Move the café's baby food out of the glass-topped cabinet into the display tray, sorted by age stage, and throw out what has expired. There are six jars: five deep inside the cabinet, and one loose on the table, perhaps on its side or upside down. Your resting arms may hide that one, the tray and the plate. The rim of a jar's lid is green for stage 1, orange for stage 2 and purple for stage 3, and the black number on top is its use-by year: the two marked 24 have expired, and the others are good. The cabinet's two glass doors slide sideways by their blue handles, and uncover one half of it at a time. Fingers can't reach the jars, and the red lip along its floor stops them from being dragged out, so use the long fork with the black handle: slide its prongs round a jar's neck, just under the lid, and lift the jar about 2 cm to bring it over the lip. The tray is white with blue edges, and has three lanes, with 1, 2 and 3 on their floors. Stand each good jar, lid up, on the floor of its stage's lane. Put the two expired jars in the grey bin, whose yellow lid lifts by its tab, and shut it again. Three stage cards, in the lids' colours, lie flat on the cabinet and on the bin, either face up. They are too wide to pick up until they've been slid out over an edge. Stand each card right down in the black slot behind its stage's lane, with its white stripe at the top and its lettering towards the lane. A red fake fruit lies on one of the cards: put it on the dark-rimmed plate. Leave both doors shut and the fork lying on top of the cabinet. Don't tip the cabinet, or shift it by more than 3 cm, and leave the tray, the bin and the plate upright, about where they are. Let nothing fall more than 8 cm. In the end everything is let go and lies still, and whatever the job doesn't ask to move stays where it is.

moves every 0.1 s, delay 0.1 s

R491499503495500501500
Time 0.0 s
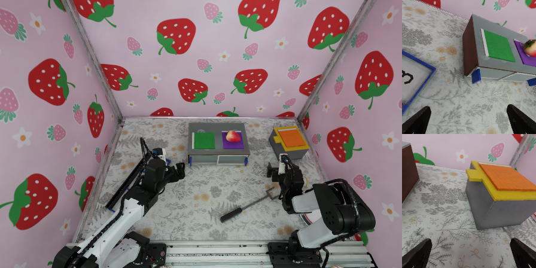C551 R599701377511529595598483493092 L473682359526555579592461498092

R482497507491501503500
R469479514491501505500
R460462519494501506500
R455458516493501507500
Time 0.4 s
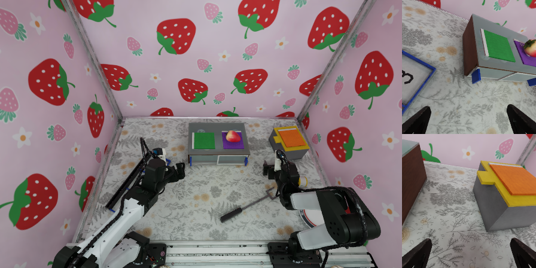C551 R592697381508534594599485497092 L473682359526555579592461498092

R453463512492501507500
R458476506490501506500
R464483503490502505500
R468486501491502504500
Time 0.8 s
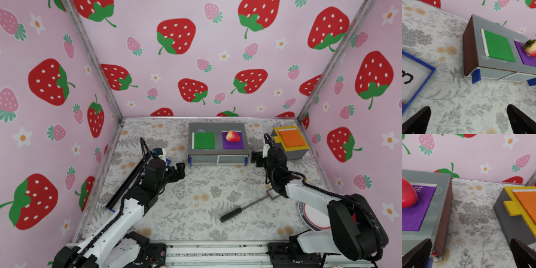C551 R574683386502538593600492502092 L473682359526555579592461498092

R478490501493503503500
R476491502494502502500
R473491502494502502500
R464485503494501503500
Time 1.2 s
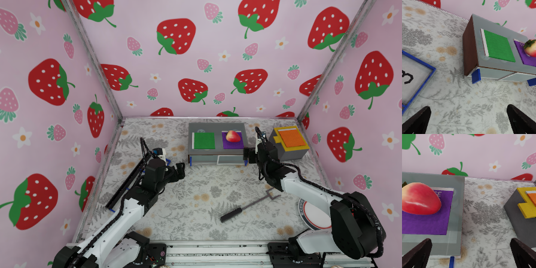C551 R565680387500544590600495503092 L473682359526555579592461498092

R472485503496501503500
R475485503498501503500
R477488503498501503500
R473487504499500503500
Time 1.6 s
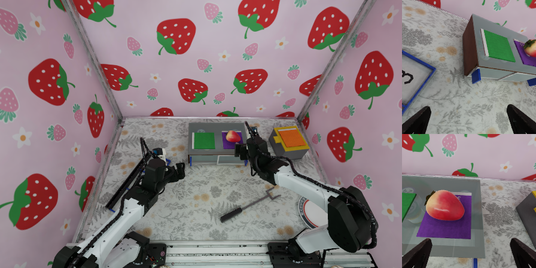C551 R554676388496547588600498505092 L473682359526555579592461498092

R475485505500500503500
R480485504500501503500
R488488503
R491493505
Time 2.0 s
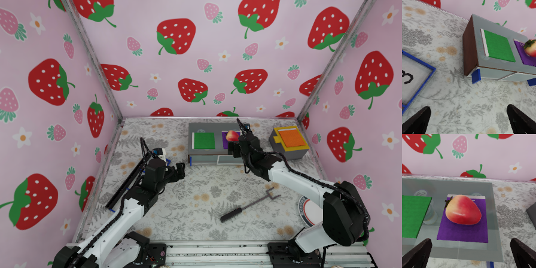C551 R546673389493548587600501507092 L473682359526555579592461498092

R493497506
R492499508500501501500
R491498508
R491495508
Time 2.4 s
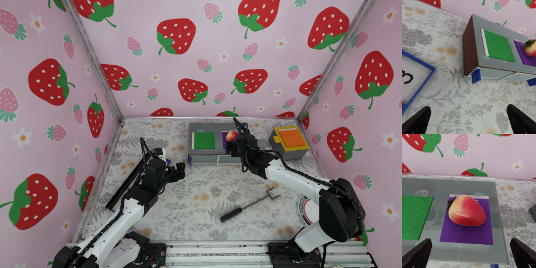C551 R545675391494550587600501507092 L473682359526555579592461498092

R490494508
R491493508
R492492506
R493490505502500502500
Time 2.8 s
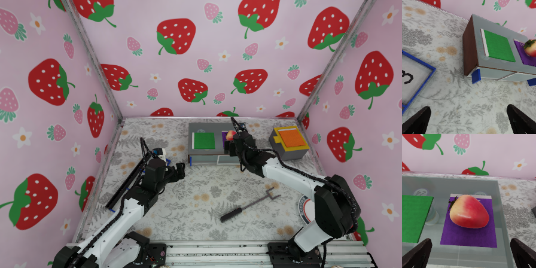C551 R543677392494551586600500507092 L473682359526555579592461498092

R494488504502500503500
R494489504502500503500
R495491503
R495492503
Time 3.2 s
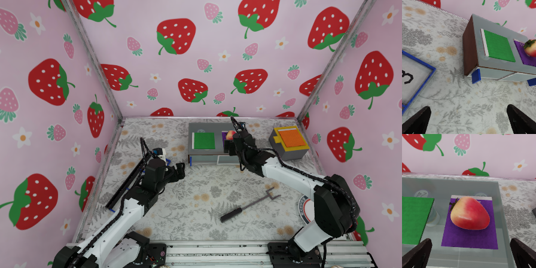C551 R543676392494550586600501507092 L473682359526555579592461498092

R495492503
R495492503
R495492503
R495492503
R495493502
R496496501
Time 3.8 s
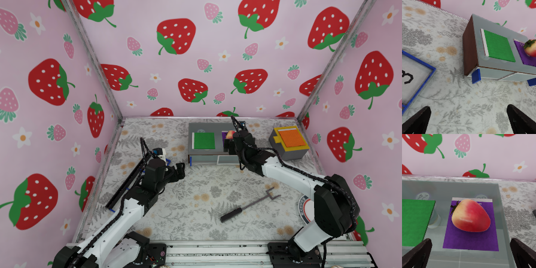C551 R543674393494549587600502506092 L473682359526555579592461498092

R497499500
R498501499
R499501499
R498501499
hold
R498501499
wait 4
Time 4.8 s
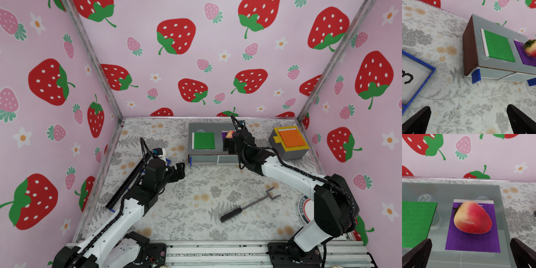C551 R542674393493549587600502507092 L473682359526555579592461498092

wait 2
R500506510501499500500
R499512520502499501500
R500519529
R503520533503500501500
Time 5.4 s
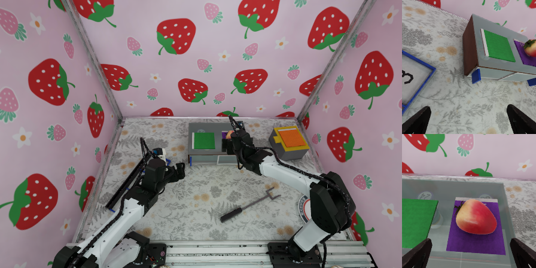C551 R540678395492551586600502508092 L473682359525555579592461498092

R505513531504500501500
R503506527505500501500
R501501523505499502500
R500499522505499502500
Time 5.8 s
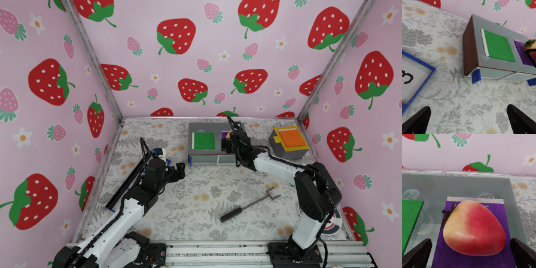C551 R541687402493553585600501507092 L473682359525555579592461498092

R502497517505500501500
R503494512504500501500
R503492508504500501500
R503491507504500501500
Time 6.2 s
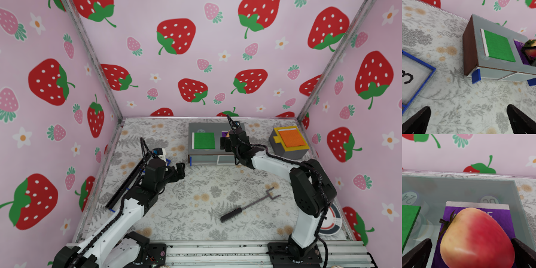C551 R541689405492552585600502508092 L473682359525555579592461498092

R504492507504500501460
R504493506504501500460
R504493506504501500460
R505493506504501500460
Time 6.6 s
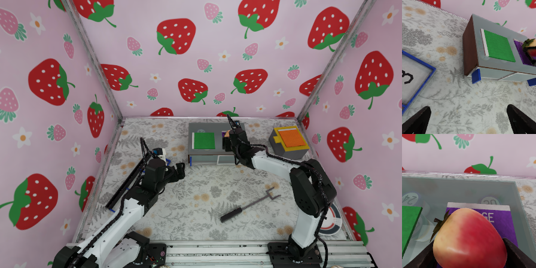C551 R540688406492552585600502508070 L473682359525555579592461498092

R504493506504501500460
R504493506504501500460
R505484506504501500490
R505474506503501500490
R505467505503501500490
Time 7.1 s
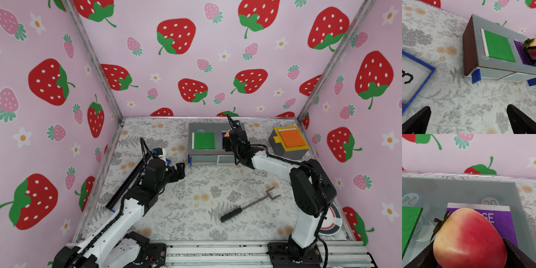C551 R540688406492551585600502508070 L473682359525555579592461498092

R506464503503501500490
R508473500
R509479499
R509481499
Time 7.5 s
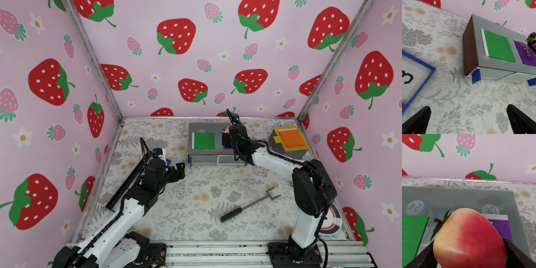C551 R539683407491551585600503508070 L473682359525555579592461498092

R508481500503501500490
R508480501504501501490
R508479501504501501490
R507478501504501501490
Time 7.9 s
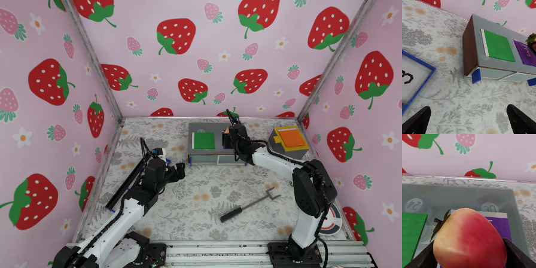C551 R540683407492552585600502508070 L473682359525555579592461498092

R507478501504501501490
R507478502505501501490
R507479502505501501490
R507479501505501501490
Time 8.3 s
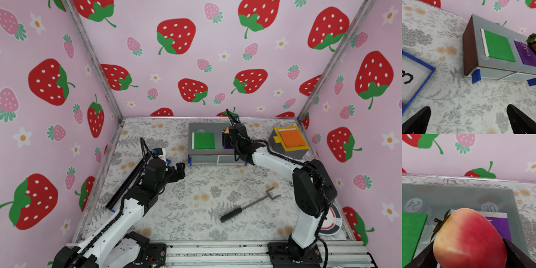C551 R540683407492553585600502508070 L473682359525555579592461498092

R507479501505501501490
R507479501505501501490
R507479501505501501490
R507479501505501501490
R507481501504501501490
R506488502503501501490
R504497502
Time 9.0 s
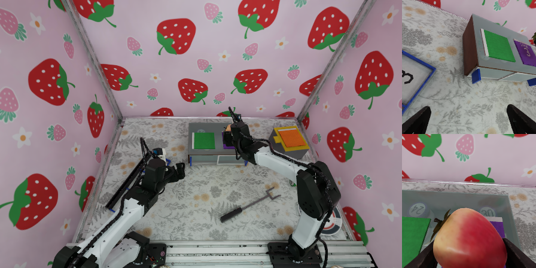C551 R541678407491550586600503508070 L473682359525555579592461498092

R502502501
R501503501
R501502501
R501502501
R501502501
R501502501
R501502501
R514504493499506499490 L505495511499499503493
R528506485498512499490 L510491521499498506493
R532506482498514499490 L510487525499497507495
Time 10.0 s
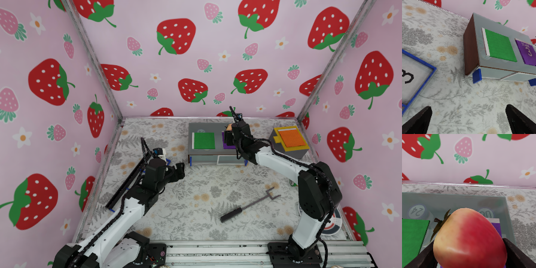C551 R542677406493549587600503507070 L474683361524557578593462499088

R538507478498516499490 L515481529501498507489
R541509475497518499490 L515481531500498509489
R545514471496519499490 L519484534498498510494
R537513477496516499490 L514489525499498509500
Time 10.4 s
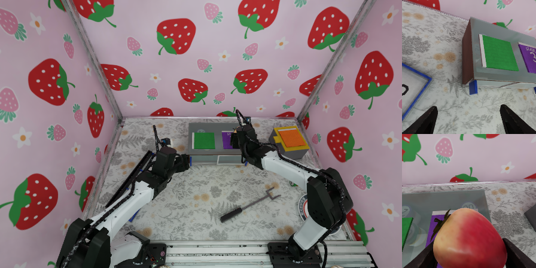C551 R552676401504548587600503493070 L479680370519561577595469501076

R537514476496517499490 L513491523498498509489
R539516473496517499490 L514493524497498511489
R544519468495519498490 L520492531497499512494
R536516474496516498490 L515494523498499509500
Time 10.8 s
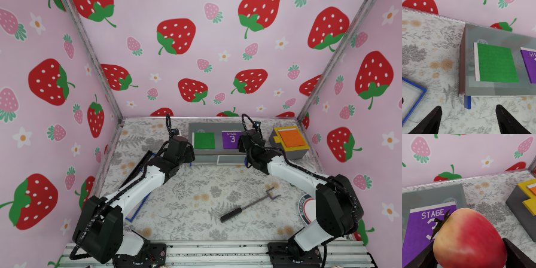C551 R562677394516549586598504479070 L485678379513564575597477502065

R536516474496516498490 L513496521498499510494
R538519472496517498490 L513496523497499511494
R544522466495518498490 L520493530497499512500
R535519473496515498490 L514495522498499510500
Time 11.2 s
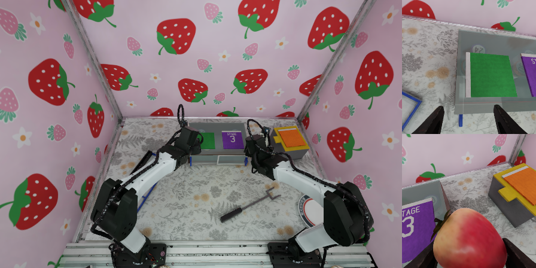C551 R572679387528550582594505466070 L492677388508567574599485503060

R535519472496515498490 L513499519497499510500
R536520471496516497490 L514501520497499511500
R543523465495518497490 L521500528497500511500
R535520471495515497490 L515502520498500510500
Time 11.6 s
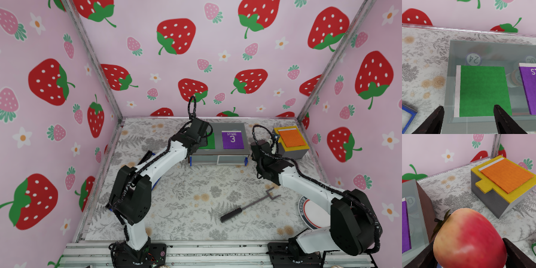C551 R581682381537550578589506454070 L498676397503569573600492503060

R535519471496515497490 L510504514498500509500
R536520469496516496490 L507504511498500508500
R542524463495518496490 L512502516499500507500
R534520470495515496490 L509502511499500506500
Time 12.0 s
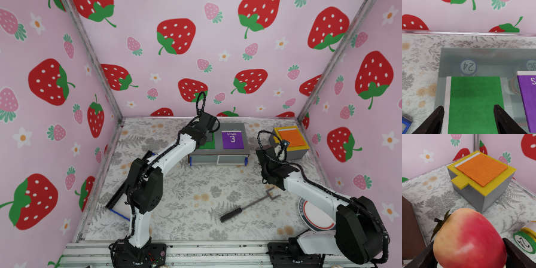C551 R590684374547550572582507442070 L503677403500570572600498503060

R534519469495515496490 L504503504499500505500
R535519467496516496490 L499502499499500504500
R541522461495518496490 L498499499500499503500
R533519467495514495490 L499499500500499503500
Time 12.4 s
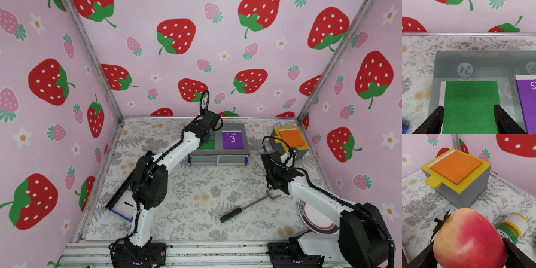C551 R600687367556551566573508432070 L505678405499570571600500502060

R532519467495515495490 L499499500500499503500
R534519464495516495490
R539521459494518495490
R531517465494514495490 L500498500
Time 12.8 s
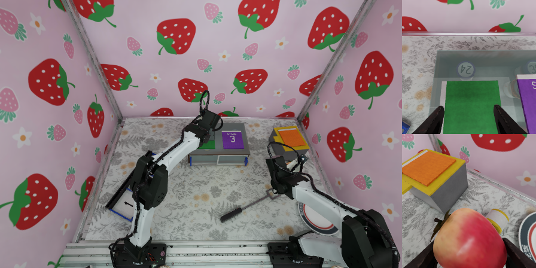C551 R608691359564551558563508423070 L505678405498571571600500503060

R530517465494514495490
R531518462494516495490
R537521456493518495490
R538520452493519495490
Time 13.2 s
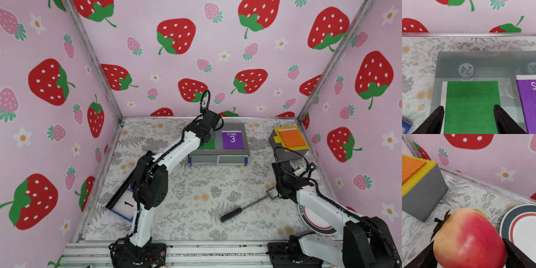C551 R617694352571551548551509415070 L505678405497570571600501503060

R536519451493519495490
R533518453493519495490
R531518452492519495490
R531518450492519496490
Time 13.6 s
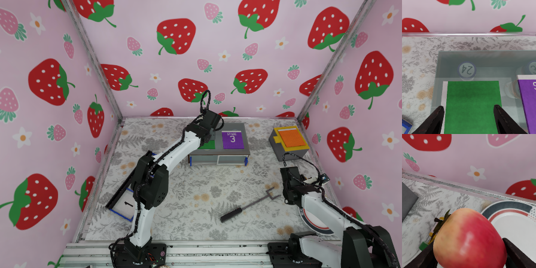C551 R627698341579551535535510407070 L505678405496570571600502503060

R528517451492518496490
R524519454493517496490
R520521461494515496490
R517521466495513496490
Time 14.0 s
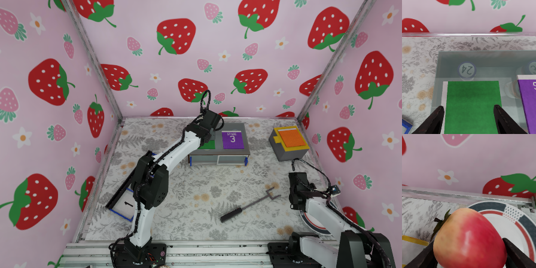C551 R635702330584551520517510402070 L505678405496570571600502503060

R511521475494509496490
R506520482493505497490
R503519485493503497490
R503517485493503497490
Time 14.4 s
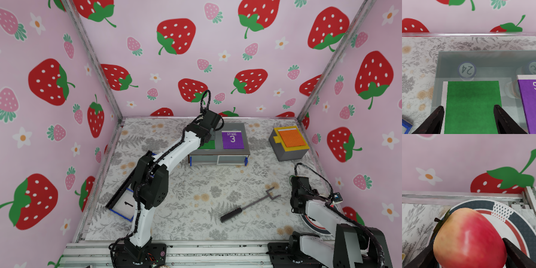C551 R638707326585551514510510401070 L505678405496570571600502503060

R502514485492503497490
R502514486492503497490
R502514485492502497490
R502515484492502497490
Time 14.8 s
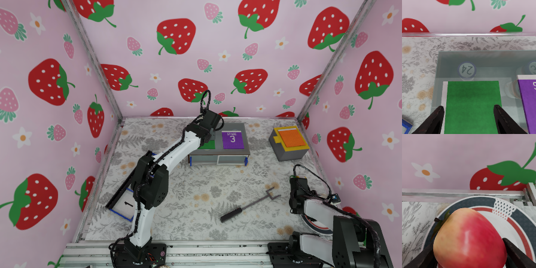C551 R638710326585551513510510401070 L505678405496570571600502503060

R502513484492502497490
R502510484492502497490
R502507484492502497490
R502506483492502497490
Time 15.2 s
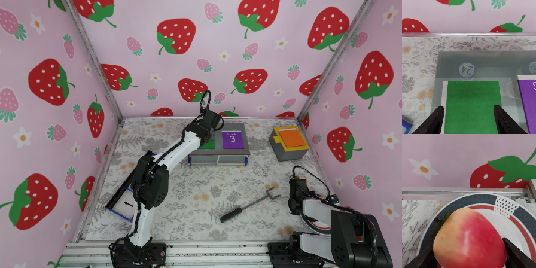C551 R638712326585551513510510401070 L505678405496570571600502503060

R502506483491502497490
R502506483491502497490
R502506482491502497490
R502506482491502497490
R502507482491502497490
R502506482491502497490
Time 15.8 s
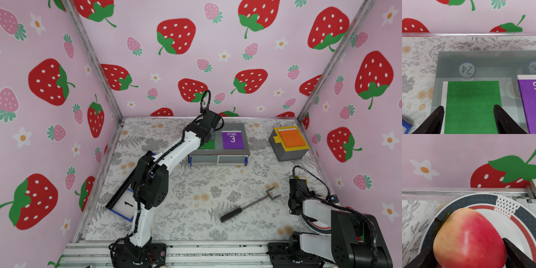C551 R638712326585551514510511401070 L505678405496570571600502503060

R502506483491502497490
R502506483491502497490
R502506482491502497490
R502506482490502497490
R502506482490502497490
R502506482490502497490
R502506482490502497490
R502506482490502497490
R501506483491502497490
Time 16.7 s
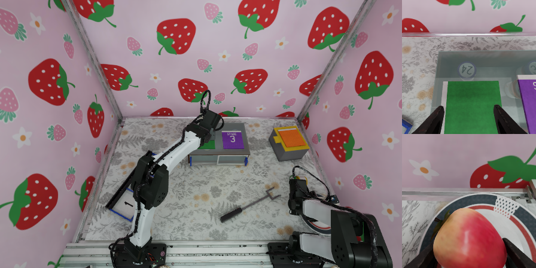C551 R639712325586550513509510401070 L505678405496570571600502503060

R501504487493502498490
R500502493496501499490
R500501496
R500501497
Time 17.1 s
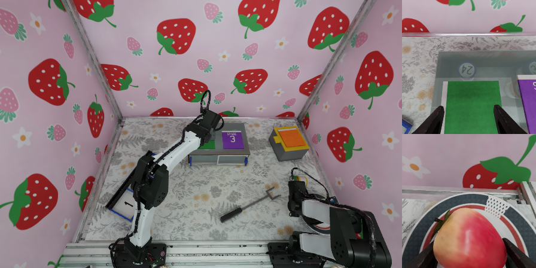C551 R639713323587549509508504400070 L505678405496570571600502503060

R500501497
R500501497
R500501497
R500501497498500500524 L502506513501501499500
R500501497498500500524 L504511526
R493492489495501500520 L503520536
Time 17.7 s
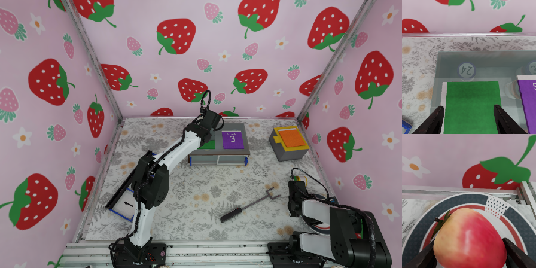C551 R639713322587549509508504400081 L506679407496570571600502503060

R486484481491502500500 L501525539
R484479481491503500500 L496522533
R482473495497502500500 L497516524
R480470503502501500500 L499511516502501498500
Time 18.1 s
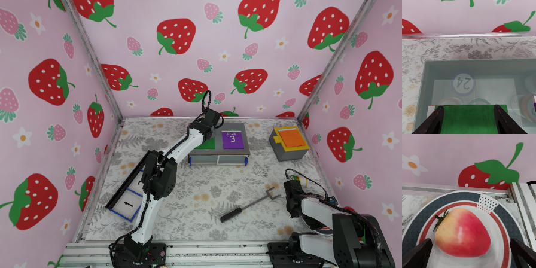C551 R635710320586550506508498400091 L506688417495571570600504503060

R479469510506499500500 L500508512
R483470519501494502500 L501510510
R487473524495489504500 L499514507
R491479522493489504500 L498514505
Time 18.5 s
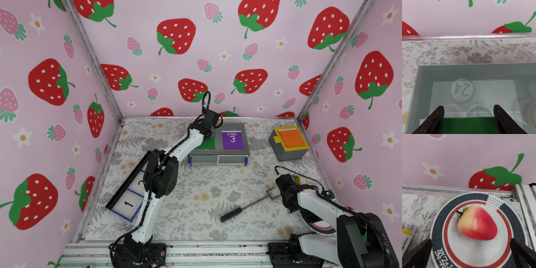C551 R629701325586550512512503401091 L507691419497570571600503502060

R489483528492486505492 L496513503
R487487533492483507492 L496510502
R486486541493481508495 L496509502
R485484547494479509495 L495511498
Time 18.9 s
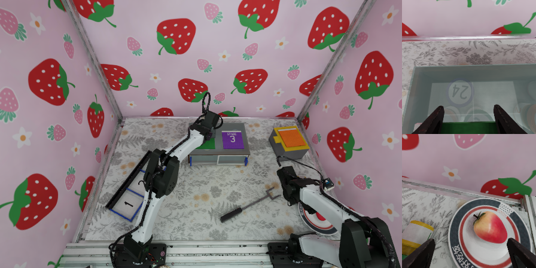C551 R628695334583552519524497403084 L507692420497569572600502502060

R485483550495478510495 L495513494
R486485546495479509500 L495513492
R486487548495478509495 L495511486497500500500
R485487551495476509495 L494512480495500501500
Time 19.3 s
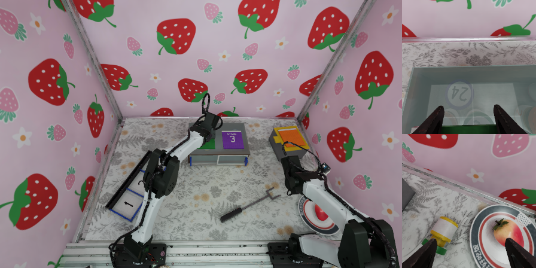C551 R625690346576558529540493409079 L507692420498567574600502502060

R486488546497479509500 L492512479495500501500
R486486549498477509495 L492512474494500501500
R486485552498475509495 L494513471494500501500
R487487545499479508500 L495513474493500501500
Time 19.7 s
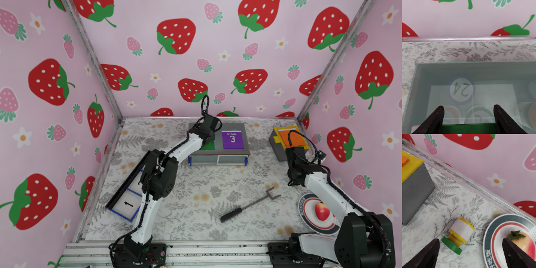C551 R624688357567565537556489418072 L506692418498566575600501502060

R487485548500476508495 L496513472493500501500
R487484551500474508495 L496513470494499501500
R488485544502479507500 L495513471493500501500
R487483548503476507500 L496513470493500500500
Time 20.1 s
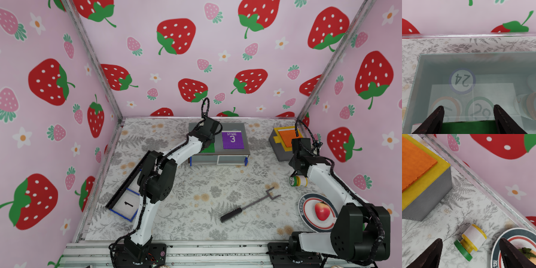C551 R624686367556570543570487429066 L506692413497566575600502502060

R486482551503474508500 L495514470493500500500
R489479558503471508494 L495514466493500501500
R488477563505469508494 L496514464493500501500
R486478561505467508500 L496514471493499501500
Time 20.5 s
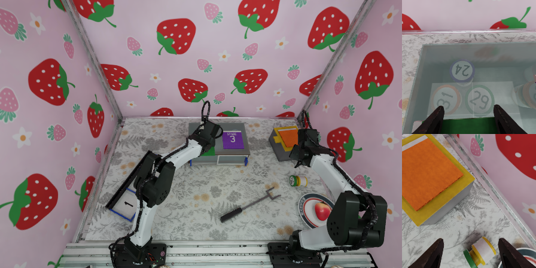C551 R623685379544575549582489444062 L507692408498566575600502502060

R485479559505467508500 L495515478493499501500
R485480557506466507500 L494515484493499501500
R485481554505466507500 L494515485493500501500
R485483551505466507500 L494510492493500501500
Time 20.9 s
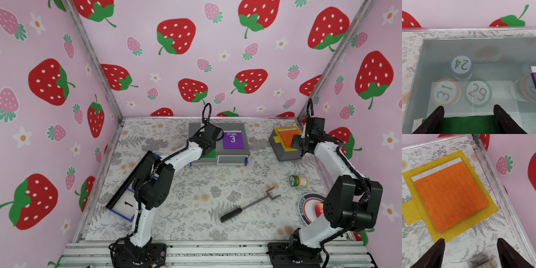C551 R624682394526578557594493466061 L507692405497566575600502502060

R484484547505467507500 L493506498493500501500
R483486534505473507500 L494505499493500501500
R484488528505476506500 L495500501495500500500
R485488525505479506500 L495496501496500500500
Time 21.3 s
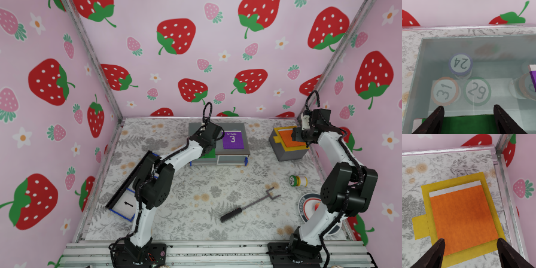C551 R624681405510579561599497489061 L508691405497568573600503501060

R488488527505481505500 L494492502497499500500
R489488524505483505500 L495491503
R488489518505486505500 L495496502
R488488515506488505500 L494499500
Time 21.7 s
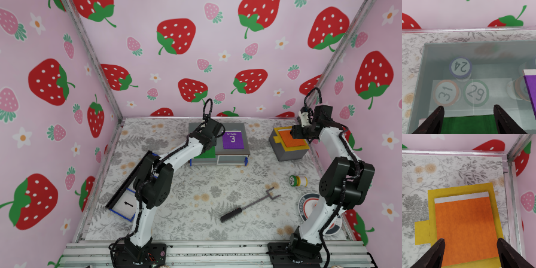C551 R623682411501579561600498501061 L508688406498569573600502501060

R489488515506489505500 L494500499
R491488517506490505500 L494497500
R492488518506490504500 L494494501
R492489517506490504500 L495493501
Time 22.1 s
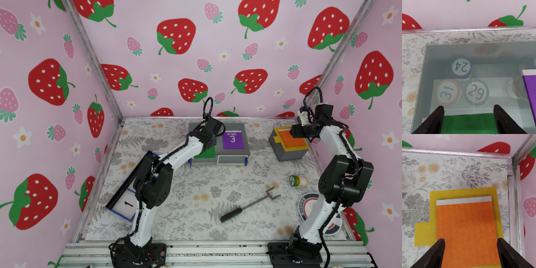C551 R623682412497579561600499506061 L508686406497569572600503501060

R491488514506491505500 L494496500
R490487512506493505500 L494499500
R490487511506494505500 L494502500
R489486511506494504500 L495501500
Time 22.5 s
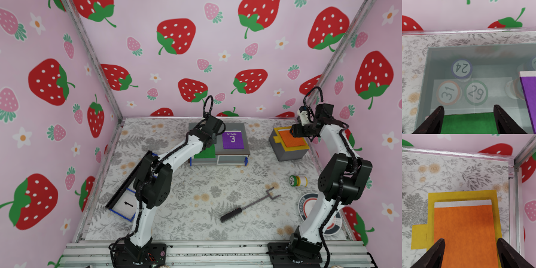C551 R624683414496579561600499508061 L508685406497569572600503501060

R489486511506494504500 L495501501
R489486511506494504500 L495501501
R489487511506494504500 L495501501
R490486511506494504500 L495500501
R490488509506494504500 L495501501
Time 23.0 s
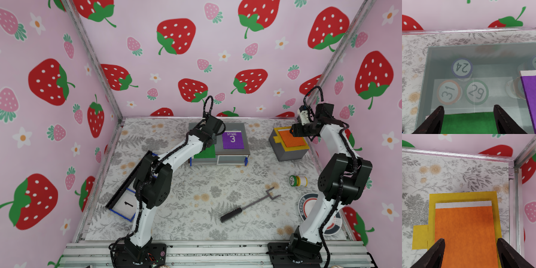C551 R624682414495579561600499509061 L508685405497570572600504501060

R491491508505495504500 L495501501
R491492507504495504500 L495501501
R492492507504496504500 L495501501
R492492507504496504500 L495501501
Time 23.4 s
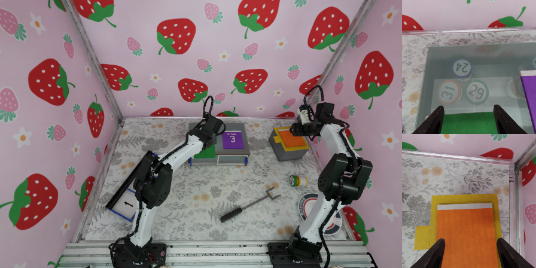C551 R623681415494578562600500510061 L507685406497570572600504501060

R492492507504496504500 L496501501
R492492507504496504500 L498500500
R492492507504496504500
R493493506504497503500
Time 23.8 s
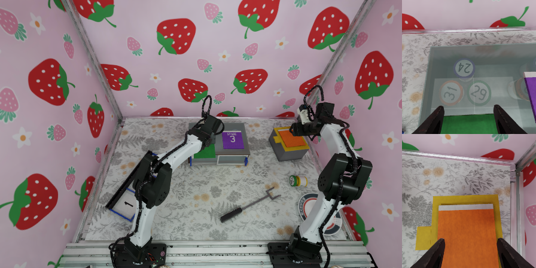C551 R623681415493578562599501511061 L506685406496570571600503502060

R495495505503497502500
R497496504502498501500
R499496503
R500497503
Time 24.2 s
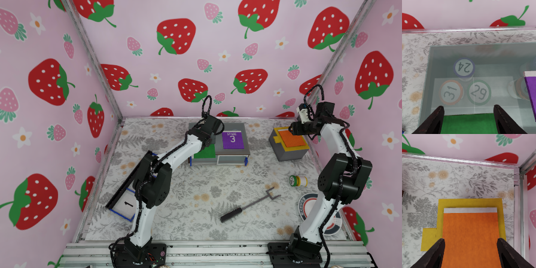C551 R621680416489577563599503513061 L506685406497570571600503501060

R500498502
R500498501
R500498501
R500498501
hold
R499504514502500499500 L506500486499506500500
R498509527503500499500 L512502473498511501500
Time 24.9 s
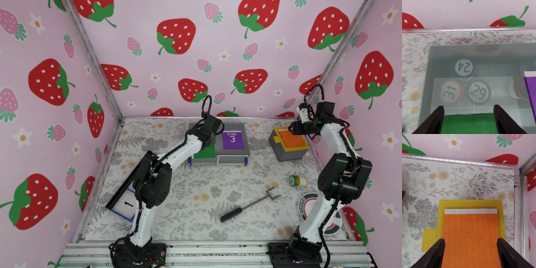C551 R621680416489576564599503513061 L506685406497571571600503502060

R497516535 L515502460497515502500
R496520535 L520495454499518501500
R492520533 L524489455501519500500
R493515527 L522488456502519500500
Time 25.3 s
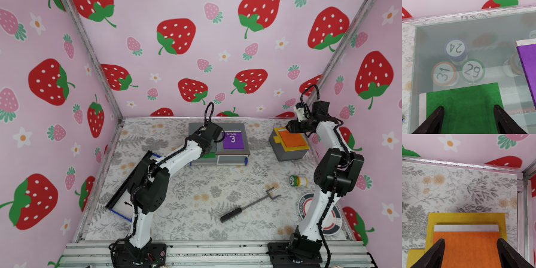C551 R622687425488576563599504514061 L509689394503575566599505490060

R496512522503501498500 L520492457502519500500
R498510517502502498500 L518495457501519501500
R500509513502502498500 L518498457501519501500
R499508509502502498500 L518499457501519500500
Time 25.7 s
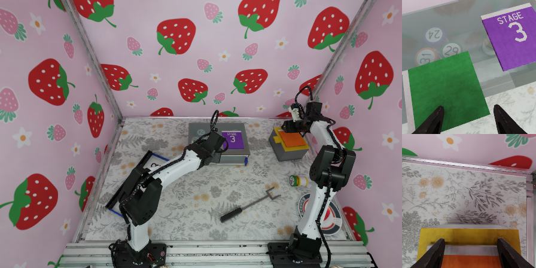C551 R620693430487577563599504515061 L515688380514576564596505473060

R499508507502502498500 L518501457501518500500
R499506505502502498500 L517503456501518500500
R498507503 L518504457501519500500
R498509501 L517505458501518499500
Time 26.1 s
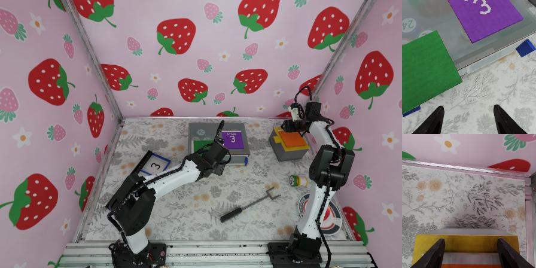C551 R621693431488575565599503515061 L520689367524577559590505457060

R498510497 L516507458501518499500
R498511494 L516508457501519499500
R499511491 L515509458501519499500
R499508486 L515509458501519499500
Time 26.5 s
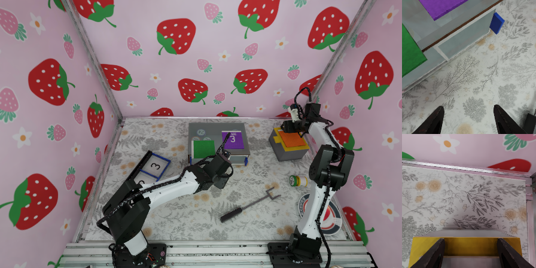C551 R621694432488574566599503514061 L524693353533579552582504442060

R500509481 L515510458502518498500
R500509477496501500500 L514510458502518498500
R500509474495501500500 L514510458501518498500
R500509473495501500500 L513510458501518498500
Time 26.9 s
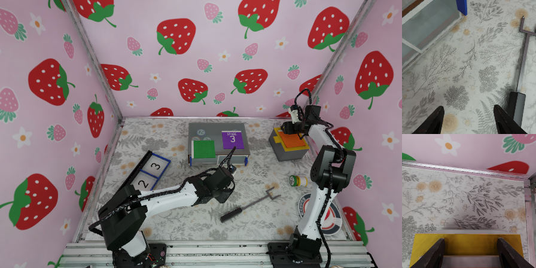C551 R620694430489572568599502515061 L528697340541580545571504429060

R501510472494501500500 L513509459501518497500
R502510471494501500500 L512510457501519497500
R502510470494501499500 L513510457501519497500
R502510471494501499500 L513508460501517497500
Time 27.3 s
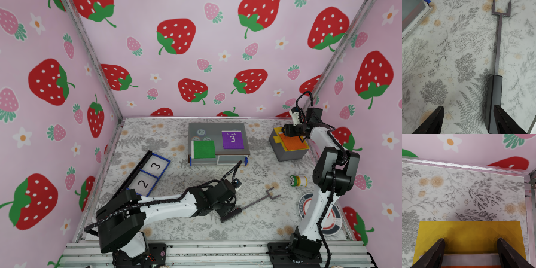C551 R620694426488572568599502515061 L531702327547580536558502419060

R503510468494501499500 L513514472501513498500
R504511467494501499500 L512520483501510499500
R504511464494501499500 L508518492501506500500
R504511464494501499500 L503517494501505501500
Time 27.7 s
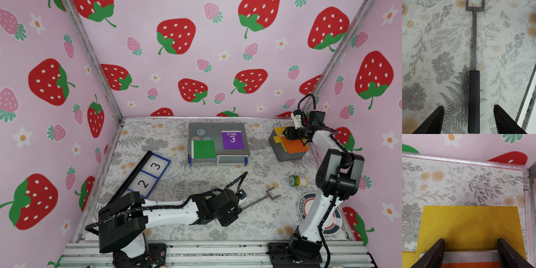C551 R621694421488572568599502515061 L535705319552580530549501413060

R503511471494501500500 L500509494501504500500
R502511478494501500500 L500506494501504500500
R500512483494500500500 L499506494501504500500
R500512484494501500500 L499507494501504500500
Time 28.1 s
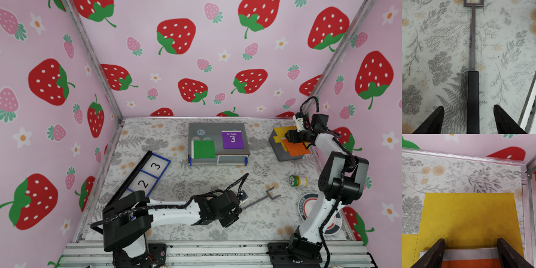C551 R622693416488572568599502515061 L536706319552580530548502412060

R499508491494501500500 L499507494501504500500
R498505499494501500500 L498507494501504501500
R498504499494501500500 L498507494501503501500
R499498501496501499500 L498507494501503501500
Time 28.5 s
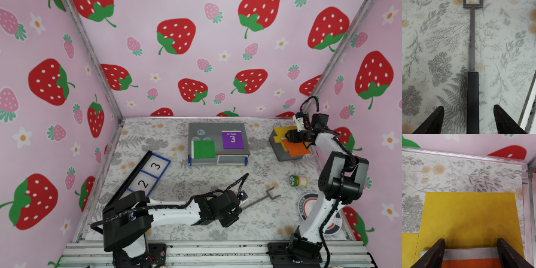C551 R622693417488573567599503515061 L536706319553580530548502412060

R499494499496502499500 L498507494501503501500
R500490500497502499500 L498507495501503501500
R500491501 L497507495501503501500
R499495499 L497506496
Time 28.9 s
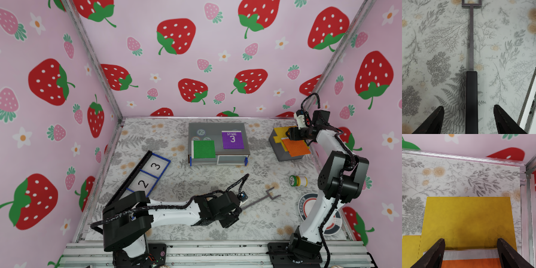C551 R622690418488574566599503515061 L536707318553580530547502412060

R499498497497501499500 L498505497
R499497497497501499500 L499504497
R499495498 L499504497
R499494498 L499504497
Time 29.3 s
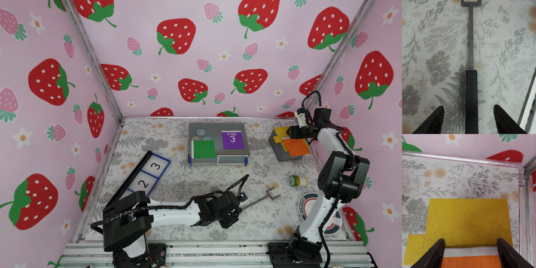C551 R622688418488574566599503515061 L536707318553580530547502412060

R499496498 L499504497
R499499498 L499504497
L499504498
L499502499
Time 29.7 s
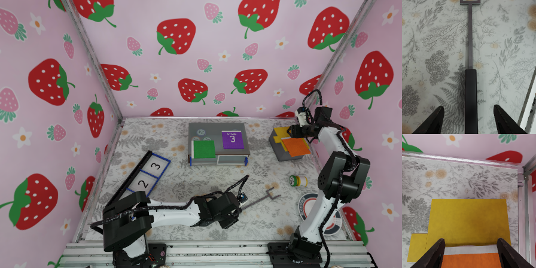C551 R622687417488575565599504515061 L536708318553580529546503411060

hold
hold
hold
hold
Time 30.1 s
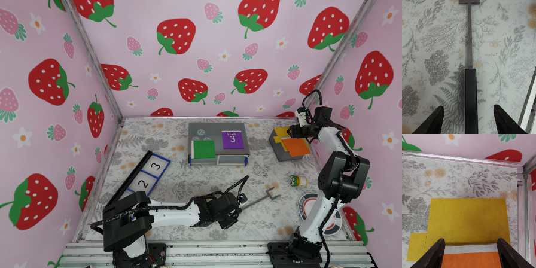C551 R622687417489575565599503514061 L536708318553580529545503411060

hold
hold
hold
hold
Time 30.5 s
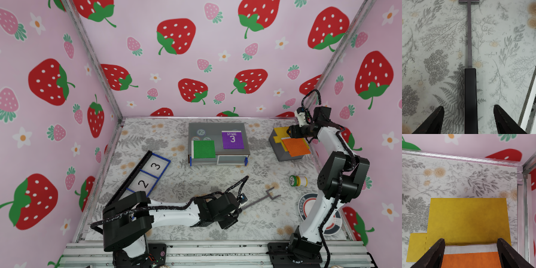C551 R622687417489576564599502514061 L536708317553580529545503411060

R499497496502499494500 L507508502
R498496491504499488500 L513516505
R494494483506497481500 L517523506
R492487478509495476500 L519522507
R492478479513494473493 L521512508501500496500
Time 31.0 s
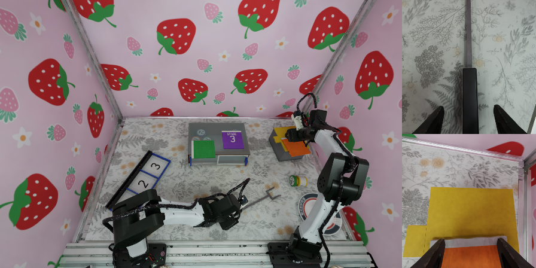C551 R620690413495578563599493516061 L537716318550582528545503411060

R494475481515494472493 L522504509501500495500
R494478481514494472494 L522500510502500495500
R494482481513494472500 L521500510502500495500
R495484480513495472500 L516498508501500496500
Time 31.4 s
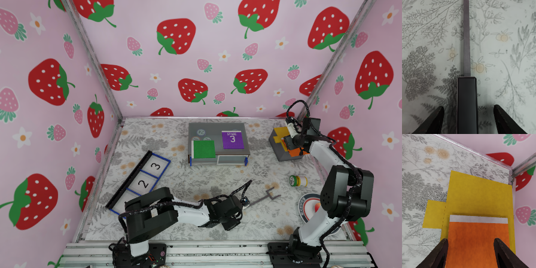C551 R614687404508572569592469522053 L541721319551582528544503410060

R495485479513495473500 L511496506501500497500
R496485479514495473494 L508496505
R497484480514495473494 L507496504
R498486482515496473494 L507496504500499499460
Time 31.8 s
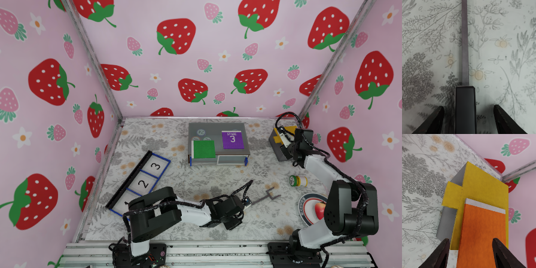C551 R609687395518564574580446527048 L542721319552581528544503410060

R500487484515496473500 L507496504500499499460
R503490486515497473500 L506487505500499499460
R505490487515497473500 L505478504500499499479
R507489488516497473500 L505471504500499499480
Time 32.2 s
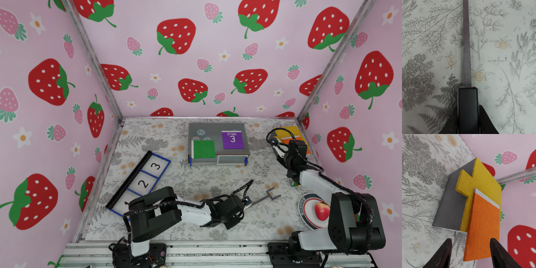C551 R606690388527553580562427528044 L543721320552581528544503410020

R508487488516497473500 L504464504500499498480
R510484488516498472500 L505466504501499497480
R510482488516498472500 L507470505501499496490
R511482486516498472500 L510474506502499495490
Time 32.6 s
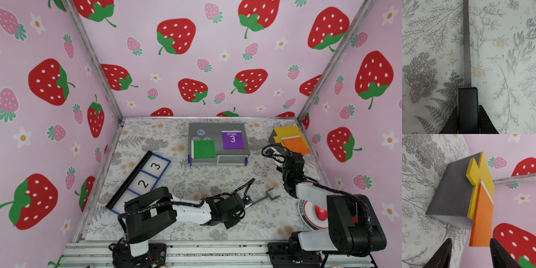C551 R607693383534539586540412525044 L541718319549583527544503410020

R511484485514499472500 L511476507502499494490
R510489484511499475500 L512475507502499493490
R510488485509500479500 L513475507502499493490
R509488487507500483500 L513475507502499493490
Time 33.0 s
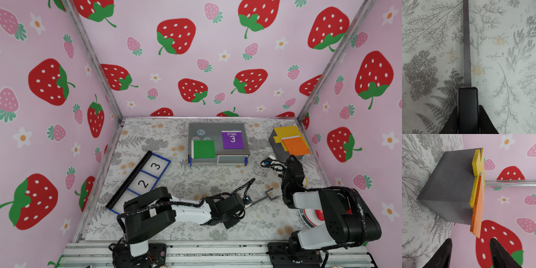C551 R609695378538526589516404521044 L541718319548583526544503410020

R508488489507501487500 L513475507502499493490
R508491494506501491500 L513475507502499493490
R509494498504502494500 L513475507502499493490
R510496500503502495500 L512477506503499494490
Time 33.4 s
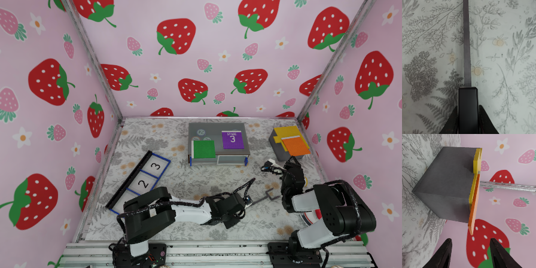C551 R609694377538520590504402520044 L541717319549583526543503410020

R510496501503502496500 L509483505502499495490
R510496503503501497500 L504492503
R508493504504501497500 L500499502
R507490503505500498500
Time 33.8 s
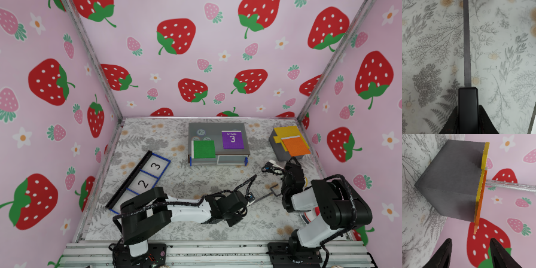C551 R612697377541520589501402522044 L544712320553580527543502410020

R504490502505500499500
R503491500505500499500
R503491500505500499500
R503491500505500499500
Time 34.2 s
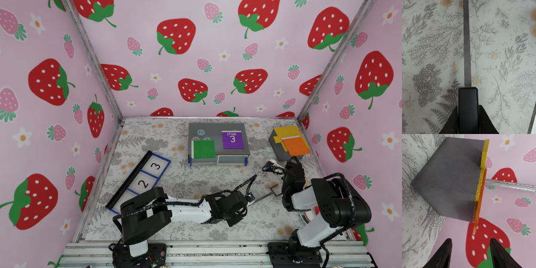C551 R612696378541520589500402522044 L544712320553580527543502410020

R503491500504500499500
R502491500504500499500
R502492500504500499500
R503492499504500500500
R503492499504500500500
R502492499504500500500
R503492499504500500500
R503492499504500500500
R503492499504500500500
R503492499504500500500
R503492499504500500500
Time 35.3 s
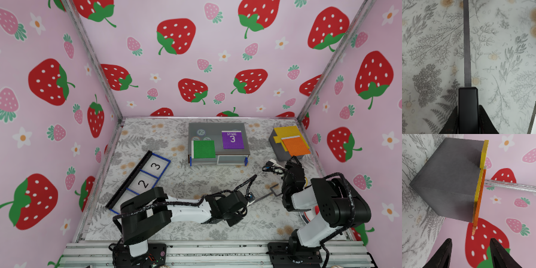C551 R612696378541519589500402521044 L544712320553580528544502410020

R502492499504500499500
R501493499504500499500
R500496499
R500499498
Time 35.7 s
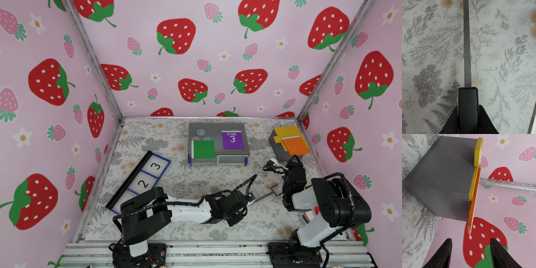C551 R613694378541516590500402518044 L544712320553580528544502410020

R500501498
R500503497
R500504497
R500504497
R500504497
R500504497
R500504497
R504505506 L503499504500494501490
R509506515 L505498507500488501490
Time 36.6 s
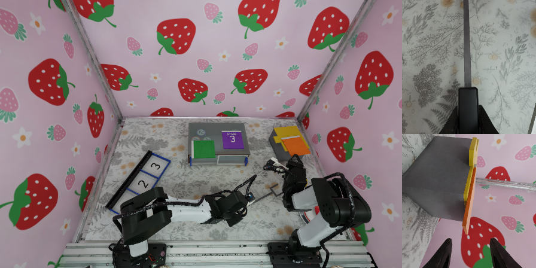C551 R613693379541515590500401516044 L544712320553580528544502410020

R512506521 L510497511500481501490
R511503524 L514497512500476502490
R507503520 L516501510499474503490
R505504517 L512507509498474504490
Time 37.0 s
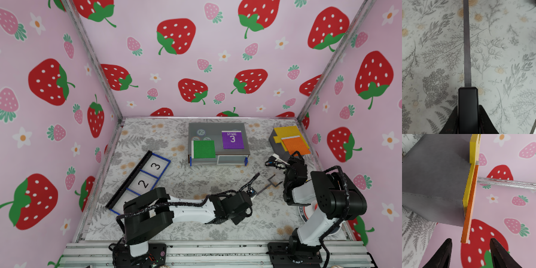C551 R617694385542515590500401516044 L548708323550578538559501419020

R505507513 L507511508498473505490
R505508512 L505512509499473506490
R504508508497499500500 L505512508499473506490
R501508505497499500500 L504511508500473506490
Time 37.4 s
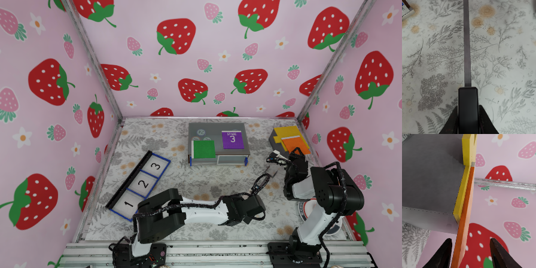C551 R619693389541513590500401515044 L554708326540579547576499436020

R500509501496499500500 L503512508500474505490
R500510500496499500500 L502513507501474505490
R500504500496500500466 L500519506501478506490
R500497500497500500466 L498524504501482507490
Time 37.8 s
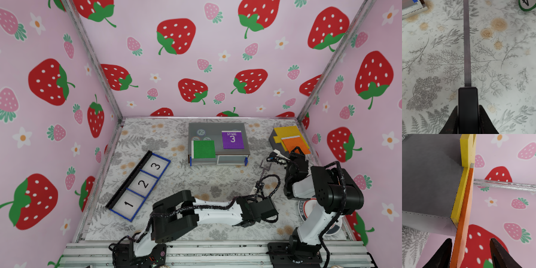C551 R619693390541513590500401515036 L560708328530579554589496455020

R500497500497500500473 L492528503501488508490
R500494501499500500490 L489529503502492508490
R500493499 L489525502502495508490
R500495496496500500500 L490523502502497508490
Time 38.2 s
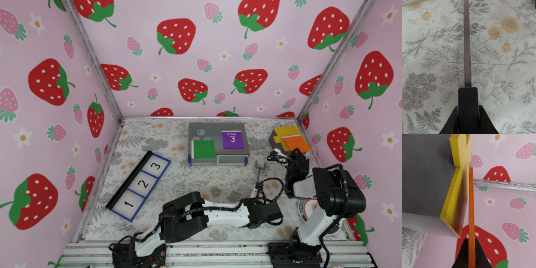C551 R619692390541514590500401515004 L561713328524579556594495465020

R500488496 L490522502503498508490
R501488496 L490521501503499508490
R501493496 L490520501503499508490
R501496497497500500497 L489519501503499508490
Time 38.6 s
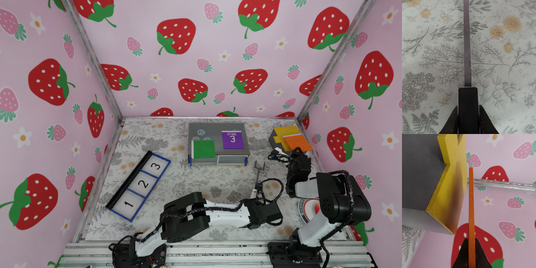C551 R619688389541514590500401515004 L562714329524579556594495466020

R501495497 L488519501503499509490
R501492497 L488519501502499509490
R501492497 L488519500502499509490
R500494498 L488519500502499509490
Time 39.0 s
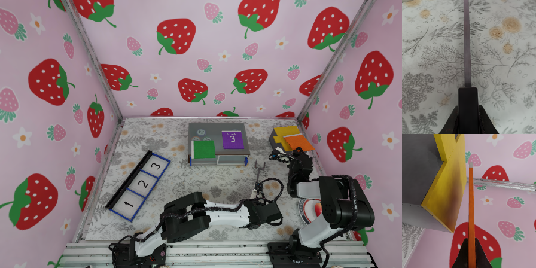C551 R619686389541515590500401516004 L562714329525579556594494466020

R500497499 L488519501502499509490
L488519501502499509490
L488519501502499509490
R500497500 L488519500502499509490
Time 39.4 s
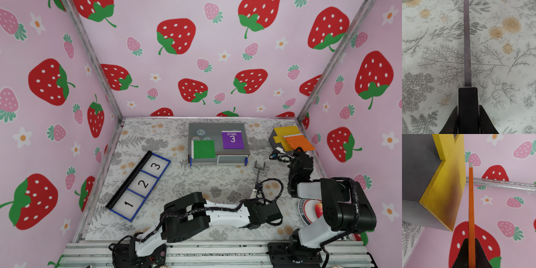C551 R619686388541516590500401517004 L562714329525579556594494467020

R500497500 L487519501502499509490
R500496500 L488517500502499508490
R500496500 L490512500502499507490
R500496500 L491510500502499507490
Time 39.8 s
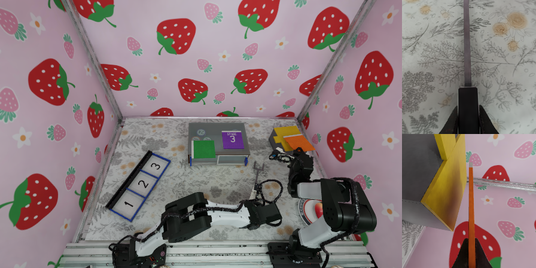C551 R619686388541516590500402518004 L561716329523579556594496467020

R500496501 L491510500502499507490
R500497501 L491510500502499507490
R500497501 L491510500502500507490
R500497501 L491510500502500507490
R500497501 L491510499502500507490
R500497501 L491510499502500507490
R500497500 L491510499502500507490
R500497500 L491510500501500507490
R500497500 L491510500501500507490
R500497500 L492509500501500506490
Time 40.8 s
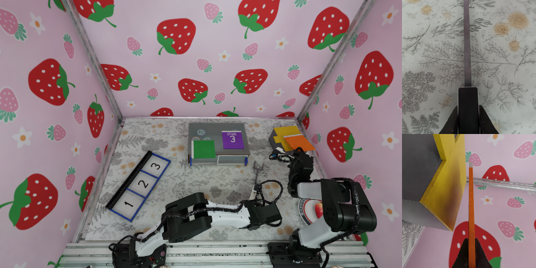C551 R619686388541516590500402518004 L561717329522579557594497467020

R500497500 L493508500501500505490
R500497500 L493507500501500505490
R500497500 L493507500501500505490
R500499501 L493507500501500505490
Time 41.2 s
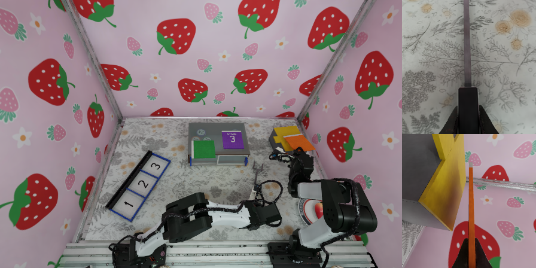C551 R619685388541516590500402518004 L561717329522579557594498467020

L493507500501500505490
L493507500501500505490
L494506500501500505490
L495505499501500504490
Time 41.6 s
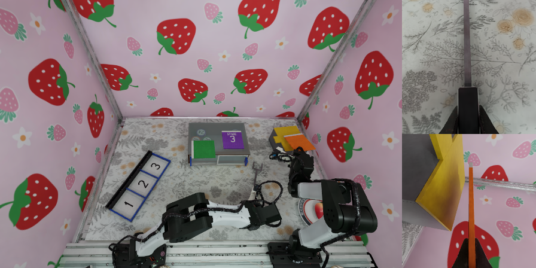C551 R619685388541516590500402517004 L560718329520579557595499467020

L497502499
hold
hold
hold
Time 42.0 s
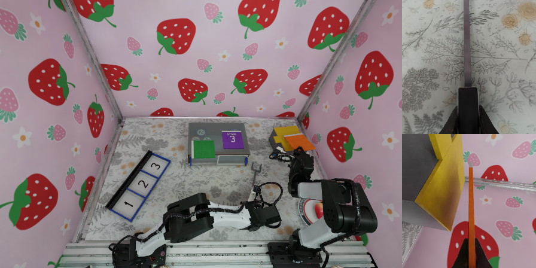C551 R619685388541516590500401517004 L559719329518580558595502467020

hold
R488503496496496505497 L500499501500500500540
R476505492492492510497 L500499501500500500540
R464500487492488514497 L497489497500500502531
R456496484492486517497 L493479492498500503500
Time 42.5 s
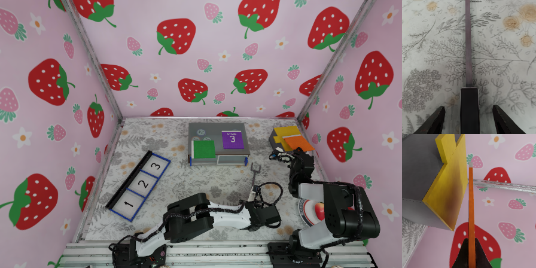C551 R617684387537520591503402520004 L559719329517579559595503468058

R461503485492487516497 L492476490498500503500
R462509483490488517497 L496463488498501500500
R461510482489488517497 L500452488498500496500
R464507483491489515497 L502453490498500495500
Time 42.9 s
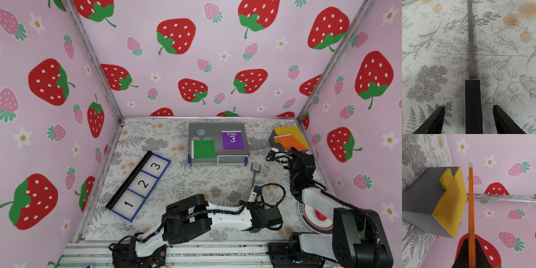C551 R605680383522527594514404524004 L557715327514579559594507467059

R464502483492489515497 L507471480500506498500
R463502482492489516497 L510492470502512503500
R466502483493489515497 L509506467502514505500
R464500480492489516497 L510509465502517507500
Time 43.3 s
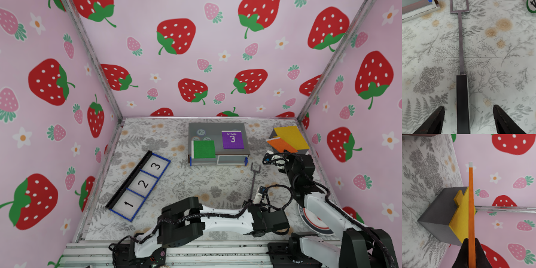C551 R595678378507533594523408531004 L561706321521577560592505462059

R461499478492488517497 L509513467503519509500
R465499481492489515497 L506514475503516509500
R465499479492489515497 L503512471502518509500
R464500477491489516497 L501509467502519509500
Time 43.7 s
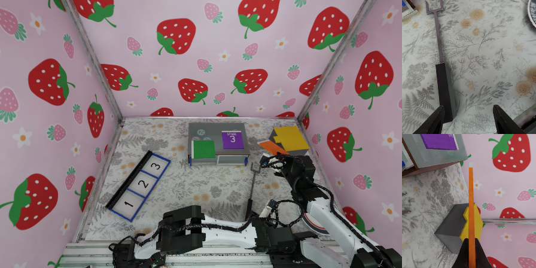C551 R585675372492537593531413538004 L565706311527576560584511447059

R468501479491490514497 L499506472502517508500
R467499478491489515497 L495499467501518506495
R465499477491489515497 L491492464501520504495
R468500478491489514497 L489488469500518502500
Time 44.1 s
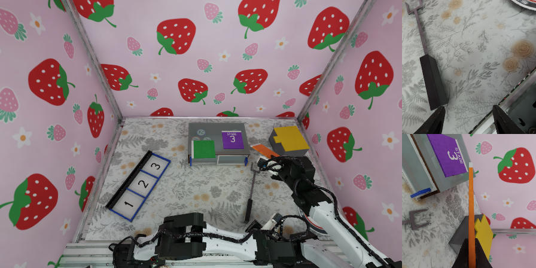C551 R575673367477540589537419546004 L564709301530576557573521434056

R467500476491489514497 L485478471498519499500
R467501475490489515497 L480474474497521498500
R469502476491489513497 L479478478496519499500
R470502476490490513497 L478477480495520498495
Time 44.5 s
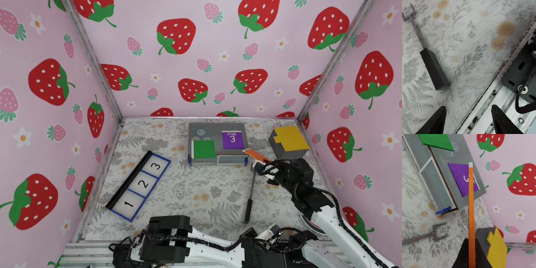C551 R566672360462542583541427555004 L557704293538575553560524423055

R471503476490490513497 L476477483494521498495
R470503475489489513497 L470479485494522499500
R470503474489489513497 L469475488493523497500
R470504473489489513497 L470474490493523496500
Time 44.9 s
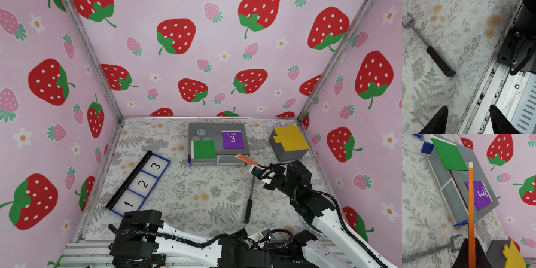C551 R558672354450543575542436564004 L546697290547576545545523414051

R470505473489489512497 L469477492493523496500
R472507472488489512497 L469479496493523495494
R473510471486489511497 L468481497493524495494
R474512471486489511497 L469483497493524494500
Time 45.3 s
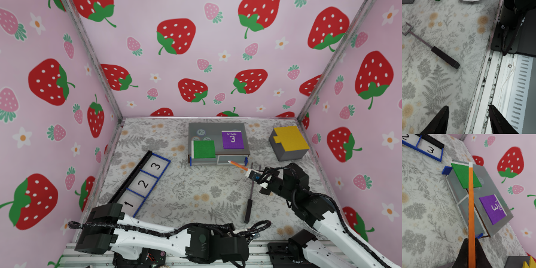C551 R549670347437541566541446573004 L534689291557575533531518406047

R474513469485488511497 L468484497493525493500
R474514469485488510497 L466486496493526493500
R475514469486488510497 L465489494493526494500
R474512468486488510497 L465487492493527492500
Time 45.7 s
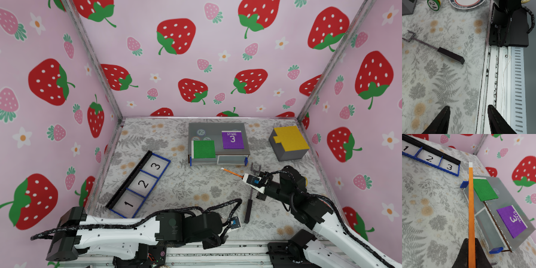C551 R541670339426540554537458583004 L522682296567571522518513402045

R474510467486487511497 L465487489493529490500
R476506470488488511497 L469489487494527490500
R478505471488489511497 L472489488496527488500
R479505471488489510497 L473488492497526486500
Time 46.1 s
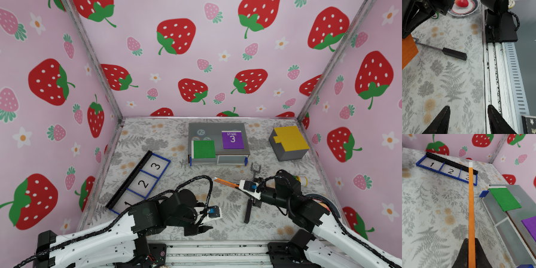C551 R534671331417538540530470591004 L510677301575565511506510401045

R479504471489489510497 L473487496498525485500
R483505475490490508497 L477483499500525481500
R486507478491492506497 L483480500501525478500
R489509481492493504497 L487476504502524476500
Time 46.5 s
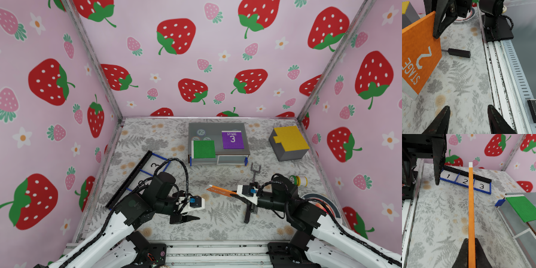C551 R529671324410533529523480595004 L499675309581558506499511401045

R492510485493494503497 L493474508502522475500
R496510490495496501497 L498472510503519474500
R498509493496497501497 L501473509503516475500
R498509494497498500497 L502475507502512477500
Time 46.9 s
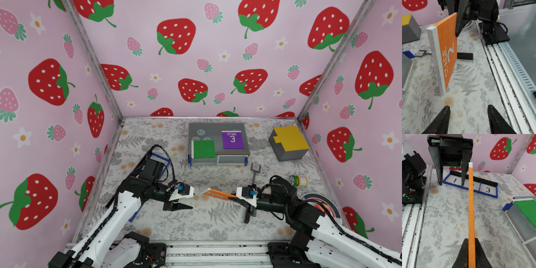C551 R527670321408531524520484597004 L494676318587549496490510401045

R498510494497498500497 L503473505503510479500
R499510495497498500497 L503474504502508481500
R499510495497498500497 L506477501500506482500
R499510495497498500497 L509479498499505483500
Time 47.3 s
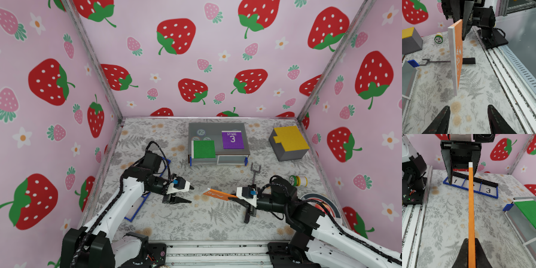C551 R527670321408531524520484597004 L493675322590542491484515402045

R499511495497499499497 L512481497499504484500
R499511495497499499497 L513483498498504485500
R499511495497499499497 L513486497496504486500
R499511496497499499497 L513487496495504486500
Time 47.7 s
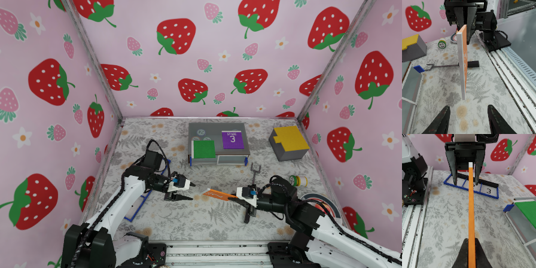C551 R526670321408531524520485597004 L495673324592538492483520403045

R500511496497499499497 L510488494494503487500
R500509497 L507487492493503488500
R500507497 L505486491494504489500
R500508497 L504486490494504489500
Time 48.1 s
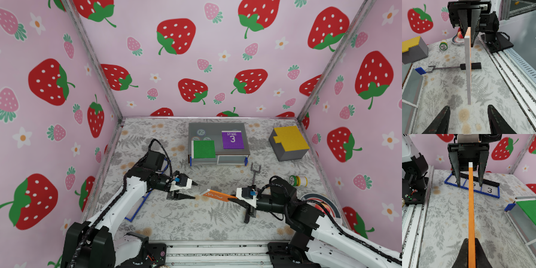C551 R526671320408531523519485597004 L497674326593536493484520403045

R500507497 L504486490494504489500
R499508497 L504486490494504489500
R499507497 L504486490494504489500
R500507497 L504486490494504489500
R500507497 L504486490494504489500
R500507498 L504487490494504490500
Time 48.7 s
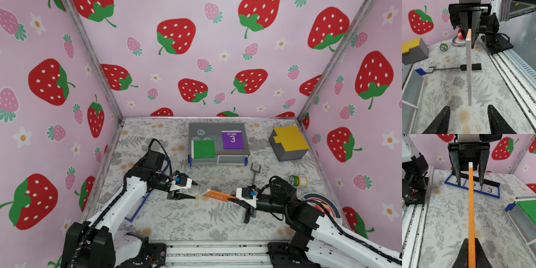C551 R526671320408531523519486597004 L497673326593535492484520403045

R500508498 L503488491494504491500
R500507498 L503489491495504491500
R500507497 L503489491495504491500
R500507497 L503488491495504491500
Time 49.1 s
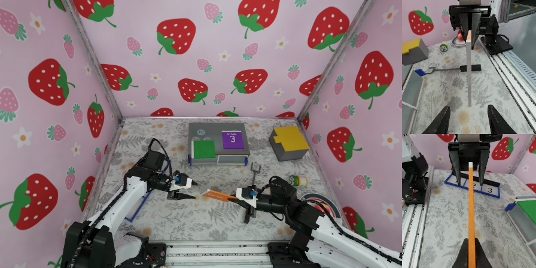C551 R526671320408531523519486597004 L497673325593535492484520403045

R500507498 L503488491495504491500
R500507498 L503489491495504491500
R500507498 L503489491495504491500
R500506498 L503488491496504491500
R500507498 L503488491496503491500
R500507497 L503488491496503491500
R500506498 L503489491496504491500
R500507498 L503488490496504491500
R500507498 L503488490496504491500
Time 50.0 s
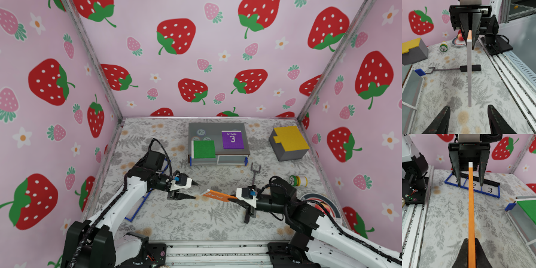C551 R526671320408531523519486597004 L497674325594534492484519403045

R500506498 L503487491496504491500
R500506497 L503488490496504491500
R500506498 L503488490496504491500
R500506498 L503487491496504491500
R500506498 L503487491496504491500
R500506498 L503487491496504491500
R500506498 L503488490496504491500
R500506498 L503488490496504491500
R500506497 L502489491496503492500
R500505498 L502490492496503493500
R500505498 L502490492497503493500
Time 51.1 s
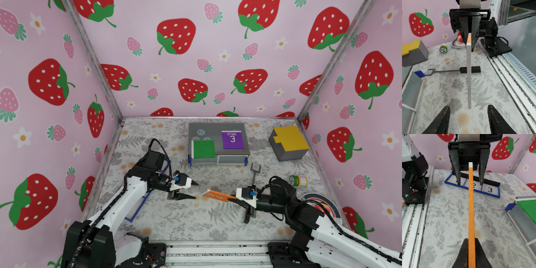C551 R526671320408531523519486597004 L497673325594533491484519403045

R500505498 L502490492497503493500
R500504498 L502490492497503493500
R500504498 L502490492497503493500
R500505498 L502490492497503493500
R500505498 L502491493497503494500
R500505498 L501493494497502495500
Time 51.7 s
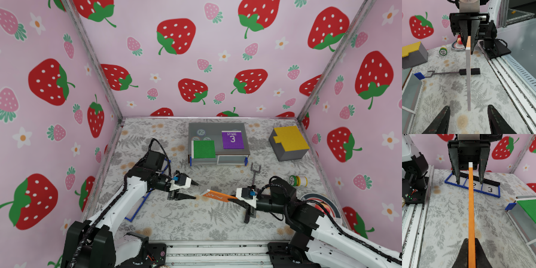C551 R526671320408531523519486597004 L497672325595530490484518403045

R499504498 L500496495498501497500
R500505498 L500497497
R500503498 L500498498
R500502498 L500498498
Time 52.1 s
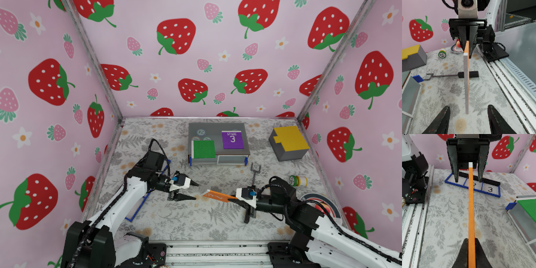C551 R526672320408532523519486597004 L498671324595528488483517403045

R499503498 L500498498
R499503498 L500498498
R499502498 L500498499
R500502498 L500498499
R500502498 L500498499
R499502498 L500498499
R499503498 L500498499
R499503498 L500498499
R500502498
R500502498
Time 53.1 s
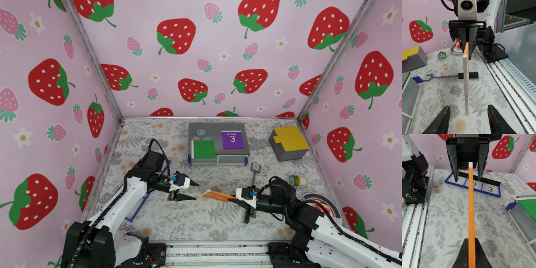C551 R526672320408532523519486597004 L498671323596527488483517403045

R499502498
R499503498 L509500499
R499503498 L518501499500501500500
R500502498 L517500500
R500502498 L517500506
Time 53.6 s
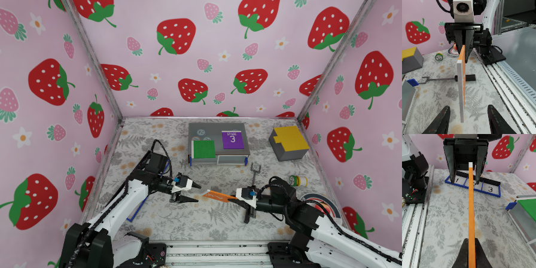C551 R526672320408532523519486597004 L501671321595526485480515403045

R499502498 L515502509503497501500
R499503498 L515504507503497502500
R499503498 L513504509504496502500
R500502498 L511503510505496502500
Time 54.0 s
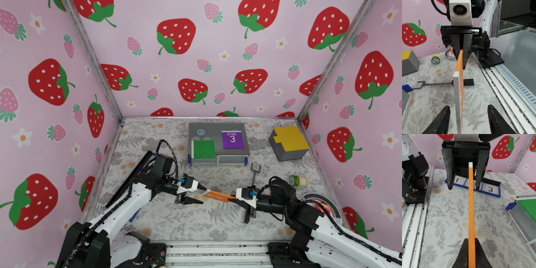C551 R526672320408532523519486597004 L505671320595525482479514403045

R500502498 L511503510505496502500
R500502498 L511503509505496502500
R499503498 L511504509505496502500
R499503498 L510505509504496502500
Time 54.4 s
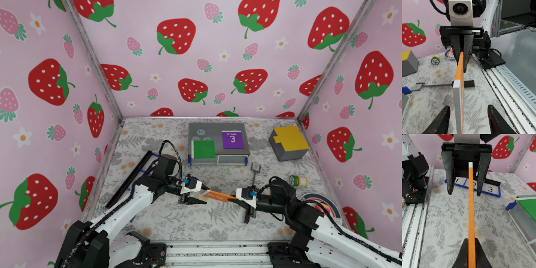C551 R526672320408532523519486597004 L508671320595525482478514403045

R499502498 L508504510504495501500
R499501498 L505503511504495501500
R499501498 L503503511504495501500
R499501498 L503501511505496501500
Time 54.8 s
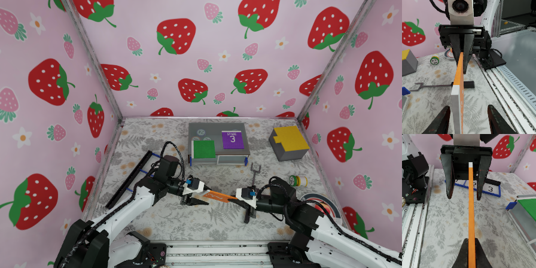C551 R527672320408532523519486597004 L510672320595525483479513403045

R499501498 L503502510505496501500
L502502509505497502460
L502502509505497502460
L502502509505497502476
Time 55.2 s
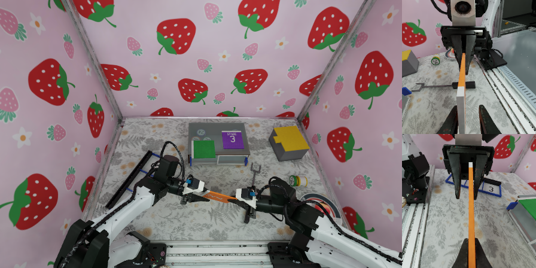C551 R526672319408532521518487598004 L510672320595525483480514403015

R501499504 L502502508504497502495
R501499504 L502502508504497502500
R501499504 L502502508504497502500
R501499503 L502502508504497501496
R501499503 L502502507504497502496
R501499503 L502502507503497502496
R501500503 L502502507503497502496
R501500503 L502502507503497502496
R501500503 L502502507503497501496
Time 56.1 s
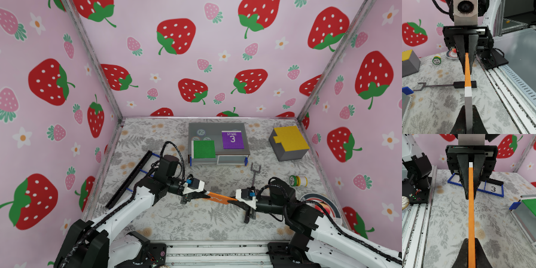C551 R526672319408532521518488598004 L510672321595525484480515403005

R501500503 L502502507503498501496
R501499503 L502502507503498501496
R501499502 L502502506503498502496
L502502506503498501496
L502502506503498501496
L502502506503498502496
L502502506503498501496
L502502506503498501496
L502502506503498501496
L502502506503498501496
L502502505502498501496
L502502505502498501496
L501502505502498501496
L501502504
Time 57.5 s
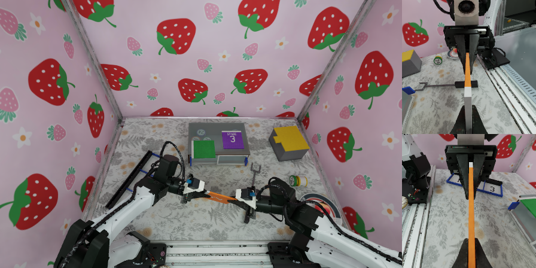C551 R526672319408532522519487597004 L510672321596526485481516403005

L501502504
L501502504
L501502504
L501502504
L501502504
L501502504
R500500499500499500524 L501502504
R500500499500499500524 L501502504
R513500494497499499517 L501502504
R526499489494499498500 L501501503
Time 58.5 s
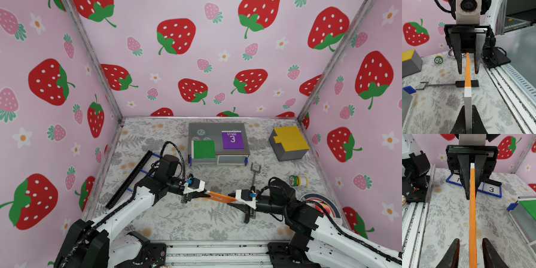C551 R526672319408532522518485597026 L510672321595526486481517403005

R531492500493504498500 L501500502
R527485509493508499500
R515487509493506499500
R508493519491510498508 L493503504497496504496
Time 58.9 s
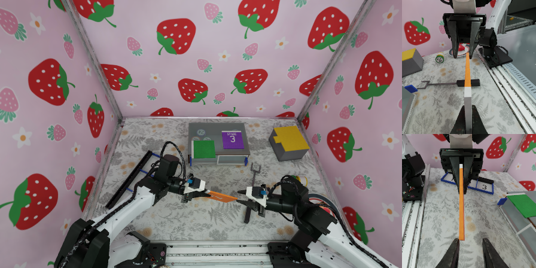C551 R535668321409532527523485596027 L510673322596527488482518403005

R506495533491517497508 L485509505492493509496
R505495532492516497500 L485508505493493509496
R505493538491519498506 L480505510494490510496
R506493542490521498505 L476501515495488511496
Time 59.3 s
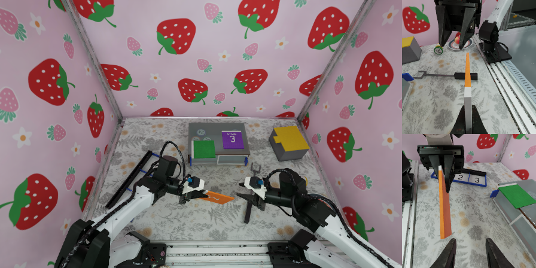C551 R536669329414538534533489594035 L507676323594533490486508401005

R505493538491520499500 L478498516497488509496
R505494541490521499506 L476498516497488510496
R506495543490522499506 L473499515496488511496
R506490538493520500500 L476497514498489510496
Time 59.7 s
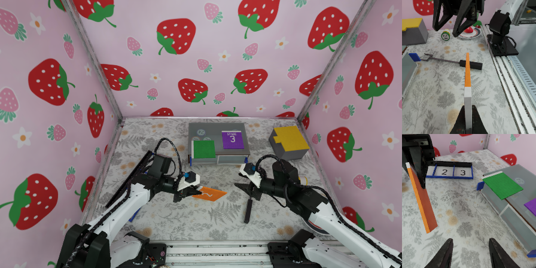C551 R536670341423546544547495588043 L501678327591542499499500400005

R506492541492521500505 L473497515497489511496
R507495543491523500505 L470499515496488512496
R507496537492520500500 L474498513497489510496
R508497538491521500505 L472500513496489511496
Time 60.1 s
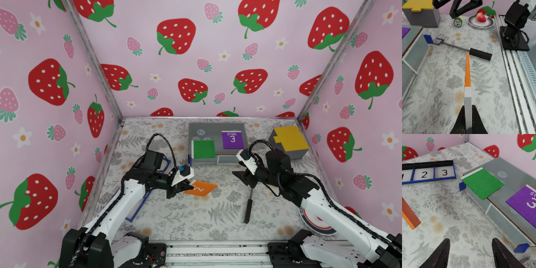C551 R536669353433551553561499579049 L493678333585551509513496401004

R509497540491523499505 L468502513494488512496
R508497535492520500500 L472500513496490510496
R509500536491521499506 L469500513496489511496
R511502538490523499506 L466501511494489513496
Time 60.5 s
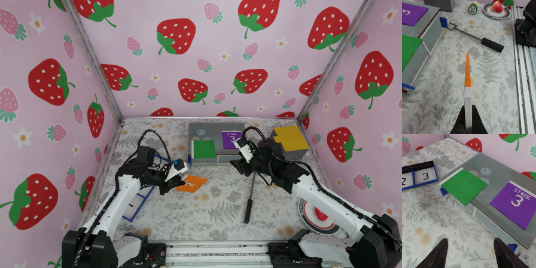C551 R537669364443556560573501568055 L485678337578560516526492404004

R509501534491520500500 L470499511495490511496
R511502536491522499500 L467499512495489512496
R512504537491524499500 L464501510494489513496
R510502532492521499500 L468500509495490511496
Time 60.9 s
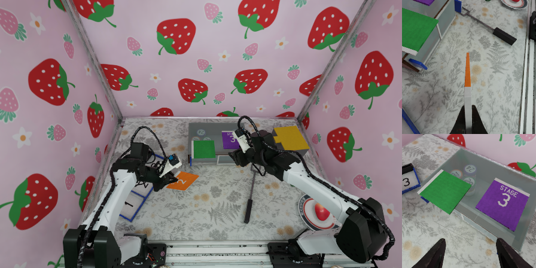C551 R538670376455562564583503555059 L476679341569569521538489408004

R512504533492522499500 L465499510494490512496
R514506535491524499500 L462499509493489513496
R513504531493521499500 L466498508494490511496
R513507532493522499500 L464499507494489511496
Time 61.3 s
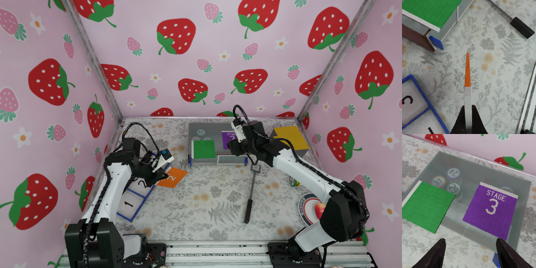C551 R538671387467567567591504541059 L466679345558578524551489415004

R515509531492524498500 L461500506493488512496
R513506528493522499500 L465499506494490511496
R514510529493522499500 L462498507493489512496
R515513529492523498500 L459499506492488512496
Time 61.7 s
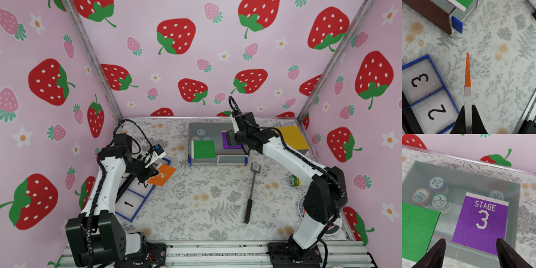C551 R539673398480571568597503526059 L456680349547584526561490421004

R513511527494520498500 L463498506492488511496
R512513523495518499500 L460499505492487511496
R513513516495516499500 L458498504491486512496
R511509514496514500500 L461498503492487511496
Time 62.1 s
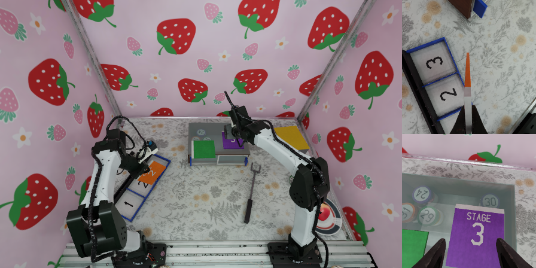C551 R539676407490574567599503512059 L445680352535590525571492430004

R511506509497511500500 L458498504492487511496
R511505502497509500500 L456499503491486512496
R510503499498507499500 L460498502492487511496
R509502500499507500500 L458500502491486511496
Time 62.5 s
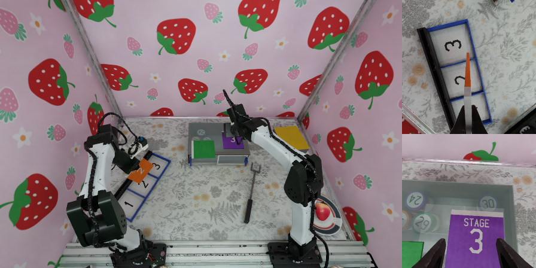C551 R540678410493575566600503507059 L433680355522595522580495440004

R508501501499506500500 L458501501490486511496
R508501501499506500500 L461501502492487510496
R508501501499506500500 L466503505496489509496
R508501501499506500500 L473504506499491508496
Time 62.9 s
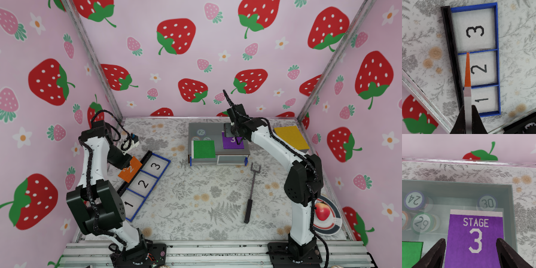C551 R540678410494575566600502506059 L422682358511598517587499450004

R508501501499506500500 L476503511502491508496
R508501501499506500500 L480501511503493507496
R507502501499505500500 L486504507502495505496
R505502500499504500500 L491507502500497503496
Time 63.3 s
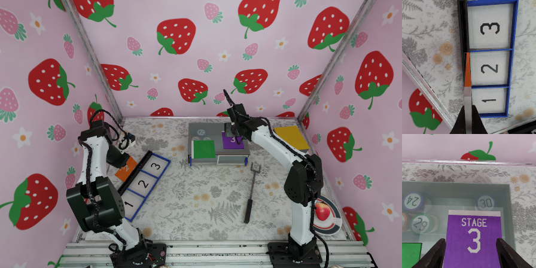C551 R541677410496575566600503504059 L418684361504598519589505455004

R502503500 L495510499499497502496
R501502499 L497510497498498501496
L497510498497498501496
L495509499497498500496
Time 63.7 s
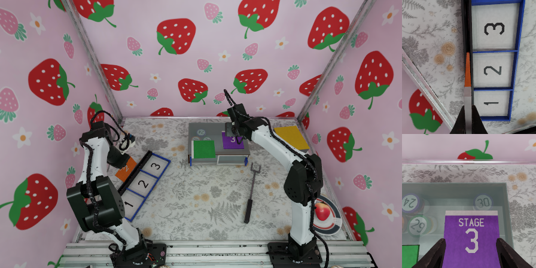C551 R542678410497575566600503501059 L417686361503598519590506456004

L495511498496498500496
L495510498496498500496
L497507497497499500496
L497504497497499501496
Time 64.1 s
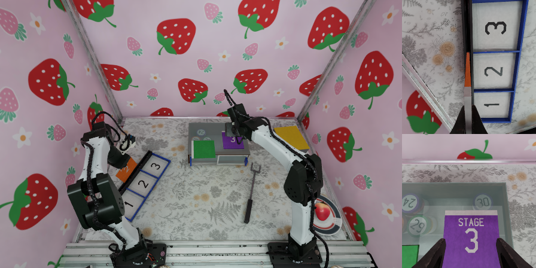C551 R542678410497575566600503501059 L417688362504598518590504456004

L497503496
L496503496
L496503496
L496503496
L496502496
L496502496
L496502496
L496502496
L496502496
L497502496
L499501497
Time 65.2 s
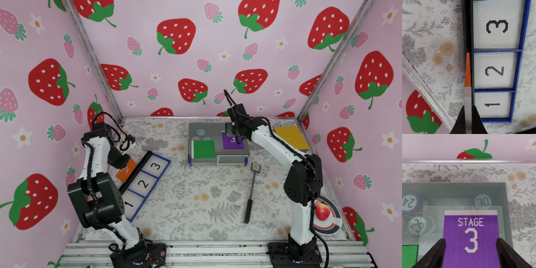C551 R543678410498576566600503501059 L416689362503599517590504457004

L500500497
L500500498
L500500498
L500500498
L500500498
L500500498
L500500498
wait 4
R499506513 L500503499498499499496
R498512527501499500500 L500507499497499499496
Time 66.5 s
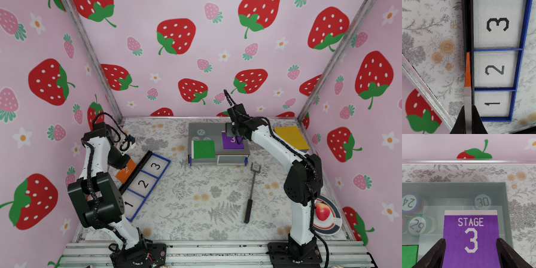C551 R542678410498576566600503501059 L416689361503599515590504457004

R498520536 L500509500497500498496
R502526537 L500509500497500498496
R501520531 L500507500
R498515525502498502500 L500504500
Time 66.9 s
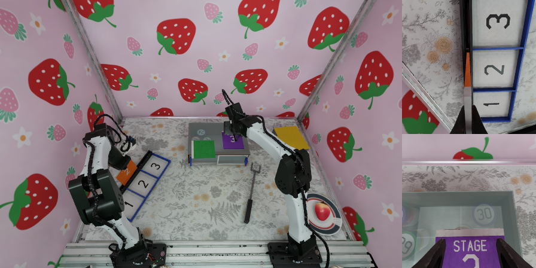C551 R543687419500577564600500499059 L416692361504599512590501457004

R495511519503498502500
R494510514503497503500
R495511510503497503500
R496508506502497502500
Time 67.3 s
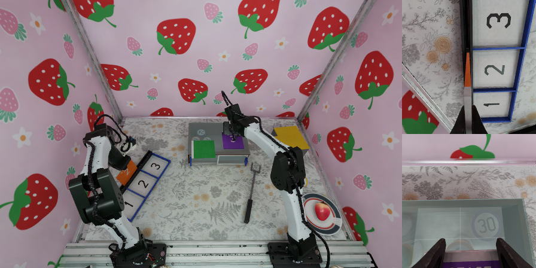C551 R543692424500577564600501499059 L416693361504599511590501457004

R498508504
R498509499
R498512494
R499511487
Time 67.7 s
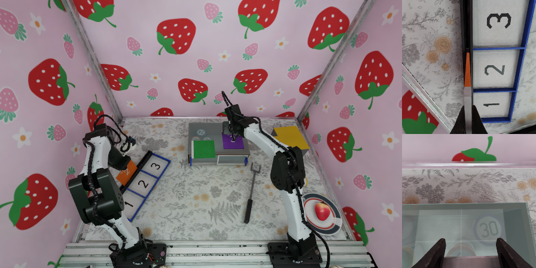C551 R542692426499575566600502499059 L416693361505599511590501457004

R500512478498498500500
R502512472496498499500
R503512468494499499500
R502512466494499499500
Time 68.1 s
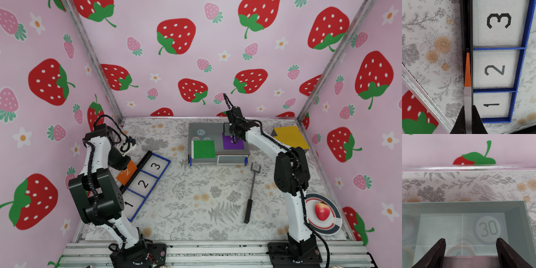C551 R543692424498572570600503499059 L416693361505599511590501457004

R500512465494499499500
R499513464493498499500
R499513464493498499500
R499513464493498499500
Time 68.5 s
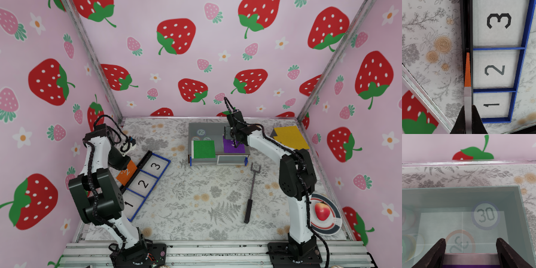C551 R544692418498572570600504499059 L416693361505599511590501457004

R500514463493498498500
R499514463493498498500
R500514463493498498500
R500514470493498499500
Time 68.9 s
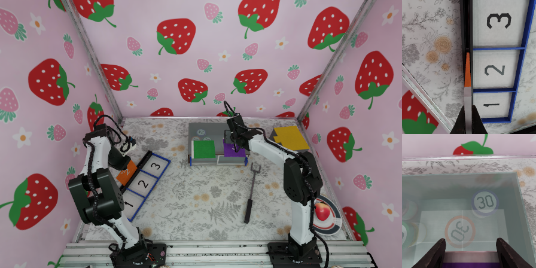C551 R543692411498571570600503499059 L416693361505599511590501457004

R501514476493498499500
R501514481493498499500
R501514481493498498500
R501510489493498498500
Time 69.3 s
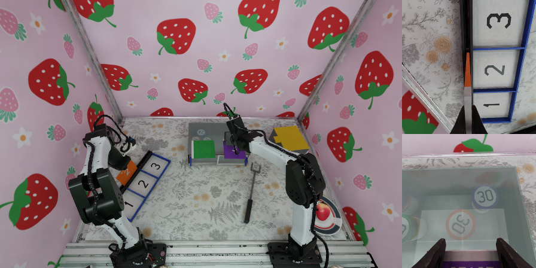C551 R543692409498571570600504499059 L416693361505599511590501457004

R501505496493498498500
R501505496493498499500
R500499499495498499500
R498493498496498500500
R498489499497498500500
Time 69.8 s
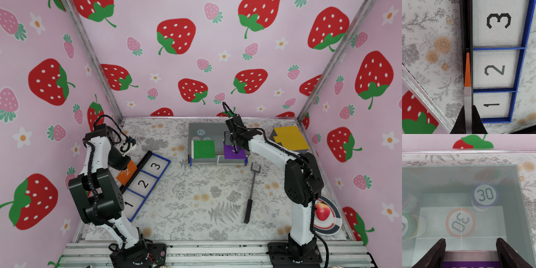C551 R543691409499574567600502499059 L416693361505599511590501457004

R498490500498498501500
R499492499498498501500
R499494498498498500500
R499492498
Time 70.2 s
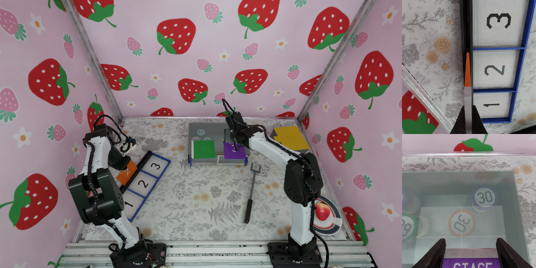C551 R543688409499575567600502499059 L416693361505599511590501457004

R499491499
R499491499
R499493499
R499496499
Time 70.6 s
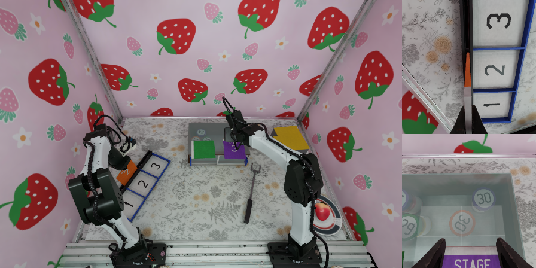C551 R543686409499575566600502499059 L416693361505599511590501457004

R499498498
R499499499
R499498499
R499498499
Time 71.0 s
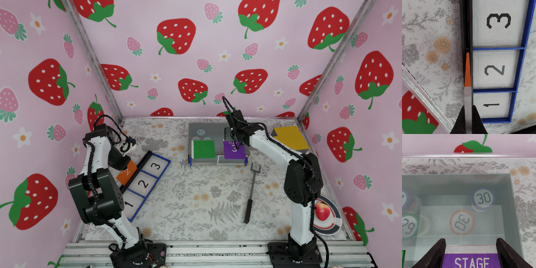C551 R543685409499575566600501500059 L416693361505599511590501457004

R499498499
R499498500
R499498500
R499498499
R499498500
R499498500
R499498499
R499498500
R499498500
R499498500
R499498499
R499498499
R499498500
R499498500
R499498500
R499498500
R499498500
R499498500
R500498500
R500497500
R500497500
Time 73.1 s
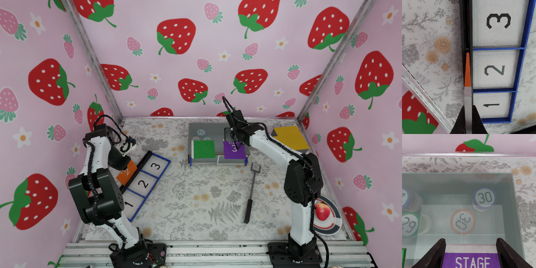C551 R542686409498576565600502501059 L416693361505599511590500457004

R503495496503498495500 L499500497498500501496
R505493493506497489500 L498500494496500502496
R507491486510495482500 L497501491495500502496
R509486482513494478500 L496501489494499503496
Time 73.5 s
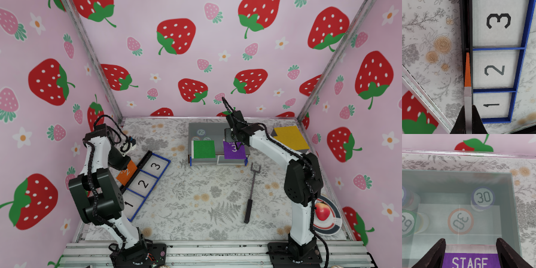C551 R544687408501576565600496503059 L416693361505599511590500457004

R505476479516493477495 L496500489495499503496
R503469481518492478495 L496500490495500503496
R505469481519493478494 L496504489493500503496
R506473480518493478500 L497508489492500502496
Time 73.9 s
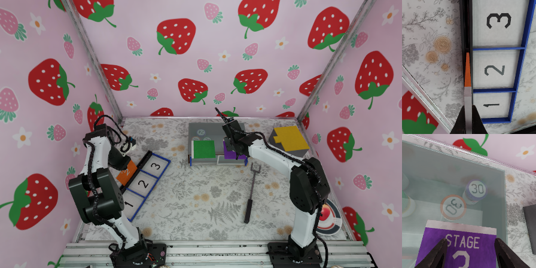C551 R544686400510569572596473512054 L416693361505599511590500457004

R506475480517494477500 L497513489490500501496
R505475479517494477500 L496515488489499501496
R505475478517494478495 L497513491492499502496
R506475477517495478495 L498508493496499502496
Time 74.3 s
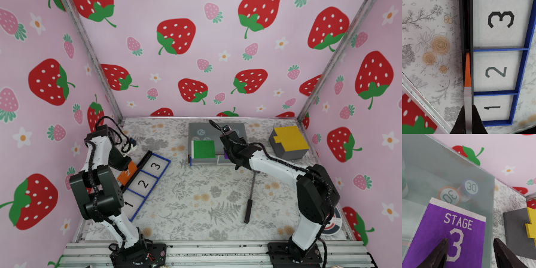C551 R544684393516557580585450519051 L416696362506599509590498457004

R506474476518495478495 L499505497499499503496
R505475476517495478500 L499505501502499504496
R505476474517496478500 L499505500501498503496
R504476474517496479500 L499505499500498503496
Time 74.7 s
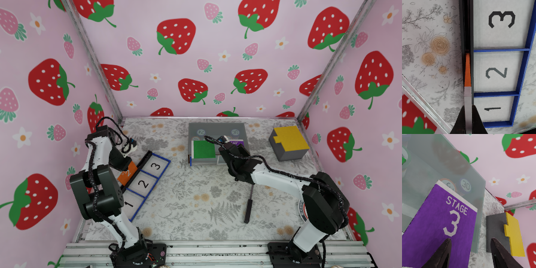C551 R544682385519544588568430520046 L416697362506599509590499457004

R505480474516496479500 L498505500
R505482473516497479500 L499505499
R504487475515497480500 L498505499
R503491476515498481500 L498505499
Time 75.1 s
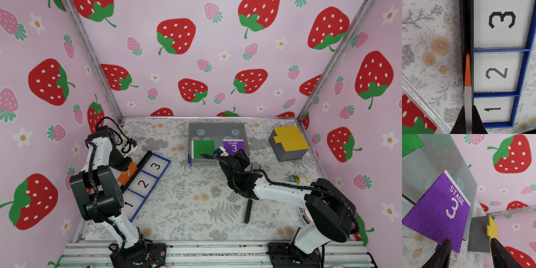C551 R543681376519530593547413518046 L416697362506599510591499458004

R503496478514498482500 L499505499
R504501479513499482500 L498505499
R503509481509499482500 L498505499
R504513484506500483500 L498505499
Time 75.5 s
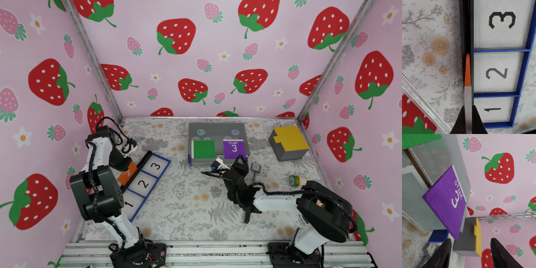C551 R543684370518517597525404512046 L416697362506599510591499458004

R504510486505500487500 L498505499
R504506488505500491500 L498505499
R506505493504501494500 L498505499
R507504497503501496500 L498505499
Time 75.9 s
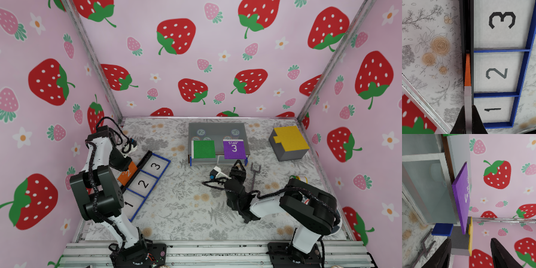C551 R542689367518511598508401510046 L416697362506599510591499458004

R508504499502501497500 L498505499
R509506500501501497500 L498505499
R509508501 L498505499
R509509502499501497500 L498505499
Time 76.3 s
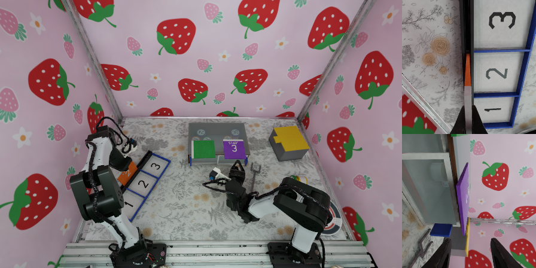C551 R542690368518509598504400509046 L416697362505599510591499458004

R508508501 L498505499
R506505499 L498505499
R504505497 L498505499
R504505497 L498505499
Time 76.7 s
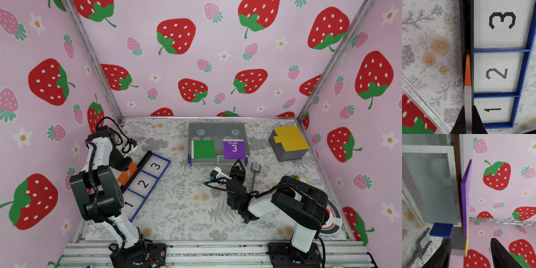C551 R543691369519510598502400510046 L416697362505599510591499458004

R504505497 L498505499
R504505497 L498505499
R504504497 L498505499
R504504496 L498505499
R504504496 L498505499
R504503497 L498505499
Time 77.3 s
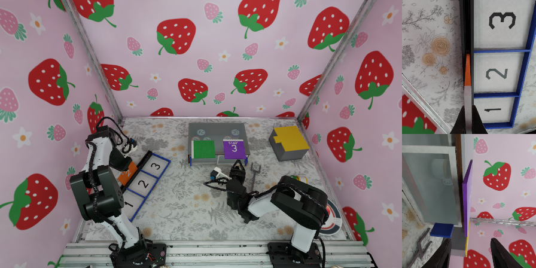C551 R543691369518510598501400510046 L416697362505599510591499458004

R504503497 L498505498
R504503497 L498505498
R504503497 L498505499
R504503497 L498505498
R504503497 L498505499
R503503497 L498505498
R502501498 L498505498
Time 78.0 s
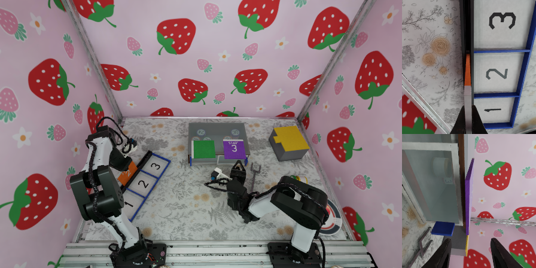C551 R544692369518510598501400510046 L416697362505599510591499458004

L498505498
L498505498
L498505498
R502501509 L498503498499499502526
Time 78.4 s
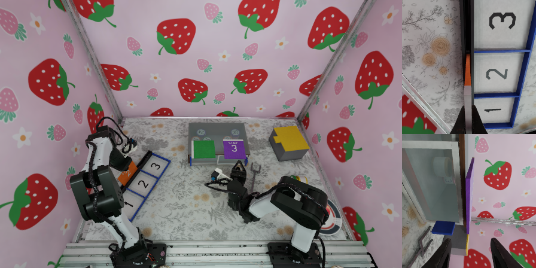C551 R544692368518510598501400510046 L416697362505599510591499458004

R504501519 L498501498499499502526
R505501526 L498487496498499502519
R502497528 L497472497499500502500
R496494525502498502500 L495463501501500502500
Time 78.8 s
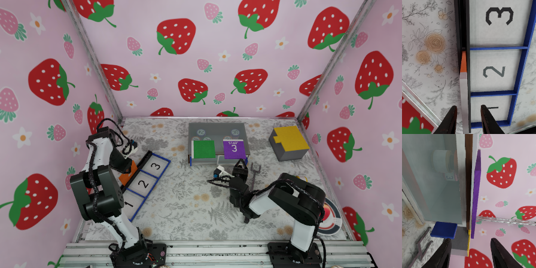C551 R548694373521511597501401511046 L417697360507600507591497458029

R495493522502497502500 L493461504504500503500
R495495519502498501500 L494467502503500502500
R496494518 L495470500502500502500
R495494514 L494477500502500503500
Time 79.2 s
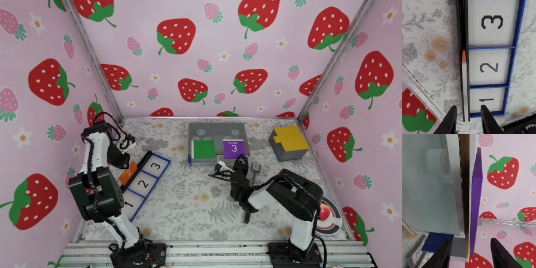C551 R549695379521511597501401511046 L417688361508599508591496458029

R495493509 L493484501502500503500
R494493506 L493491500502500503500
R495494505 L493491502503500503500
R495494505502499501460 L492491504503500504500
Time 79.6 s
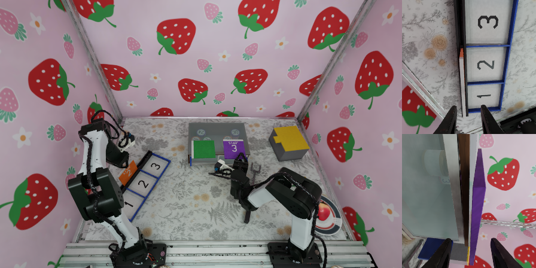C551 R549695381520511597501401511046 L418685360509599507590495458029

R495493505502499501460 L492491504503500504500
R496493504502499501476 L492491504504500504500
R496499503 L492492505504500504500
R497500503 L492491505504500505500
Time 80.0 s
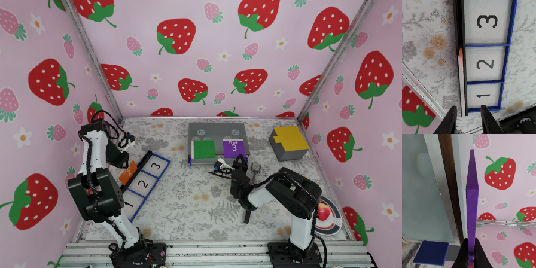C551 R548693381520509598504400508005 L418685360509599507590494458029

R497501503 L492491505504500505500
R497501503 L492491505504500505500
R497495501 L492492505504500505500
R497489500 L492491505504500505500
R497485499 L492491505504500505500
R497485498 L492492505504500505500
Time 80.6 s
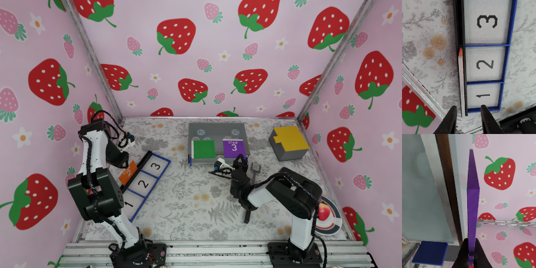C551 R548692381520509598503400508004 L418685360510599507590494458029

R497484498 L492491505504500505500
R498484498 L492491505504500505500
R498483498 L492491505504500505500
R498482498 L492491505504500505500
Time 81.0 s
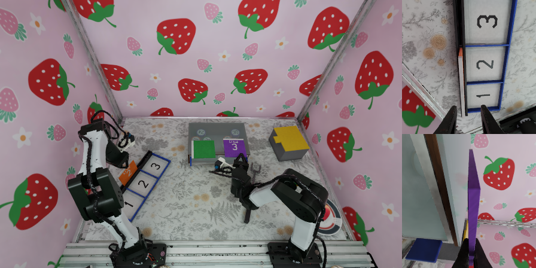C551 R549690381520510597502400510004 L418685360510599507590494458029

R497482498 L492491505504500505500
R497484498 L492491505504500505500
R496486498 L492492505504500504500
R496488499 L494493504503500503500
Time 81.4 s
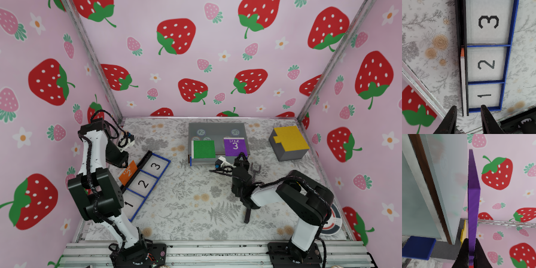C551 R549688380520510597502400510004 L417685360508599508591496458029

R496489499 L496495502502500502500
R495489499 L497496501
R495489499 L498497500
R495488499 L498497500
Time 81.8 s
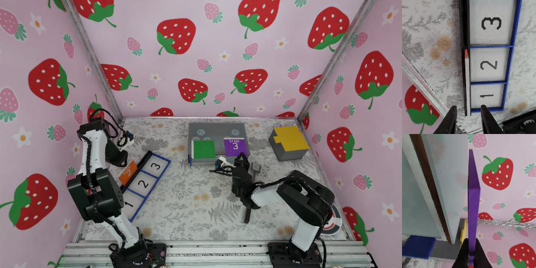C551 R549688380520510597501401510004 L416684361507599509590498458029

R496488499 L498497500
R496488499 L498497500
R495488499 L498497500
R495488499 L498497500
R495488499 L498497500
R496488499 L498497500
R495488499 L499497500
R496489500
R496491500
R497492500
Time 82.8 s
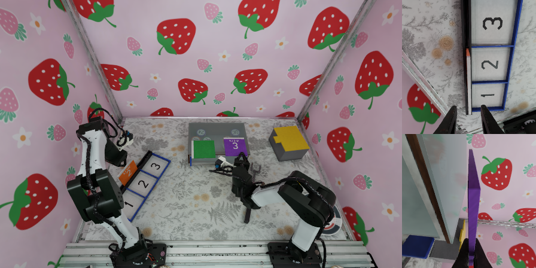C551 R549687380520510597501401510004 L416683361506599510591499458029

R497491500
R497491500
R497491500
R496491500
R497491500
R497492500
R497493501
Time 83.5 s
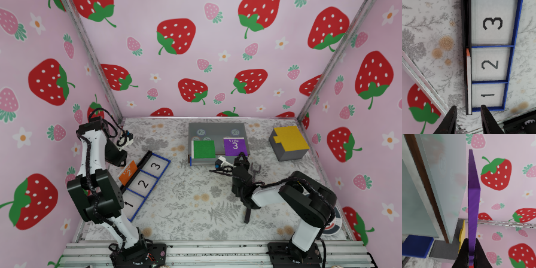C551 R549686380520510598501401510004 L416683361506599510591499458029

R497494501
R497494501
R487490503502494504497 L511499502500497494500
R477486504503487506497 L523497503499493488500
R466481505504480509497 L537494507499490481500
R459476506505476512497 L546493509498487476500
R456474505506474514497 L552494511497486473506
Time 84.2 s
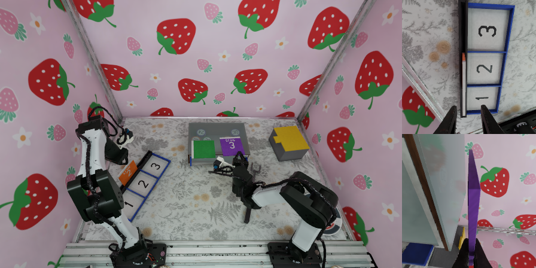C551 R544685380509510599503401510004 L420680362513598513592493462029

R455473505507473516497 L554496512495485471506
R455472505507473517497 L552496512493485471505
R456469504508473517497 L551494513493485471500
R457468504508473517497 L550490513493486471500
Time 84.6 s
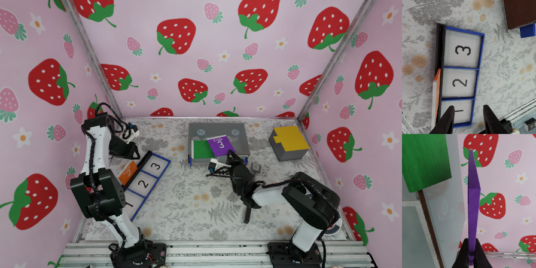C551 R532682380483509598510401511004 L433677367532593516593473474035

R460469504507473517497 L550488513492486470500
R461471503507474517497 L549485514491487470505
R460473501506473516497 L548484514490487470505
R460476500506473515497 L546481513490488470500
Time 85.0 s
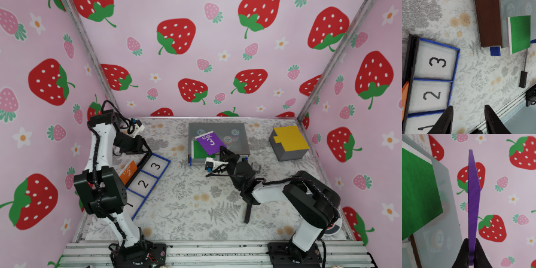C551 R521676381459501591521403511004 L444672371550584519586452485039

R462477499506473515497 L545479512489489469500
R463476499506473515497 L542476513489490469500
R465475497506473515497 L541474514488491469500
R467475498506475514497 L539471514487492469500
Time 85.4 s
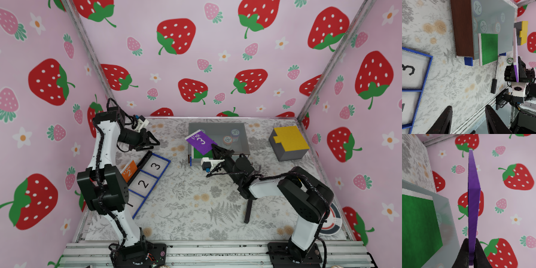C551 R511672381439494579528405515004 L455665375567571521573432497040

R472477498506477513497 L536471512487493470500
R479482498505483510497 L528478509488495476500
R486487499503487508497 L525482506487496478500
R490489500503490507497 L523484507488497480500
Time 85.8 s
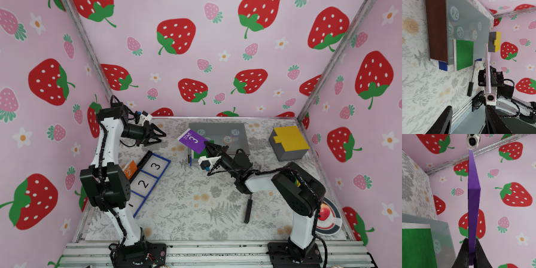C551 R504668380425486565534408519004 L462656379579558522558419506040

R492490503503492507497 L522486506487497481500
R495492504503495506497 L517491505490498485500
R498493503502497504497 L516495505492499488500
R499492502502498504497 L516499506495500490500
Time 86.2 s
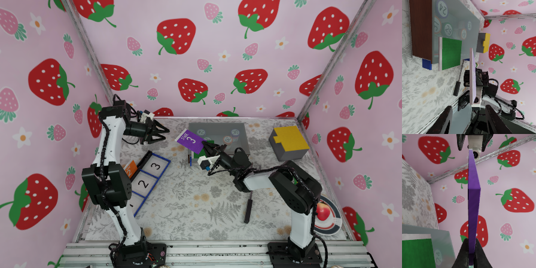C551 R501668380422484560535409521004 L466652380584550521548413514040

R500491503502499504497 L517501506496501491500
R500491503503499504497 L517503505497502492500
R501491503503499503497 L516505504496502492500
R501491504503500503497 L516506503496501493500
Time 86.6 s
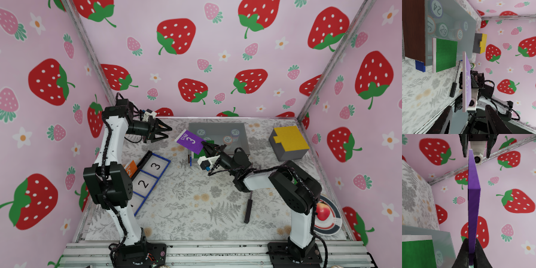C551 R501668379421484559535409522004 L469651382585548521546412515040

R501492504503500503497 L514505502496501493500
R501492504503500503497 L511504501497501493500
R501492504503500503497 L509500500498501494500
R501492504503500503497 L508499499498501494500
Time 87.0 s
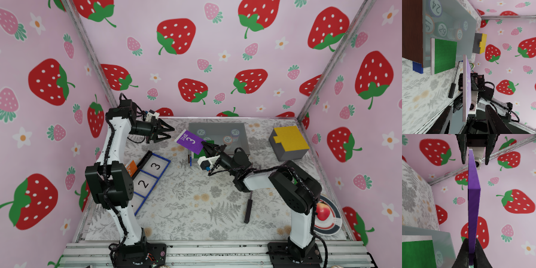C551 R501668379421484559535409522004 L471653383586547520545412516040

R501492504503500503497 L507498498498502494500
R501493504502500503497 L507498497498502494500
R501497502 L508498497498502494500
L508499497498502494500
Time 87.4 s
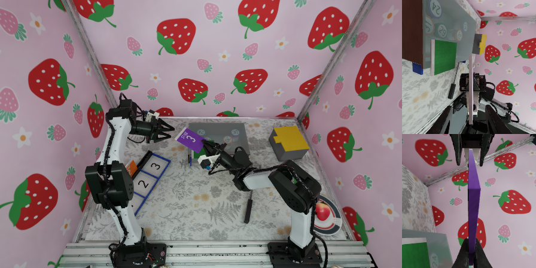C551 R501666380421481559537409520004 L471653383586547521544412516040

L508499497498502494500
L507499497498502495500
L508499497498502495500
L508499497498502494500
L507499497498502494500
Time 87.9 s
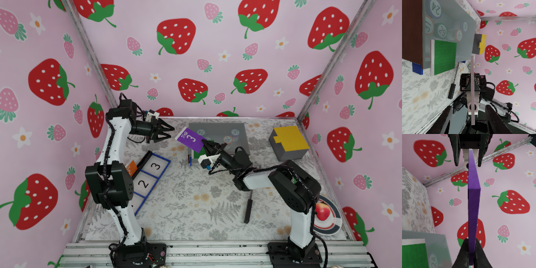C551 R501665380422480559538410520004 L471653383586547521544412516040

L508499497498502495500
L507499497498502495500
L507499497498502495500
L508499497498502495500
L507499497498502495500
L507499497497502495500
L507499497498502495500
L507499497498502495500
L507499497498502495500
L507499497498502495500
L508499497498502495500
L507499497498502495500
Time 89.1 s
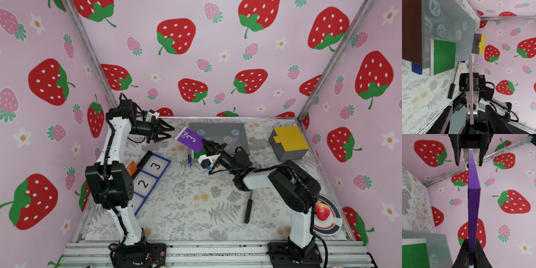C551 R501666380421480559538410520004 L471653383586546521544411516040

L505501498498501496500
L503501498498501497500
L502502499498500497500
L502501499498500498500
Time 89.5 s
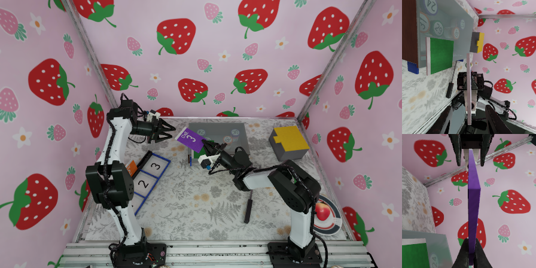C551 R501666380421480559538410520004 L472653383587545520542411516040

L502501499498500498500
L502501499
L502501499
L510505500
L518508502499500497500
L517507501
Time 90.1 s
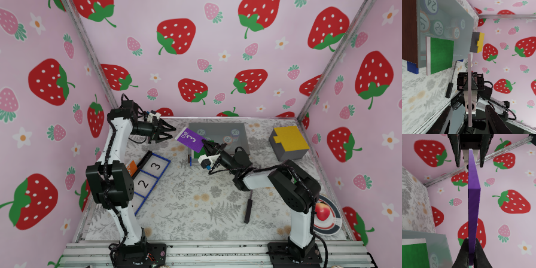C551 R501666380421480559538410520004 L473654383588544519542411517040

L517503503
L514499505503499498500
L512499504503499498500
L512500504
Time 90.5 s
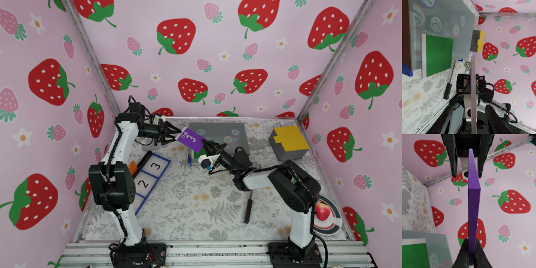C551 R501666380421480559538410520004 L479657383588543518540410518040

L509500504
L509501504
L509501503
L509501503
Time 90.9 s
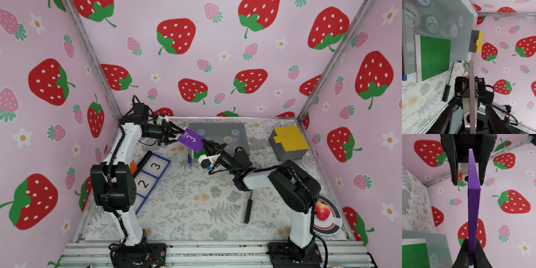C551 R501666380421480559538410520004 L482658384589542518539410517040

L509501503
L506500502
L503499502
L500499502
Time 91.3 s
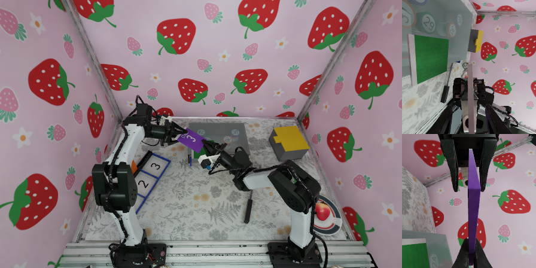C551 R501666380421480559538410520004 L485659384589541518538409517040

hold
hold
L499500501501498502460
L499500501501499502460
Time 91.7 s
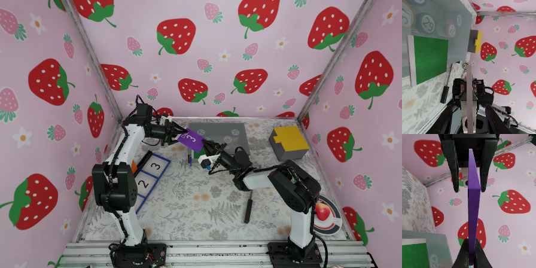C551 R501666380421480559538410520004 L485659384589541518538409517029

L499500500501499501482
hold
hold
hold
hold
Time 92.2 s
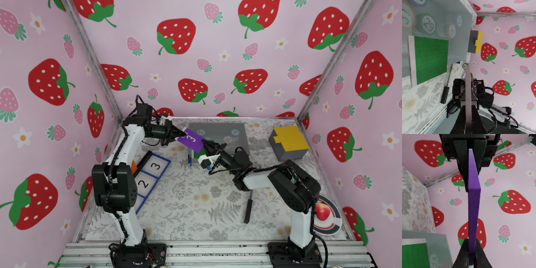C551 R501666380421480558538410520004 L485658384589541519539409517004

hold
hold
hold
hold
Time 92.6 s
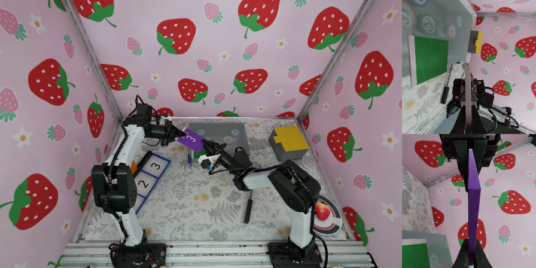C551 R501666380421480558538410520004 L485658384589542519539409517004

R499500500500500500524
R499500500500500500524
R510505492499500500517
R520510483
R534513484496503498500
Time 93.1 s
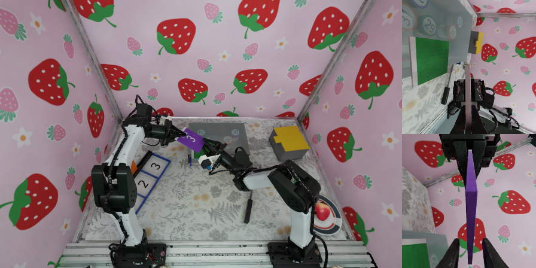C551 R502667379421481558537410521026 L484659384589542519539410517004

R543505489495507498500
R534492494498506500500 L501498500
R532494503495509498508 L494503500503501505496
R532507510490512495508 L487508499506501510496
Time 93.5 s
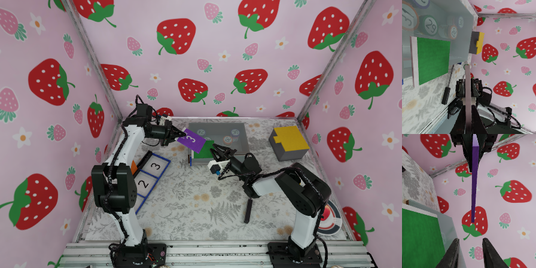C551 R513671377424485563536409522028 L484659384588543519540410517005

R529513511488511494500 L486508499506501510496
R533515513486513494506 L481508500509502513496
R537516513485515493506 L475508502511502516496
R537516511486514493500 L476506503512502516496
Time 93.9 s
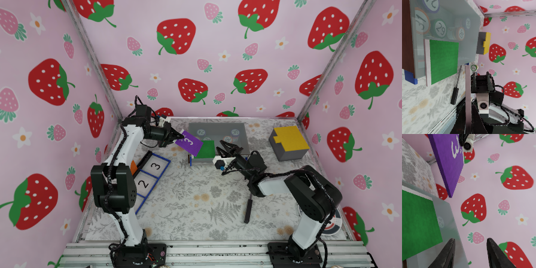C551 R521672381431493572535410525038 L481662384584550521548413512005

R541516511486516493506 L473508503512503517496
R543518511485516493506 L471510503513504519496
R538519508485514494500 L473507503512504517496
R541518507485515494506 L470508504512505518496
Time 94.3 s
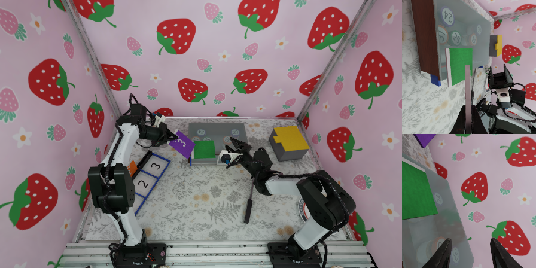C551 R533673387443504582535411529045 L474665384576560525561421501004

R542518507485516493506 L468509504512505520496
R536515505487514494500 L472508504510505517496
R539513505487514494506 L471511505510505518496
R541511506487515495506 L469513505510506519496
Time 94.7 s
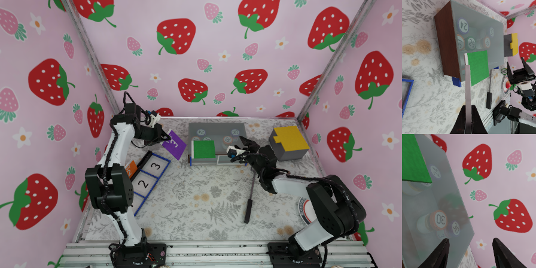C551 R544677390456517588534412534052 L466667385567568530573432491004

R536506506489513496500 L473511505509505517496
R537501507490514496505 L470512506509506518496
R539501507490515495505 L468513507509507520496
R534500505491513496500 L472512506508506517496
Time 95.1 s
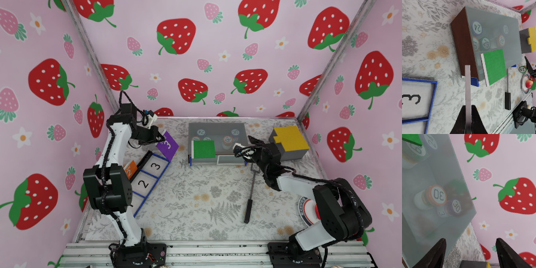C551 R556681393470528591535414538059 L459671386557575533582446482004

R538501504490514495500 L469513508508506518496
R541502504489515495500 L466514509509506520496
R536500503491513496500 L470513509508506517496
R538500502490514496500 L468514510508506519496
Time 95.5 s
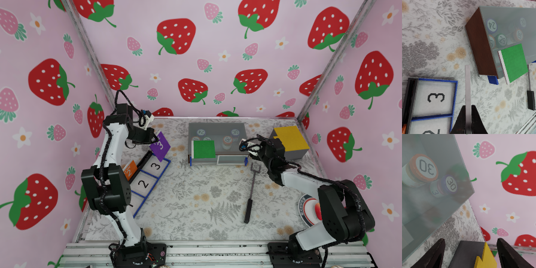C551 R567682397484537591536416540060 L451673387547580537588461473004

R540501502489515495500 L466516510508507520496
R535500501491513496500 L470516509506506518496
R539502501490514495500 L467517509506506519496
R541507499488515495500 L465517510507506520496
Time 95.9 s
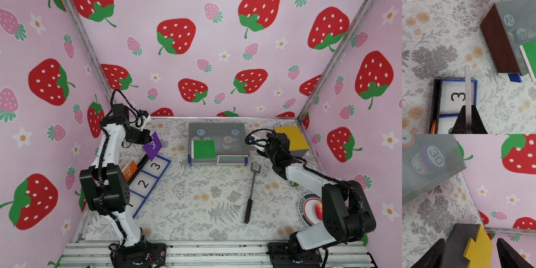C551 R578682400498544590539417541060 L443676389536584541591478466004

R535508499488513495500 L470516509506506517496
R536509500488513495500 L470515509507505516496
R534512499488512496500 L473513509508504514496
R534512499488512496500 L474513508508504513496
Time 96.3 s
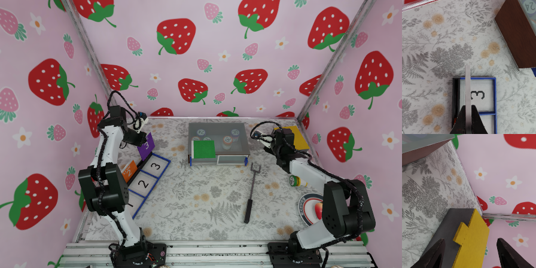C551 R589682402512550586541419541060 L435680391526586544592493460004

R524509497491509497500 L480506507507503510496
R517508497492507498500 L486503503506502508496
R513507496493506498500 L491504499505501505496
R514506498494506498500 L492507495503500504496
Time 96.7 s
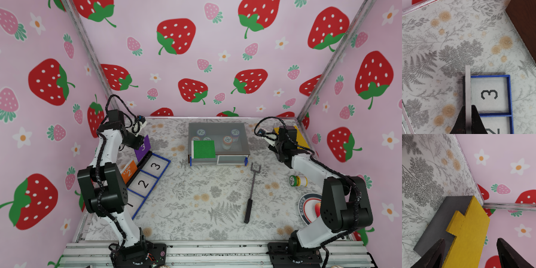C551 R596683403520554582543420543060 L431685391521586547591501458004

R514505498495505498500 L492507496502500503496
R512504497495504499500 L492506498502500503496
R508503497496503499500 L493506500
R505503496496502499500 L494506501500500502496
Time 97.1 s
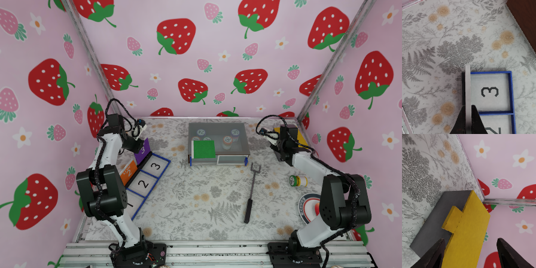C551 R599684404523556580543421543060 L431687388520586547591502458004

R503503496496502499500 L494507503
R503503496496502499500 L494507503
R503503496497502499500 L494507503
R502503496497501500500 L494507502
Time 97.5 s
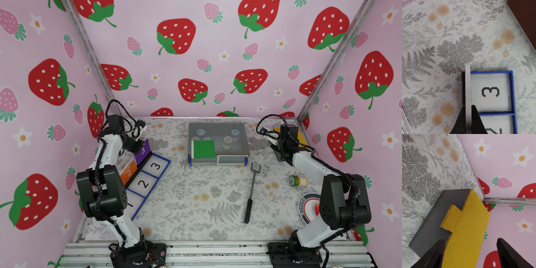C551 R600684404524556579543421543060 L431688388520586548590502457004

R502503496497501500500 L494506502
R502504496497501500500 L494506501
R502504496497501500500 L495506501
R502504496497501500500 L496506501
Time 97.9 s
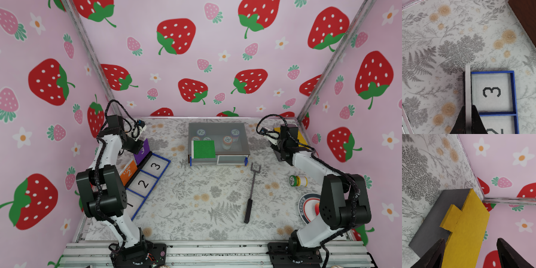C551 R600684404524556579544421543060 L430688388520585548590503457004

R502504496497501500500 L497506501
R502503496497501500500 L497507501
R502503497497501499500 L497506501
R502502498 L497506501
R501500499 L497506501
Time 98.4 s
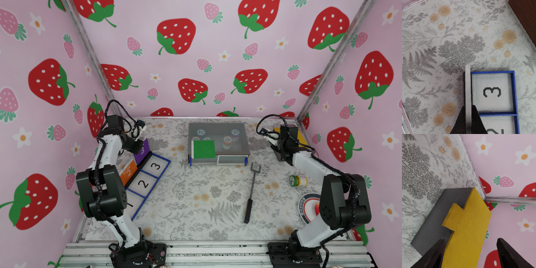C551 R600684403525557578544421544060 L430688389520585548590503457004

R501500499 L497507501
L497506501
L497506501
L498506500
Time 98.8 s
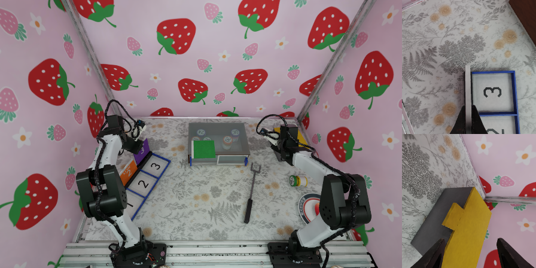C551 R600684403525557578544421544060 L430688389519585548590503457004

L498506500
L498506500
L498506500
L498506501
L498506501
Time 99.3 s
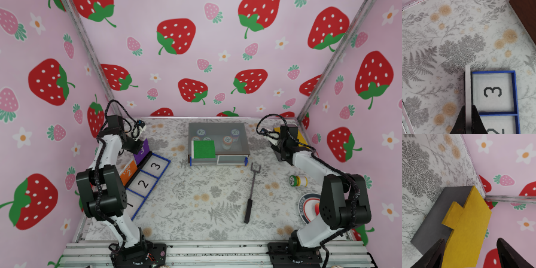C551 R601684403526558578544421544060 L430688389519585548590504457004

L498506500
L498505500
L499505500
L499505500
L499505500
L499505500
L500504500498499500496
L500504500
L500504500
L500503500
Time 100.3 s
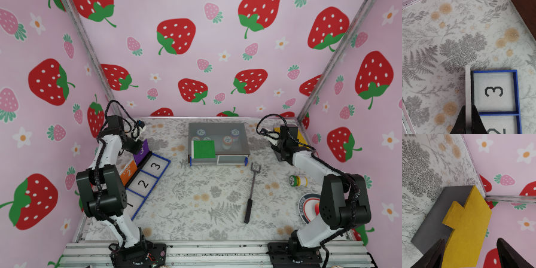C551 R601685403526558577544422544060 L429689389518586548591504458004

L500502500
hold
hold
hold
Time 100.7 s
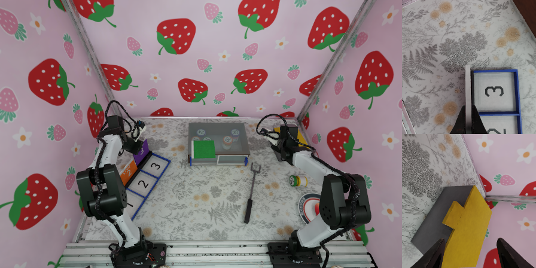C551 R601685403526558577544422544060 L429690389518586548591504458004

R501510504501500500500
R502520507502499500500 L499500500
R503528511501499500500
R505532510
R506526511 L499501500499500499496
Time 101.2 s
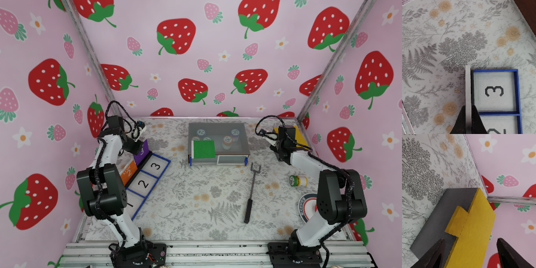C551 R601690406526558577543422544060 L429690389518586547591504458004

R507520513 L499504500498500499496
R506514515 L499507501
R505510517 L500507501498500499496
R503502515503499501500 L500502502
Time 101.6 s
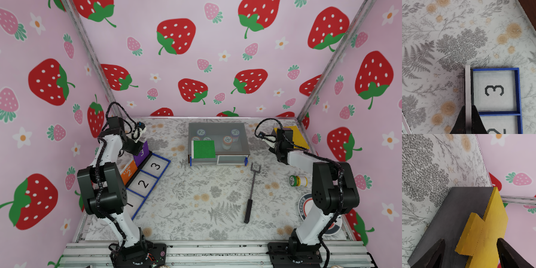C551 R604699409527560575543422546060 L429692388519587545591502458004

R500495511504499501500
R500486506504499502500 L500497502
R500479504504500503500 L500497502
R502473501504502509500 L500496502
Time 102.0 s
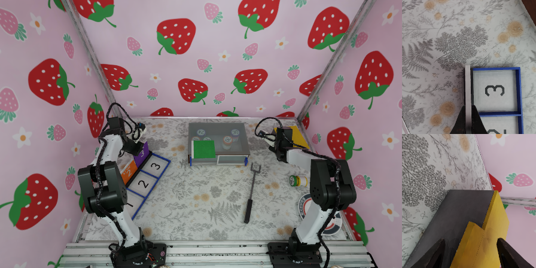C551 R604699411527559576543422545060 L429694388519588544591501458004

R503468498504505515500 L500497501
R507463495506508519500 L500497501
R508458495508509521500 L500497501
R512455497509510522493 L500497501
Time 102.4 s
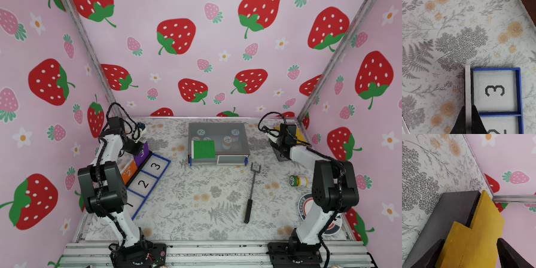C551 R605693412524561576554427541061 L429693388519588544591501458004

R516454498510511522493 L500497501
R520454499510511522493 L500497501
R522455498510512522500 L500497501
R523458497510511521495 L500498501
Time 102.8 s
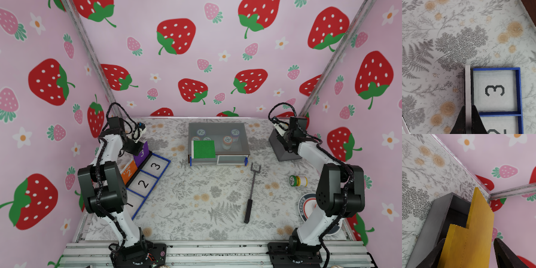C551 R610682413520560578571437530053 L429693388519588544591501458004

R522460496510511521500 L500498501
R522463495510510521500 L500498501
R522464496510510521500 L501498501
R522466497510509521495 L501498501
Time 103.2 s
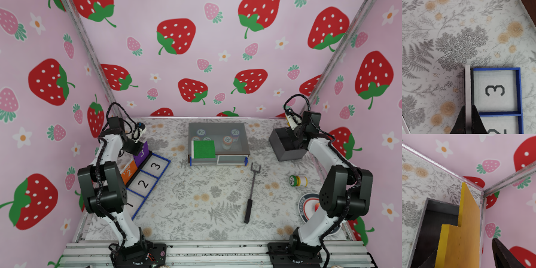C551 R619674414519557580585450516049 L428693388519588544591501458004

R523466497510509521495 L501498501
R524469498510508521500 L501498501
R525472500510508521500 L501498501
R526478501509508522500 L501498501
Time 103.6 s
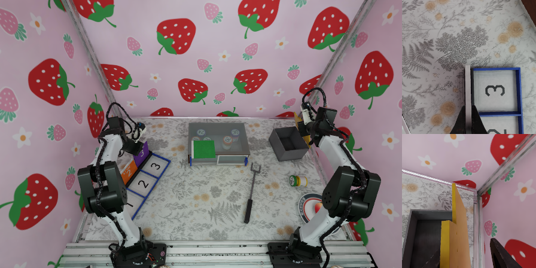C551 R629666414519554582594465502045 L428693388519588544591501458004

R527485503509508522500 L501498501
R517494503506505517500 L501498501
R514501502504504516500
R512501503504503514500
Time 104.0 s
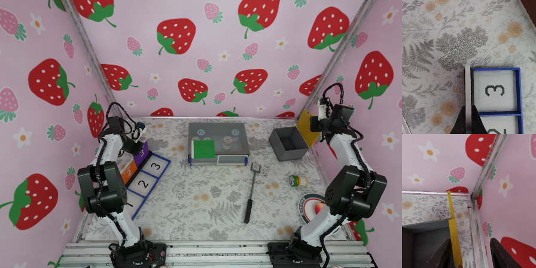C551 R639661414519551584598481489045 L428693388519588544591501458004

R513498503504502512500
R515498502504503511500
R511499501504502509500
R508500501503501508500
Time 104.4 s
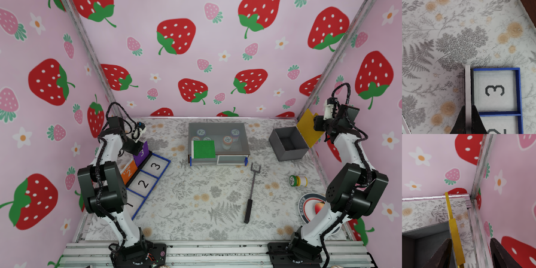C551 R645661415519550585598491484045 L428693388519588544591501458004

R505500502503500507500
R505499503503500506500
R505498503503500506500
R506497502503500506500
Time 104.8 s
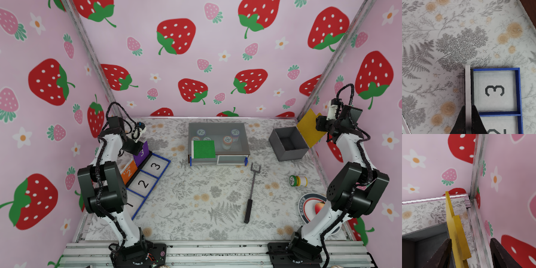C551 R648662415518550584598496481045 L429693388519588544591501458004

R506498502503500506500
R503498501503500505500
R500499501502499504500
R498498502502498503500
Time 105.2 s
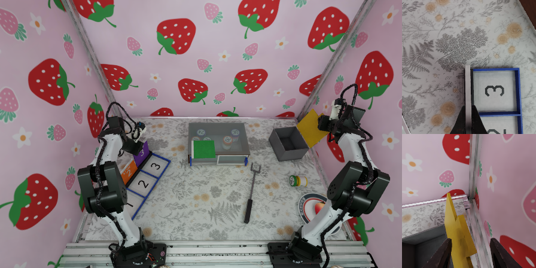C551 R650662415519550585598500479045 L429693389519588544591501458004

R498498502502498502500
R498498502502498502500
R498498501502498502500
R498498501502498502500
R498498501502498502500
R499498501502498502500
R499498501
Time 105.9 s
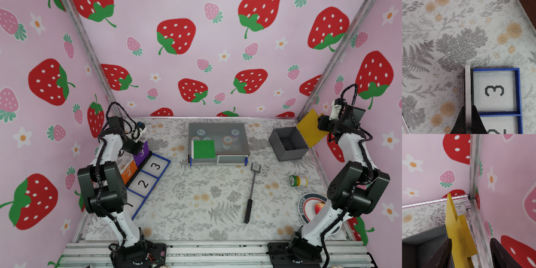C551 R650662415518550585598501479045 L429693389519588544591501458004

R499498501
R499498501
R499498501
R499498501
R499498501
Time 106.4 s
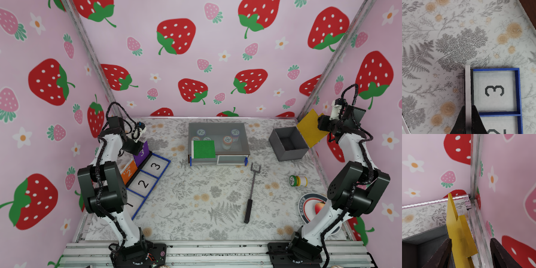C551 R650662415517550585598502480045 L429693389519588544591501458004

R500498501
hold
hold
hold
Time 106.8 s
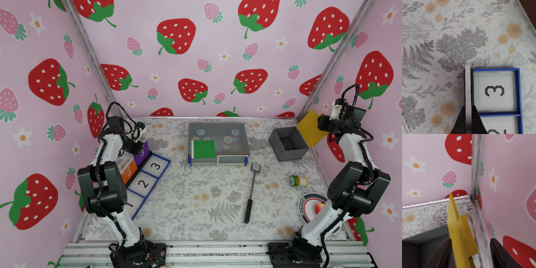C551 R650662415516549586598503480045 L429693389519587544591501458004

hold
hold
R498495493 L501498503502500499496
R496491484 L503496506504501498496
R494487473 L504494509505502497496
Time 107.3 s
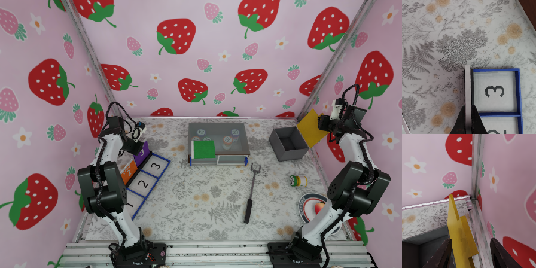C551 R650662415516549586598503480045 L429692389520587545591501458004

R490481463499500500500 L505494510506502497496
R484478457496497497500 L504494509505502497496
R478482454491494494500 L504495508505502497496
R474500457485489491505 L504499509504502497496
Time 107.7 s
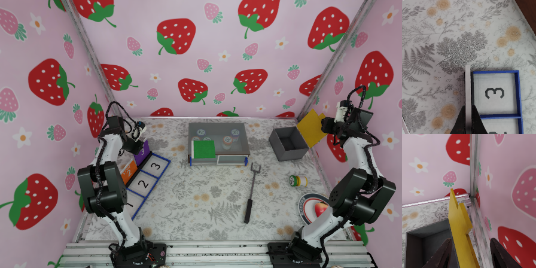C551 R649656407516549586598502480045 L429692390520586546590501457004

R472516461479487489505 L504504509503502497496
R472527466476485488508 L504508508502501497496
R472529467475485487506 L503511507
R472525468477485486508 L501511504
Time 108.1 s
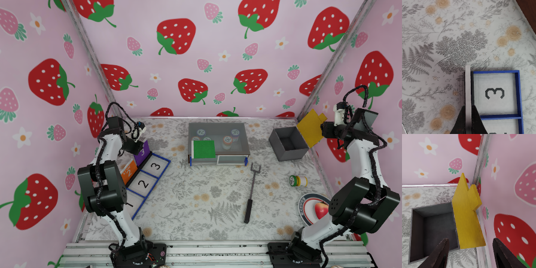C551 R643657398513558580599490491052 L429693390521587545591500458004

R472519469478484485505 L500513501503499500496
R475516469479484484507 L499514499504499500496
R477517469479485484505 L498512497504498501496
R478516469479485484507 L498508497504498501496
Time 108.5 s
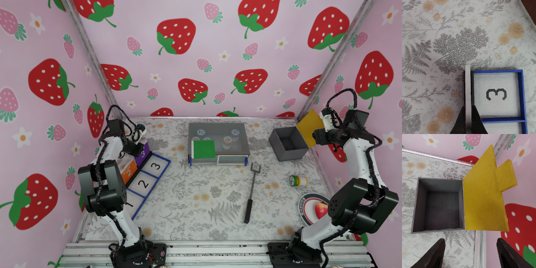C551 R636664393509571570597478510061 L429697389522586546591500458004

R479516469479485485505 L498507499
R480516469479484485507 L498506499
R482516469479484485505 L498506500
R482516469479484485507 L499506500
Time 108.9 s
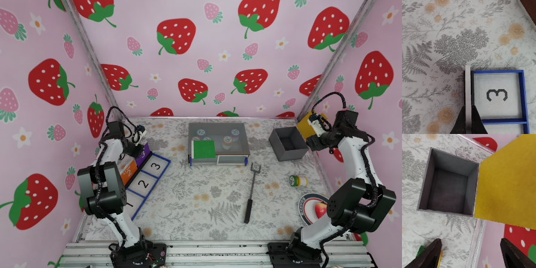C551 R630670389509581558591470528070 L429697389521585548591501458004

R483517469478484485505 L499506500
R483519468478484485507 L499506500
R484520467477484485505 L498506499
R485522467476484485507 L498506499
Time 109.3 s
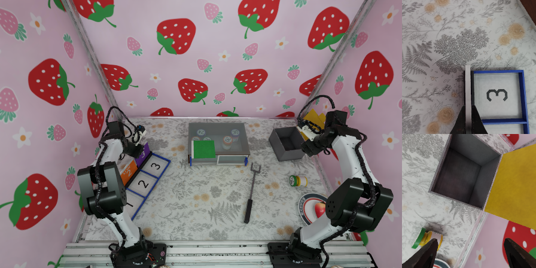C551 R625674385512587547581464546079 L429697389521585549591501458004

R486525465474484486500 L498506499
R487528464473485486500 L498506499
R488530463472485486500 L499506500
R488531462472484486500 L499506500
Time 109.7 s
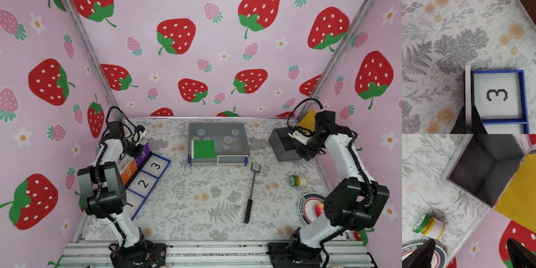C551 R620678381517591537568462563084 L429697389521585549591501458004

R488532461471484486500 L499506499
R488531460470484486500 L498506499
R489530460470484485500 L498506499
R490529459470484485500 L498506499
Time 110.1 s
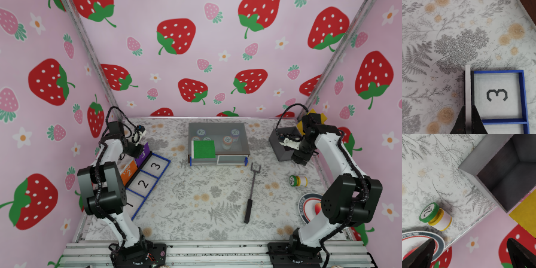C551 R615684377523594524553467578084 L429697389521585549591501458004

R492527457470484485500 L498506499
R493525457470483485500 L498506499
R494524457469483484500 L499506499
R494522458470483485500 L499506499
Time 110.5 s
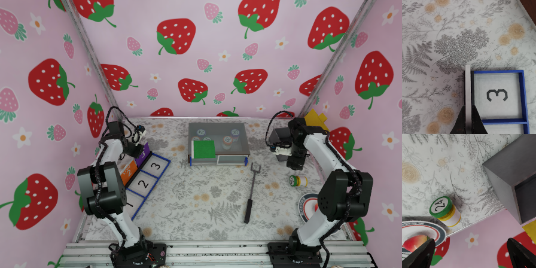C551 R611691372531594512537476590084 L429697389521585549591501458004

R495520460472485486500 L499506499
R498516463475487488500 L498506499
R503514466479491490500 L498506499
R506513468482493492500 L498506499
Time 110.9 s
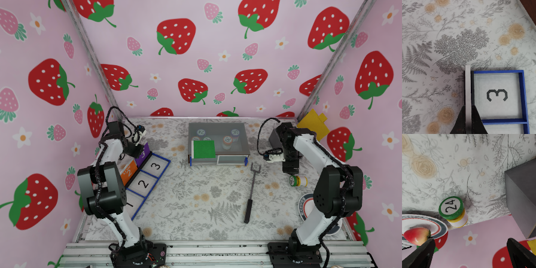C551 R607696368538592504524486596084 L429697389521585549591501458004

R508513470483495493500 L499506499
R507513473485495493500 L499506499
R507513474486495494500 L499506499
R508514474486495494500 L498506499
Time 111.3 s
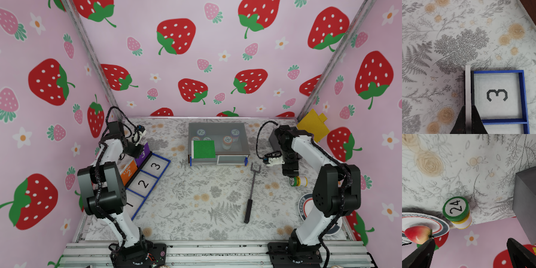C551 R607699366540592501522489597084 L429697389521585549591501458004

R507511475486496494500 L498506499
R507507476487496494500 L498506499
R506505476487497494500 L498506499
R506504475487497494500 L498506499
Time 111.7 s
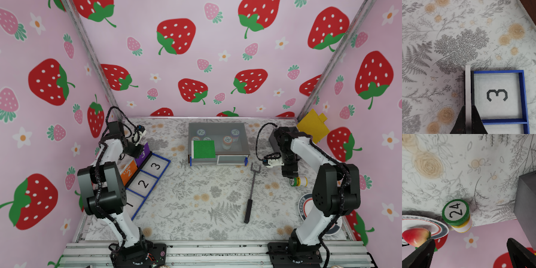C551 R608701366540592501521490597084 L429697389521585549591501458004

R506504475487497494500 L498506499
R506504475487497495500 L499506499
R506504475487497495500 L499506500
R506505475487497495500 L498506500
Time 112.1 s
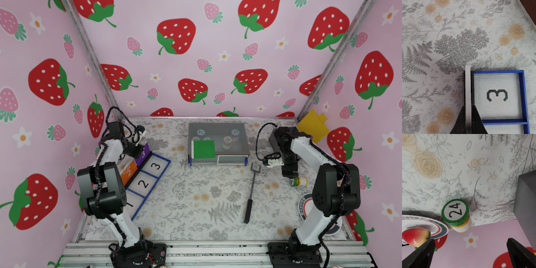C551 R608701366540591501521489597084 L429697389521584549591501458004

R506504475487497495500 L498506500
R506504475487497495500 L498506499
R505505475487497495500 L498506500
R505504475487497495500 L498506500
R505504475487497495500 L498506500
R506505474487497495500 L498506500
R506504474487497495500 L498506500
R506504474486497495500 L498506500
R505504475487497495500 L498506499
R505504474487497495500 L498506500
R505504474487497495500 L498506500
R506504474487497495500 L499506500
R506504474487497495500 L498506500
R506504474487497495500 L498506500
R505504475487497495500 L498506499
R505504475487497495500 L498506499
R505502476488497495500 L498506499
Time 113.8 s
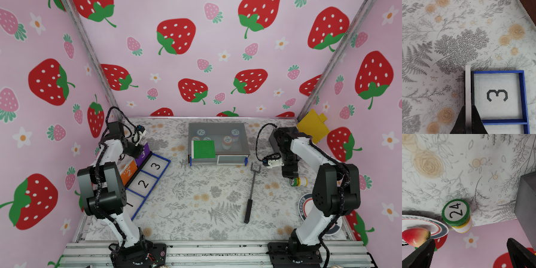C551 R608701366541591501520490597084 L429697389521584549591501458004

R505502478488498496500 L498506499
R504502478488498496500 L498506499
R504501478489498496500 L498506499
R504501479489498496500 L498506500
R504501479489498496500 L499506499
R504501479489498496500 L499506499
R504501479489498496500 L498506499
R504501479489498496500 L498506499
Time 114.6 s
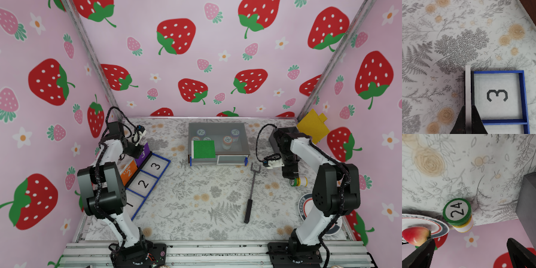C551 R608702365542591500520491598084 L429697389521584549591501458004

R503501480490498497500 L498506499
R501501484491498498500 L498506499
R500500489494499499500 L498506499
R500500493496499499500 L498506499
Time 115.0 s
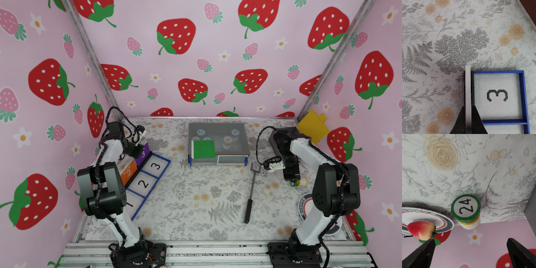C551 R609702361544590495519497598084 L429697389521584549591501458004

R500500494497499500500 L498506499
R499500495497499500500 L498506500
R499500495 L499506499
R499500495 L499506499
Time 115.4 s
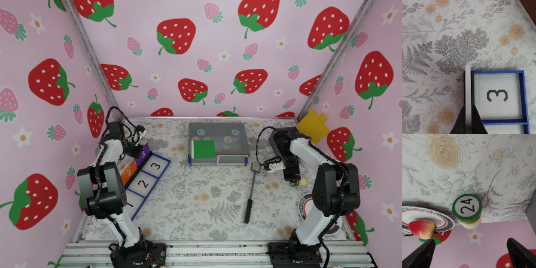C551 R609702361544589494518498598084 L429697389521584549591501458004

R499500495 L498506499
R499500495 L498506499
R499500496 L498506499
R500500497 L498506499
L498506499
L498506499
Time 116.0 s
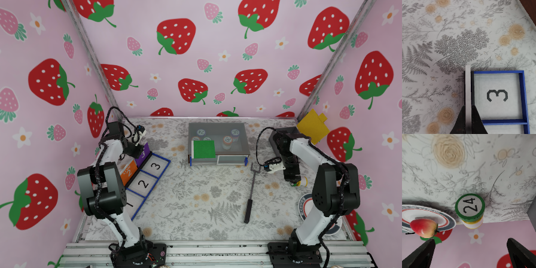C551 R609702360544589493518499598084 L429697389521584549591501458004

L498506499
R505513503501496500500 L498504499499499501526
R510525506503492500500 L499502499499499501526
R515534506503490500500 L497492493498499500519
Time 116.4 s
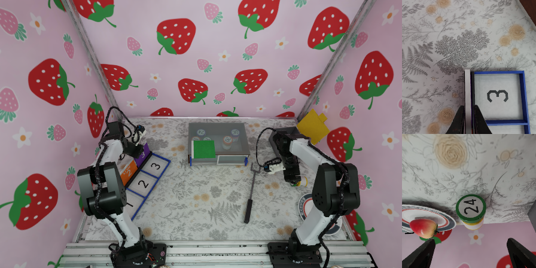C551 R609704359544589492515501599084 L428697389521584550591502458019

R518533509505490499500 L496482485497500500500
R518525512506493499500 L494474482
R515520512506495499500 L493466481500500500500
R512516513506497499500 L493464482
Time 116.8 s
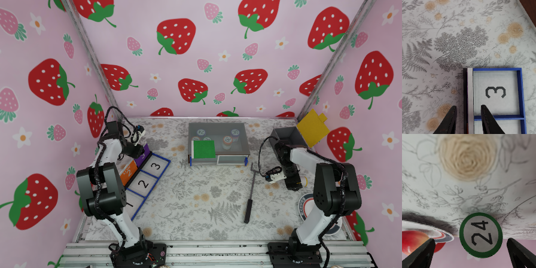C551 R613715356545589494506504600084 L428695387521585548591500459029

R511516511505499500500 L495467481
R509511510504500500500 L498477486
R507506509504500500500 L501486489
R504501508504500500500 L502491491
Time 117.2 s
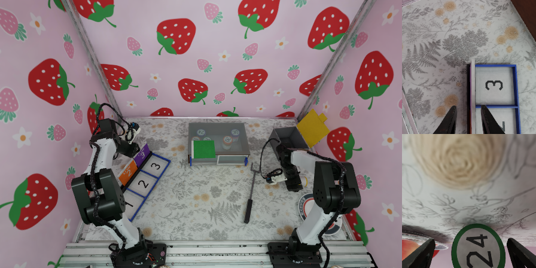C551 R616719357545589495504503600084 L425688384520584550592501460029

R503500506504500500500 L502491492
R503500505504501500460 L502490493
R503500505503501500460 L502490494
R503499505504501500460 L502490494
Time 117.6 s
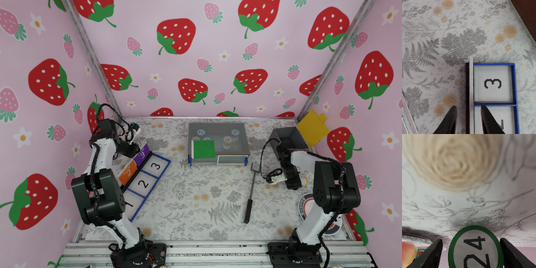C551 R616720358545589496503502600060 L425688383521585549591501460029

R503499505503501500460 L501490495
R503499505503501500460 L501490495
R503499505503501500460 L501490495
R503491504503501500490 L501490495
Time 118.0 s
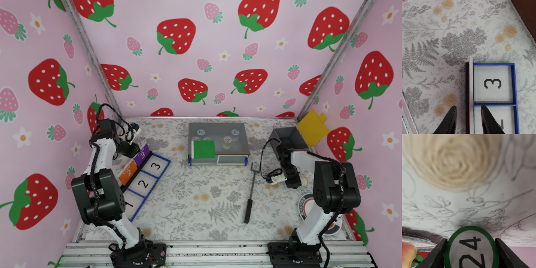C551 R616720358545589496503502600054 L425688383521585549591501460029

R503484504503501500490 L501490495
R503480503 L501490495
R503478503 L500492497
R503475507504501500490 L500496498
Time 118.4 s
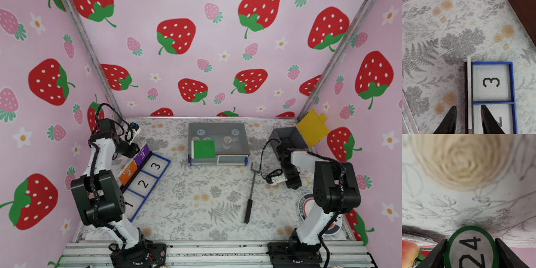C551 R616720357545589495503504600054 L426686382521585549591501459029

R503474509505501500490
R503474509506501500490
R503475508506501499490
R503475507506501500490
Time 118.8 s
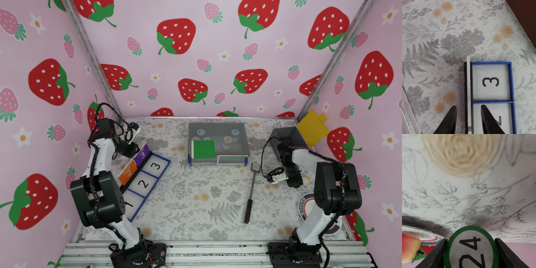C551 R616716357545589495503504600054 L426685382521584549591501458029

R502475508506501500490
R502478508506501500490
R502481508505501500490
R502484508505501500490
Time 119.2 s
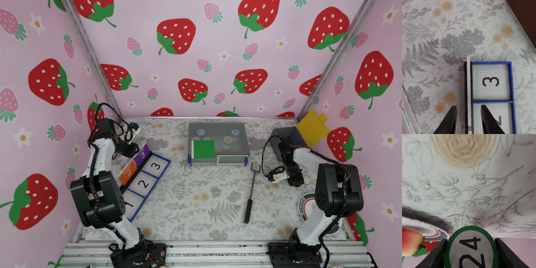C551 R616714357545589495503504600054 L426685382521585549591501459029

R502485508505501500490
R502485508506501500490
R503486508506501499490
R503486508506501499490
R503486508506501500490
R502486508506501500490
R502486508506501500490
R502486508506501500490
R502486508506501500490
R502486508506501500490
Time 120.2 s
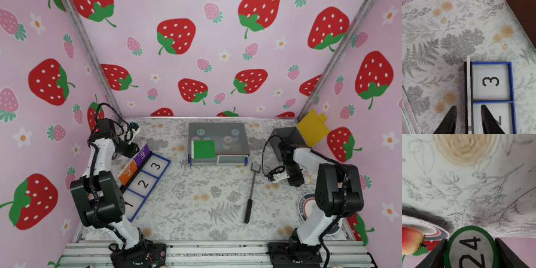C551 R616713357545589495503504600054 L426685382521585549591501458029

R502487508505501500490
R502490506504501500490
R501496502
hold
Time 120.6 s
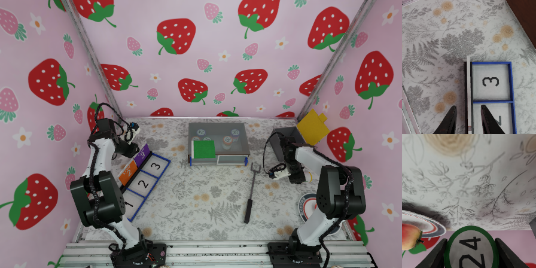C551 R617710359545589499504500600054 L426685382521585549591501458029

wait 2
R497496505504503504490
R495492510508506509490
R493486517513509514490
R491481522517511517490
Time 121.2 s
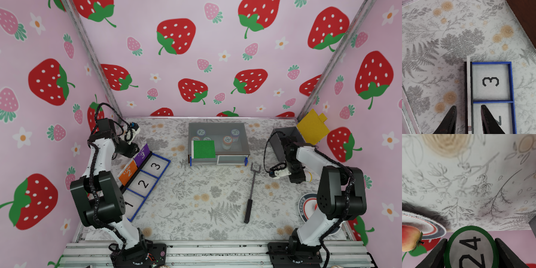C551 R616709360541591500507497600054 L426685382521585549591501458029

R490479524519511518490
R489479525519512519490
R489479526519512519490
R489478528520512520490
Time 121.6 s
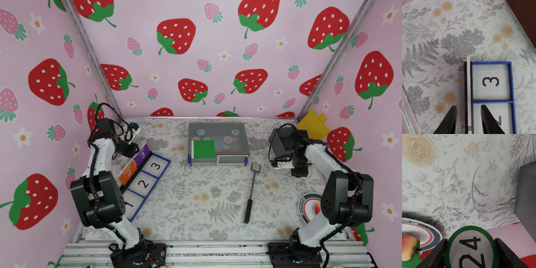C551 R615702366527596511520483596054 L426685382521585549591501458029

R489476529521512520490
R489474531522512520490
R490471535523512520490
R490469538524511520490
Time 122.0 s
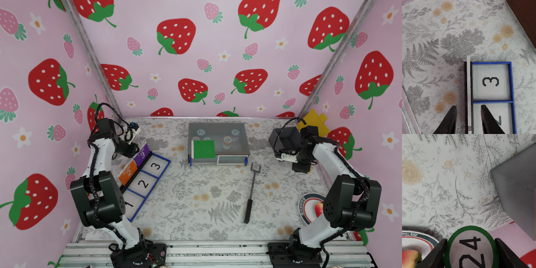C551 R614696370513596523536474590054 L426685382521585549591501458029

R491468539525511521490
R491466540525511521490
R492464541526511521490
R492461543526511521490
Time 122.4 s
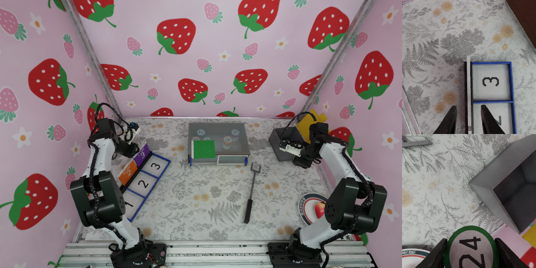C551 R614690377501593536552468579054 L426685382521585549591501458029

R493460545527510521490
R494458547528510521490
R495460550529510522490
R495460552530509522490
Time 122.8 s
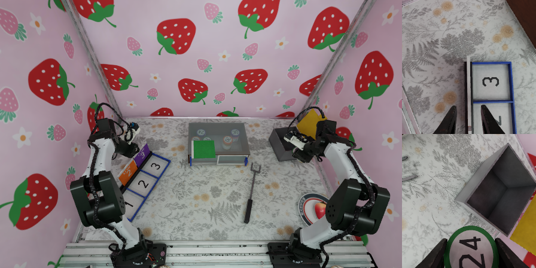C551 R613683384491585551567467566054 L426685382521585549591501458029

R496463554530509522490
R497468555529508523490
R497476554527507523490
R498485553526506524490
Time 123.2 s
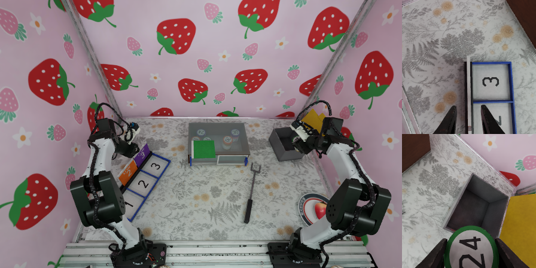C551 R614675395485570570580468550054 L426685382521585549591501458029

R499491551525506524490
R499489548524505523490
R499484541522503518490
R499482536521502516490
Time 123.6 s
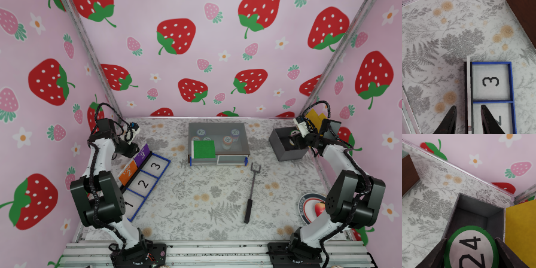C551 R616677405481557580591479537054 L426685382521585549591501458029

R498484531519501514490
R498489528517500513490
R498492525515499512490
R497490520513498508490
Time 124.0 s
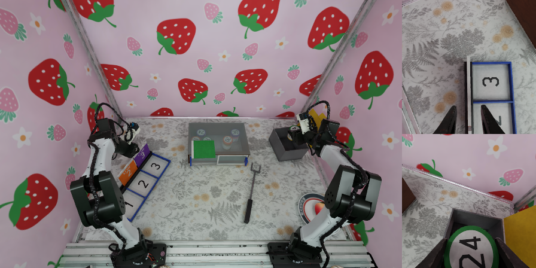C551 R617676411479547586595488530054 L426685382521585549591501458029

R497490517512498507490
R496492515512498506490
R496496516511498506490
R496500515510498507490
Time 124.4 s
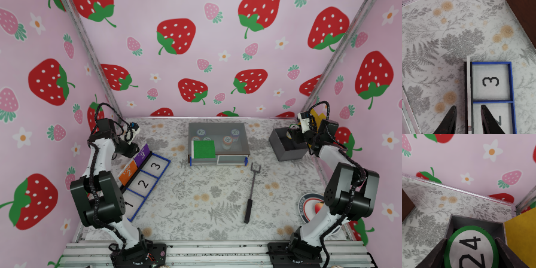C551 R617676414478543588596492527054 L426685382521585549591501458029

R496498514509497505490
R495493512510497503490
R495490510510496502490
R495489510510496501490
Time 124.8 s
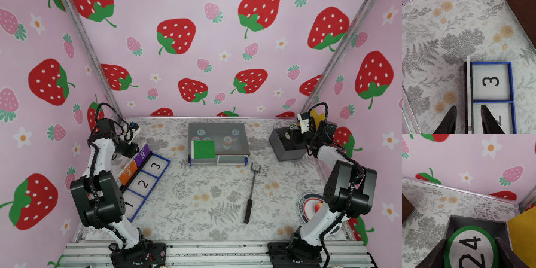C551 R618678415478542588597496526054 L426685382521585549591501458029

R495490509509496501490
R495490509509496501490
R495491509509496501490
R495490509509496501490
R495490509509496501490
R495490509509496501490
R495491509509496501490
R495491509509496501490
R496491509509496500490
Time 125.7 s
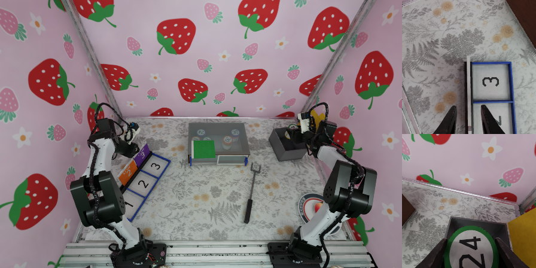C551 R617678415477541588596497526054 L426685382521585549591501458029

R497492508508497500490
R497492508508497500490
R497492508508497500490
R498492508508497500490
R498492508508497500490
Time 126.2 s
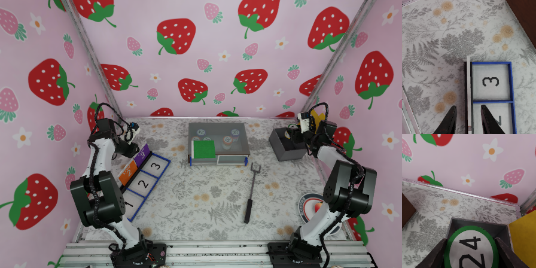C551 R617678415476541588596497527054 L426685382521585549591501458029

R498492508508498500490
R498492508508498500490
R498492508508498499490
R498492507508498499490
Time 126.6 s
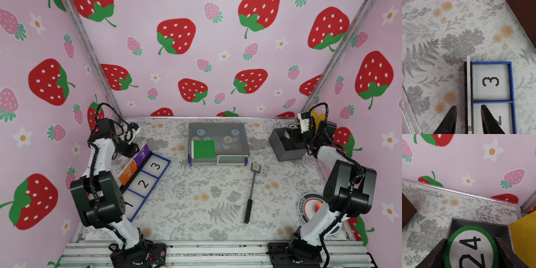C551 R617678416476540588596497527054 L426685382521585549591501458029

R498492507508498499490
R498492507508498499490
R498491508508498499490
R498490508508498499490
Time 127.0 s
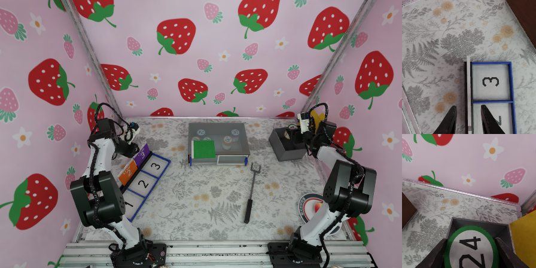C551 R617678415476540588596498527054 L426685382521585549591501458029

R498490508508498499490
R498490508508498499490
R499490508508498499490
R499490508508498499490
R498490508508498499490
R498491507507498500490
R498492507507498500490
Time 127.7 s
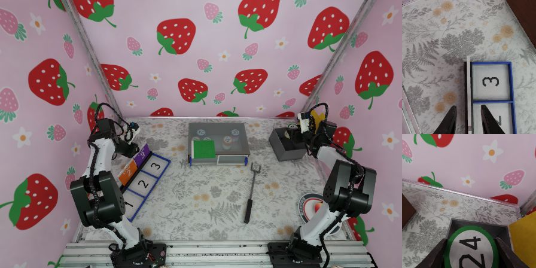C551 R617678416476539589596497527054 L426685382521585549591501458029

R498492506506498499490
R498492506506498499490
R498492506506498499490
R498492506506498499490
R498492506506498499490
R498492506506498499490
R498493506506498499490
R499493505505498499490
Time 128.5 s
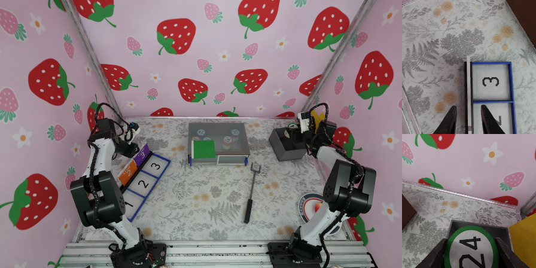C551 R617677416476538589596497528054 L426685382521585549591501458029

R499495503504499500490
R499496502503499500490
R500496502
R500497502
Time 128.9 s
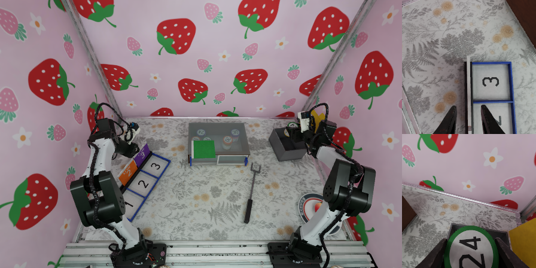C551 R616676417475536590596496529054 L426685382521585549591501458029

R500498501
R501498501
R501498501
R501498501
R501498501
R501498501
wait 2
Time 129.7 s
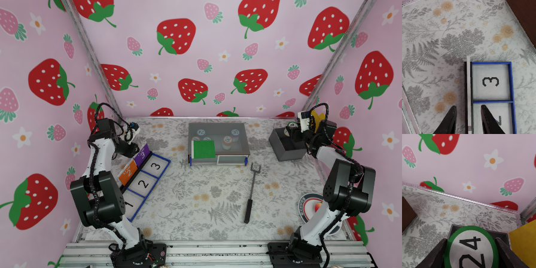C551 R616676417474535590596495529054 L426685382521585549591501458029

hold
hold
hold
hold
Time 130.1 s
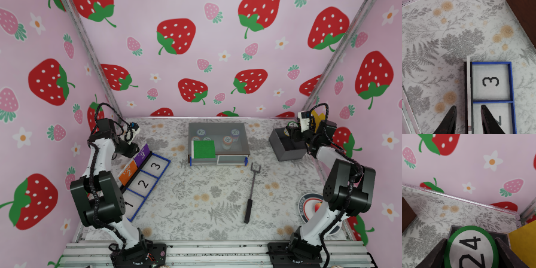C551 R616675417474534590596495529054 L426685382521585549591501458029

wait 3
R501510501499501500490
R503520501497501500490
R503531503493501501490
R503537504489501501490
R503534506488501501490
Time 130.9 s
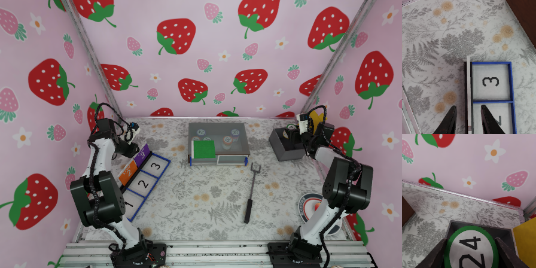C551 R617682418474538589596498529054 L426685382521585549591501458029

R503529508488501501490
R503520512491501499490
R502516514492501499490
R500516514492501498490
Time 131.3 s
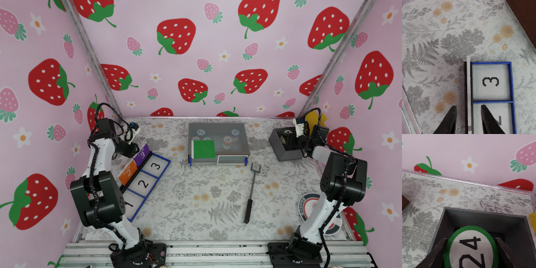C551 R618694420473546584596505528054 L426685382521585549591501458029

R500517513492501499490
R499512509493500498490
R497510508494500498490
R496508508494500498490
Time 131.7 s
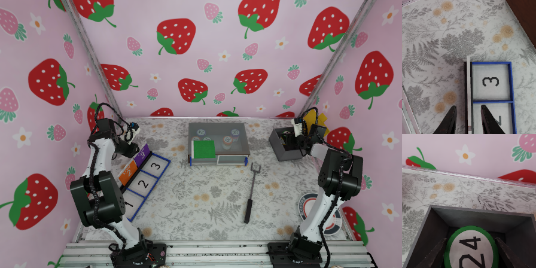C551 R619700423473551582596507527054 L426685382521585549591501458029

R496507509495500498490
R496507508495500498490
R497507506495500498490
R497507505495500498490
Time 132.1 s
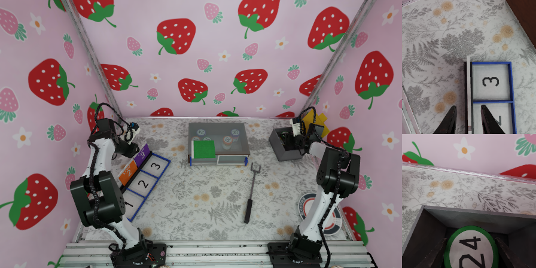C551 R619703425473554580596508527054 L426685382521585549591501458029

R497506505496499498490
R496505505496499498490
R496502504497499498490
R496500503498499498490
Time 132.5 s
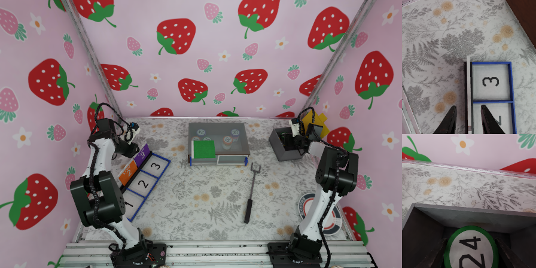C551 R619705425473556579596509526054 L426685382521585549591501458029

R496498503
R496497503
R496497503
R496498503
R496498503
R496498503
R496498503
R496498503
R496498503
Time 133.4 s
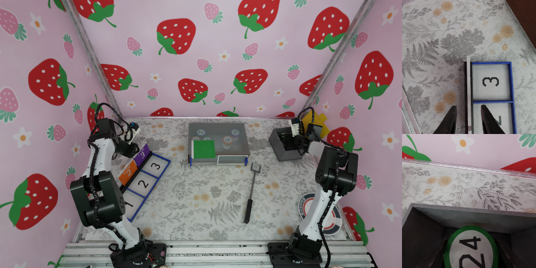C551 R619705426473556578596509526054 L426685382521585549591501458029

R498499501
hold
R501501499
hold
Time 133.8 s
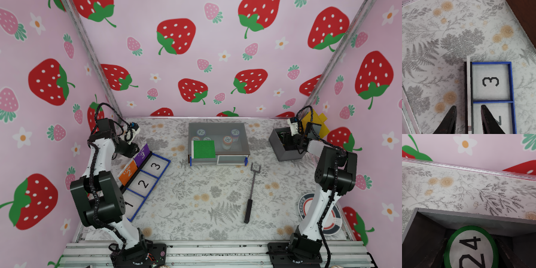C551 R618705426473557578596508527054 L426685382521585549591501458029

hold
hold
R501500500500501500514
R501500500500500500511
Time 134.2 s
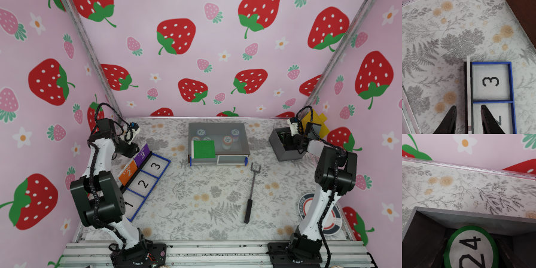C551 R618705426473557577596508527054 L426685382521585549591501458029

R500487499504500499510
R500474497507500499500
R499462494511500498500
R499449491514500497500
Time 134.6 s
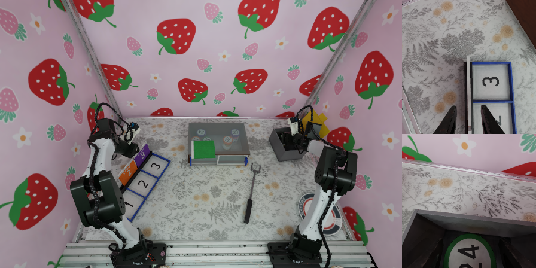C551 R618704426474556579596507527065 L426685382521585549591501458029

R491443487518499495500
R484442485520497492500
R472457481518495489495
R463470480516493486495
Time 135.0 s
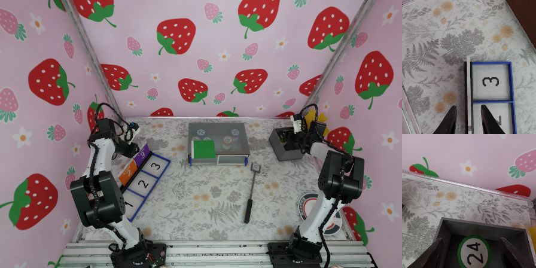C551 R615690423475545586596498529064 L426685382521585549591501458029

R466480482514494486500
R469483481513494486500
R471481480514495486500
R472480480514496486500
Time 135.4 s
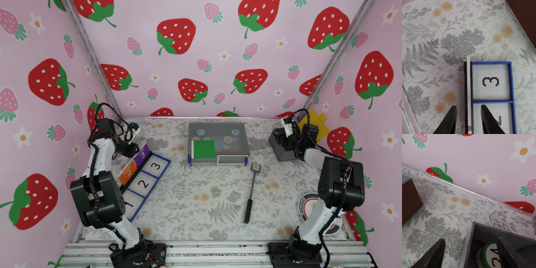C551 R602686417472539587591483537060 L426685382521585549591501458029

R469478479514495486494
R469479479515495486494
R472481479514496487500
R471483478514496487500
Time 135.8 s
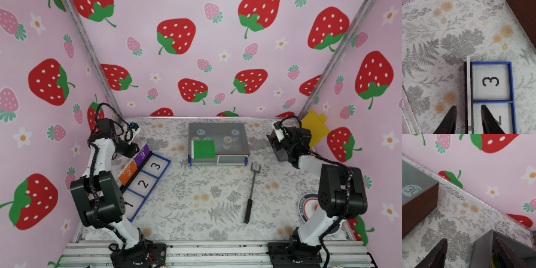C551 R590683411469534589585468542055 L426685382521585549591501458029

R470483477514496487500
R473484478514497488500
R472484477514497488494
R472484477515497488494
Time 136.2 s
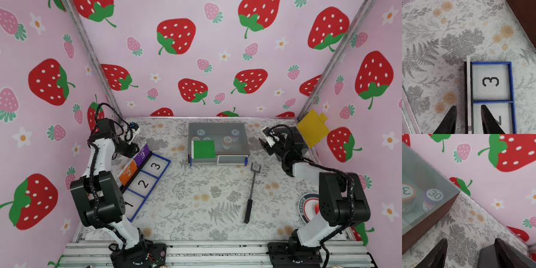C551 R578681404465529589576453545054 L426685382521585549591501458029

R474485477514497489500
R473485477515497489500
R473485476516497488500
R476487477515497489500
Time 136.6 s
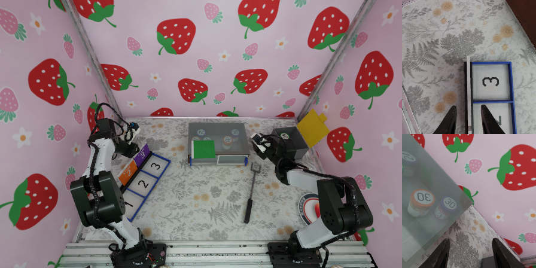C551 R566679397461523589567440544049 L426685382521585549591501458029

R475488477515497489494
R474488478516497489494
R476489479515497490500
R475491478515497490500
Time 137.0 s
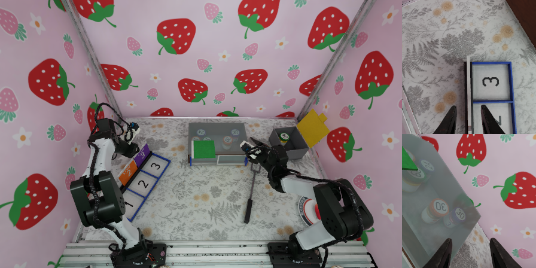C551 R554679390456518588555428542044 L426685382521585549591501458029

R475492478515498489500
R477494479514498490500
R476498480514498490500
R476503481514498489500
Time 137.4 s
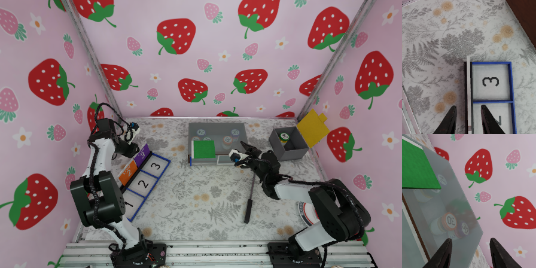C551 R542677384450513586543417537044 L426685382521585549591501458029

R478507482512498490500
R477511481511498489500
R477511482512498489500
R478511483511498490500
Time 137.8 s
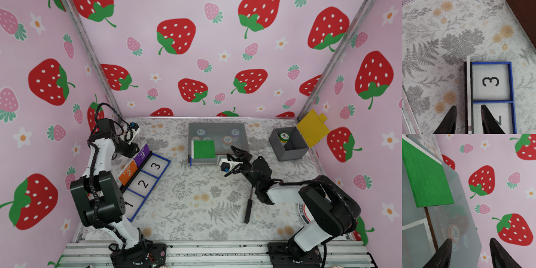C551 R531680378445509583530410530044 L426685382521585549591501458029

R477512482511498489500
R476511483512498489500
R477509484512498490500
R478509486511498491500
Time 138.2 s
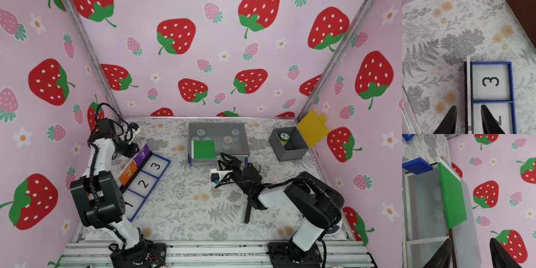C551 R520686371440510580516404523044 L426685382521585549591501458029

R480505490510499493500
R481501492509499495500
R485501494508499496500
R489501495506500497500
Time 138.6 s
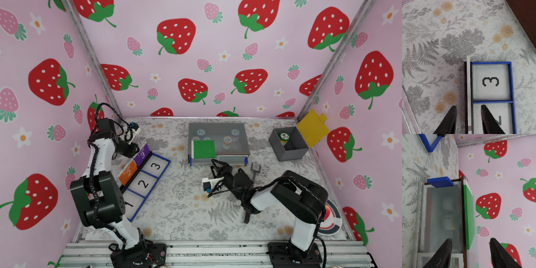C551 R512691367437510577505402517044 L426685382521585549591501458029

R495499497505501499500
R496498501504501500500
R497497504503501501500
R496497506503501501500
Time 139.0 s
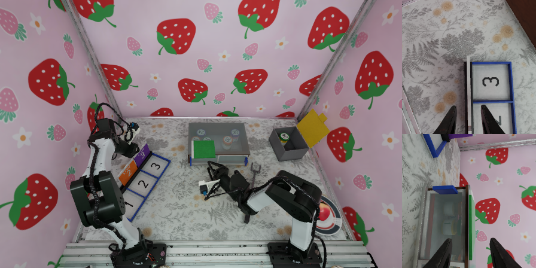C551 R508693366436510576501401514044 L426685382521585549591501458029

R496498505
R496500505
R496501504
R497501503501501500500
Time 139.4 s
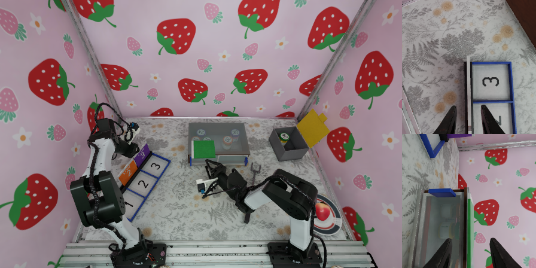C551 R506692368436509576500401512044 L426685382521585549591501458029

hold
R502501500
R503502499
R503503499
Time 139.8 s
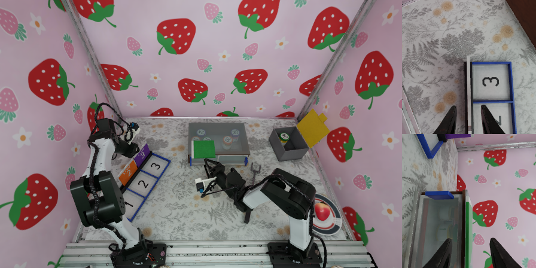C551 R505692369436508576500401511044 L426685382521585549591501458029

R503503499
R503503499
R503503499
R503503499
R503503499
R503502499
R503502499
R502502499
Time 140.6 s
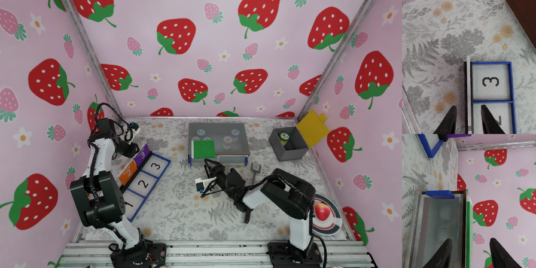C551 R505692369436508576500401511044 L426685382521585549591501458029

R502502499
R502501499
R502501499
R502500499
R502500499
R502500499
R502500499
R502500499
R502500499
R502500499
hold
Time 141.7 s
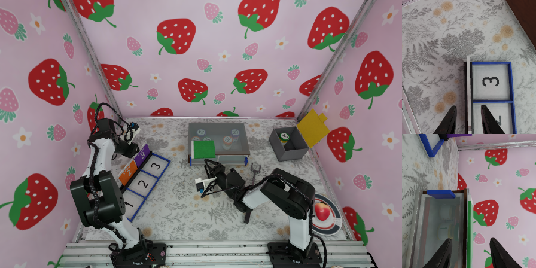C551 R505693369436509576500401511044 L426685382521585549591501458029

hold
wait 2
R494499508
R488499515
R483499522
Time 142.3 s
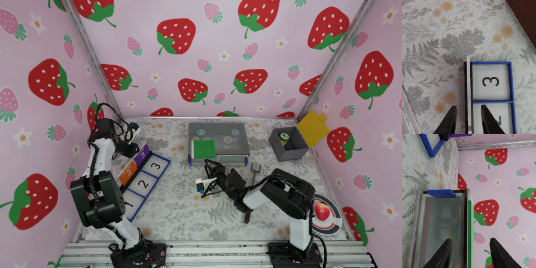C551 R505693369436508577501401511044 L426685382521585549591501458029

R481500524
R484504521
R487507519498500498500
R489508517498500497500
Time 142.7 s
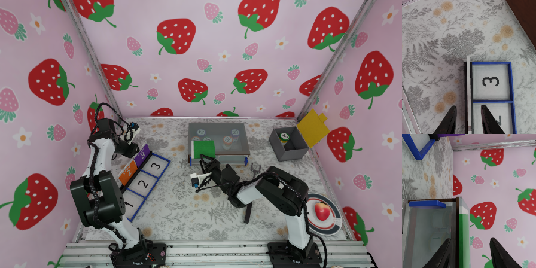C551 R499691374436505577503400509044 L426685382521585549591501458029

R489507516498499497500
R493506513498499497500
R495506509498499498500
R497506506498499497500
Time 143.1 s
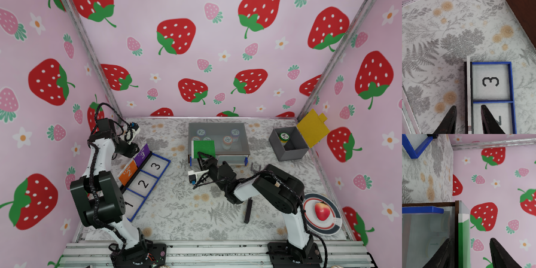C551 R497691377437505577503400509044 L426685382521585549591501458029

R497506505498499498500
R497505505498499498460
R497504505499499498460
R497504505499499498479
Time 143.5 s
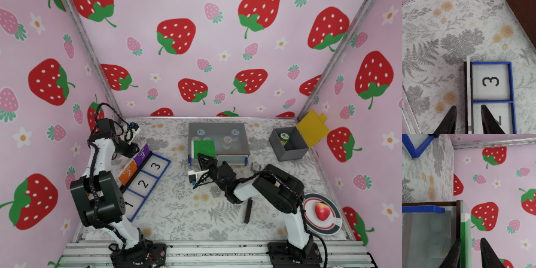C551 R497692378437506577503400510013 L426685382521585549591501458029

R496504505
R496504505
R496504505
R497495502
R497486500
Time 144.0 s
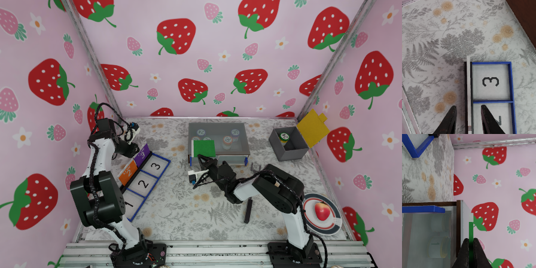C551 R497692378437506577503401510004 L426685382521585549591501458029

R498479498
R498471496
R499472497
R500477499
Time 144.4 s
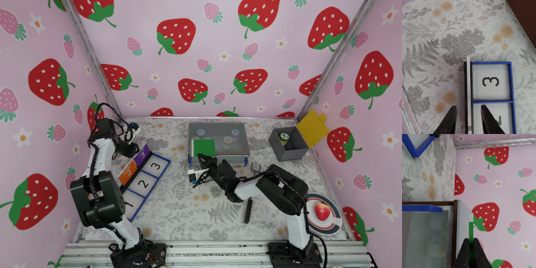C551 R497689378437508577501401511004 L426685382521585549591501458029

R499486499
R499490500
R499488500
R499487500
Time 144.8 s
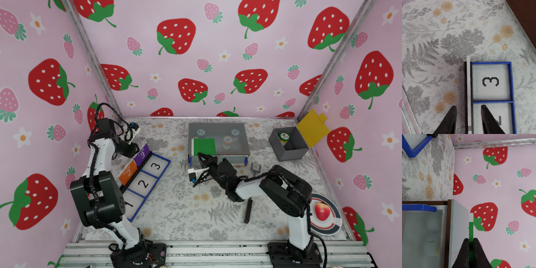C551 R497688377437509577500401512004 L426685382521585549591501458029

R499486500
R499486500
R499486500
R498486500
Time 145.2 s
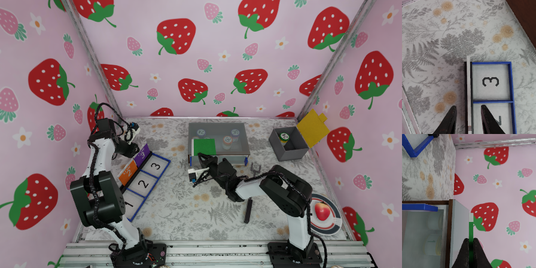C551 R497688377437510577499401512004 L426685382521585549591501458029

R498485500
R498486500
R498489500
R498490500
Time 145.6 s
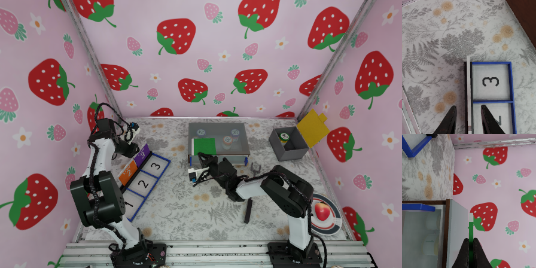C551 R497687377437509577500401512004 L426685382521585549591501458029

R498490500
R498490500
R498490500
R498490500
R498492500
R499496500
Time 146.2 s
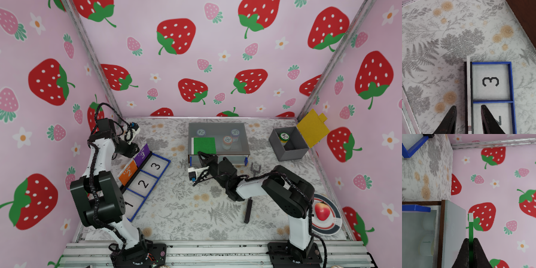C551 R497685378437508577501401511004 L426685382521585549591501458029

hold
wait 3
R492497495495494501497
R485494490491489503497
R478485485487484507497
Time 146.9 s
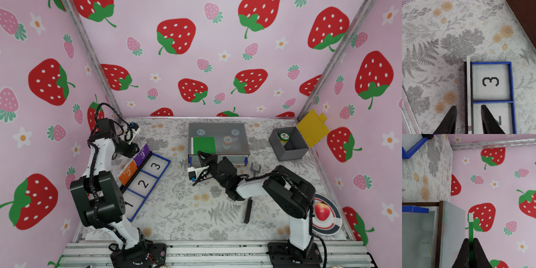C551 R496684377436509576501401513004 L426685382521585549591501458029

R475480482485481510497
R474481480483479511497
R475484479481478511497
R477488479480479510497
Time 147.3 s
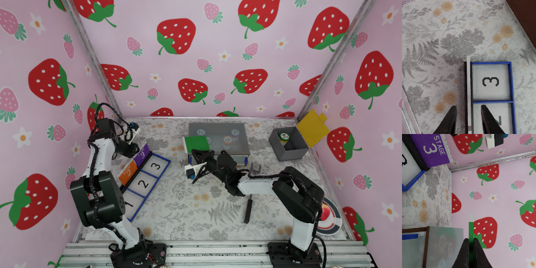C551 R489675373423509563508403524004 L426685382521585549591501458029

R479490480480479509497
R480490480480480509497 L506497494502506500500
R481490480480480509497 L513494488504511499500
R483492481479480508497 L521490478506518498500
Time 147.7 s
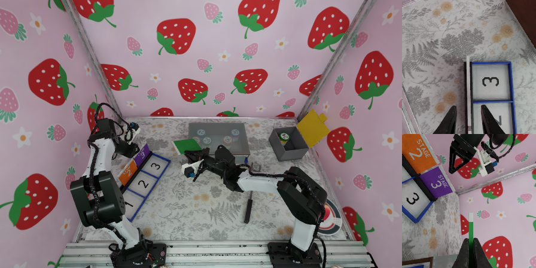C551 R482669367411509545512410542004 L426685382522584549590501457029

R485495482479480508497 L526486473509523498500
R488501484478481507497 L528485470510525498507
R490510484477481505497 L530487469510526498507
R492520486475481503497 L530490468509526497506
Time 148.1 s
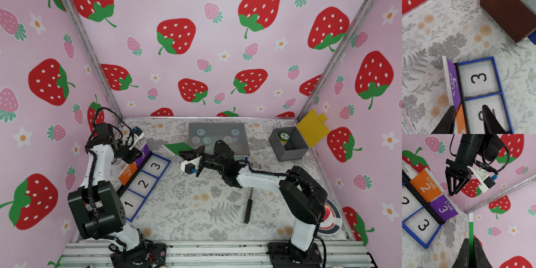C551 R478663361404505527512419558004 L432681374532580550580505441034

R493528488475481502497 L530492468509525497500
R495535490474481500497 L531493467509525497505
R497537490474481500497 L532493466510525496500
R499533490475481501497 L532493466510525496500
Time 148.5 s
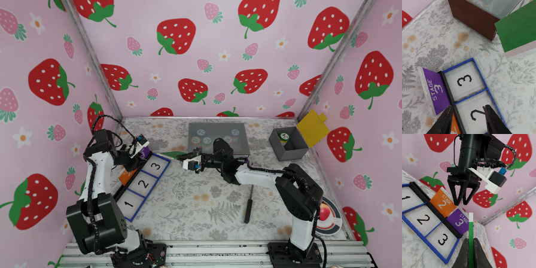C551 R476665357401506509503434575004 L440679365544575549565511425040

R500530490476481502497 L531494466510525496500
R502530491477482501497 L532494466510525496500
R503529491478483501497 L530495467509524495500
R503525494483486500497 L525496474507519495500
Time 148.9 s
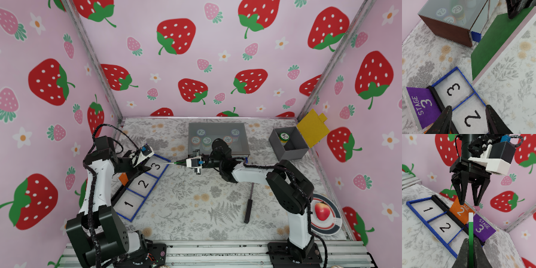C551 R476671355400503492491451587004 L447677355556570545547519414040

R503525495484488499497 L523497477506517496500
R503525497485489498497 L521499478505514496500
R504527499485490498497 L520499479504513496500
R504527500488493497497 L516499484502510496500
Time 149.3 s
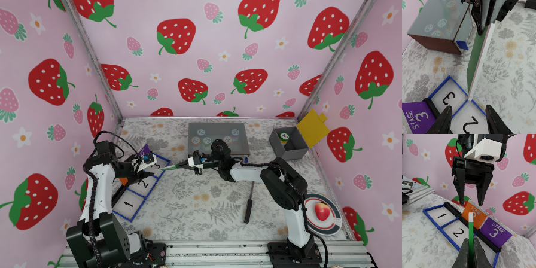C551 R476673353402500480482462591004 L451676350562566542534526409040

R504526501490495497497 L516501490501508496500
R503524502491496497497 L516503493500506496500
R503525503492497497497 L517505494499505496500
R503527504492497496497 L515503497500504496500
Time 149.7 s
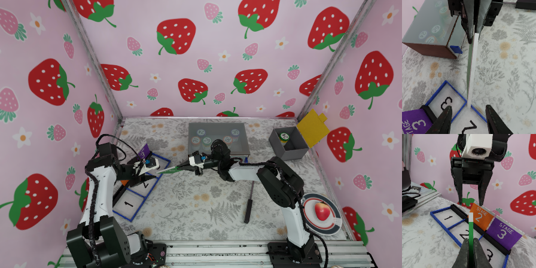C551 R476675352403498475477468592004 L454677347564566539528528408040

R503527504492498496497 L515503498501503496500
R503527505492498496497 L514504499500503496500
R503525505493499496497 L512502498499502496500
R503524505494499496497 L508500499499501496500
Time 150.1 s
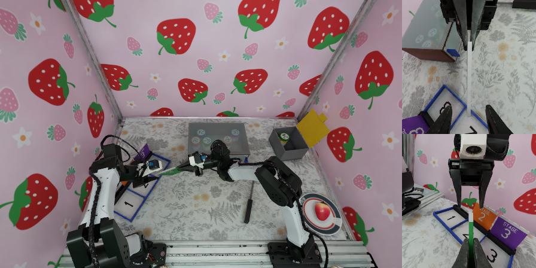C551 R476676352404498474475471593004 L457678347565565539525530408040

R503523505495499496497 L506500498498500495500
R503522505495499496497 L506500497498500495500
R503523505495500496497 L507500497498501495500
R503524505495500496497 L506500497498500496500
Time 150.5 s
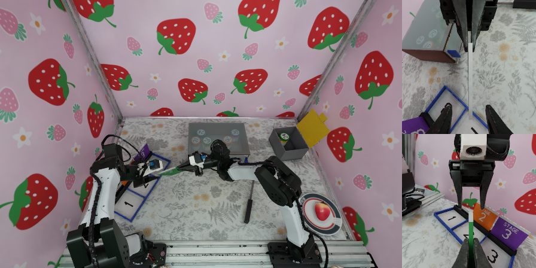C551 R476676352404498473474472592004 L457678348566565539525530408040

R503525505495500496497 L506500497498500496500
R503525505495500496497 L506500497497501496500
R503525505495500496497 L506500496497501496500
R503525505495500496497 L506501496497501496500
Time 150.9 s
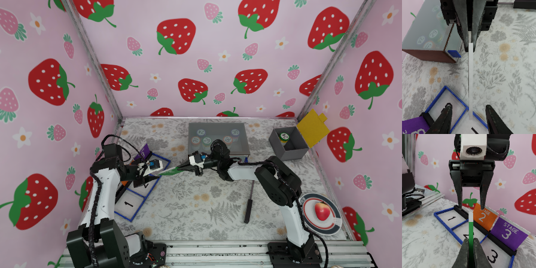C551 R476676352404498473474472592004 L457678348566564539525531408040

R503525505495500496497 L506500496497501496500
R503522504495500496497 L506501496497501496500
R502512501497500498497 L506501496497501496500
R501504499 L506501496497501496500
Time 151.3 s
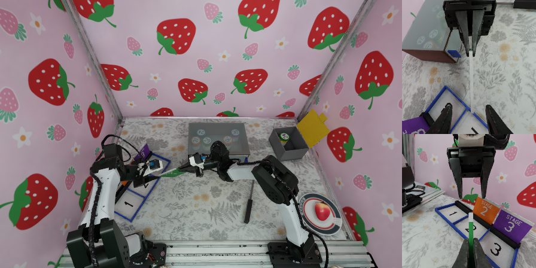C551 R477681354404500473474476594004 L457678348566564539525531408040

R501502498 L506501496497501496500
R501502498 L506500496497501496500
R501502498 L506501496497501496500
R501502498 L505501497497501497500
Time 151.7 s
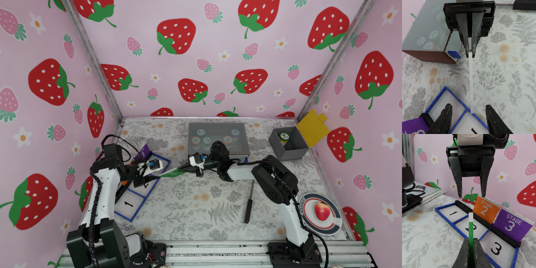C551 R477682354404499473474476594004 L458678348566564539525530408040

R501502498 L504502497497500497500
R501502498 L504502497497500497500
R500502498 L504502497497500497500
R500502498 L504502497498500498500
R501502499 L503502498498500498500
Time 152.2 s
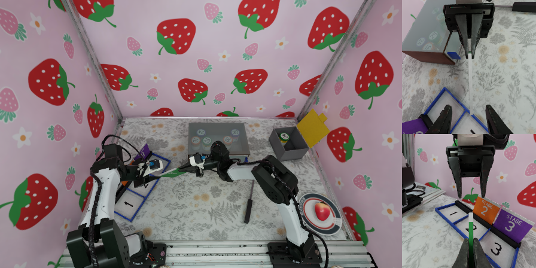C551 R477681354404499473474476594004 L458678347567563539525530408040

R500502499 L503501498
R500502499 L503500499
R500502499 L503500499
R500502499 L508508505
R500502499 L514514510500500498500
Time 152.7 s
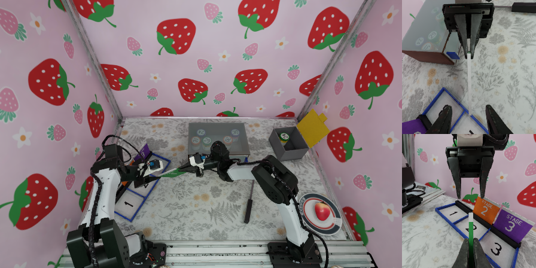C551 R477681354404499473474476594004 L458678347567563538525529408040

R501502499 L512514510
R500502499 L511514511
R500502499 L509513512500499499500
R500502499 L510514510
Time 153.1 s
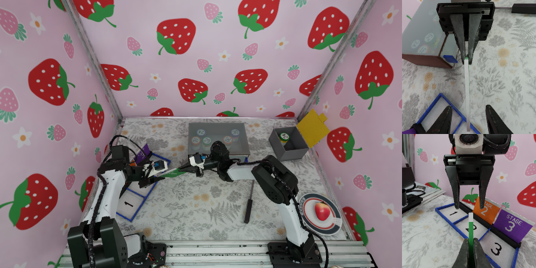C551 R477681354404499473474476594004 L463682349569562537525528407040

R501502499 L508513510
R500502499 L507511509
R500502499 L506510509
R500502499 L502509508
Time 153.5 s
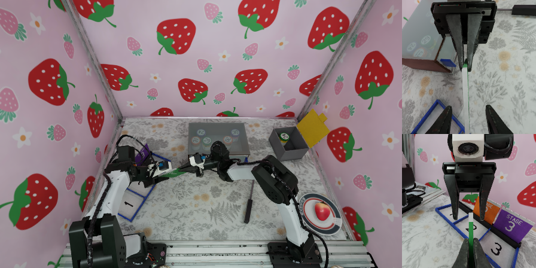C551 R477681354404499473474476594004 L466685350570561536524528407040

R500502499 L501509508
R500502499 L502510507500498502500
R500502499 L504511507
R500502499 L502511506499498502500
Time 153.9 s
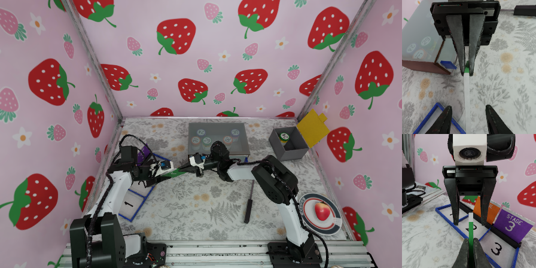C551 R477682354404499473474476594004 L468686351571560537524528407040

L500508507499498502500
L498507506499498502500
L498506504500498503500
L498505504500498503500
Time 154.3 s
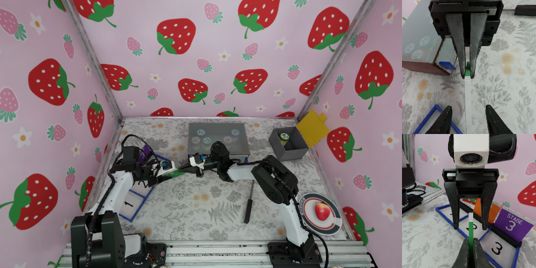C551 R477682354404500473474477594004 L469687352571560537524528407040

L498505503500498503460
L497505503500498502460
L497504503500499502482
L497504503
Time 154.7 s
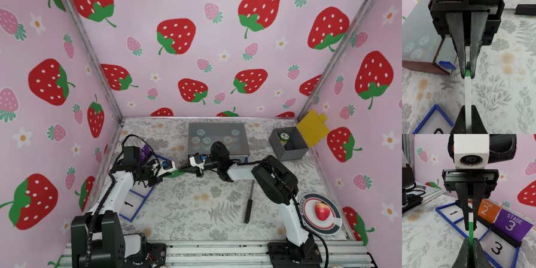C551 R477682354404500473474477594004 L469688352571561537525527407005

L497504503
L497504503
L497504503
L497504503
L497504503
L497503503
L498503503
L498502502
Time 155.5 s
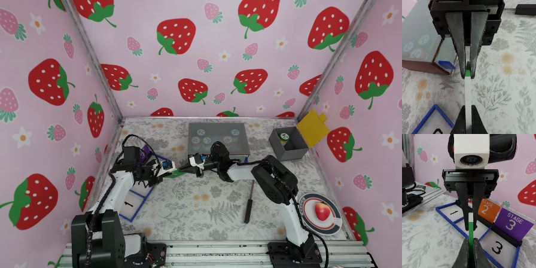C551 R477682354404500473474477594004 L469688352571561536525527407004

L498502502
L497502502
L497502502
L497502502
L498502502
L498502502
L498502502
L498502502
L498502502
L498502502
L498502502
L497502502
L497502502
L498502502
L498502501
L498502501
L498501501
L498502501
L498502501
R500499500500500500524 L498502501
R500499500500500500524 L498502501
R514499503500500500517
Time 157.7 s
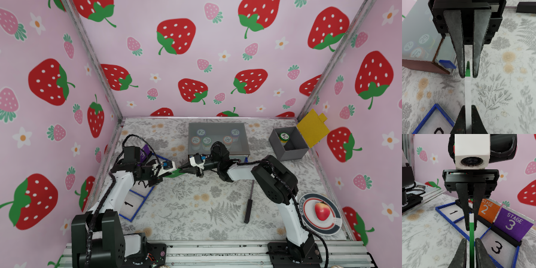C551 R477682354404500473474477594018 L469689353569562537525528407004

R527500507 L502499499
R539501512498506499500 L503498497
R544496516498512499500 L503497498
R536490516498518499500 L493494491494496499496
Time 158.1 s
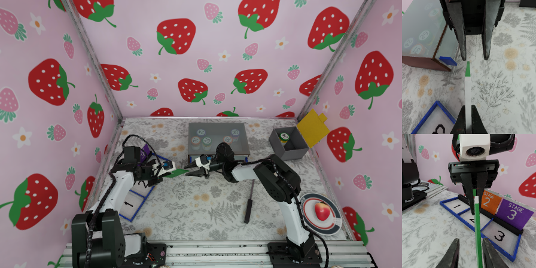C551 R486687355403502475475482595026 L468690353568563538525529407004

R526487516498522499500 L483491483489492501496
R521489518498526499500 L472485478486486502496
R522493520496528498500 L466477477487484503496
R517493519497523499500 L474478481490487502496
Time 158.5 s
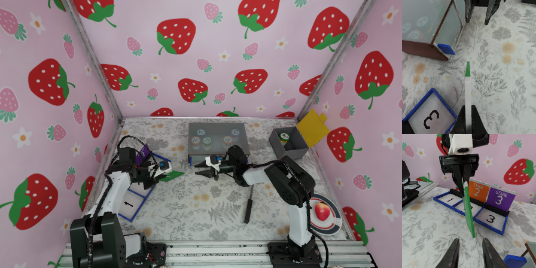C551 R495687357400505492491488599026 L462689350562569538533522408004

R520493521498524499505 L474481480489486502496
R523492522498526499505 L471484478487485502496
R521493519498522500500 L476485482490487501496
R522491519499523500500 L474486481490487502496
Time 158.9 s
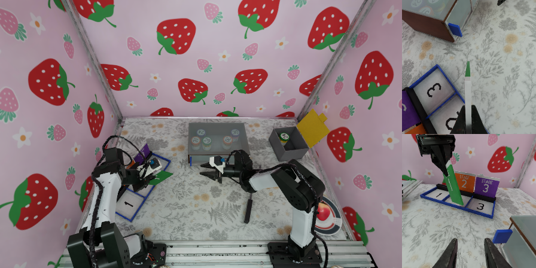C551 R501689359401510511510494599031 L451685346552575541546515413004

R524492521498525500500 L472488479489486503496
R522492517499521500500 L476489482491488502496
R523491518499522500500 L473489482491487503496
R526493519498524499500 L472491479490487503496
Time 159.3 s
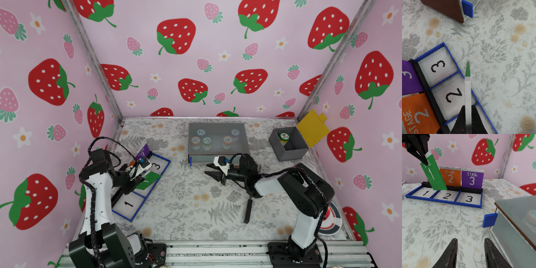C551 R507690361405514527527497596031 L442683342543581541558510419004

R524495516498521499500 L476491482492488502496
R525497516497522499505 L474492482492488502496
R528500516496524499505 L471493481490487503496
R526502513496522498500 L474493483492489502496
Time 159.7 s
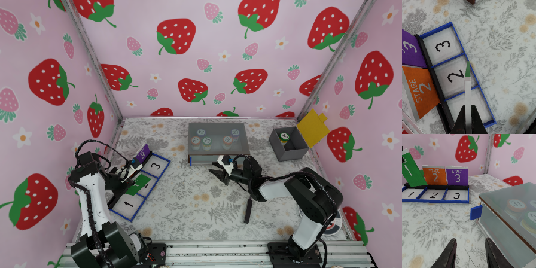C551 R513690364411517543543499590034 L432682338533586540570507429004

R527500513497522498500 L471493484492488503496
R528499514497523499500 L469494484491488503496
R526500512497521499500 L471493486492489502496
R528501511496522499500 L469494489492487502496
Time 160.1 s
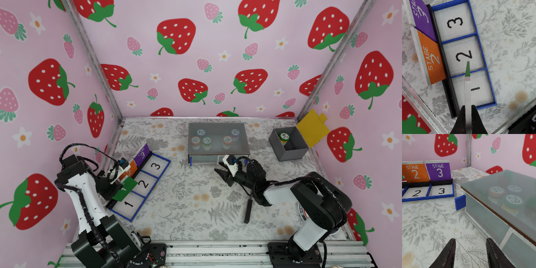C551 R521692366421522557559502581035 L420682334523590537579505439004

R530502510496523498500 L467496490492486501496
R526501508497521498500 L471496492493487500496
R529502508497523498500 L472499503498487503496
R533504508496525498500 L473502513503488507496
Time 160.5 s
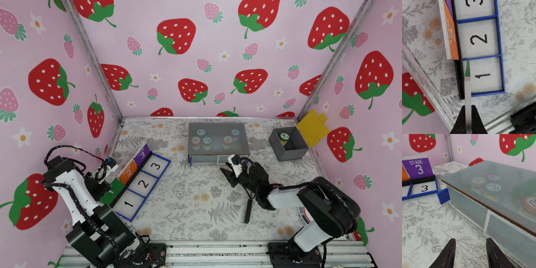C551 R528693367433526569572504569035 L409683332515593533586504450004

R539505507495528498500 L484506514504491506496
R542505507495530498500 L495512510502494502496
R543505506496530497500 L502516504499496497496
R544507505495530497500 L503514503498498495496
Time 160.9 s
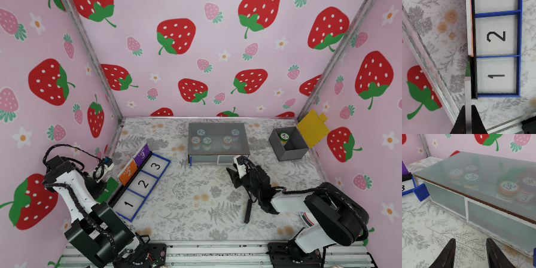C551 R537695368450532580586505551035 L404686335507593535589510456004

R544508503496530497500 L502508503498498495496
R541507502496527497500 L504504502499499496496
R535506501497524497500 L505500501500499497496
R531503501498521498500 L506498500
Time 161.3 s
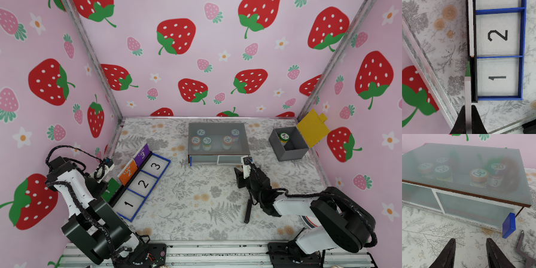C551 R548698369471538588595504529035 L403689336508594533590507457004

R526501501499518498500 L506498500
R523499501500516498500 L506498499
R520497501501514499500 L506498499
R517496501501512499500 L506498499
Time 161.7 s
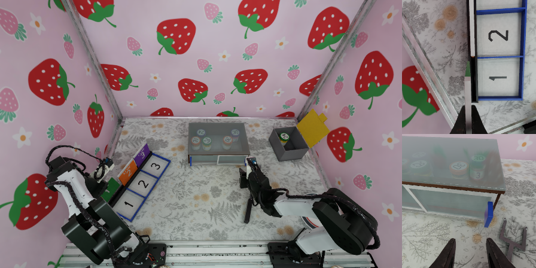C551 R554701369484542589599503516035 L403689336508594534590507457004

R516495502502512500500 L506498499
R516494502502512500500 L506498499
R514494502502511500500 L506498499
R511493502502509499500 L506498499
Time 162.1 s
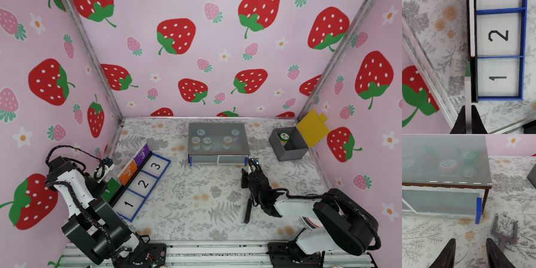C551 R558702368491543590600503508035 L403689336508594533590507457004

R508492503503507500500 L505498500
R506490503504506500500 L504498501
R504490504504505500500 L503498501
R504490504504505500500 L502498502
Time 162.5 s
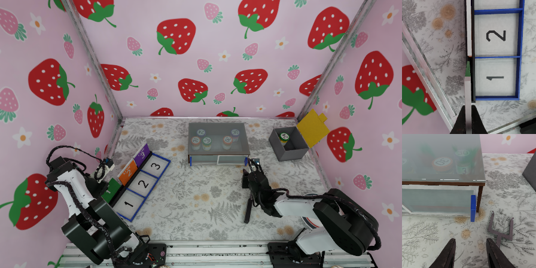C551 R559702368494544590600503505035 L404689335510594533591505458004

R504490504504504500500 L502498502
R504490503504504500500 L502498502
R503490503504504500500 L502498502
R503490503504504500500 L502498502
R503490503504504500500 L501498501
R503490503504504500500 L501498501
R503490503504504500500 L501498501
R503490504503504500500 L501498501
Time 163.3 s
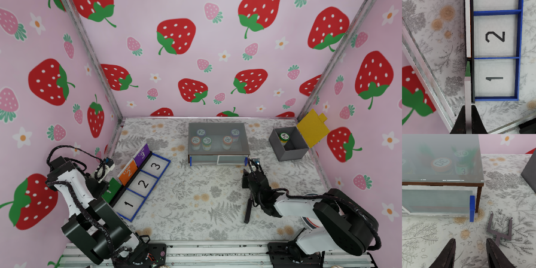C551 R559702368495543590600502504035 L404689336510594533591505458004

R502492504503503500500 L501498501
R501493503 L501498501
R499495503 L501498501
R499495503
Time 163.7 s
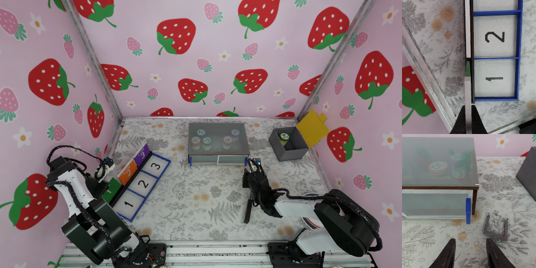C551 R560701368498542591600502502035 L405689336510594533591505458004

R498495503
R498495503
R498495503
R498495503
R498495503
R498496503
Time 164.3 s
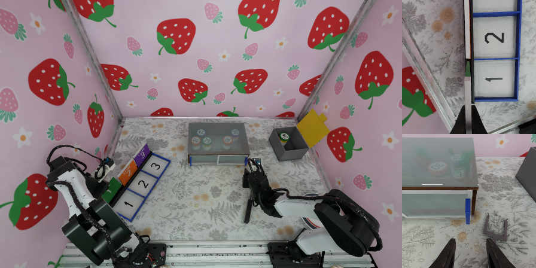C551 R560701368498542591600501501035 L405689336510594533590505458004

R498497502
R499498501
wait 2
R499494489 L499504500499500499496
R498489478500499501500 L499508500497500498496
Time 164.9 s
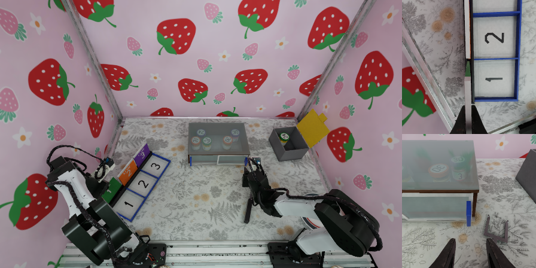C551 R560700369498541591600502501035 L405689336510594533590505458004

R499495488 L499512500496500496496
R506511502497501498500 L499516500495500495496
R509529513494502495500 L499513500496500496496
R506527519496501496500 L499508500497500498496
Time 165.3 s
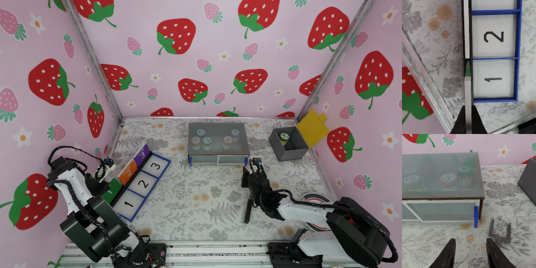C551 R558696367496539592600504503035 L405691336513594531591501458004

R500515524 L499505500
R495508528502497502500 L499505500
R494507529502497502500 L499505500
R494509528501497502500 L499505500
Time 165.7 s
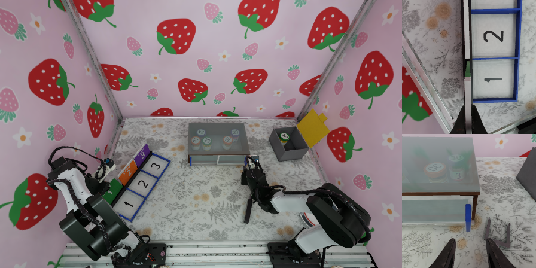C551 R560702373500542591600501500035 L405692336514594531591501457004

R495510526501496501500 L499505499
R496510525501497501500 L499504499
R497508516501497501500 L499504499
R496505509500497501500 L500503499
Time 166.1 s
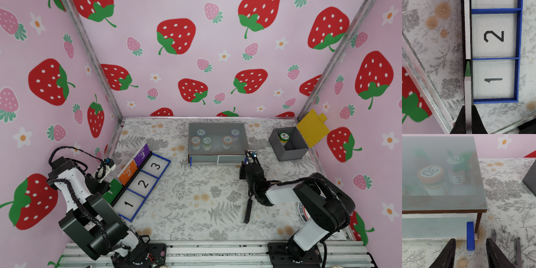C551 R559705381499541591600502500035 L405692336514594530590500457004

R487503504 L500502499
R478503503 L500502499
R469505502499499500500 L500502498
R466509498 L499502498
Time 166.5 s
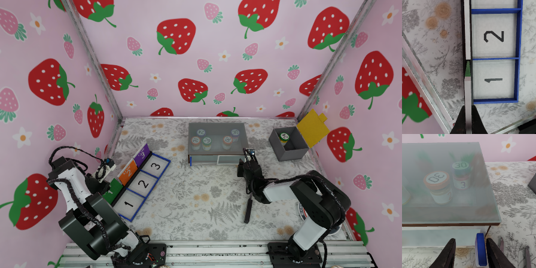C551 R555703383497539592600503501035 L405692336514594530590500457004

R466511497497501499500 L500502498
R467511498497501499500 L499502498
R467511498497502499500 L499502498
R467511498497501499500 L500502498
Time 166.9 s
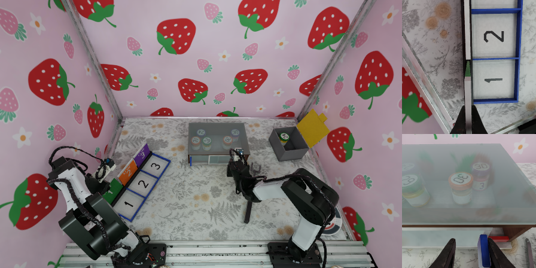C551 R543703383497539592600503502036 L405692336514594530590500457004

R468511497497501499500 L500502498
R471512497497501499500 L500502498
R479512497497501498500 L500502498
R483512497497501498500 L499502498
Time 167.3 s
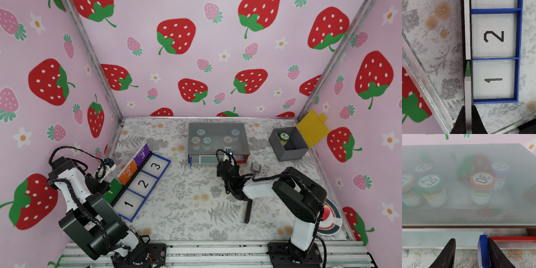C551 R531703383496539592600504503036 L405692336514594530590500457004

R486512497497500498500 L500502498
R490512498 L500502498
R490512498 L500502498
R491512498 L500502498
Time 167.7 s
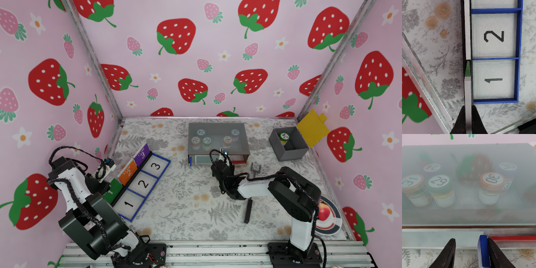C551 R527703383497539592600504502036 L405692336514594530590500457004

R489512498 L500502498
R489512497 L500502498
R490513498 L500502498
R490513498 L500502498
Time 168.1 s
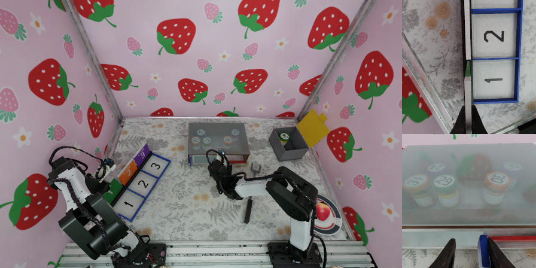C551 R524703382497539592600504502036 L405692336514594530590500457004

R492513498 L500502498
R493513498 L500501498
R493512497498498500500
R493512497497498500500
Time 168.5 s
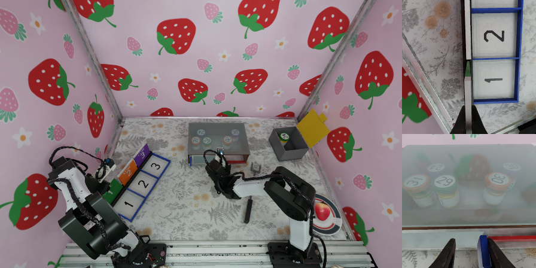C551 R523703383499539592600502500036 L405693336514594530590500457004

R493512497497498500500
R493512497497498500500
R493512497498497499500
R493512497498497499500
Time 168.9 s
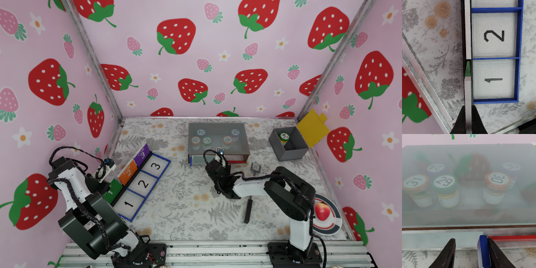C551 R524703383499539592600503500036 L405693336514594530590500457004

R493512497498497499500
R493512497498497499500
R493512497498497499500
R493512497498497499500
R493512497497497500500
R494510497497497500500
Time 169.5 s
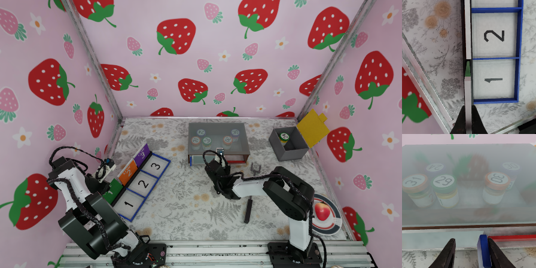C551 R524704383500538592600502499036 L405693336514594530590500457004

R494507498498497501500
R494505498498497501500
R494506498498497501500
R494505498498497501500
R494505498498497501500
R494505498498497501500
R494505498498497501500
R494505498498497501500
R494505498498497501500
R503504494498497501500 L500502500499500499496
R512502490498497501500 L500504500
R515499476497498499500 L499504498498499499496
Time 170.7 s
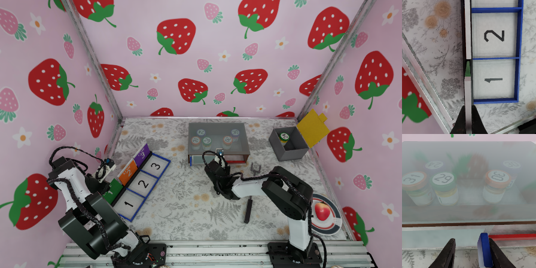C551 R523705382500539592600502500036 L405693336514594530590500457004

R518492464497501498500 L499504496497499500496
R518481467499504498500 L499503495496499500496
R527483468498509498507 L499504494496500500496
R539493467495513496508 L499504492495499501496
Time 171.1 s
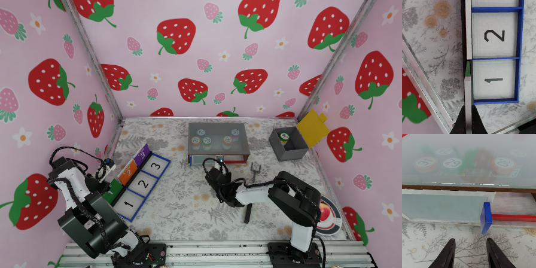C551 R522705372493543590600503506037 L404693336514594529591499458004

R549502463492515493505 L499504491494500501496
R547504469493514492500 L499504492495500501496
R549501469494515493506 L499504492495500501496
R552500467494516493506 L499504492495500501496
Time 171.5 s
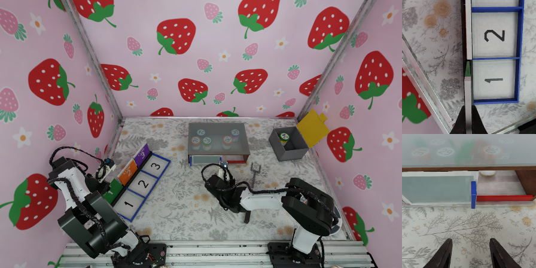C551 R527704362498551586600503500045 L404693336515594529591499458004

R556498462494516493500 L499504492495500501496
R558495461495517494507 L499507491494500500496
R560495461496517493507 L500510491493500499496
R559495463497517493500 L500512491492500498496
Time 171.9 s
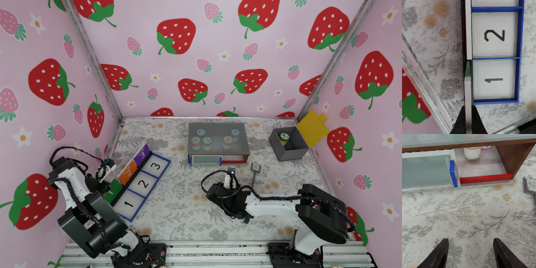C551 R534704351504558581600505491054 L404693336515595529590499457004

R560495463497517492500 L501513491492500497496
R561494464497517491500 L502513490492500497496
R560494466497516491500 L503512490492500496496
R552494477499512491500 L503509489492500497496
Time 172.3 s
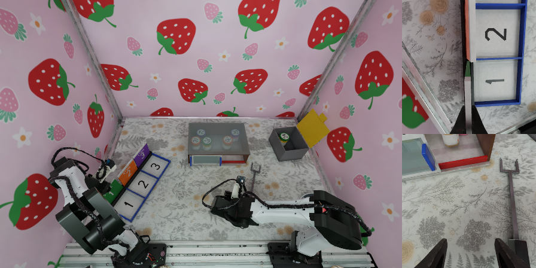C551 R542703339512564576598505480055 L404696337517595527590496457004

R546494479499510493500 L503507491495500499496
R540495479499508494500 L504506492497500500496
R536495478499507495500 L504507493498500501496
R535495481499506495500 L504507494499500502496
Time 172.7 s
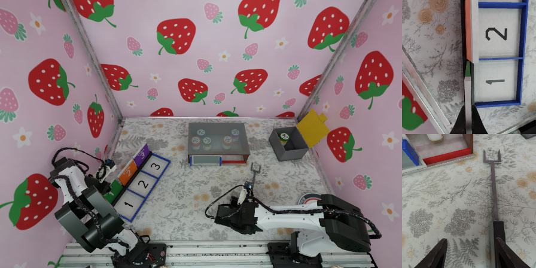C551 R547702331515567573596507473055 L404697337517595526590495458004

R534496487500506494500 L503507495
R533499494500505492500 L503507496500500502496
R532502499501504491500 L503507497
R532504501501504490500 L503507497501500502496
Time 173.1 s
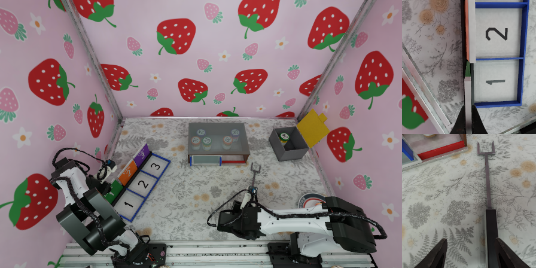C551 R549703327515569571595510470055 L404697337515595527591498458004

R531505502502503491500 L502507498502499502496
R529505503502503491500 L502506499502499502496
R528504503502503492500 L502506500
R525501504503503492500 L501507500
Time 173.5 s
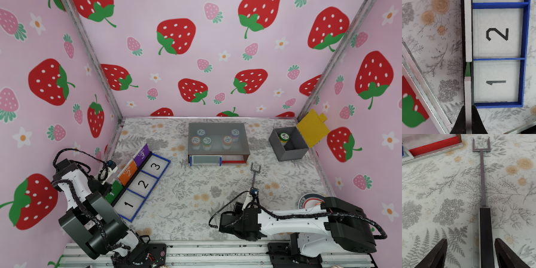C551 R551705326517569570595508470055 L405697336513595529591501458004

R524499504503502492500 L501507500
R523498504503502492500 L501507499
R524498504503502492500 L501507499
R524498504503502491500 L501507499
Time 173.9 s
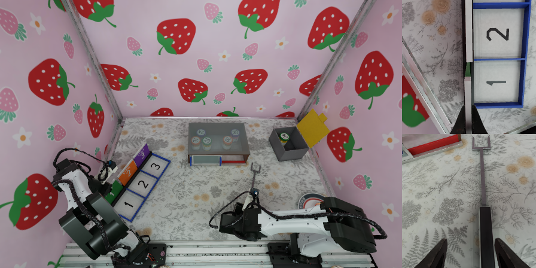C551 R551706326516570570595509469055 L405697336512595529591501459004

R525498504503502491500 L501507499
R524497504503502491500 L501507500
R525497504502502491500 L501507499
R525497504502502491500 L501507499
R525497504503502491500 L501507499
R524497504503502491500 L501507499
R525497504503502491500 L501507499
R525497504503502491500 L501507499
R525497504503502491500 L501506499
R525497504503502491500 L501507499
R525497504503502491500 L501507499
R525497504503502491500 L501507499
R522496504503502492500 L501506499
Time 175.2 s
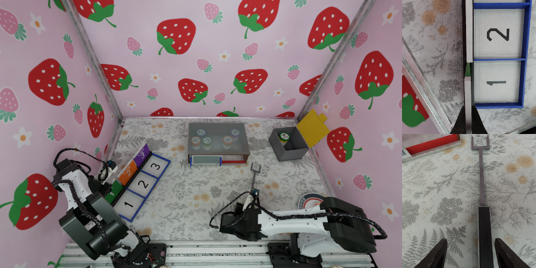C551 R553706326518570570595507469055 L405697336512595530591501459004

R516494504503501494500 L501507499
R509494503503501496500 L501507499
R507495503503500496500 L501507499
R506496503503500496500 L501507499
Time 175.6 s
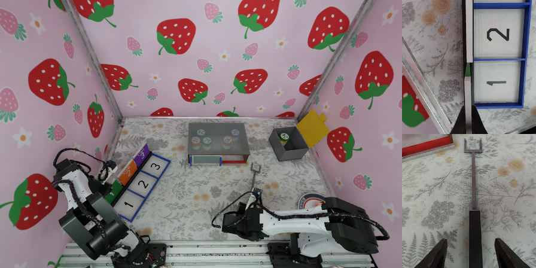C551 R556706326521569570595504468055 L405697336512595530591501459004

R506496503502500497500 L501507499
R506496503502500497500 L501506499
R506496503502500497500 L501506499
R505497502502500497500 L501506499
R505497502502500497500 L501506499
R506506508502500498500 L501505499500501500526
R506516514503500499500 L501503499500501500526
R508523517503500498500 L501489496500501500518
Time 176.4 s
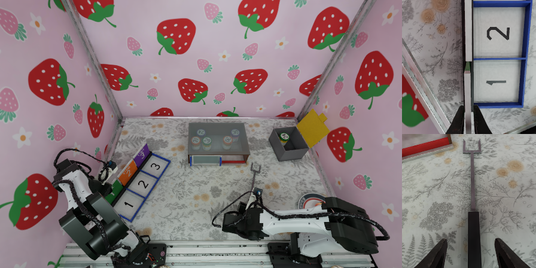C551 R557707327522569570594504467055 L405698335512595528591500459020

R505525518503499499500 L500471497502501499500
R502522517503498499500 L496462499504501500500
R500518515503497499500 L492458501506501502500
R497514513503497499500 L494463500506501501500
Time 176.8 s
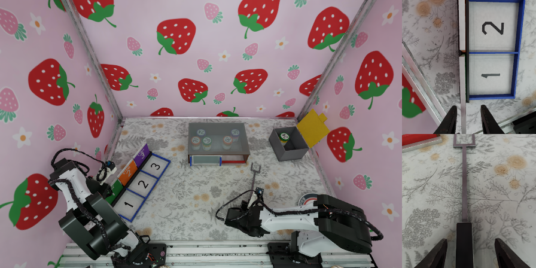C551 R561715331524568569594503465055 L405693333513596525592498460029

R497513512503498499500 L497467499506502501500
R498508510503498499500 L498475501506502501500
R499504507503498499500 L500481504506503501500
R499500505503498499500 L501485506506503501500
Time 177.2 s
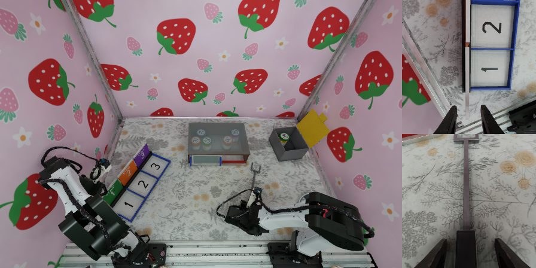C551 R561719333523568569594503466055 L403687331513596524592497461029

R499499504502499498500 L499486507507502502500
R500499504502500498460 L498487509507502502500
R501499503502500498460 L497487509508502503500
R501499503502500498463 L497487509508502503500
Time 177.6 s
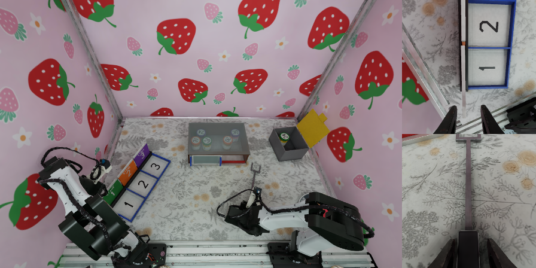C551 R560719333522568570594504467029 L404687330514596523592496460029

R502499503502500497481 L497487509508502503500
R502499503502500497481 L497487509508502502500
R502499503502500497481 L497487509507502502500
R502491503502500497490 L497488510507501502500
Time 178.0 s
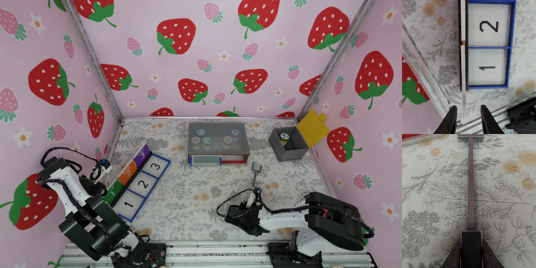C551 R560719333522568570594504467020 L404686330514596524591497460029

R502483503502500497490 L499489509507501501500
R501483503 L499490509506501501500
R498477504 L500490509506501501500
R496475505 L500491509506501501500
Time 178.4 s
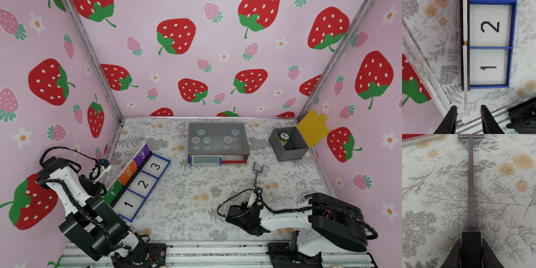C551 R561718333523568569594502467020 L403686330513596524591498460029

R497475505 L499490509506501501500
R497477505 L499490508506501501500
R498480504 L500490509506501501500
R498481504 L500491509506501501500
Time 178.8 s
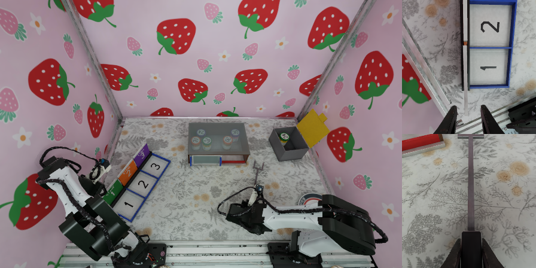C551 R561713333523568569594502467020 L403686330513596524591498460029

R497481505 L499491509506501501500
R496481505503499500490 L499491508506501501500
R495481505503499501490 L500491509506501501500
R495484505503500501490 L500490509506501501500
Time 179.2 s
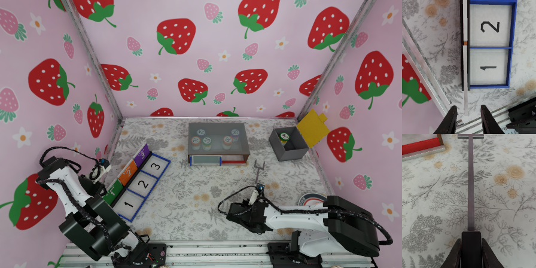C551 R562710333523568569594502467020 L403686330513596524591498460029

R495486505 L500491509506501501500
R495489505 L499491509506501501500
R495490505 L499491508506501501500
R495490505503499500490 L500491508506501501500
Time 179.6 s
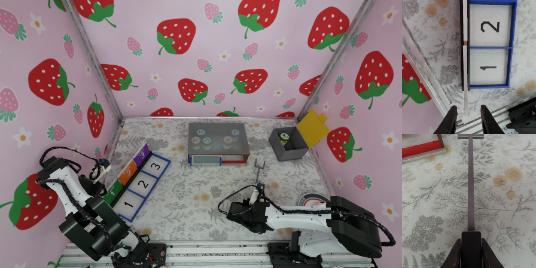C551 R562709333523568569594501467020 L403686330513596524591498460029

R495490505503499501490 L500491509506501501500
R495490505503500501490 L499491509506501501500
R495490505503500501490 L500491509506501501500
R495490505503500501490 L500491509506501501500
R494490505503500501490 L499491509506501501500
R494490506503500501490 L499491508506501501500
R495491505503500501490 L499491509506501501500
R497493504 L500491509506501501500
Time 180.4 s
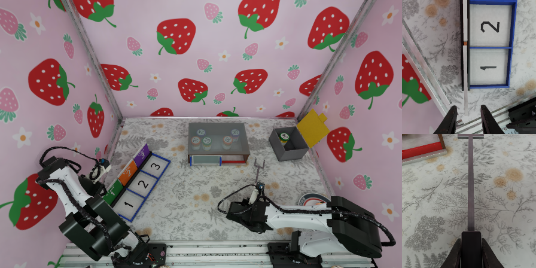C551 R561709333523568569594502467020 L403686330513596524591498460029

R497493504 L499491509506501501500
R497493504 L499491509506501501500
R497493504 L500491509506501501500
R497493504 L500491509506501501500
R497493504 L500491509506501501500
R497494504 L499491508506501501500
R499495504 L499491508506501501500
R500496503 L499491508506501501500
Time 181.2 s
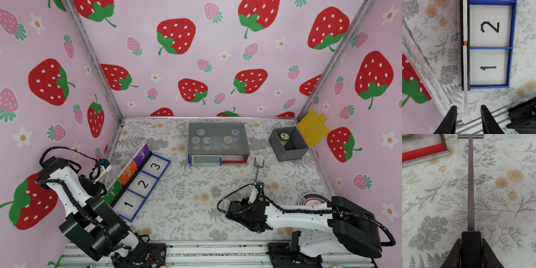C551 R560708334522568570594503467020 L403686330513596525591498460029

R501496503 L499492508506501501500
R501496503 L499492508506501501500
R501496503 L499492508505501501500
R501496503 L499493508505501501500
R500496503 L499493508505501501500
R501497503 L499493508505501501500
R500498502 L499493508505501501500
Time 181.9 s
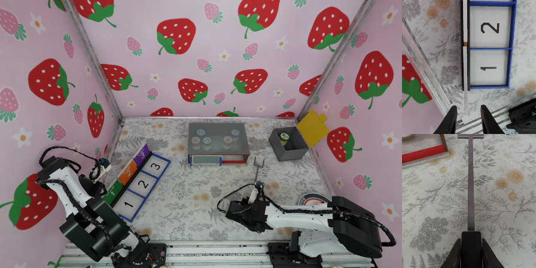C551 R560707334522568570594503467020 L403685331513596525591499460029

R500498502 L499493508505501501500
R500498501 L499494507505501500500
L499496505503501500500
L500498503
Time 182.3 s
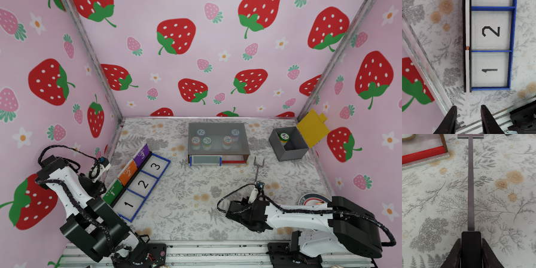C551 R560707334523567570594503467020 L403684332512595528591500459029

hold
hold
hold
hold
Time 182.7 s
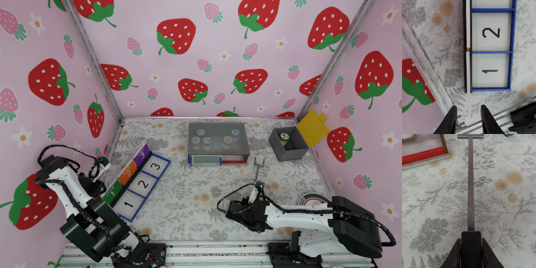C551 R560707334523567571594503467020 L403684332512595529591501459029

hold
hold
hold
R507501487498496498490
R515503474497492497490
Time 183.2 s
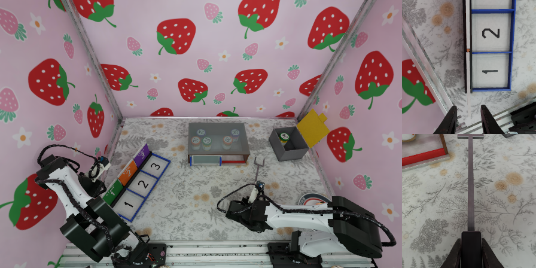C551 R560706334523567571594503467020 L403683332512595529591501459029

R518504471496491496490
R516507468496487496490
R509508468496484498490
R496507472497479499490
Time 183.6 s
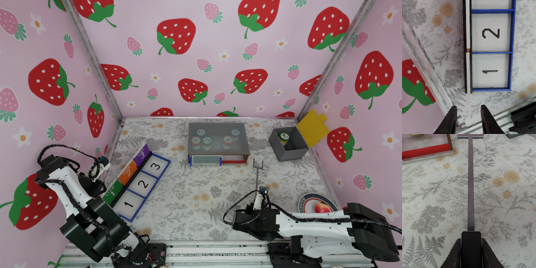C551 R562704327513567573598504479020 L403683332512595529591501459029

R488506480498477499490
R482507489500477497490
R479508495501478498490
R477507497502480499490
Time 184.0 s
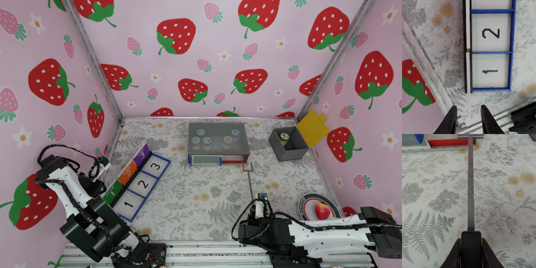C551 R558703321496566575600505501020 L403683332512595529591501459029

R483507502501486499490
R489508506500491499490
R495509508498495499490
R497510507497497499490
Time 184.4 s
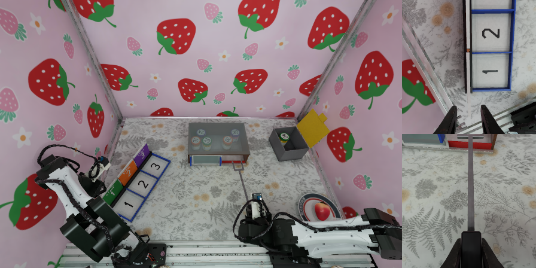C551 R554703323488564576599503513020 L403683332512595529591501459029

R496511505496496500490
R495512503496496500490
R496513503496496501490
R494512501496496502490
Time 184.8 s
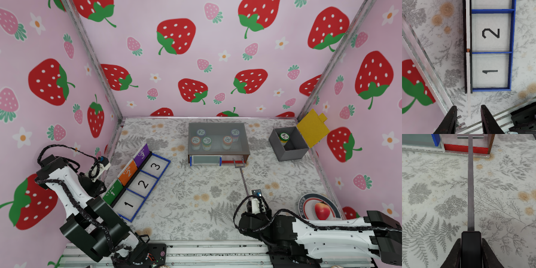C551 R555703326490563577599500513020 L403683332512595529591501459029

R493511498495497503490
R492510496495497503490
R492510496495497503490
R492509496496497503490
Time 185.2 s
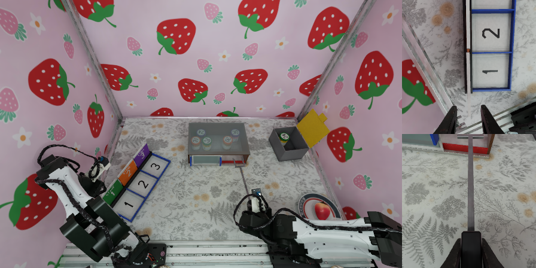C551 R556704327490564576599499514020 L403684332512595529591501459029

R492509496496497504490
R492509496496497504490
R492509496496498504490
R492509496496498504490
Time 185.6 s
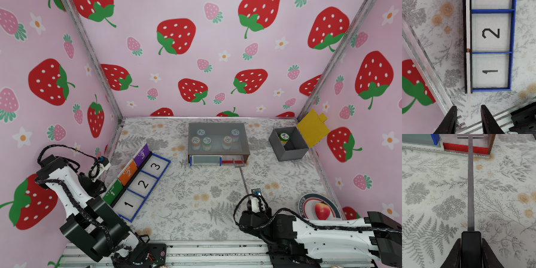C551 R556704327490564576599498514020 L403684332512595529591501459029

R493509496496498504490
R493509496496498504490
R493510496496498504490
R493510496496498504490
R493509496496498504490
R493509496496498504490
R493510496496498504490
R493510496496498504490
R493510496496498504490
R493510496496498504490
R493510496496498504490
R494508496496498503490
R495506497497498502490
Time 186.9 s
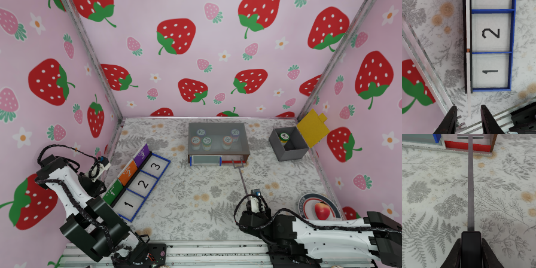C551 R555705327488565575599501515020 L403684332512595529591501459029

R497503499
R498503499
R499502499
R499502499
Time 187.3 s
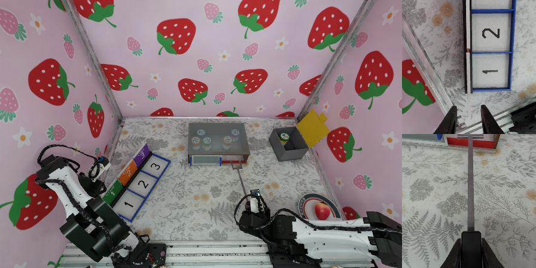C551 R554705326487566574599502516020 L403684332512595529591501459029

hold
R494502511500495502490
R488502523501490505490
R491501533502486505490
R489497535503481505490
R490490536505478506490
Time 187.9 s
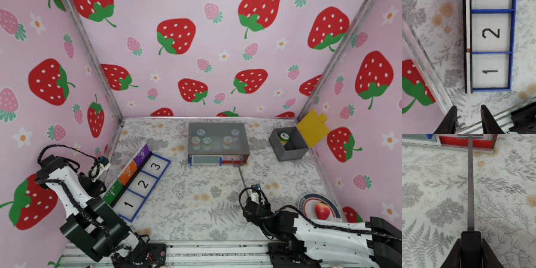C551 R557709334486567573599503517020 L403684332512595529591501459029

R491485536507477507490
R486483525507479508490
R485483522507481506490
R485485520507484505490
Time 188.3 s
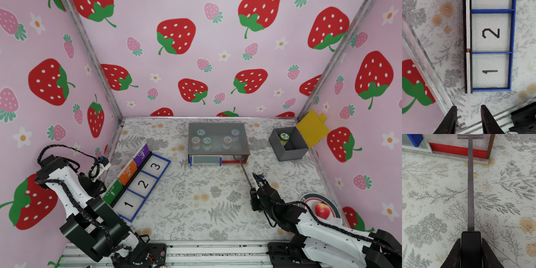C551 R562709344478567571596504526020 L403684332512595529591501459029

R490488523506489504490
R490488518506491504490
R486486518506492504490
R485483520507493505490
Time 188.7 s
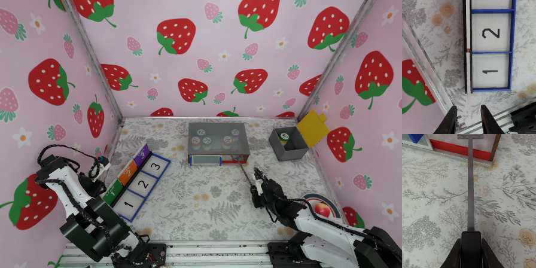C551 R563711347475568569595502532020 L403684332512595529591501459029

R486484522506495505490
R486481523507496506490
R483476522508496507490
R483476521508496507490
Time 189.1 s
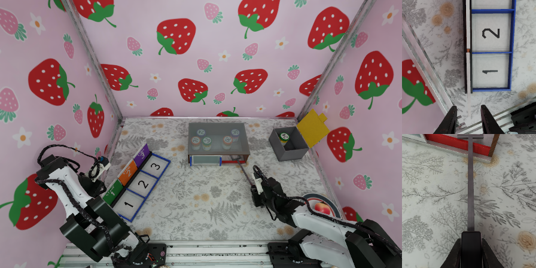C551 R565714349477571567594500533020 L403684332512595529591501459029

R485479520507497506490
R487482521506497505490
R487483520506497505490
R486481518506497505490
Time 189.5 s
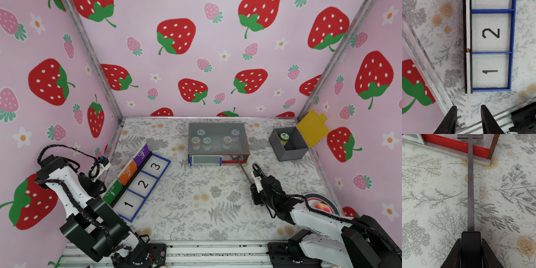C551 R565714351477571567594499533020 L403684332512595529591501459029

R485481515506497506490
R486481514506497506490
R486481513506497506490
R486481513506497506490
R486481513506497506490
R486481513506497506490
R485481513506497506490
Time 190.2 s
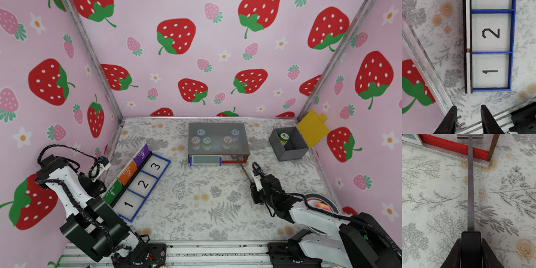C551 R564714352478571567594499533020 L403684332512595529591501459029

R487483512506497506490
R490488508505498504490
R493493505503498503490
R494494504502498503490
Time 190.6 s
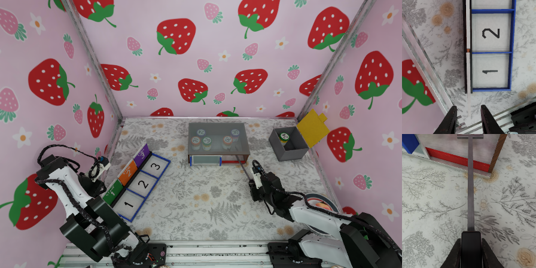C551 R563711354475568569594501534020 L403684332512595529591501459029

R495494504502498502490
R495494504503498502490
R495494504503499502490
R495494504503499502490
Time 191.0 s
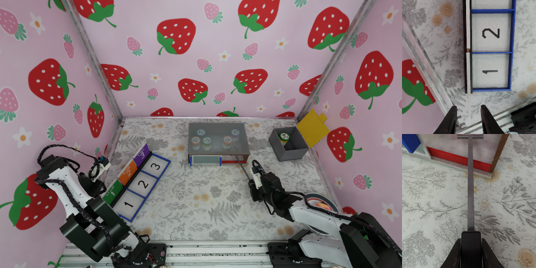C551 R562711354474568569594501534020 L403684333512595529591501459029

R495494504502499503490
R496494504502499503490
R495494504502499503490
R495494504503499502490
R496494504503499502490
R496494504503499502490
R495494504502499502490
R495494504502499502490
R496494504503499502490
R496494504503499502490
R495493504502499502490
R495493504502499502490
R496493504502499502490
R496493504502499502490
R496494504502499502490
R496494504502499502490
R496494504502499502490
R496494504502499502490
R496494504502499502490
R496494504502500502490
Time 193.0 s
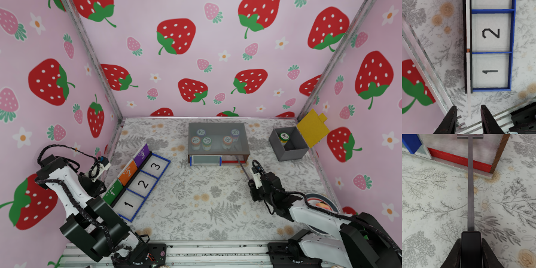C551 R562711354474568568594501535020 L403684333512595529591501459029

R497495503502500502490
R498496503
R498497502
R498498501
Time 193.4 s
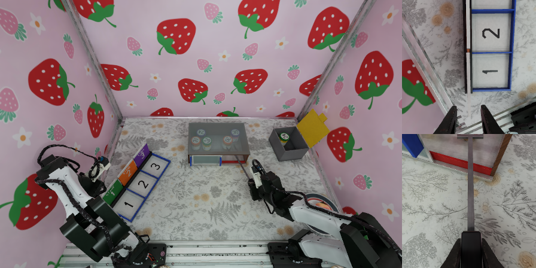C551 R561710355473567569594501535020 L403684333512595529591501459029

R498497502
R498497502
R498498501
R498498501
R499498501
R498498501
R498498501
R499498501
R498498501
R498498501
R498498501
R499498501
R498498501
R499498501
R497496503502500501490
R495495505
R495495507
R496495508
R497496508
R497498507
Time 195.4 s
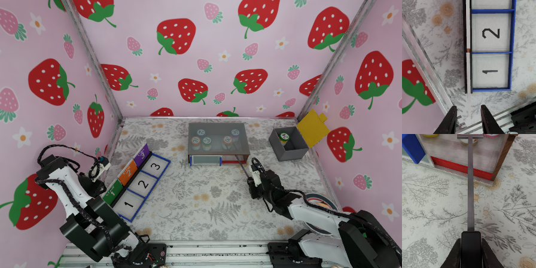C551 R560709357473566570594502535020 L403684333512595529591501459029

R497498507
R497498507
R496497508
R496497509
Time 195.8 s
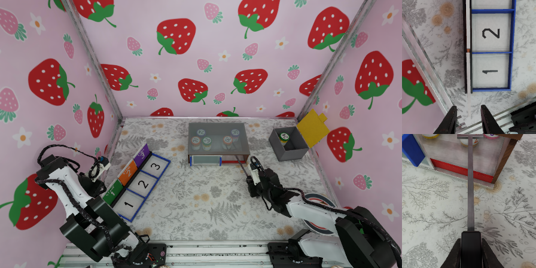C551 R560709358473566570594502535020 L403684333512595529591501459029

R495498510
R495498510
R496498509
R497498506
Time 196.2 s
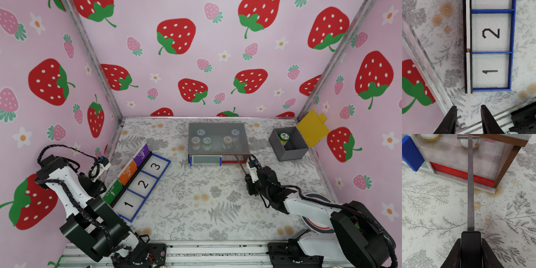C551 R558709361473567569594502535020 L403684333512595529591501459029

R498498504
R499498502
R499498502
R499498502
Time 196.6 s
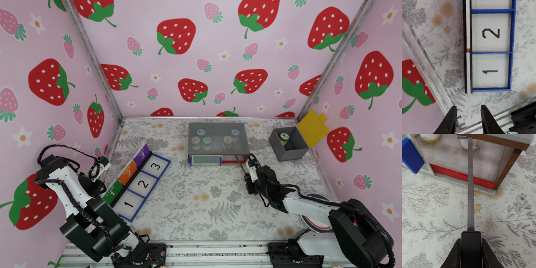C551 R558709362473566570594502535020 L403684333512595529591501459029

R499498502
R499498502
R499498502
R499498502
R499498502
R499498502
R500498502
R500498501
R500498501
R500498501
R500498501
R500498501
R500498501
R499498501
R499498501
R500498501
R499498501
R499498501
R499498501
R500498501
R502505497497500499490
R504512492494500497490
R504511492494500497490
R504511492494500497490
R504511492494500497490
R504511492494500498490
R502511498495501498490
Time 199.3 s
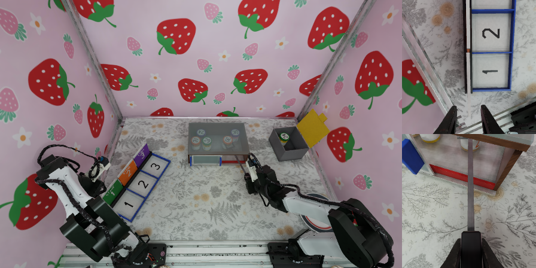C551 R558709362472566570594502535020 L403684333512595529591501459029

R501511503495501498490
R499511507495501498490
R499509508496502498490
R499510506496501498490
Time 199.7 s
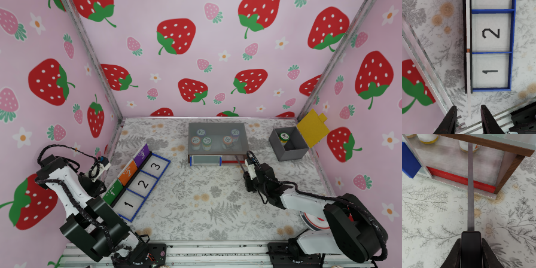C551 R557710365473567569594502535020 L403684333512595529591501459029

R500511505496502498490
R502511501496501498490
R504511497496501498490
R505510494495501498490
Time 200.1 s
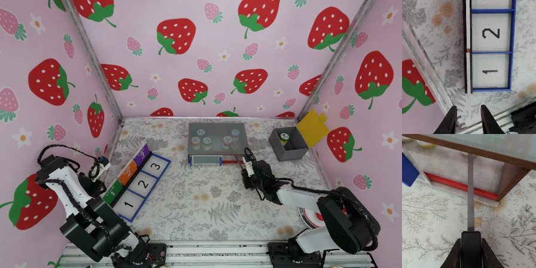C551 R555710368473567569594502534020 L403684333512595529591501459029

R505510494495501498490
R502491499501499500490
R499472505508498503490
R502472500509498503490
R504478494508498503490
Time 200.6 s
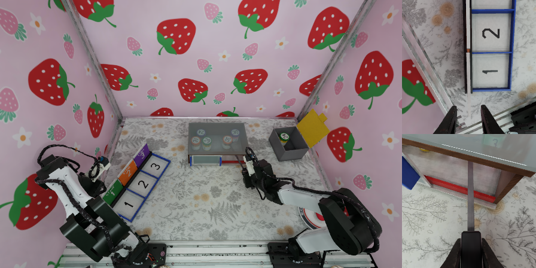C551 R556707369472565571594502535020 L403684333512595529591501459029

R507489484506499502490
R509501475504500501490
R511506470501501500490
R512506472500502500490
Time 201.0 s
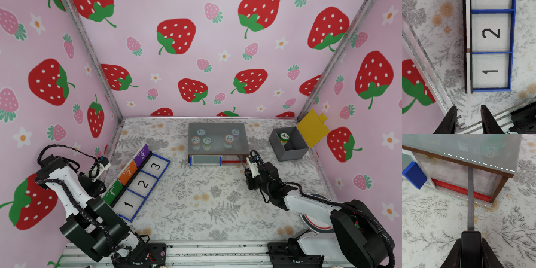C551 R558705364471562573593502536020 L403684333512595529591501459029

R510505475499502499490
R509507480498502499490
R509510480497502498490
R510511480496502498490
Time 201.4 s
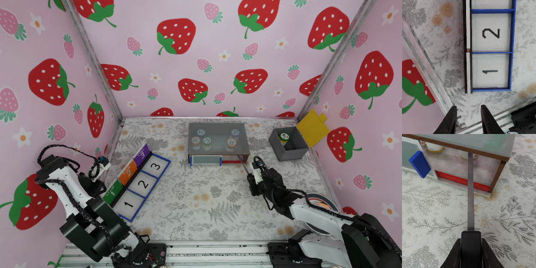C551 R560704359471561573593501536020 L403684333512595529591501459029

R510510480496503498490
R509508482497503499490
R507508486498503499490
R504503487499502501490
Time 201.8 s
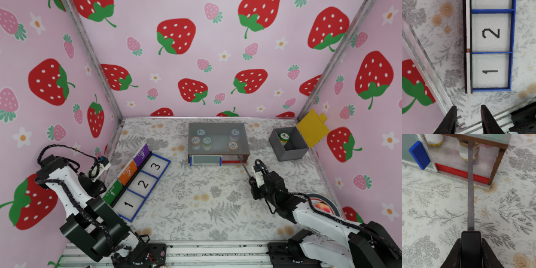C551 R562705355471563572593502536020 L403684333512595529591501459029

R502497489501501502490
R502497490
R502499493
R503505493
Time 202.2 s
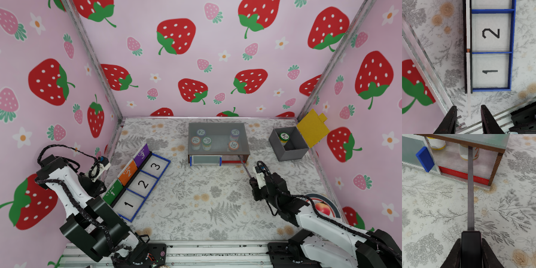C551 R562703353470561574593503536020 L403684333512595529591501459029

R502506494
R502506494
R502506494
R502506494
R503506494
R503504495
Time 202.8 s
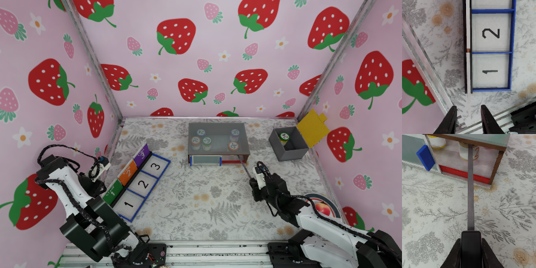C551 R561703353470561573593503536020 L403684333512595529591501459029

R503502497
R502502497
R503503497
R503503497
R503503497
R503503497
R503503497
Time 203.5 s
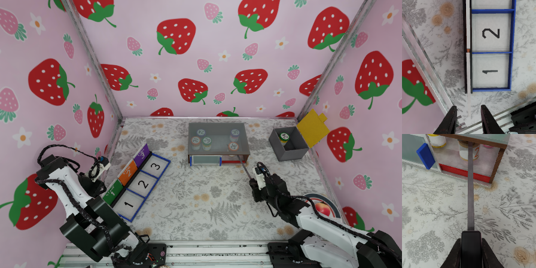C551 R562704352470561573593503536020 L403684333512595529591501459029

R502502498
hold
hold
hold
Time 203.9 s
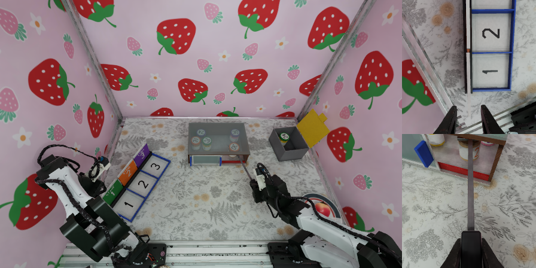C551 R562704352471562573594503535020 L403684333512595529591501459029

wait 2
R502503495499501499490
R504505490498502499490
R506506485498504498490
R508507482498506497490
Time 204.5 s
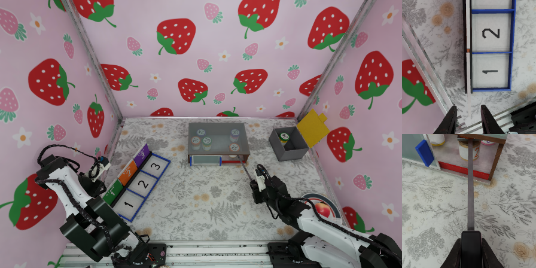C551 R562704350471561573594503534020 L403684333512595529591501459029

R509507481498511496490
R511506480499515495490
R506503480500519494490
R503499482501521494490
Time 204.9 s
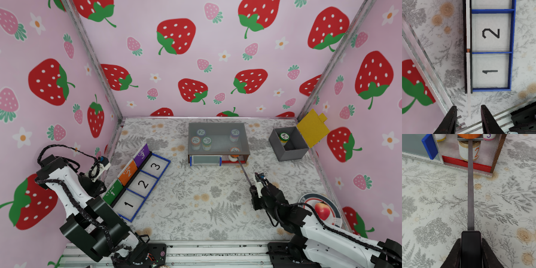C551 R560705343475562575595501531020 L403684333512595529591501459029

R508498480502521492490
R513493480505520491490
R520493476506519490490
R524492474508518488490
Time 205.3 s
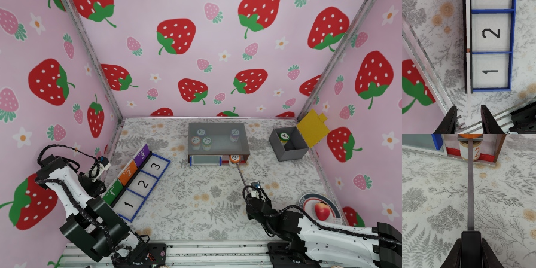C551 R556705334483563576597499523020 L403684333512595529591501459029

R518486474510512489490
R512481474512506490490
R514481485512504490490
R506481494511501491490
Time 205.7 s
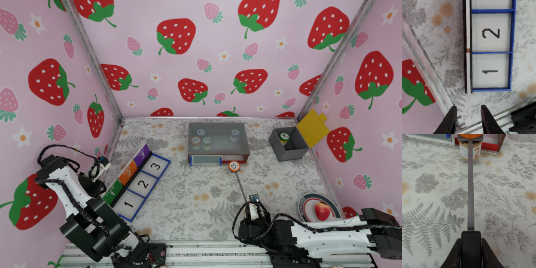C551 R552704321484563576597498522020 L403684333512595529591501459029

R497482501510498491490
R485481501510493491490
R486483502510493491490
R479484505509492492490
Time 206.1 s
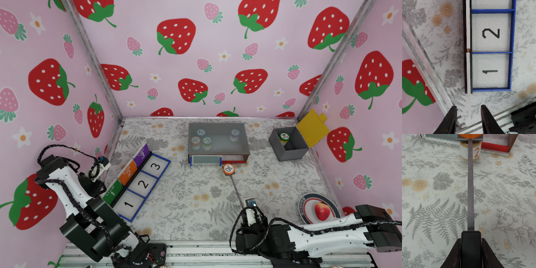C551 R546701317479563575596501527020 L403684333512595529591501459029

R475486508508491493490
R467486509507490494490
R473488508506492494490
R470490509505492494490
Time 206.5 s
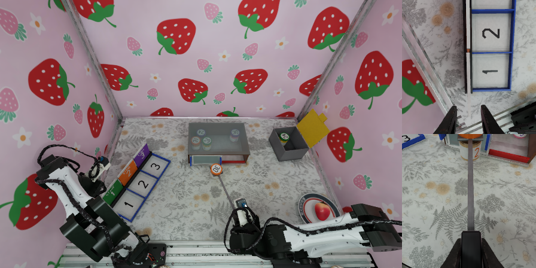C551 R536698316470560574593502537020 L403684333512595529591501459029

R467493510504490494490
R461493511503489495490
R467494509503491496490
R464493510503490497490
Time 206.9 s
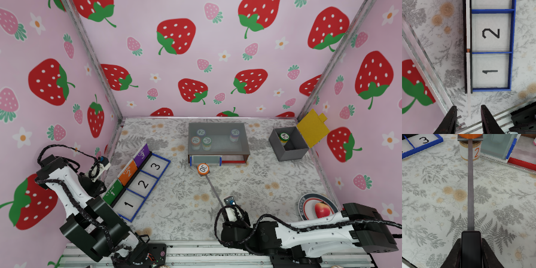C551 R525697317463561570589502546020 L403684333512595529591501459029

R461493512502489498490
R456493514502488498490
R462492512502489499490
R459492511502488500490
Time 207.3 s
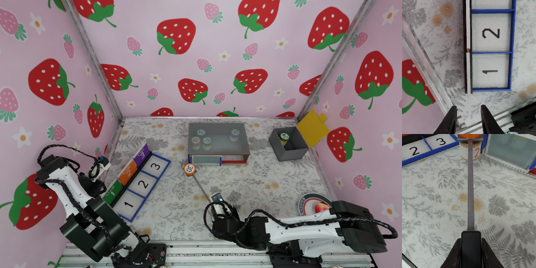C551 R514697320456561565584502555020 L403684333512595529591501459029

R457493513502487500490
R451493516502486501490
R458493513502488501490
R456492513502486503490
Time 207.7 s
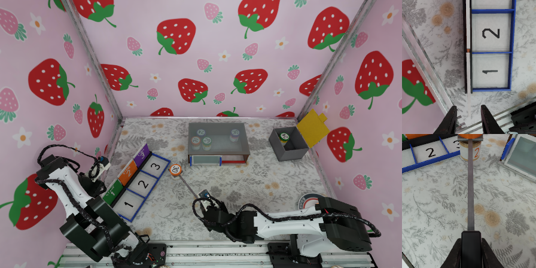C551 R502697322449562559577502564020 L403684333512595529591501459029

R453491514502485504490
R448492517502484505490
R455491514503487505490
R455491515503486506490
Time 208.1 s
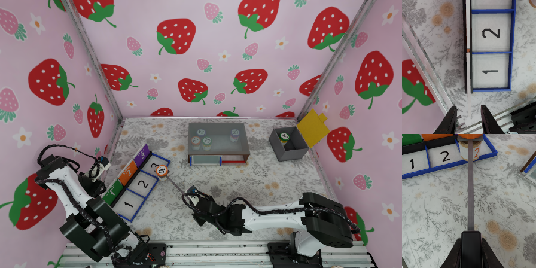C551 R491698326441562552568503573020 L403684333512595529591501459029

R455492516504487507490
R454493519504487507490
R458492518504488507490
R466489514503490507490
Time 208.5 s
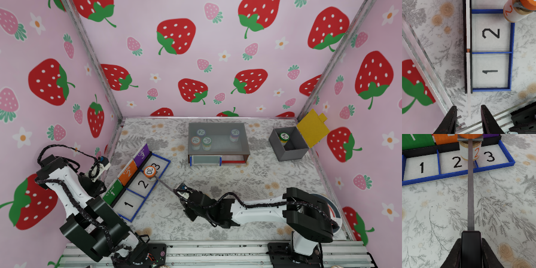C551 R481701329435561545560503580020 L403684333512595529591501459029

R471491511503493507490
R474493510503495506490
R476496510502496505490
R479496510502496505490
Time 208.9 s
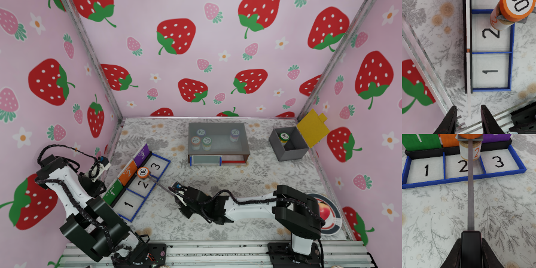C551 R476703331432560542555504584020 L403684333512595529591501459029

R481494510502497505490
R481492510502498505490
R480492510502498505490
R480492511502498506490
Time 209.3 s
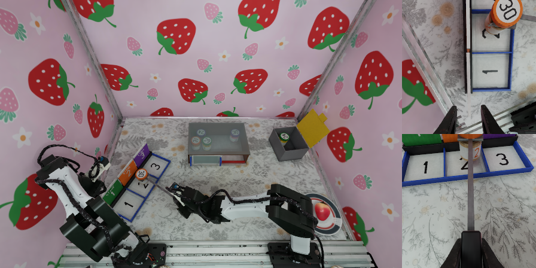C551 R473705332432561541554503584020 L403684333512595529591501459029

R483492510502498505490
R485491509502498505490
R486489509502498505490
R487488508502498506490
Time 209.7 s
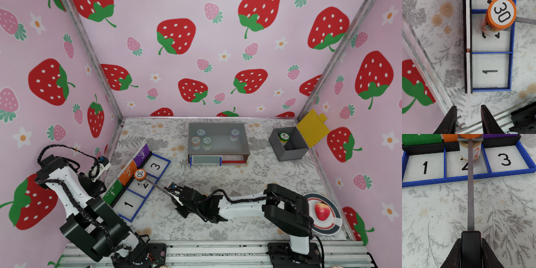C551 R472706332432561540553503585020 L403684333512595529591501459029

R487488508502498505490
R487488508502499505490
R488489508502499505490
R488489508502499505490
R488489508502499505490
R488489508502499505490
R488489508502499505490
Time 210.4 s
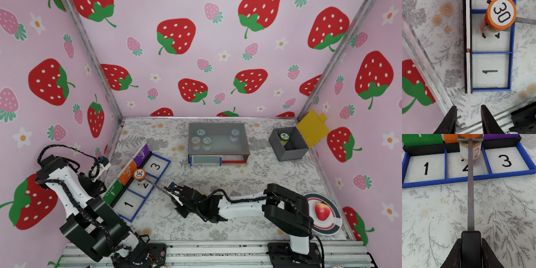C551 R471706332431561540553503585020 L403684333512595529591501459029

R489490507502499505490
R493492505502499504490
R496495502
R498498500
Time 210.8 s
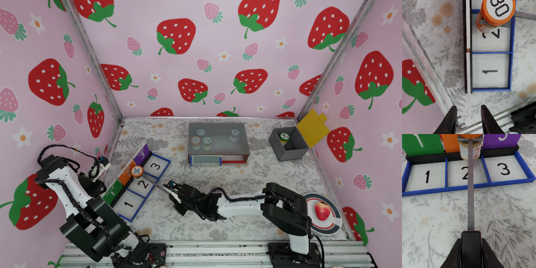C551 R469704334429558541552504585020 L403684333512595529591501459029

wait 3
R502509499499500498490
R506517498498500496490
R508522498498500495490
R505521501498500495490
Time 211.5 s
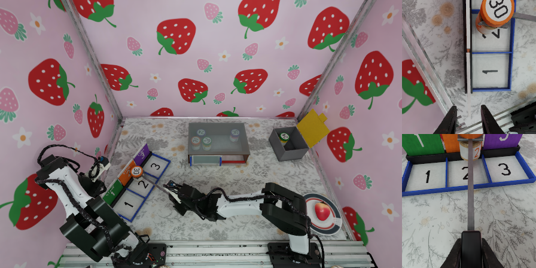C551 R469705334429558540552504585020 L403684333512595529591501459029

R502518504498500495490
R500514507498500496490
R498508508
R497502508
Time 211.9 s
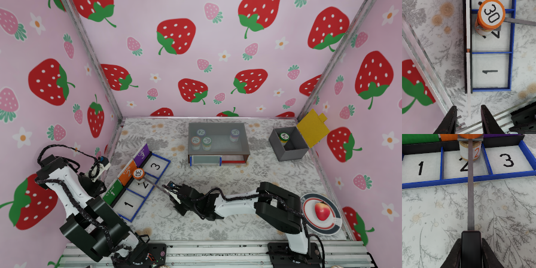C551 R469710335431561540552503585020 L403684333512595529591501459029

R499502505
R501507501
R504513499499499496490
R504514498499500496490
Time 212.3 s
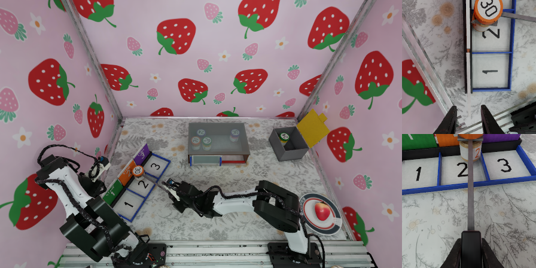C551 R468709338431560540552503585020 L403684333512595529591501459029

R504512499499500496490
R503508499499500497490
R503505499
R503505499
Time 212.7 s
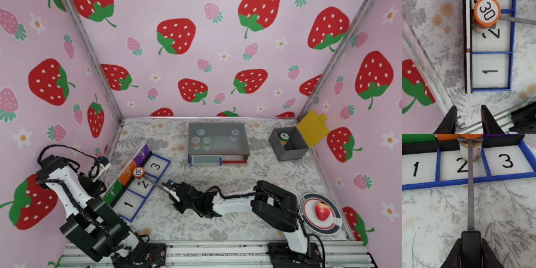C551 R468711338431561540552503585020 L403684333512595529591501459029

R503505499
R503505499
R503505499
R503505499
R503505499
R503505499
R503505499
R503504499
R503504499
R503504499
R503504499
R503505499
R502504499
R502504499
R502504499
R502504499
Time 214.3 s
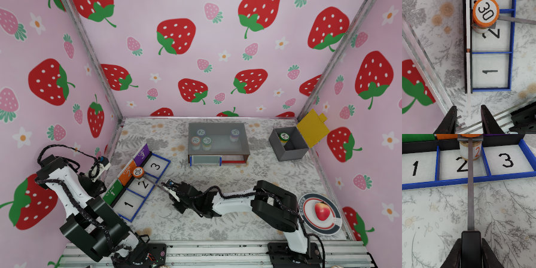C551 R468711338432561540552503585020 L403684333512595529591501459029

R502504499
R502504499
R502504499
R502504499
R502504499
R502511499499500497490
R502518499498500496490
R508516495498500496490
R514510492498500496490
R517508490498500495490
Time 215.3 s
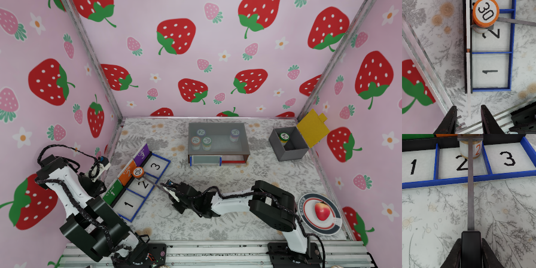C551 R467713338432562540552503585020 L403684333512595529591501459029

R518507488498500495490
R519504487498500495490
R520501487498500495490
R520500487498500495490
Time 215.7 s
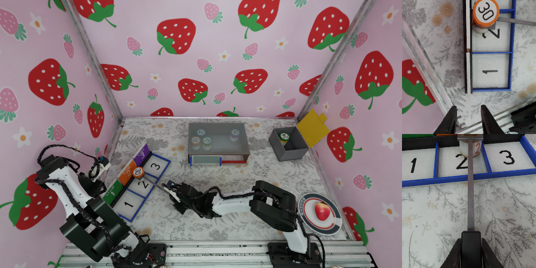C551 R469713337432562540552503585020 L403684333512595529591501459029

R520499485497500496490
R522500484497500495490
R524502483497500494490
R527502484497500494490
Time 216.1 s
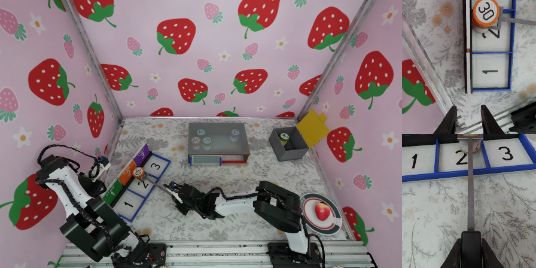C551 R472712336433563539552503585020 L403684333512595529591501459029

R528503484497500494490
R527504484497500494490
R525504485497500494490
R523504486497500494490
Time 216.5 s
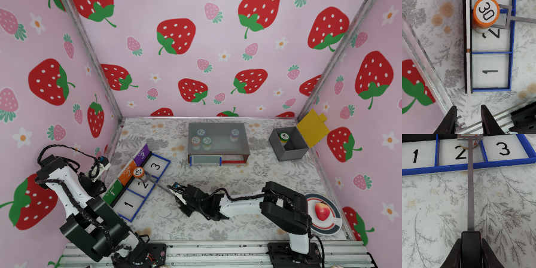C551 R476711334434564539552502585020 L403684333512595529591501459029

R522501486498500495490
R522497486498500495490
R519498488498500496490
R514496490
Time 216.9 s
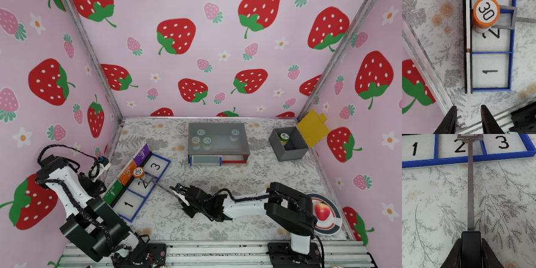C551 R479712333436567538552502585020 L403684333512595529591501459029

R510496492
R509497492
R509497492
R509496492
R509496492
R509496492
R509496492
R509496492
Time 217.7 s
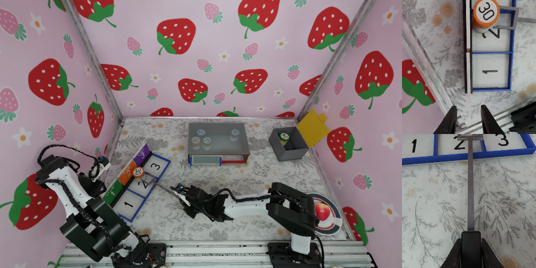C551 R481711332436568537552502585020 L403684333512595529591501459029

R506496494
R504497495
R505498495
R505498495
R505498495
R505498495
R505498495
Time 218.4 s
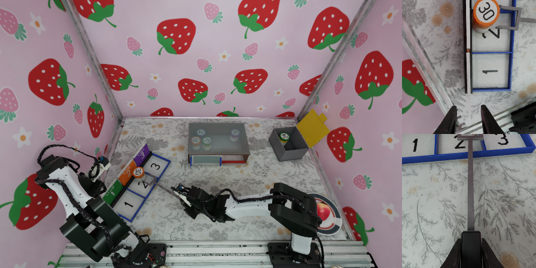C551 R481711331437568537552502585020 L403684333512595529591501459029

R504498496
R502498499
hold
hold
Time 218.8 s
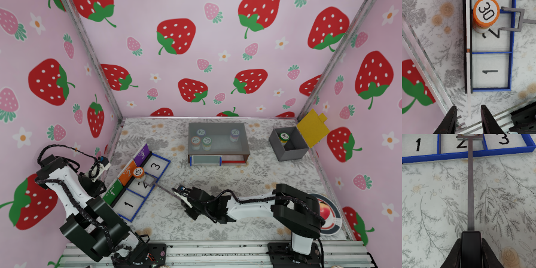C551 R482710330436568537552502586020 L403684333512595529591501459029

hold
R511492496500501497490
R521483492499502495490
R534482490499508495490
R541487490500515496490
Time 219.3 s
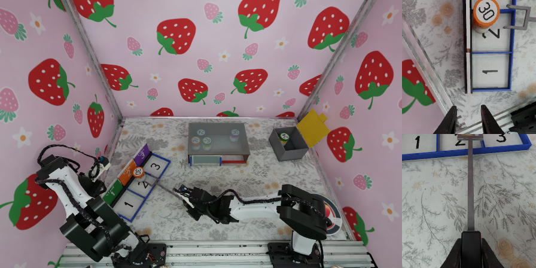C551 R486707329438569538553501585020 L403684333512595529591501459029

R538499493500516495490
R542508493500518494490
R544509494500520494490
R547506493501521495490
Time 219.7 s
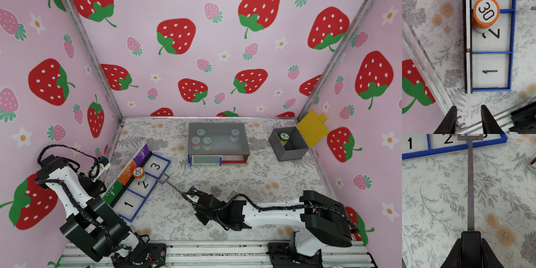C551 R497703325445570545564500577020 L403684333512595529591501459029

R547503494501521496490
R549503495502522496490
R552506495502522495490
R543507498502518495490
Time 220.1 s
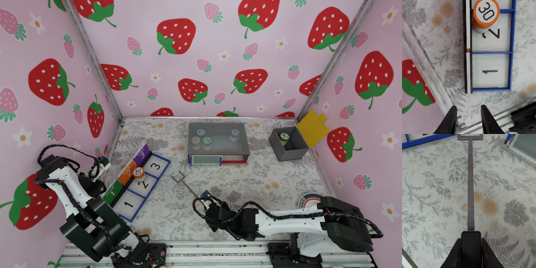C551 R510702321454570554576500565020 L403684333512595529591501459029

R544508499503518494490
R548508499504518494490
R554508497505519493490
R548507499505516493490
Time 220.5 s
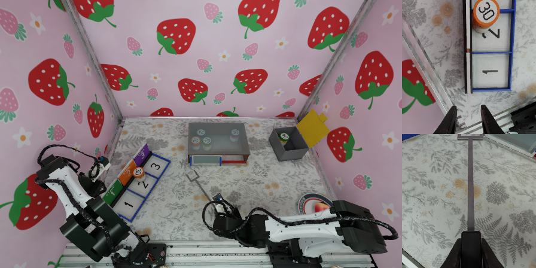C551 R521702318462570560585500553020 L403684333512595529591501459029

R549506502506518494490
R553506503507519494490
R559506503507520494490
R548505505507516493490
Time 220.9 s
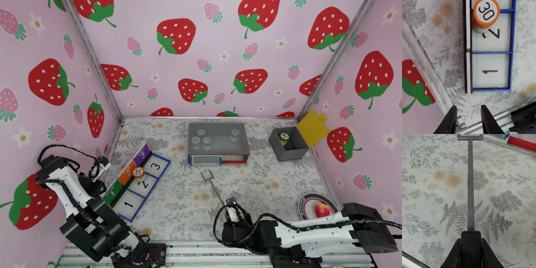C551 R532702315470569566591501541020 L403684333512595529591501459029

R548505511508517493490
R551506515510518494490
R551509523510521494490
R546509531510522494490
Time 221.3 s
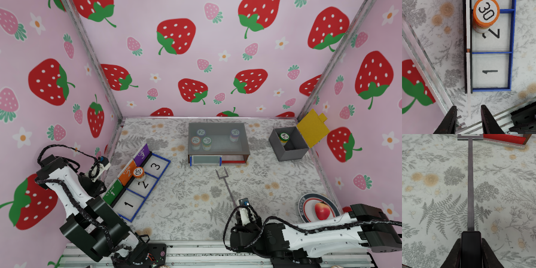C551 R543703316479568570596503526020 L403684333512595529591501459029

R524508539508518494490
R507507544507514495490
R498505534506507494490
R492504534505504493490
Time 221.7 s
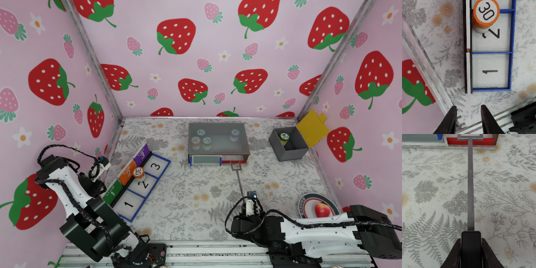C551 R550706326492565575600504507020 L403684333512595529591501459029

R490501537504505494490
R489502544503506494490
R488501546502506495490
R489503546501505495490
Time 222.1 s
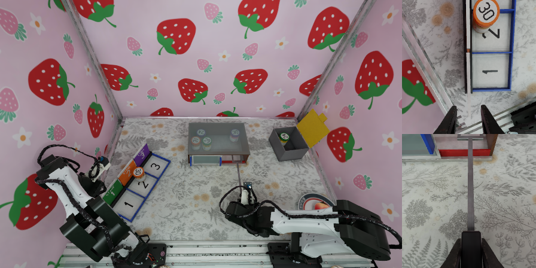C551 R548707337499563577600503499020 L403684333512595529591501459029

R491504546500505495490
R494505532499503495490
R494505528499501496490
R495506526499500497490
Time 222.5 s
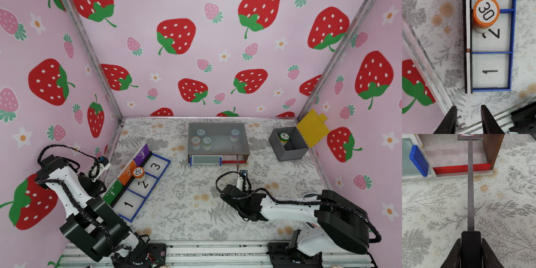C551 R546707349505563578600503492020 L403684333512595529591501459029

R495507527498500497490
R497507527498500497490
R496505523
R496505519499499498490
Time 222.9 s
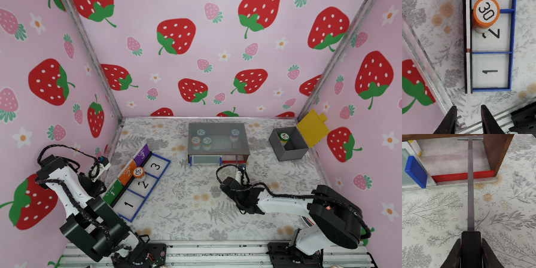C551 R545708356505564577600503491020 L403684333512595529591501459029

R497506517
R498506513
R498506513499499497490
R498505514
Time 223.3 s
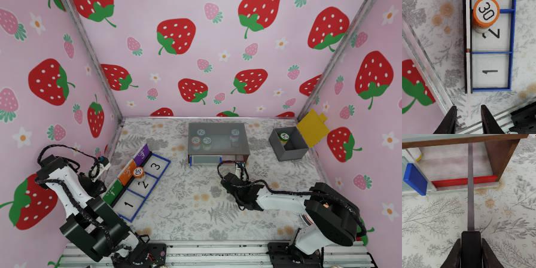C551 R545708359504564577600504491020 L403684333512595529591501459029

R498505516499500498490
R499506515
R498506512
R498506509
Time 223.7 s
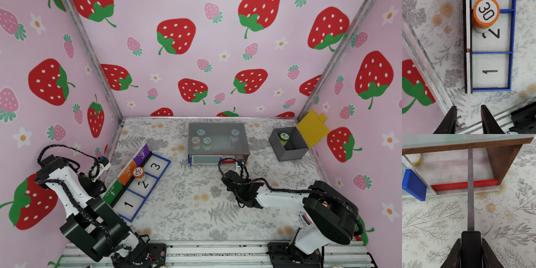C551 R545708362504564577600504491020 L403684333512595529591501459029

R498505508
R498505507
R499505507
R499505507
R499505507
R499505507
R499505507
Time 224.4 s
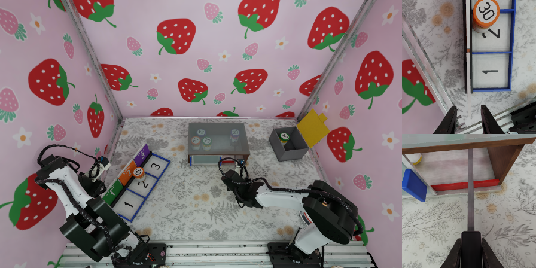C551 R545708362503564576600504492020 L403684333512595529591501459029

R499504506
R500502504
R500501502
hold
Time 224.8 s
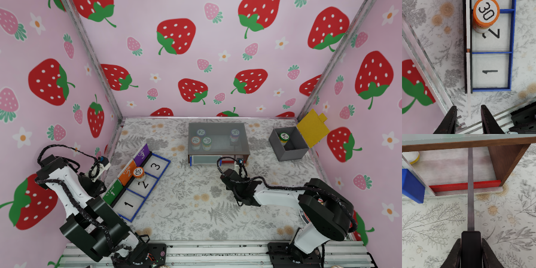C551 R544709363505565576600502492020 L403684333512595529591501459029

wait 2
R501501503
R502501505500502500490
R502501507
R500501507
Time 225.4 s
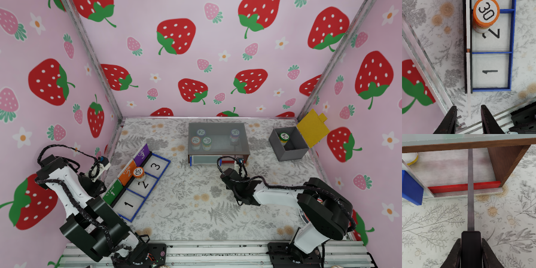C551 R545709364505565576600502491020 L403684333512595529591501459029

R500501506
R499501505
R499500505501500500490
R498501505
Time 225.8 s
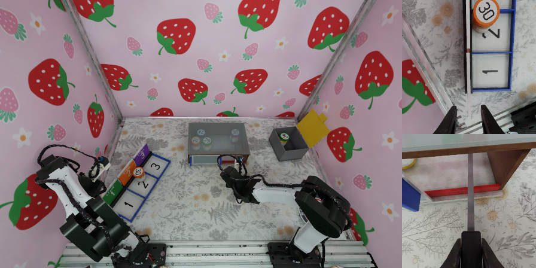C551 R545710366506565576599502490020 L403684333512595529591501459029

R498501506
R499500506
R500500506
R500501505501501500490
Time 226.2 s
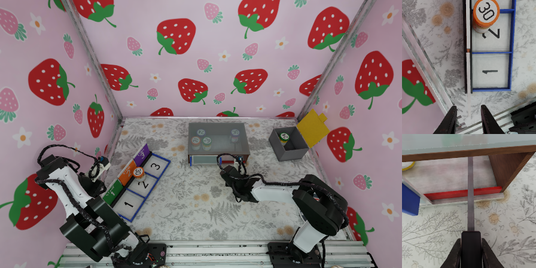C551 R545710368507564576599502490020 L403684333512595529591501459029

R499501503
R499501502
hold
hold
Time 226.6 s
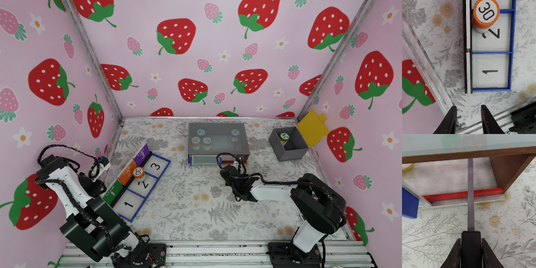C551 R545711369507564577599502489020 L403684333512595529591501459029

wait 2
R499499506501501501490
R498499512502501501490
R498500515
R498500515502501501490
R498501514
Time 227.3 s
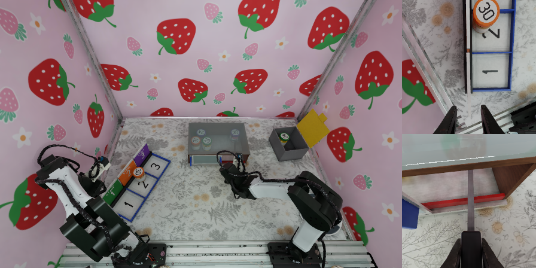C551 R544711372508563577599503488020 L403684333512595529591501459029

R498501514502500501490
R498502513
R499503512
R499502508
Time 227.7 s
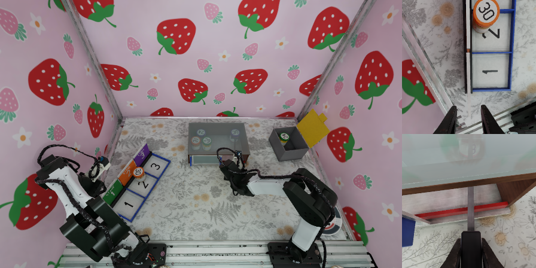C551 R544712376509562578599503487020 L403684333512595529591501459029

R498500505
R498500502
R498499501
R500490499500499500490
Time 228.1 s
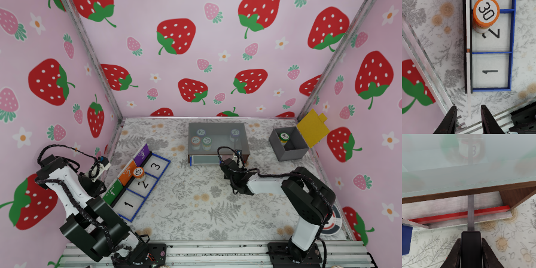C551 R545712378508561578599503487020 L403684333512595529591501459029

R503480498499498499490
R504468501502498501490
R504457505505498503490
R504464497506499502490
R504474489507499500490
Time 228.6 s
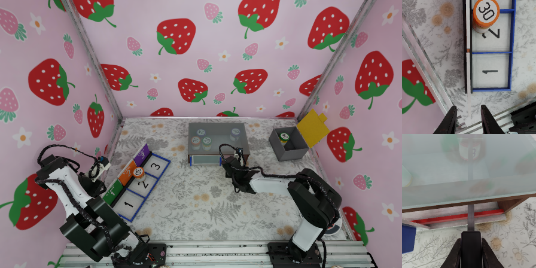C551 R546707378508562578599502489020 L403684333512595529591501459029

R504483480507501500490
R507489473507503500490
R507491468506504499490
R508490467505505499490
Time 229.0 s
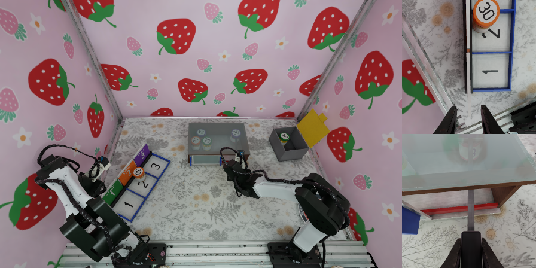C551 R546706372507561579600501491020 L403684333512595529591501459029

R510487467505506499490
R512488467506506499490
R513491467505505498490
R513494469504505498490
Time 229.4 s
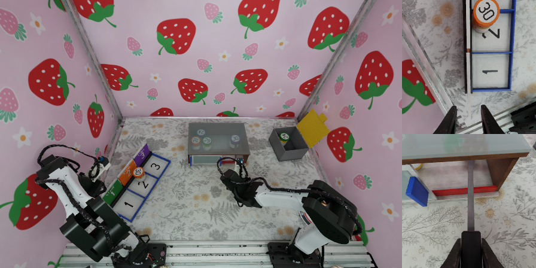C551 R545706362506561579600501492020 L403684333512595529591501459029

R513494476503504498490
R513494480503504498490
R514494483503503498490
R514495484503503497490
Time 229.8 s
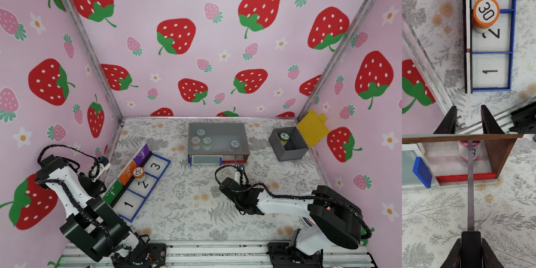C551 R544706354505563578600502493020 L403684333512595529591501459029

R514495486503502497490
R514495490504503497490
R512493492504502498490
R508492493504501499490
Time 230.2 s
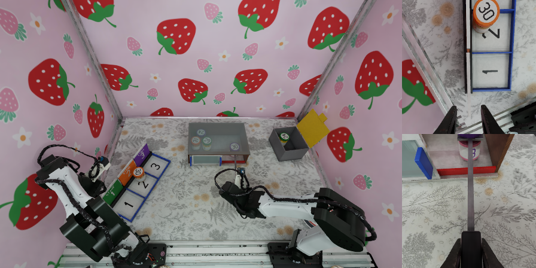C551 R544707351504564577600502494020 L403684333512595529591501459029

R506492493504500499490
R505492493504500500490
R506494494504501499490
R508494495504502499490
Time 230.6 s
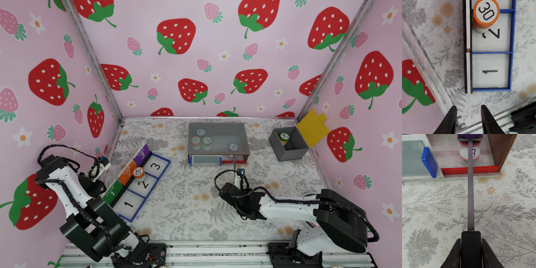C551 R543706350501564577600503496020 L403684333512595529591501459029

R509495496503502499490
R510495497503502498490
R510495497504502498490
R510495497504502498490
R510495497504502498490
R510495497503502498490
R510494497503502498490
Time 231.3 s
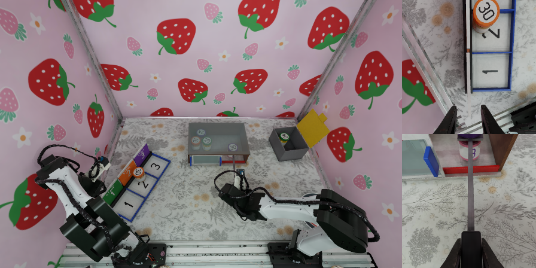C551 R543706349501564577600503496020 L403684333512595529591501459029

R509494499504503498490
R509495499504503498490
R509495499504503498490
R509495500503502498490
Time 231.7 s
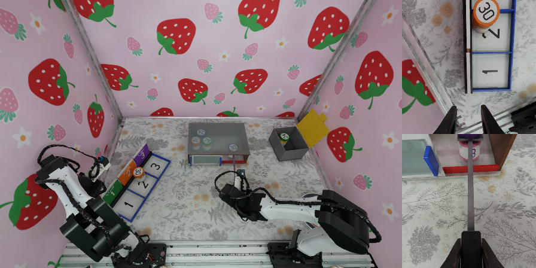C551 R543706349501564577600504496020 L403684333512595529591501459029

R509495500504502498490
R509495500504502498490
R509495500503503498490
R508494501504503498490
R508494501504502498490
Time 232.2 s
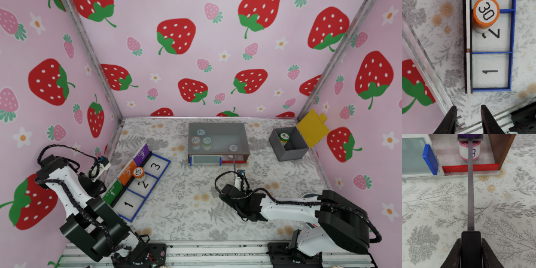C551 R543706348501564577600503496020 L403684333512595529591501459029

R508494501504502498490
R508494501504502498490
R508494501504502498490
R508494501504503498490
R507494501504502498490
R506495501503502498490
R506495500503502498490
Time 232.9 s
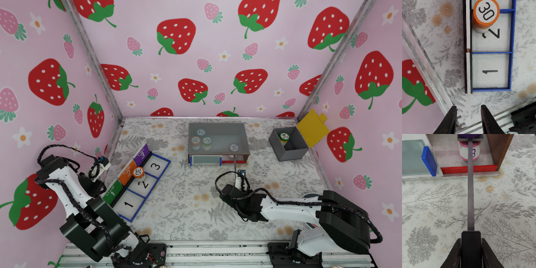C551 R544706348501563578600503496020 L403684333512595529591501459029

R506496500503502499490
R506495500503502499490
R505495500503502499490
R505495500503502498490
R505495500502502498490
R505495500502502498490
R505495501502502499490
R504495501503502499490
R504495501503502499490
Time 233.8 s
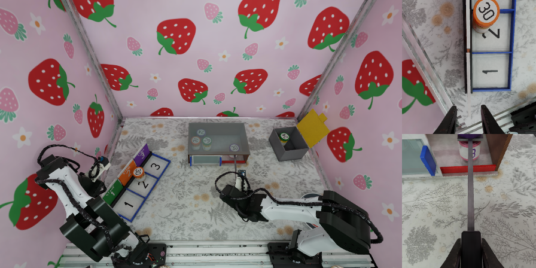C551 R544706348502563578600502496020 L403684333512595529591501459029

R504495501503502499490
R504495501503502499490
R504494501503502499490
R504495501503502499490
R504495501
R503496501
R503496501
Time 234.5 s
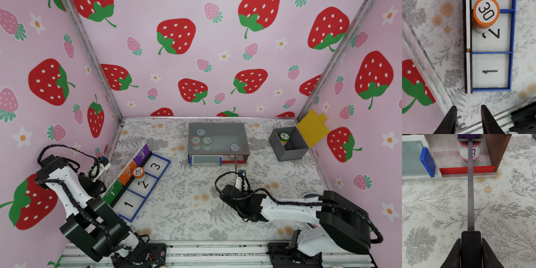C551 R544706348503562578600502495020 L403684333512595529591501459029

R503496501
R503496501
R503496501
R503496501
R503496500
R502497500
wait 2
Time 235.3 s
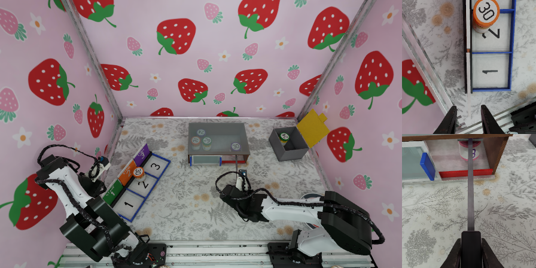C551 R545704349503561579600502494020 L403684333512595529591501459029

hold
hold
R502503494499499499490
R502504489499498498490
R504505484499497498490
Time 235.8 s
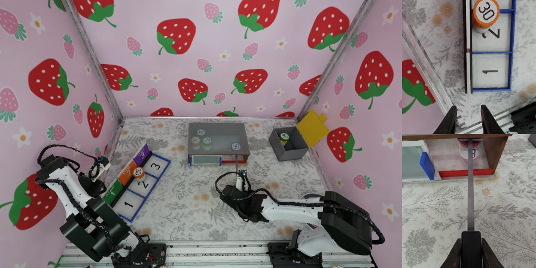C551 R545704348503561579600502495020 L403684333512595529591501459029

R507505482499498497490
R511505479499498497490
R513505477499498496490
R517505473499497496490
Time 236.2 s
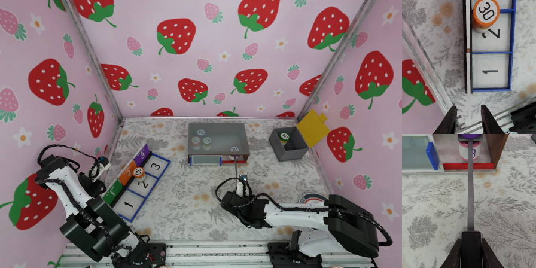C551 R545705342500561579600501499020 L403684333512595529591501459029

R519505471499497495490
R522505470500497494490
R525505470500498493490
R528505469501497492490
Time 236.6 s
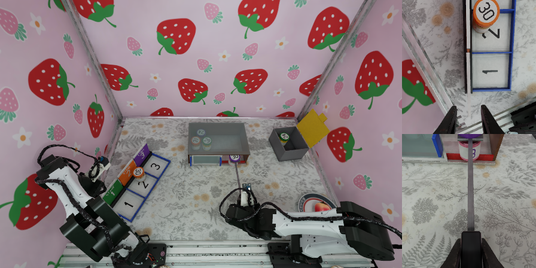C551 R547704332495561579600501506020 L403684333512595529591501459029

R531504467501497491490
R517497469502494494490
R503491473502492496490
R497489481503493497490
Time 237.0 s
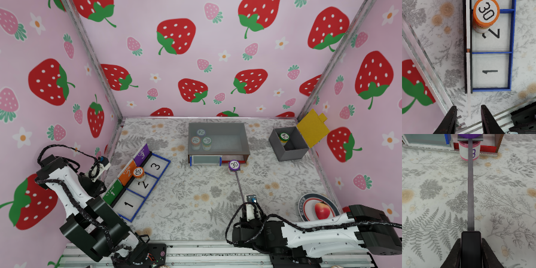C551 R549704321488561578599500515020 L403684333512595529591501459029

R484489488502491498490
R473489492501489499490
R464490492501486499490
R470493493500488498490
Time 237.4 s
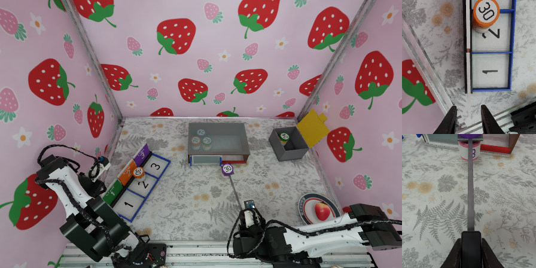C551 R544701316478561576597503525020 L403684333512595529591501459029

R464494495499487498490
R460494498499487499490
R451493499498485501490
R456494498497487502490
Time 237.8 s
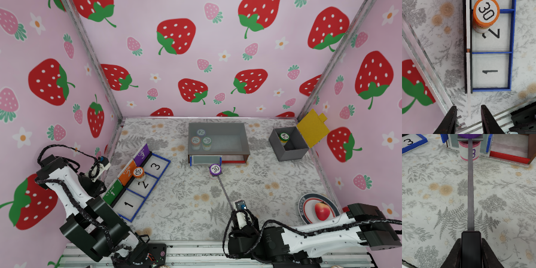C551 R535698315469559575593503536020 L403684333512595529591501459029

R454493500496486503490
R450492502496484503490
R444490505496482504490
R449490502497484505490
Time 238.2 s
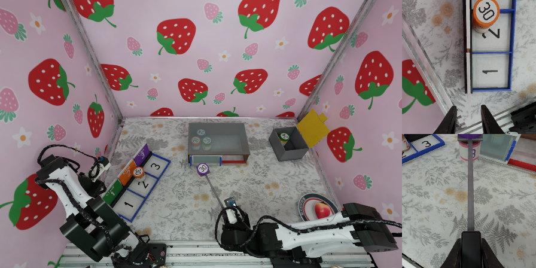C551 R525696317462559571589503545020 L403684333512595529591501459029

R446488504497482506490
R444487507497481507490
R439485512497480508490
R445484508497482509490
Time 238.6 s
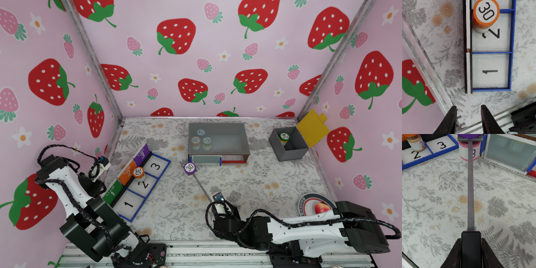C551 R515695320455560566584502554020 L403684333512595529591501459029

R443482509498481510490
R441480512499480511490
R437478519499479512490
R444478514500481513490
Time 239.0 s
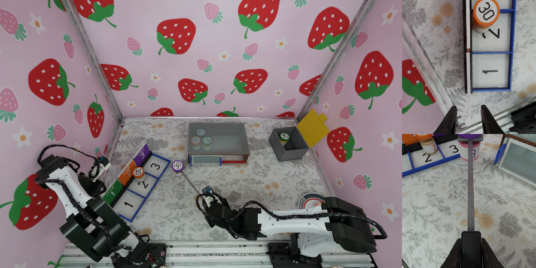C551 R505695326449561561578502563020 L403684333512595529591501459029

R445478517501481513490
R445479521502480513490
R442480528502480513490
R449478523502482513490
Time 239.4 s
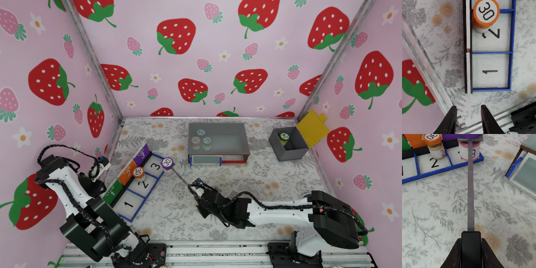C551 R496695334444561555571502570020 L403684333512595529591501459029

R452476522504483515490
R454475521505484517490
R454475523506486518490
R457475522506487518490
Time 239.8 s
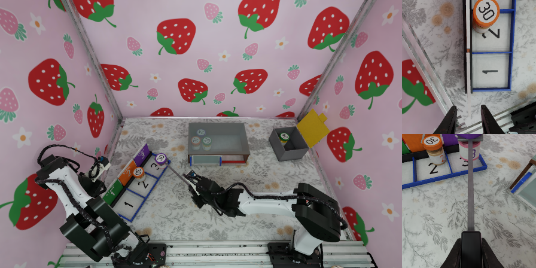C551 R490697342440561553567501574020 L403684333512595529591501459029

R462472515506488518490
R465474509505489516490
R467476505504490514490
R469479505503491513490
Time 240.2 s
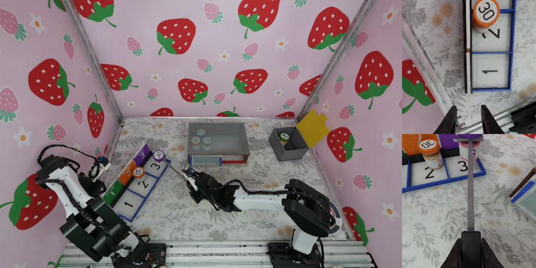C551 R488699347439559553566500575020 L403684333512595529591501459029

R471482505502492512490
R472483505501493512490
R473483505501493512490
R473484506502494512490
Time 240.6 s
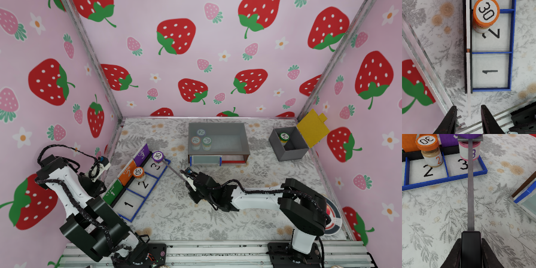C551 R487701347439560553565499576020 L403684333512595529591501459029

R474483505502494512490
R475481505502494512490
R474477505502494513490
R474475505502494513490
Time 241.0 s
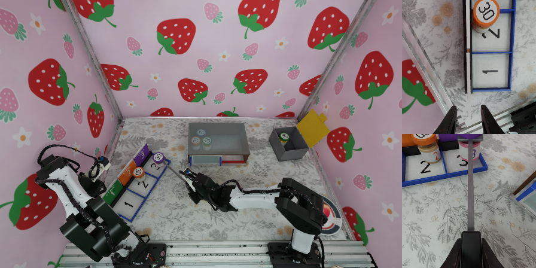C551 R487703348441561553566498575020 L403684333512595529591501459029

R474475505502493513490
R474477504502493513490
R475478504502493513490
R476478503501493513490
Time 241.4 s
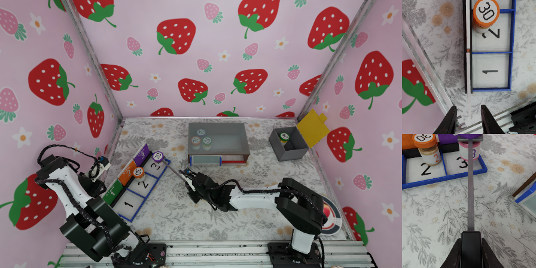C551 R486702348440560553566499575020 L403684333512595529591501459029

R476478503501493513490
R476478503501493513490
R476478503502493513490
R476478503502493513490
R476479503502493512490
R476480502501493512490
R476480501501493512490
R477481501501493512490
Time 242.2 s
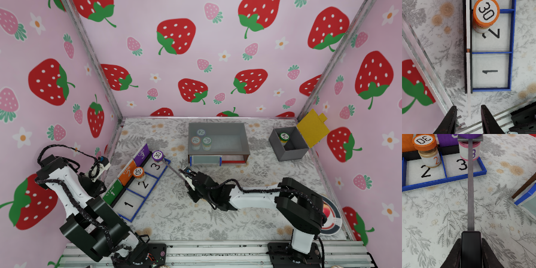C551 R486701349440559554566499575020 L403684333512595529591501459029

R478481500501493511490
R478481500501493511490
R478481500501493511490
R478481500501493511490
R478481500501493511490
R479482500501493511490
R483485500501494510490
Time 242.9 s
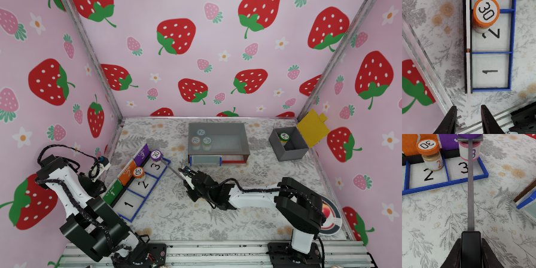C551 R484700349437558552564501576020 L403684333512595529591501459029

R488489499501496507490
R492493499501497505490
R493494499500497504490
R493494499500498504490
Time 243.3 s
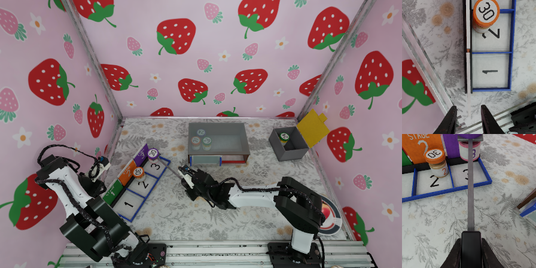C551 R482698349434555551563503578020 L403684333512595529591501459029

R493494499500498504490
R493494499501498504490
R493494499501498504490
R493494499501498504490
R494493499501498504490
R494493499501498504490
R493493499501498504490
R493493499501498504490
R493493499501498504490
R494493499501498504490
R494493499501498504490
R494494499500498504490
R494494498500498504490
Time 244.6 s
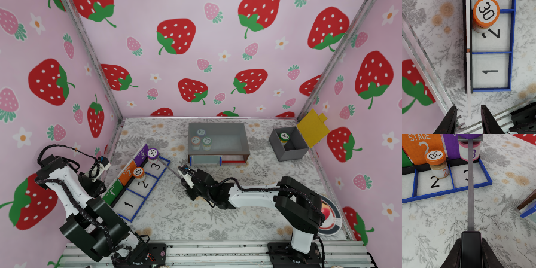C551 R482698349434555551563503578020 L403684333512595529591501459029

R495495498500498503490
R495495499500498503490
R495495499500498503490
R495495499500498503490
R495495499500498503490
R495495499500498503490
R496495499501499503490
R497496500
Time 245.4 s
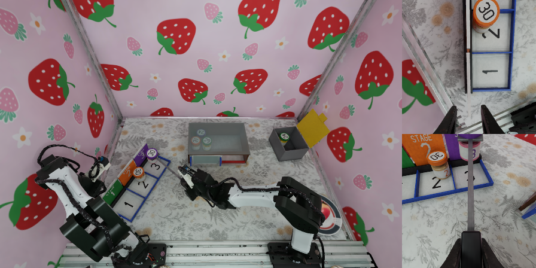C551 R481698349433554550562504578020 L403684333512595529591501459029

R498497500
R498498500
R499499499
hold
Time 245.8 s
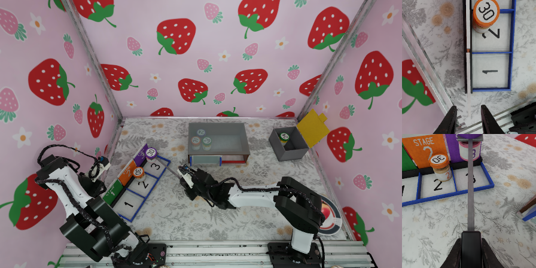C551 R481697349432553551562504579020 L403684333512595529591501459029

hold
hold
hold
hold
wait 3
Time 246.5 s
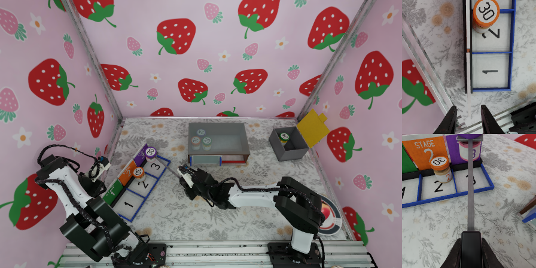C551 R480696349431552551562504579020 L403684333512595529591501459029

R501502499
R501502499
R502510499498500498490
R502518499498500496490
R503526499497500494490
R504530498496500493490
R504521498497500495490
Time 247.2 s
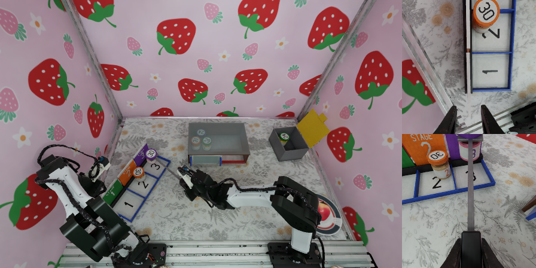C551 R480701349433555550562504579020 L403684333512595529591501459029

R503517498497500496490
R503516498498500496490
R503517498497500496490
R503518498497500496490
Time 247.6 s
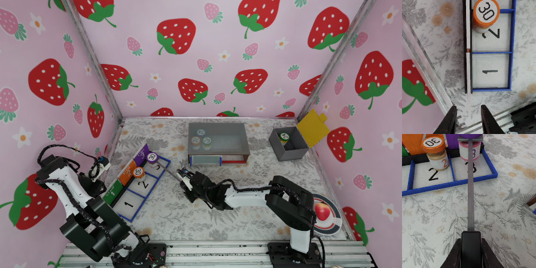C551 R481705349435558549562503579020 L403684333512595529591501459029

R503515498498500496490
R503513498498500497490
R503510499498500497490
R503511499498500497490
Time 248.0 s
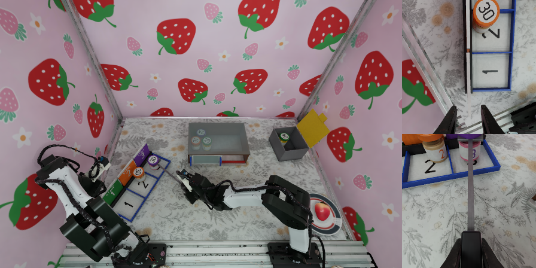C551 R481709349436560548562503579020 L403684333512595529591501459029

R502512499498500497490
R502511499498500497490
R502508499
R502505499
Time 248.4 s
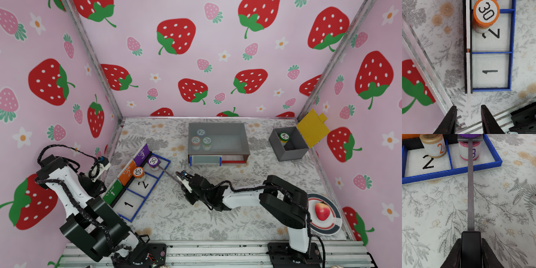C551 R481711348437561548562502579020 L403684333512595529591501459029

R502505499
R502505499
R502505499
R502505499
R502505499
R503505499
R503504499
R503504499
R503504499
R503504499
R503504499
R503504499
R503504499
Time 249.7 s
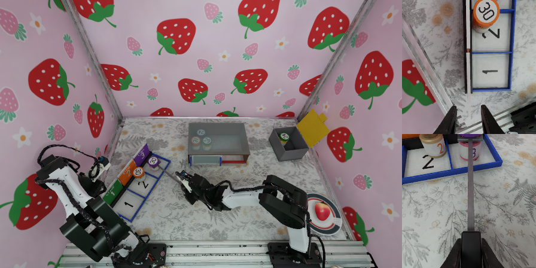C551 R481711349437561547562502579020 L403684333512595529591501459029

R503504499
R503504499
R503504499
R503504499
R503504499
R502503499
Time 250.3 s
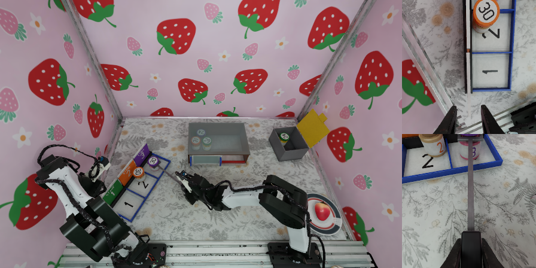C551 R481712348437562547562502579020 L403684333512595529591501459029

R502503499
R502502499
R502502500
R502502500
R508511495498500497490
R514521491497500494490
R516515489497500495490
R517508488498500495490
R517504487498500496490
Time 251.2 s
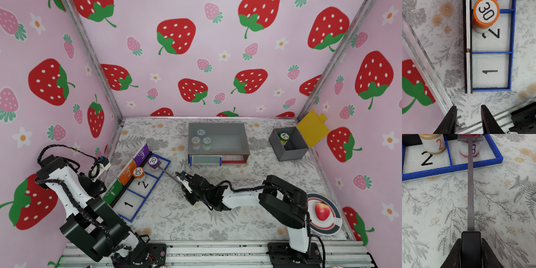C551 R482712348437562547561502579020 L403684333512595529591501459029

R517501486498500496490
R518500485498500496490
R517499485498500497490
R520502484498500496490
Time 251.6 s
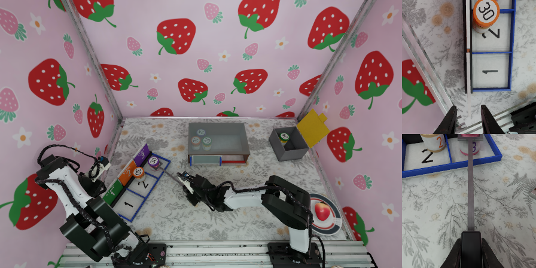C551 R484712347438563547561502579020 L403684333512595529591501459029

R522504483497500495490
R525504483497500495490
R526505482497500494490
R525506483497500494490
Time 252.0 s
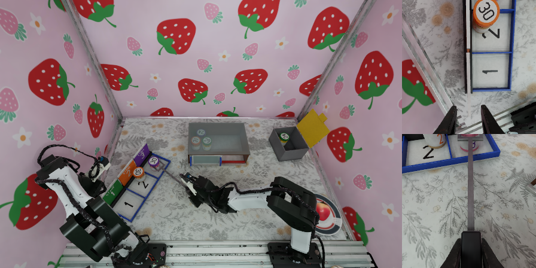C551 R487711345438564546561502579020 L403684333512595529591501459029

R523506484497500494490
R520507485498500495490
R519502486498500496490
R517497487499500498490
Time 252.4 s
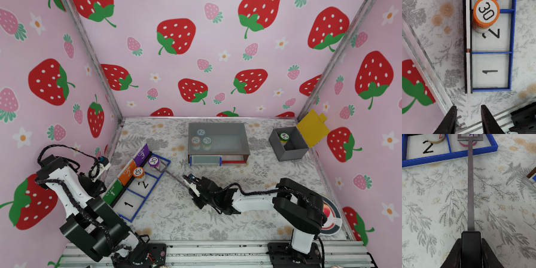C551 R491711343440566545561502579020 L403684333512595529591501459029

R513493490
R508492492
R506494493
R506498493
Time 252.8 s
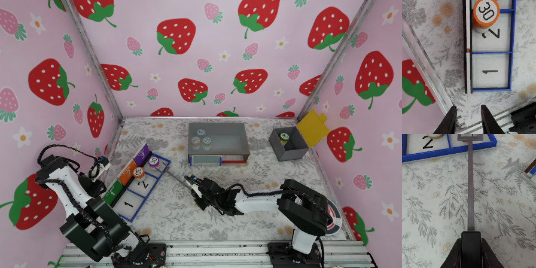C551 R493710342440567545561502579020 L403684333512595529591501459029

R506498493
R506498493
R506498493
R506498493
R506498493
R505498494
R503498497
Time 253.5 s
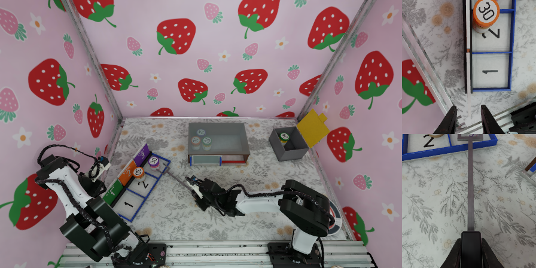C551 R494710340440567544561502579020 L403684333512595529591501459029

R502499499
R502500500
R502500500
R502501500
R502500500
R502500500
R502500500
R502500500
R502500500
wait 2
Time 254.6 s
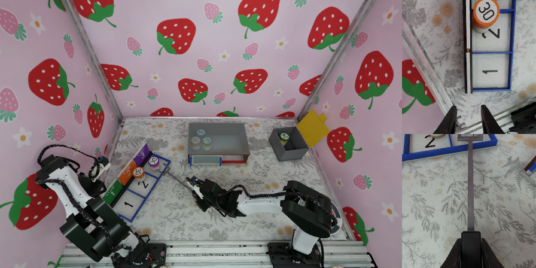C551 R494710340440567545561502579020 L403684333512595529591501459029

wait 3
R509493494499500498490
R518485488498501496490
R517482485499510496490
R511485485501518497490
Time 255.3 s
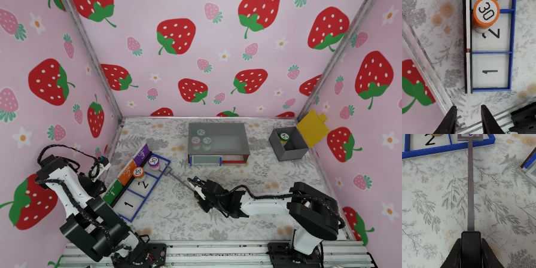C551 R497706338442568545562501578020 L403684333512595529591501459029

R505496481501524496490
R503501480500529495490
R502498481502532497490
R503501481503535497490
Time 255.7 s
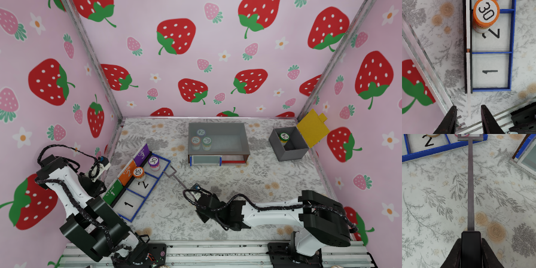C551 R497702328452569554575500567020 L403684333512595529591501459029

R510508481504534495490
R516512481505534493490
R518511493506526493490
R517509496506524494490
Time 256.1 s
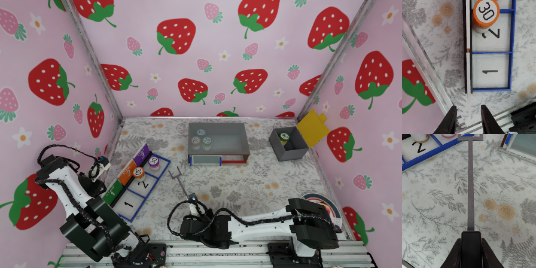C551 R495702318467568565589501545020 L403684333512595529591501459029

R516508497507522495490
R512506497507519495490
R509509496507517495490
R509510500506516495490
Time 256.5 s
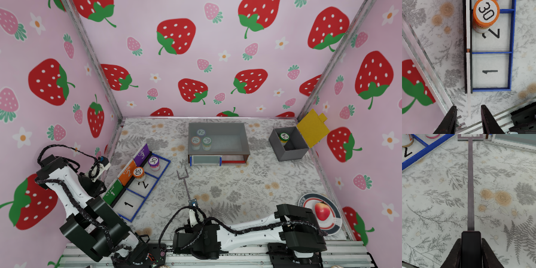C551 R495703314477568570596503528020 L403684333512595529591501459029

R508510504507515495490
R510509505507512494490
R509508506506509493490
R508508507506508493490
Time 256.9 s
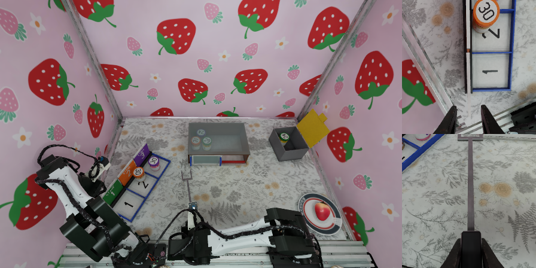C551 R494704312484568572598507516020 L403684333512595529591501459029

R505509507506507494490
R506510507506506493490
R508509507506504492490
R510507508506503491490
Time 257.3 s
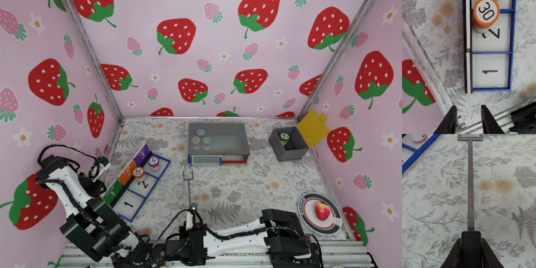C551 R492705312486568572599510510020 L403684333512595529591501459029

R510506508507502490490
R510506507507501490490
R510506508507501490490
R511506508507501490490
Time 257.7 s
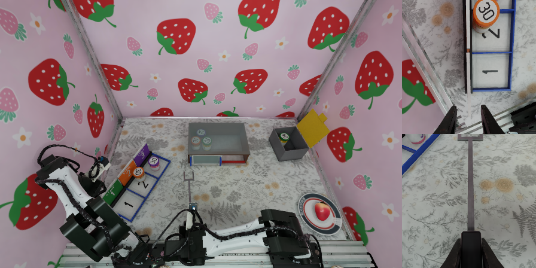C551 R492705312486568572599511509020 L403684333512595529591501459029

R511506508507501489490
R511506508507501489490
R511506508507501489490
R510506508507500490490
R510506508507500490490
R510506508507500490490
R510507508507501490490
R510506508507501490490
R510507508507500490490
R510507508507500490490
R510506508507500490490
R510506508507501490490
R510507508507501490490
R510506508507500490490
R510506508507500489490
R510507508507500489490
R510506508507500490490
R510506507507500490490
R510507508507500490490
R510506508507500490490
R510506507507500490490
R510506508507500490490
R510506508507500490490
R510506508507500490490
R510506508507500490490
R510506508507500490490
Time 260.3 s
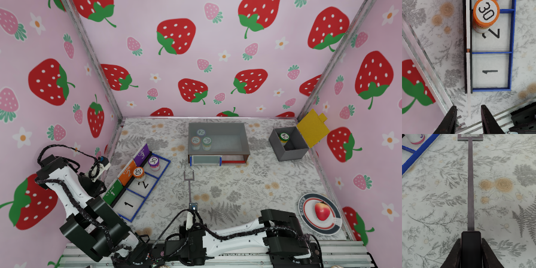C551 R493705312486568572599511508020 L403684333512595529591501459029

R510505507506500490490
R508503505504500492490
R504499503503500495490
R502497503502500497490
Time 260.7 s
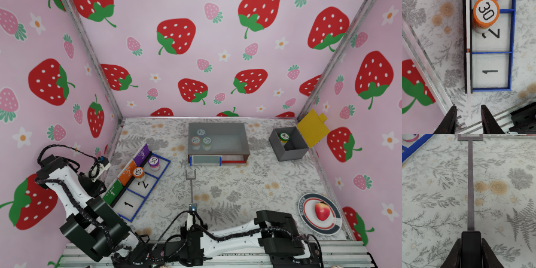C551 R495707313491566575600504509020 L403684333512595529591501459029

R501497503
R502499502
R502499502
R502500502
R502500502
R502500502
R502500502
R502500502
R501499502
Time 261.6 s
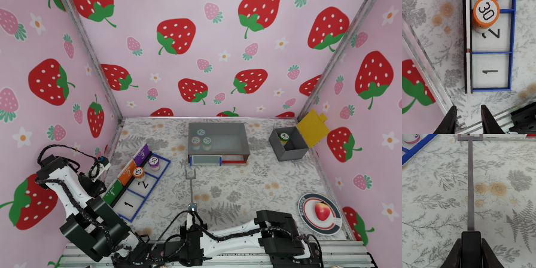C551 R494707313491565575600504509020 L403684333512595529591501459029

hold
hold
hold
hold
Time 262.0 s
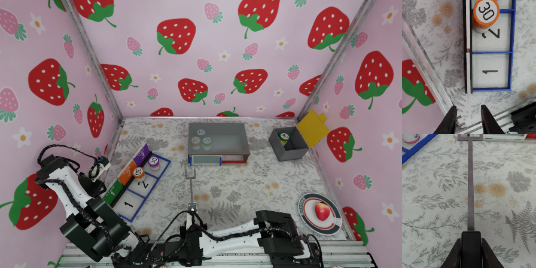C551 R494707313492565576600503509020 L403684333512595529591501459029

hold
R500499508500501502490
R500498515500501504490
R499498518499501504490
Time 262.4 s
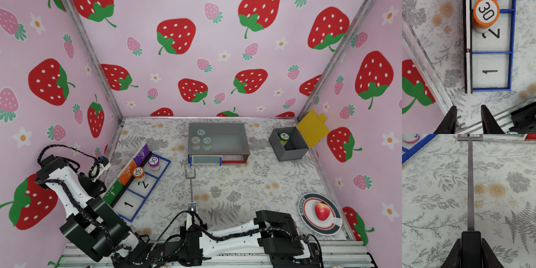C551 R494707314492565576600502509020 L403684333512595529591501459029

R499498520499500504490
R498496519499500504490
R496495516498499504490
R497493516498499504490
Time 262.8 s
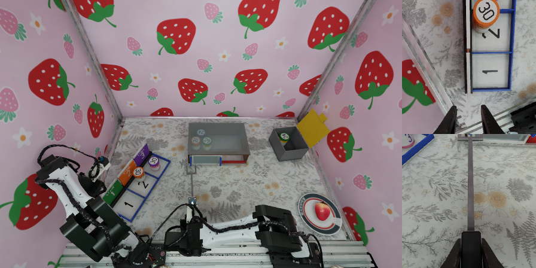C551 R494708320493564576600502508020 L403684333512595529591501459029

R498493516499500504490
R499494510498499505490
R499494504498499505490
R508496500498499505490
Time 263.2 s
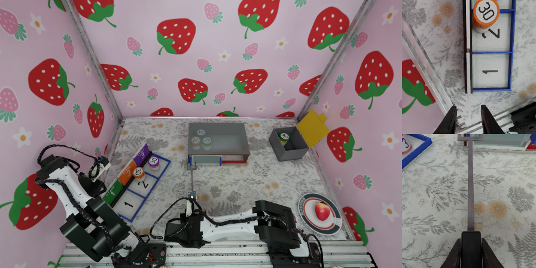C551 R494708325494564577600501507020 L403684333512595529591501459029

R516495498498499506490
R525494499498500506490
R526492499498500507490
R526491500498501507490
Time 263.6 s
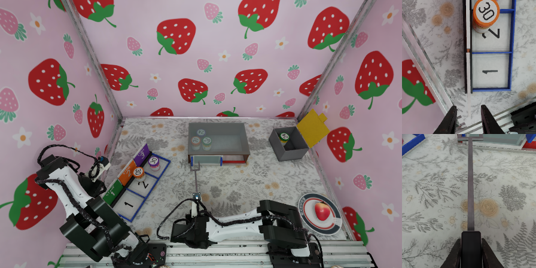C551 R500709325494564577600499509020 L403684333512595529591501459029

R529493500498501507490
R531495501498502506490
R532496502498502506490
R532496502498503506490
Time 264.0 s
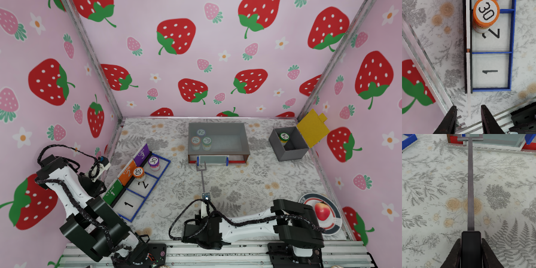C551 R509708324492564577599500511020 L403684333512595529591501459029

R532497502498503506490
R533497502498503505490
R532498502498503505490
R524498503498503505490
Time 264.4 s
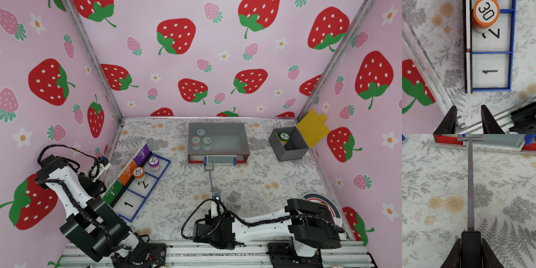C551 R519708325492564577599500511020 L403684333512595529591501459029

R521499502498503504490
R518500502498502504490
R520501501498502504490
R520501501498503503490
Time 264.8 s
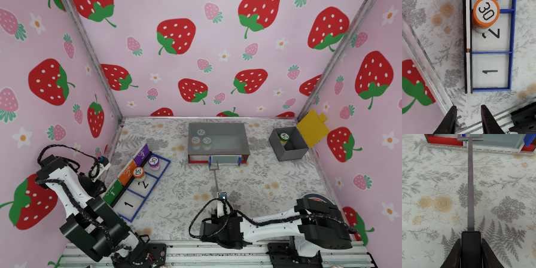C551 R524707325492563577599500511020 L403684333512595529591501459029

R517501501498503503490
R513501501498503503490
R514500501498503503490
R516500501498502503490
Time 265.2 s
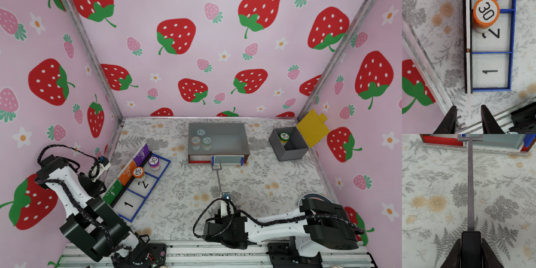C551 R527707325492563577599500511020 L403684333512595529591501459029

R517499500498502503490
R516500500498502503490
R511500500498503503490
R510502501498503502490
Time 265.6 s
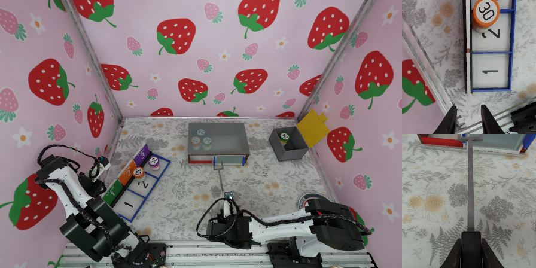C551 R529706325491563577599500511020 L403684333512595529591501459029

R509502501498503502490
R509502501498503502490
R509502500498503502490
R509502501498503502490
R509502501498503502490
R509502501498503502490
R509502500498503502490
R509502501498503502490
R509503500498503502490
R508503500498503502490
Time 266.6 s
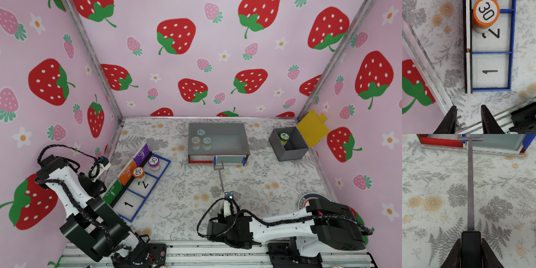C551 R530706325492563577599500511020 L403684333512595529591501459029

R508503500498502502490
R508503500498502502490
R507503500498502502490
R506503500498502502490
R506503500498502502490
R506503500498502502490
R506503500498502502490
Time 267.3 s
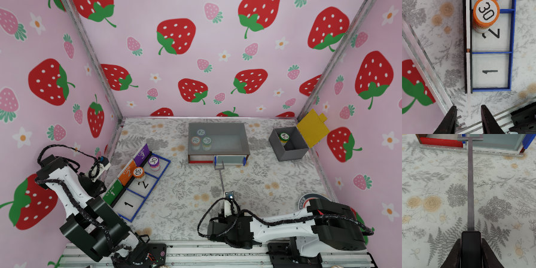C551 R530706325492563577599500511020 L403684333512595529591501459029

R505503500498502502490
R503502499498502502490
R502502499
R502502499
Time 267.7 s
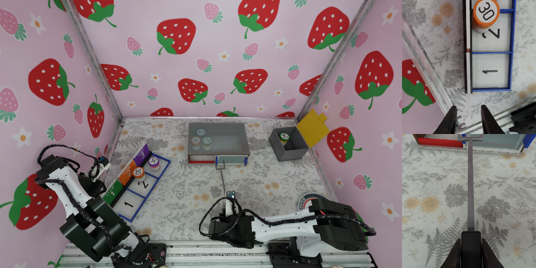C551 R531706325492564577599501510020 L403684333512595529591501459029

R502502499
R502502499
R497502495
R491502492
R489502485500502500490
R489503480500501498490
R494503473500501496490
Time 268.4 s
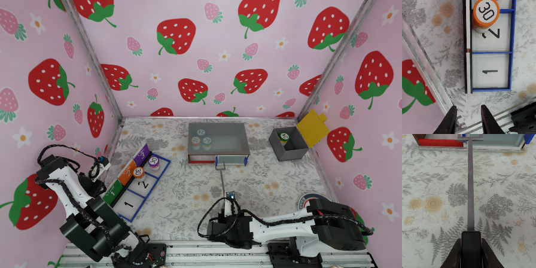C551 R530706324493565576600503507020 L403684333512595529591501459029

R496500471501500496490
R492497470502498498490
R491497471503497499490
R493498481503497498490
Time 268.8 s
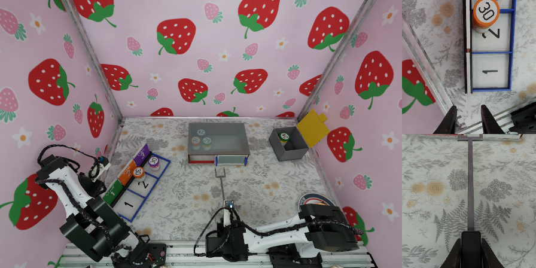C551 R529707315494566575600501507020 L403684333512595529591501459029

R494498490503498498490
R481495498503498499490
R468494500503497500490
R467494500503496500490
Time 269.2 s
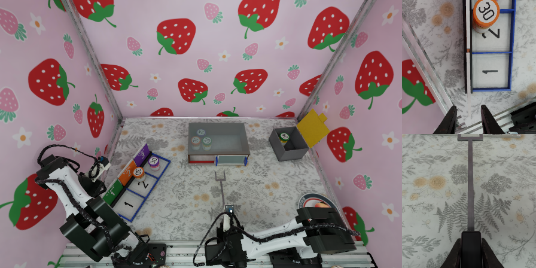C551 R527707312494566575600502506020 L403684333512595529591501459029

R468496500503496499490
R472497501503496498490
R472498502503496498490
R475498501503496498490
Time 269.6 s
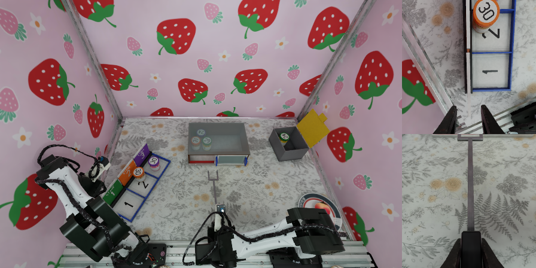C551 R519707312493566575600504505020 L403684333512595529591501459029

R480498500503496498490
R481499500503496498490
R483499500503496497490
R482499501503496497490
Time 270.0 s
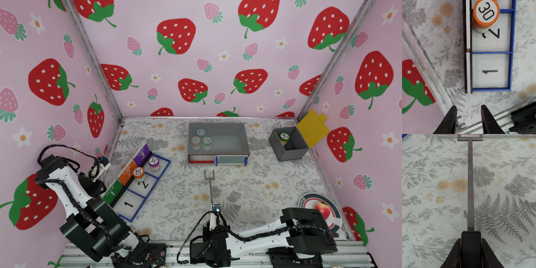C551 R515707312493566575600505505020 L403684333512595529591501459029

R482499500503496497490
R483499500503496497490
R484499500503495497490
R487499500503496497490
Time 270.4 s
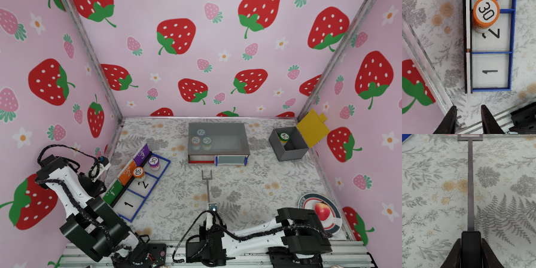C551 R512707313493566575600505505020 L403684333512595529591501459029

R489499500503496497490
R490499499503496498490
R491499499503496498490
R491499499503496497490
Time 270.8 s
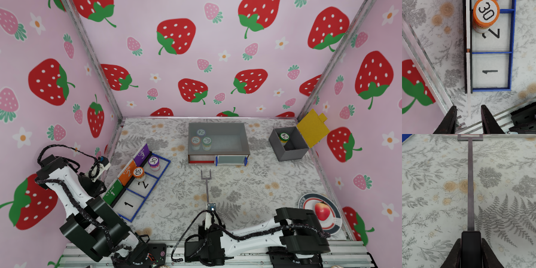C551 R511707313493566575600505505020 L403684333512595529591501459029

R491499499503496497490
R491499499503496498490
R491498499503496498490
R491498498503496498490
R491498499503496498490
R491499499503496498490
R491499499503496498490
R491498499503496498490
R491499499503496497490
R491499499503496497490
R491498499503496498490
R491498499503496498490
R491498498503496498490
R491498499503496498490
R491498499503496498490
R491498499503496498490
R491498499503496498490
R491498498503496498490
R491498498503496498490
R494499499502497499490
R495499499
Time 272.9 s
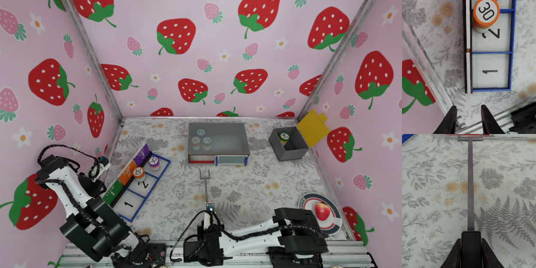C551 R510707313493565576600503507020 L403684333512595529591501459029

R496499499
R496499499
R499495507501494502490
R502491516501489504490
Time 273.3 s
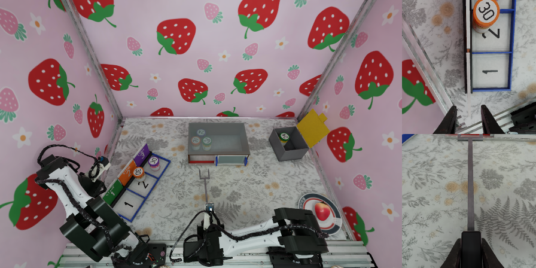C551 R510707313492565576600502508020 L403684333512595529591501459029

R506494528501490504490
R503494537501493504490
R492496525500495505490
R483500522499496505490
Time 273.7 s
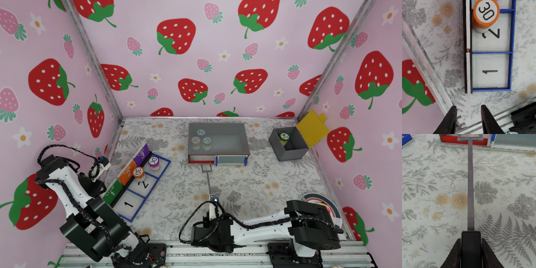C551 R515707324490564577599501511020 L403684333512595529591501459029

R479501524499498505490
R481503530498498506490
R484505536498497506490
R490504532498496506490
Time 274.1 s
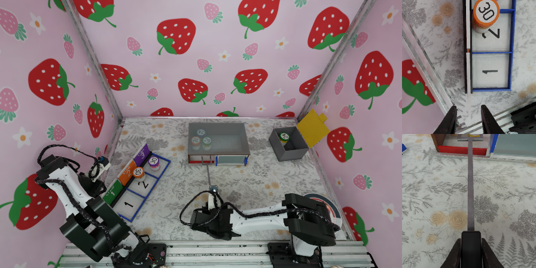C551 R515707334492563578600501509020 L403684333512595529591501459029

R494504525498494505490
R497506516498494503490
R496504512498494503490
R492499510498494505490
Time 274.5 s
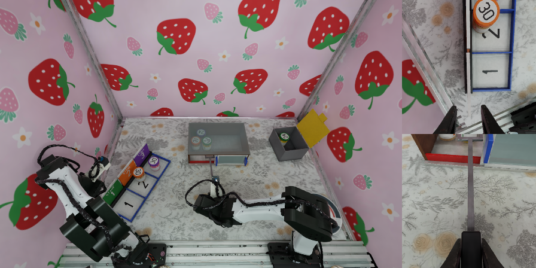C551 R518709344494563577600500509020 L403684333512595529591501459029

R491498509498495505490
R491498507499495506490
R489497503499495506490
R489497502499496506490
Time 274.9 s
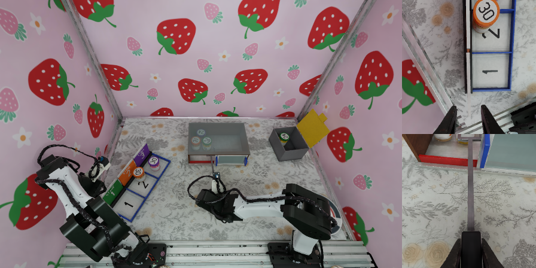C551 R519710347494563577600497509020 L403684333512595529591501459029

R490497503499497506490
R491497505499497506490
R491498506499497506490
R489498503499497506490
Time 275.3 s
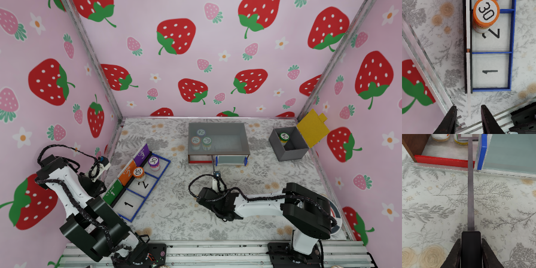C551 R521710349496564577600496509020 L403684333512595529591501459029

R487498500499496507490
R486498499498496507490
R486498499498496507490
R486498499499497507490
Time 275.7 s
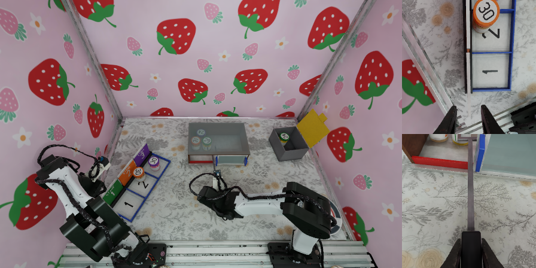C551 R521710350496564577599495509020 L403684333512595529591501459029

R486497498499497507490
R486497498499497507490
R486497498499497507490
R486497498499497507490
R486497498499497507490
R487497499499497507490
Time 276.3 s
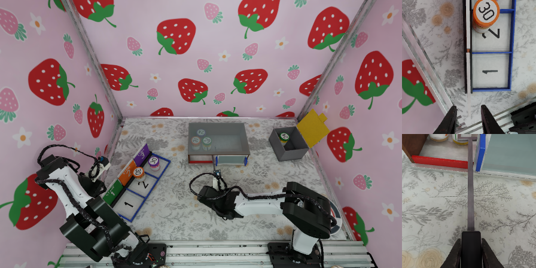C551 R521710350495564577599496509020 L403684333512595529591501459029

R490497500500498506490
R493497500500498504490
R495498499500498503490
R496498499
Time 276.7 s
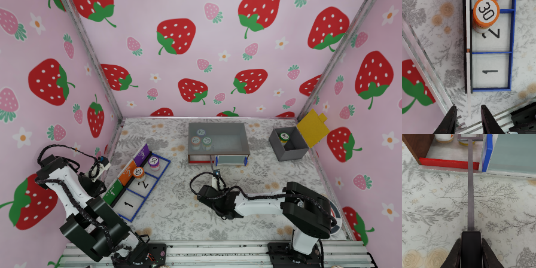C551 R519710350492564576599500510020 L403684333512595529591501459029

R497498499
R498498499
R498498499
R498498499
R499498499
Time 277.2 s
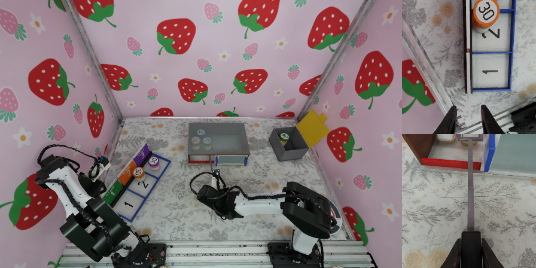C551 R518710350491564576599501511020 L403684333512595529591501459029

hold
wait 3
R500498499
R500497500
R499497500
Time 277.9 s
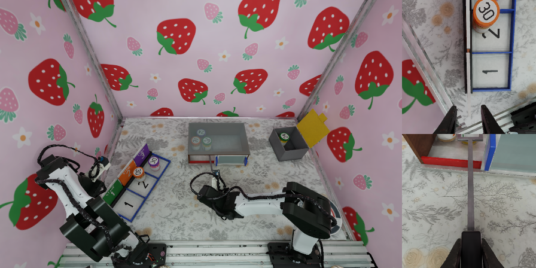C551 R518710350490565576599501512020 L403684333512595529591501459029

R499497501
R499497500
R499497500
R497495502501500502490
R495492505502501503490
R494492507502501503490
R493493507502500502490
R493493509
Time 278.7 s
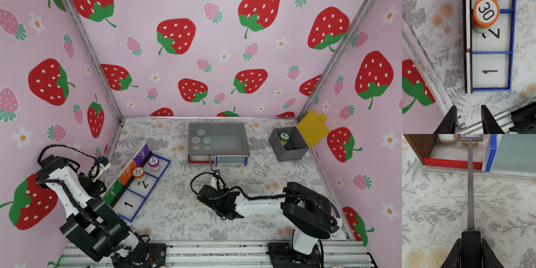C551 R518710350489564576599502512020 L403684333512595529591501459029

R493494510502501502490
R493494511502501503490
R492495511502501503490
R491496512502501502490
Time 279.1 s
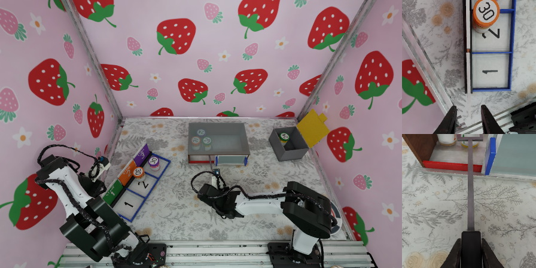C551 R518709351489563577599502512020 L403684333512595529591501459029

R490497513
R491500513
R493503514
R494504513501502500490
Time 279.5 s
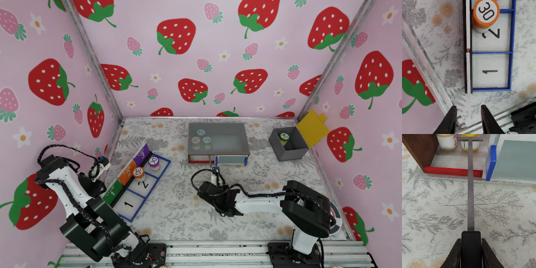C551 R517709353489563577599503512020 L403684333512595529591501459029

R494503510
R494503508
R495502506
R495501506
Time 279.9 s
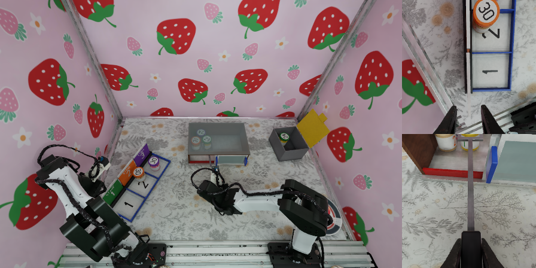C551 R517709355490562577599503511020 L403684333512595529591501459029

R495501506
R495501506
R495501506
R495501506
R496501505
R498500503
hold
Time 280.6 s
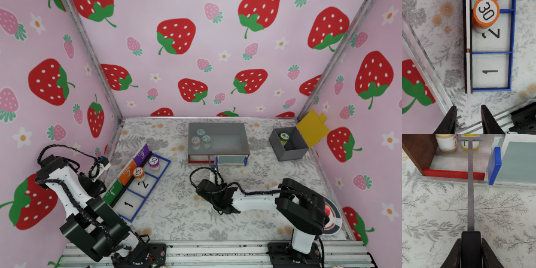C551 R516710356490562578599503511020 L403684333512595529591501459029

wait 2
R504502493499500499490
R508504484498499498490
R511503480498499498490
R514502478498500497490
R513498478501500499490
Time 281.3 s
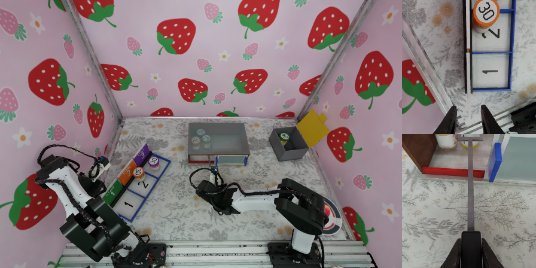C551 R516711354490563577599503510020 L403684333512595529591501459029

R509493480504500502490
R507493490504500502490
R504494500503500501490
R501493507
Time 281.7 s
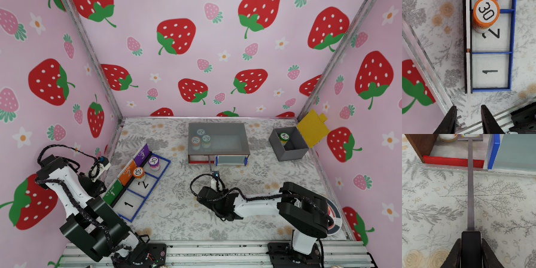C551 R517712350489563577599503512020 L403684333512595529591501459029

R500494507
R500495507
R500496508
R500498509
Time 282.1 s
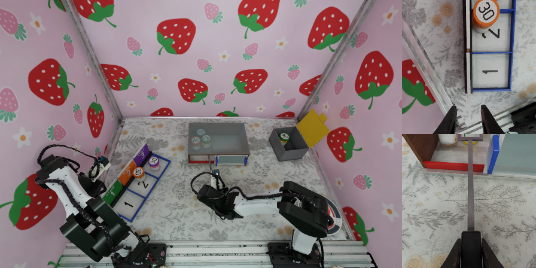C551 R517711352489562578599503512020 L403684333512595529591501459029

R501500508
R500501504
R498500501
R497500499
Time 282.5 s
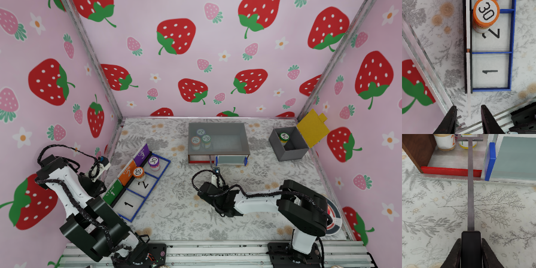C551 R518710354490561578599503511020 L403684333512595529591501459029

R498500499
R498501499
R498501498
R499501498
R499501498
R499501498
R499501498
R499501498
R499501498
R499501498
R499501498
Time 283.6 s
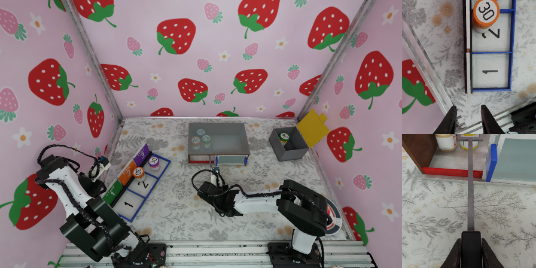C551 R517710354489561579599503511020 L403684333512595529591501459029

hold
R499502501499500499490
R499503502499500498490
R496502505500500499490
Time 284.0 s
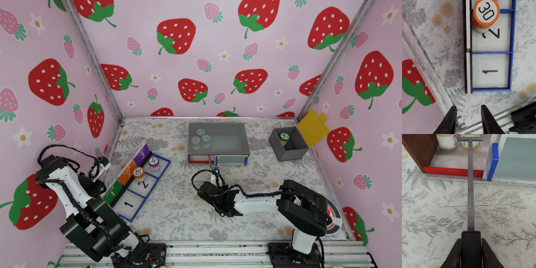C551 R517710354489561578599503512020 L403684333512595529591501459029

R494500506501500501490
R495498506
R496498508
R497498509
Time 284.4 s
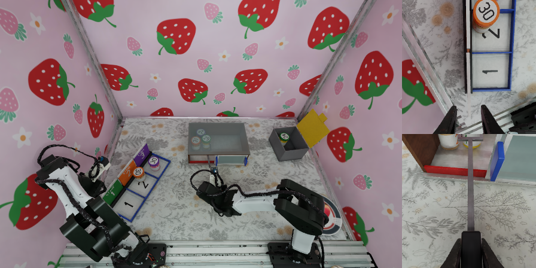C551 R516711355489561578599503513020 L403684333512595529591501459029

R498499509
R498499508501501500490
R499501507
R499502507500501499490
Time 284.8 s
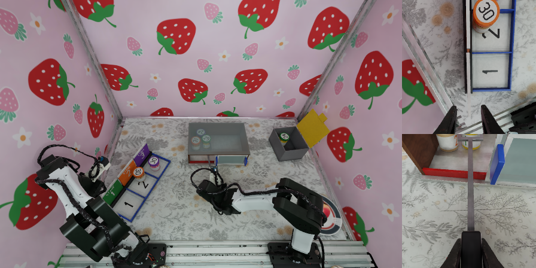C551 R516711357489561578599503512020 L403684333512595529591501459029

R501501506
R500499505
R500499503
R499499502
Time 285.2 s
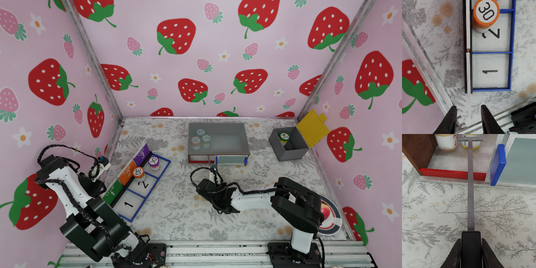C551 R516712358490561578599502512020 L403684333512595529591501459029

R500499502
R500499502
hold
hold
R500499502
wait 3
R501501500
R501501500
R502501499
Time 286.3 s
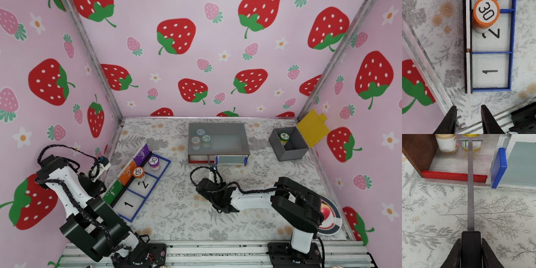C551 R515711358489561579599503511020 L403684333512595529591501459029

R502502499
R502501499
R502501499
R502501499
R502501499
R502501499
R502501499
hold
R499500504
R497500509501500501490
R496501513
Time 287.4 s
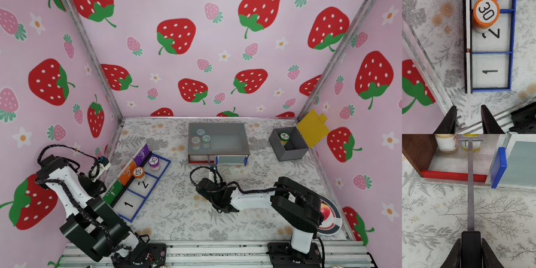C551 R515712359490561578599502511020 L403684333512595529591501459029

R495502514502500502490
R494501514502500502490
R495502514
R496501510
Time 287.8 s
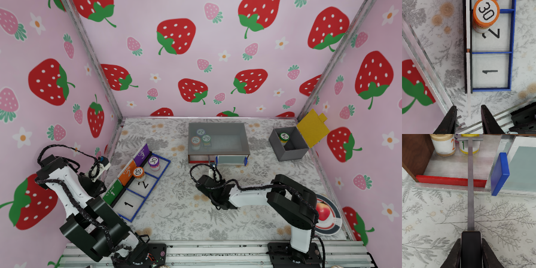C551 R515713363491560579599501510020 L403684333512595529591501459029

R496501506
R497500502
R497500501
R499490500
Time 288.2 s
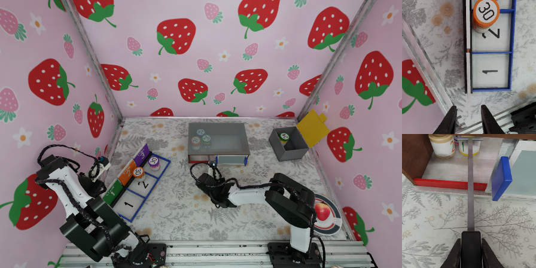C551 R515713364491560579599501510020 L403684333512595529591501459029

R502480499499499500490
R502469502501500502490
R502458505503500504490
R503462499505500504490
R505469493506500502490
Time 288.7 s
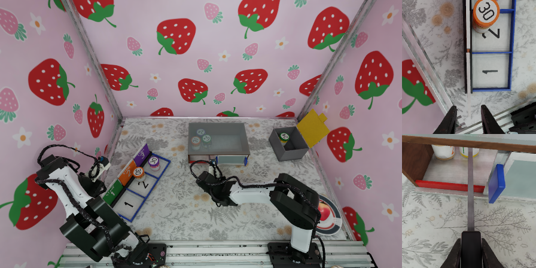C551 R516710364492562578599500511020 L403684333512595529591501459029

R503474488508502504490
R505479484509504506490
R508484478508504504490
R510485478506504503490
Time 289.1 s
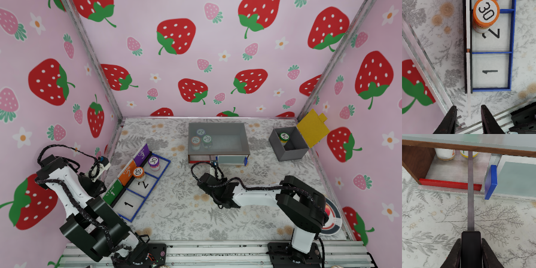C551 R517708360491562578599499512020 L403684333512595529591501459029

R512483482506505502490
R511481490507505502490
R509482491507505503490
R508483491507504503490
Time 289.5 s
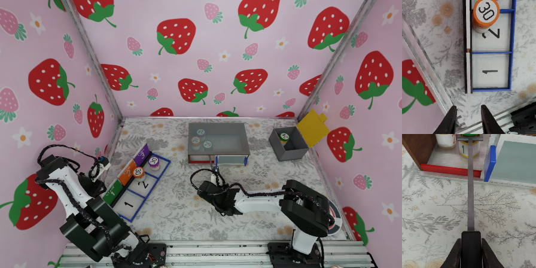C551 R518709353491563577599498513020 L403684333512595529591501459029

R506482491506504503490
R506482491506503503490
R504484493506503503490
R503485494505502503490
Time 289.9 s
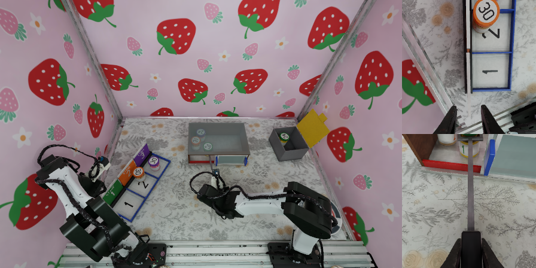C551 R518709350491564577599499513020 L403684333512595529591501459029

R501486494505502503490
R502486495505502503490
R502486497505502503490
R503486498505502503490
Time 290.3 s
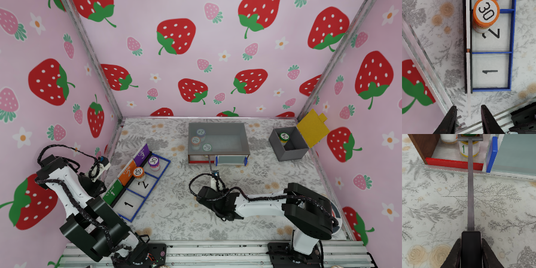C551 R517709349490564576599500513020 L403684333512595529591501459029

R504486499505502503490
R504486499505502503490
R504486499505502502490
R504486499505502502490
R504486499505502503490
R504486499505502503490
R504486499505502502490
R504486499505502502490
R504486499505502503490
R504486499505502503490
R504486499505502502490
R504486499505502502490
R504486499505502502490
R504486499505502502490
R504486499505502502490
R504487501505502503490
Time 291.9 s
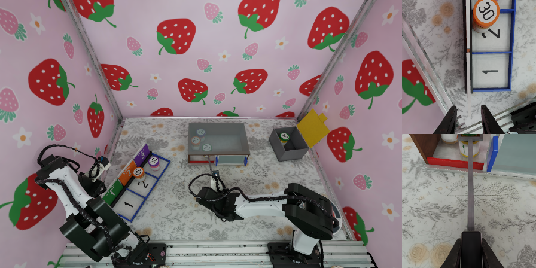C551 R517708348490564576599500514020 L403684333512595529591501459029

R503489503505503502490
R503493504504503501490
R501496503503502501490
R500497503
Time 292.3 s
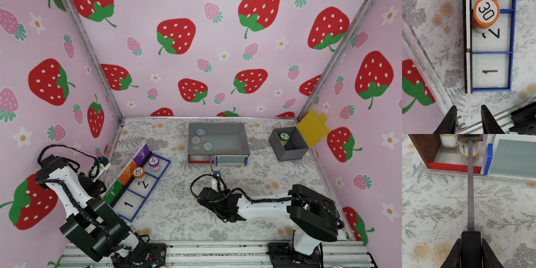C551 R518706348489562578599501513020 L403684333512595529591501459029

R500497503
R500497503
R500497503
R500497503
R500497503
R500497502
R499497502
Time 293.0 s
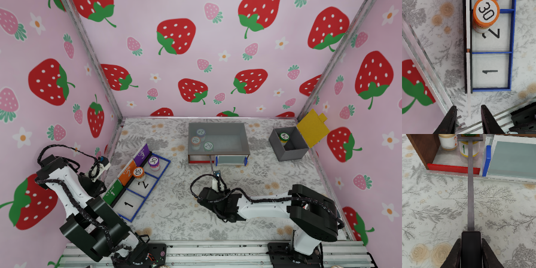C551 R519706348490561579599501512020 L403684333512595529591501459029

R499498501
R499498501
R499498501
R499498501
R499498501
R499498501
R499498501
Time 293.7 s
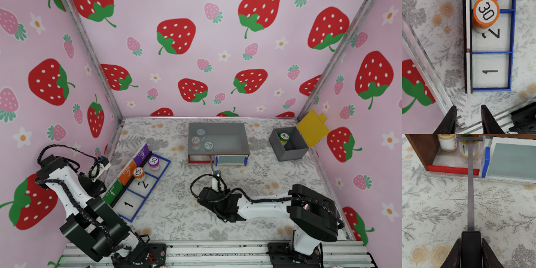C551 R519706348490561579599501512020 L403684333512595529591501459029

hold
hold
hold
hold
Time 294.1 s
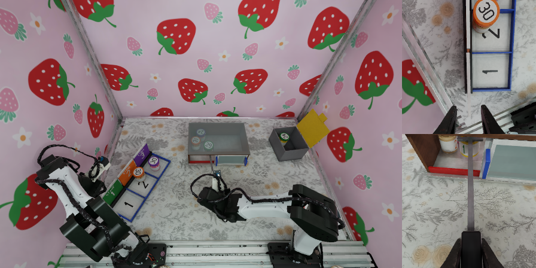C551 R518705348490560579599502512020 L403684333512595529591501459029

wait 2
R499504499499500500490
R498507499498500500490
R498507499
R498510499497499500490
R498513498496499500490
R497513498496499500490
R497516497495499499490
R497519496495499499490
R497519496495499499490
R497519496495498498490
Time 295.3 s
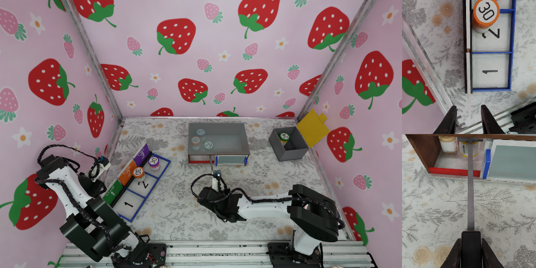C551 R518705348489560579599503511020 L403684333512595529591501459029

R498519496495498498490
R498518496495498498490
R498518496495498498490
R498518496495498498490
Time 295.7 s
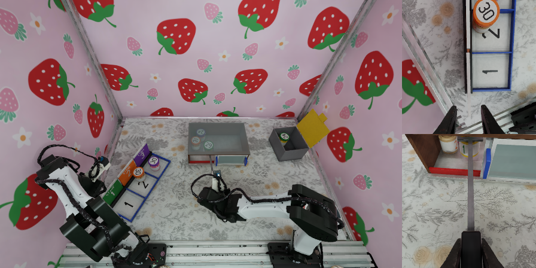C551 R518705348489560579599503511020 L403684333512595529591501459029

R498518496495498498490
R498518496495498498490
R498518496495498498490
R498518496495498498490
R498517496495498498490
R498517496495498498490
R497517496495498498490
R498518496495498498490
R498517496495498498490
R498517496495498498490
R498517496495498497490
R498517496495498497490
R498517496495498497490
R498517496495498498490
R498517496495498497490
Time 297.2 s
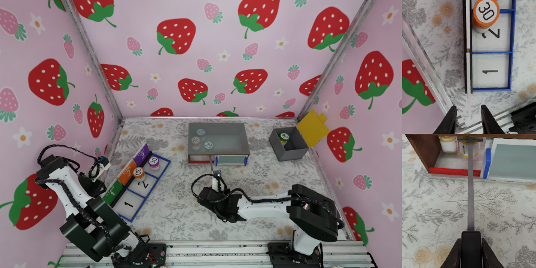C551 R518706348489560579599503511020 L403684333512595529591501459029

R497515496495498498490
R497512496495498499490
R497511497496499499490
R498511497496499499490
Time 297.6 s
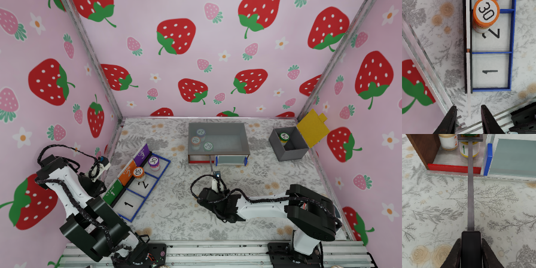C551 R518707348489561579599502512020 L403684333512595529591501459029

R498511497496499499490
R498510497496499499490
R498511497496499499490
R498510497496499499490
R498510497496499499490
R498510497496499499490
R498510497496499499490
R498510497496499499490
R498508497496499499490
R498505498
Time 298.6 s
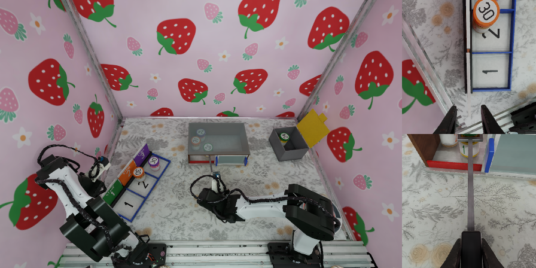C551 R518709348489562578599502512020 L403684333512595529591501459029

R498501499
hold
hold
hold
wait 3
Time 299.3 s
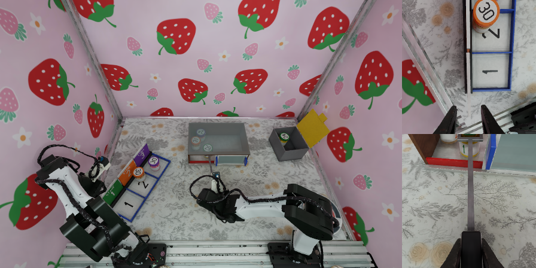C551 R518709347489563577599502512020 L403684333512595529591501459029

hold
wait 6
R496501506501499501490
R491501512503499502490
R491502516503499502490
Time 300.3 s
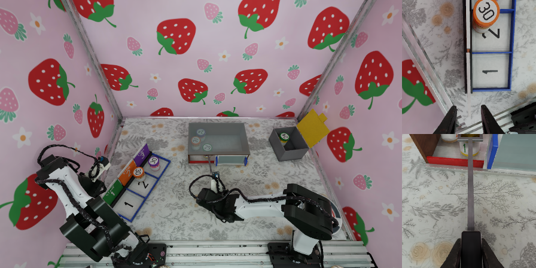C551 R517710348489563577599502512020 L403684333512595529591501459029

R492502516502500501490
R494499511
R494498506
R496498502
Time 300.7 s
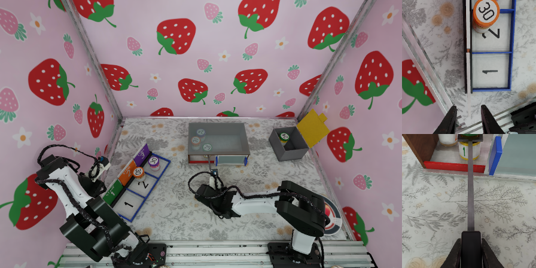C551 R516711352491562577599502511020 L403684333512595529591501459029

R497499502
R500489502502499501490
R503479502504499501490
R504471504505500502490
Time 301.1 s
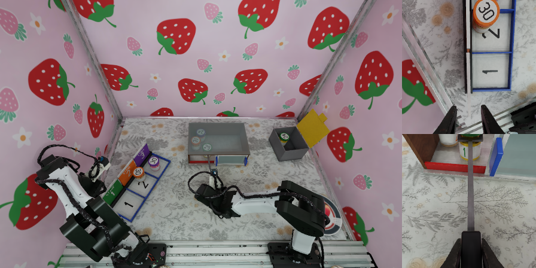C551 R516711352490562578599501511020 L403684333512595529591501459029

R504464505507501503490
R506472501506501502490
R506480498506501501490
R507486495506501500490
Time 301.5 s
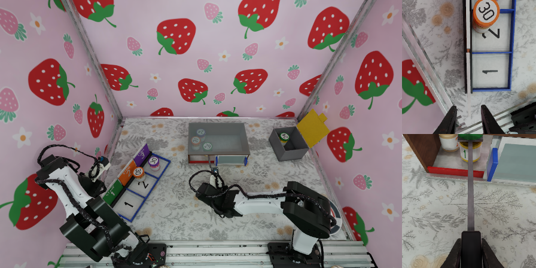C551 R516707352490562578599501512020 L403684333512595529591501459029

R508489495506502500490
R509490494506502500490
R509488495506502500490
R507487496506502501490
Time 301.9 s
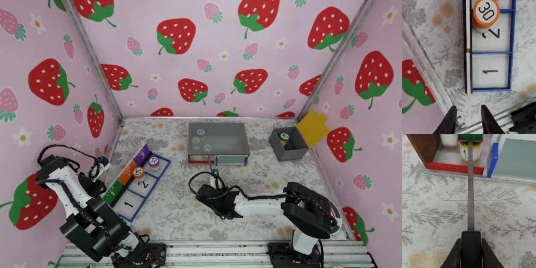C551 R517708350490563577599499513020 L403684333512595529591501459029

R505487496505502503490
R504487495505502503490
R504487496505502503490
R505487498505502503490
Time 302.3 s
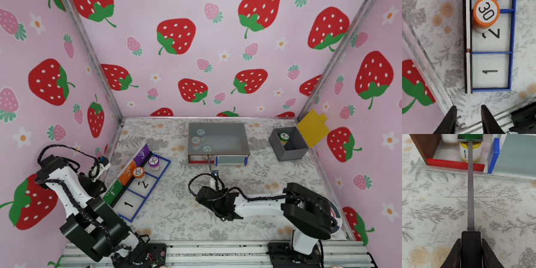C551 R517709349490563577599500513020 L403684333512595529591501459029

R506487499505502502490
R506487499505502502490
R506487500505502502490
R506487500505502502490
R506487500505502502490
R506487500505502502490
R506487500505502502490
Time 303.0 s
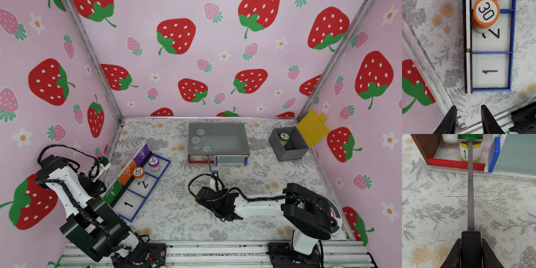C551 R517709348490563577599500513020 L403684333512595529591501459029

R505487500505502502490
R502489502505502501490
R501494502503501500490
R501497502
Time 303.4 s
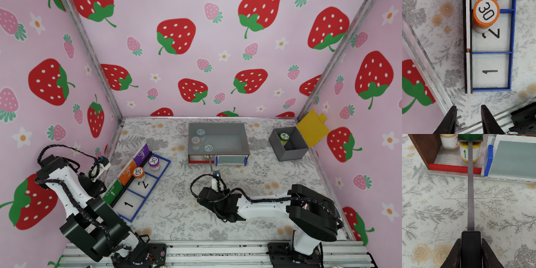C551 R518706348489561578599501512020 L403684333512595529591501459029

R501498501
R501498501
R501498501
R501498501
R501498501
R501498501
R500498501
hold
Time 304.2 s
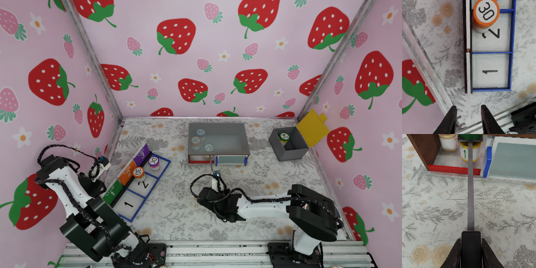C551 R518706348490561579599501512020 L403684333512595529591501459029

hold
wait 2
R497498496501500501490
R495496492
R493497488502501500490
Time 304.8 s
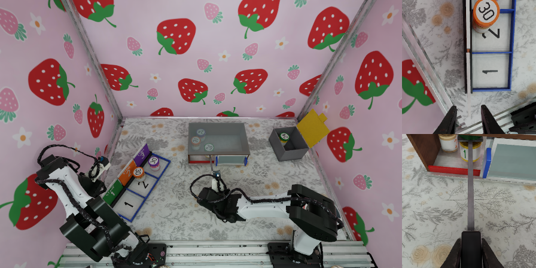C551 R518705348490560579599501512020 L403684333512595529591501459029

R493498487
R493499485501503499490
R493501483500503498490
R493502479501503497490
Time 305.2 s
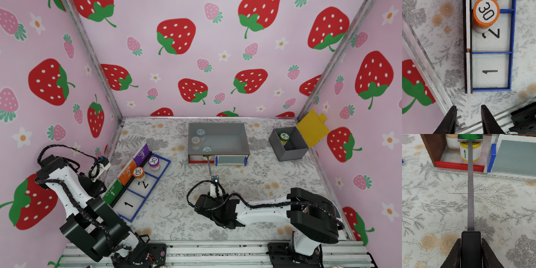C551 R516705342489559580599500513020 L403684333512595529591501459029

R494506475501503495490
R497503473502503496490
R500499472502502497490
R512501471502500496490
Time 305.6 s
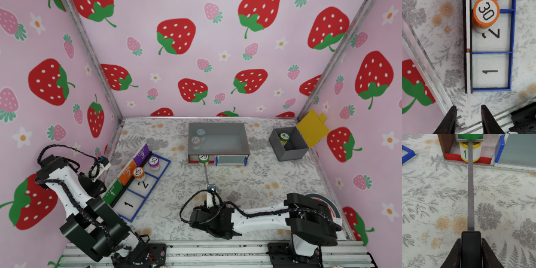C551 R512704332488559579599500515020 L403684333512595529591501459029

R521504470503498494490
R522504479503499495490
R508502483501493496490
R489498486500488499490
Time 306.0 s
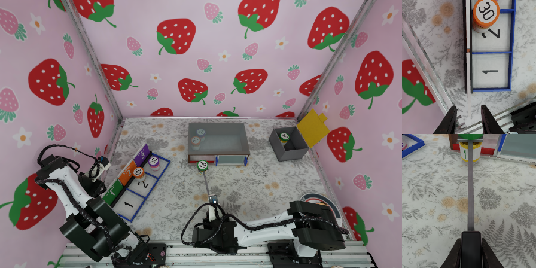C551 R514705322484559579598500520020 L403684333512595529591501459029

R485497489500488500490
R472495490499484501490
R465496493498480502490
R468499494497482501490
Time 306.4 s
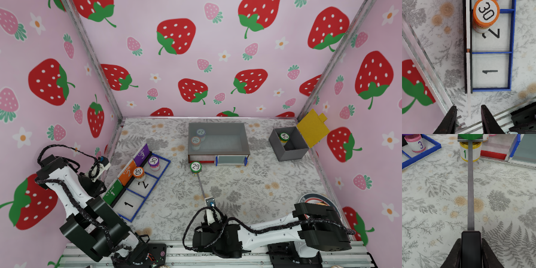C551 R509702319473557578595502531020 L403684333512595529591501459029

R462500492496479501490
R455501490496476501490
R462502492496480501490
R457498491496478503490
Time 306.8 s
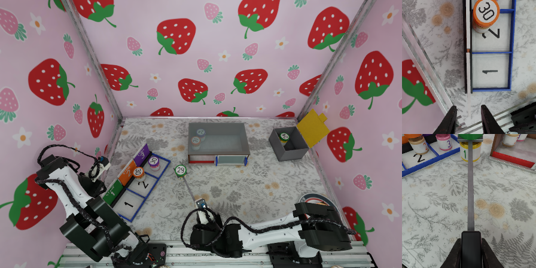C551 R500701317460557571588502548020 L403684333512595529591501459029

R451494489497476505490
R454494490496479505490
R449491488497476506490
R444488487497472507490
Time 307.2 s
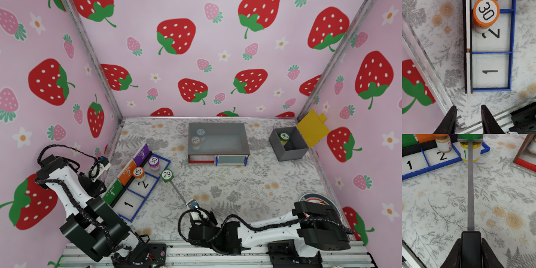C551 R492700315448558563578501563020 L403684333512595529591501459029

R440485485497469509490
R437481483497466510490
R438480483498465510490
R440480485499465510490
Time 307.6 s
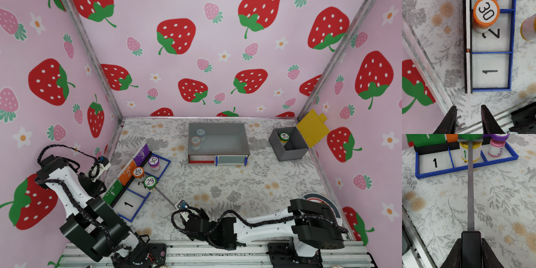C551 R482698313436559549562502578020 L403684333512595529591501459029

R450482487499471510490
R455482489500475513490
R458480490501478516490
R461479491500482517490
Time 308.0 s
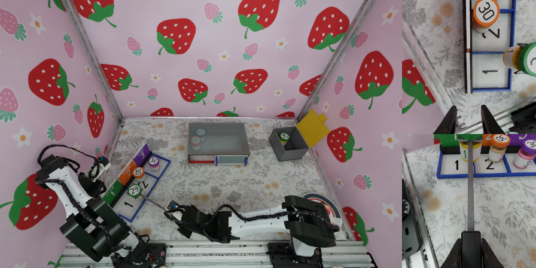C551 R474698312428559536545500589020 L403684333512595529591501459029

R465481493499487515490
R469484494498490513490
R471488496498492511490
R472490496497493510490
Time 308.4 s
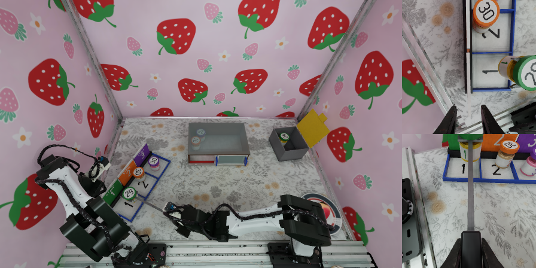C551 R472699312425557533540500592020 L403684333512595529591501459029

R472489497497493510490
R472488498497494510490
R473486498497494511490
R474485498497494511490
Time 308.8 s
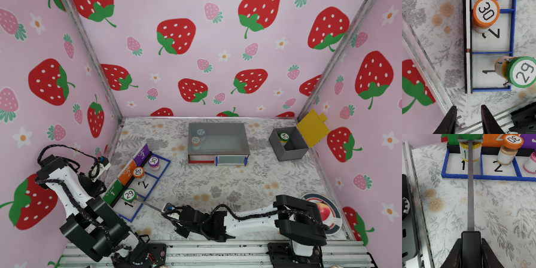C551 R471702312426558533539499592020 L403684333512595529591501459029

R475484498497494511490
R475483498497494511490
R475483498497494511490
R475483497497494511490
R475484497497494511490
R476484497497494511490
R476484497497494511490
R476484497497494511490
R476484497497494511490
R476484497497494511490
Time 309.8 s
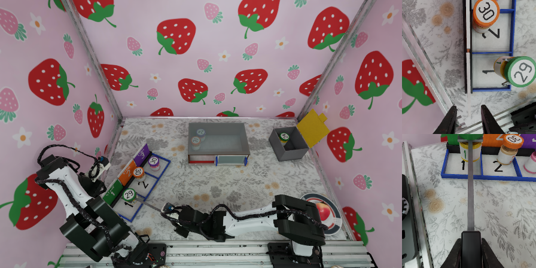C551 R470702312426558533540499592020 L403684333512595529591501459029

R477484496497494511490
R481484494498494510490
R486485493498495508490
R489488494498495507490
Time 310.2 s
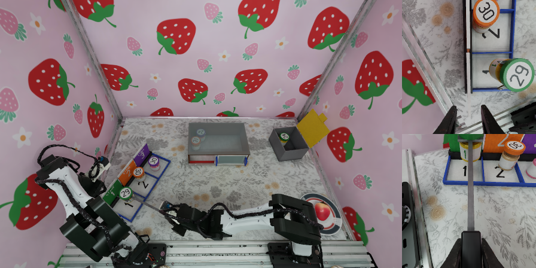C551 R467701313423556531539501592020 L403684333512595529591501459029

R490490494498495506490
R490490494499496506490
R491490494499496506490
R491490495499496506490
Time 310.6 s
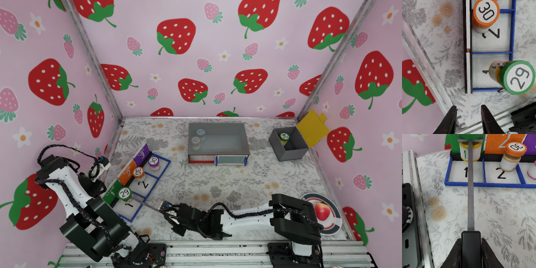C551 R467700313423555531538502593020 L403684333512595529591501459029

R491490495499496505490
R491491494499496505490
R491491495499496505490
R491491495499496505490
R491491494499496505490
R491491494499496505490
R491491495498496505490
R491490495499496505490
R491490494498496505490
R492491494498496505490
R492491494498496505490
R492491495499497505490
R492491495499497505490
R492491495499497505490
R492491495499497505490
R492491495499497505490
R493492495498497505490
R494493495499497504490
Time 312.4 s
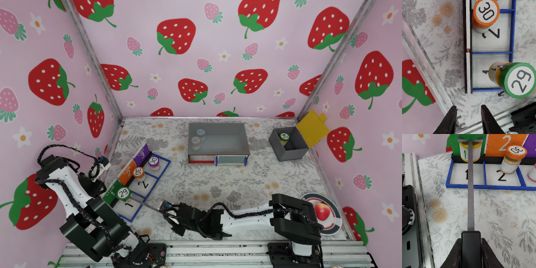C551 R466699312421554530537503593020 L403684333512595529591501459029

R495495497499498503490
R497497498
R498497498
R498498498
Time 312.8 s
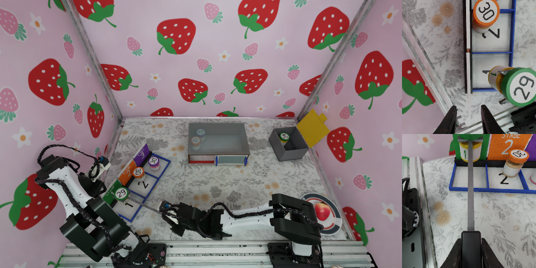C551 R465698312420552529536504593020 L403684333512595529591501459029

R498498498
R498498498
R498498498
R498498498
R498498498
R498498498
R498498498
R498498499
R499498499
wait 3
R501508500500500498490
R502516499499500496490
R502523499499500495490
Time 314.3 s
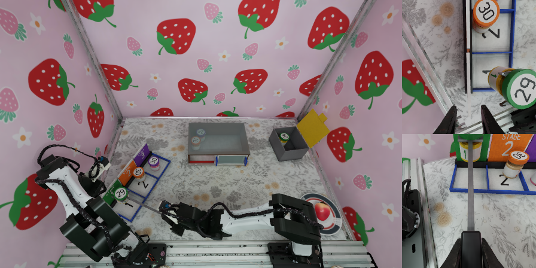C551 R465698312419552528535504593020 L403684333512595529591501459029

R503527499499500493490
R504526500499500494490
R503521500499500494490
R503517500499500496490
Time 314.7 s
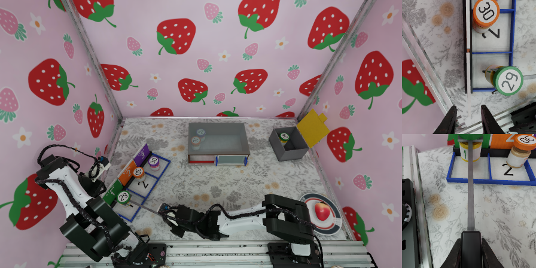C551 R465705312422557528535503593020 L403684333512595529591501459029

R503514499499500496490
R503514499499500496490
R503514499499500496490
R503511500500500497490
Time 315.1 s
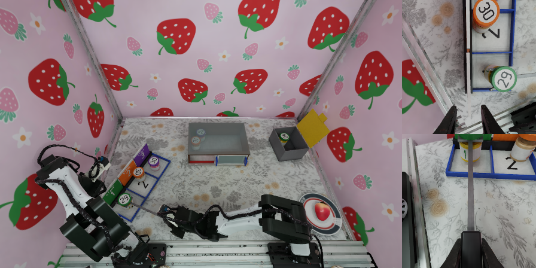C551 R465709311423559527535503594020 L403684333512595529591501459029

R503512500500500497490
R503512500499500497490
R503511500499500497490
R504509499499500497490
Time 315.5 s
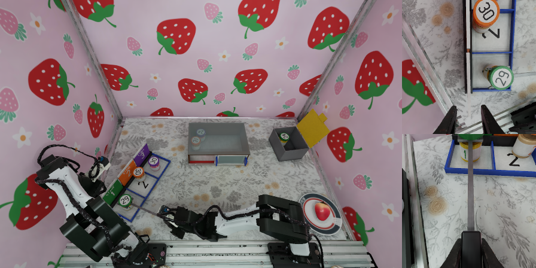C551 R465711311424560527535503594020 L403684333512595529591501459029

R503507500
R503506500
R503506500
R504506500
R504506500
R504506500
R504506500
R504507500
R504507500
R504506500
R504506500
R504506500
R504507500
R504507500
R504506500
R504506500
R504506500
R504506500
R504506500
R504506500
R504506500
R504506500
R504506500
R503505500
R503505500
R503505500
R503504500
R503505500
R503504500
R503504500
R503505500
R503505500
R503505500
R503505500
R503504500
R503504500
R503504500
R503503500
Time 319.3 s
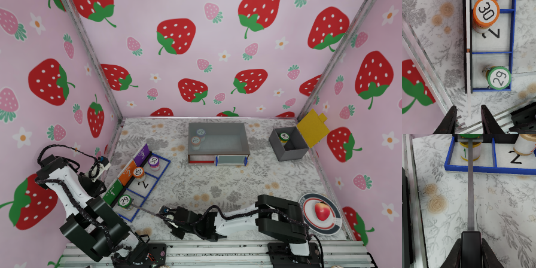C551 R465712311425560526535503594020 L403684333512595529591501459029

R502503500
R503503500
R503503500
R502503500
R502503500
R502503500
R503503500
R503503500
R502503500
R502503500
R502503500
R502503500
R502503500
R502503500
R502503500
R507512498500500496490
R512520496499500494490
R514514494499500495490
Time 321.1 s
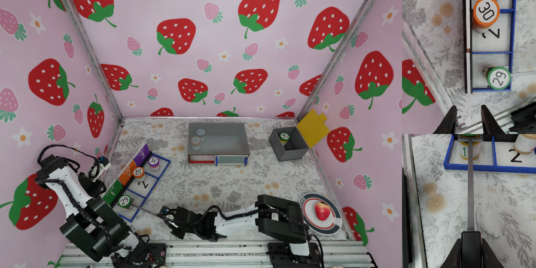C551 R466712311425561526535503594020 L403684333512595529591501459029

R515505493500500497490
R517503492500499497490
R519500492500499497490
R519497492500500497490
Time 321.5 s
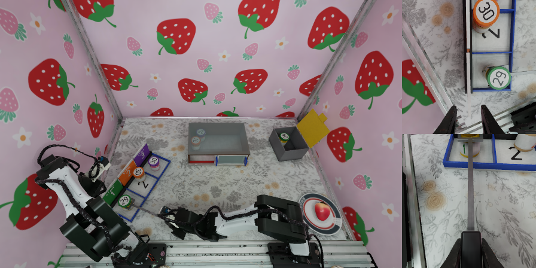C551 R467713311425561526535503594020 L403684333513595529591501459029

R518495491
R521497490499499497490
R524499490499499496490
R527500490500499495490
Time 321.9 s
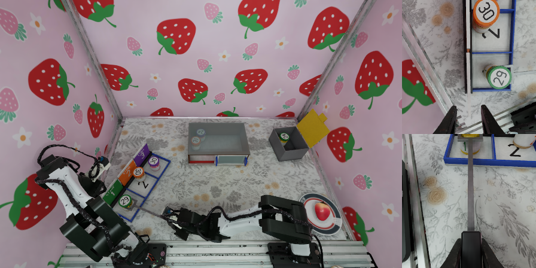C551 R470712310426562526535503594020 L403684333513595529591501459029

R526501491500499495490
R525501491500499495490
R523502491500499495490
R521502492500499495490
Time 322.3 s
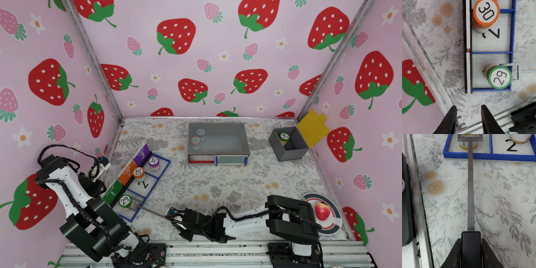C551 R474712309427563525535503594020 L403684333513595529591501459029

R521499492500499496490
R522496492500499496490
R519496492500499497490
R513495493
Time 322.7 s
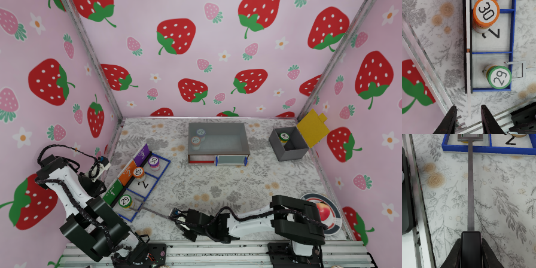C551 R478712309429565525535502594020 L403684333513595529591501459029

R508494494
R507494494
R507494494
R507494494
R507494494
R507494494
R507494494
R506493494
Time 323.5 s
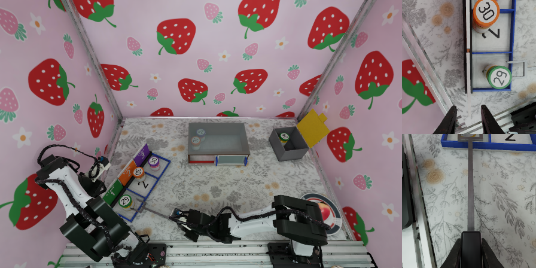C551 R480712308429566525535502594020 L403684333513595529591501459029

R504493495
R503495496
R503496497
R503496497
R503496497
R503496497
R503496497
R503496497
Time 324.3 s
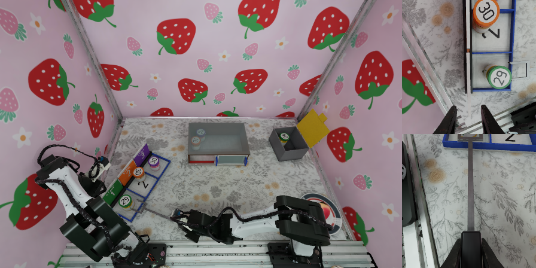C551 R480712308429566525535502594020 L403684333513595529591501459029

R502497498
hold
hold
hold
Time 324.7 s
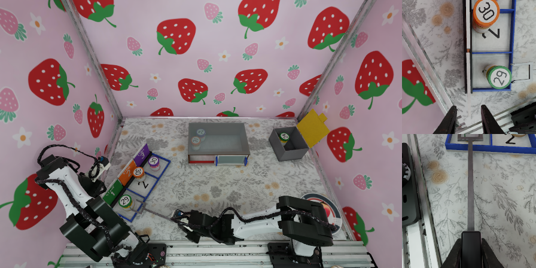C551 R481711307428565524534502594020 L403684333513595529591501459029

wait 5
R510490498500501498490
R519481496500502497490
R526480502501511497490
R527486511501519498490
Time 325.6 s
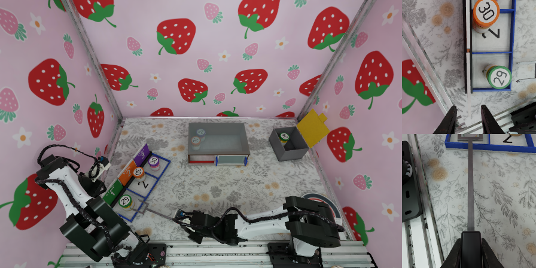C551 R484707306429566526535501594020 L403684333513595529591501459029

R530499517501526497490
R534508520500529495490
R538510521500531495490
R538506521501531497490
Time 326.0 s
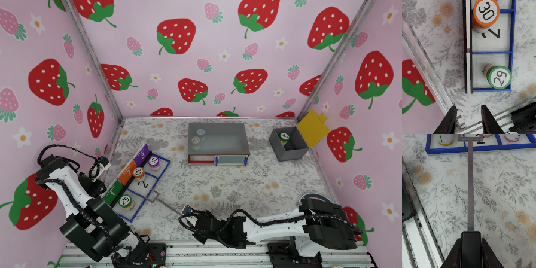C551 R491703309437566540554500584020 L403684333513595529591501459029

R539504521502531498490
R540504521503531498490
R541506520503530497490
R542506520504530496490
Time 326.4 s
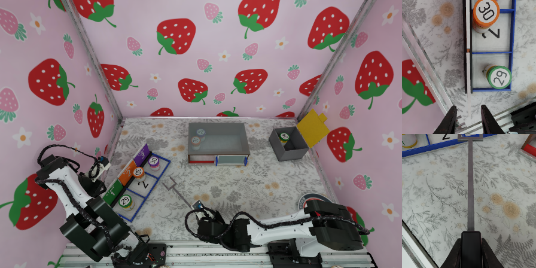C551 R501703314450566556575500567020 L403684333513595529591501459029

R544507520505530496490
R546505519506530496490
R542505518506528497490
R538505517506525497490
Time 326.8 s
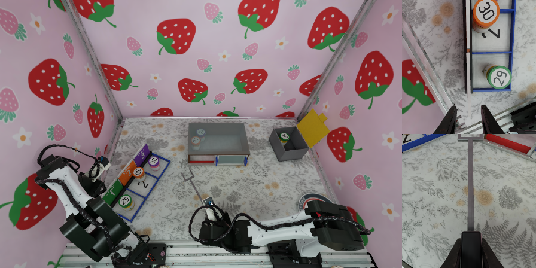C551 R511704317466566567589500545020 L403684333513595529591501459029

R523505526506522498490
R510506535506520498490
R498508542505517496490
R492509547505515494490
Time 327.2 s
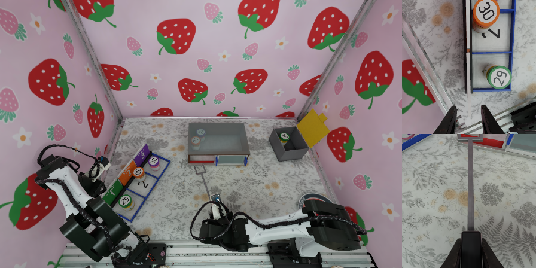C551 R516705323477565573596502528020 L403684333513595529591501459029

R486507545505512495490
R482506543505510495490
R488504530504506495490
R489505527503505495490
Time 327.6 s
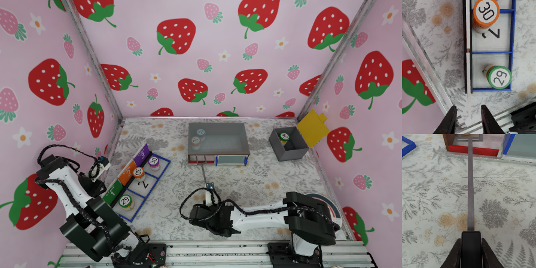C551 R510707335486564575599503516020 L403684333513595529591501459029

R491508524502504494490
R489510525502504494490
R492511524501503494490
R495510521501502495490
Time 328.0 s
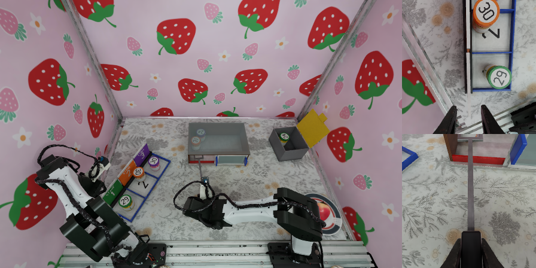C551 R505707341488563576599504513020 L403684333513595529591501459029

R496509519500501496490
R496509517500500496490
R496510513500500496490
R496511513500500496490
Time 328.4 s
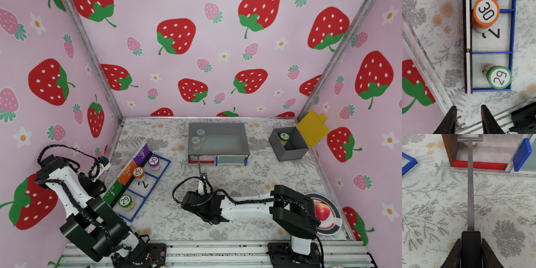C551 R504706345488563577599504512020 L403684333513595529591501459029

R497511513499500496490
R497511515499501497490
R498510515499501497490
R498510512499501497490
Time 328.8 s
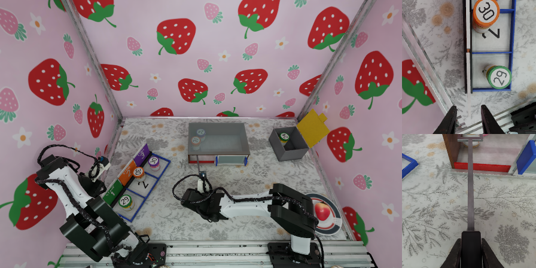C551 R503707347487563576599505513020 L403684333513595529591501459029

R499510508500501496490
R499510507500501496490
R499510507500501496490
R500510507500501496490
R500510506500501496490
R500510506500501496490
R500510506500501496490
R500510506500501496490
R500510506500501496490
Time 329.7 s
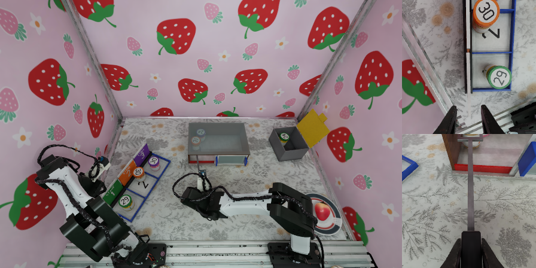C551 R502707348487563576599506513020 L403684333513595529591501459029

R501509506500501496490
R502505505500501497490
R502501503
R502499502
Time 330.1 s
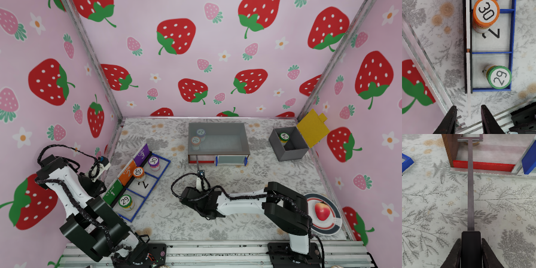C551 R502710349489564576599503512020 L403684333513595529591501459029

R502500501
R502500501
R502500501
R502500501
R503500501
R503500501
R503500501
R503500501
R503501501
R503501501
R503501500
R503501500
R503501503
R503501505
R502501507
R501501506501501499490
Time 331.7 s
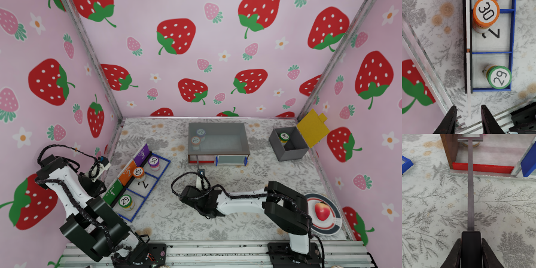C551 R502709350489564576599503512020 L403684333512595529591501459029

R499502505
R498502505
R499501506
R499501507
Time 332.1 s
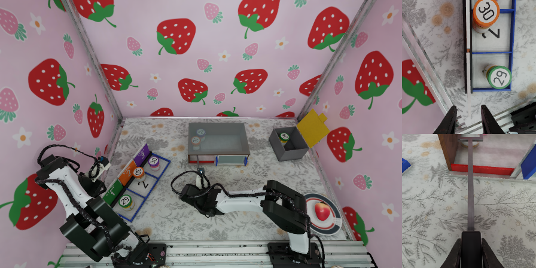C551 R502710352490564576599502511020 L403684333512595529591501459029

R498500508502500501490
R496500509
R495501510
R496501510
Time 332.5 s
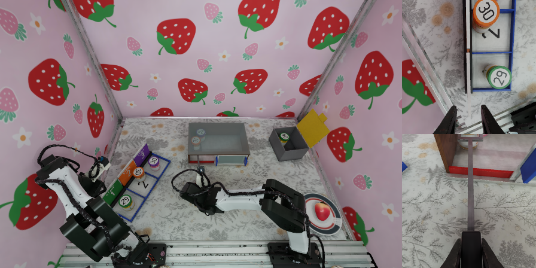C551 R502710354491564577599501511020 L403684333512595529591501459029

R496501509501501502490
R496500506
R496500503
R497500502
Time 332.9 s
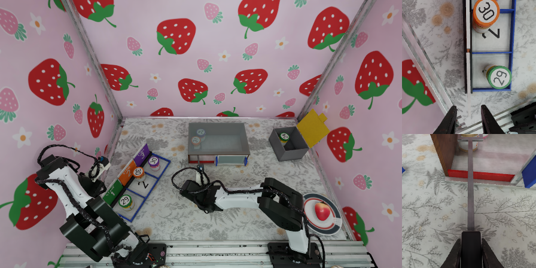C551 R502711356491563577599501511020 L403684333512595529591501459029

R497500501
R497500501
R497500502
R497500501
R497500501
R497500501
R497500501
R497500501
R498499501
R498499501
hold
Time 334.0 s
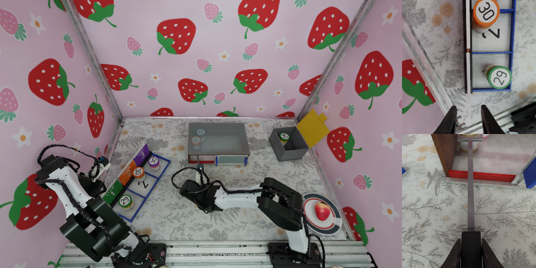C551 R502711357491563577599501511020 L403684333513595529591501459029

hold
hold
R497500505501500502490
R495500509502500503490
R494501513502500503490
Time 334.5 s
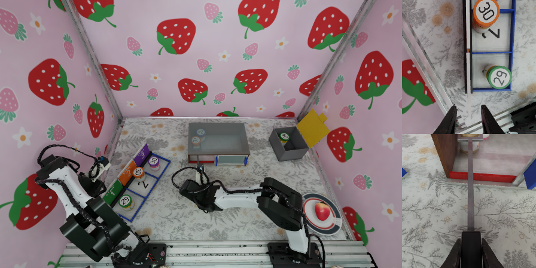C551 R501711357491562578599502510020 L403684333513595529591501459029

R494501514
R496501514
R497502512
R498501507
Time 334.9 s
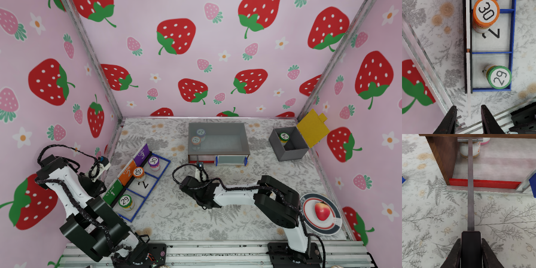C551 R500711362490561579599504509020 L403684333513595529591501459029

R498501503
hold
hold
R501487500501499500490
R503475500
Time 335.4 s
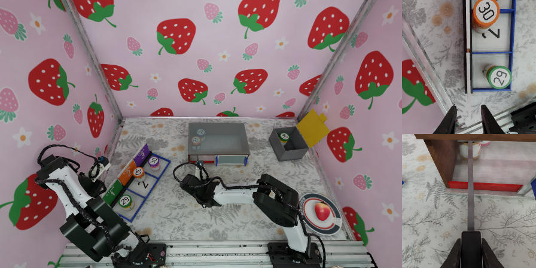C551 R500712363490561579599504510020 L403684333513595529591501459029

R503465502503500502490
R502454504505500504490
R505460495507501505490
R507468486509503505490
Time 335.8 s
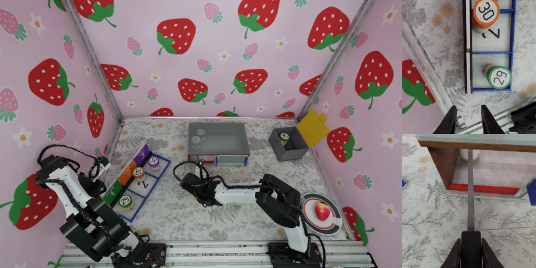C551 R500709363490561579599503511020 L403684333513595529591501459029

R511479478507503503490
R513486474506503500490
R512486476505503500490
R512482481505504501490
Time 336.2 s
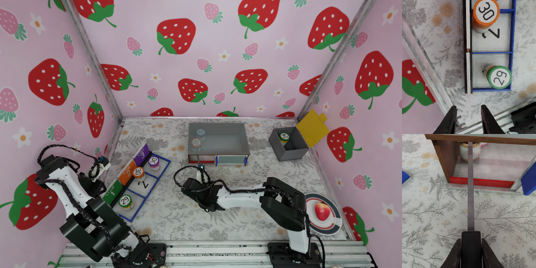C551 R502709357489561578599502512020 L403684333513595529591501459029

R512479486505504501490
R512479488505504501490
R512481489506504501490
R512482491506504500490
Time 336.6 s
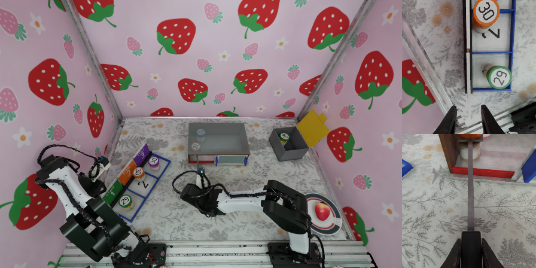C551 R502709352488562577599503513020 L403684333513595529591501459029

R510482492505503501490
R508483493505503501490
R506483492504502501490
R506484493504502501490
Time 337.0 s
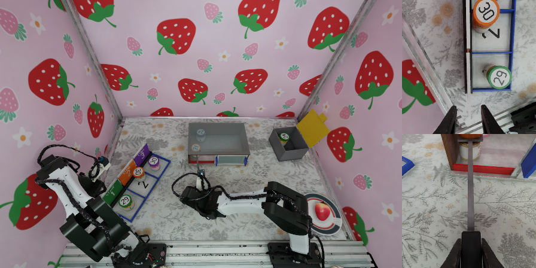C551 R502709350488562577599503513020 L403684333513595529591501459029

R507484495504502501490
R508484496504502501490
R508484497504502500490
R508484497504502500490
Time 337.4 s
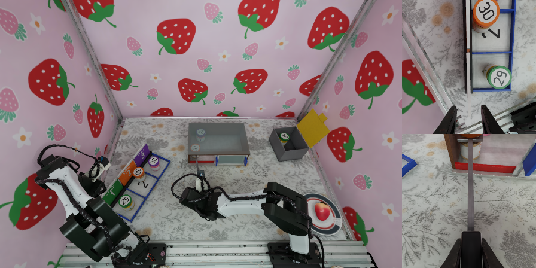C551 R501709349487562577599504513020 L403684333513595529591501459029

R508484497504502500490
R508484497504502500490
R508484497504502500490
R508485498504502501490
R507488501504502501490
R505493503504502500490
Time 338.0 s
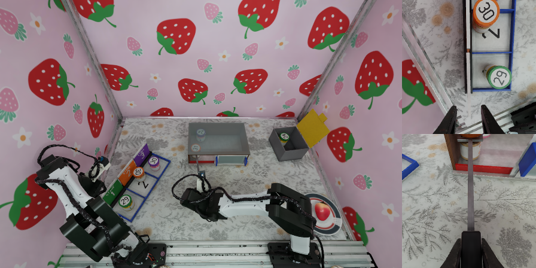C551 R502707348487562577599504513020 L403684333513595529591501459029

R504497503503502499490
R503498503503502499490
R503498502503502499490
R503498502503502500490
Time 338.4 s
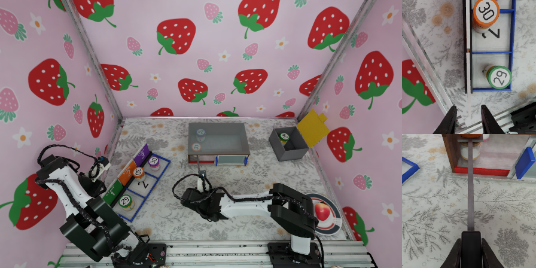C551 R502706348487561578599504513020 L403684333513595529591501459029

R502498502
R502498503
R502498503
R502498503
R502498503
R502498503
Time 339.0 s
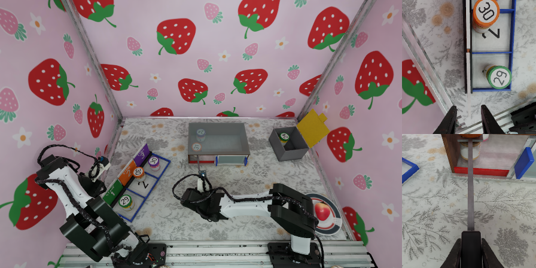C551 R503706348488561578599505512020 L403684333513595529591501459029

R502499502
R501499502
hold
hold
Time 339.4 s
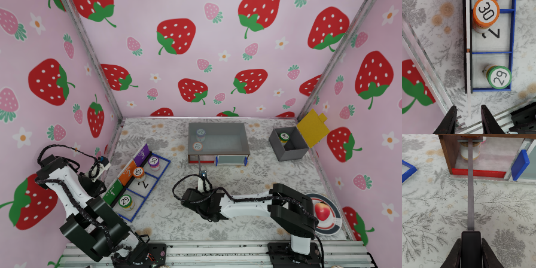C551 R503705348489560579599503511020 L403684333513595529591501459029

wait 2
R500500496500500500490
R501501491
R503501486
R505502483
R511501481500499498490
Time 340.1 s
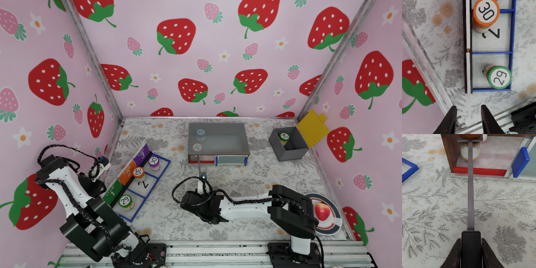C551 R503706345488559580599504512020 L403684333513595529591501459029

R516500481500499498490
R520499479500498499490
R520498479500497500490
R520499477500497500490
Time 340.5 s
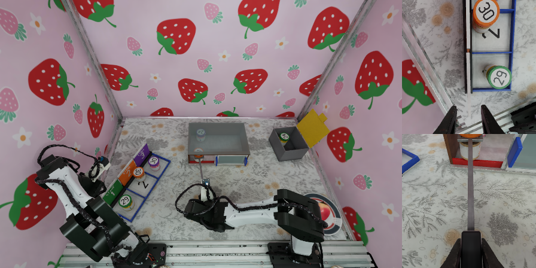C551 R507706339486560579599503515020 L403684333513595529591501459029

R518499476501496500490
R519500472501496498490
R521502469500495496490
R516499468500493497490
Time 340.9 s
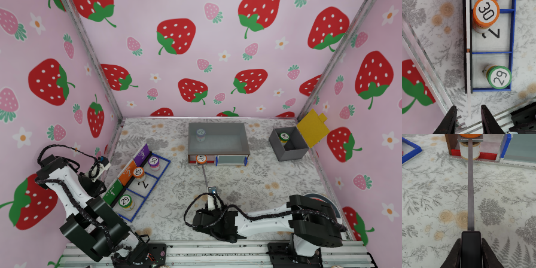C551 R513706330481559578598503521020 L403684333513595529591501459029

R514498467500492497490
R496495476500489498490
R479493485500488499490
R466493491499486500490
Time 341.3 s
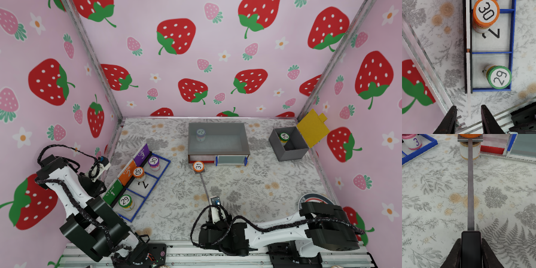C551 R514704320472559576595505531020 L403684333513595529591501459029

R468494493499488500490
R458491492497485502490
R453492491497482502490
R447492490496479501490
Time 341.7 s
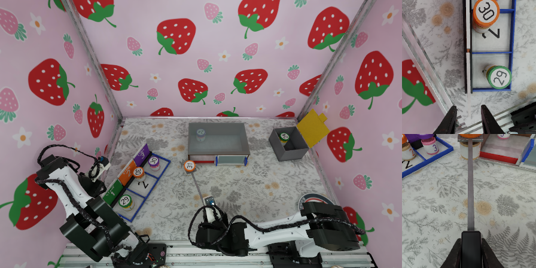C551 R506699319464557574592506540020 L403684333513595529591501459029

R443491488496477502490
R440489487497475503490
R443489488497476504490
R444488489498477505490
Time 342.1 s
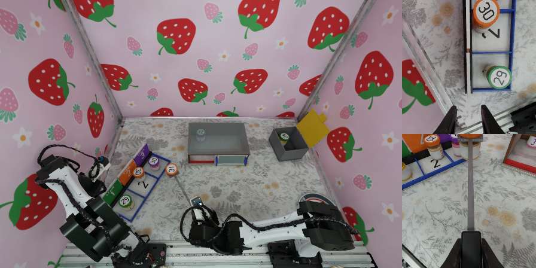C551 R494696316451557566583506556020 L403684333513595529591501459029

R446487490498478506490
R448486490498479507490
R452485491498481508490
R458487491497484508490
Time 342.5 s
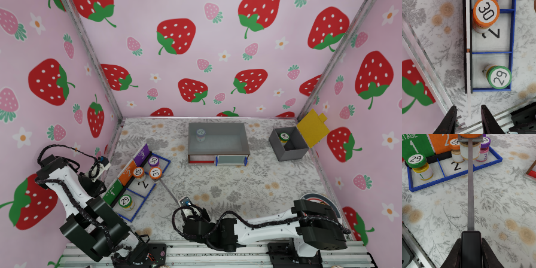C551 R484694315442556559574506567020 L403684333513595529591501459029

R461489491498485510490
R463492492498486512490
R465492493498487513490
R469495495498489511490
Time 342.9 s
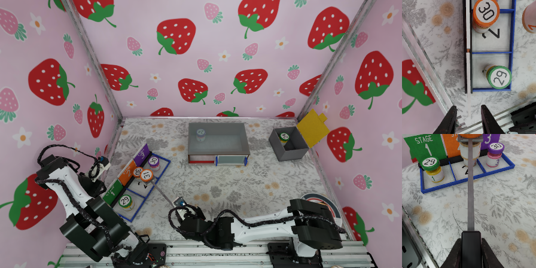C551 R479693314436554555568507573020 L403684333513595529591501459029

R474499497498492508490
R477503498498494505490
R478505499498495504490
R478501499497495504490
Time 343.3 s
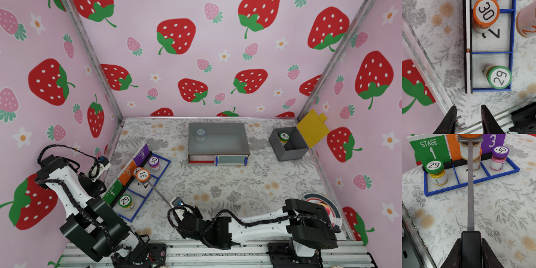C551 R477694315434552554566507575020 L403684333513595529591501459029

R478495499497495506490
R478490499498495507490
R478489498498495507490
R478489497497495507490
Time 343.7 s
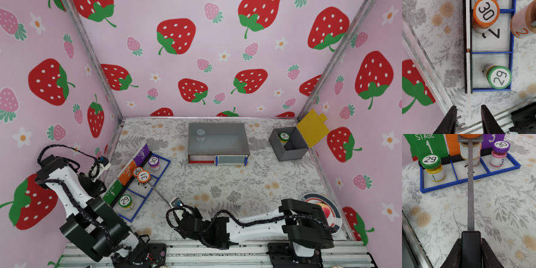C551 R476697315435554554567506574020 L403684333513595529591501459029

R478489497497495507490
R478490497497495507490
R479491497497495507490
R480492497497495507490
R480492497497495507490
R480492497497495507490
R480492497497495507490
R480492497497495507490
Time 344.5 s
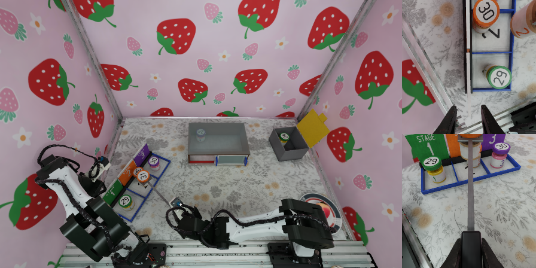C551 R476696315435553554567506574020 L403684333512595529591501459029

R481492496497495506490
R484492495498495506490
R489493495499495504490
R492495496499496503490
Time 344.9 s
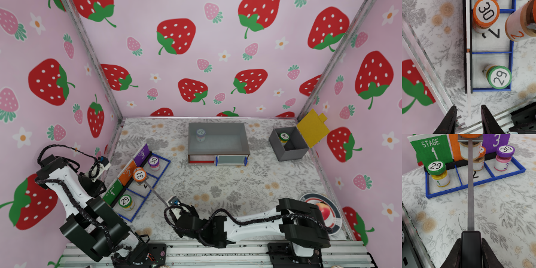C551 R473695315432552552565509575020 L403684333513595529591501459029

R494497496499497502490
R494497497499497502490
R494497497499497502490
R494497497499497502490
R494497497499497502490
R494497497499497502490
R494497497499498502490
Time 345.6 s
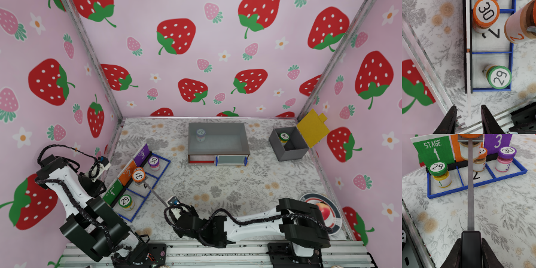C551 R472695315432551552564509576020 L403684333513595529591501459029

R495497497499498502490
R496498497
R497498498
R498498498
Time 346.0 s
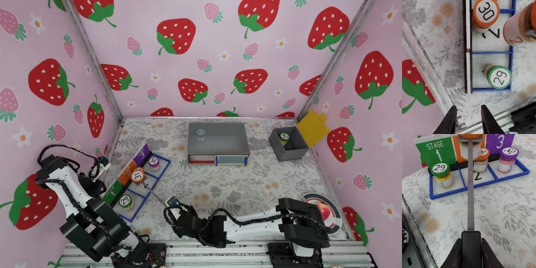C551 R472695315431551551564510577020 L403684333513595529591501459029

R498499498
R498504499499499500490
R498510499499499498490
R499518499499499496490
R501524499499500495490
R502525499499500494490
R503524499499500494490
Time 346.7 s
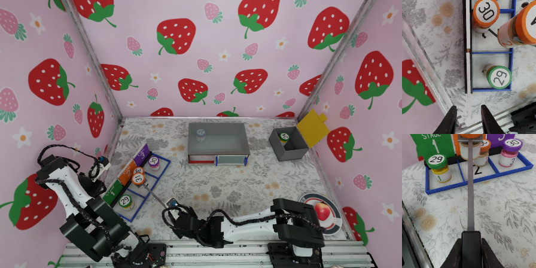C551 R472700315433554550564508577020 L403684333513595529591501459029

R502515499499500496490
R502514499499500497490
R501513499499500497490
R501514500499500497490
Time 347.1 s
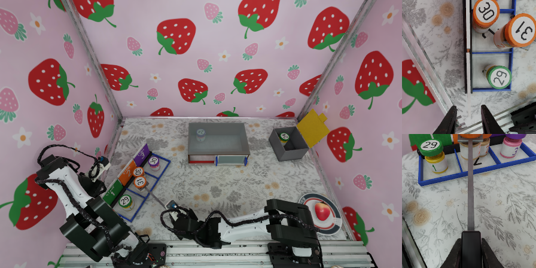C551 R472705315435557550564506577020 L403684333513595529591501459029

R501514499499500497490
R501511499
R501509499499500498490
R500507499
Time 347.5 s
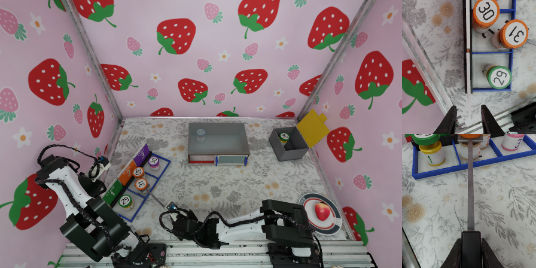C551 R472709315437559550564504577020 L403684333513595529591501459029

R501508499
R501509499499500498490
R501508499
R501507499
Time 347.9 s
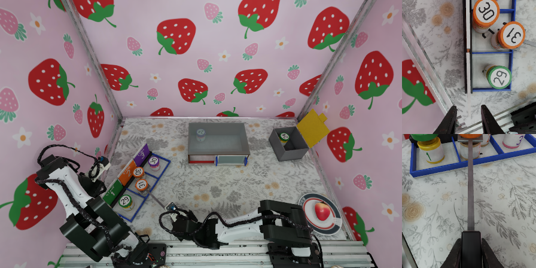C551 R472711315437560550564503577020 L403684333513595529591501459029

R501505499
R502505499
R502505499
R502505499
R502504499
R502504499
R502504499
R502504499
R502504499
R503504498
R503504499
R503504499
R503504498
R503504498
R503504499
R503504499
R503504499
R503504499
R503504499
R503504499
R503504499
R503503499
R503503499
R503503499
R503512499500499496490
R504520499500499494490
R504520499500499494490
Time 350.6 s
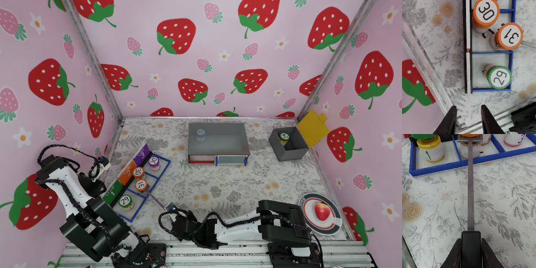C551 R472712315438560549564503577020 L403684333513595529591501459029

R503514499500499495490
R512512495499499493490
R520511490499499492490
R522509489499500492490
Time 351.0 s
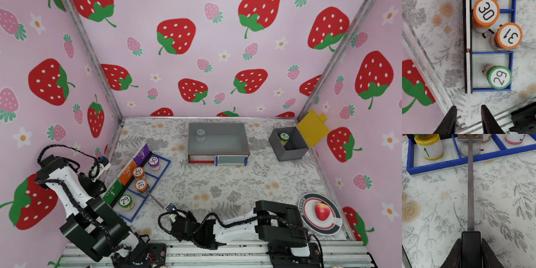C551 R471713315438560550564503576020 L403684333513595529591501459029

R524506491500501493490
R525504490500500493490
R525503489500500493490
R526504489499499492490
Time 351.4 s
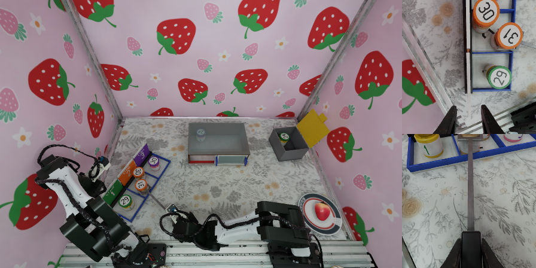C551 R473713313438561550565504576020 L403684333513595529591501459029

R528506488499500491490
R532506486499499490490
R533506485499499490490
R533506486499499490490
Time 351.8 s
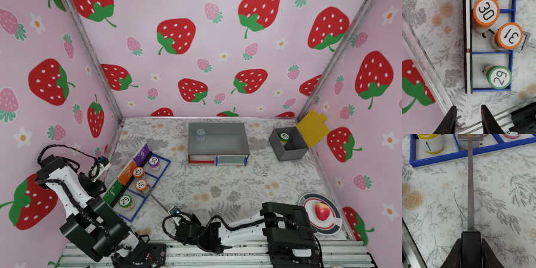C551 R477713311438562549564504576020 L403684333513595529591501459029

R531507488499499490490
R526504492500499492490
R520495492500499496490
R515487491501498499490
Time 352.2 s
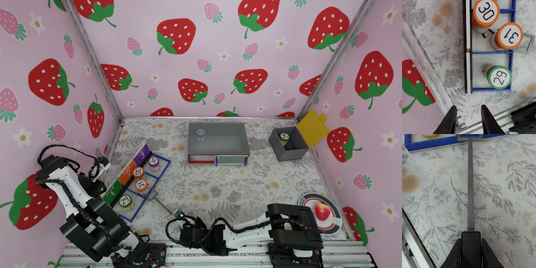C551 R482714308442566547564501577020 L403684333513595529591501459029

R513488492
R512492494
R512498496501499497490
R513501497501499496490
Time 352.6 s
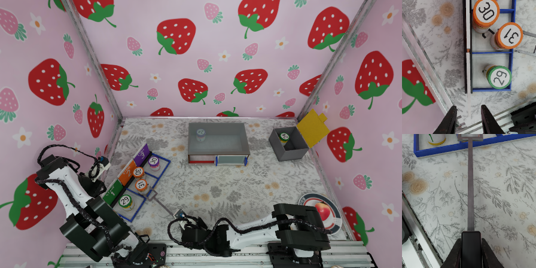C551 R482711307440564547563503577020 L403684333513595529591501459029

R512501497501499496490
R512501497501499496490
R512501497501499496490
R512501497501499496490
R512501497501499496490
R511500497501499496490
R507500497
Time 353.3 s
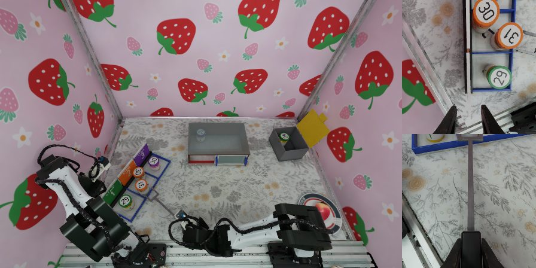C551 R484711307441566547563502578020 L403684333513595529591501459029

R504500499
R503501500
R502500500
R502500500
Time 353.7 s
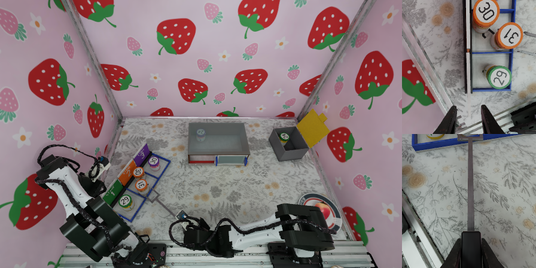C551 R485711306441566546563501578020 L403684333513595529591501459029

hold
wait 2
R513489497501502498490
R524478495501504496490
R531478503502512497490
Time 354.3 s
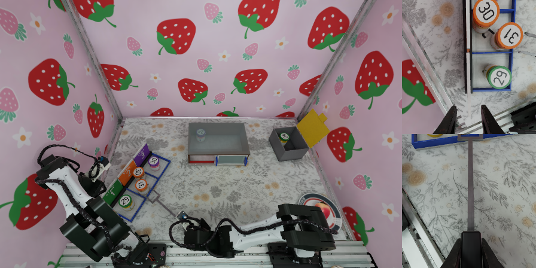C551 R487710305442567546562500578020 L403684333513595529591501459029

R534484515502521498490
R538498524503528497490
R543506527503531496490
R544504528503532497490
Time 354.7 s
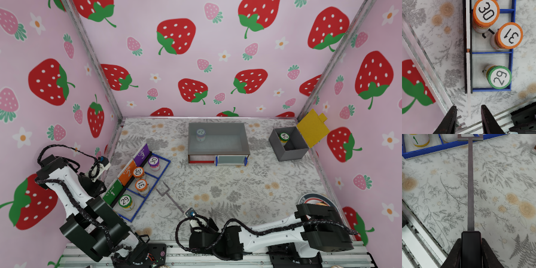C551 R495704307450567555574500567020 L403684333513595529591501459029

R544500528504532499490
R544499529505532500490
R543498529506532500490
R539501529506530500490
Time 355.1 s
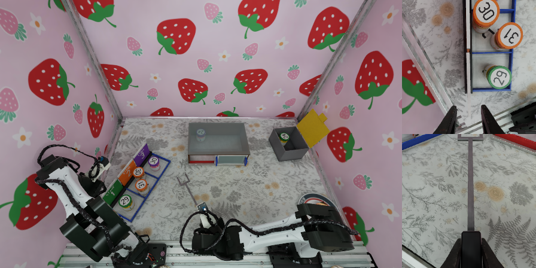C551 R506705313467567567589499545020 L403684333513595529591501459029

R535503531506529499490
R517503538506523499490
R502505544505518498490
R496506538505512497490
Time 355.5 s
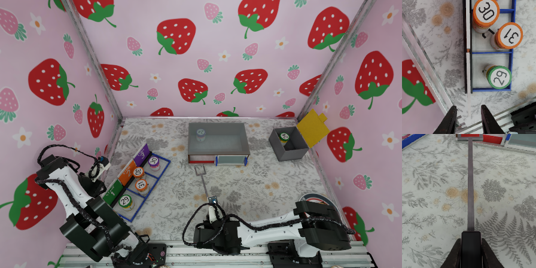C551 R513705321482566573597502522020 L403684333513595529591501459029

R493506539505510496490
R491506540504508495490
R489506546504506496490
R491506551503505497490
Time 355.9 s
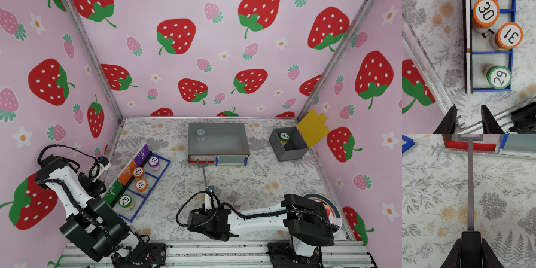C551 R510706332489565575599503512020 L403684333513595529591501459029

R495506536503502496490
R495508534501501496490
R496510537500501495490
R492510541499502496490
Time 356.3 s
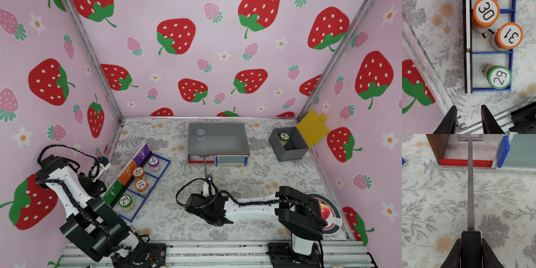C551 R509706344492563577600502508020 L403684333513595529591501459029

R491510541500503497490
R490509532
R491510525499500499490
R493510521
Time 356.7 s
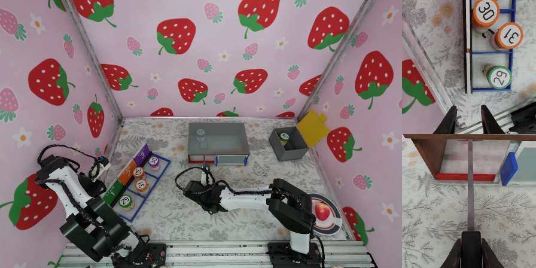C551 R507707355495563577600502504020 L403684333513595529591501459029

R494509519
R495509519
R496509516
R496509514
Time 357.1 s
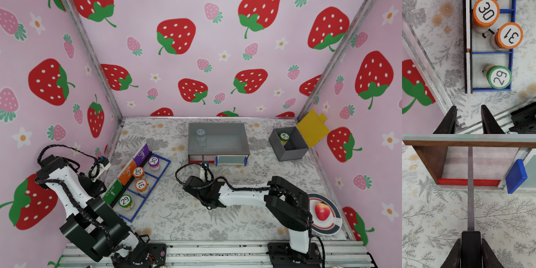C551 R506707359494564577600503505020 L403684333513595529591501459029

R497510514
R497509516
R497509516500501500490
R497509513
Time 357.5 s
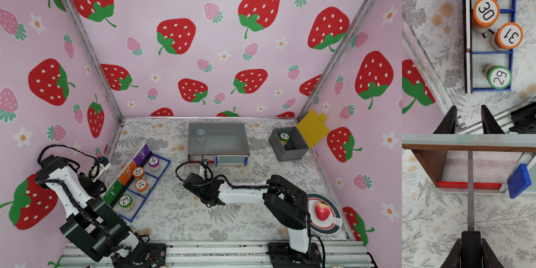C551 R506707361494564577600502505020 L403684333513595529591501459029

R497509510
R497509508
R498510507
R498510507
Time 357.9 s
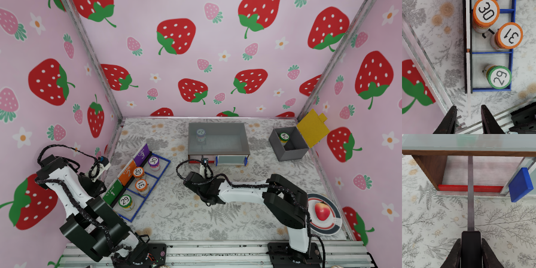C551 R506707362493563577600504505020 L403684333513595529591501459029

R498510507
R498510507
R498510507
R498510507
R499508506
R500504504
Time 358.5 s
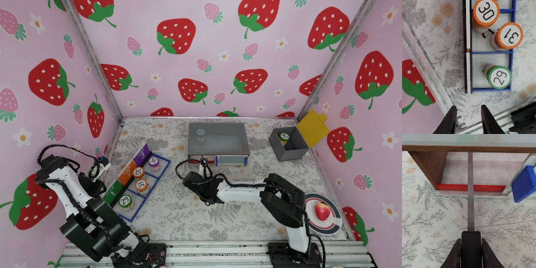C551 R505709363495564577600502505020 L403684333513595529591501459029

R499500503
R498498501
R499499501
hold
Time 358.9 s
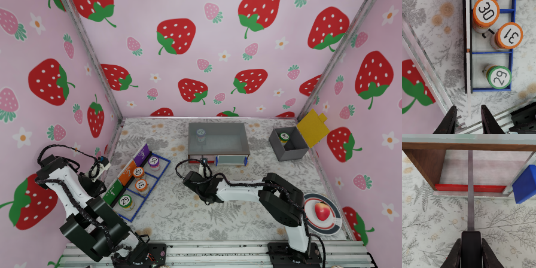C551 R505710364495564577600502505020 L403684333513595529591501459029

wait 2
R499500502
R498500505
R498501506
R498501506
R499501505
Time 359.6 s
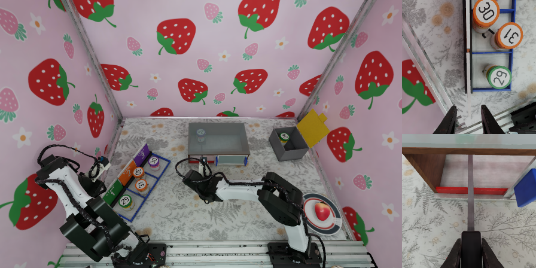C551 R505710365495564577600503505020 L403684333513595529591501459029

R498501505
R498501505
R499501505501500500490
R499501503
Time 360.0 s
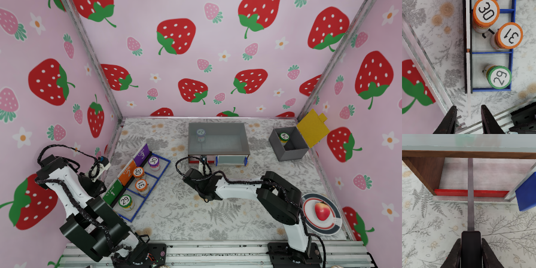C551 R505710367495564577600502504020 L403684333513595529591501459029

hold
hold
hold
hold
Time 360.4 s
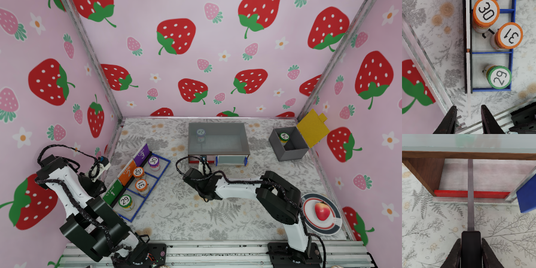C551 R505710368495564577600502505020 L403684333513595529591501459029

R499499502
R499499504501500501490
R499499505
R500499505
R500500503
hold
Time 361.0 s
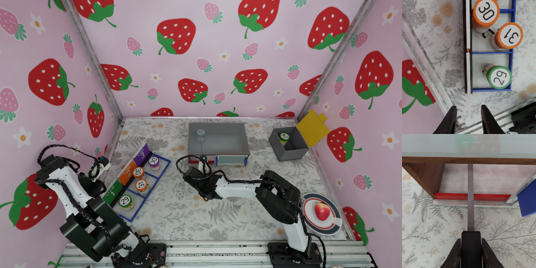C551 R504710369495563578600503505020 L403684333513595529591501459029

hold
hold
R498501506501500501490
R496502512
R496502517502500501490
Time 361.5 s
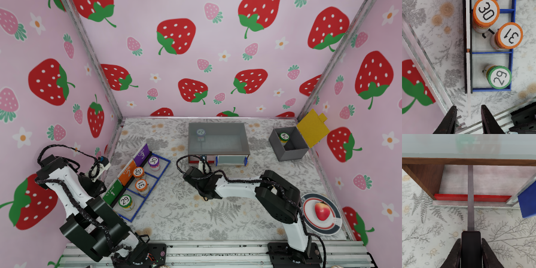C551 R504710370495563578600503505020 L403684333513595529591501459029

R496502518
R498502516
R498502515502500501490
R498501509
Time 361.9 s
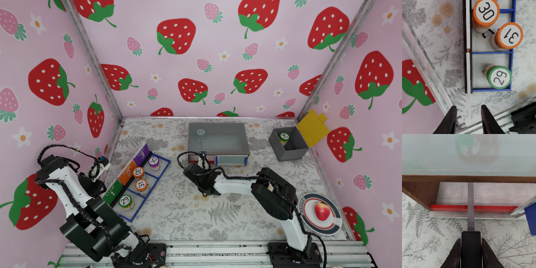C551 R504712375495561579600503504020 L403684333513595529591501459029

R498500505
R498499501
R499499501
R501486500
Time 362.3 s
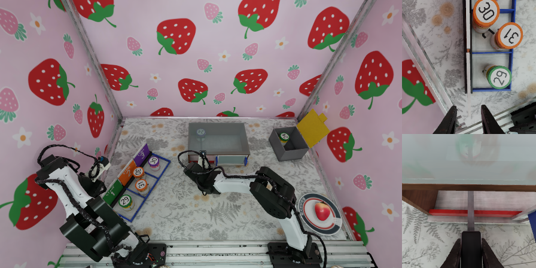C551 R504712377495561579600503504020 L403684333513595529591501459029

R504474500500500499490
R503463502502501501490
R502453504504501503490
R503458496507502504490
R505466487508503503490
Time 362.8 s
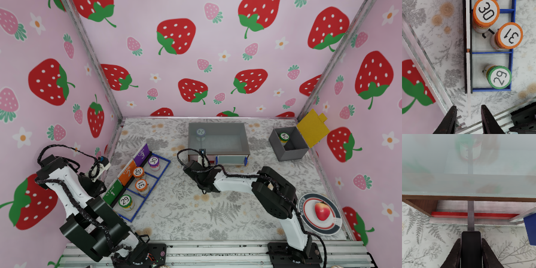C551 R504709377495561579600502504020 L403684333513595529591501459029

R506472480509504503490
R509476474509505503490
R510478469508505502490
R512476468507505501490
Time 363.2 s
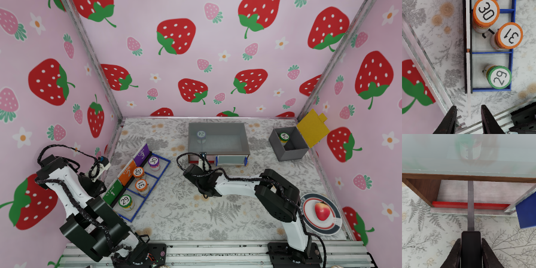C551 R505709371496561579600500505020 L403684333513595529591501459029

R514473470507506501490
R516473470508506501490
R516476471507505502490
R515480474506504502490
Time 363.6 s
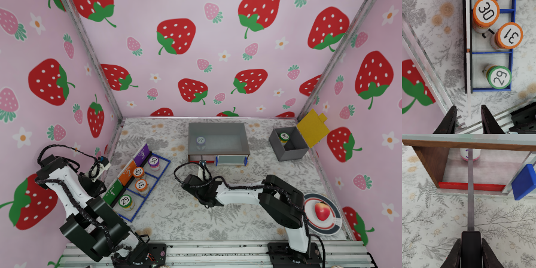C551 R505709360495561579600500506020 L403684333513595529591501459029

R513481479506504502490
R512481484506503502490
R513481487506503501490
R513480489506503501490
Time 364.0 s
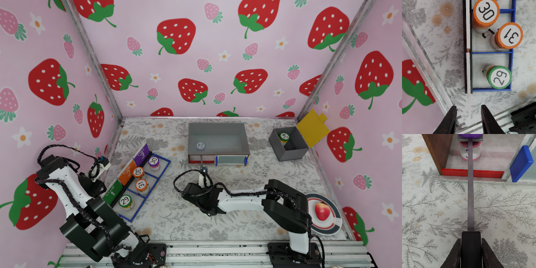C551 R505709353493562578600502508020 L403684333513595529591501459029

R512480491506503501490
R512481492505502501490
R511483492505502500490
R510484492504501500490
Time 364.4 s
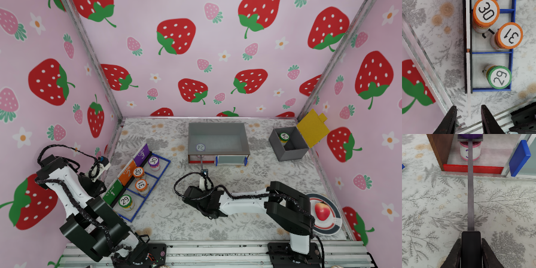C551 R506709350492563578600502508020 L403684333513595529591501459029

R509485492504501500490
R509485494504501500490
R509484496504502500490
R510484497504502500490
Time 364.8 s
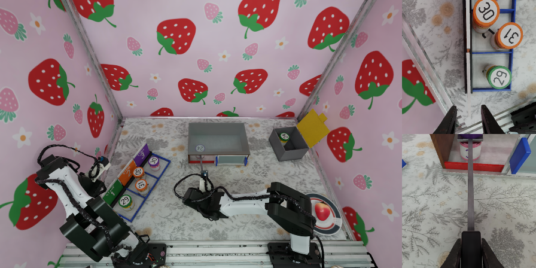C551 R506709349491563577600502510020 L403684333513595529591501459029

R510484497504502500490
R510484497504502500490
R510484497504502500490
R510484497504502500490
R508486498504502500490
R505489501504502500490
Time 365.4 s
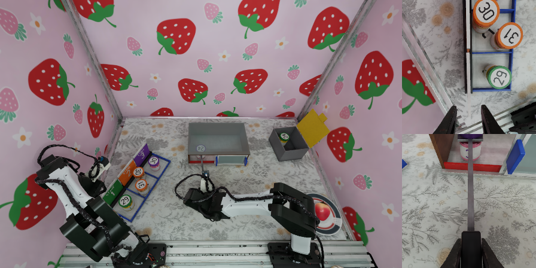C551 R507707348491563577599503510020 L403684333513595529591501459029

R505495502504502499490
R505499502503502499490
R504499502503502499490
R503498502503502499490
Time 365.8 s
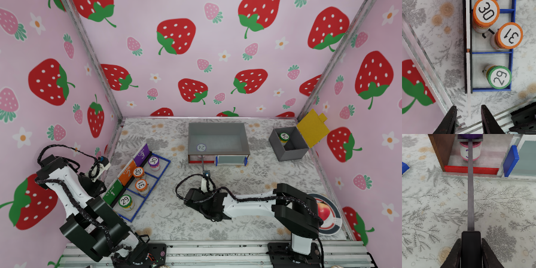C551 R507706347491562578600503509020 L403684333513595529591501459029

R503497503503502499490
R503497503503501499490
R502497503503501499490
R502497503503501499490
R502497503503501499490
R502497503503502499490
R502497503503502499490
R502498503
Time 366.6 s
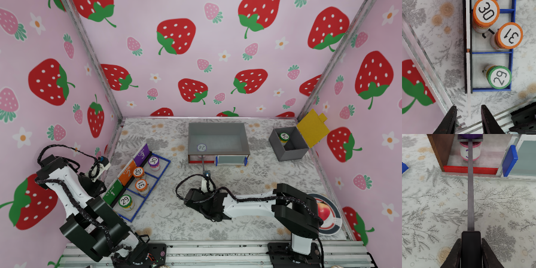C551 R508706347491562578600503509020 L403684333513595529591501459029

R502498502
R501498502
R501498502
R501498502
R502498497
R504498493503501498490
R505498487503501497490
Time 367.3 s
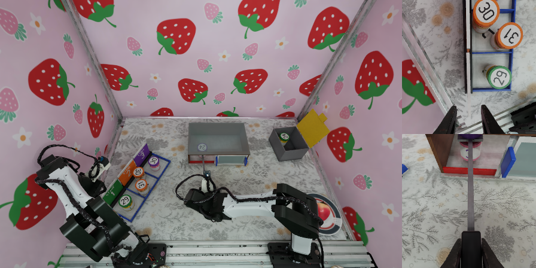C551 R508705347492561579600502509020 L403684333513595529591501459029

R507499484502502497490
R508499479502502497490
R509499477502503498490
R513499473502501498490
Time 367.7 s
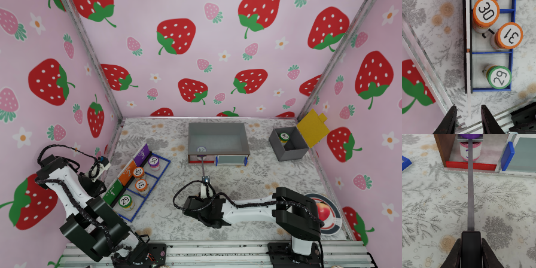C551 R507705341492560580600501509020 L403684333513595529591501459029

R518501472502500497490
R523501471502498496490
R525501471503498496490
R527498469503497495490
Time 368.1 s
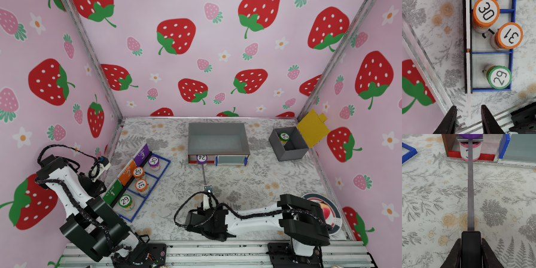C551 R510705330489560579599501513020 L403684333513595529591501459029

R529495467503496494490
R526495477503498494490
R529475489504501493490
R533455499504504492490
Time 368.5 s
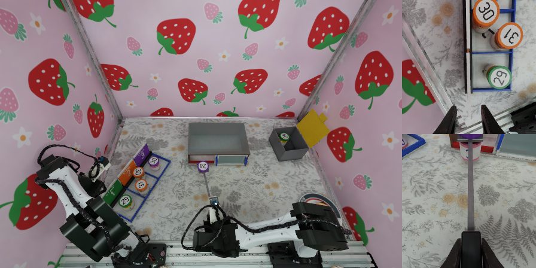C551 R515703319484560578598500520020 L403684333513595529591501459029

R543440509504507493490
R546431514505508495490
R550447519505509494490
R553467522504510491490
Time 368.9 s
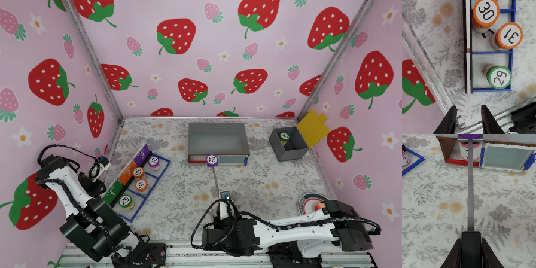C551 R524685319485560579599504516020 L403684333513595529591501459029

R554483523503511489490
R541493517502508489490
R541498517501509489490
R543502520500510489490
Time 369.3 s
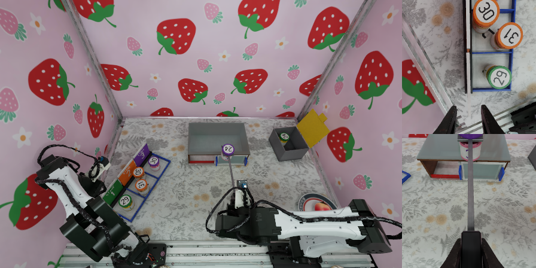C551 R536676325493559580600504506020 L403684333513595529591501459029

R547503524499511489490
R547504527499512491490
R542506529498512494490
R535509527498511495490
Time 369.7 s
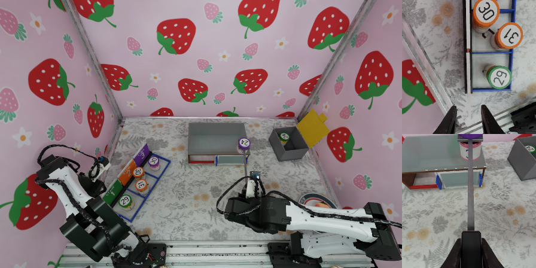C551 R549675333505559581600503492020 L403684333513595529591501459029

R526519528498510498490
R518527528499509501490
R514534530499509503490
R503538528500507505490
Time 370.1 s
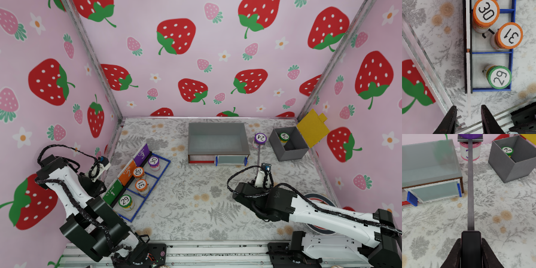C551 R561678343518557580597503477020 L403684333512595529591501459029

R492540527501504508490
R485544527501503509490
R484537522501501508490
R486534519501502509490
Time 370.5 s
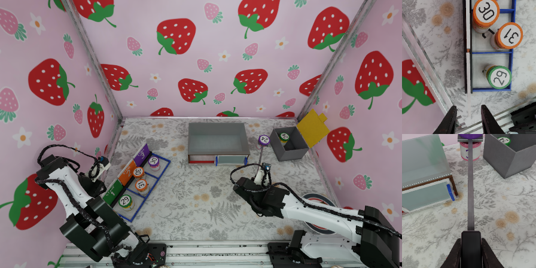C551 R563690350522556580595508469020 L403684333513595529591501459029

R488529516502502511490
R491530514502502510490
R493529511501502509490
R492524509500501508490
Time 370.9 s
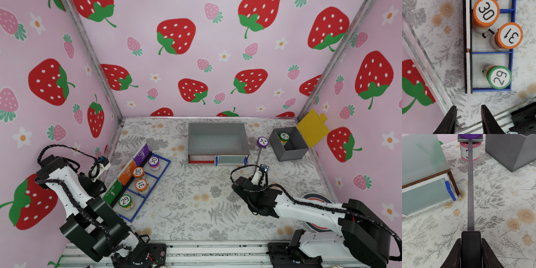C551 R562697353521555581593515466020 L403684333513595529591501459029

R494520509499500505490
R497517508498500503490
R500518506497500500490
R501519505496499498490
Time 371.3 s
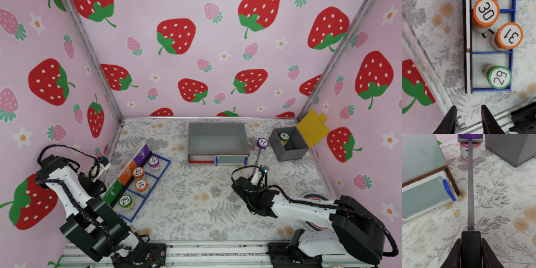C551 R562700355520555581591520464020 L403684333512595529591501459029

R502519504495498496490
R503519504495498495490
R501517503495498496490
R499515502495498498490
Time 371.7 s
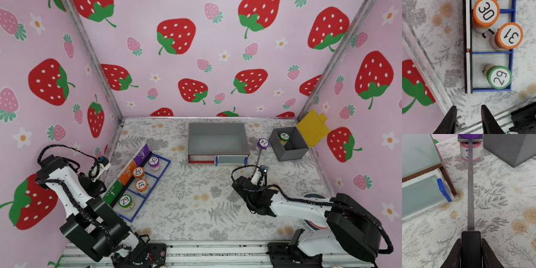C551 R563703356522555581592517463020 L403684333513595529591501459029

R498513501496498499490
R498512501496498499490
R498512501496498499490
R498512501496498500490
R498512501496498500490
R498512501496498500490
R498512501496498500490
R498512501497499500490
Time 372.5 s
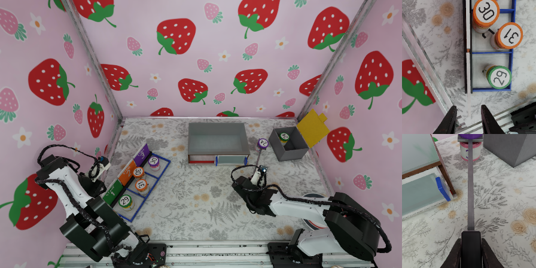C551 R564703356523555580592515464020 L403684333512595529591501459029

R498512501497499500490
R498511500497499500490
R499509500497499500490
R499509500497499500490
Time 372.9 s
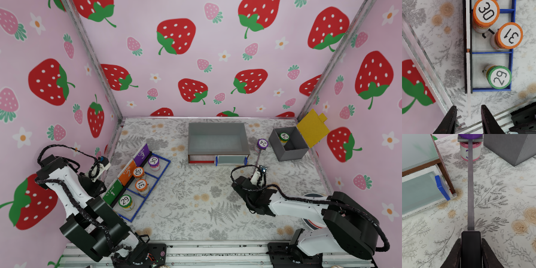C551 R563704356522556580592515464020 L403684333513595529591501459029

R499509500
R499509500
R499509500
R499508500
R499507500
R499505500
R499503501
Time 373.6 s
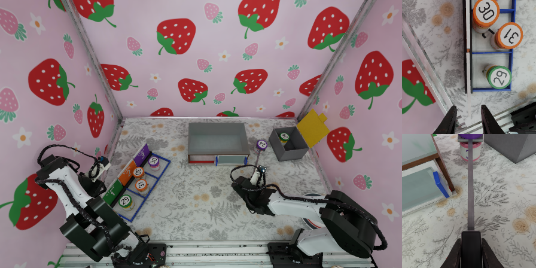C551 R563705356522557579592514464020 L403684333513595529591501459029

R500503501
R500503500
R500502500
R499502500
R499502500
R500509499498499497490
R501514499496499496490
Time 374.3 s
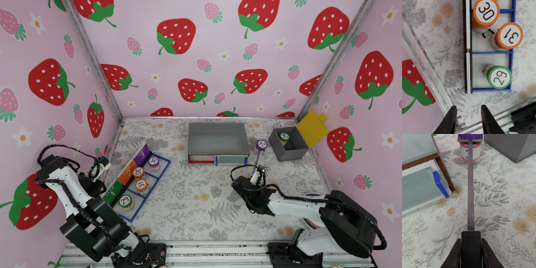C551 R563706356522557579592514464020 L403684333513595529591501459029

R502518498495499494490
R501513498496500496490
R501510499497500497490
R501508499498500498490
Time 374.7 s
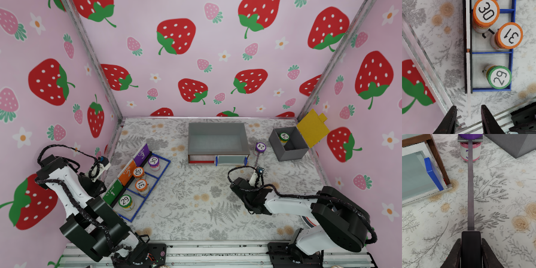C551 R564710356525559577593508464020 L403684333513595529591501459029

R501509499497500497490
R501507499498500498490
R501508499498500498490
R501508499498500498490
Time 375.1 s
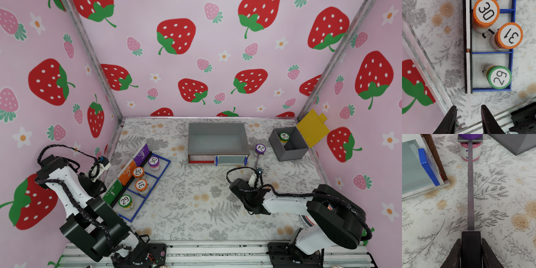C551 R564712355526560575593505464020 L403684333513595529591501459029

R501509498497500497490
R502508498497500497490
R502506498497500497490
R502504498
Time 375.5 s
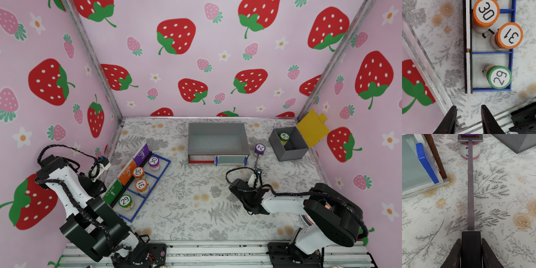C551 R564713355526561575593505464020 L403684333513595529591501459029

R502504498
R502504498
R502504498
R502504498
R502504498
R502503498
R501502499
R501501499
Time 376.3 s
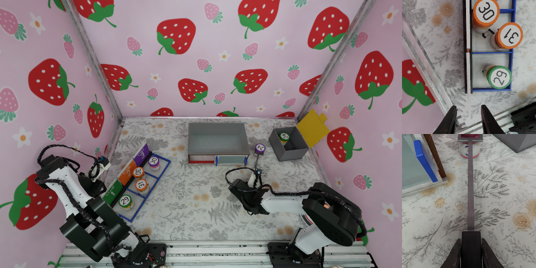C551 R564714355527561575593504464020 L403684333513595529591501459029

R501501499
R501501498
R501501498
R501501498
R501501498
R501501498
R501501498
R501502499
R501502499
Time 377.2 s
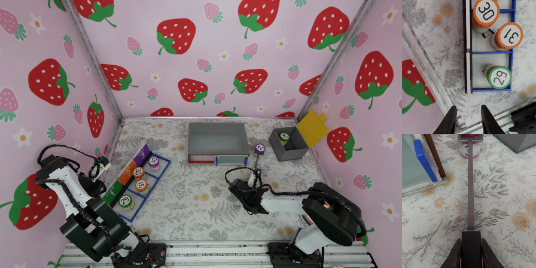C551 R564714355527561574593502464020 L403684333513595529591501459029

R501502499
R501502499
R501502499
R501502499
R501502499
R502502492
R504502486498499500490
R506500484499499499490
R508497484
R507495486501499499490
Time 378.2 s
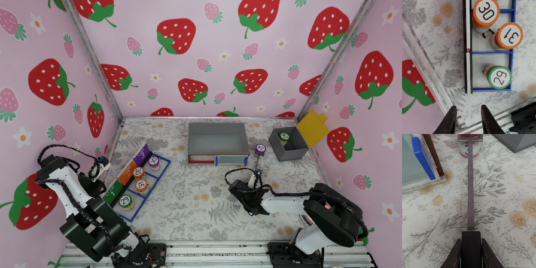C551 R565714354528561574593501464020 L403684333513595529591501459029

R506493488
R504493488
R504493488502499500490
R503496485501498501490
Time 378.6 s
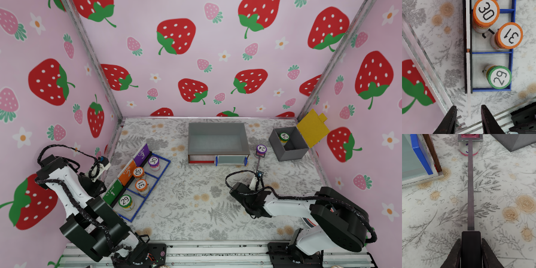C551 R566713351527562574594500466020 L403684333513595529591501459029

R503499483500498501490
R504500480499497501490
R504501479499497501490
R505501479498497501490
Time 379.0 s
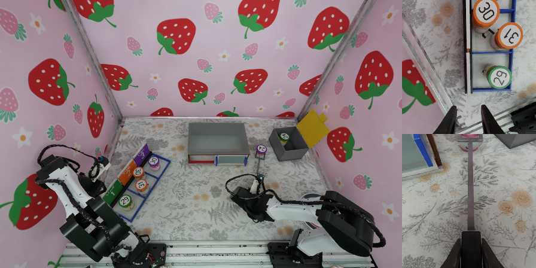C551 R566712346525563574595499468020 L403684333513595529591501459029

R505501482498498501490
R504501486
R501500488499498502490
R498499490500497503490
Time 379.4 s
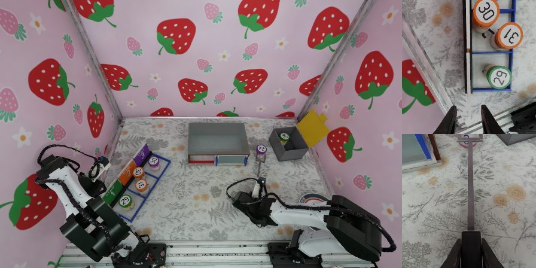C551 R567712342524564573595499470020 L403684333513595529591501459029

R496498490500496504490
R494498491500496504490
R495499491500497504490
R497501493500498503490
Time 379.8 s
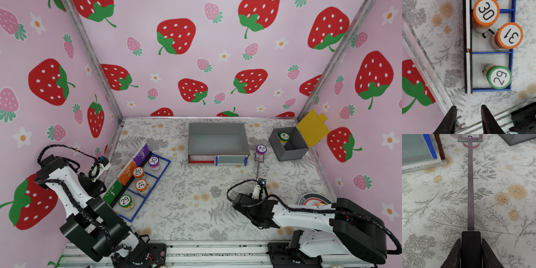C551 R565711341520564574596501473020 L403684333513595529591501459029

R499502494500499503490
R500502495
R500502495
R500502495
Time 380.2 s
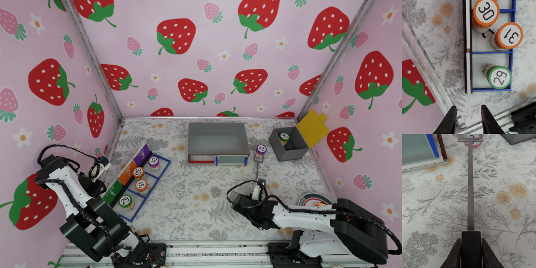C551 R565711340520564575596501473020 L403684333513595529591501459029

R500502495
R500502495
R500501497
hold
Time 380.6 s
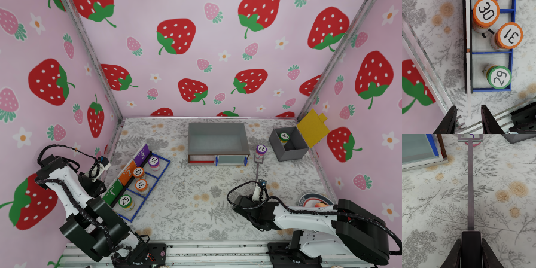C551 R565711339519564575597502474020 L403684333512595529591501459029

hold
hold
R498486493
R497471487499499500490
R500454501499495498490
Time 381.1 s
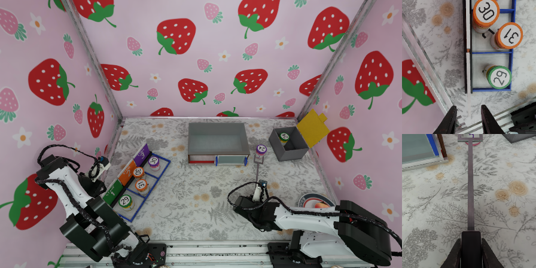C551 R565710338518564575597502475020 L403684333512595529591501459029

R504442520500491496490
R500441536501485497490
R489444544501479498490
R472453546500471499490
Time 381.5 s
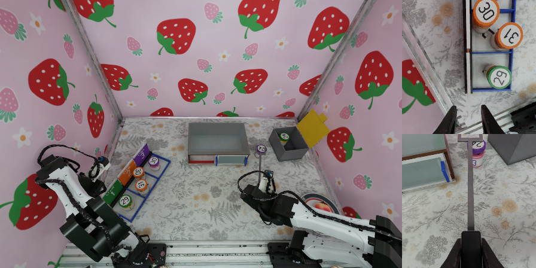C551 R567693344513564576598505479020 L403684333512595529591501459029

R459456549501467501490
R454462549502465502490
R452466548503464503490
R458471538505470504490
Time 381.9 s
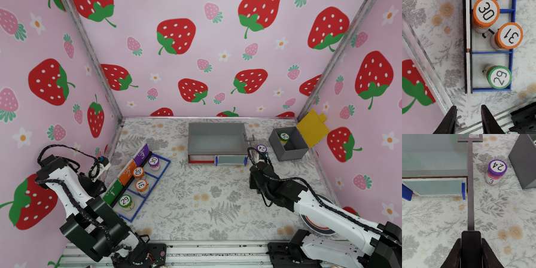C551 R562685356498568573600501502020 L403684333512595529591501459029

R458469539507470506490
R457467542508469506490
R464467538508475507490
R463466541510473508490
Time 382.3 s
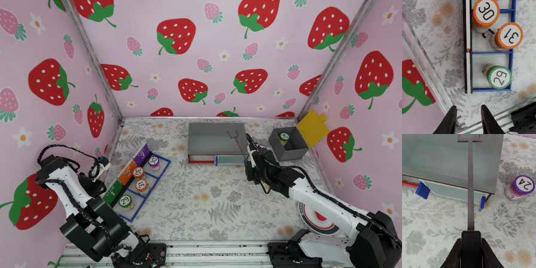C551 R555684365481572567597501526020 L403684333512595529591501459029

R462465542510471508490
R461466550510468508490
R460466551511466509490
R461468547512464509490
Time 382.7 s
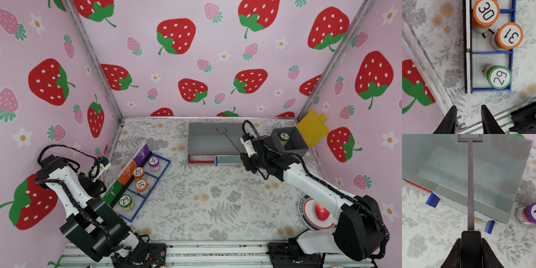C551 R549683375467573560589503545020 L403684333512595529591501459029

R462470543512463509490
R464473540512463510490
R466476537510464510490
R470482534510465510490
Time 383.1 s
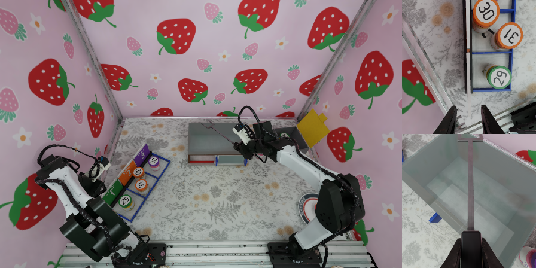C551 R542681388449570550573505568020 L403684333512595529591501459029

R472486533509467509490
R477494527508472509490
R480500521506476509490
R486504512505483507490
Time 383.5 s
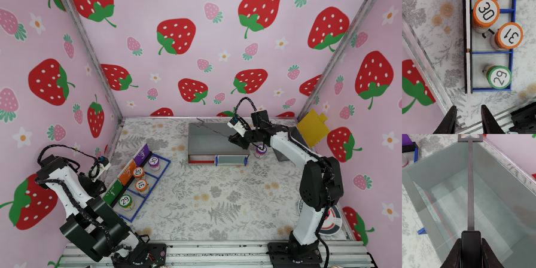C551 R537684399437568538555504583020 L403684333512595529591501459029

R490504508506489506490
R491496506506492506490
R493495506506494506490
R494498506505495506490
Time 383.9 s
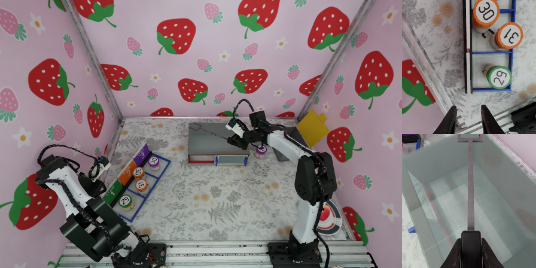C551 R537688400436569534550504587020 L403684333512595529591501459029

R494501506504496506490
R495502506503496505490
R496502507504496505490
R497502508504497504490
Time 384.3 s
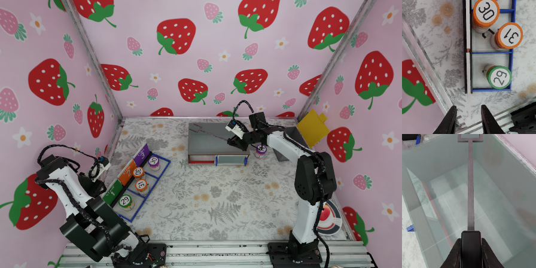C551 R537690400436569533549504587020 L403684333512595529591501459029

R499504507503498502490
R500504507502499502490
R500503507502499502490
R500503507502499502490
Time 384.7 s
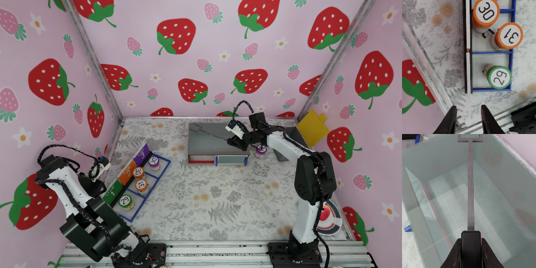C551 R537690400436569534549503587020 L403684333512595529591501459029

R499504506502499502490
R499503506502499502490
R499504506501499503490
R499504505501498503490
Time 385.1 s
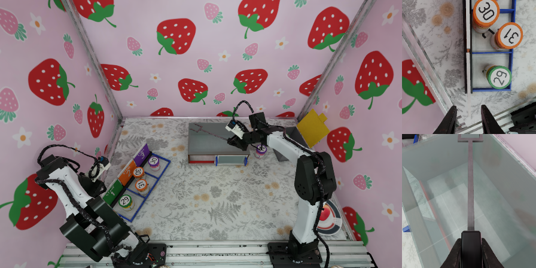C551 R537690400436569534550503587020 L403684333512595529591501459029

R499503505501498503490
R499503505501498503490
R499504505501498503490
R499503505501498503490
R499503505501498503490
R499504505501498503490
R499503505501498503490
R499504505501498503490
R499503505501498503490
R499503505501498503490
R499504505501498503490
R498503505501498503490
R498504505501498503490
R499503505501498503490
R499503505501498503490
R499503505501498503490
R499503505501498503490
R499503505501498503490
R498503504501498503490
R498502503
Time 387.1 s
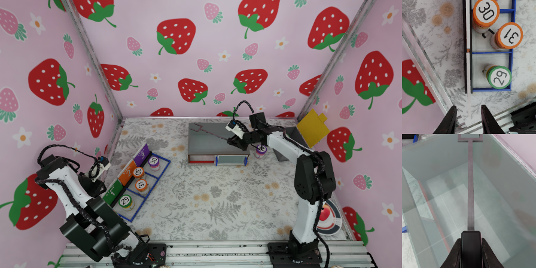C551 R537691401436568534549502587020 L403684333512595529591501459029

R498501501
R498501501
R498501501500499501531 L511500509503497500500
R498501501500499501531 L523500519505494500500
R500495499500499501525 L534499525507492500500
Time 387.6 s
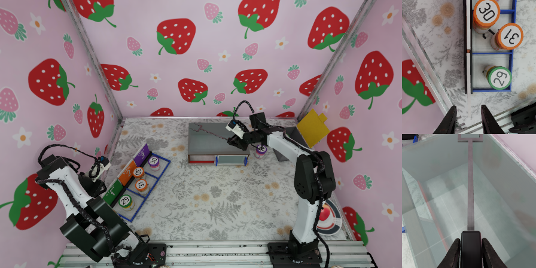C551 R537691401435568534549502587037 L405684333512595529591501459029

R502488497 L536497528509490500500
R504482495 L533497529510488500500
R503482494 L520498523508489500500
R504474492 L520499523508489500500
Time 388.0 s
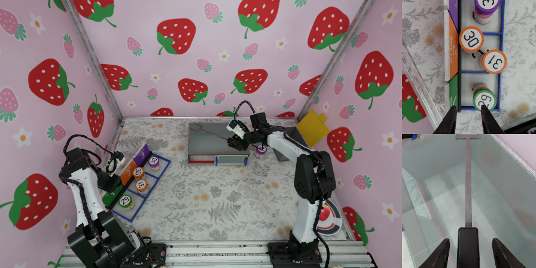C551 R539692401436569534550503587049 L418684341511593536592503462029

R505465491500498502500 L522499524509489501500
R506456489501498502500 L530500526510490501500
R504458490502498503500 L520497521508491501500
R502460490503497503500 L517496523509490501500
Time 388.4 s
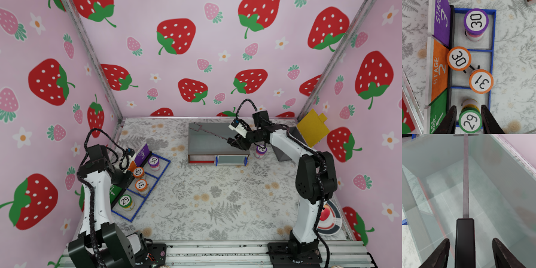C551 R541689401437570534550504586049 L429685346511590541594504465029

R501464490502497503500 L520497525510489501500
R501465492502497503500 L530499526512490501500
R500467492503497503500 L520496522511491501500
R506471491500500500507 L518494524512489501506
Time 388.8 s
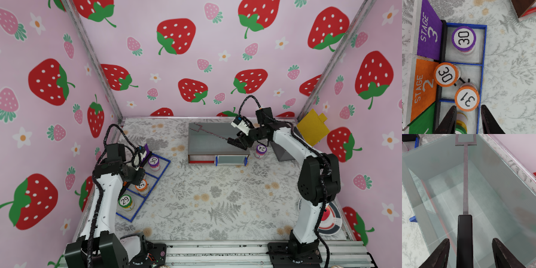C551 R543684400437570534550503586049 L439686351510588546595506468029

R512476488496503498507 L521494526513488501506
R519480488493505495500 L531496527514490500500
R517483489495505495500 L521494523513490500500
R520485489494507494510 L519492525514488499500
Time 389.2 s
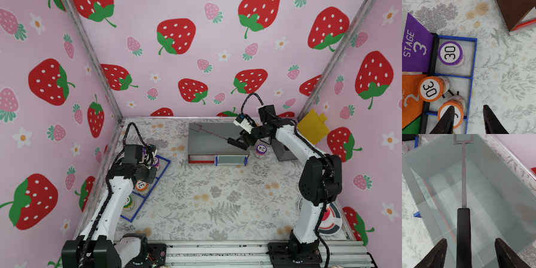C551 R546681400440573533553506585056 L449688355508585551596508472034

R524487489492508492510 L523491526515488499500
R529485490491510491505 L533493526516489498500
R524485492493509493500 L523494523514490498500
R525492490491509492511 L522494523514489497500
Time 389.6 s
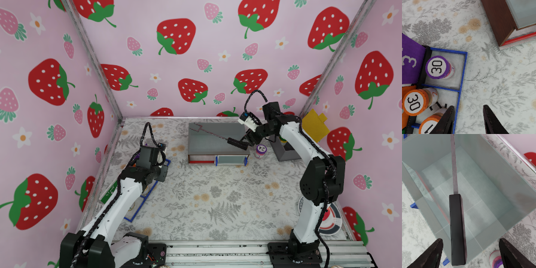C551 R553679399447578533559506580065 L460688358507581558597509476034

R526497489489510491511 L526493523515488497500
R530496491489511490506 L535494524516489496500
R524500492490509492500 L526494521514490496500
R525507491489509492508 L524494520515488496500
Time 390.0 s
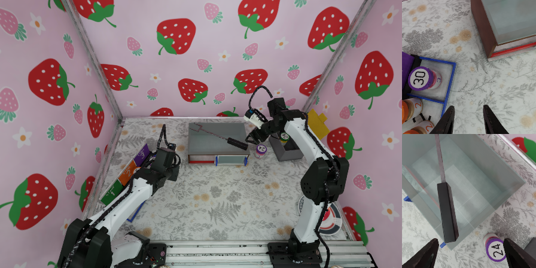C551 R561676399457584533566505575076 L471689362506576564597509480034

R525509490488510491508 L527493520516488495500
R528508492488511490500 L537494519516489495500
R522505493490509492500 L526494517514490495500
R522507493490509492500 L525492517515489494500
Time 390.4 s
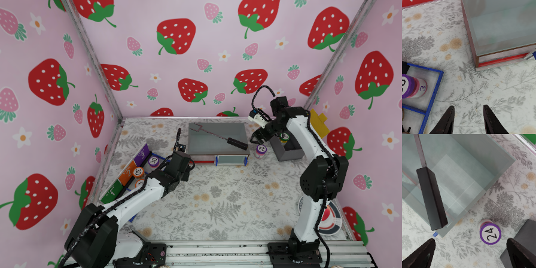C551 R568678400466589530573505568083 L482692364504571570598510484034

R523510492488510491500 L529489517517488493500
R527512493488511490500 L538492516518488493500
R522510492489509492500 L530490515515490494500
R521512492490509492500 L529485517517489492500
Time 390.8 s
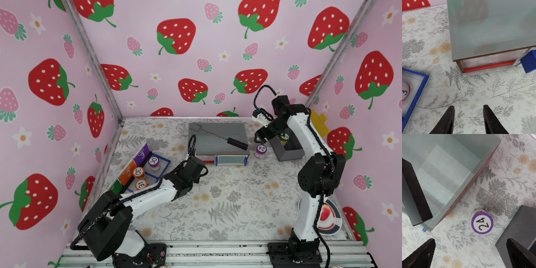C551 R575681401476593527579503561083 L492696364502566575599510488034

R519512495490509492500 L533480518519488491500
R520515497490510492500 L541482517520488491500
R517512497491508494500 L534484513517490492500
R513515493492506495500 L530487512516490492500
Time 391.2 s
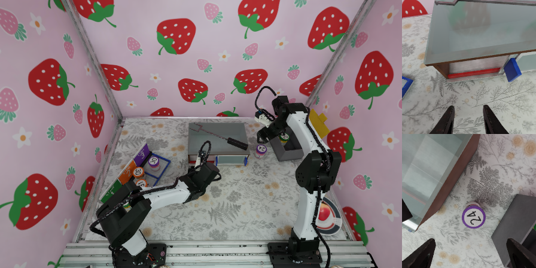C551 R580685402484596523584501555083 L503698366501559581599509493034

R508514492493505497500 L528487511516490492500
R505515493494504497500 L532490510515492492500
R504518493494503498500 L530492507513493493500
R503518493494502498500 L521489508512493493500
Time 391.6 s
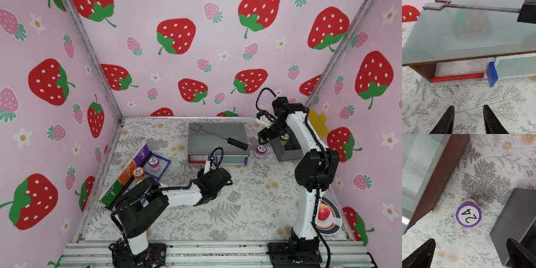C551 R583688402487597521586500551083 L513700366499552585600507496034

R502514494495502498500 L516488508511493494500
R502510495496502499500 L513489507510493494500
R502507494496501499500 L513491506509494495500
R501507493496501499500 L511492505508495496500
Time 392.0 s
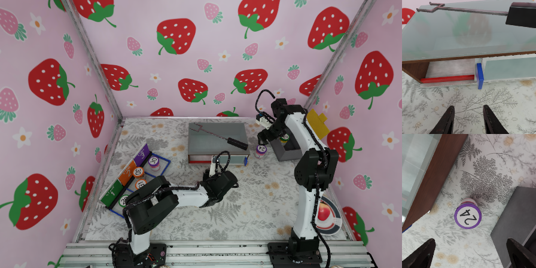C551 R583690402488597520586500551083 L518701366499548588600505498034

R501507493496501499500 L510492505507495496500
R501507493496501499500 L510491505507495496500
R501507493496501499500 L510491505507495496500
R502507493495501499500 L509493504507496496500
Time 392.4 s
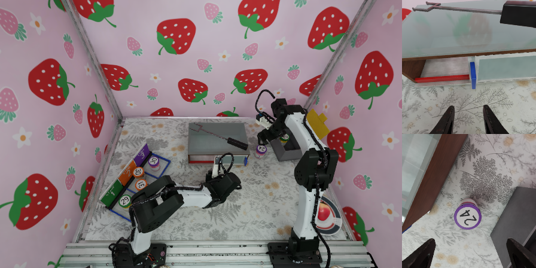C551 R583690402488597520586500551083 L521702366498547588600505499034

R501506492495501499500 L506492504507496496500
R501506492496501499500 L504491505507496496500
R501505492496501499500 L502489505506495497500
R502505492496501499500 L502490505506495497500
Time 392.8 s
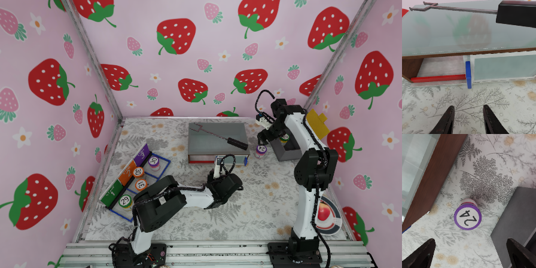C551 R583691402488597519586500551083 L523703366499546589600504499034

R501504493496501499500 L502491504505496497500
R501504493496501499500 L501492504505496498500
R502504493496501499500 L501492504505496498500
R501504493496501499500 L501492504505496498500
R501504493496501499500 L501492504505496498500
R501504493496501499500 L501492504505496498500
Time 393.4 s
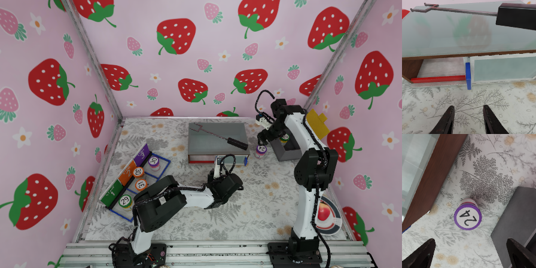C551 R583691402488597519586500551083 L523702366498545589600504500034

R501504493496501499500 L501492503504497498500
R501504493496501499500 L501493503503498498500
R501504493496501499500 L501495502502499498500
R501503493497501499500 L501496501
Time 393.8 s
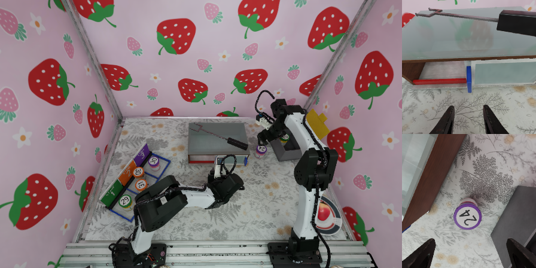C551 R583691402489598519587500550083 L523701367496543590600504502034

R500502495 L501497501
R500501496 L501498501
R500501496 L501498501
R499501496
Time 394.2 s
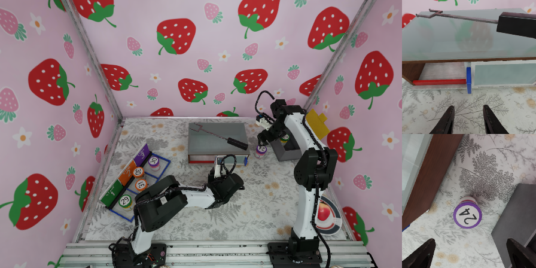C551 R584692402490598518587500549083 L523701367497542591600503502034

R499501496
R499501496
R499501496
R499501496
R499501496
R499501496
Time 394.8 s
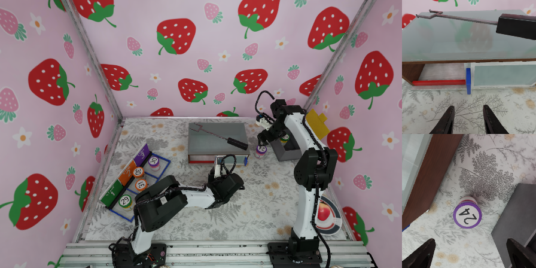C551 R584692402490598518587500549083 L523700367497542591600502503034

R499501496
R499501496
R499501496
R499500497
hold
R500498499
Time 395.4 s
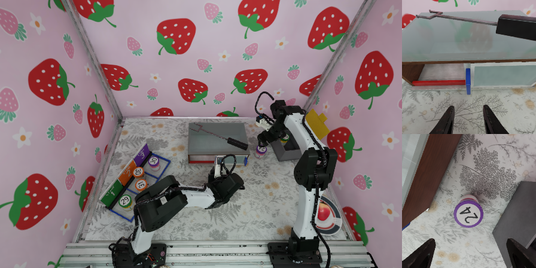C551 R584692401490598516587501549083 L523700367497542591600502503034

R500498499
R499511503 L500495488
R497522507503500501500 L500490477
R496532509503500501500 L499494486
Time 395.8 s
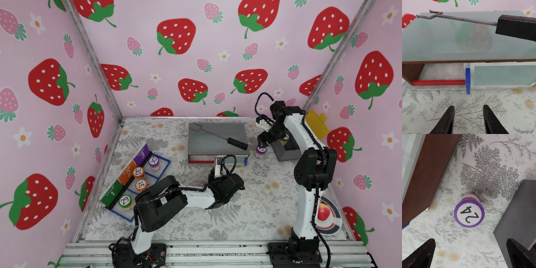C551 R584695400490598514587502549083 L524700366497542591600502503034

R495533511504500501500 L495497502
R495524514506500501500 L491502517
R495521513505499501500 L491506524
R495519512504499501500 L496510526
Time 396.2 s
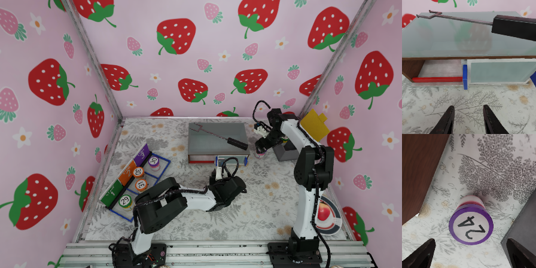C551 R584705399490599513588502548083 L524700366497541591600501503034

R495519512504499501500 L501513525
R495514510503499501500 L503512525499503501500
R495509509503499501500 L504511525499503501500
R495504508503499501500 L504510525499503500500
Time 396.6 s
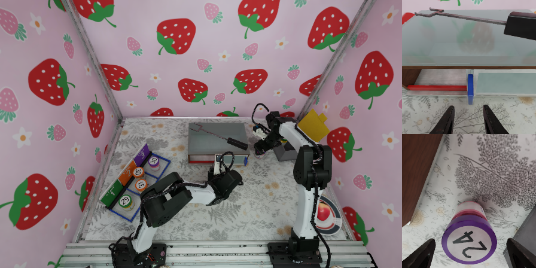C551 R584710400490599514588502548083 L522703373494541591600502506034

R495502507 L504510524499504500500
R495502505502499500460 L503507516499504501500
R495502505502499500460 L503504509499504501500
R495502505502499500460 L504501503499504501500
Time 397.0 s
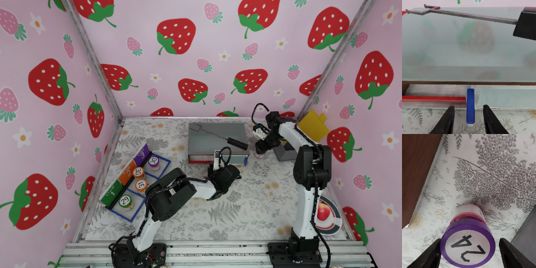C551 R584710401490598515588502548060 L522706380494541591600502506034

R496502505502499500460 L504500502499503500500
R496502505502499500460 L504501501499503500500
R496502505502499500460 L503501501499503500500
R496491504 L491502501499503500500
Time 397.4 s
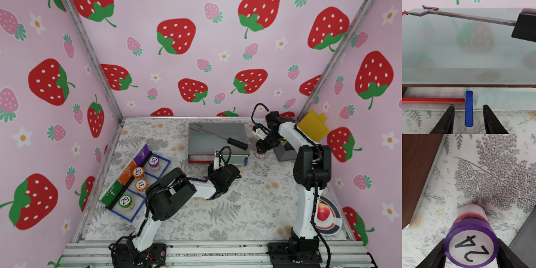C551 R584710401490598515588502548054 L523706380495541591600501505034

R496480503501499500490 L480503501499503500500
R496472503 L469504500499504501500
R496464505 L463498500500504501500
R497471505 L464489501501504499500
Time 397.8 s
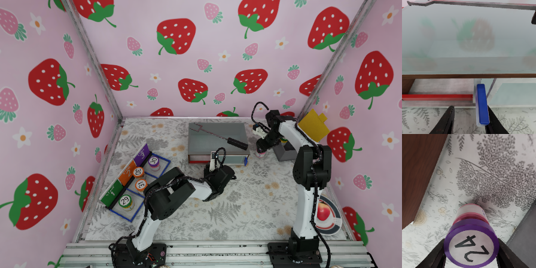C551 R583707401490598514587502549054 L516710380495542590600503505034

R498483502 L465488501501503499500
R498493499 L465488501502503499500
R498495500 L465488502502503498500
R498494502 L465489502502503499500
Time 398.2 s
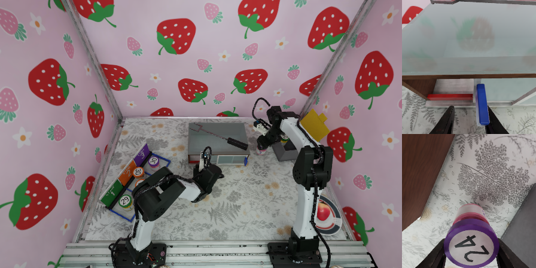C551 R583702401490598514587502549054 L504710379495543590600503504034

R498494503 L468489502502503499500
R498494504 L476489501503503499500
R498494504 L480489501503503499500
R498494504 L483489501503502499500
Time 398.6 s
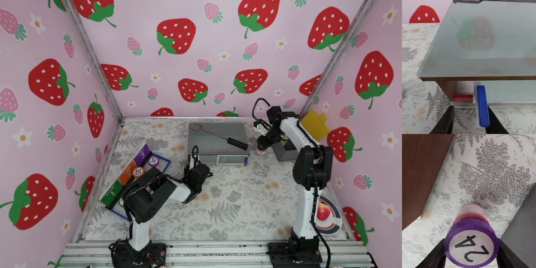C551 R583702401490599514587502549054 L495709380495544590600503504034

R498494504 L487489501502502499500
R498494504 L487490501502502499500
R498494504 L488490501502502499500
R498494504 L487491500502502499500
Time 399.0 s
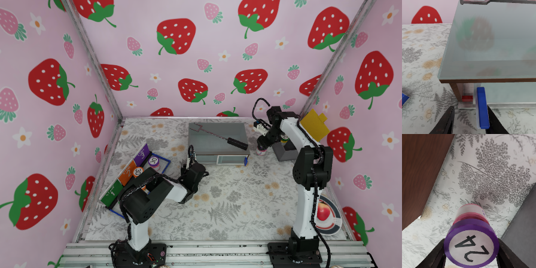C551 R583702401490599514587502549054 L491709380495544590600503504034

R498494504 L487491500502501499500
R498496502 L487491500503501499500
R498497501 L487491500503502499500
R499498501 L489491500503502499500
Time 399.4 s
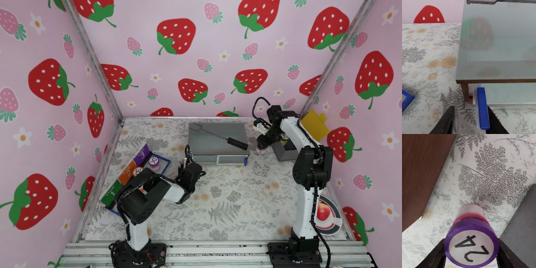C551 R583701402490598515587501549054 L488709380495544590600503504034

R499498501 L492491500
R499498502 L495491499
R499498502 L495491499
R499498502 L495491499
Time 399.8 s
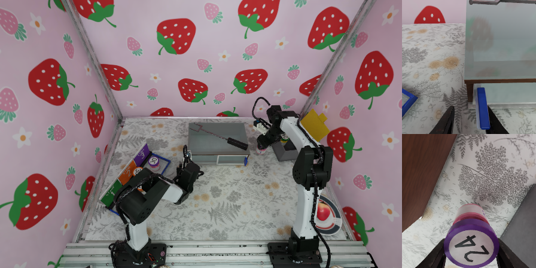C551 R583701402490598515587501549054 L487709380496543590600502503035

R499498502 L495491499
R499498501 L495491499
R499498501 L495492500
L495495501
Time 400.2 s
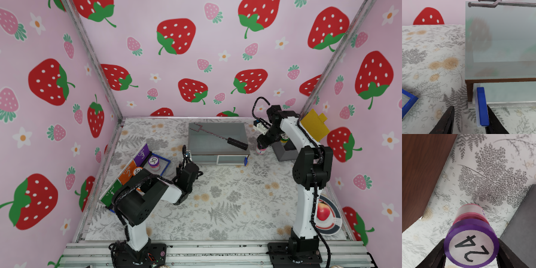C551 R583701402490598515587501549054 L487708379498543590600502501035

L495497502
L495497502
L495497502
L495498501
L495497501
L495497501
L495497502
L495498501
L495498501
L495498501
L495498502
L495497502
L495497502
L495498501
L495498502
L495498502
L495498501
L495498501
L495498502
R506489499503503501490 L503497500
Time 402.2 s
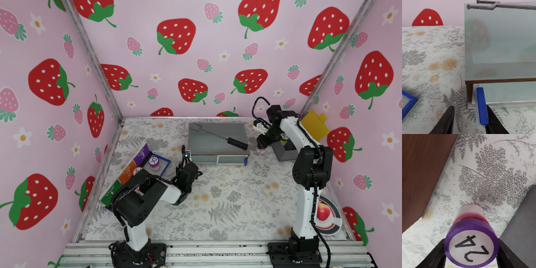C551 R583701402490598515587501549054 L487707379499542591600501500035

R512478498505506501490 L511496497
R520466497507509501490 L509493487500497501500
R525455496510511501490 L505491478499496502500
R528454495510511501490 L503492473498497501500
R532457493509512500490 L501496474497499501500
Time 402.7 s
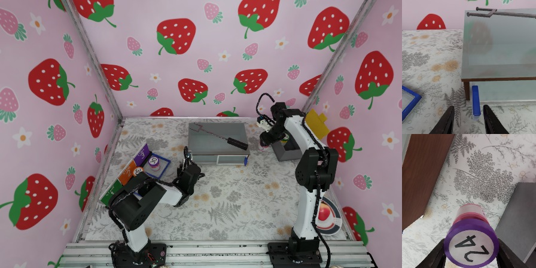C551 R586693403490597522590499544054 L488703376496540592600502503035

R533463491508512500490 L502501476496500501500
R532470491506512500490 L504503480496501501500
R539475494507512499490 L505505485496501501500
R544479497508513499490 L503509490496501501500
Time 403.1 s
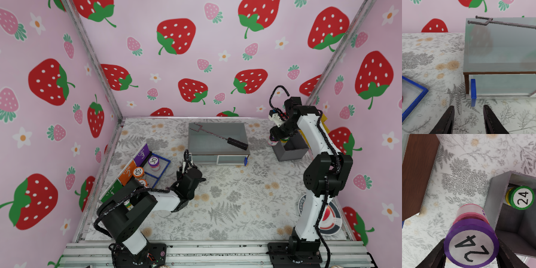C551 R595682402492595531594497534054 L489699371496538592600501504035

R544483499509513499490 L502512493496501501500
R543488501509512499490 L503512493496501501500
R538491503509510498490 L503511494496501501500
R533493505509509498490 L504510494496501501500
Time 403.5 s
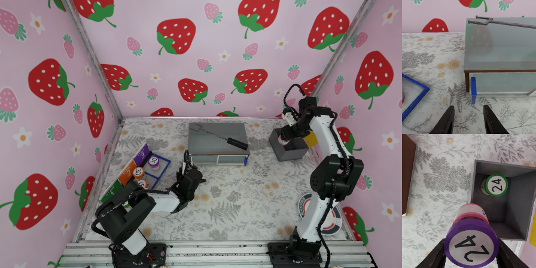C551 R608680401496594535597496522054 L489699370496539592600501504035

R528494505509508498490 L504510494496501501500
R524492505508506498490 L504510494496501501500
R521491504508506498490 L504509495496501501500
R519490504507505498490 L505509495496502501500
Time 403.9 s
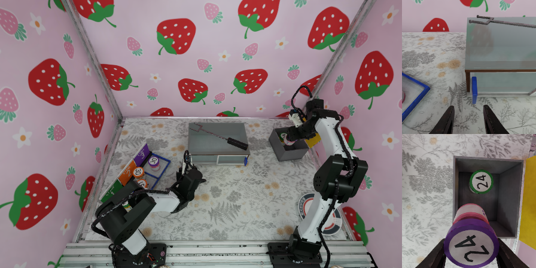C551 R615681401499593537599495516054 L488699370495539592600501505035

R517491502506505498490 L505509495496502501500
R516492501506504498490 L505508495497502501500
R516493501506504498490 L505508495497502501500
R517493501506504498490 L505508495497502501500
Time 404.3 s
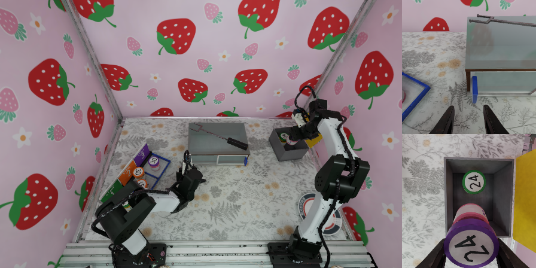C551 R618682402500592539599494513054 L488699370495539592600502505035

R514491501506504498490 L505508495497502501500
R511490502506503498490 L505508495497502501500
R509490502505502498490 L505508495497502501500
R508490502505502498490 L503508497497501500500
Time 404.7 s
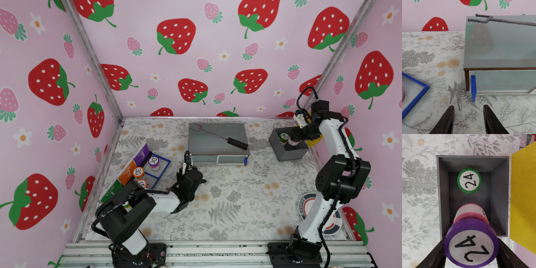C551 R620682401501592539599494512054 L489700370496539592600502504035

R508490502505502498490 L502506498
R508490502505502498490 L501506499
R508490502505502498490 L502505499
R508490502505502498490 L502504499
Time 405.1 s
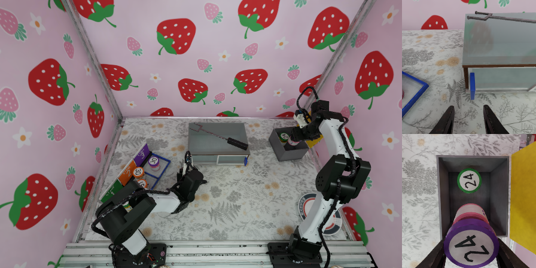C551 R620682402501592539599494511054 L489700369496540591600502504035

R507490501505502499490 L502504499
R505492501504502499490 L502504499
R502496501 L502504499
L502504500
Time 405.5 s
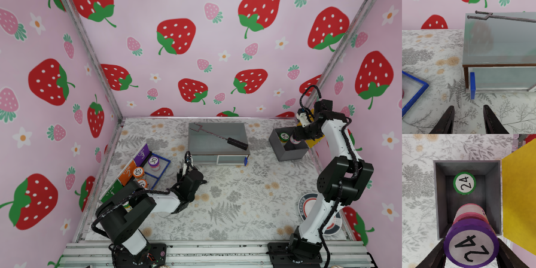C551 R622679402502590543599493510054 L489700369496541591600502504035

L502504500
L502503500
L502503500
L502503500
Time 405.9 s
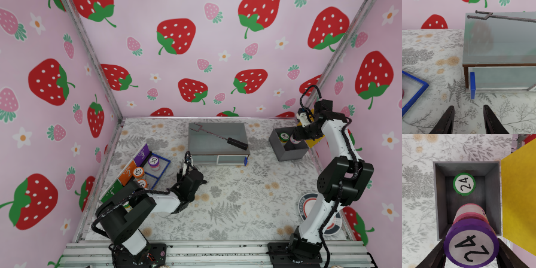C551 R622680402502590543599493509054 L489700369496541591600502504035

L502503500
L502503500
L502503500
L502503500
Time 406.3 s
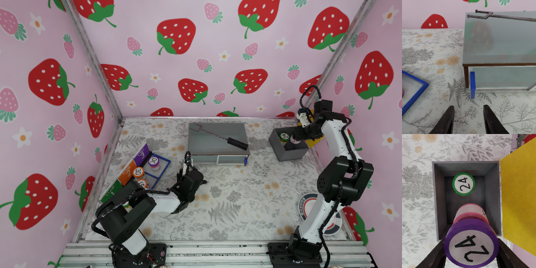C551 R622680402503590543599493509054 L489701369496541591600502504035

L502502500
L501501500
hold
hold
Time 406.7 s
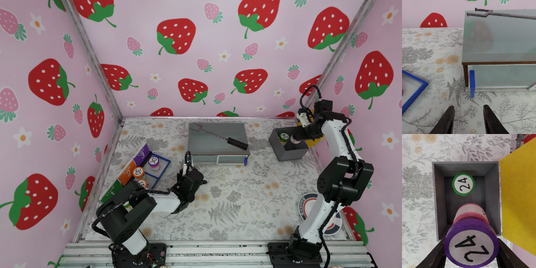C551 R622680402503590543599493509054 L489701369496542591600502503035

R500511500497500500490
R501523501495500501490
R501535503491500502490
R501545504486500503490
R501552506484500504490
R502552506484500504490
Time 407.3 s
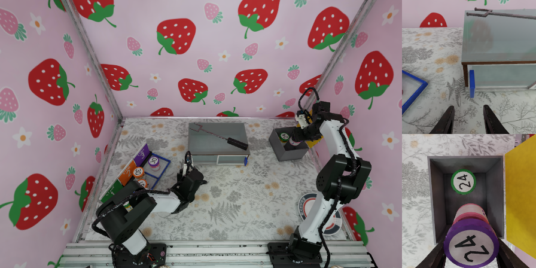C551 R623686403502592539599494509054 L489701369496542591600502503035

R501545503485500504490
R500537502487500503490
R500528500489500502490
R499527497489500502490
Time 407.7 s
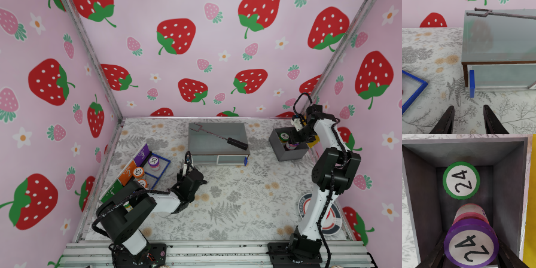C551 R624697406500596530600497509054 L489701369496542591600502503035

R499527495489500503490
R499527496489500503490
R498528495489500503490
R498525494490500503490
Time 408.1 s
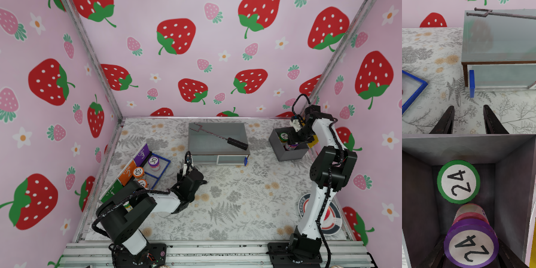C551 R624700407500597526600498509054 L489701369496542591600502503035

R498524493491500503490
R498524494492500502490
R498525494492500502490
R498524494492500502490
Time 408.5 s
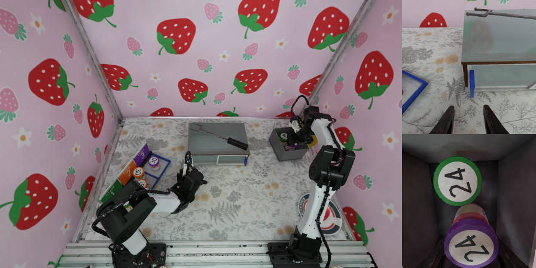C551 R624702406499597524600499509054 L489701369496542591600502503035

R498524494493500502490
R498522494493499502490
R498521495493499502490
R498521494493499502490
R498521494493499502490
R498522494493499502490
R498521494493499502490
R498521494493500502490
R498521494493500502490
R498521494493499502490
R498521494493499502490
R498521494493499502490
R498521494493499502490
R498521494493499502490
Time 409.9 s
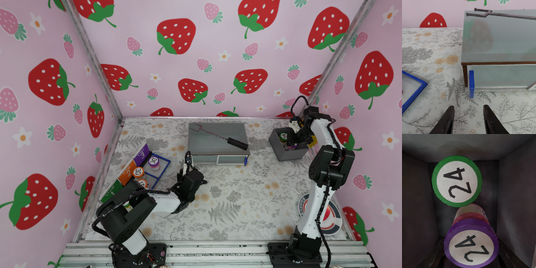C551 R624703407499597523600499509054 L489701369496542591600502503035

R498518494494500502490
R498510495495500501490
R498501497
R499499498
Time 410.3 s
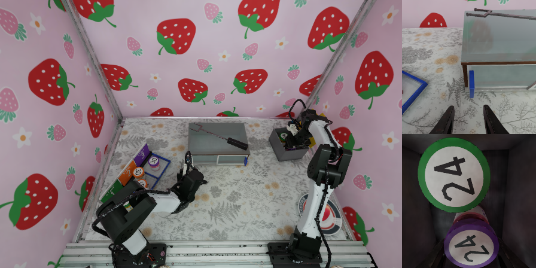C551 R624709406498598518600501509054 L489701369496542591600502503035

R499499498
R499499498
R499499498
R499499498
R499499498
R499499498
R499499498
R499499498
R499499498
R499499498499500500514
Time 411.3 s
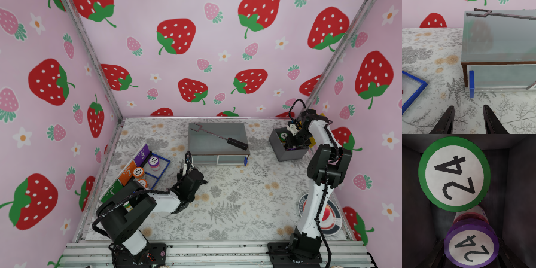C551 R624709405498598518600501509054 L489701369496542591600502503035

R499499499499500500511
R499487498503500500510
R499476497506499499500
R498464494509499498500
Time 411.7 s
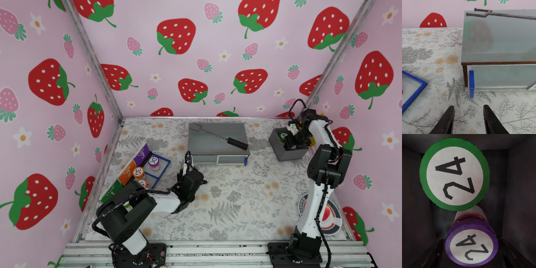C551 R624708405498598518600501509064 L489701369496542591600502503035

R498450494513500497500
R500438498519501497500
R503434502522502497500
R507437505525504499491
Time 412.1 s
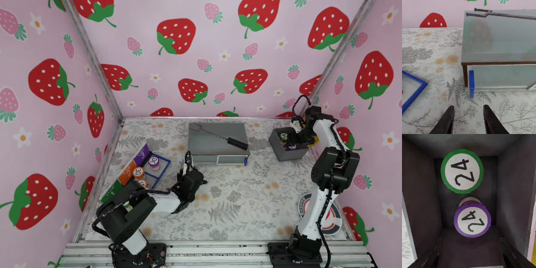C551 R623696403500596528600497509064 L489701369496542591600502503035

R510441507527506500491
R515443506528508502489
R517442506529509502494
R518439506531508502491
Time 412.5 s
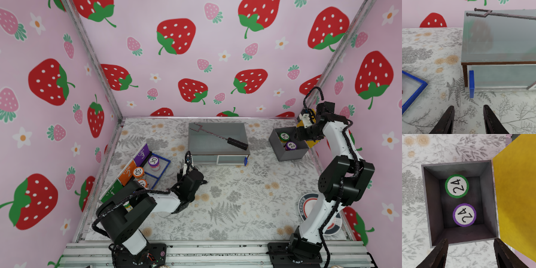C551 R626680403504588547600495502052 L489701369496542591600502503035

R517439506531508501494
R520440506532507501495
R524442508533507501500
R525452507530506501500
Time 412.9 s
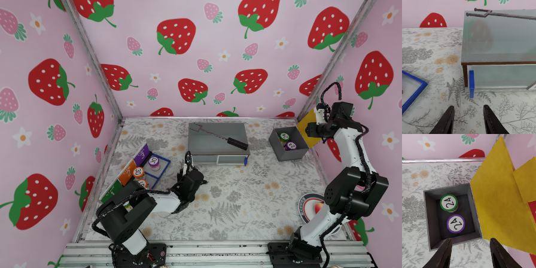C551 R633666402509574567600496491044 L489701369496542591600502503035

R524460507526505500500
R519466506522503500500
R515469506519502499500
R510471504517501499500
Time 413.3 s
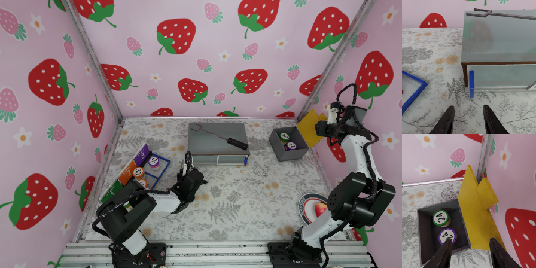C551 R641660402513562577599500484043 L489701369496542591600502503035

R508473502515501499500
R507475500513501499500
R508476499512501499500
R509478498511501498500
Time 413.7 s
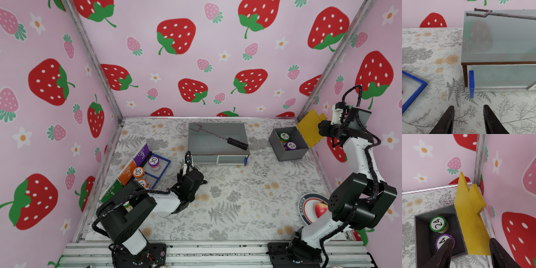C551 R644659402514557581598502481043 L489701369496542591600502503035

R509479498511501498500
R506479498510501498500
R503479499510500498500
R501478500509499498500
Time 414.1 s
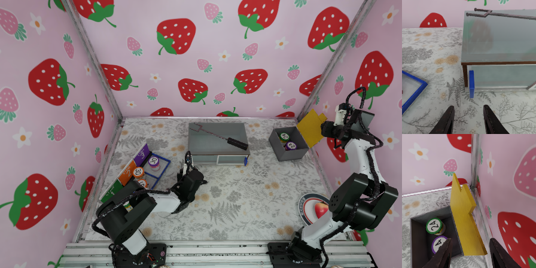C551 R647659402516556582598502479043 L489701369496542591600502503035

R500479500509499498500
R500479500509499498500
R500479500509499498500
R500479500508499498500
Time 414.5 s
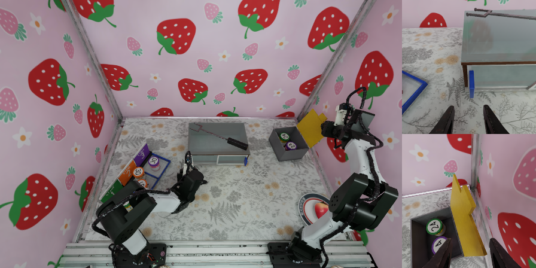C551 R647659402516555582598503480043 L489701369496542591600502503035

R500480499508500498500
R500480499508500498500
R500480499508500498500
R500480499508500498500
R500480499508499498500
R501481500507499498500
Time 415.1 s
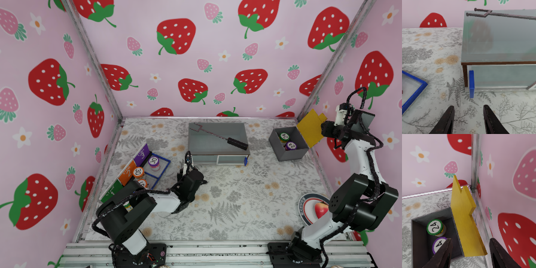C551 R647658402516554583598503480043 L489701369496542591600502503035

R501484501506499498500
R501486501506500498500
R500486501506499498500
R501486501506499498500
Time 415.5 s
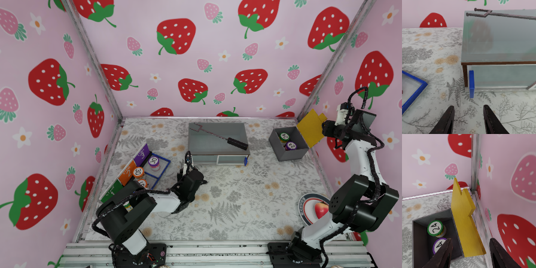C551 R647657402516553583598503480043 L489701369496542591600502503035

R500487501505499498500
R500487500505500498500
R500487500505500498500
R501488500505500498500
R501487500505500498500
R500487500505500498500
R500488500505500498500
R501487500505500498500
R501487500505500498500
R501487500505499498500
R500487500505499498500
R500486501505499498500
R500486501505499498500
R500486501505499498500
R501486500505500498500
R500486501505499498500
R501487500505500498500
R501488501505500499500
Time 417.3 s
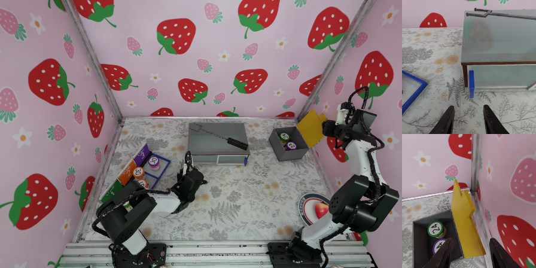C551 R647656402516552584598503480043 L489701369496542591600502503035

R501489500504500499500
R501490500504500499500
R501490500504500499500
R501490500504500499500
R500490500504499499500
R500490500504500499500
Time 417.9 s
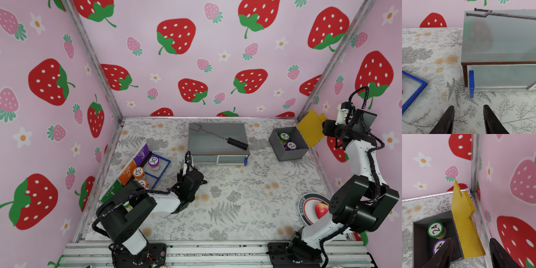C551 R647656402516552584598503480043 L489701369496542591600502503035

R500492500503500499500
R500494500
R500496500
R500496500
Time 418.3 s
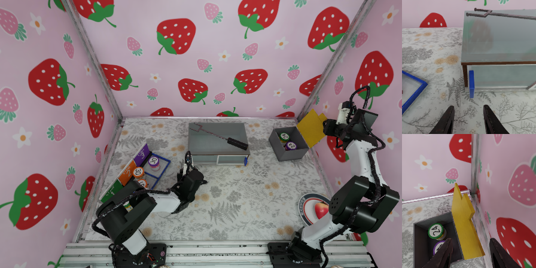C551 R647654402516550585598503480043 L489701369496542591600502503035

R500496500
R500496500
R500496500
R500496500
R500497500
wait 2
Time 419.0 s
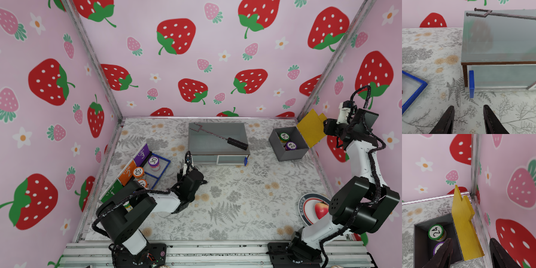C551 R647653402516549586598502480043 L489701369496542591600502503035

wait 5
R503505509
R505510518
R506515525
R507520530
R508518529
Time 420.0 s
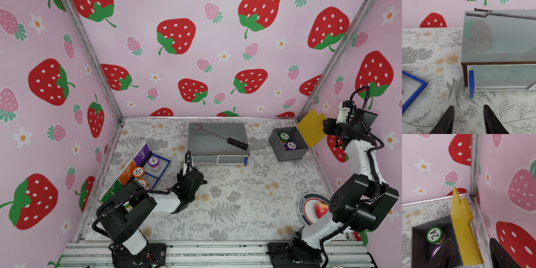C551 R648656404516549586598503480043 L489701369496542591600502503035

R505512527
R504507527
R505506526
R505506521
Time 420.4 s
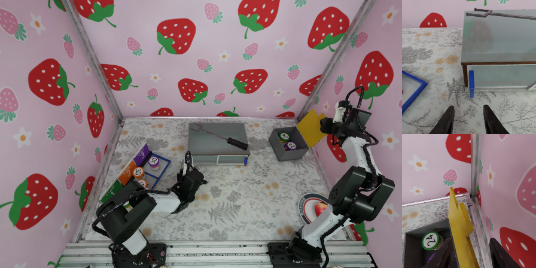C551 R649660410515549586598504480043 L489701369496542591600502503035

R504506515
R497504510499500497500
R491502508498500494500
R484502507496499492500
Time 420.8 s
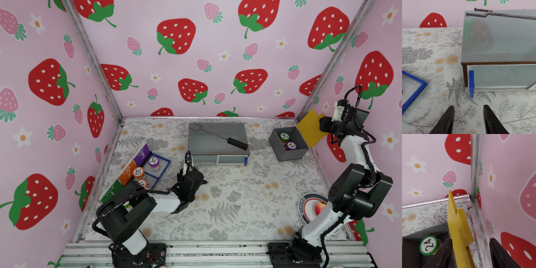C551 R650661412516549586598503480043 L489701369496542591600502503035

R480503504495498490500
R478505499493499485500
R476507493491500482500
R470508492490499480500
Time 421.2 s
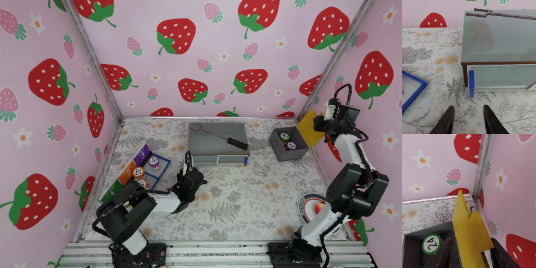C551 R643662414517551585598495483043 L489701369496542591600502503035

R468509492489498479500
R469513493489498479500
R471516493489498479500
R474521493489498479505
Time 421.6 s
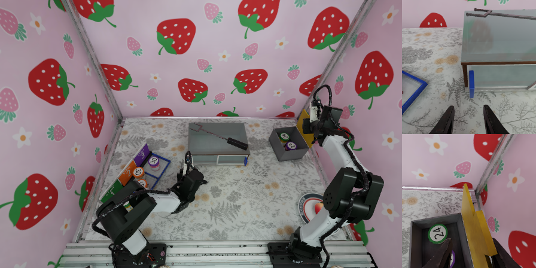C551 R630664413522554581597476490043 L489701369496542591600502503035

R477521494490498478505
R479520496492498478506
R482519497493498478500
R485519498494498478505
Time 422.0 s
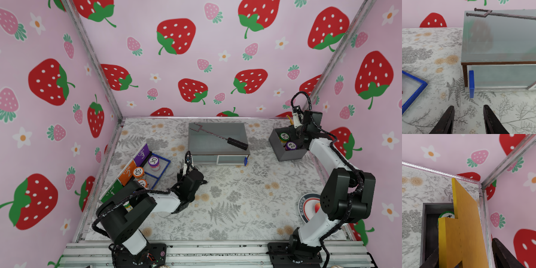C551 R619673411526558577591460500049 L489701369496542591600502503035

R486520499494498478500
R487523500494498478506
R488527502493498478500
R490533503492498479505
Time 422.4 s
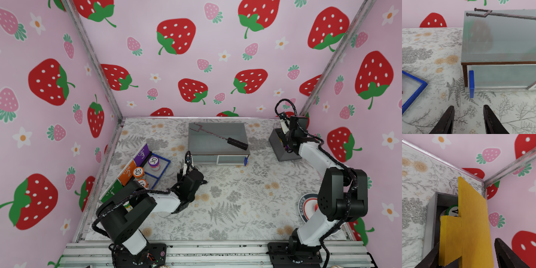C551 R612680410532557576583444508056 L489701369496542591600502503035

R494536503492498482500
R497533502493499485500
R500527502494500488500
R501522501495501490500
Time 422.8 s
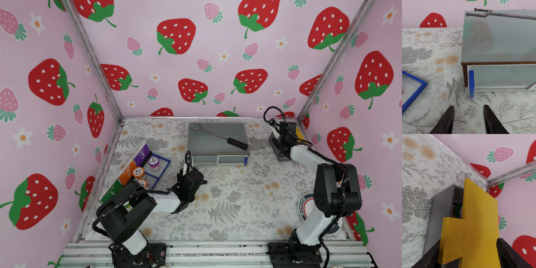C551 R608688410535557574574434516060 L489701369496542591600502503035

R502522501495501491500
R502521500495502492500
R503520500495502493500
R503519500496502494500
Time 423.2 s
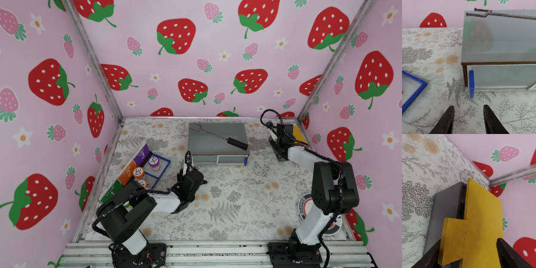C551 R607692410537557573571432518060 L489701369496542591600502503035

R503519499496502494500
R503521499496502494500
R503521499496502493500
R503518499496502494500
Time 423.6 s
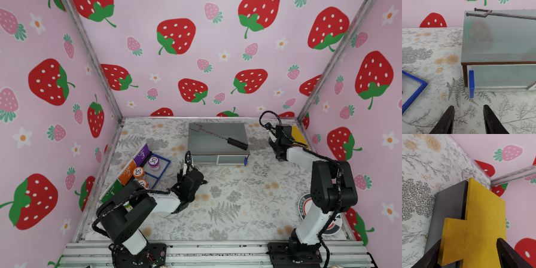C551 R607694410537557573570431519060 L489701369496542591600502503035

R503515499496503494500
R503513499497503495500
R504513499497503495500
R503513499497502495500
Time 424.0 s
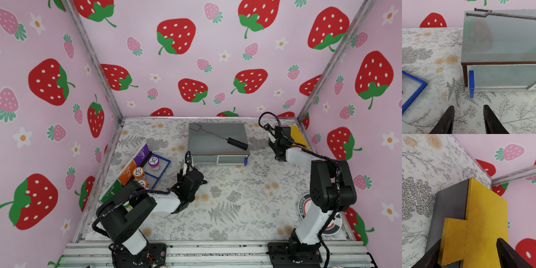C551 R607695410538557573569430519060 L489701369496542591600502503035

R503512499496502495500
R503512499496503495500
R503512499496503496500
R503512499496503496500
R503512499496503496500
R503512499496503496500
R503512499496503496500
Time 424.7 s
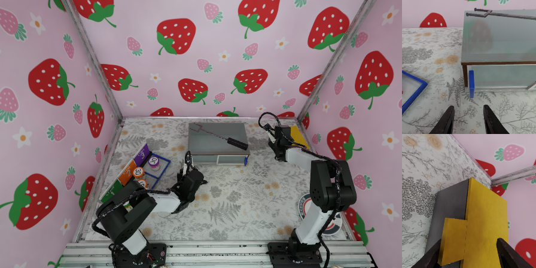C551 R607695410538557573568430519060 L489701369496542591600502503035

R503510500497502496500
R501505501
hold
R498498502
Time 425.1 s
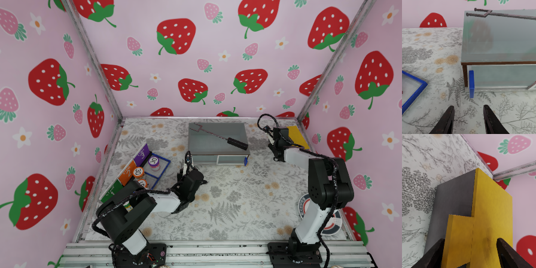C551 R608699409542558570567428519060 L489701369496542591600502503035

R498498502
R497498502
R497498502
R497498502
R497498502
R497498502
R498498502
R498498502
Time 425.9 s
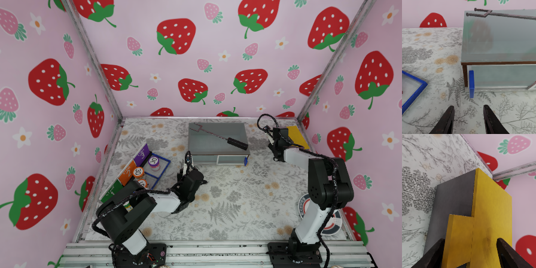C551 R608699409542558570566428520060 L489701369496542591600502503035

R499498502
R499498502
R495493494
R491488487
R488480479499500501500
R488473471
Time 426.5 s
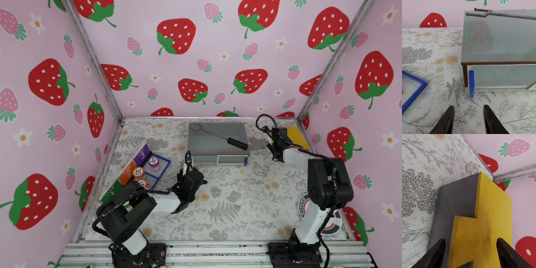C551 R606698409541557571565427521060 L489701369496542591600502503035

R493465474
R497464479499502501500
R500478484498502500500
R502487489498502500500
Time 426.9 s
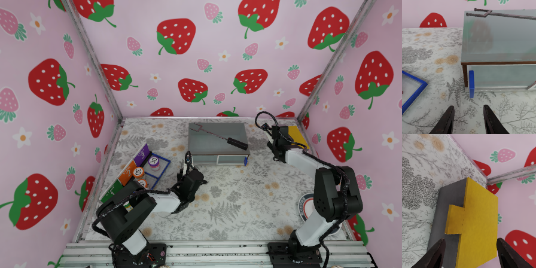C551 R602687404540556572566427520060 L489701369496542591600502503035

R502492492
R502493493
R501491495
R501491496
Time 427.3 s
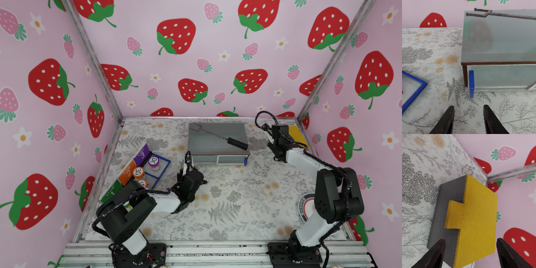C551 R602687403541558571565427522060 L489701369496542591600502503035

R501490496
R501490496
R501490496
R501490496
R501490496
R501490496
R501490497
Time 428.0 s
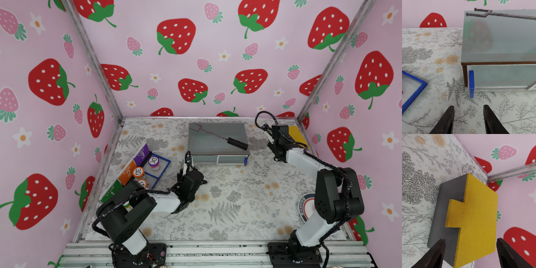C551 R602687402541558570565427522060 L489701369496542591600502503035

R501492498
R500496499
hold
hold
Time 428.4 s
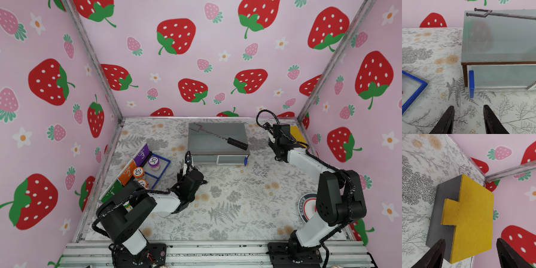C551 R603684402542557571566428520060 L489701369496542591600502503035

hold
hold
hold
hold
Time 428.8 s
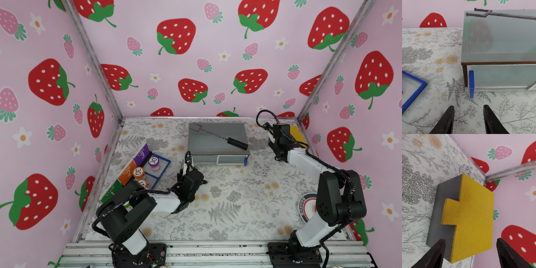C551 R603685402542557571566428520060 L489701369496542591600502503035

hold
hold
hold
hold
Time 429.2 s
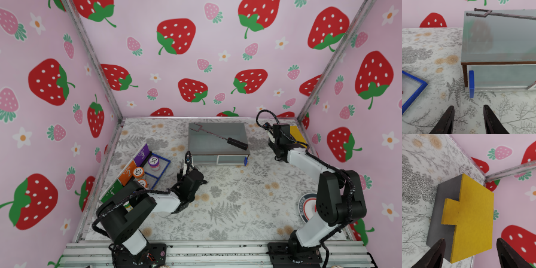C551 R603685402542557571566428520060 L489701369496542591600502503035

hold
hold
hold
hold
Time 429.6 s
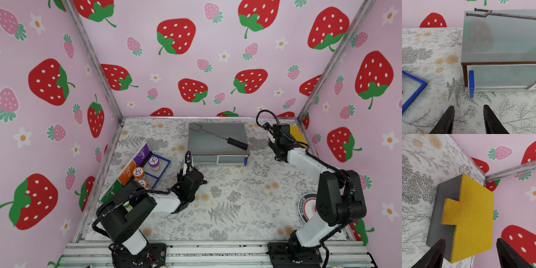C551 R603685402542557571566428520060 L489701369496542591600502503035

done
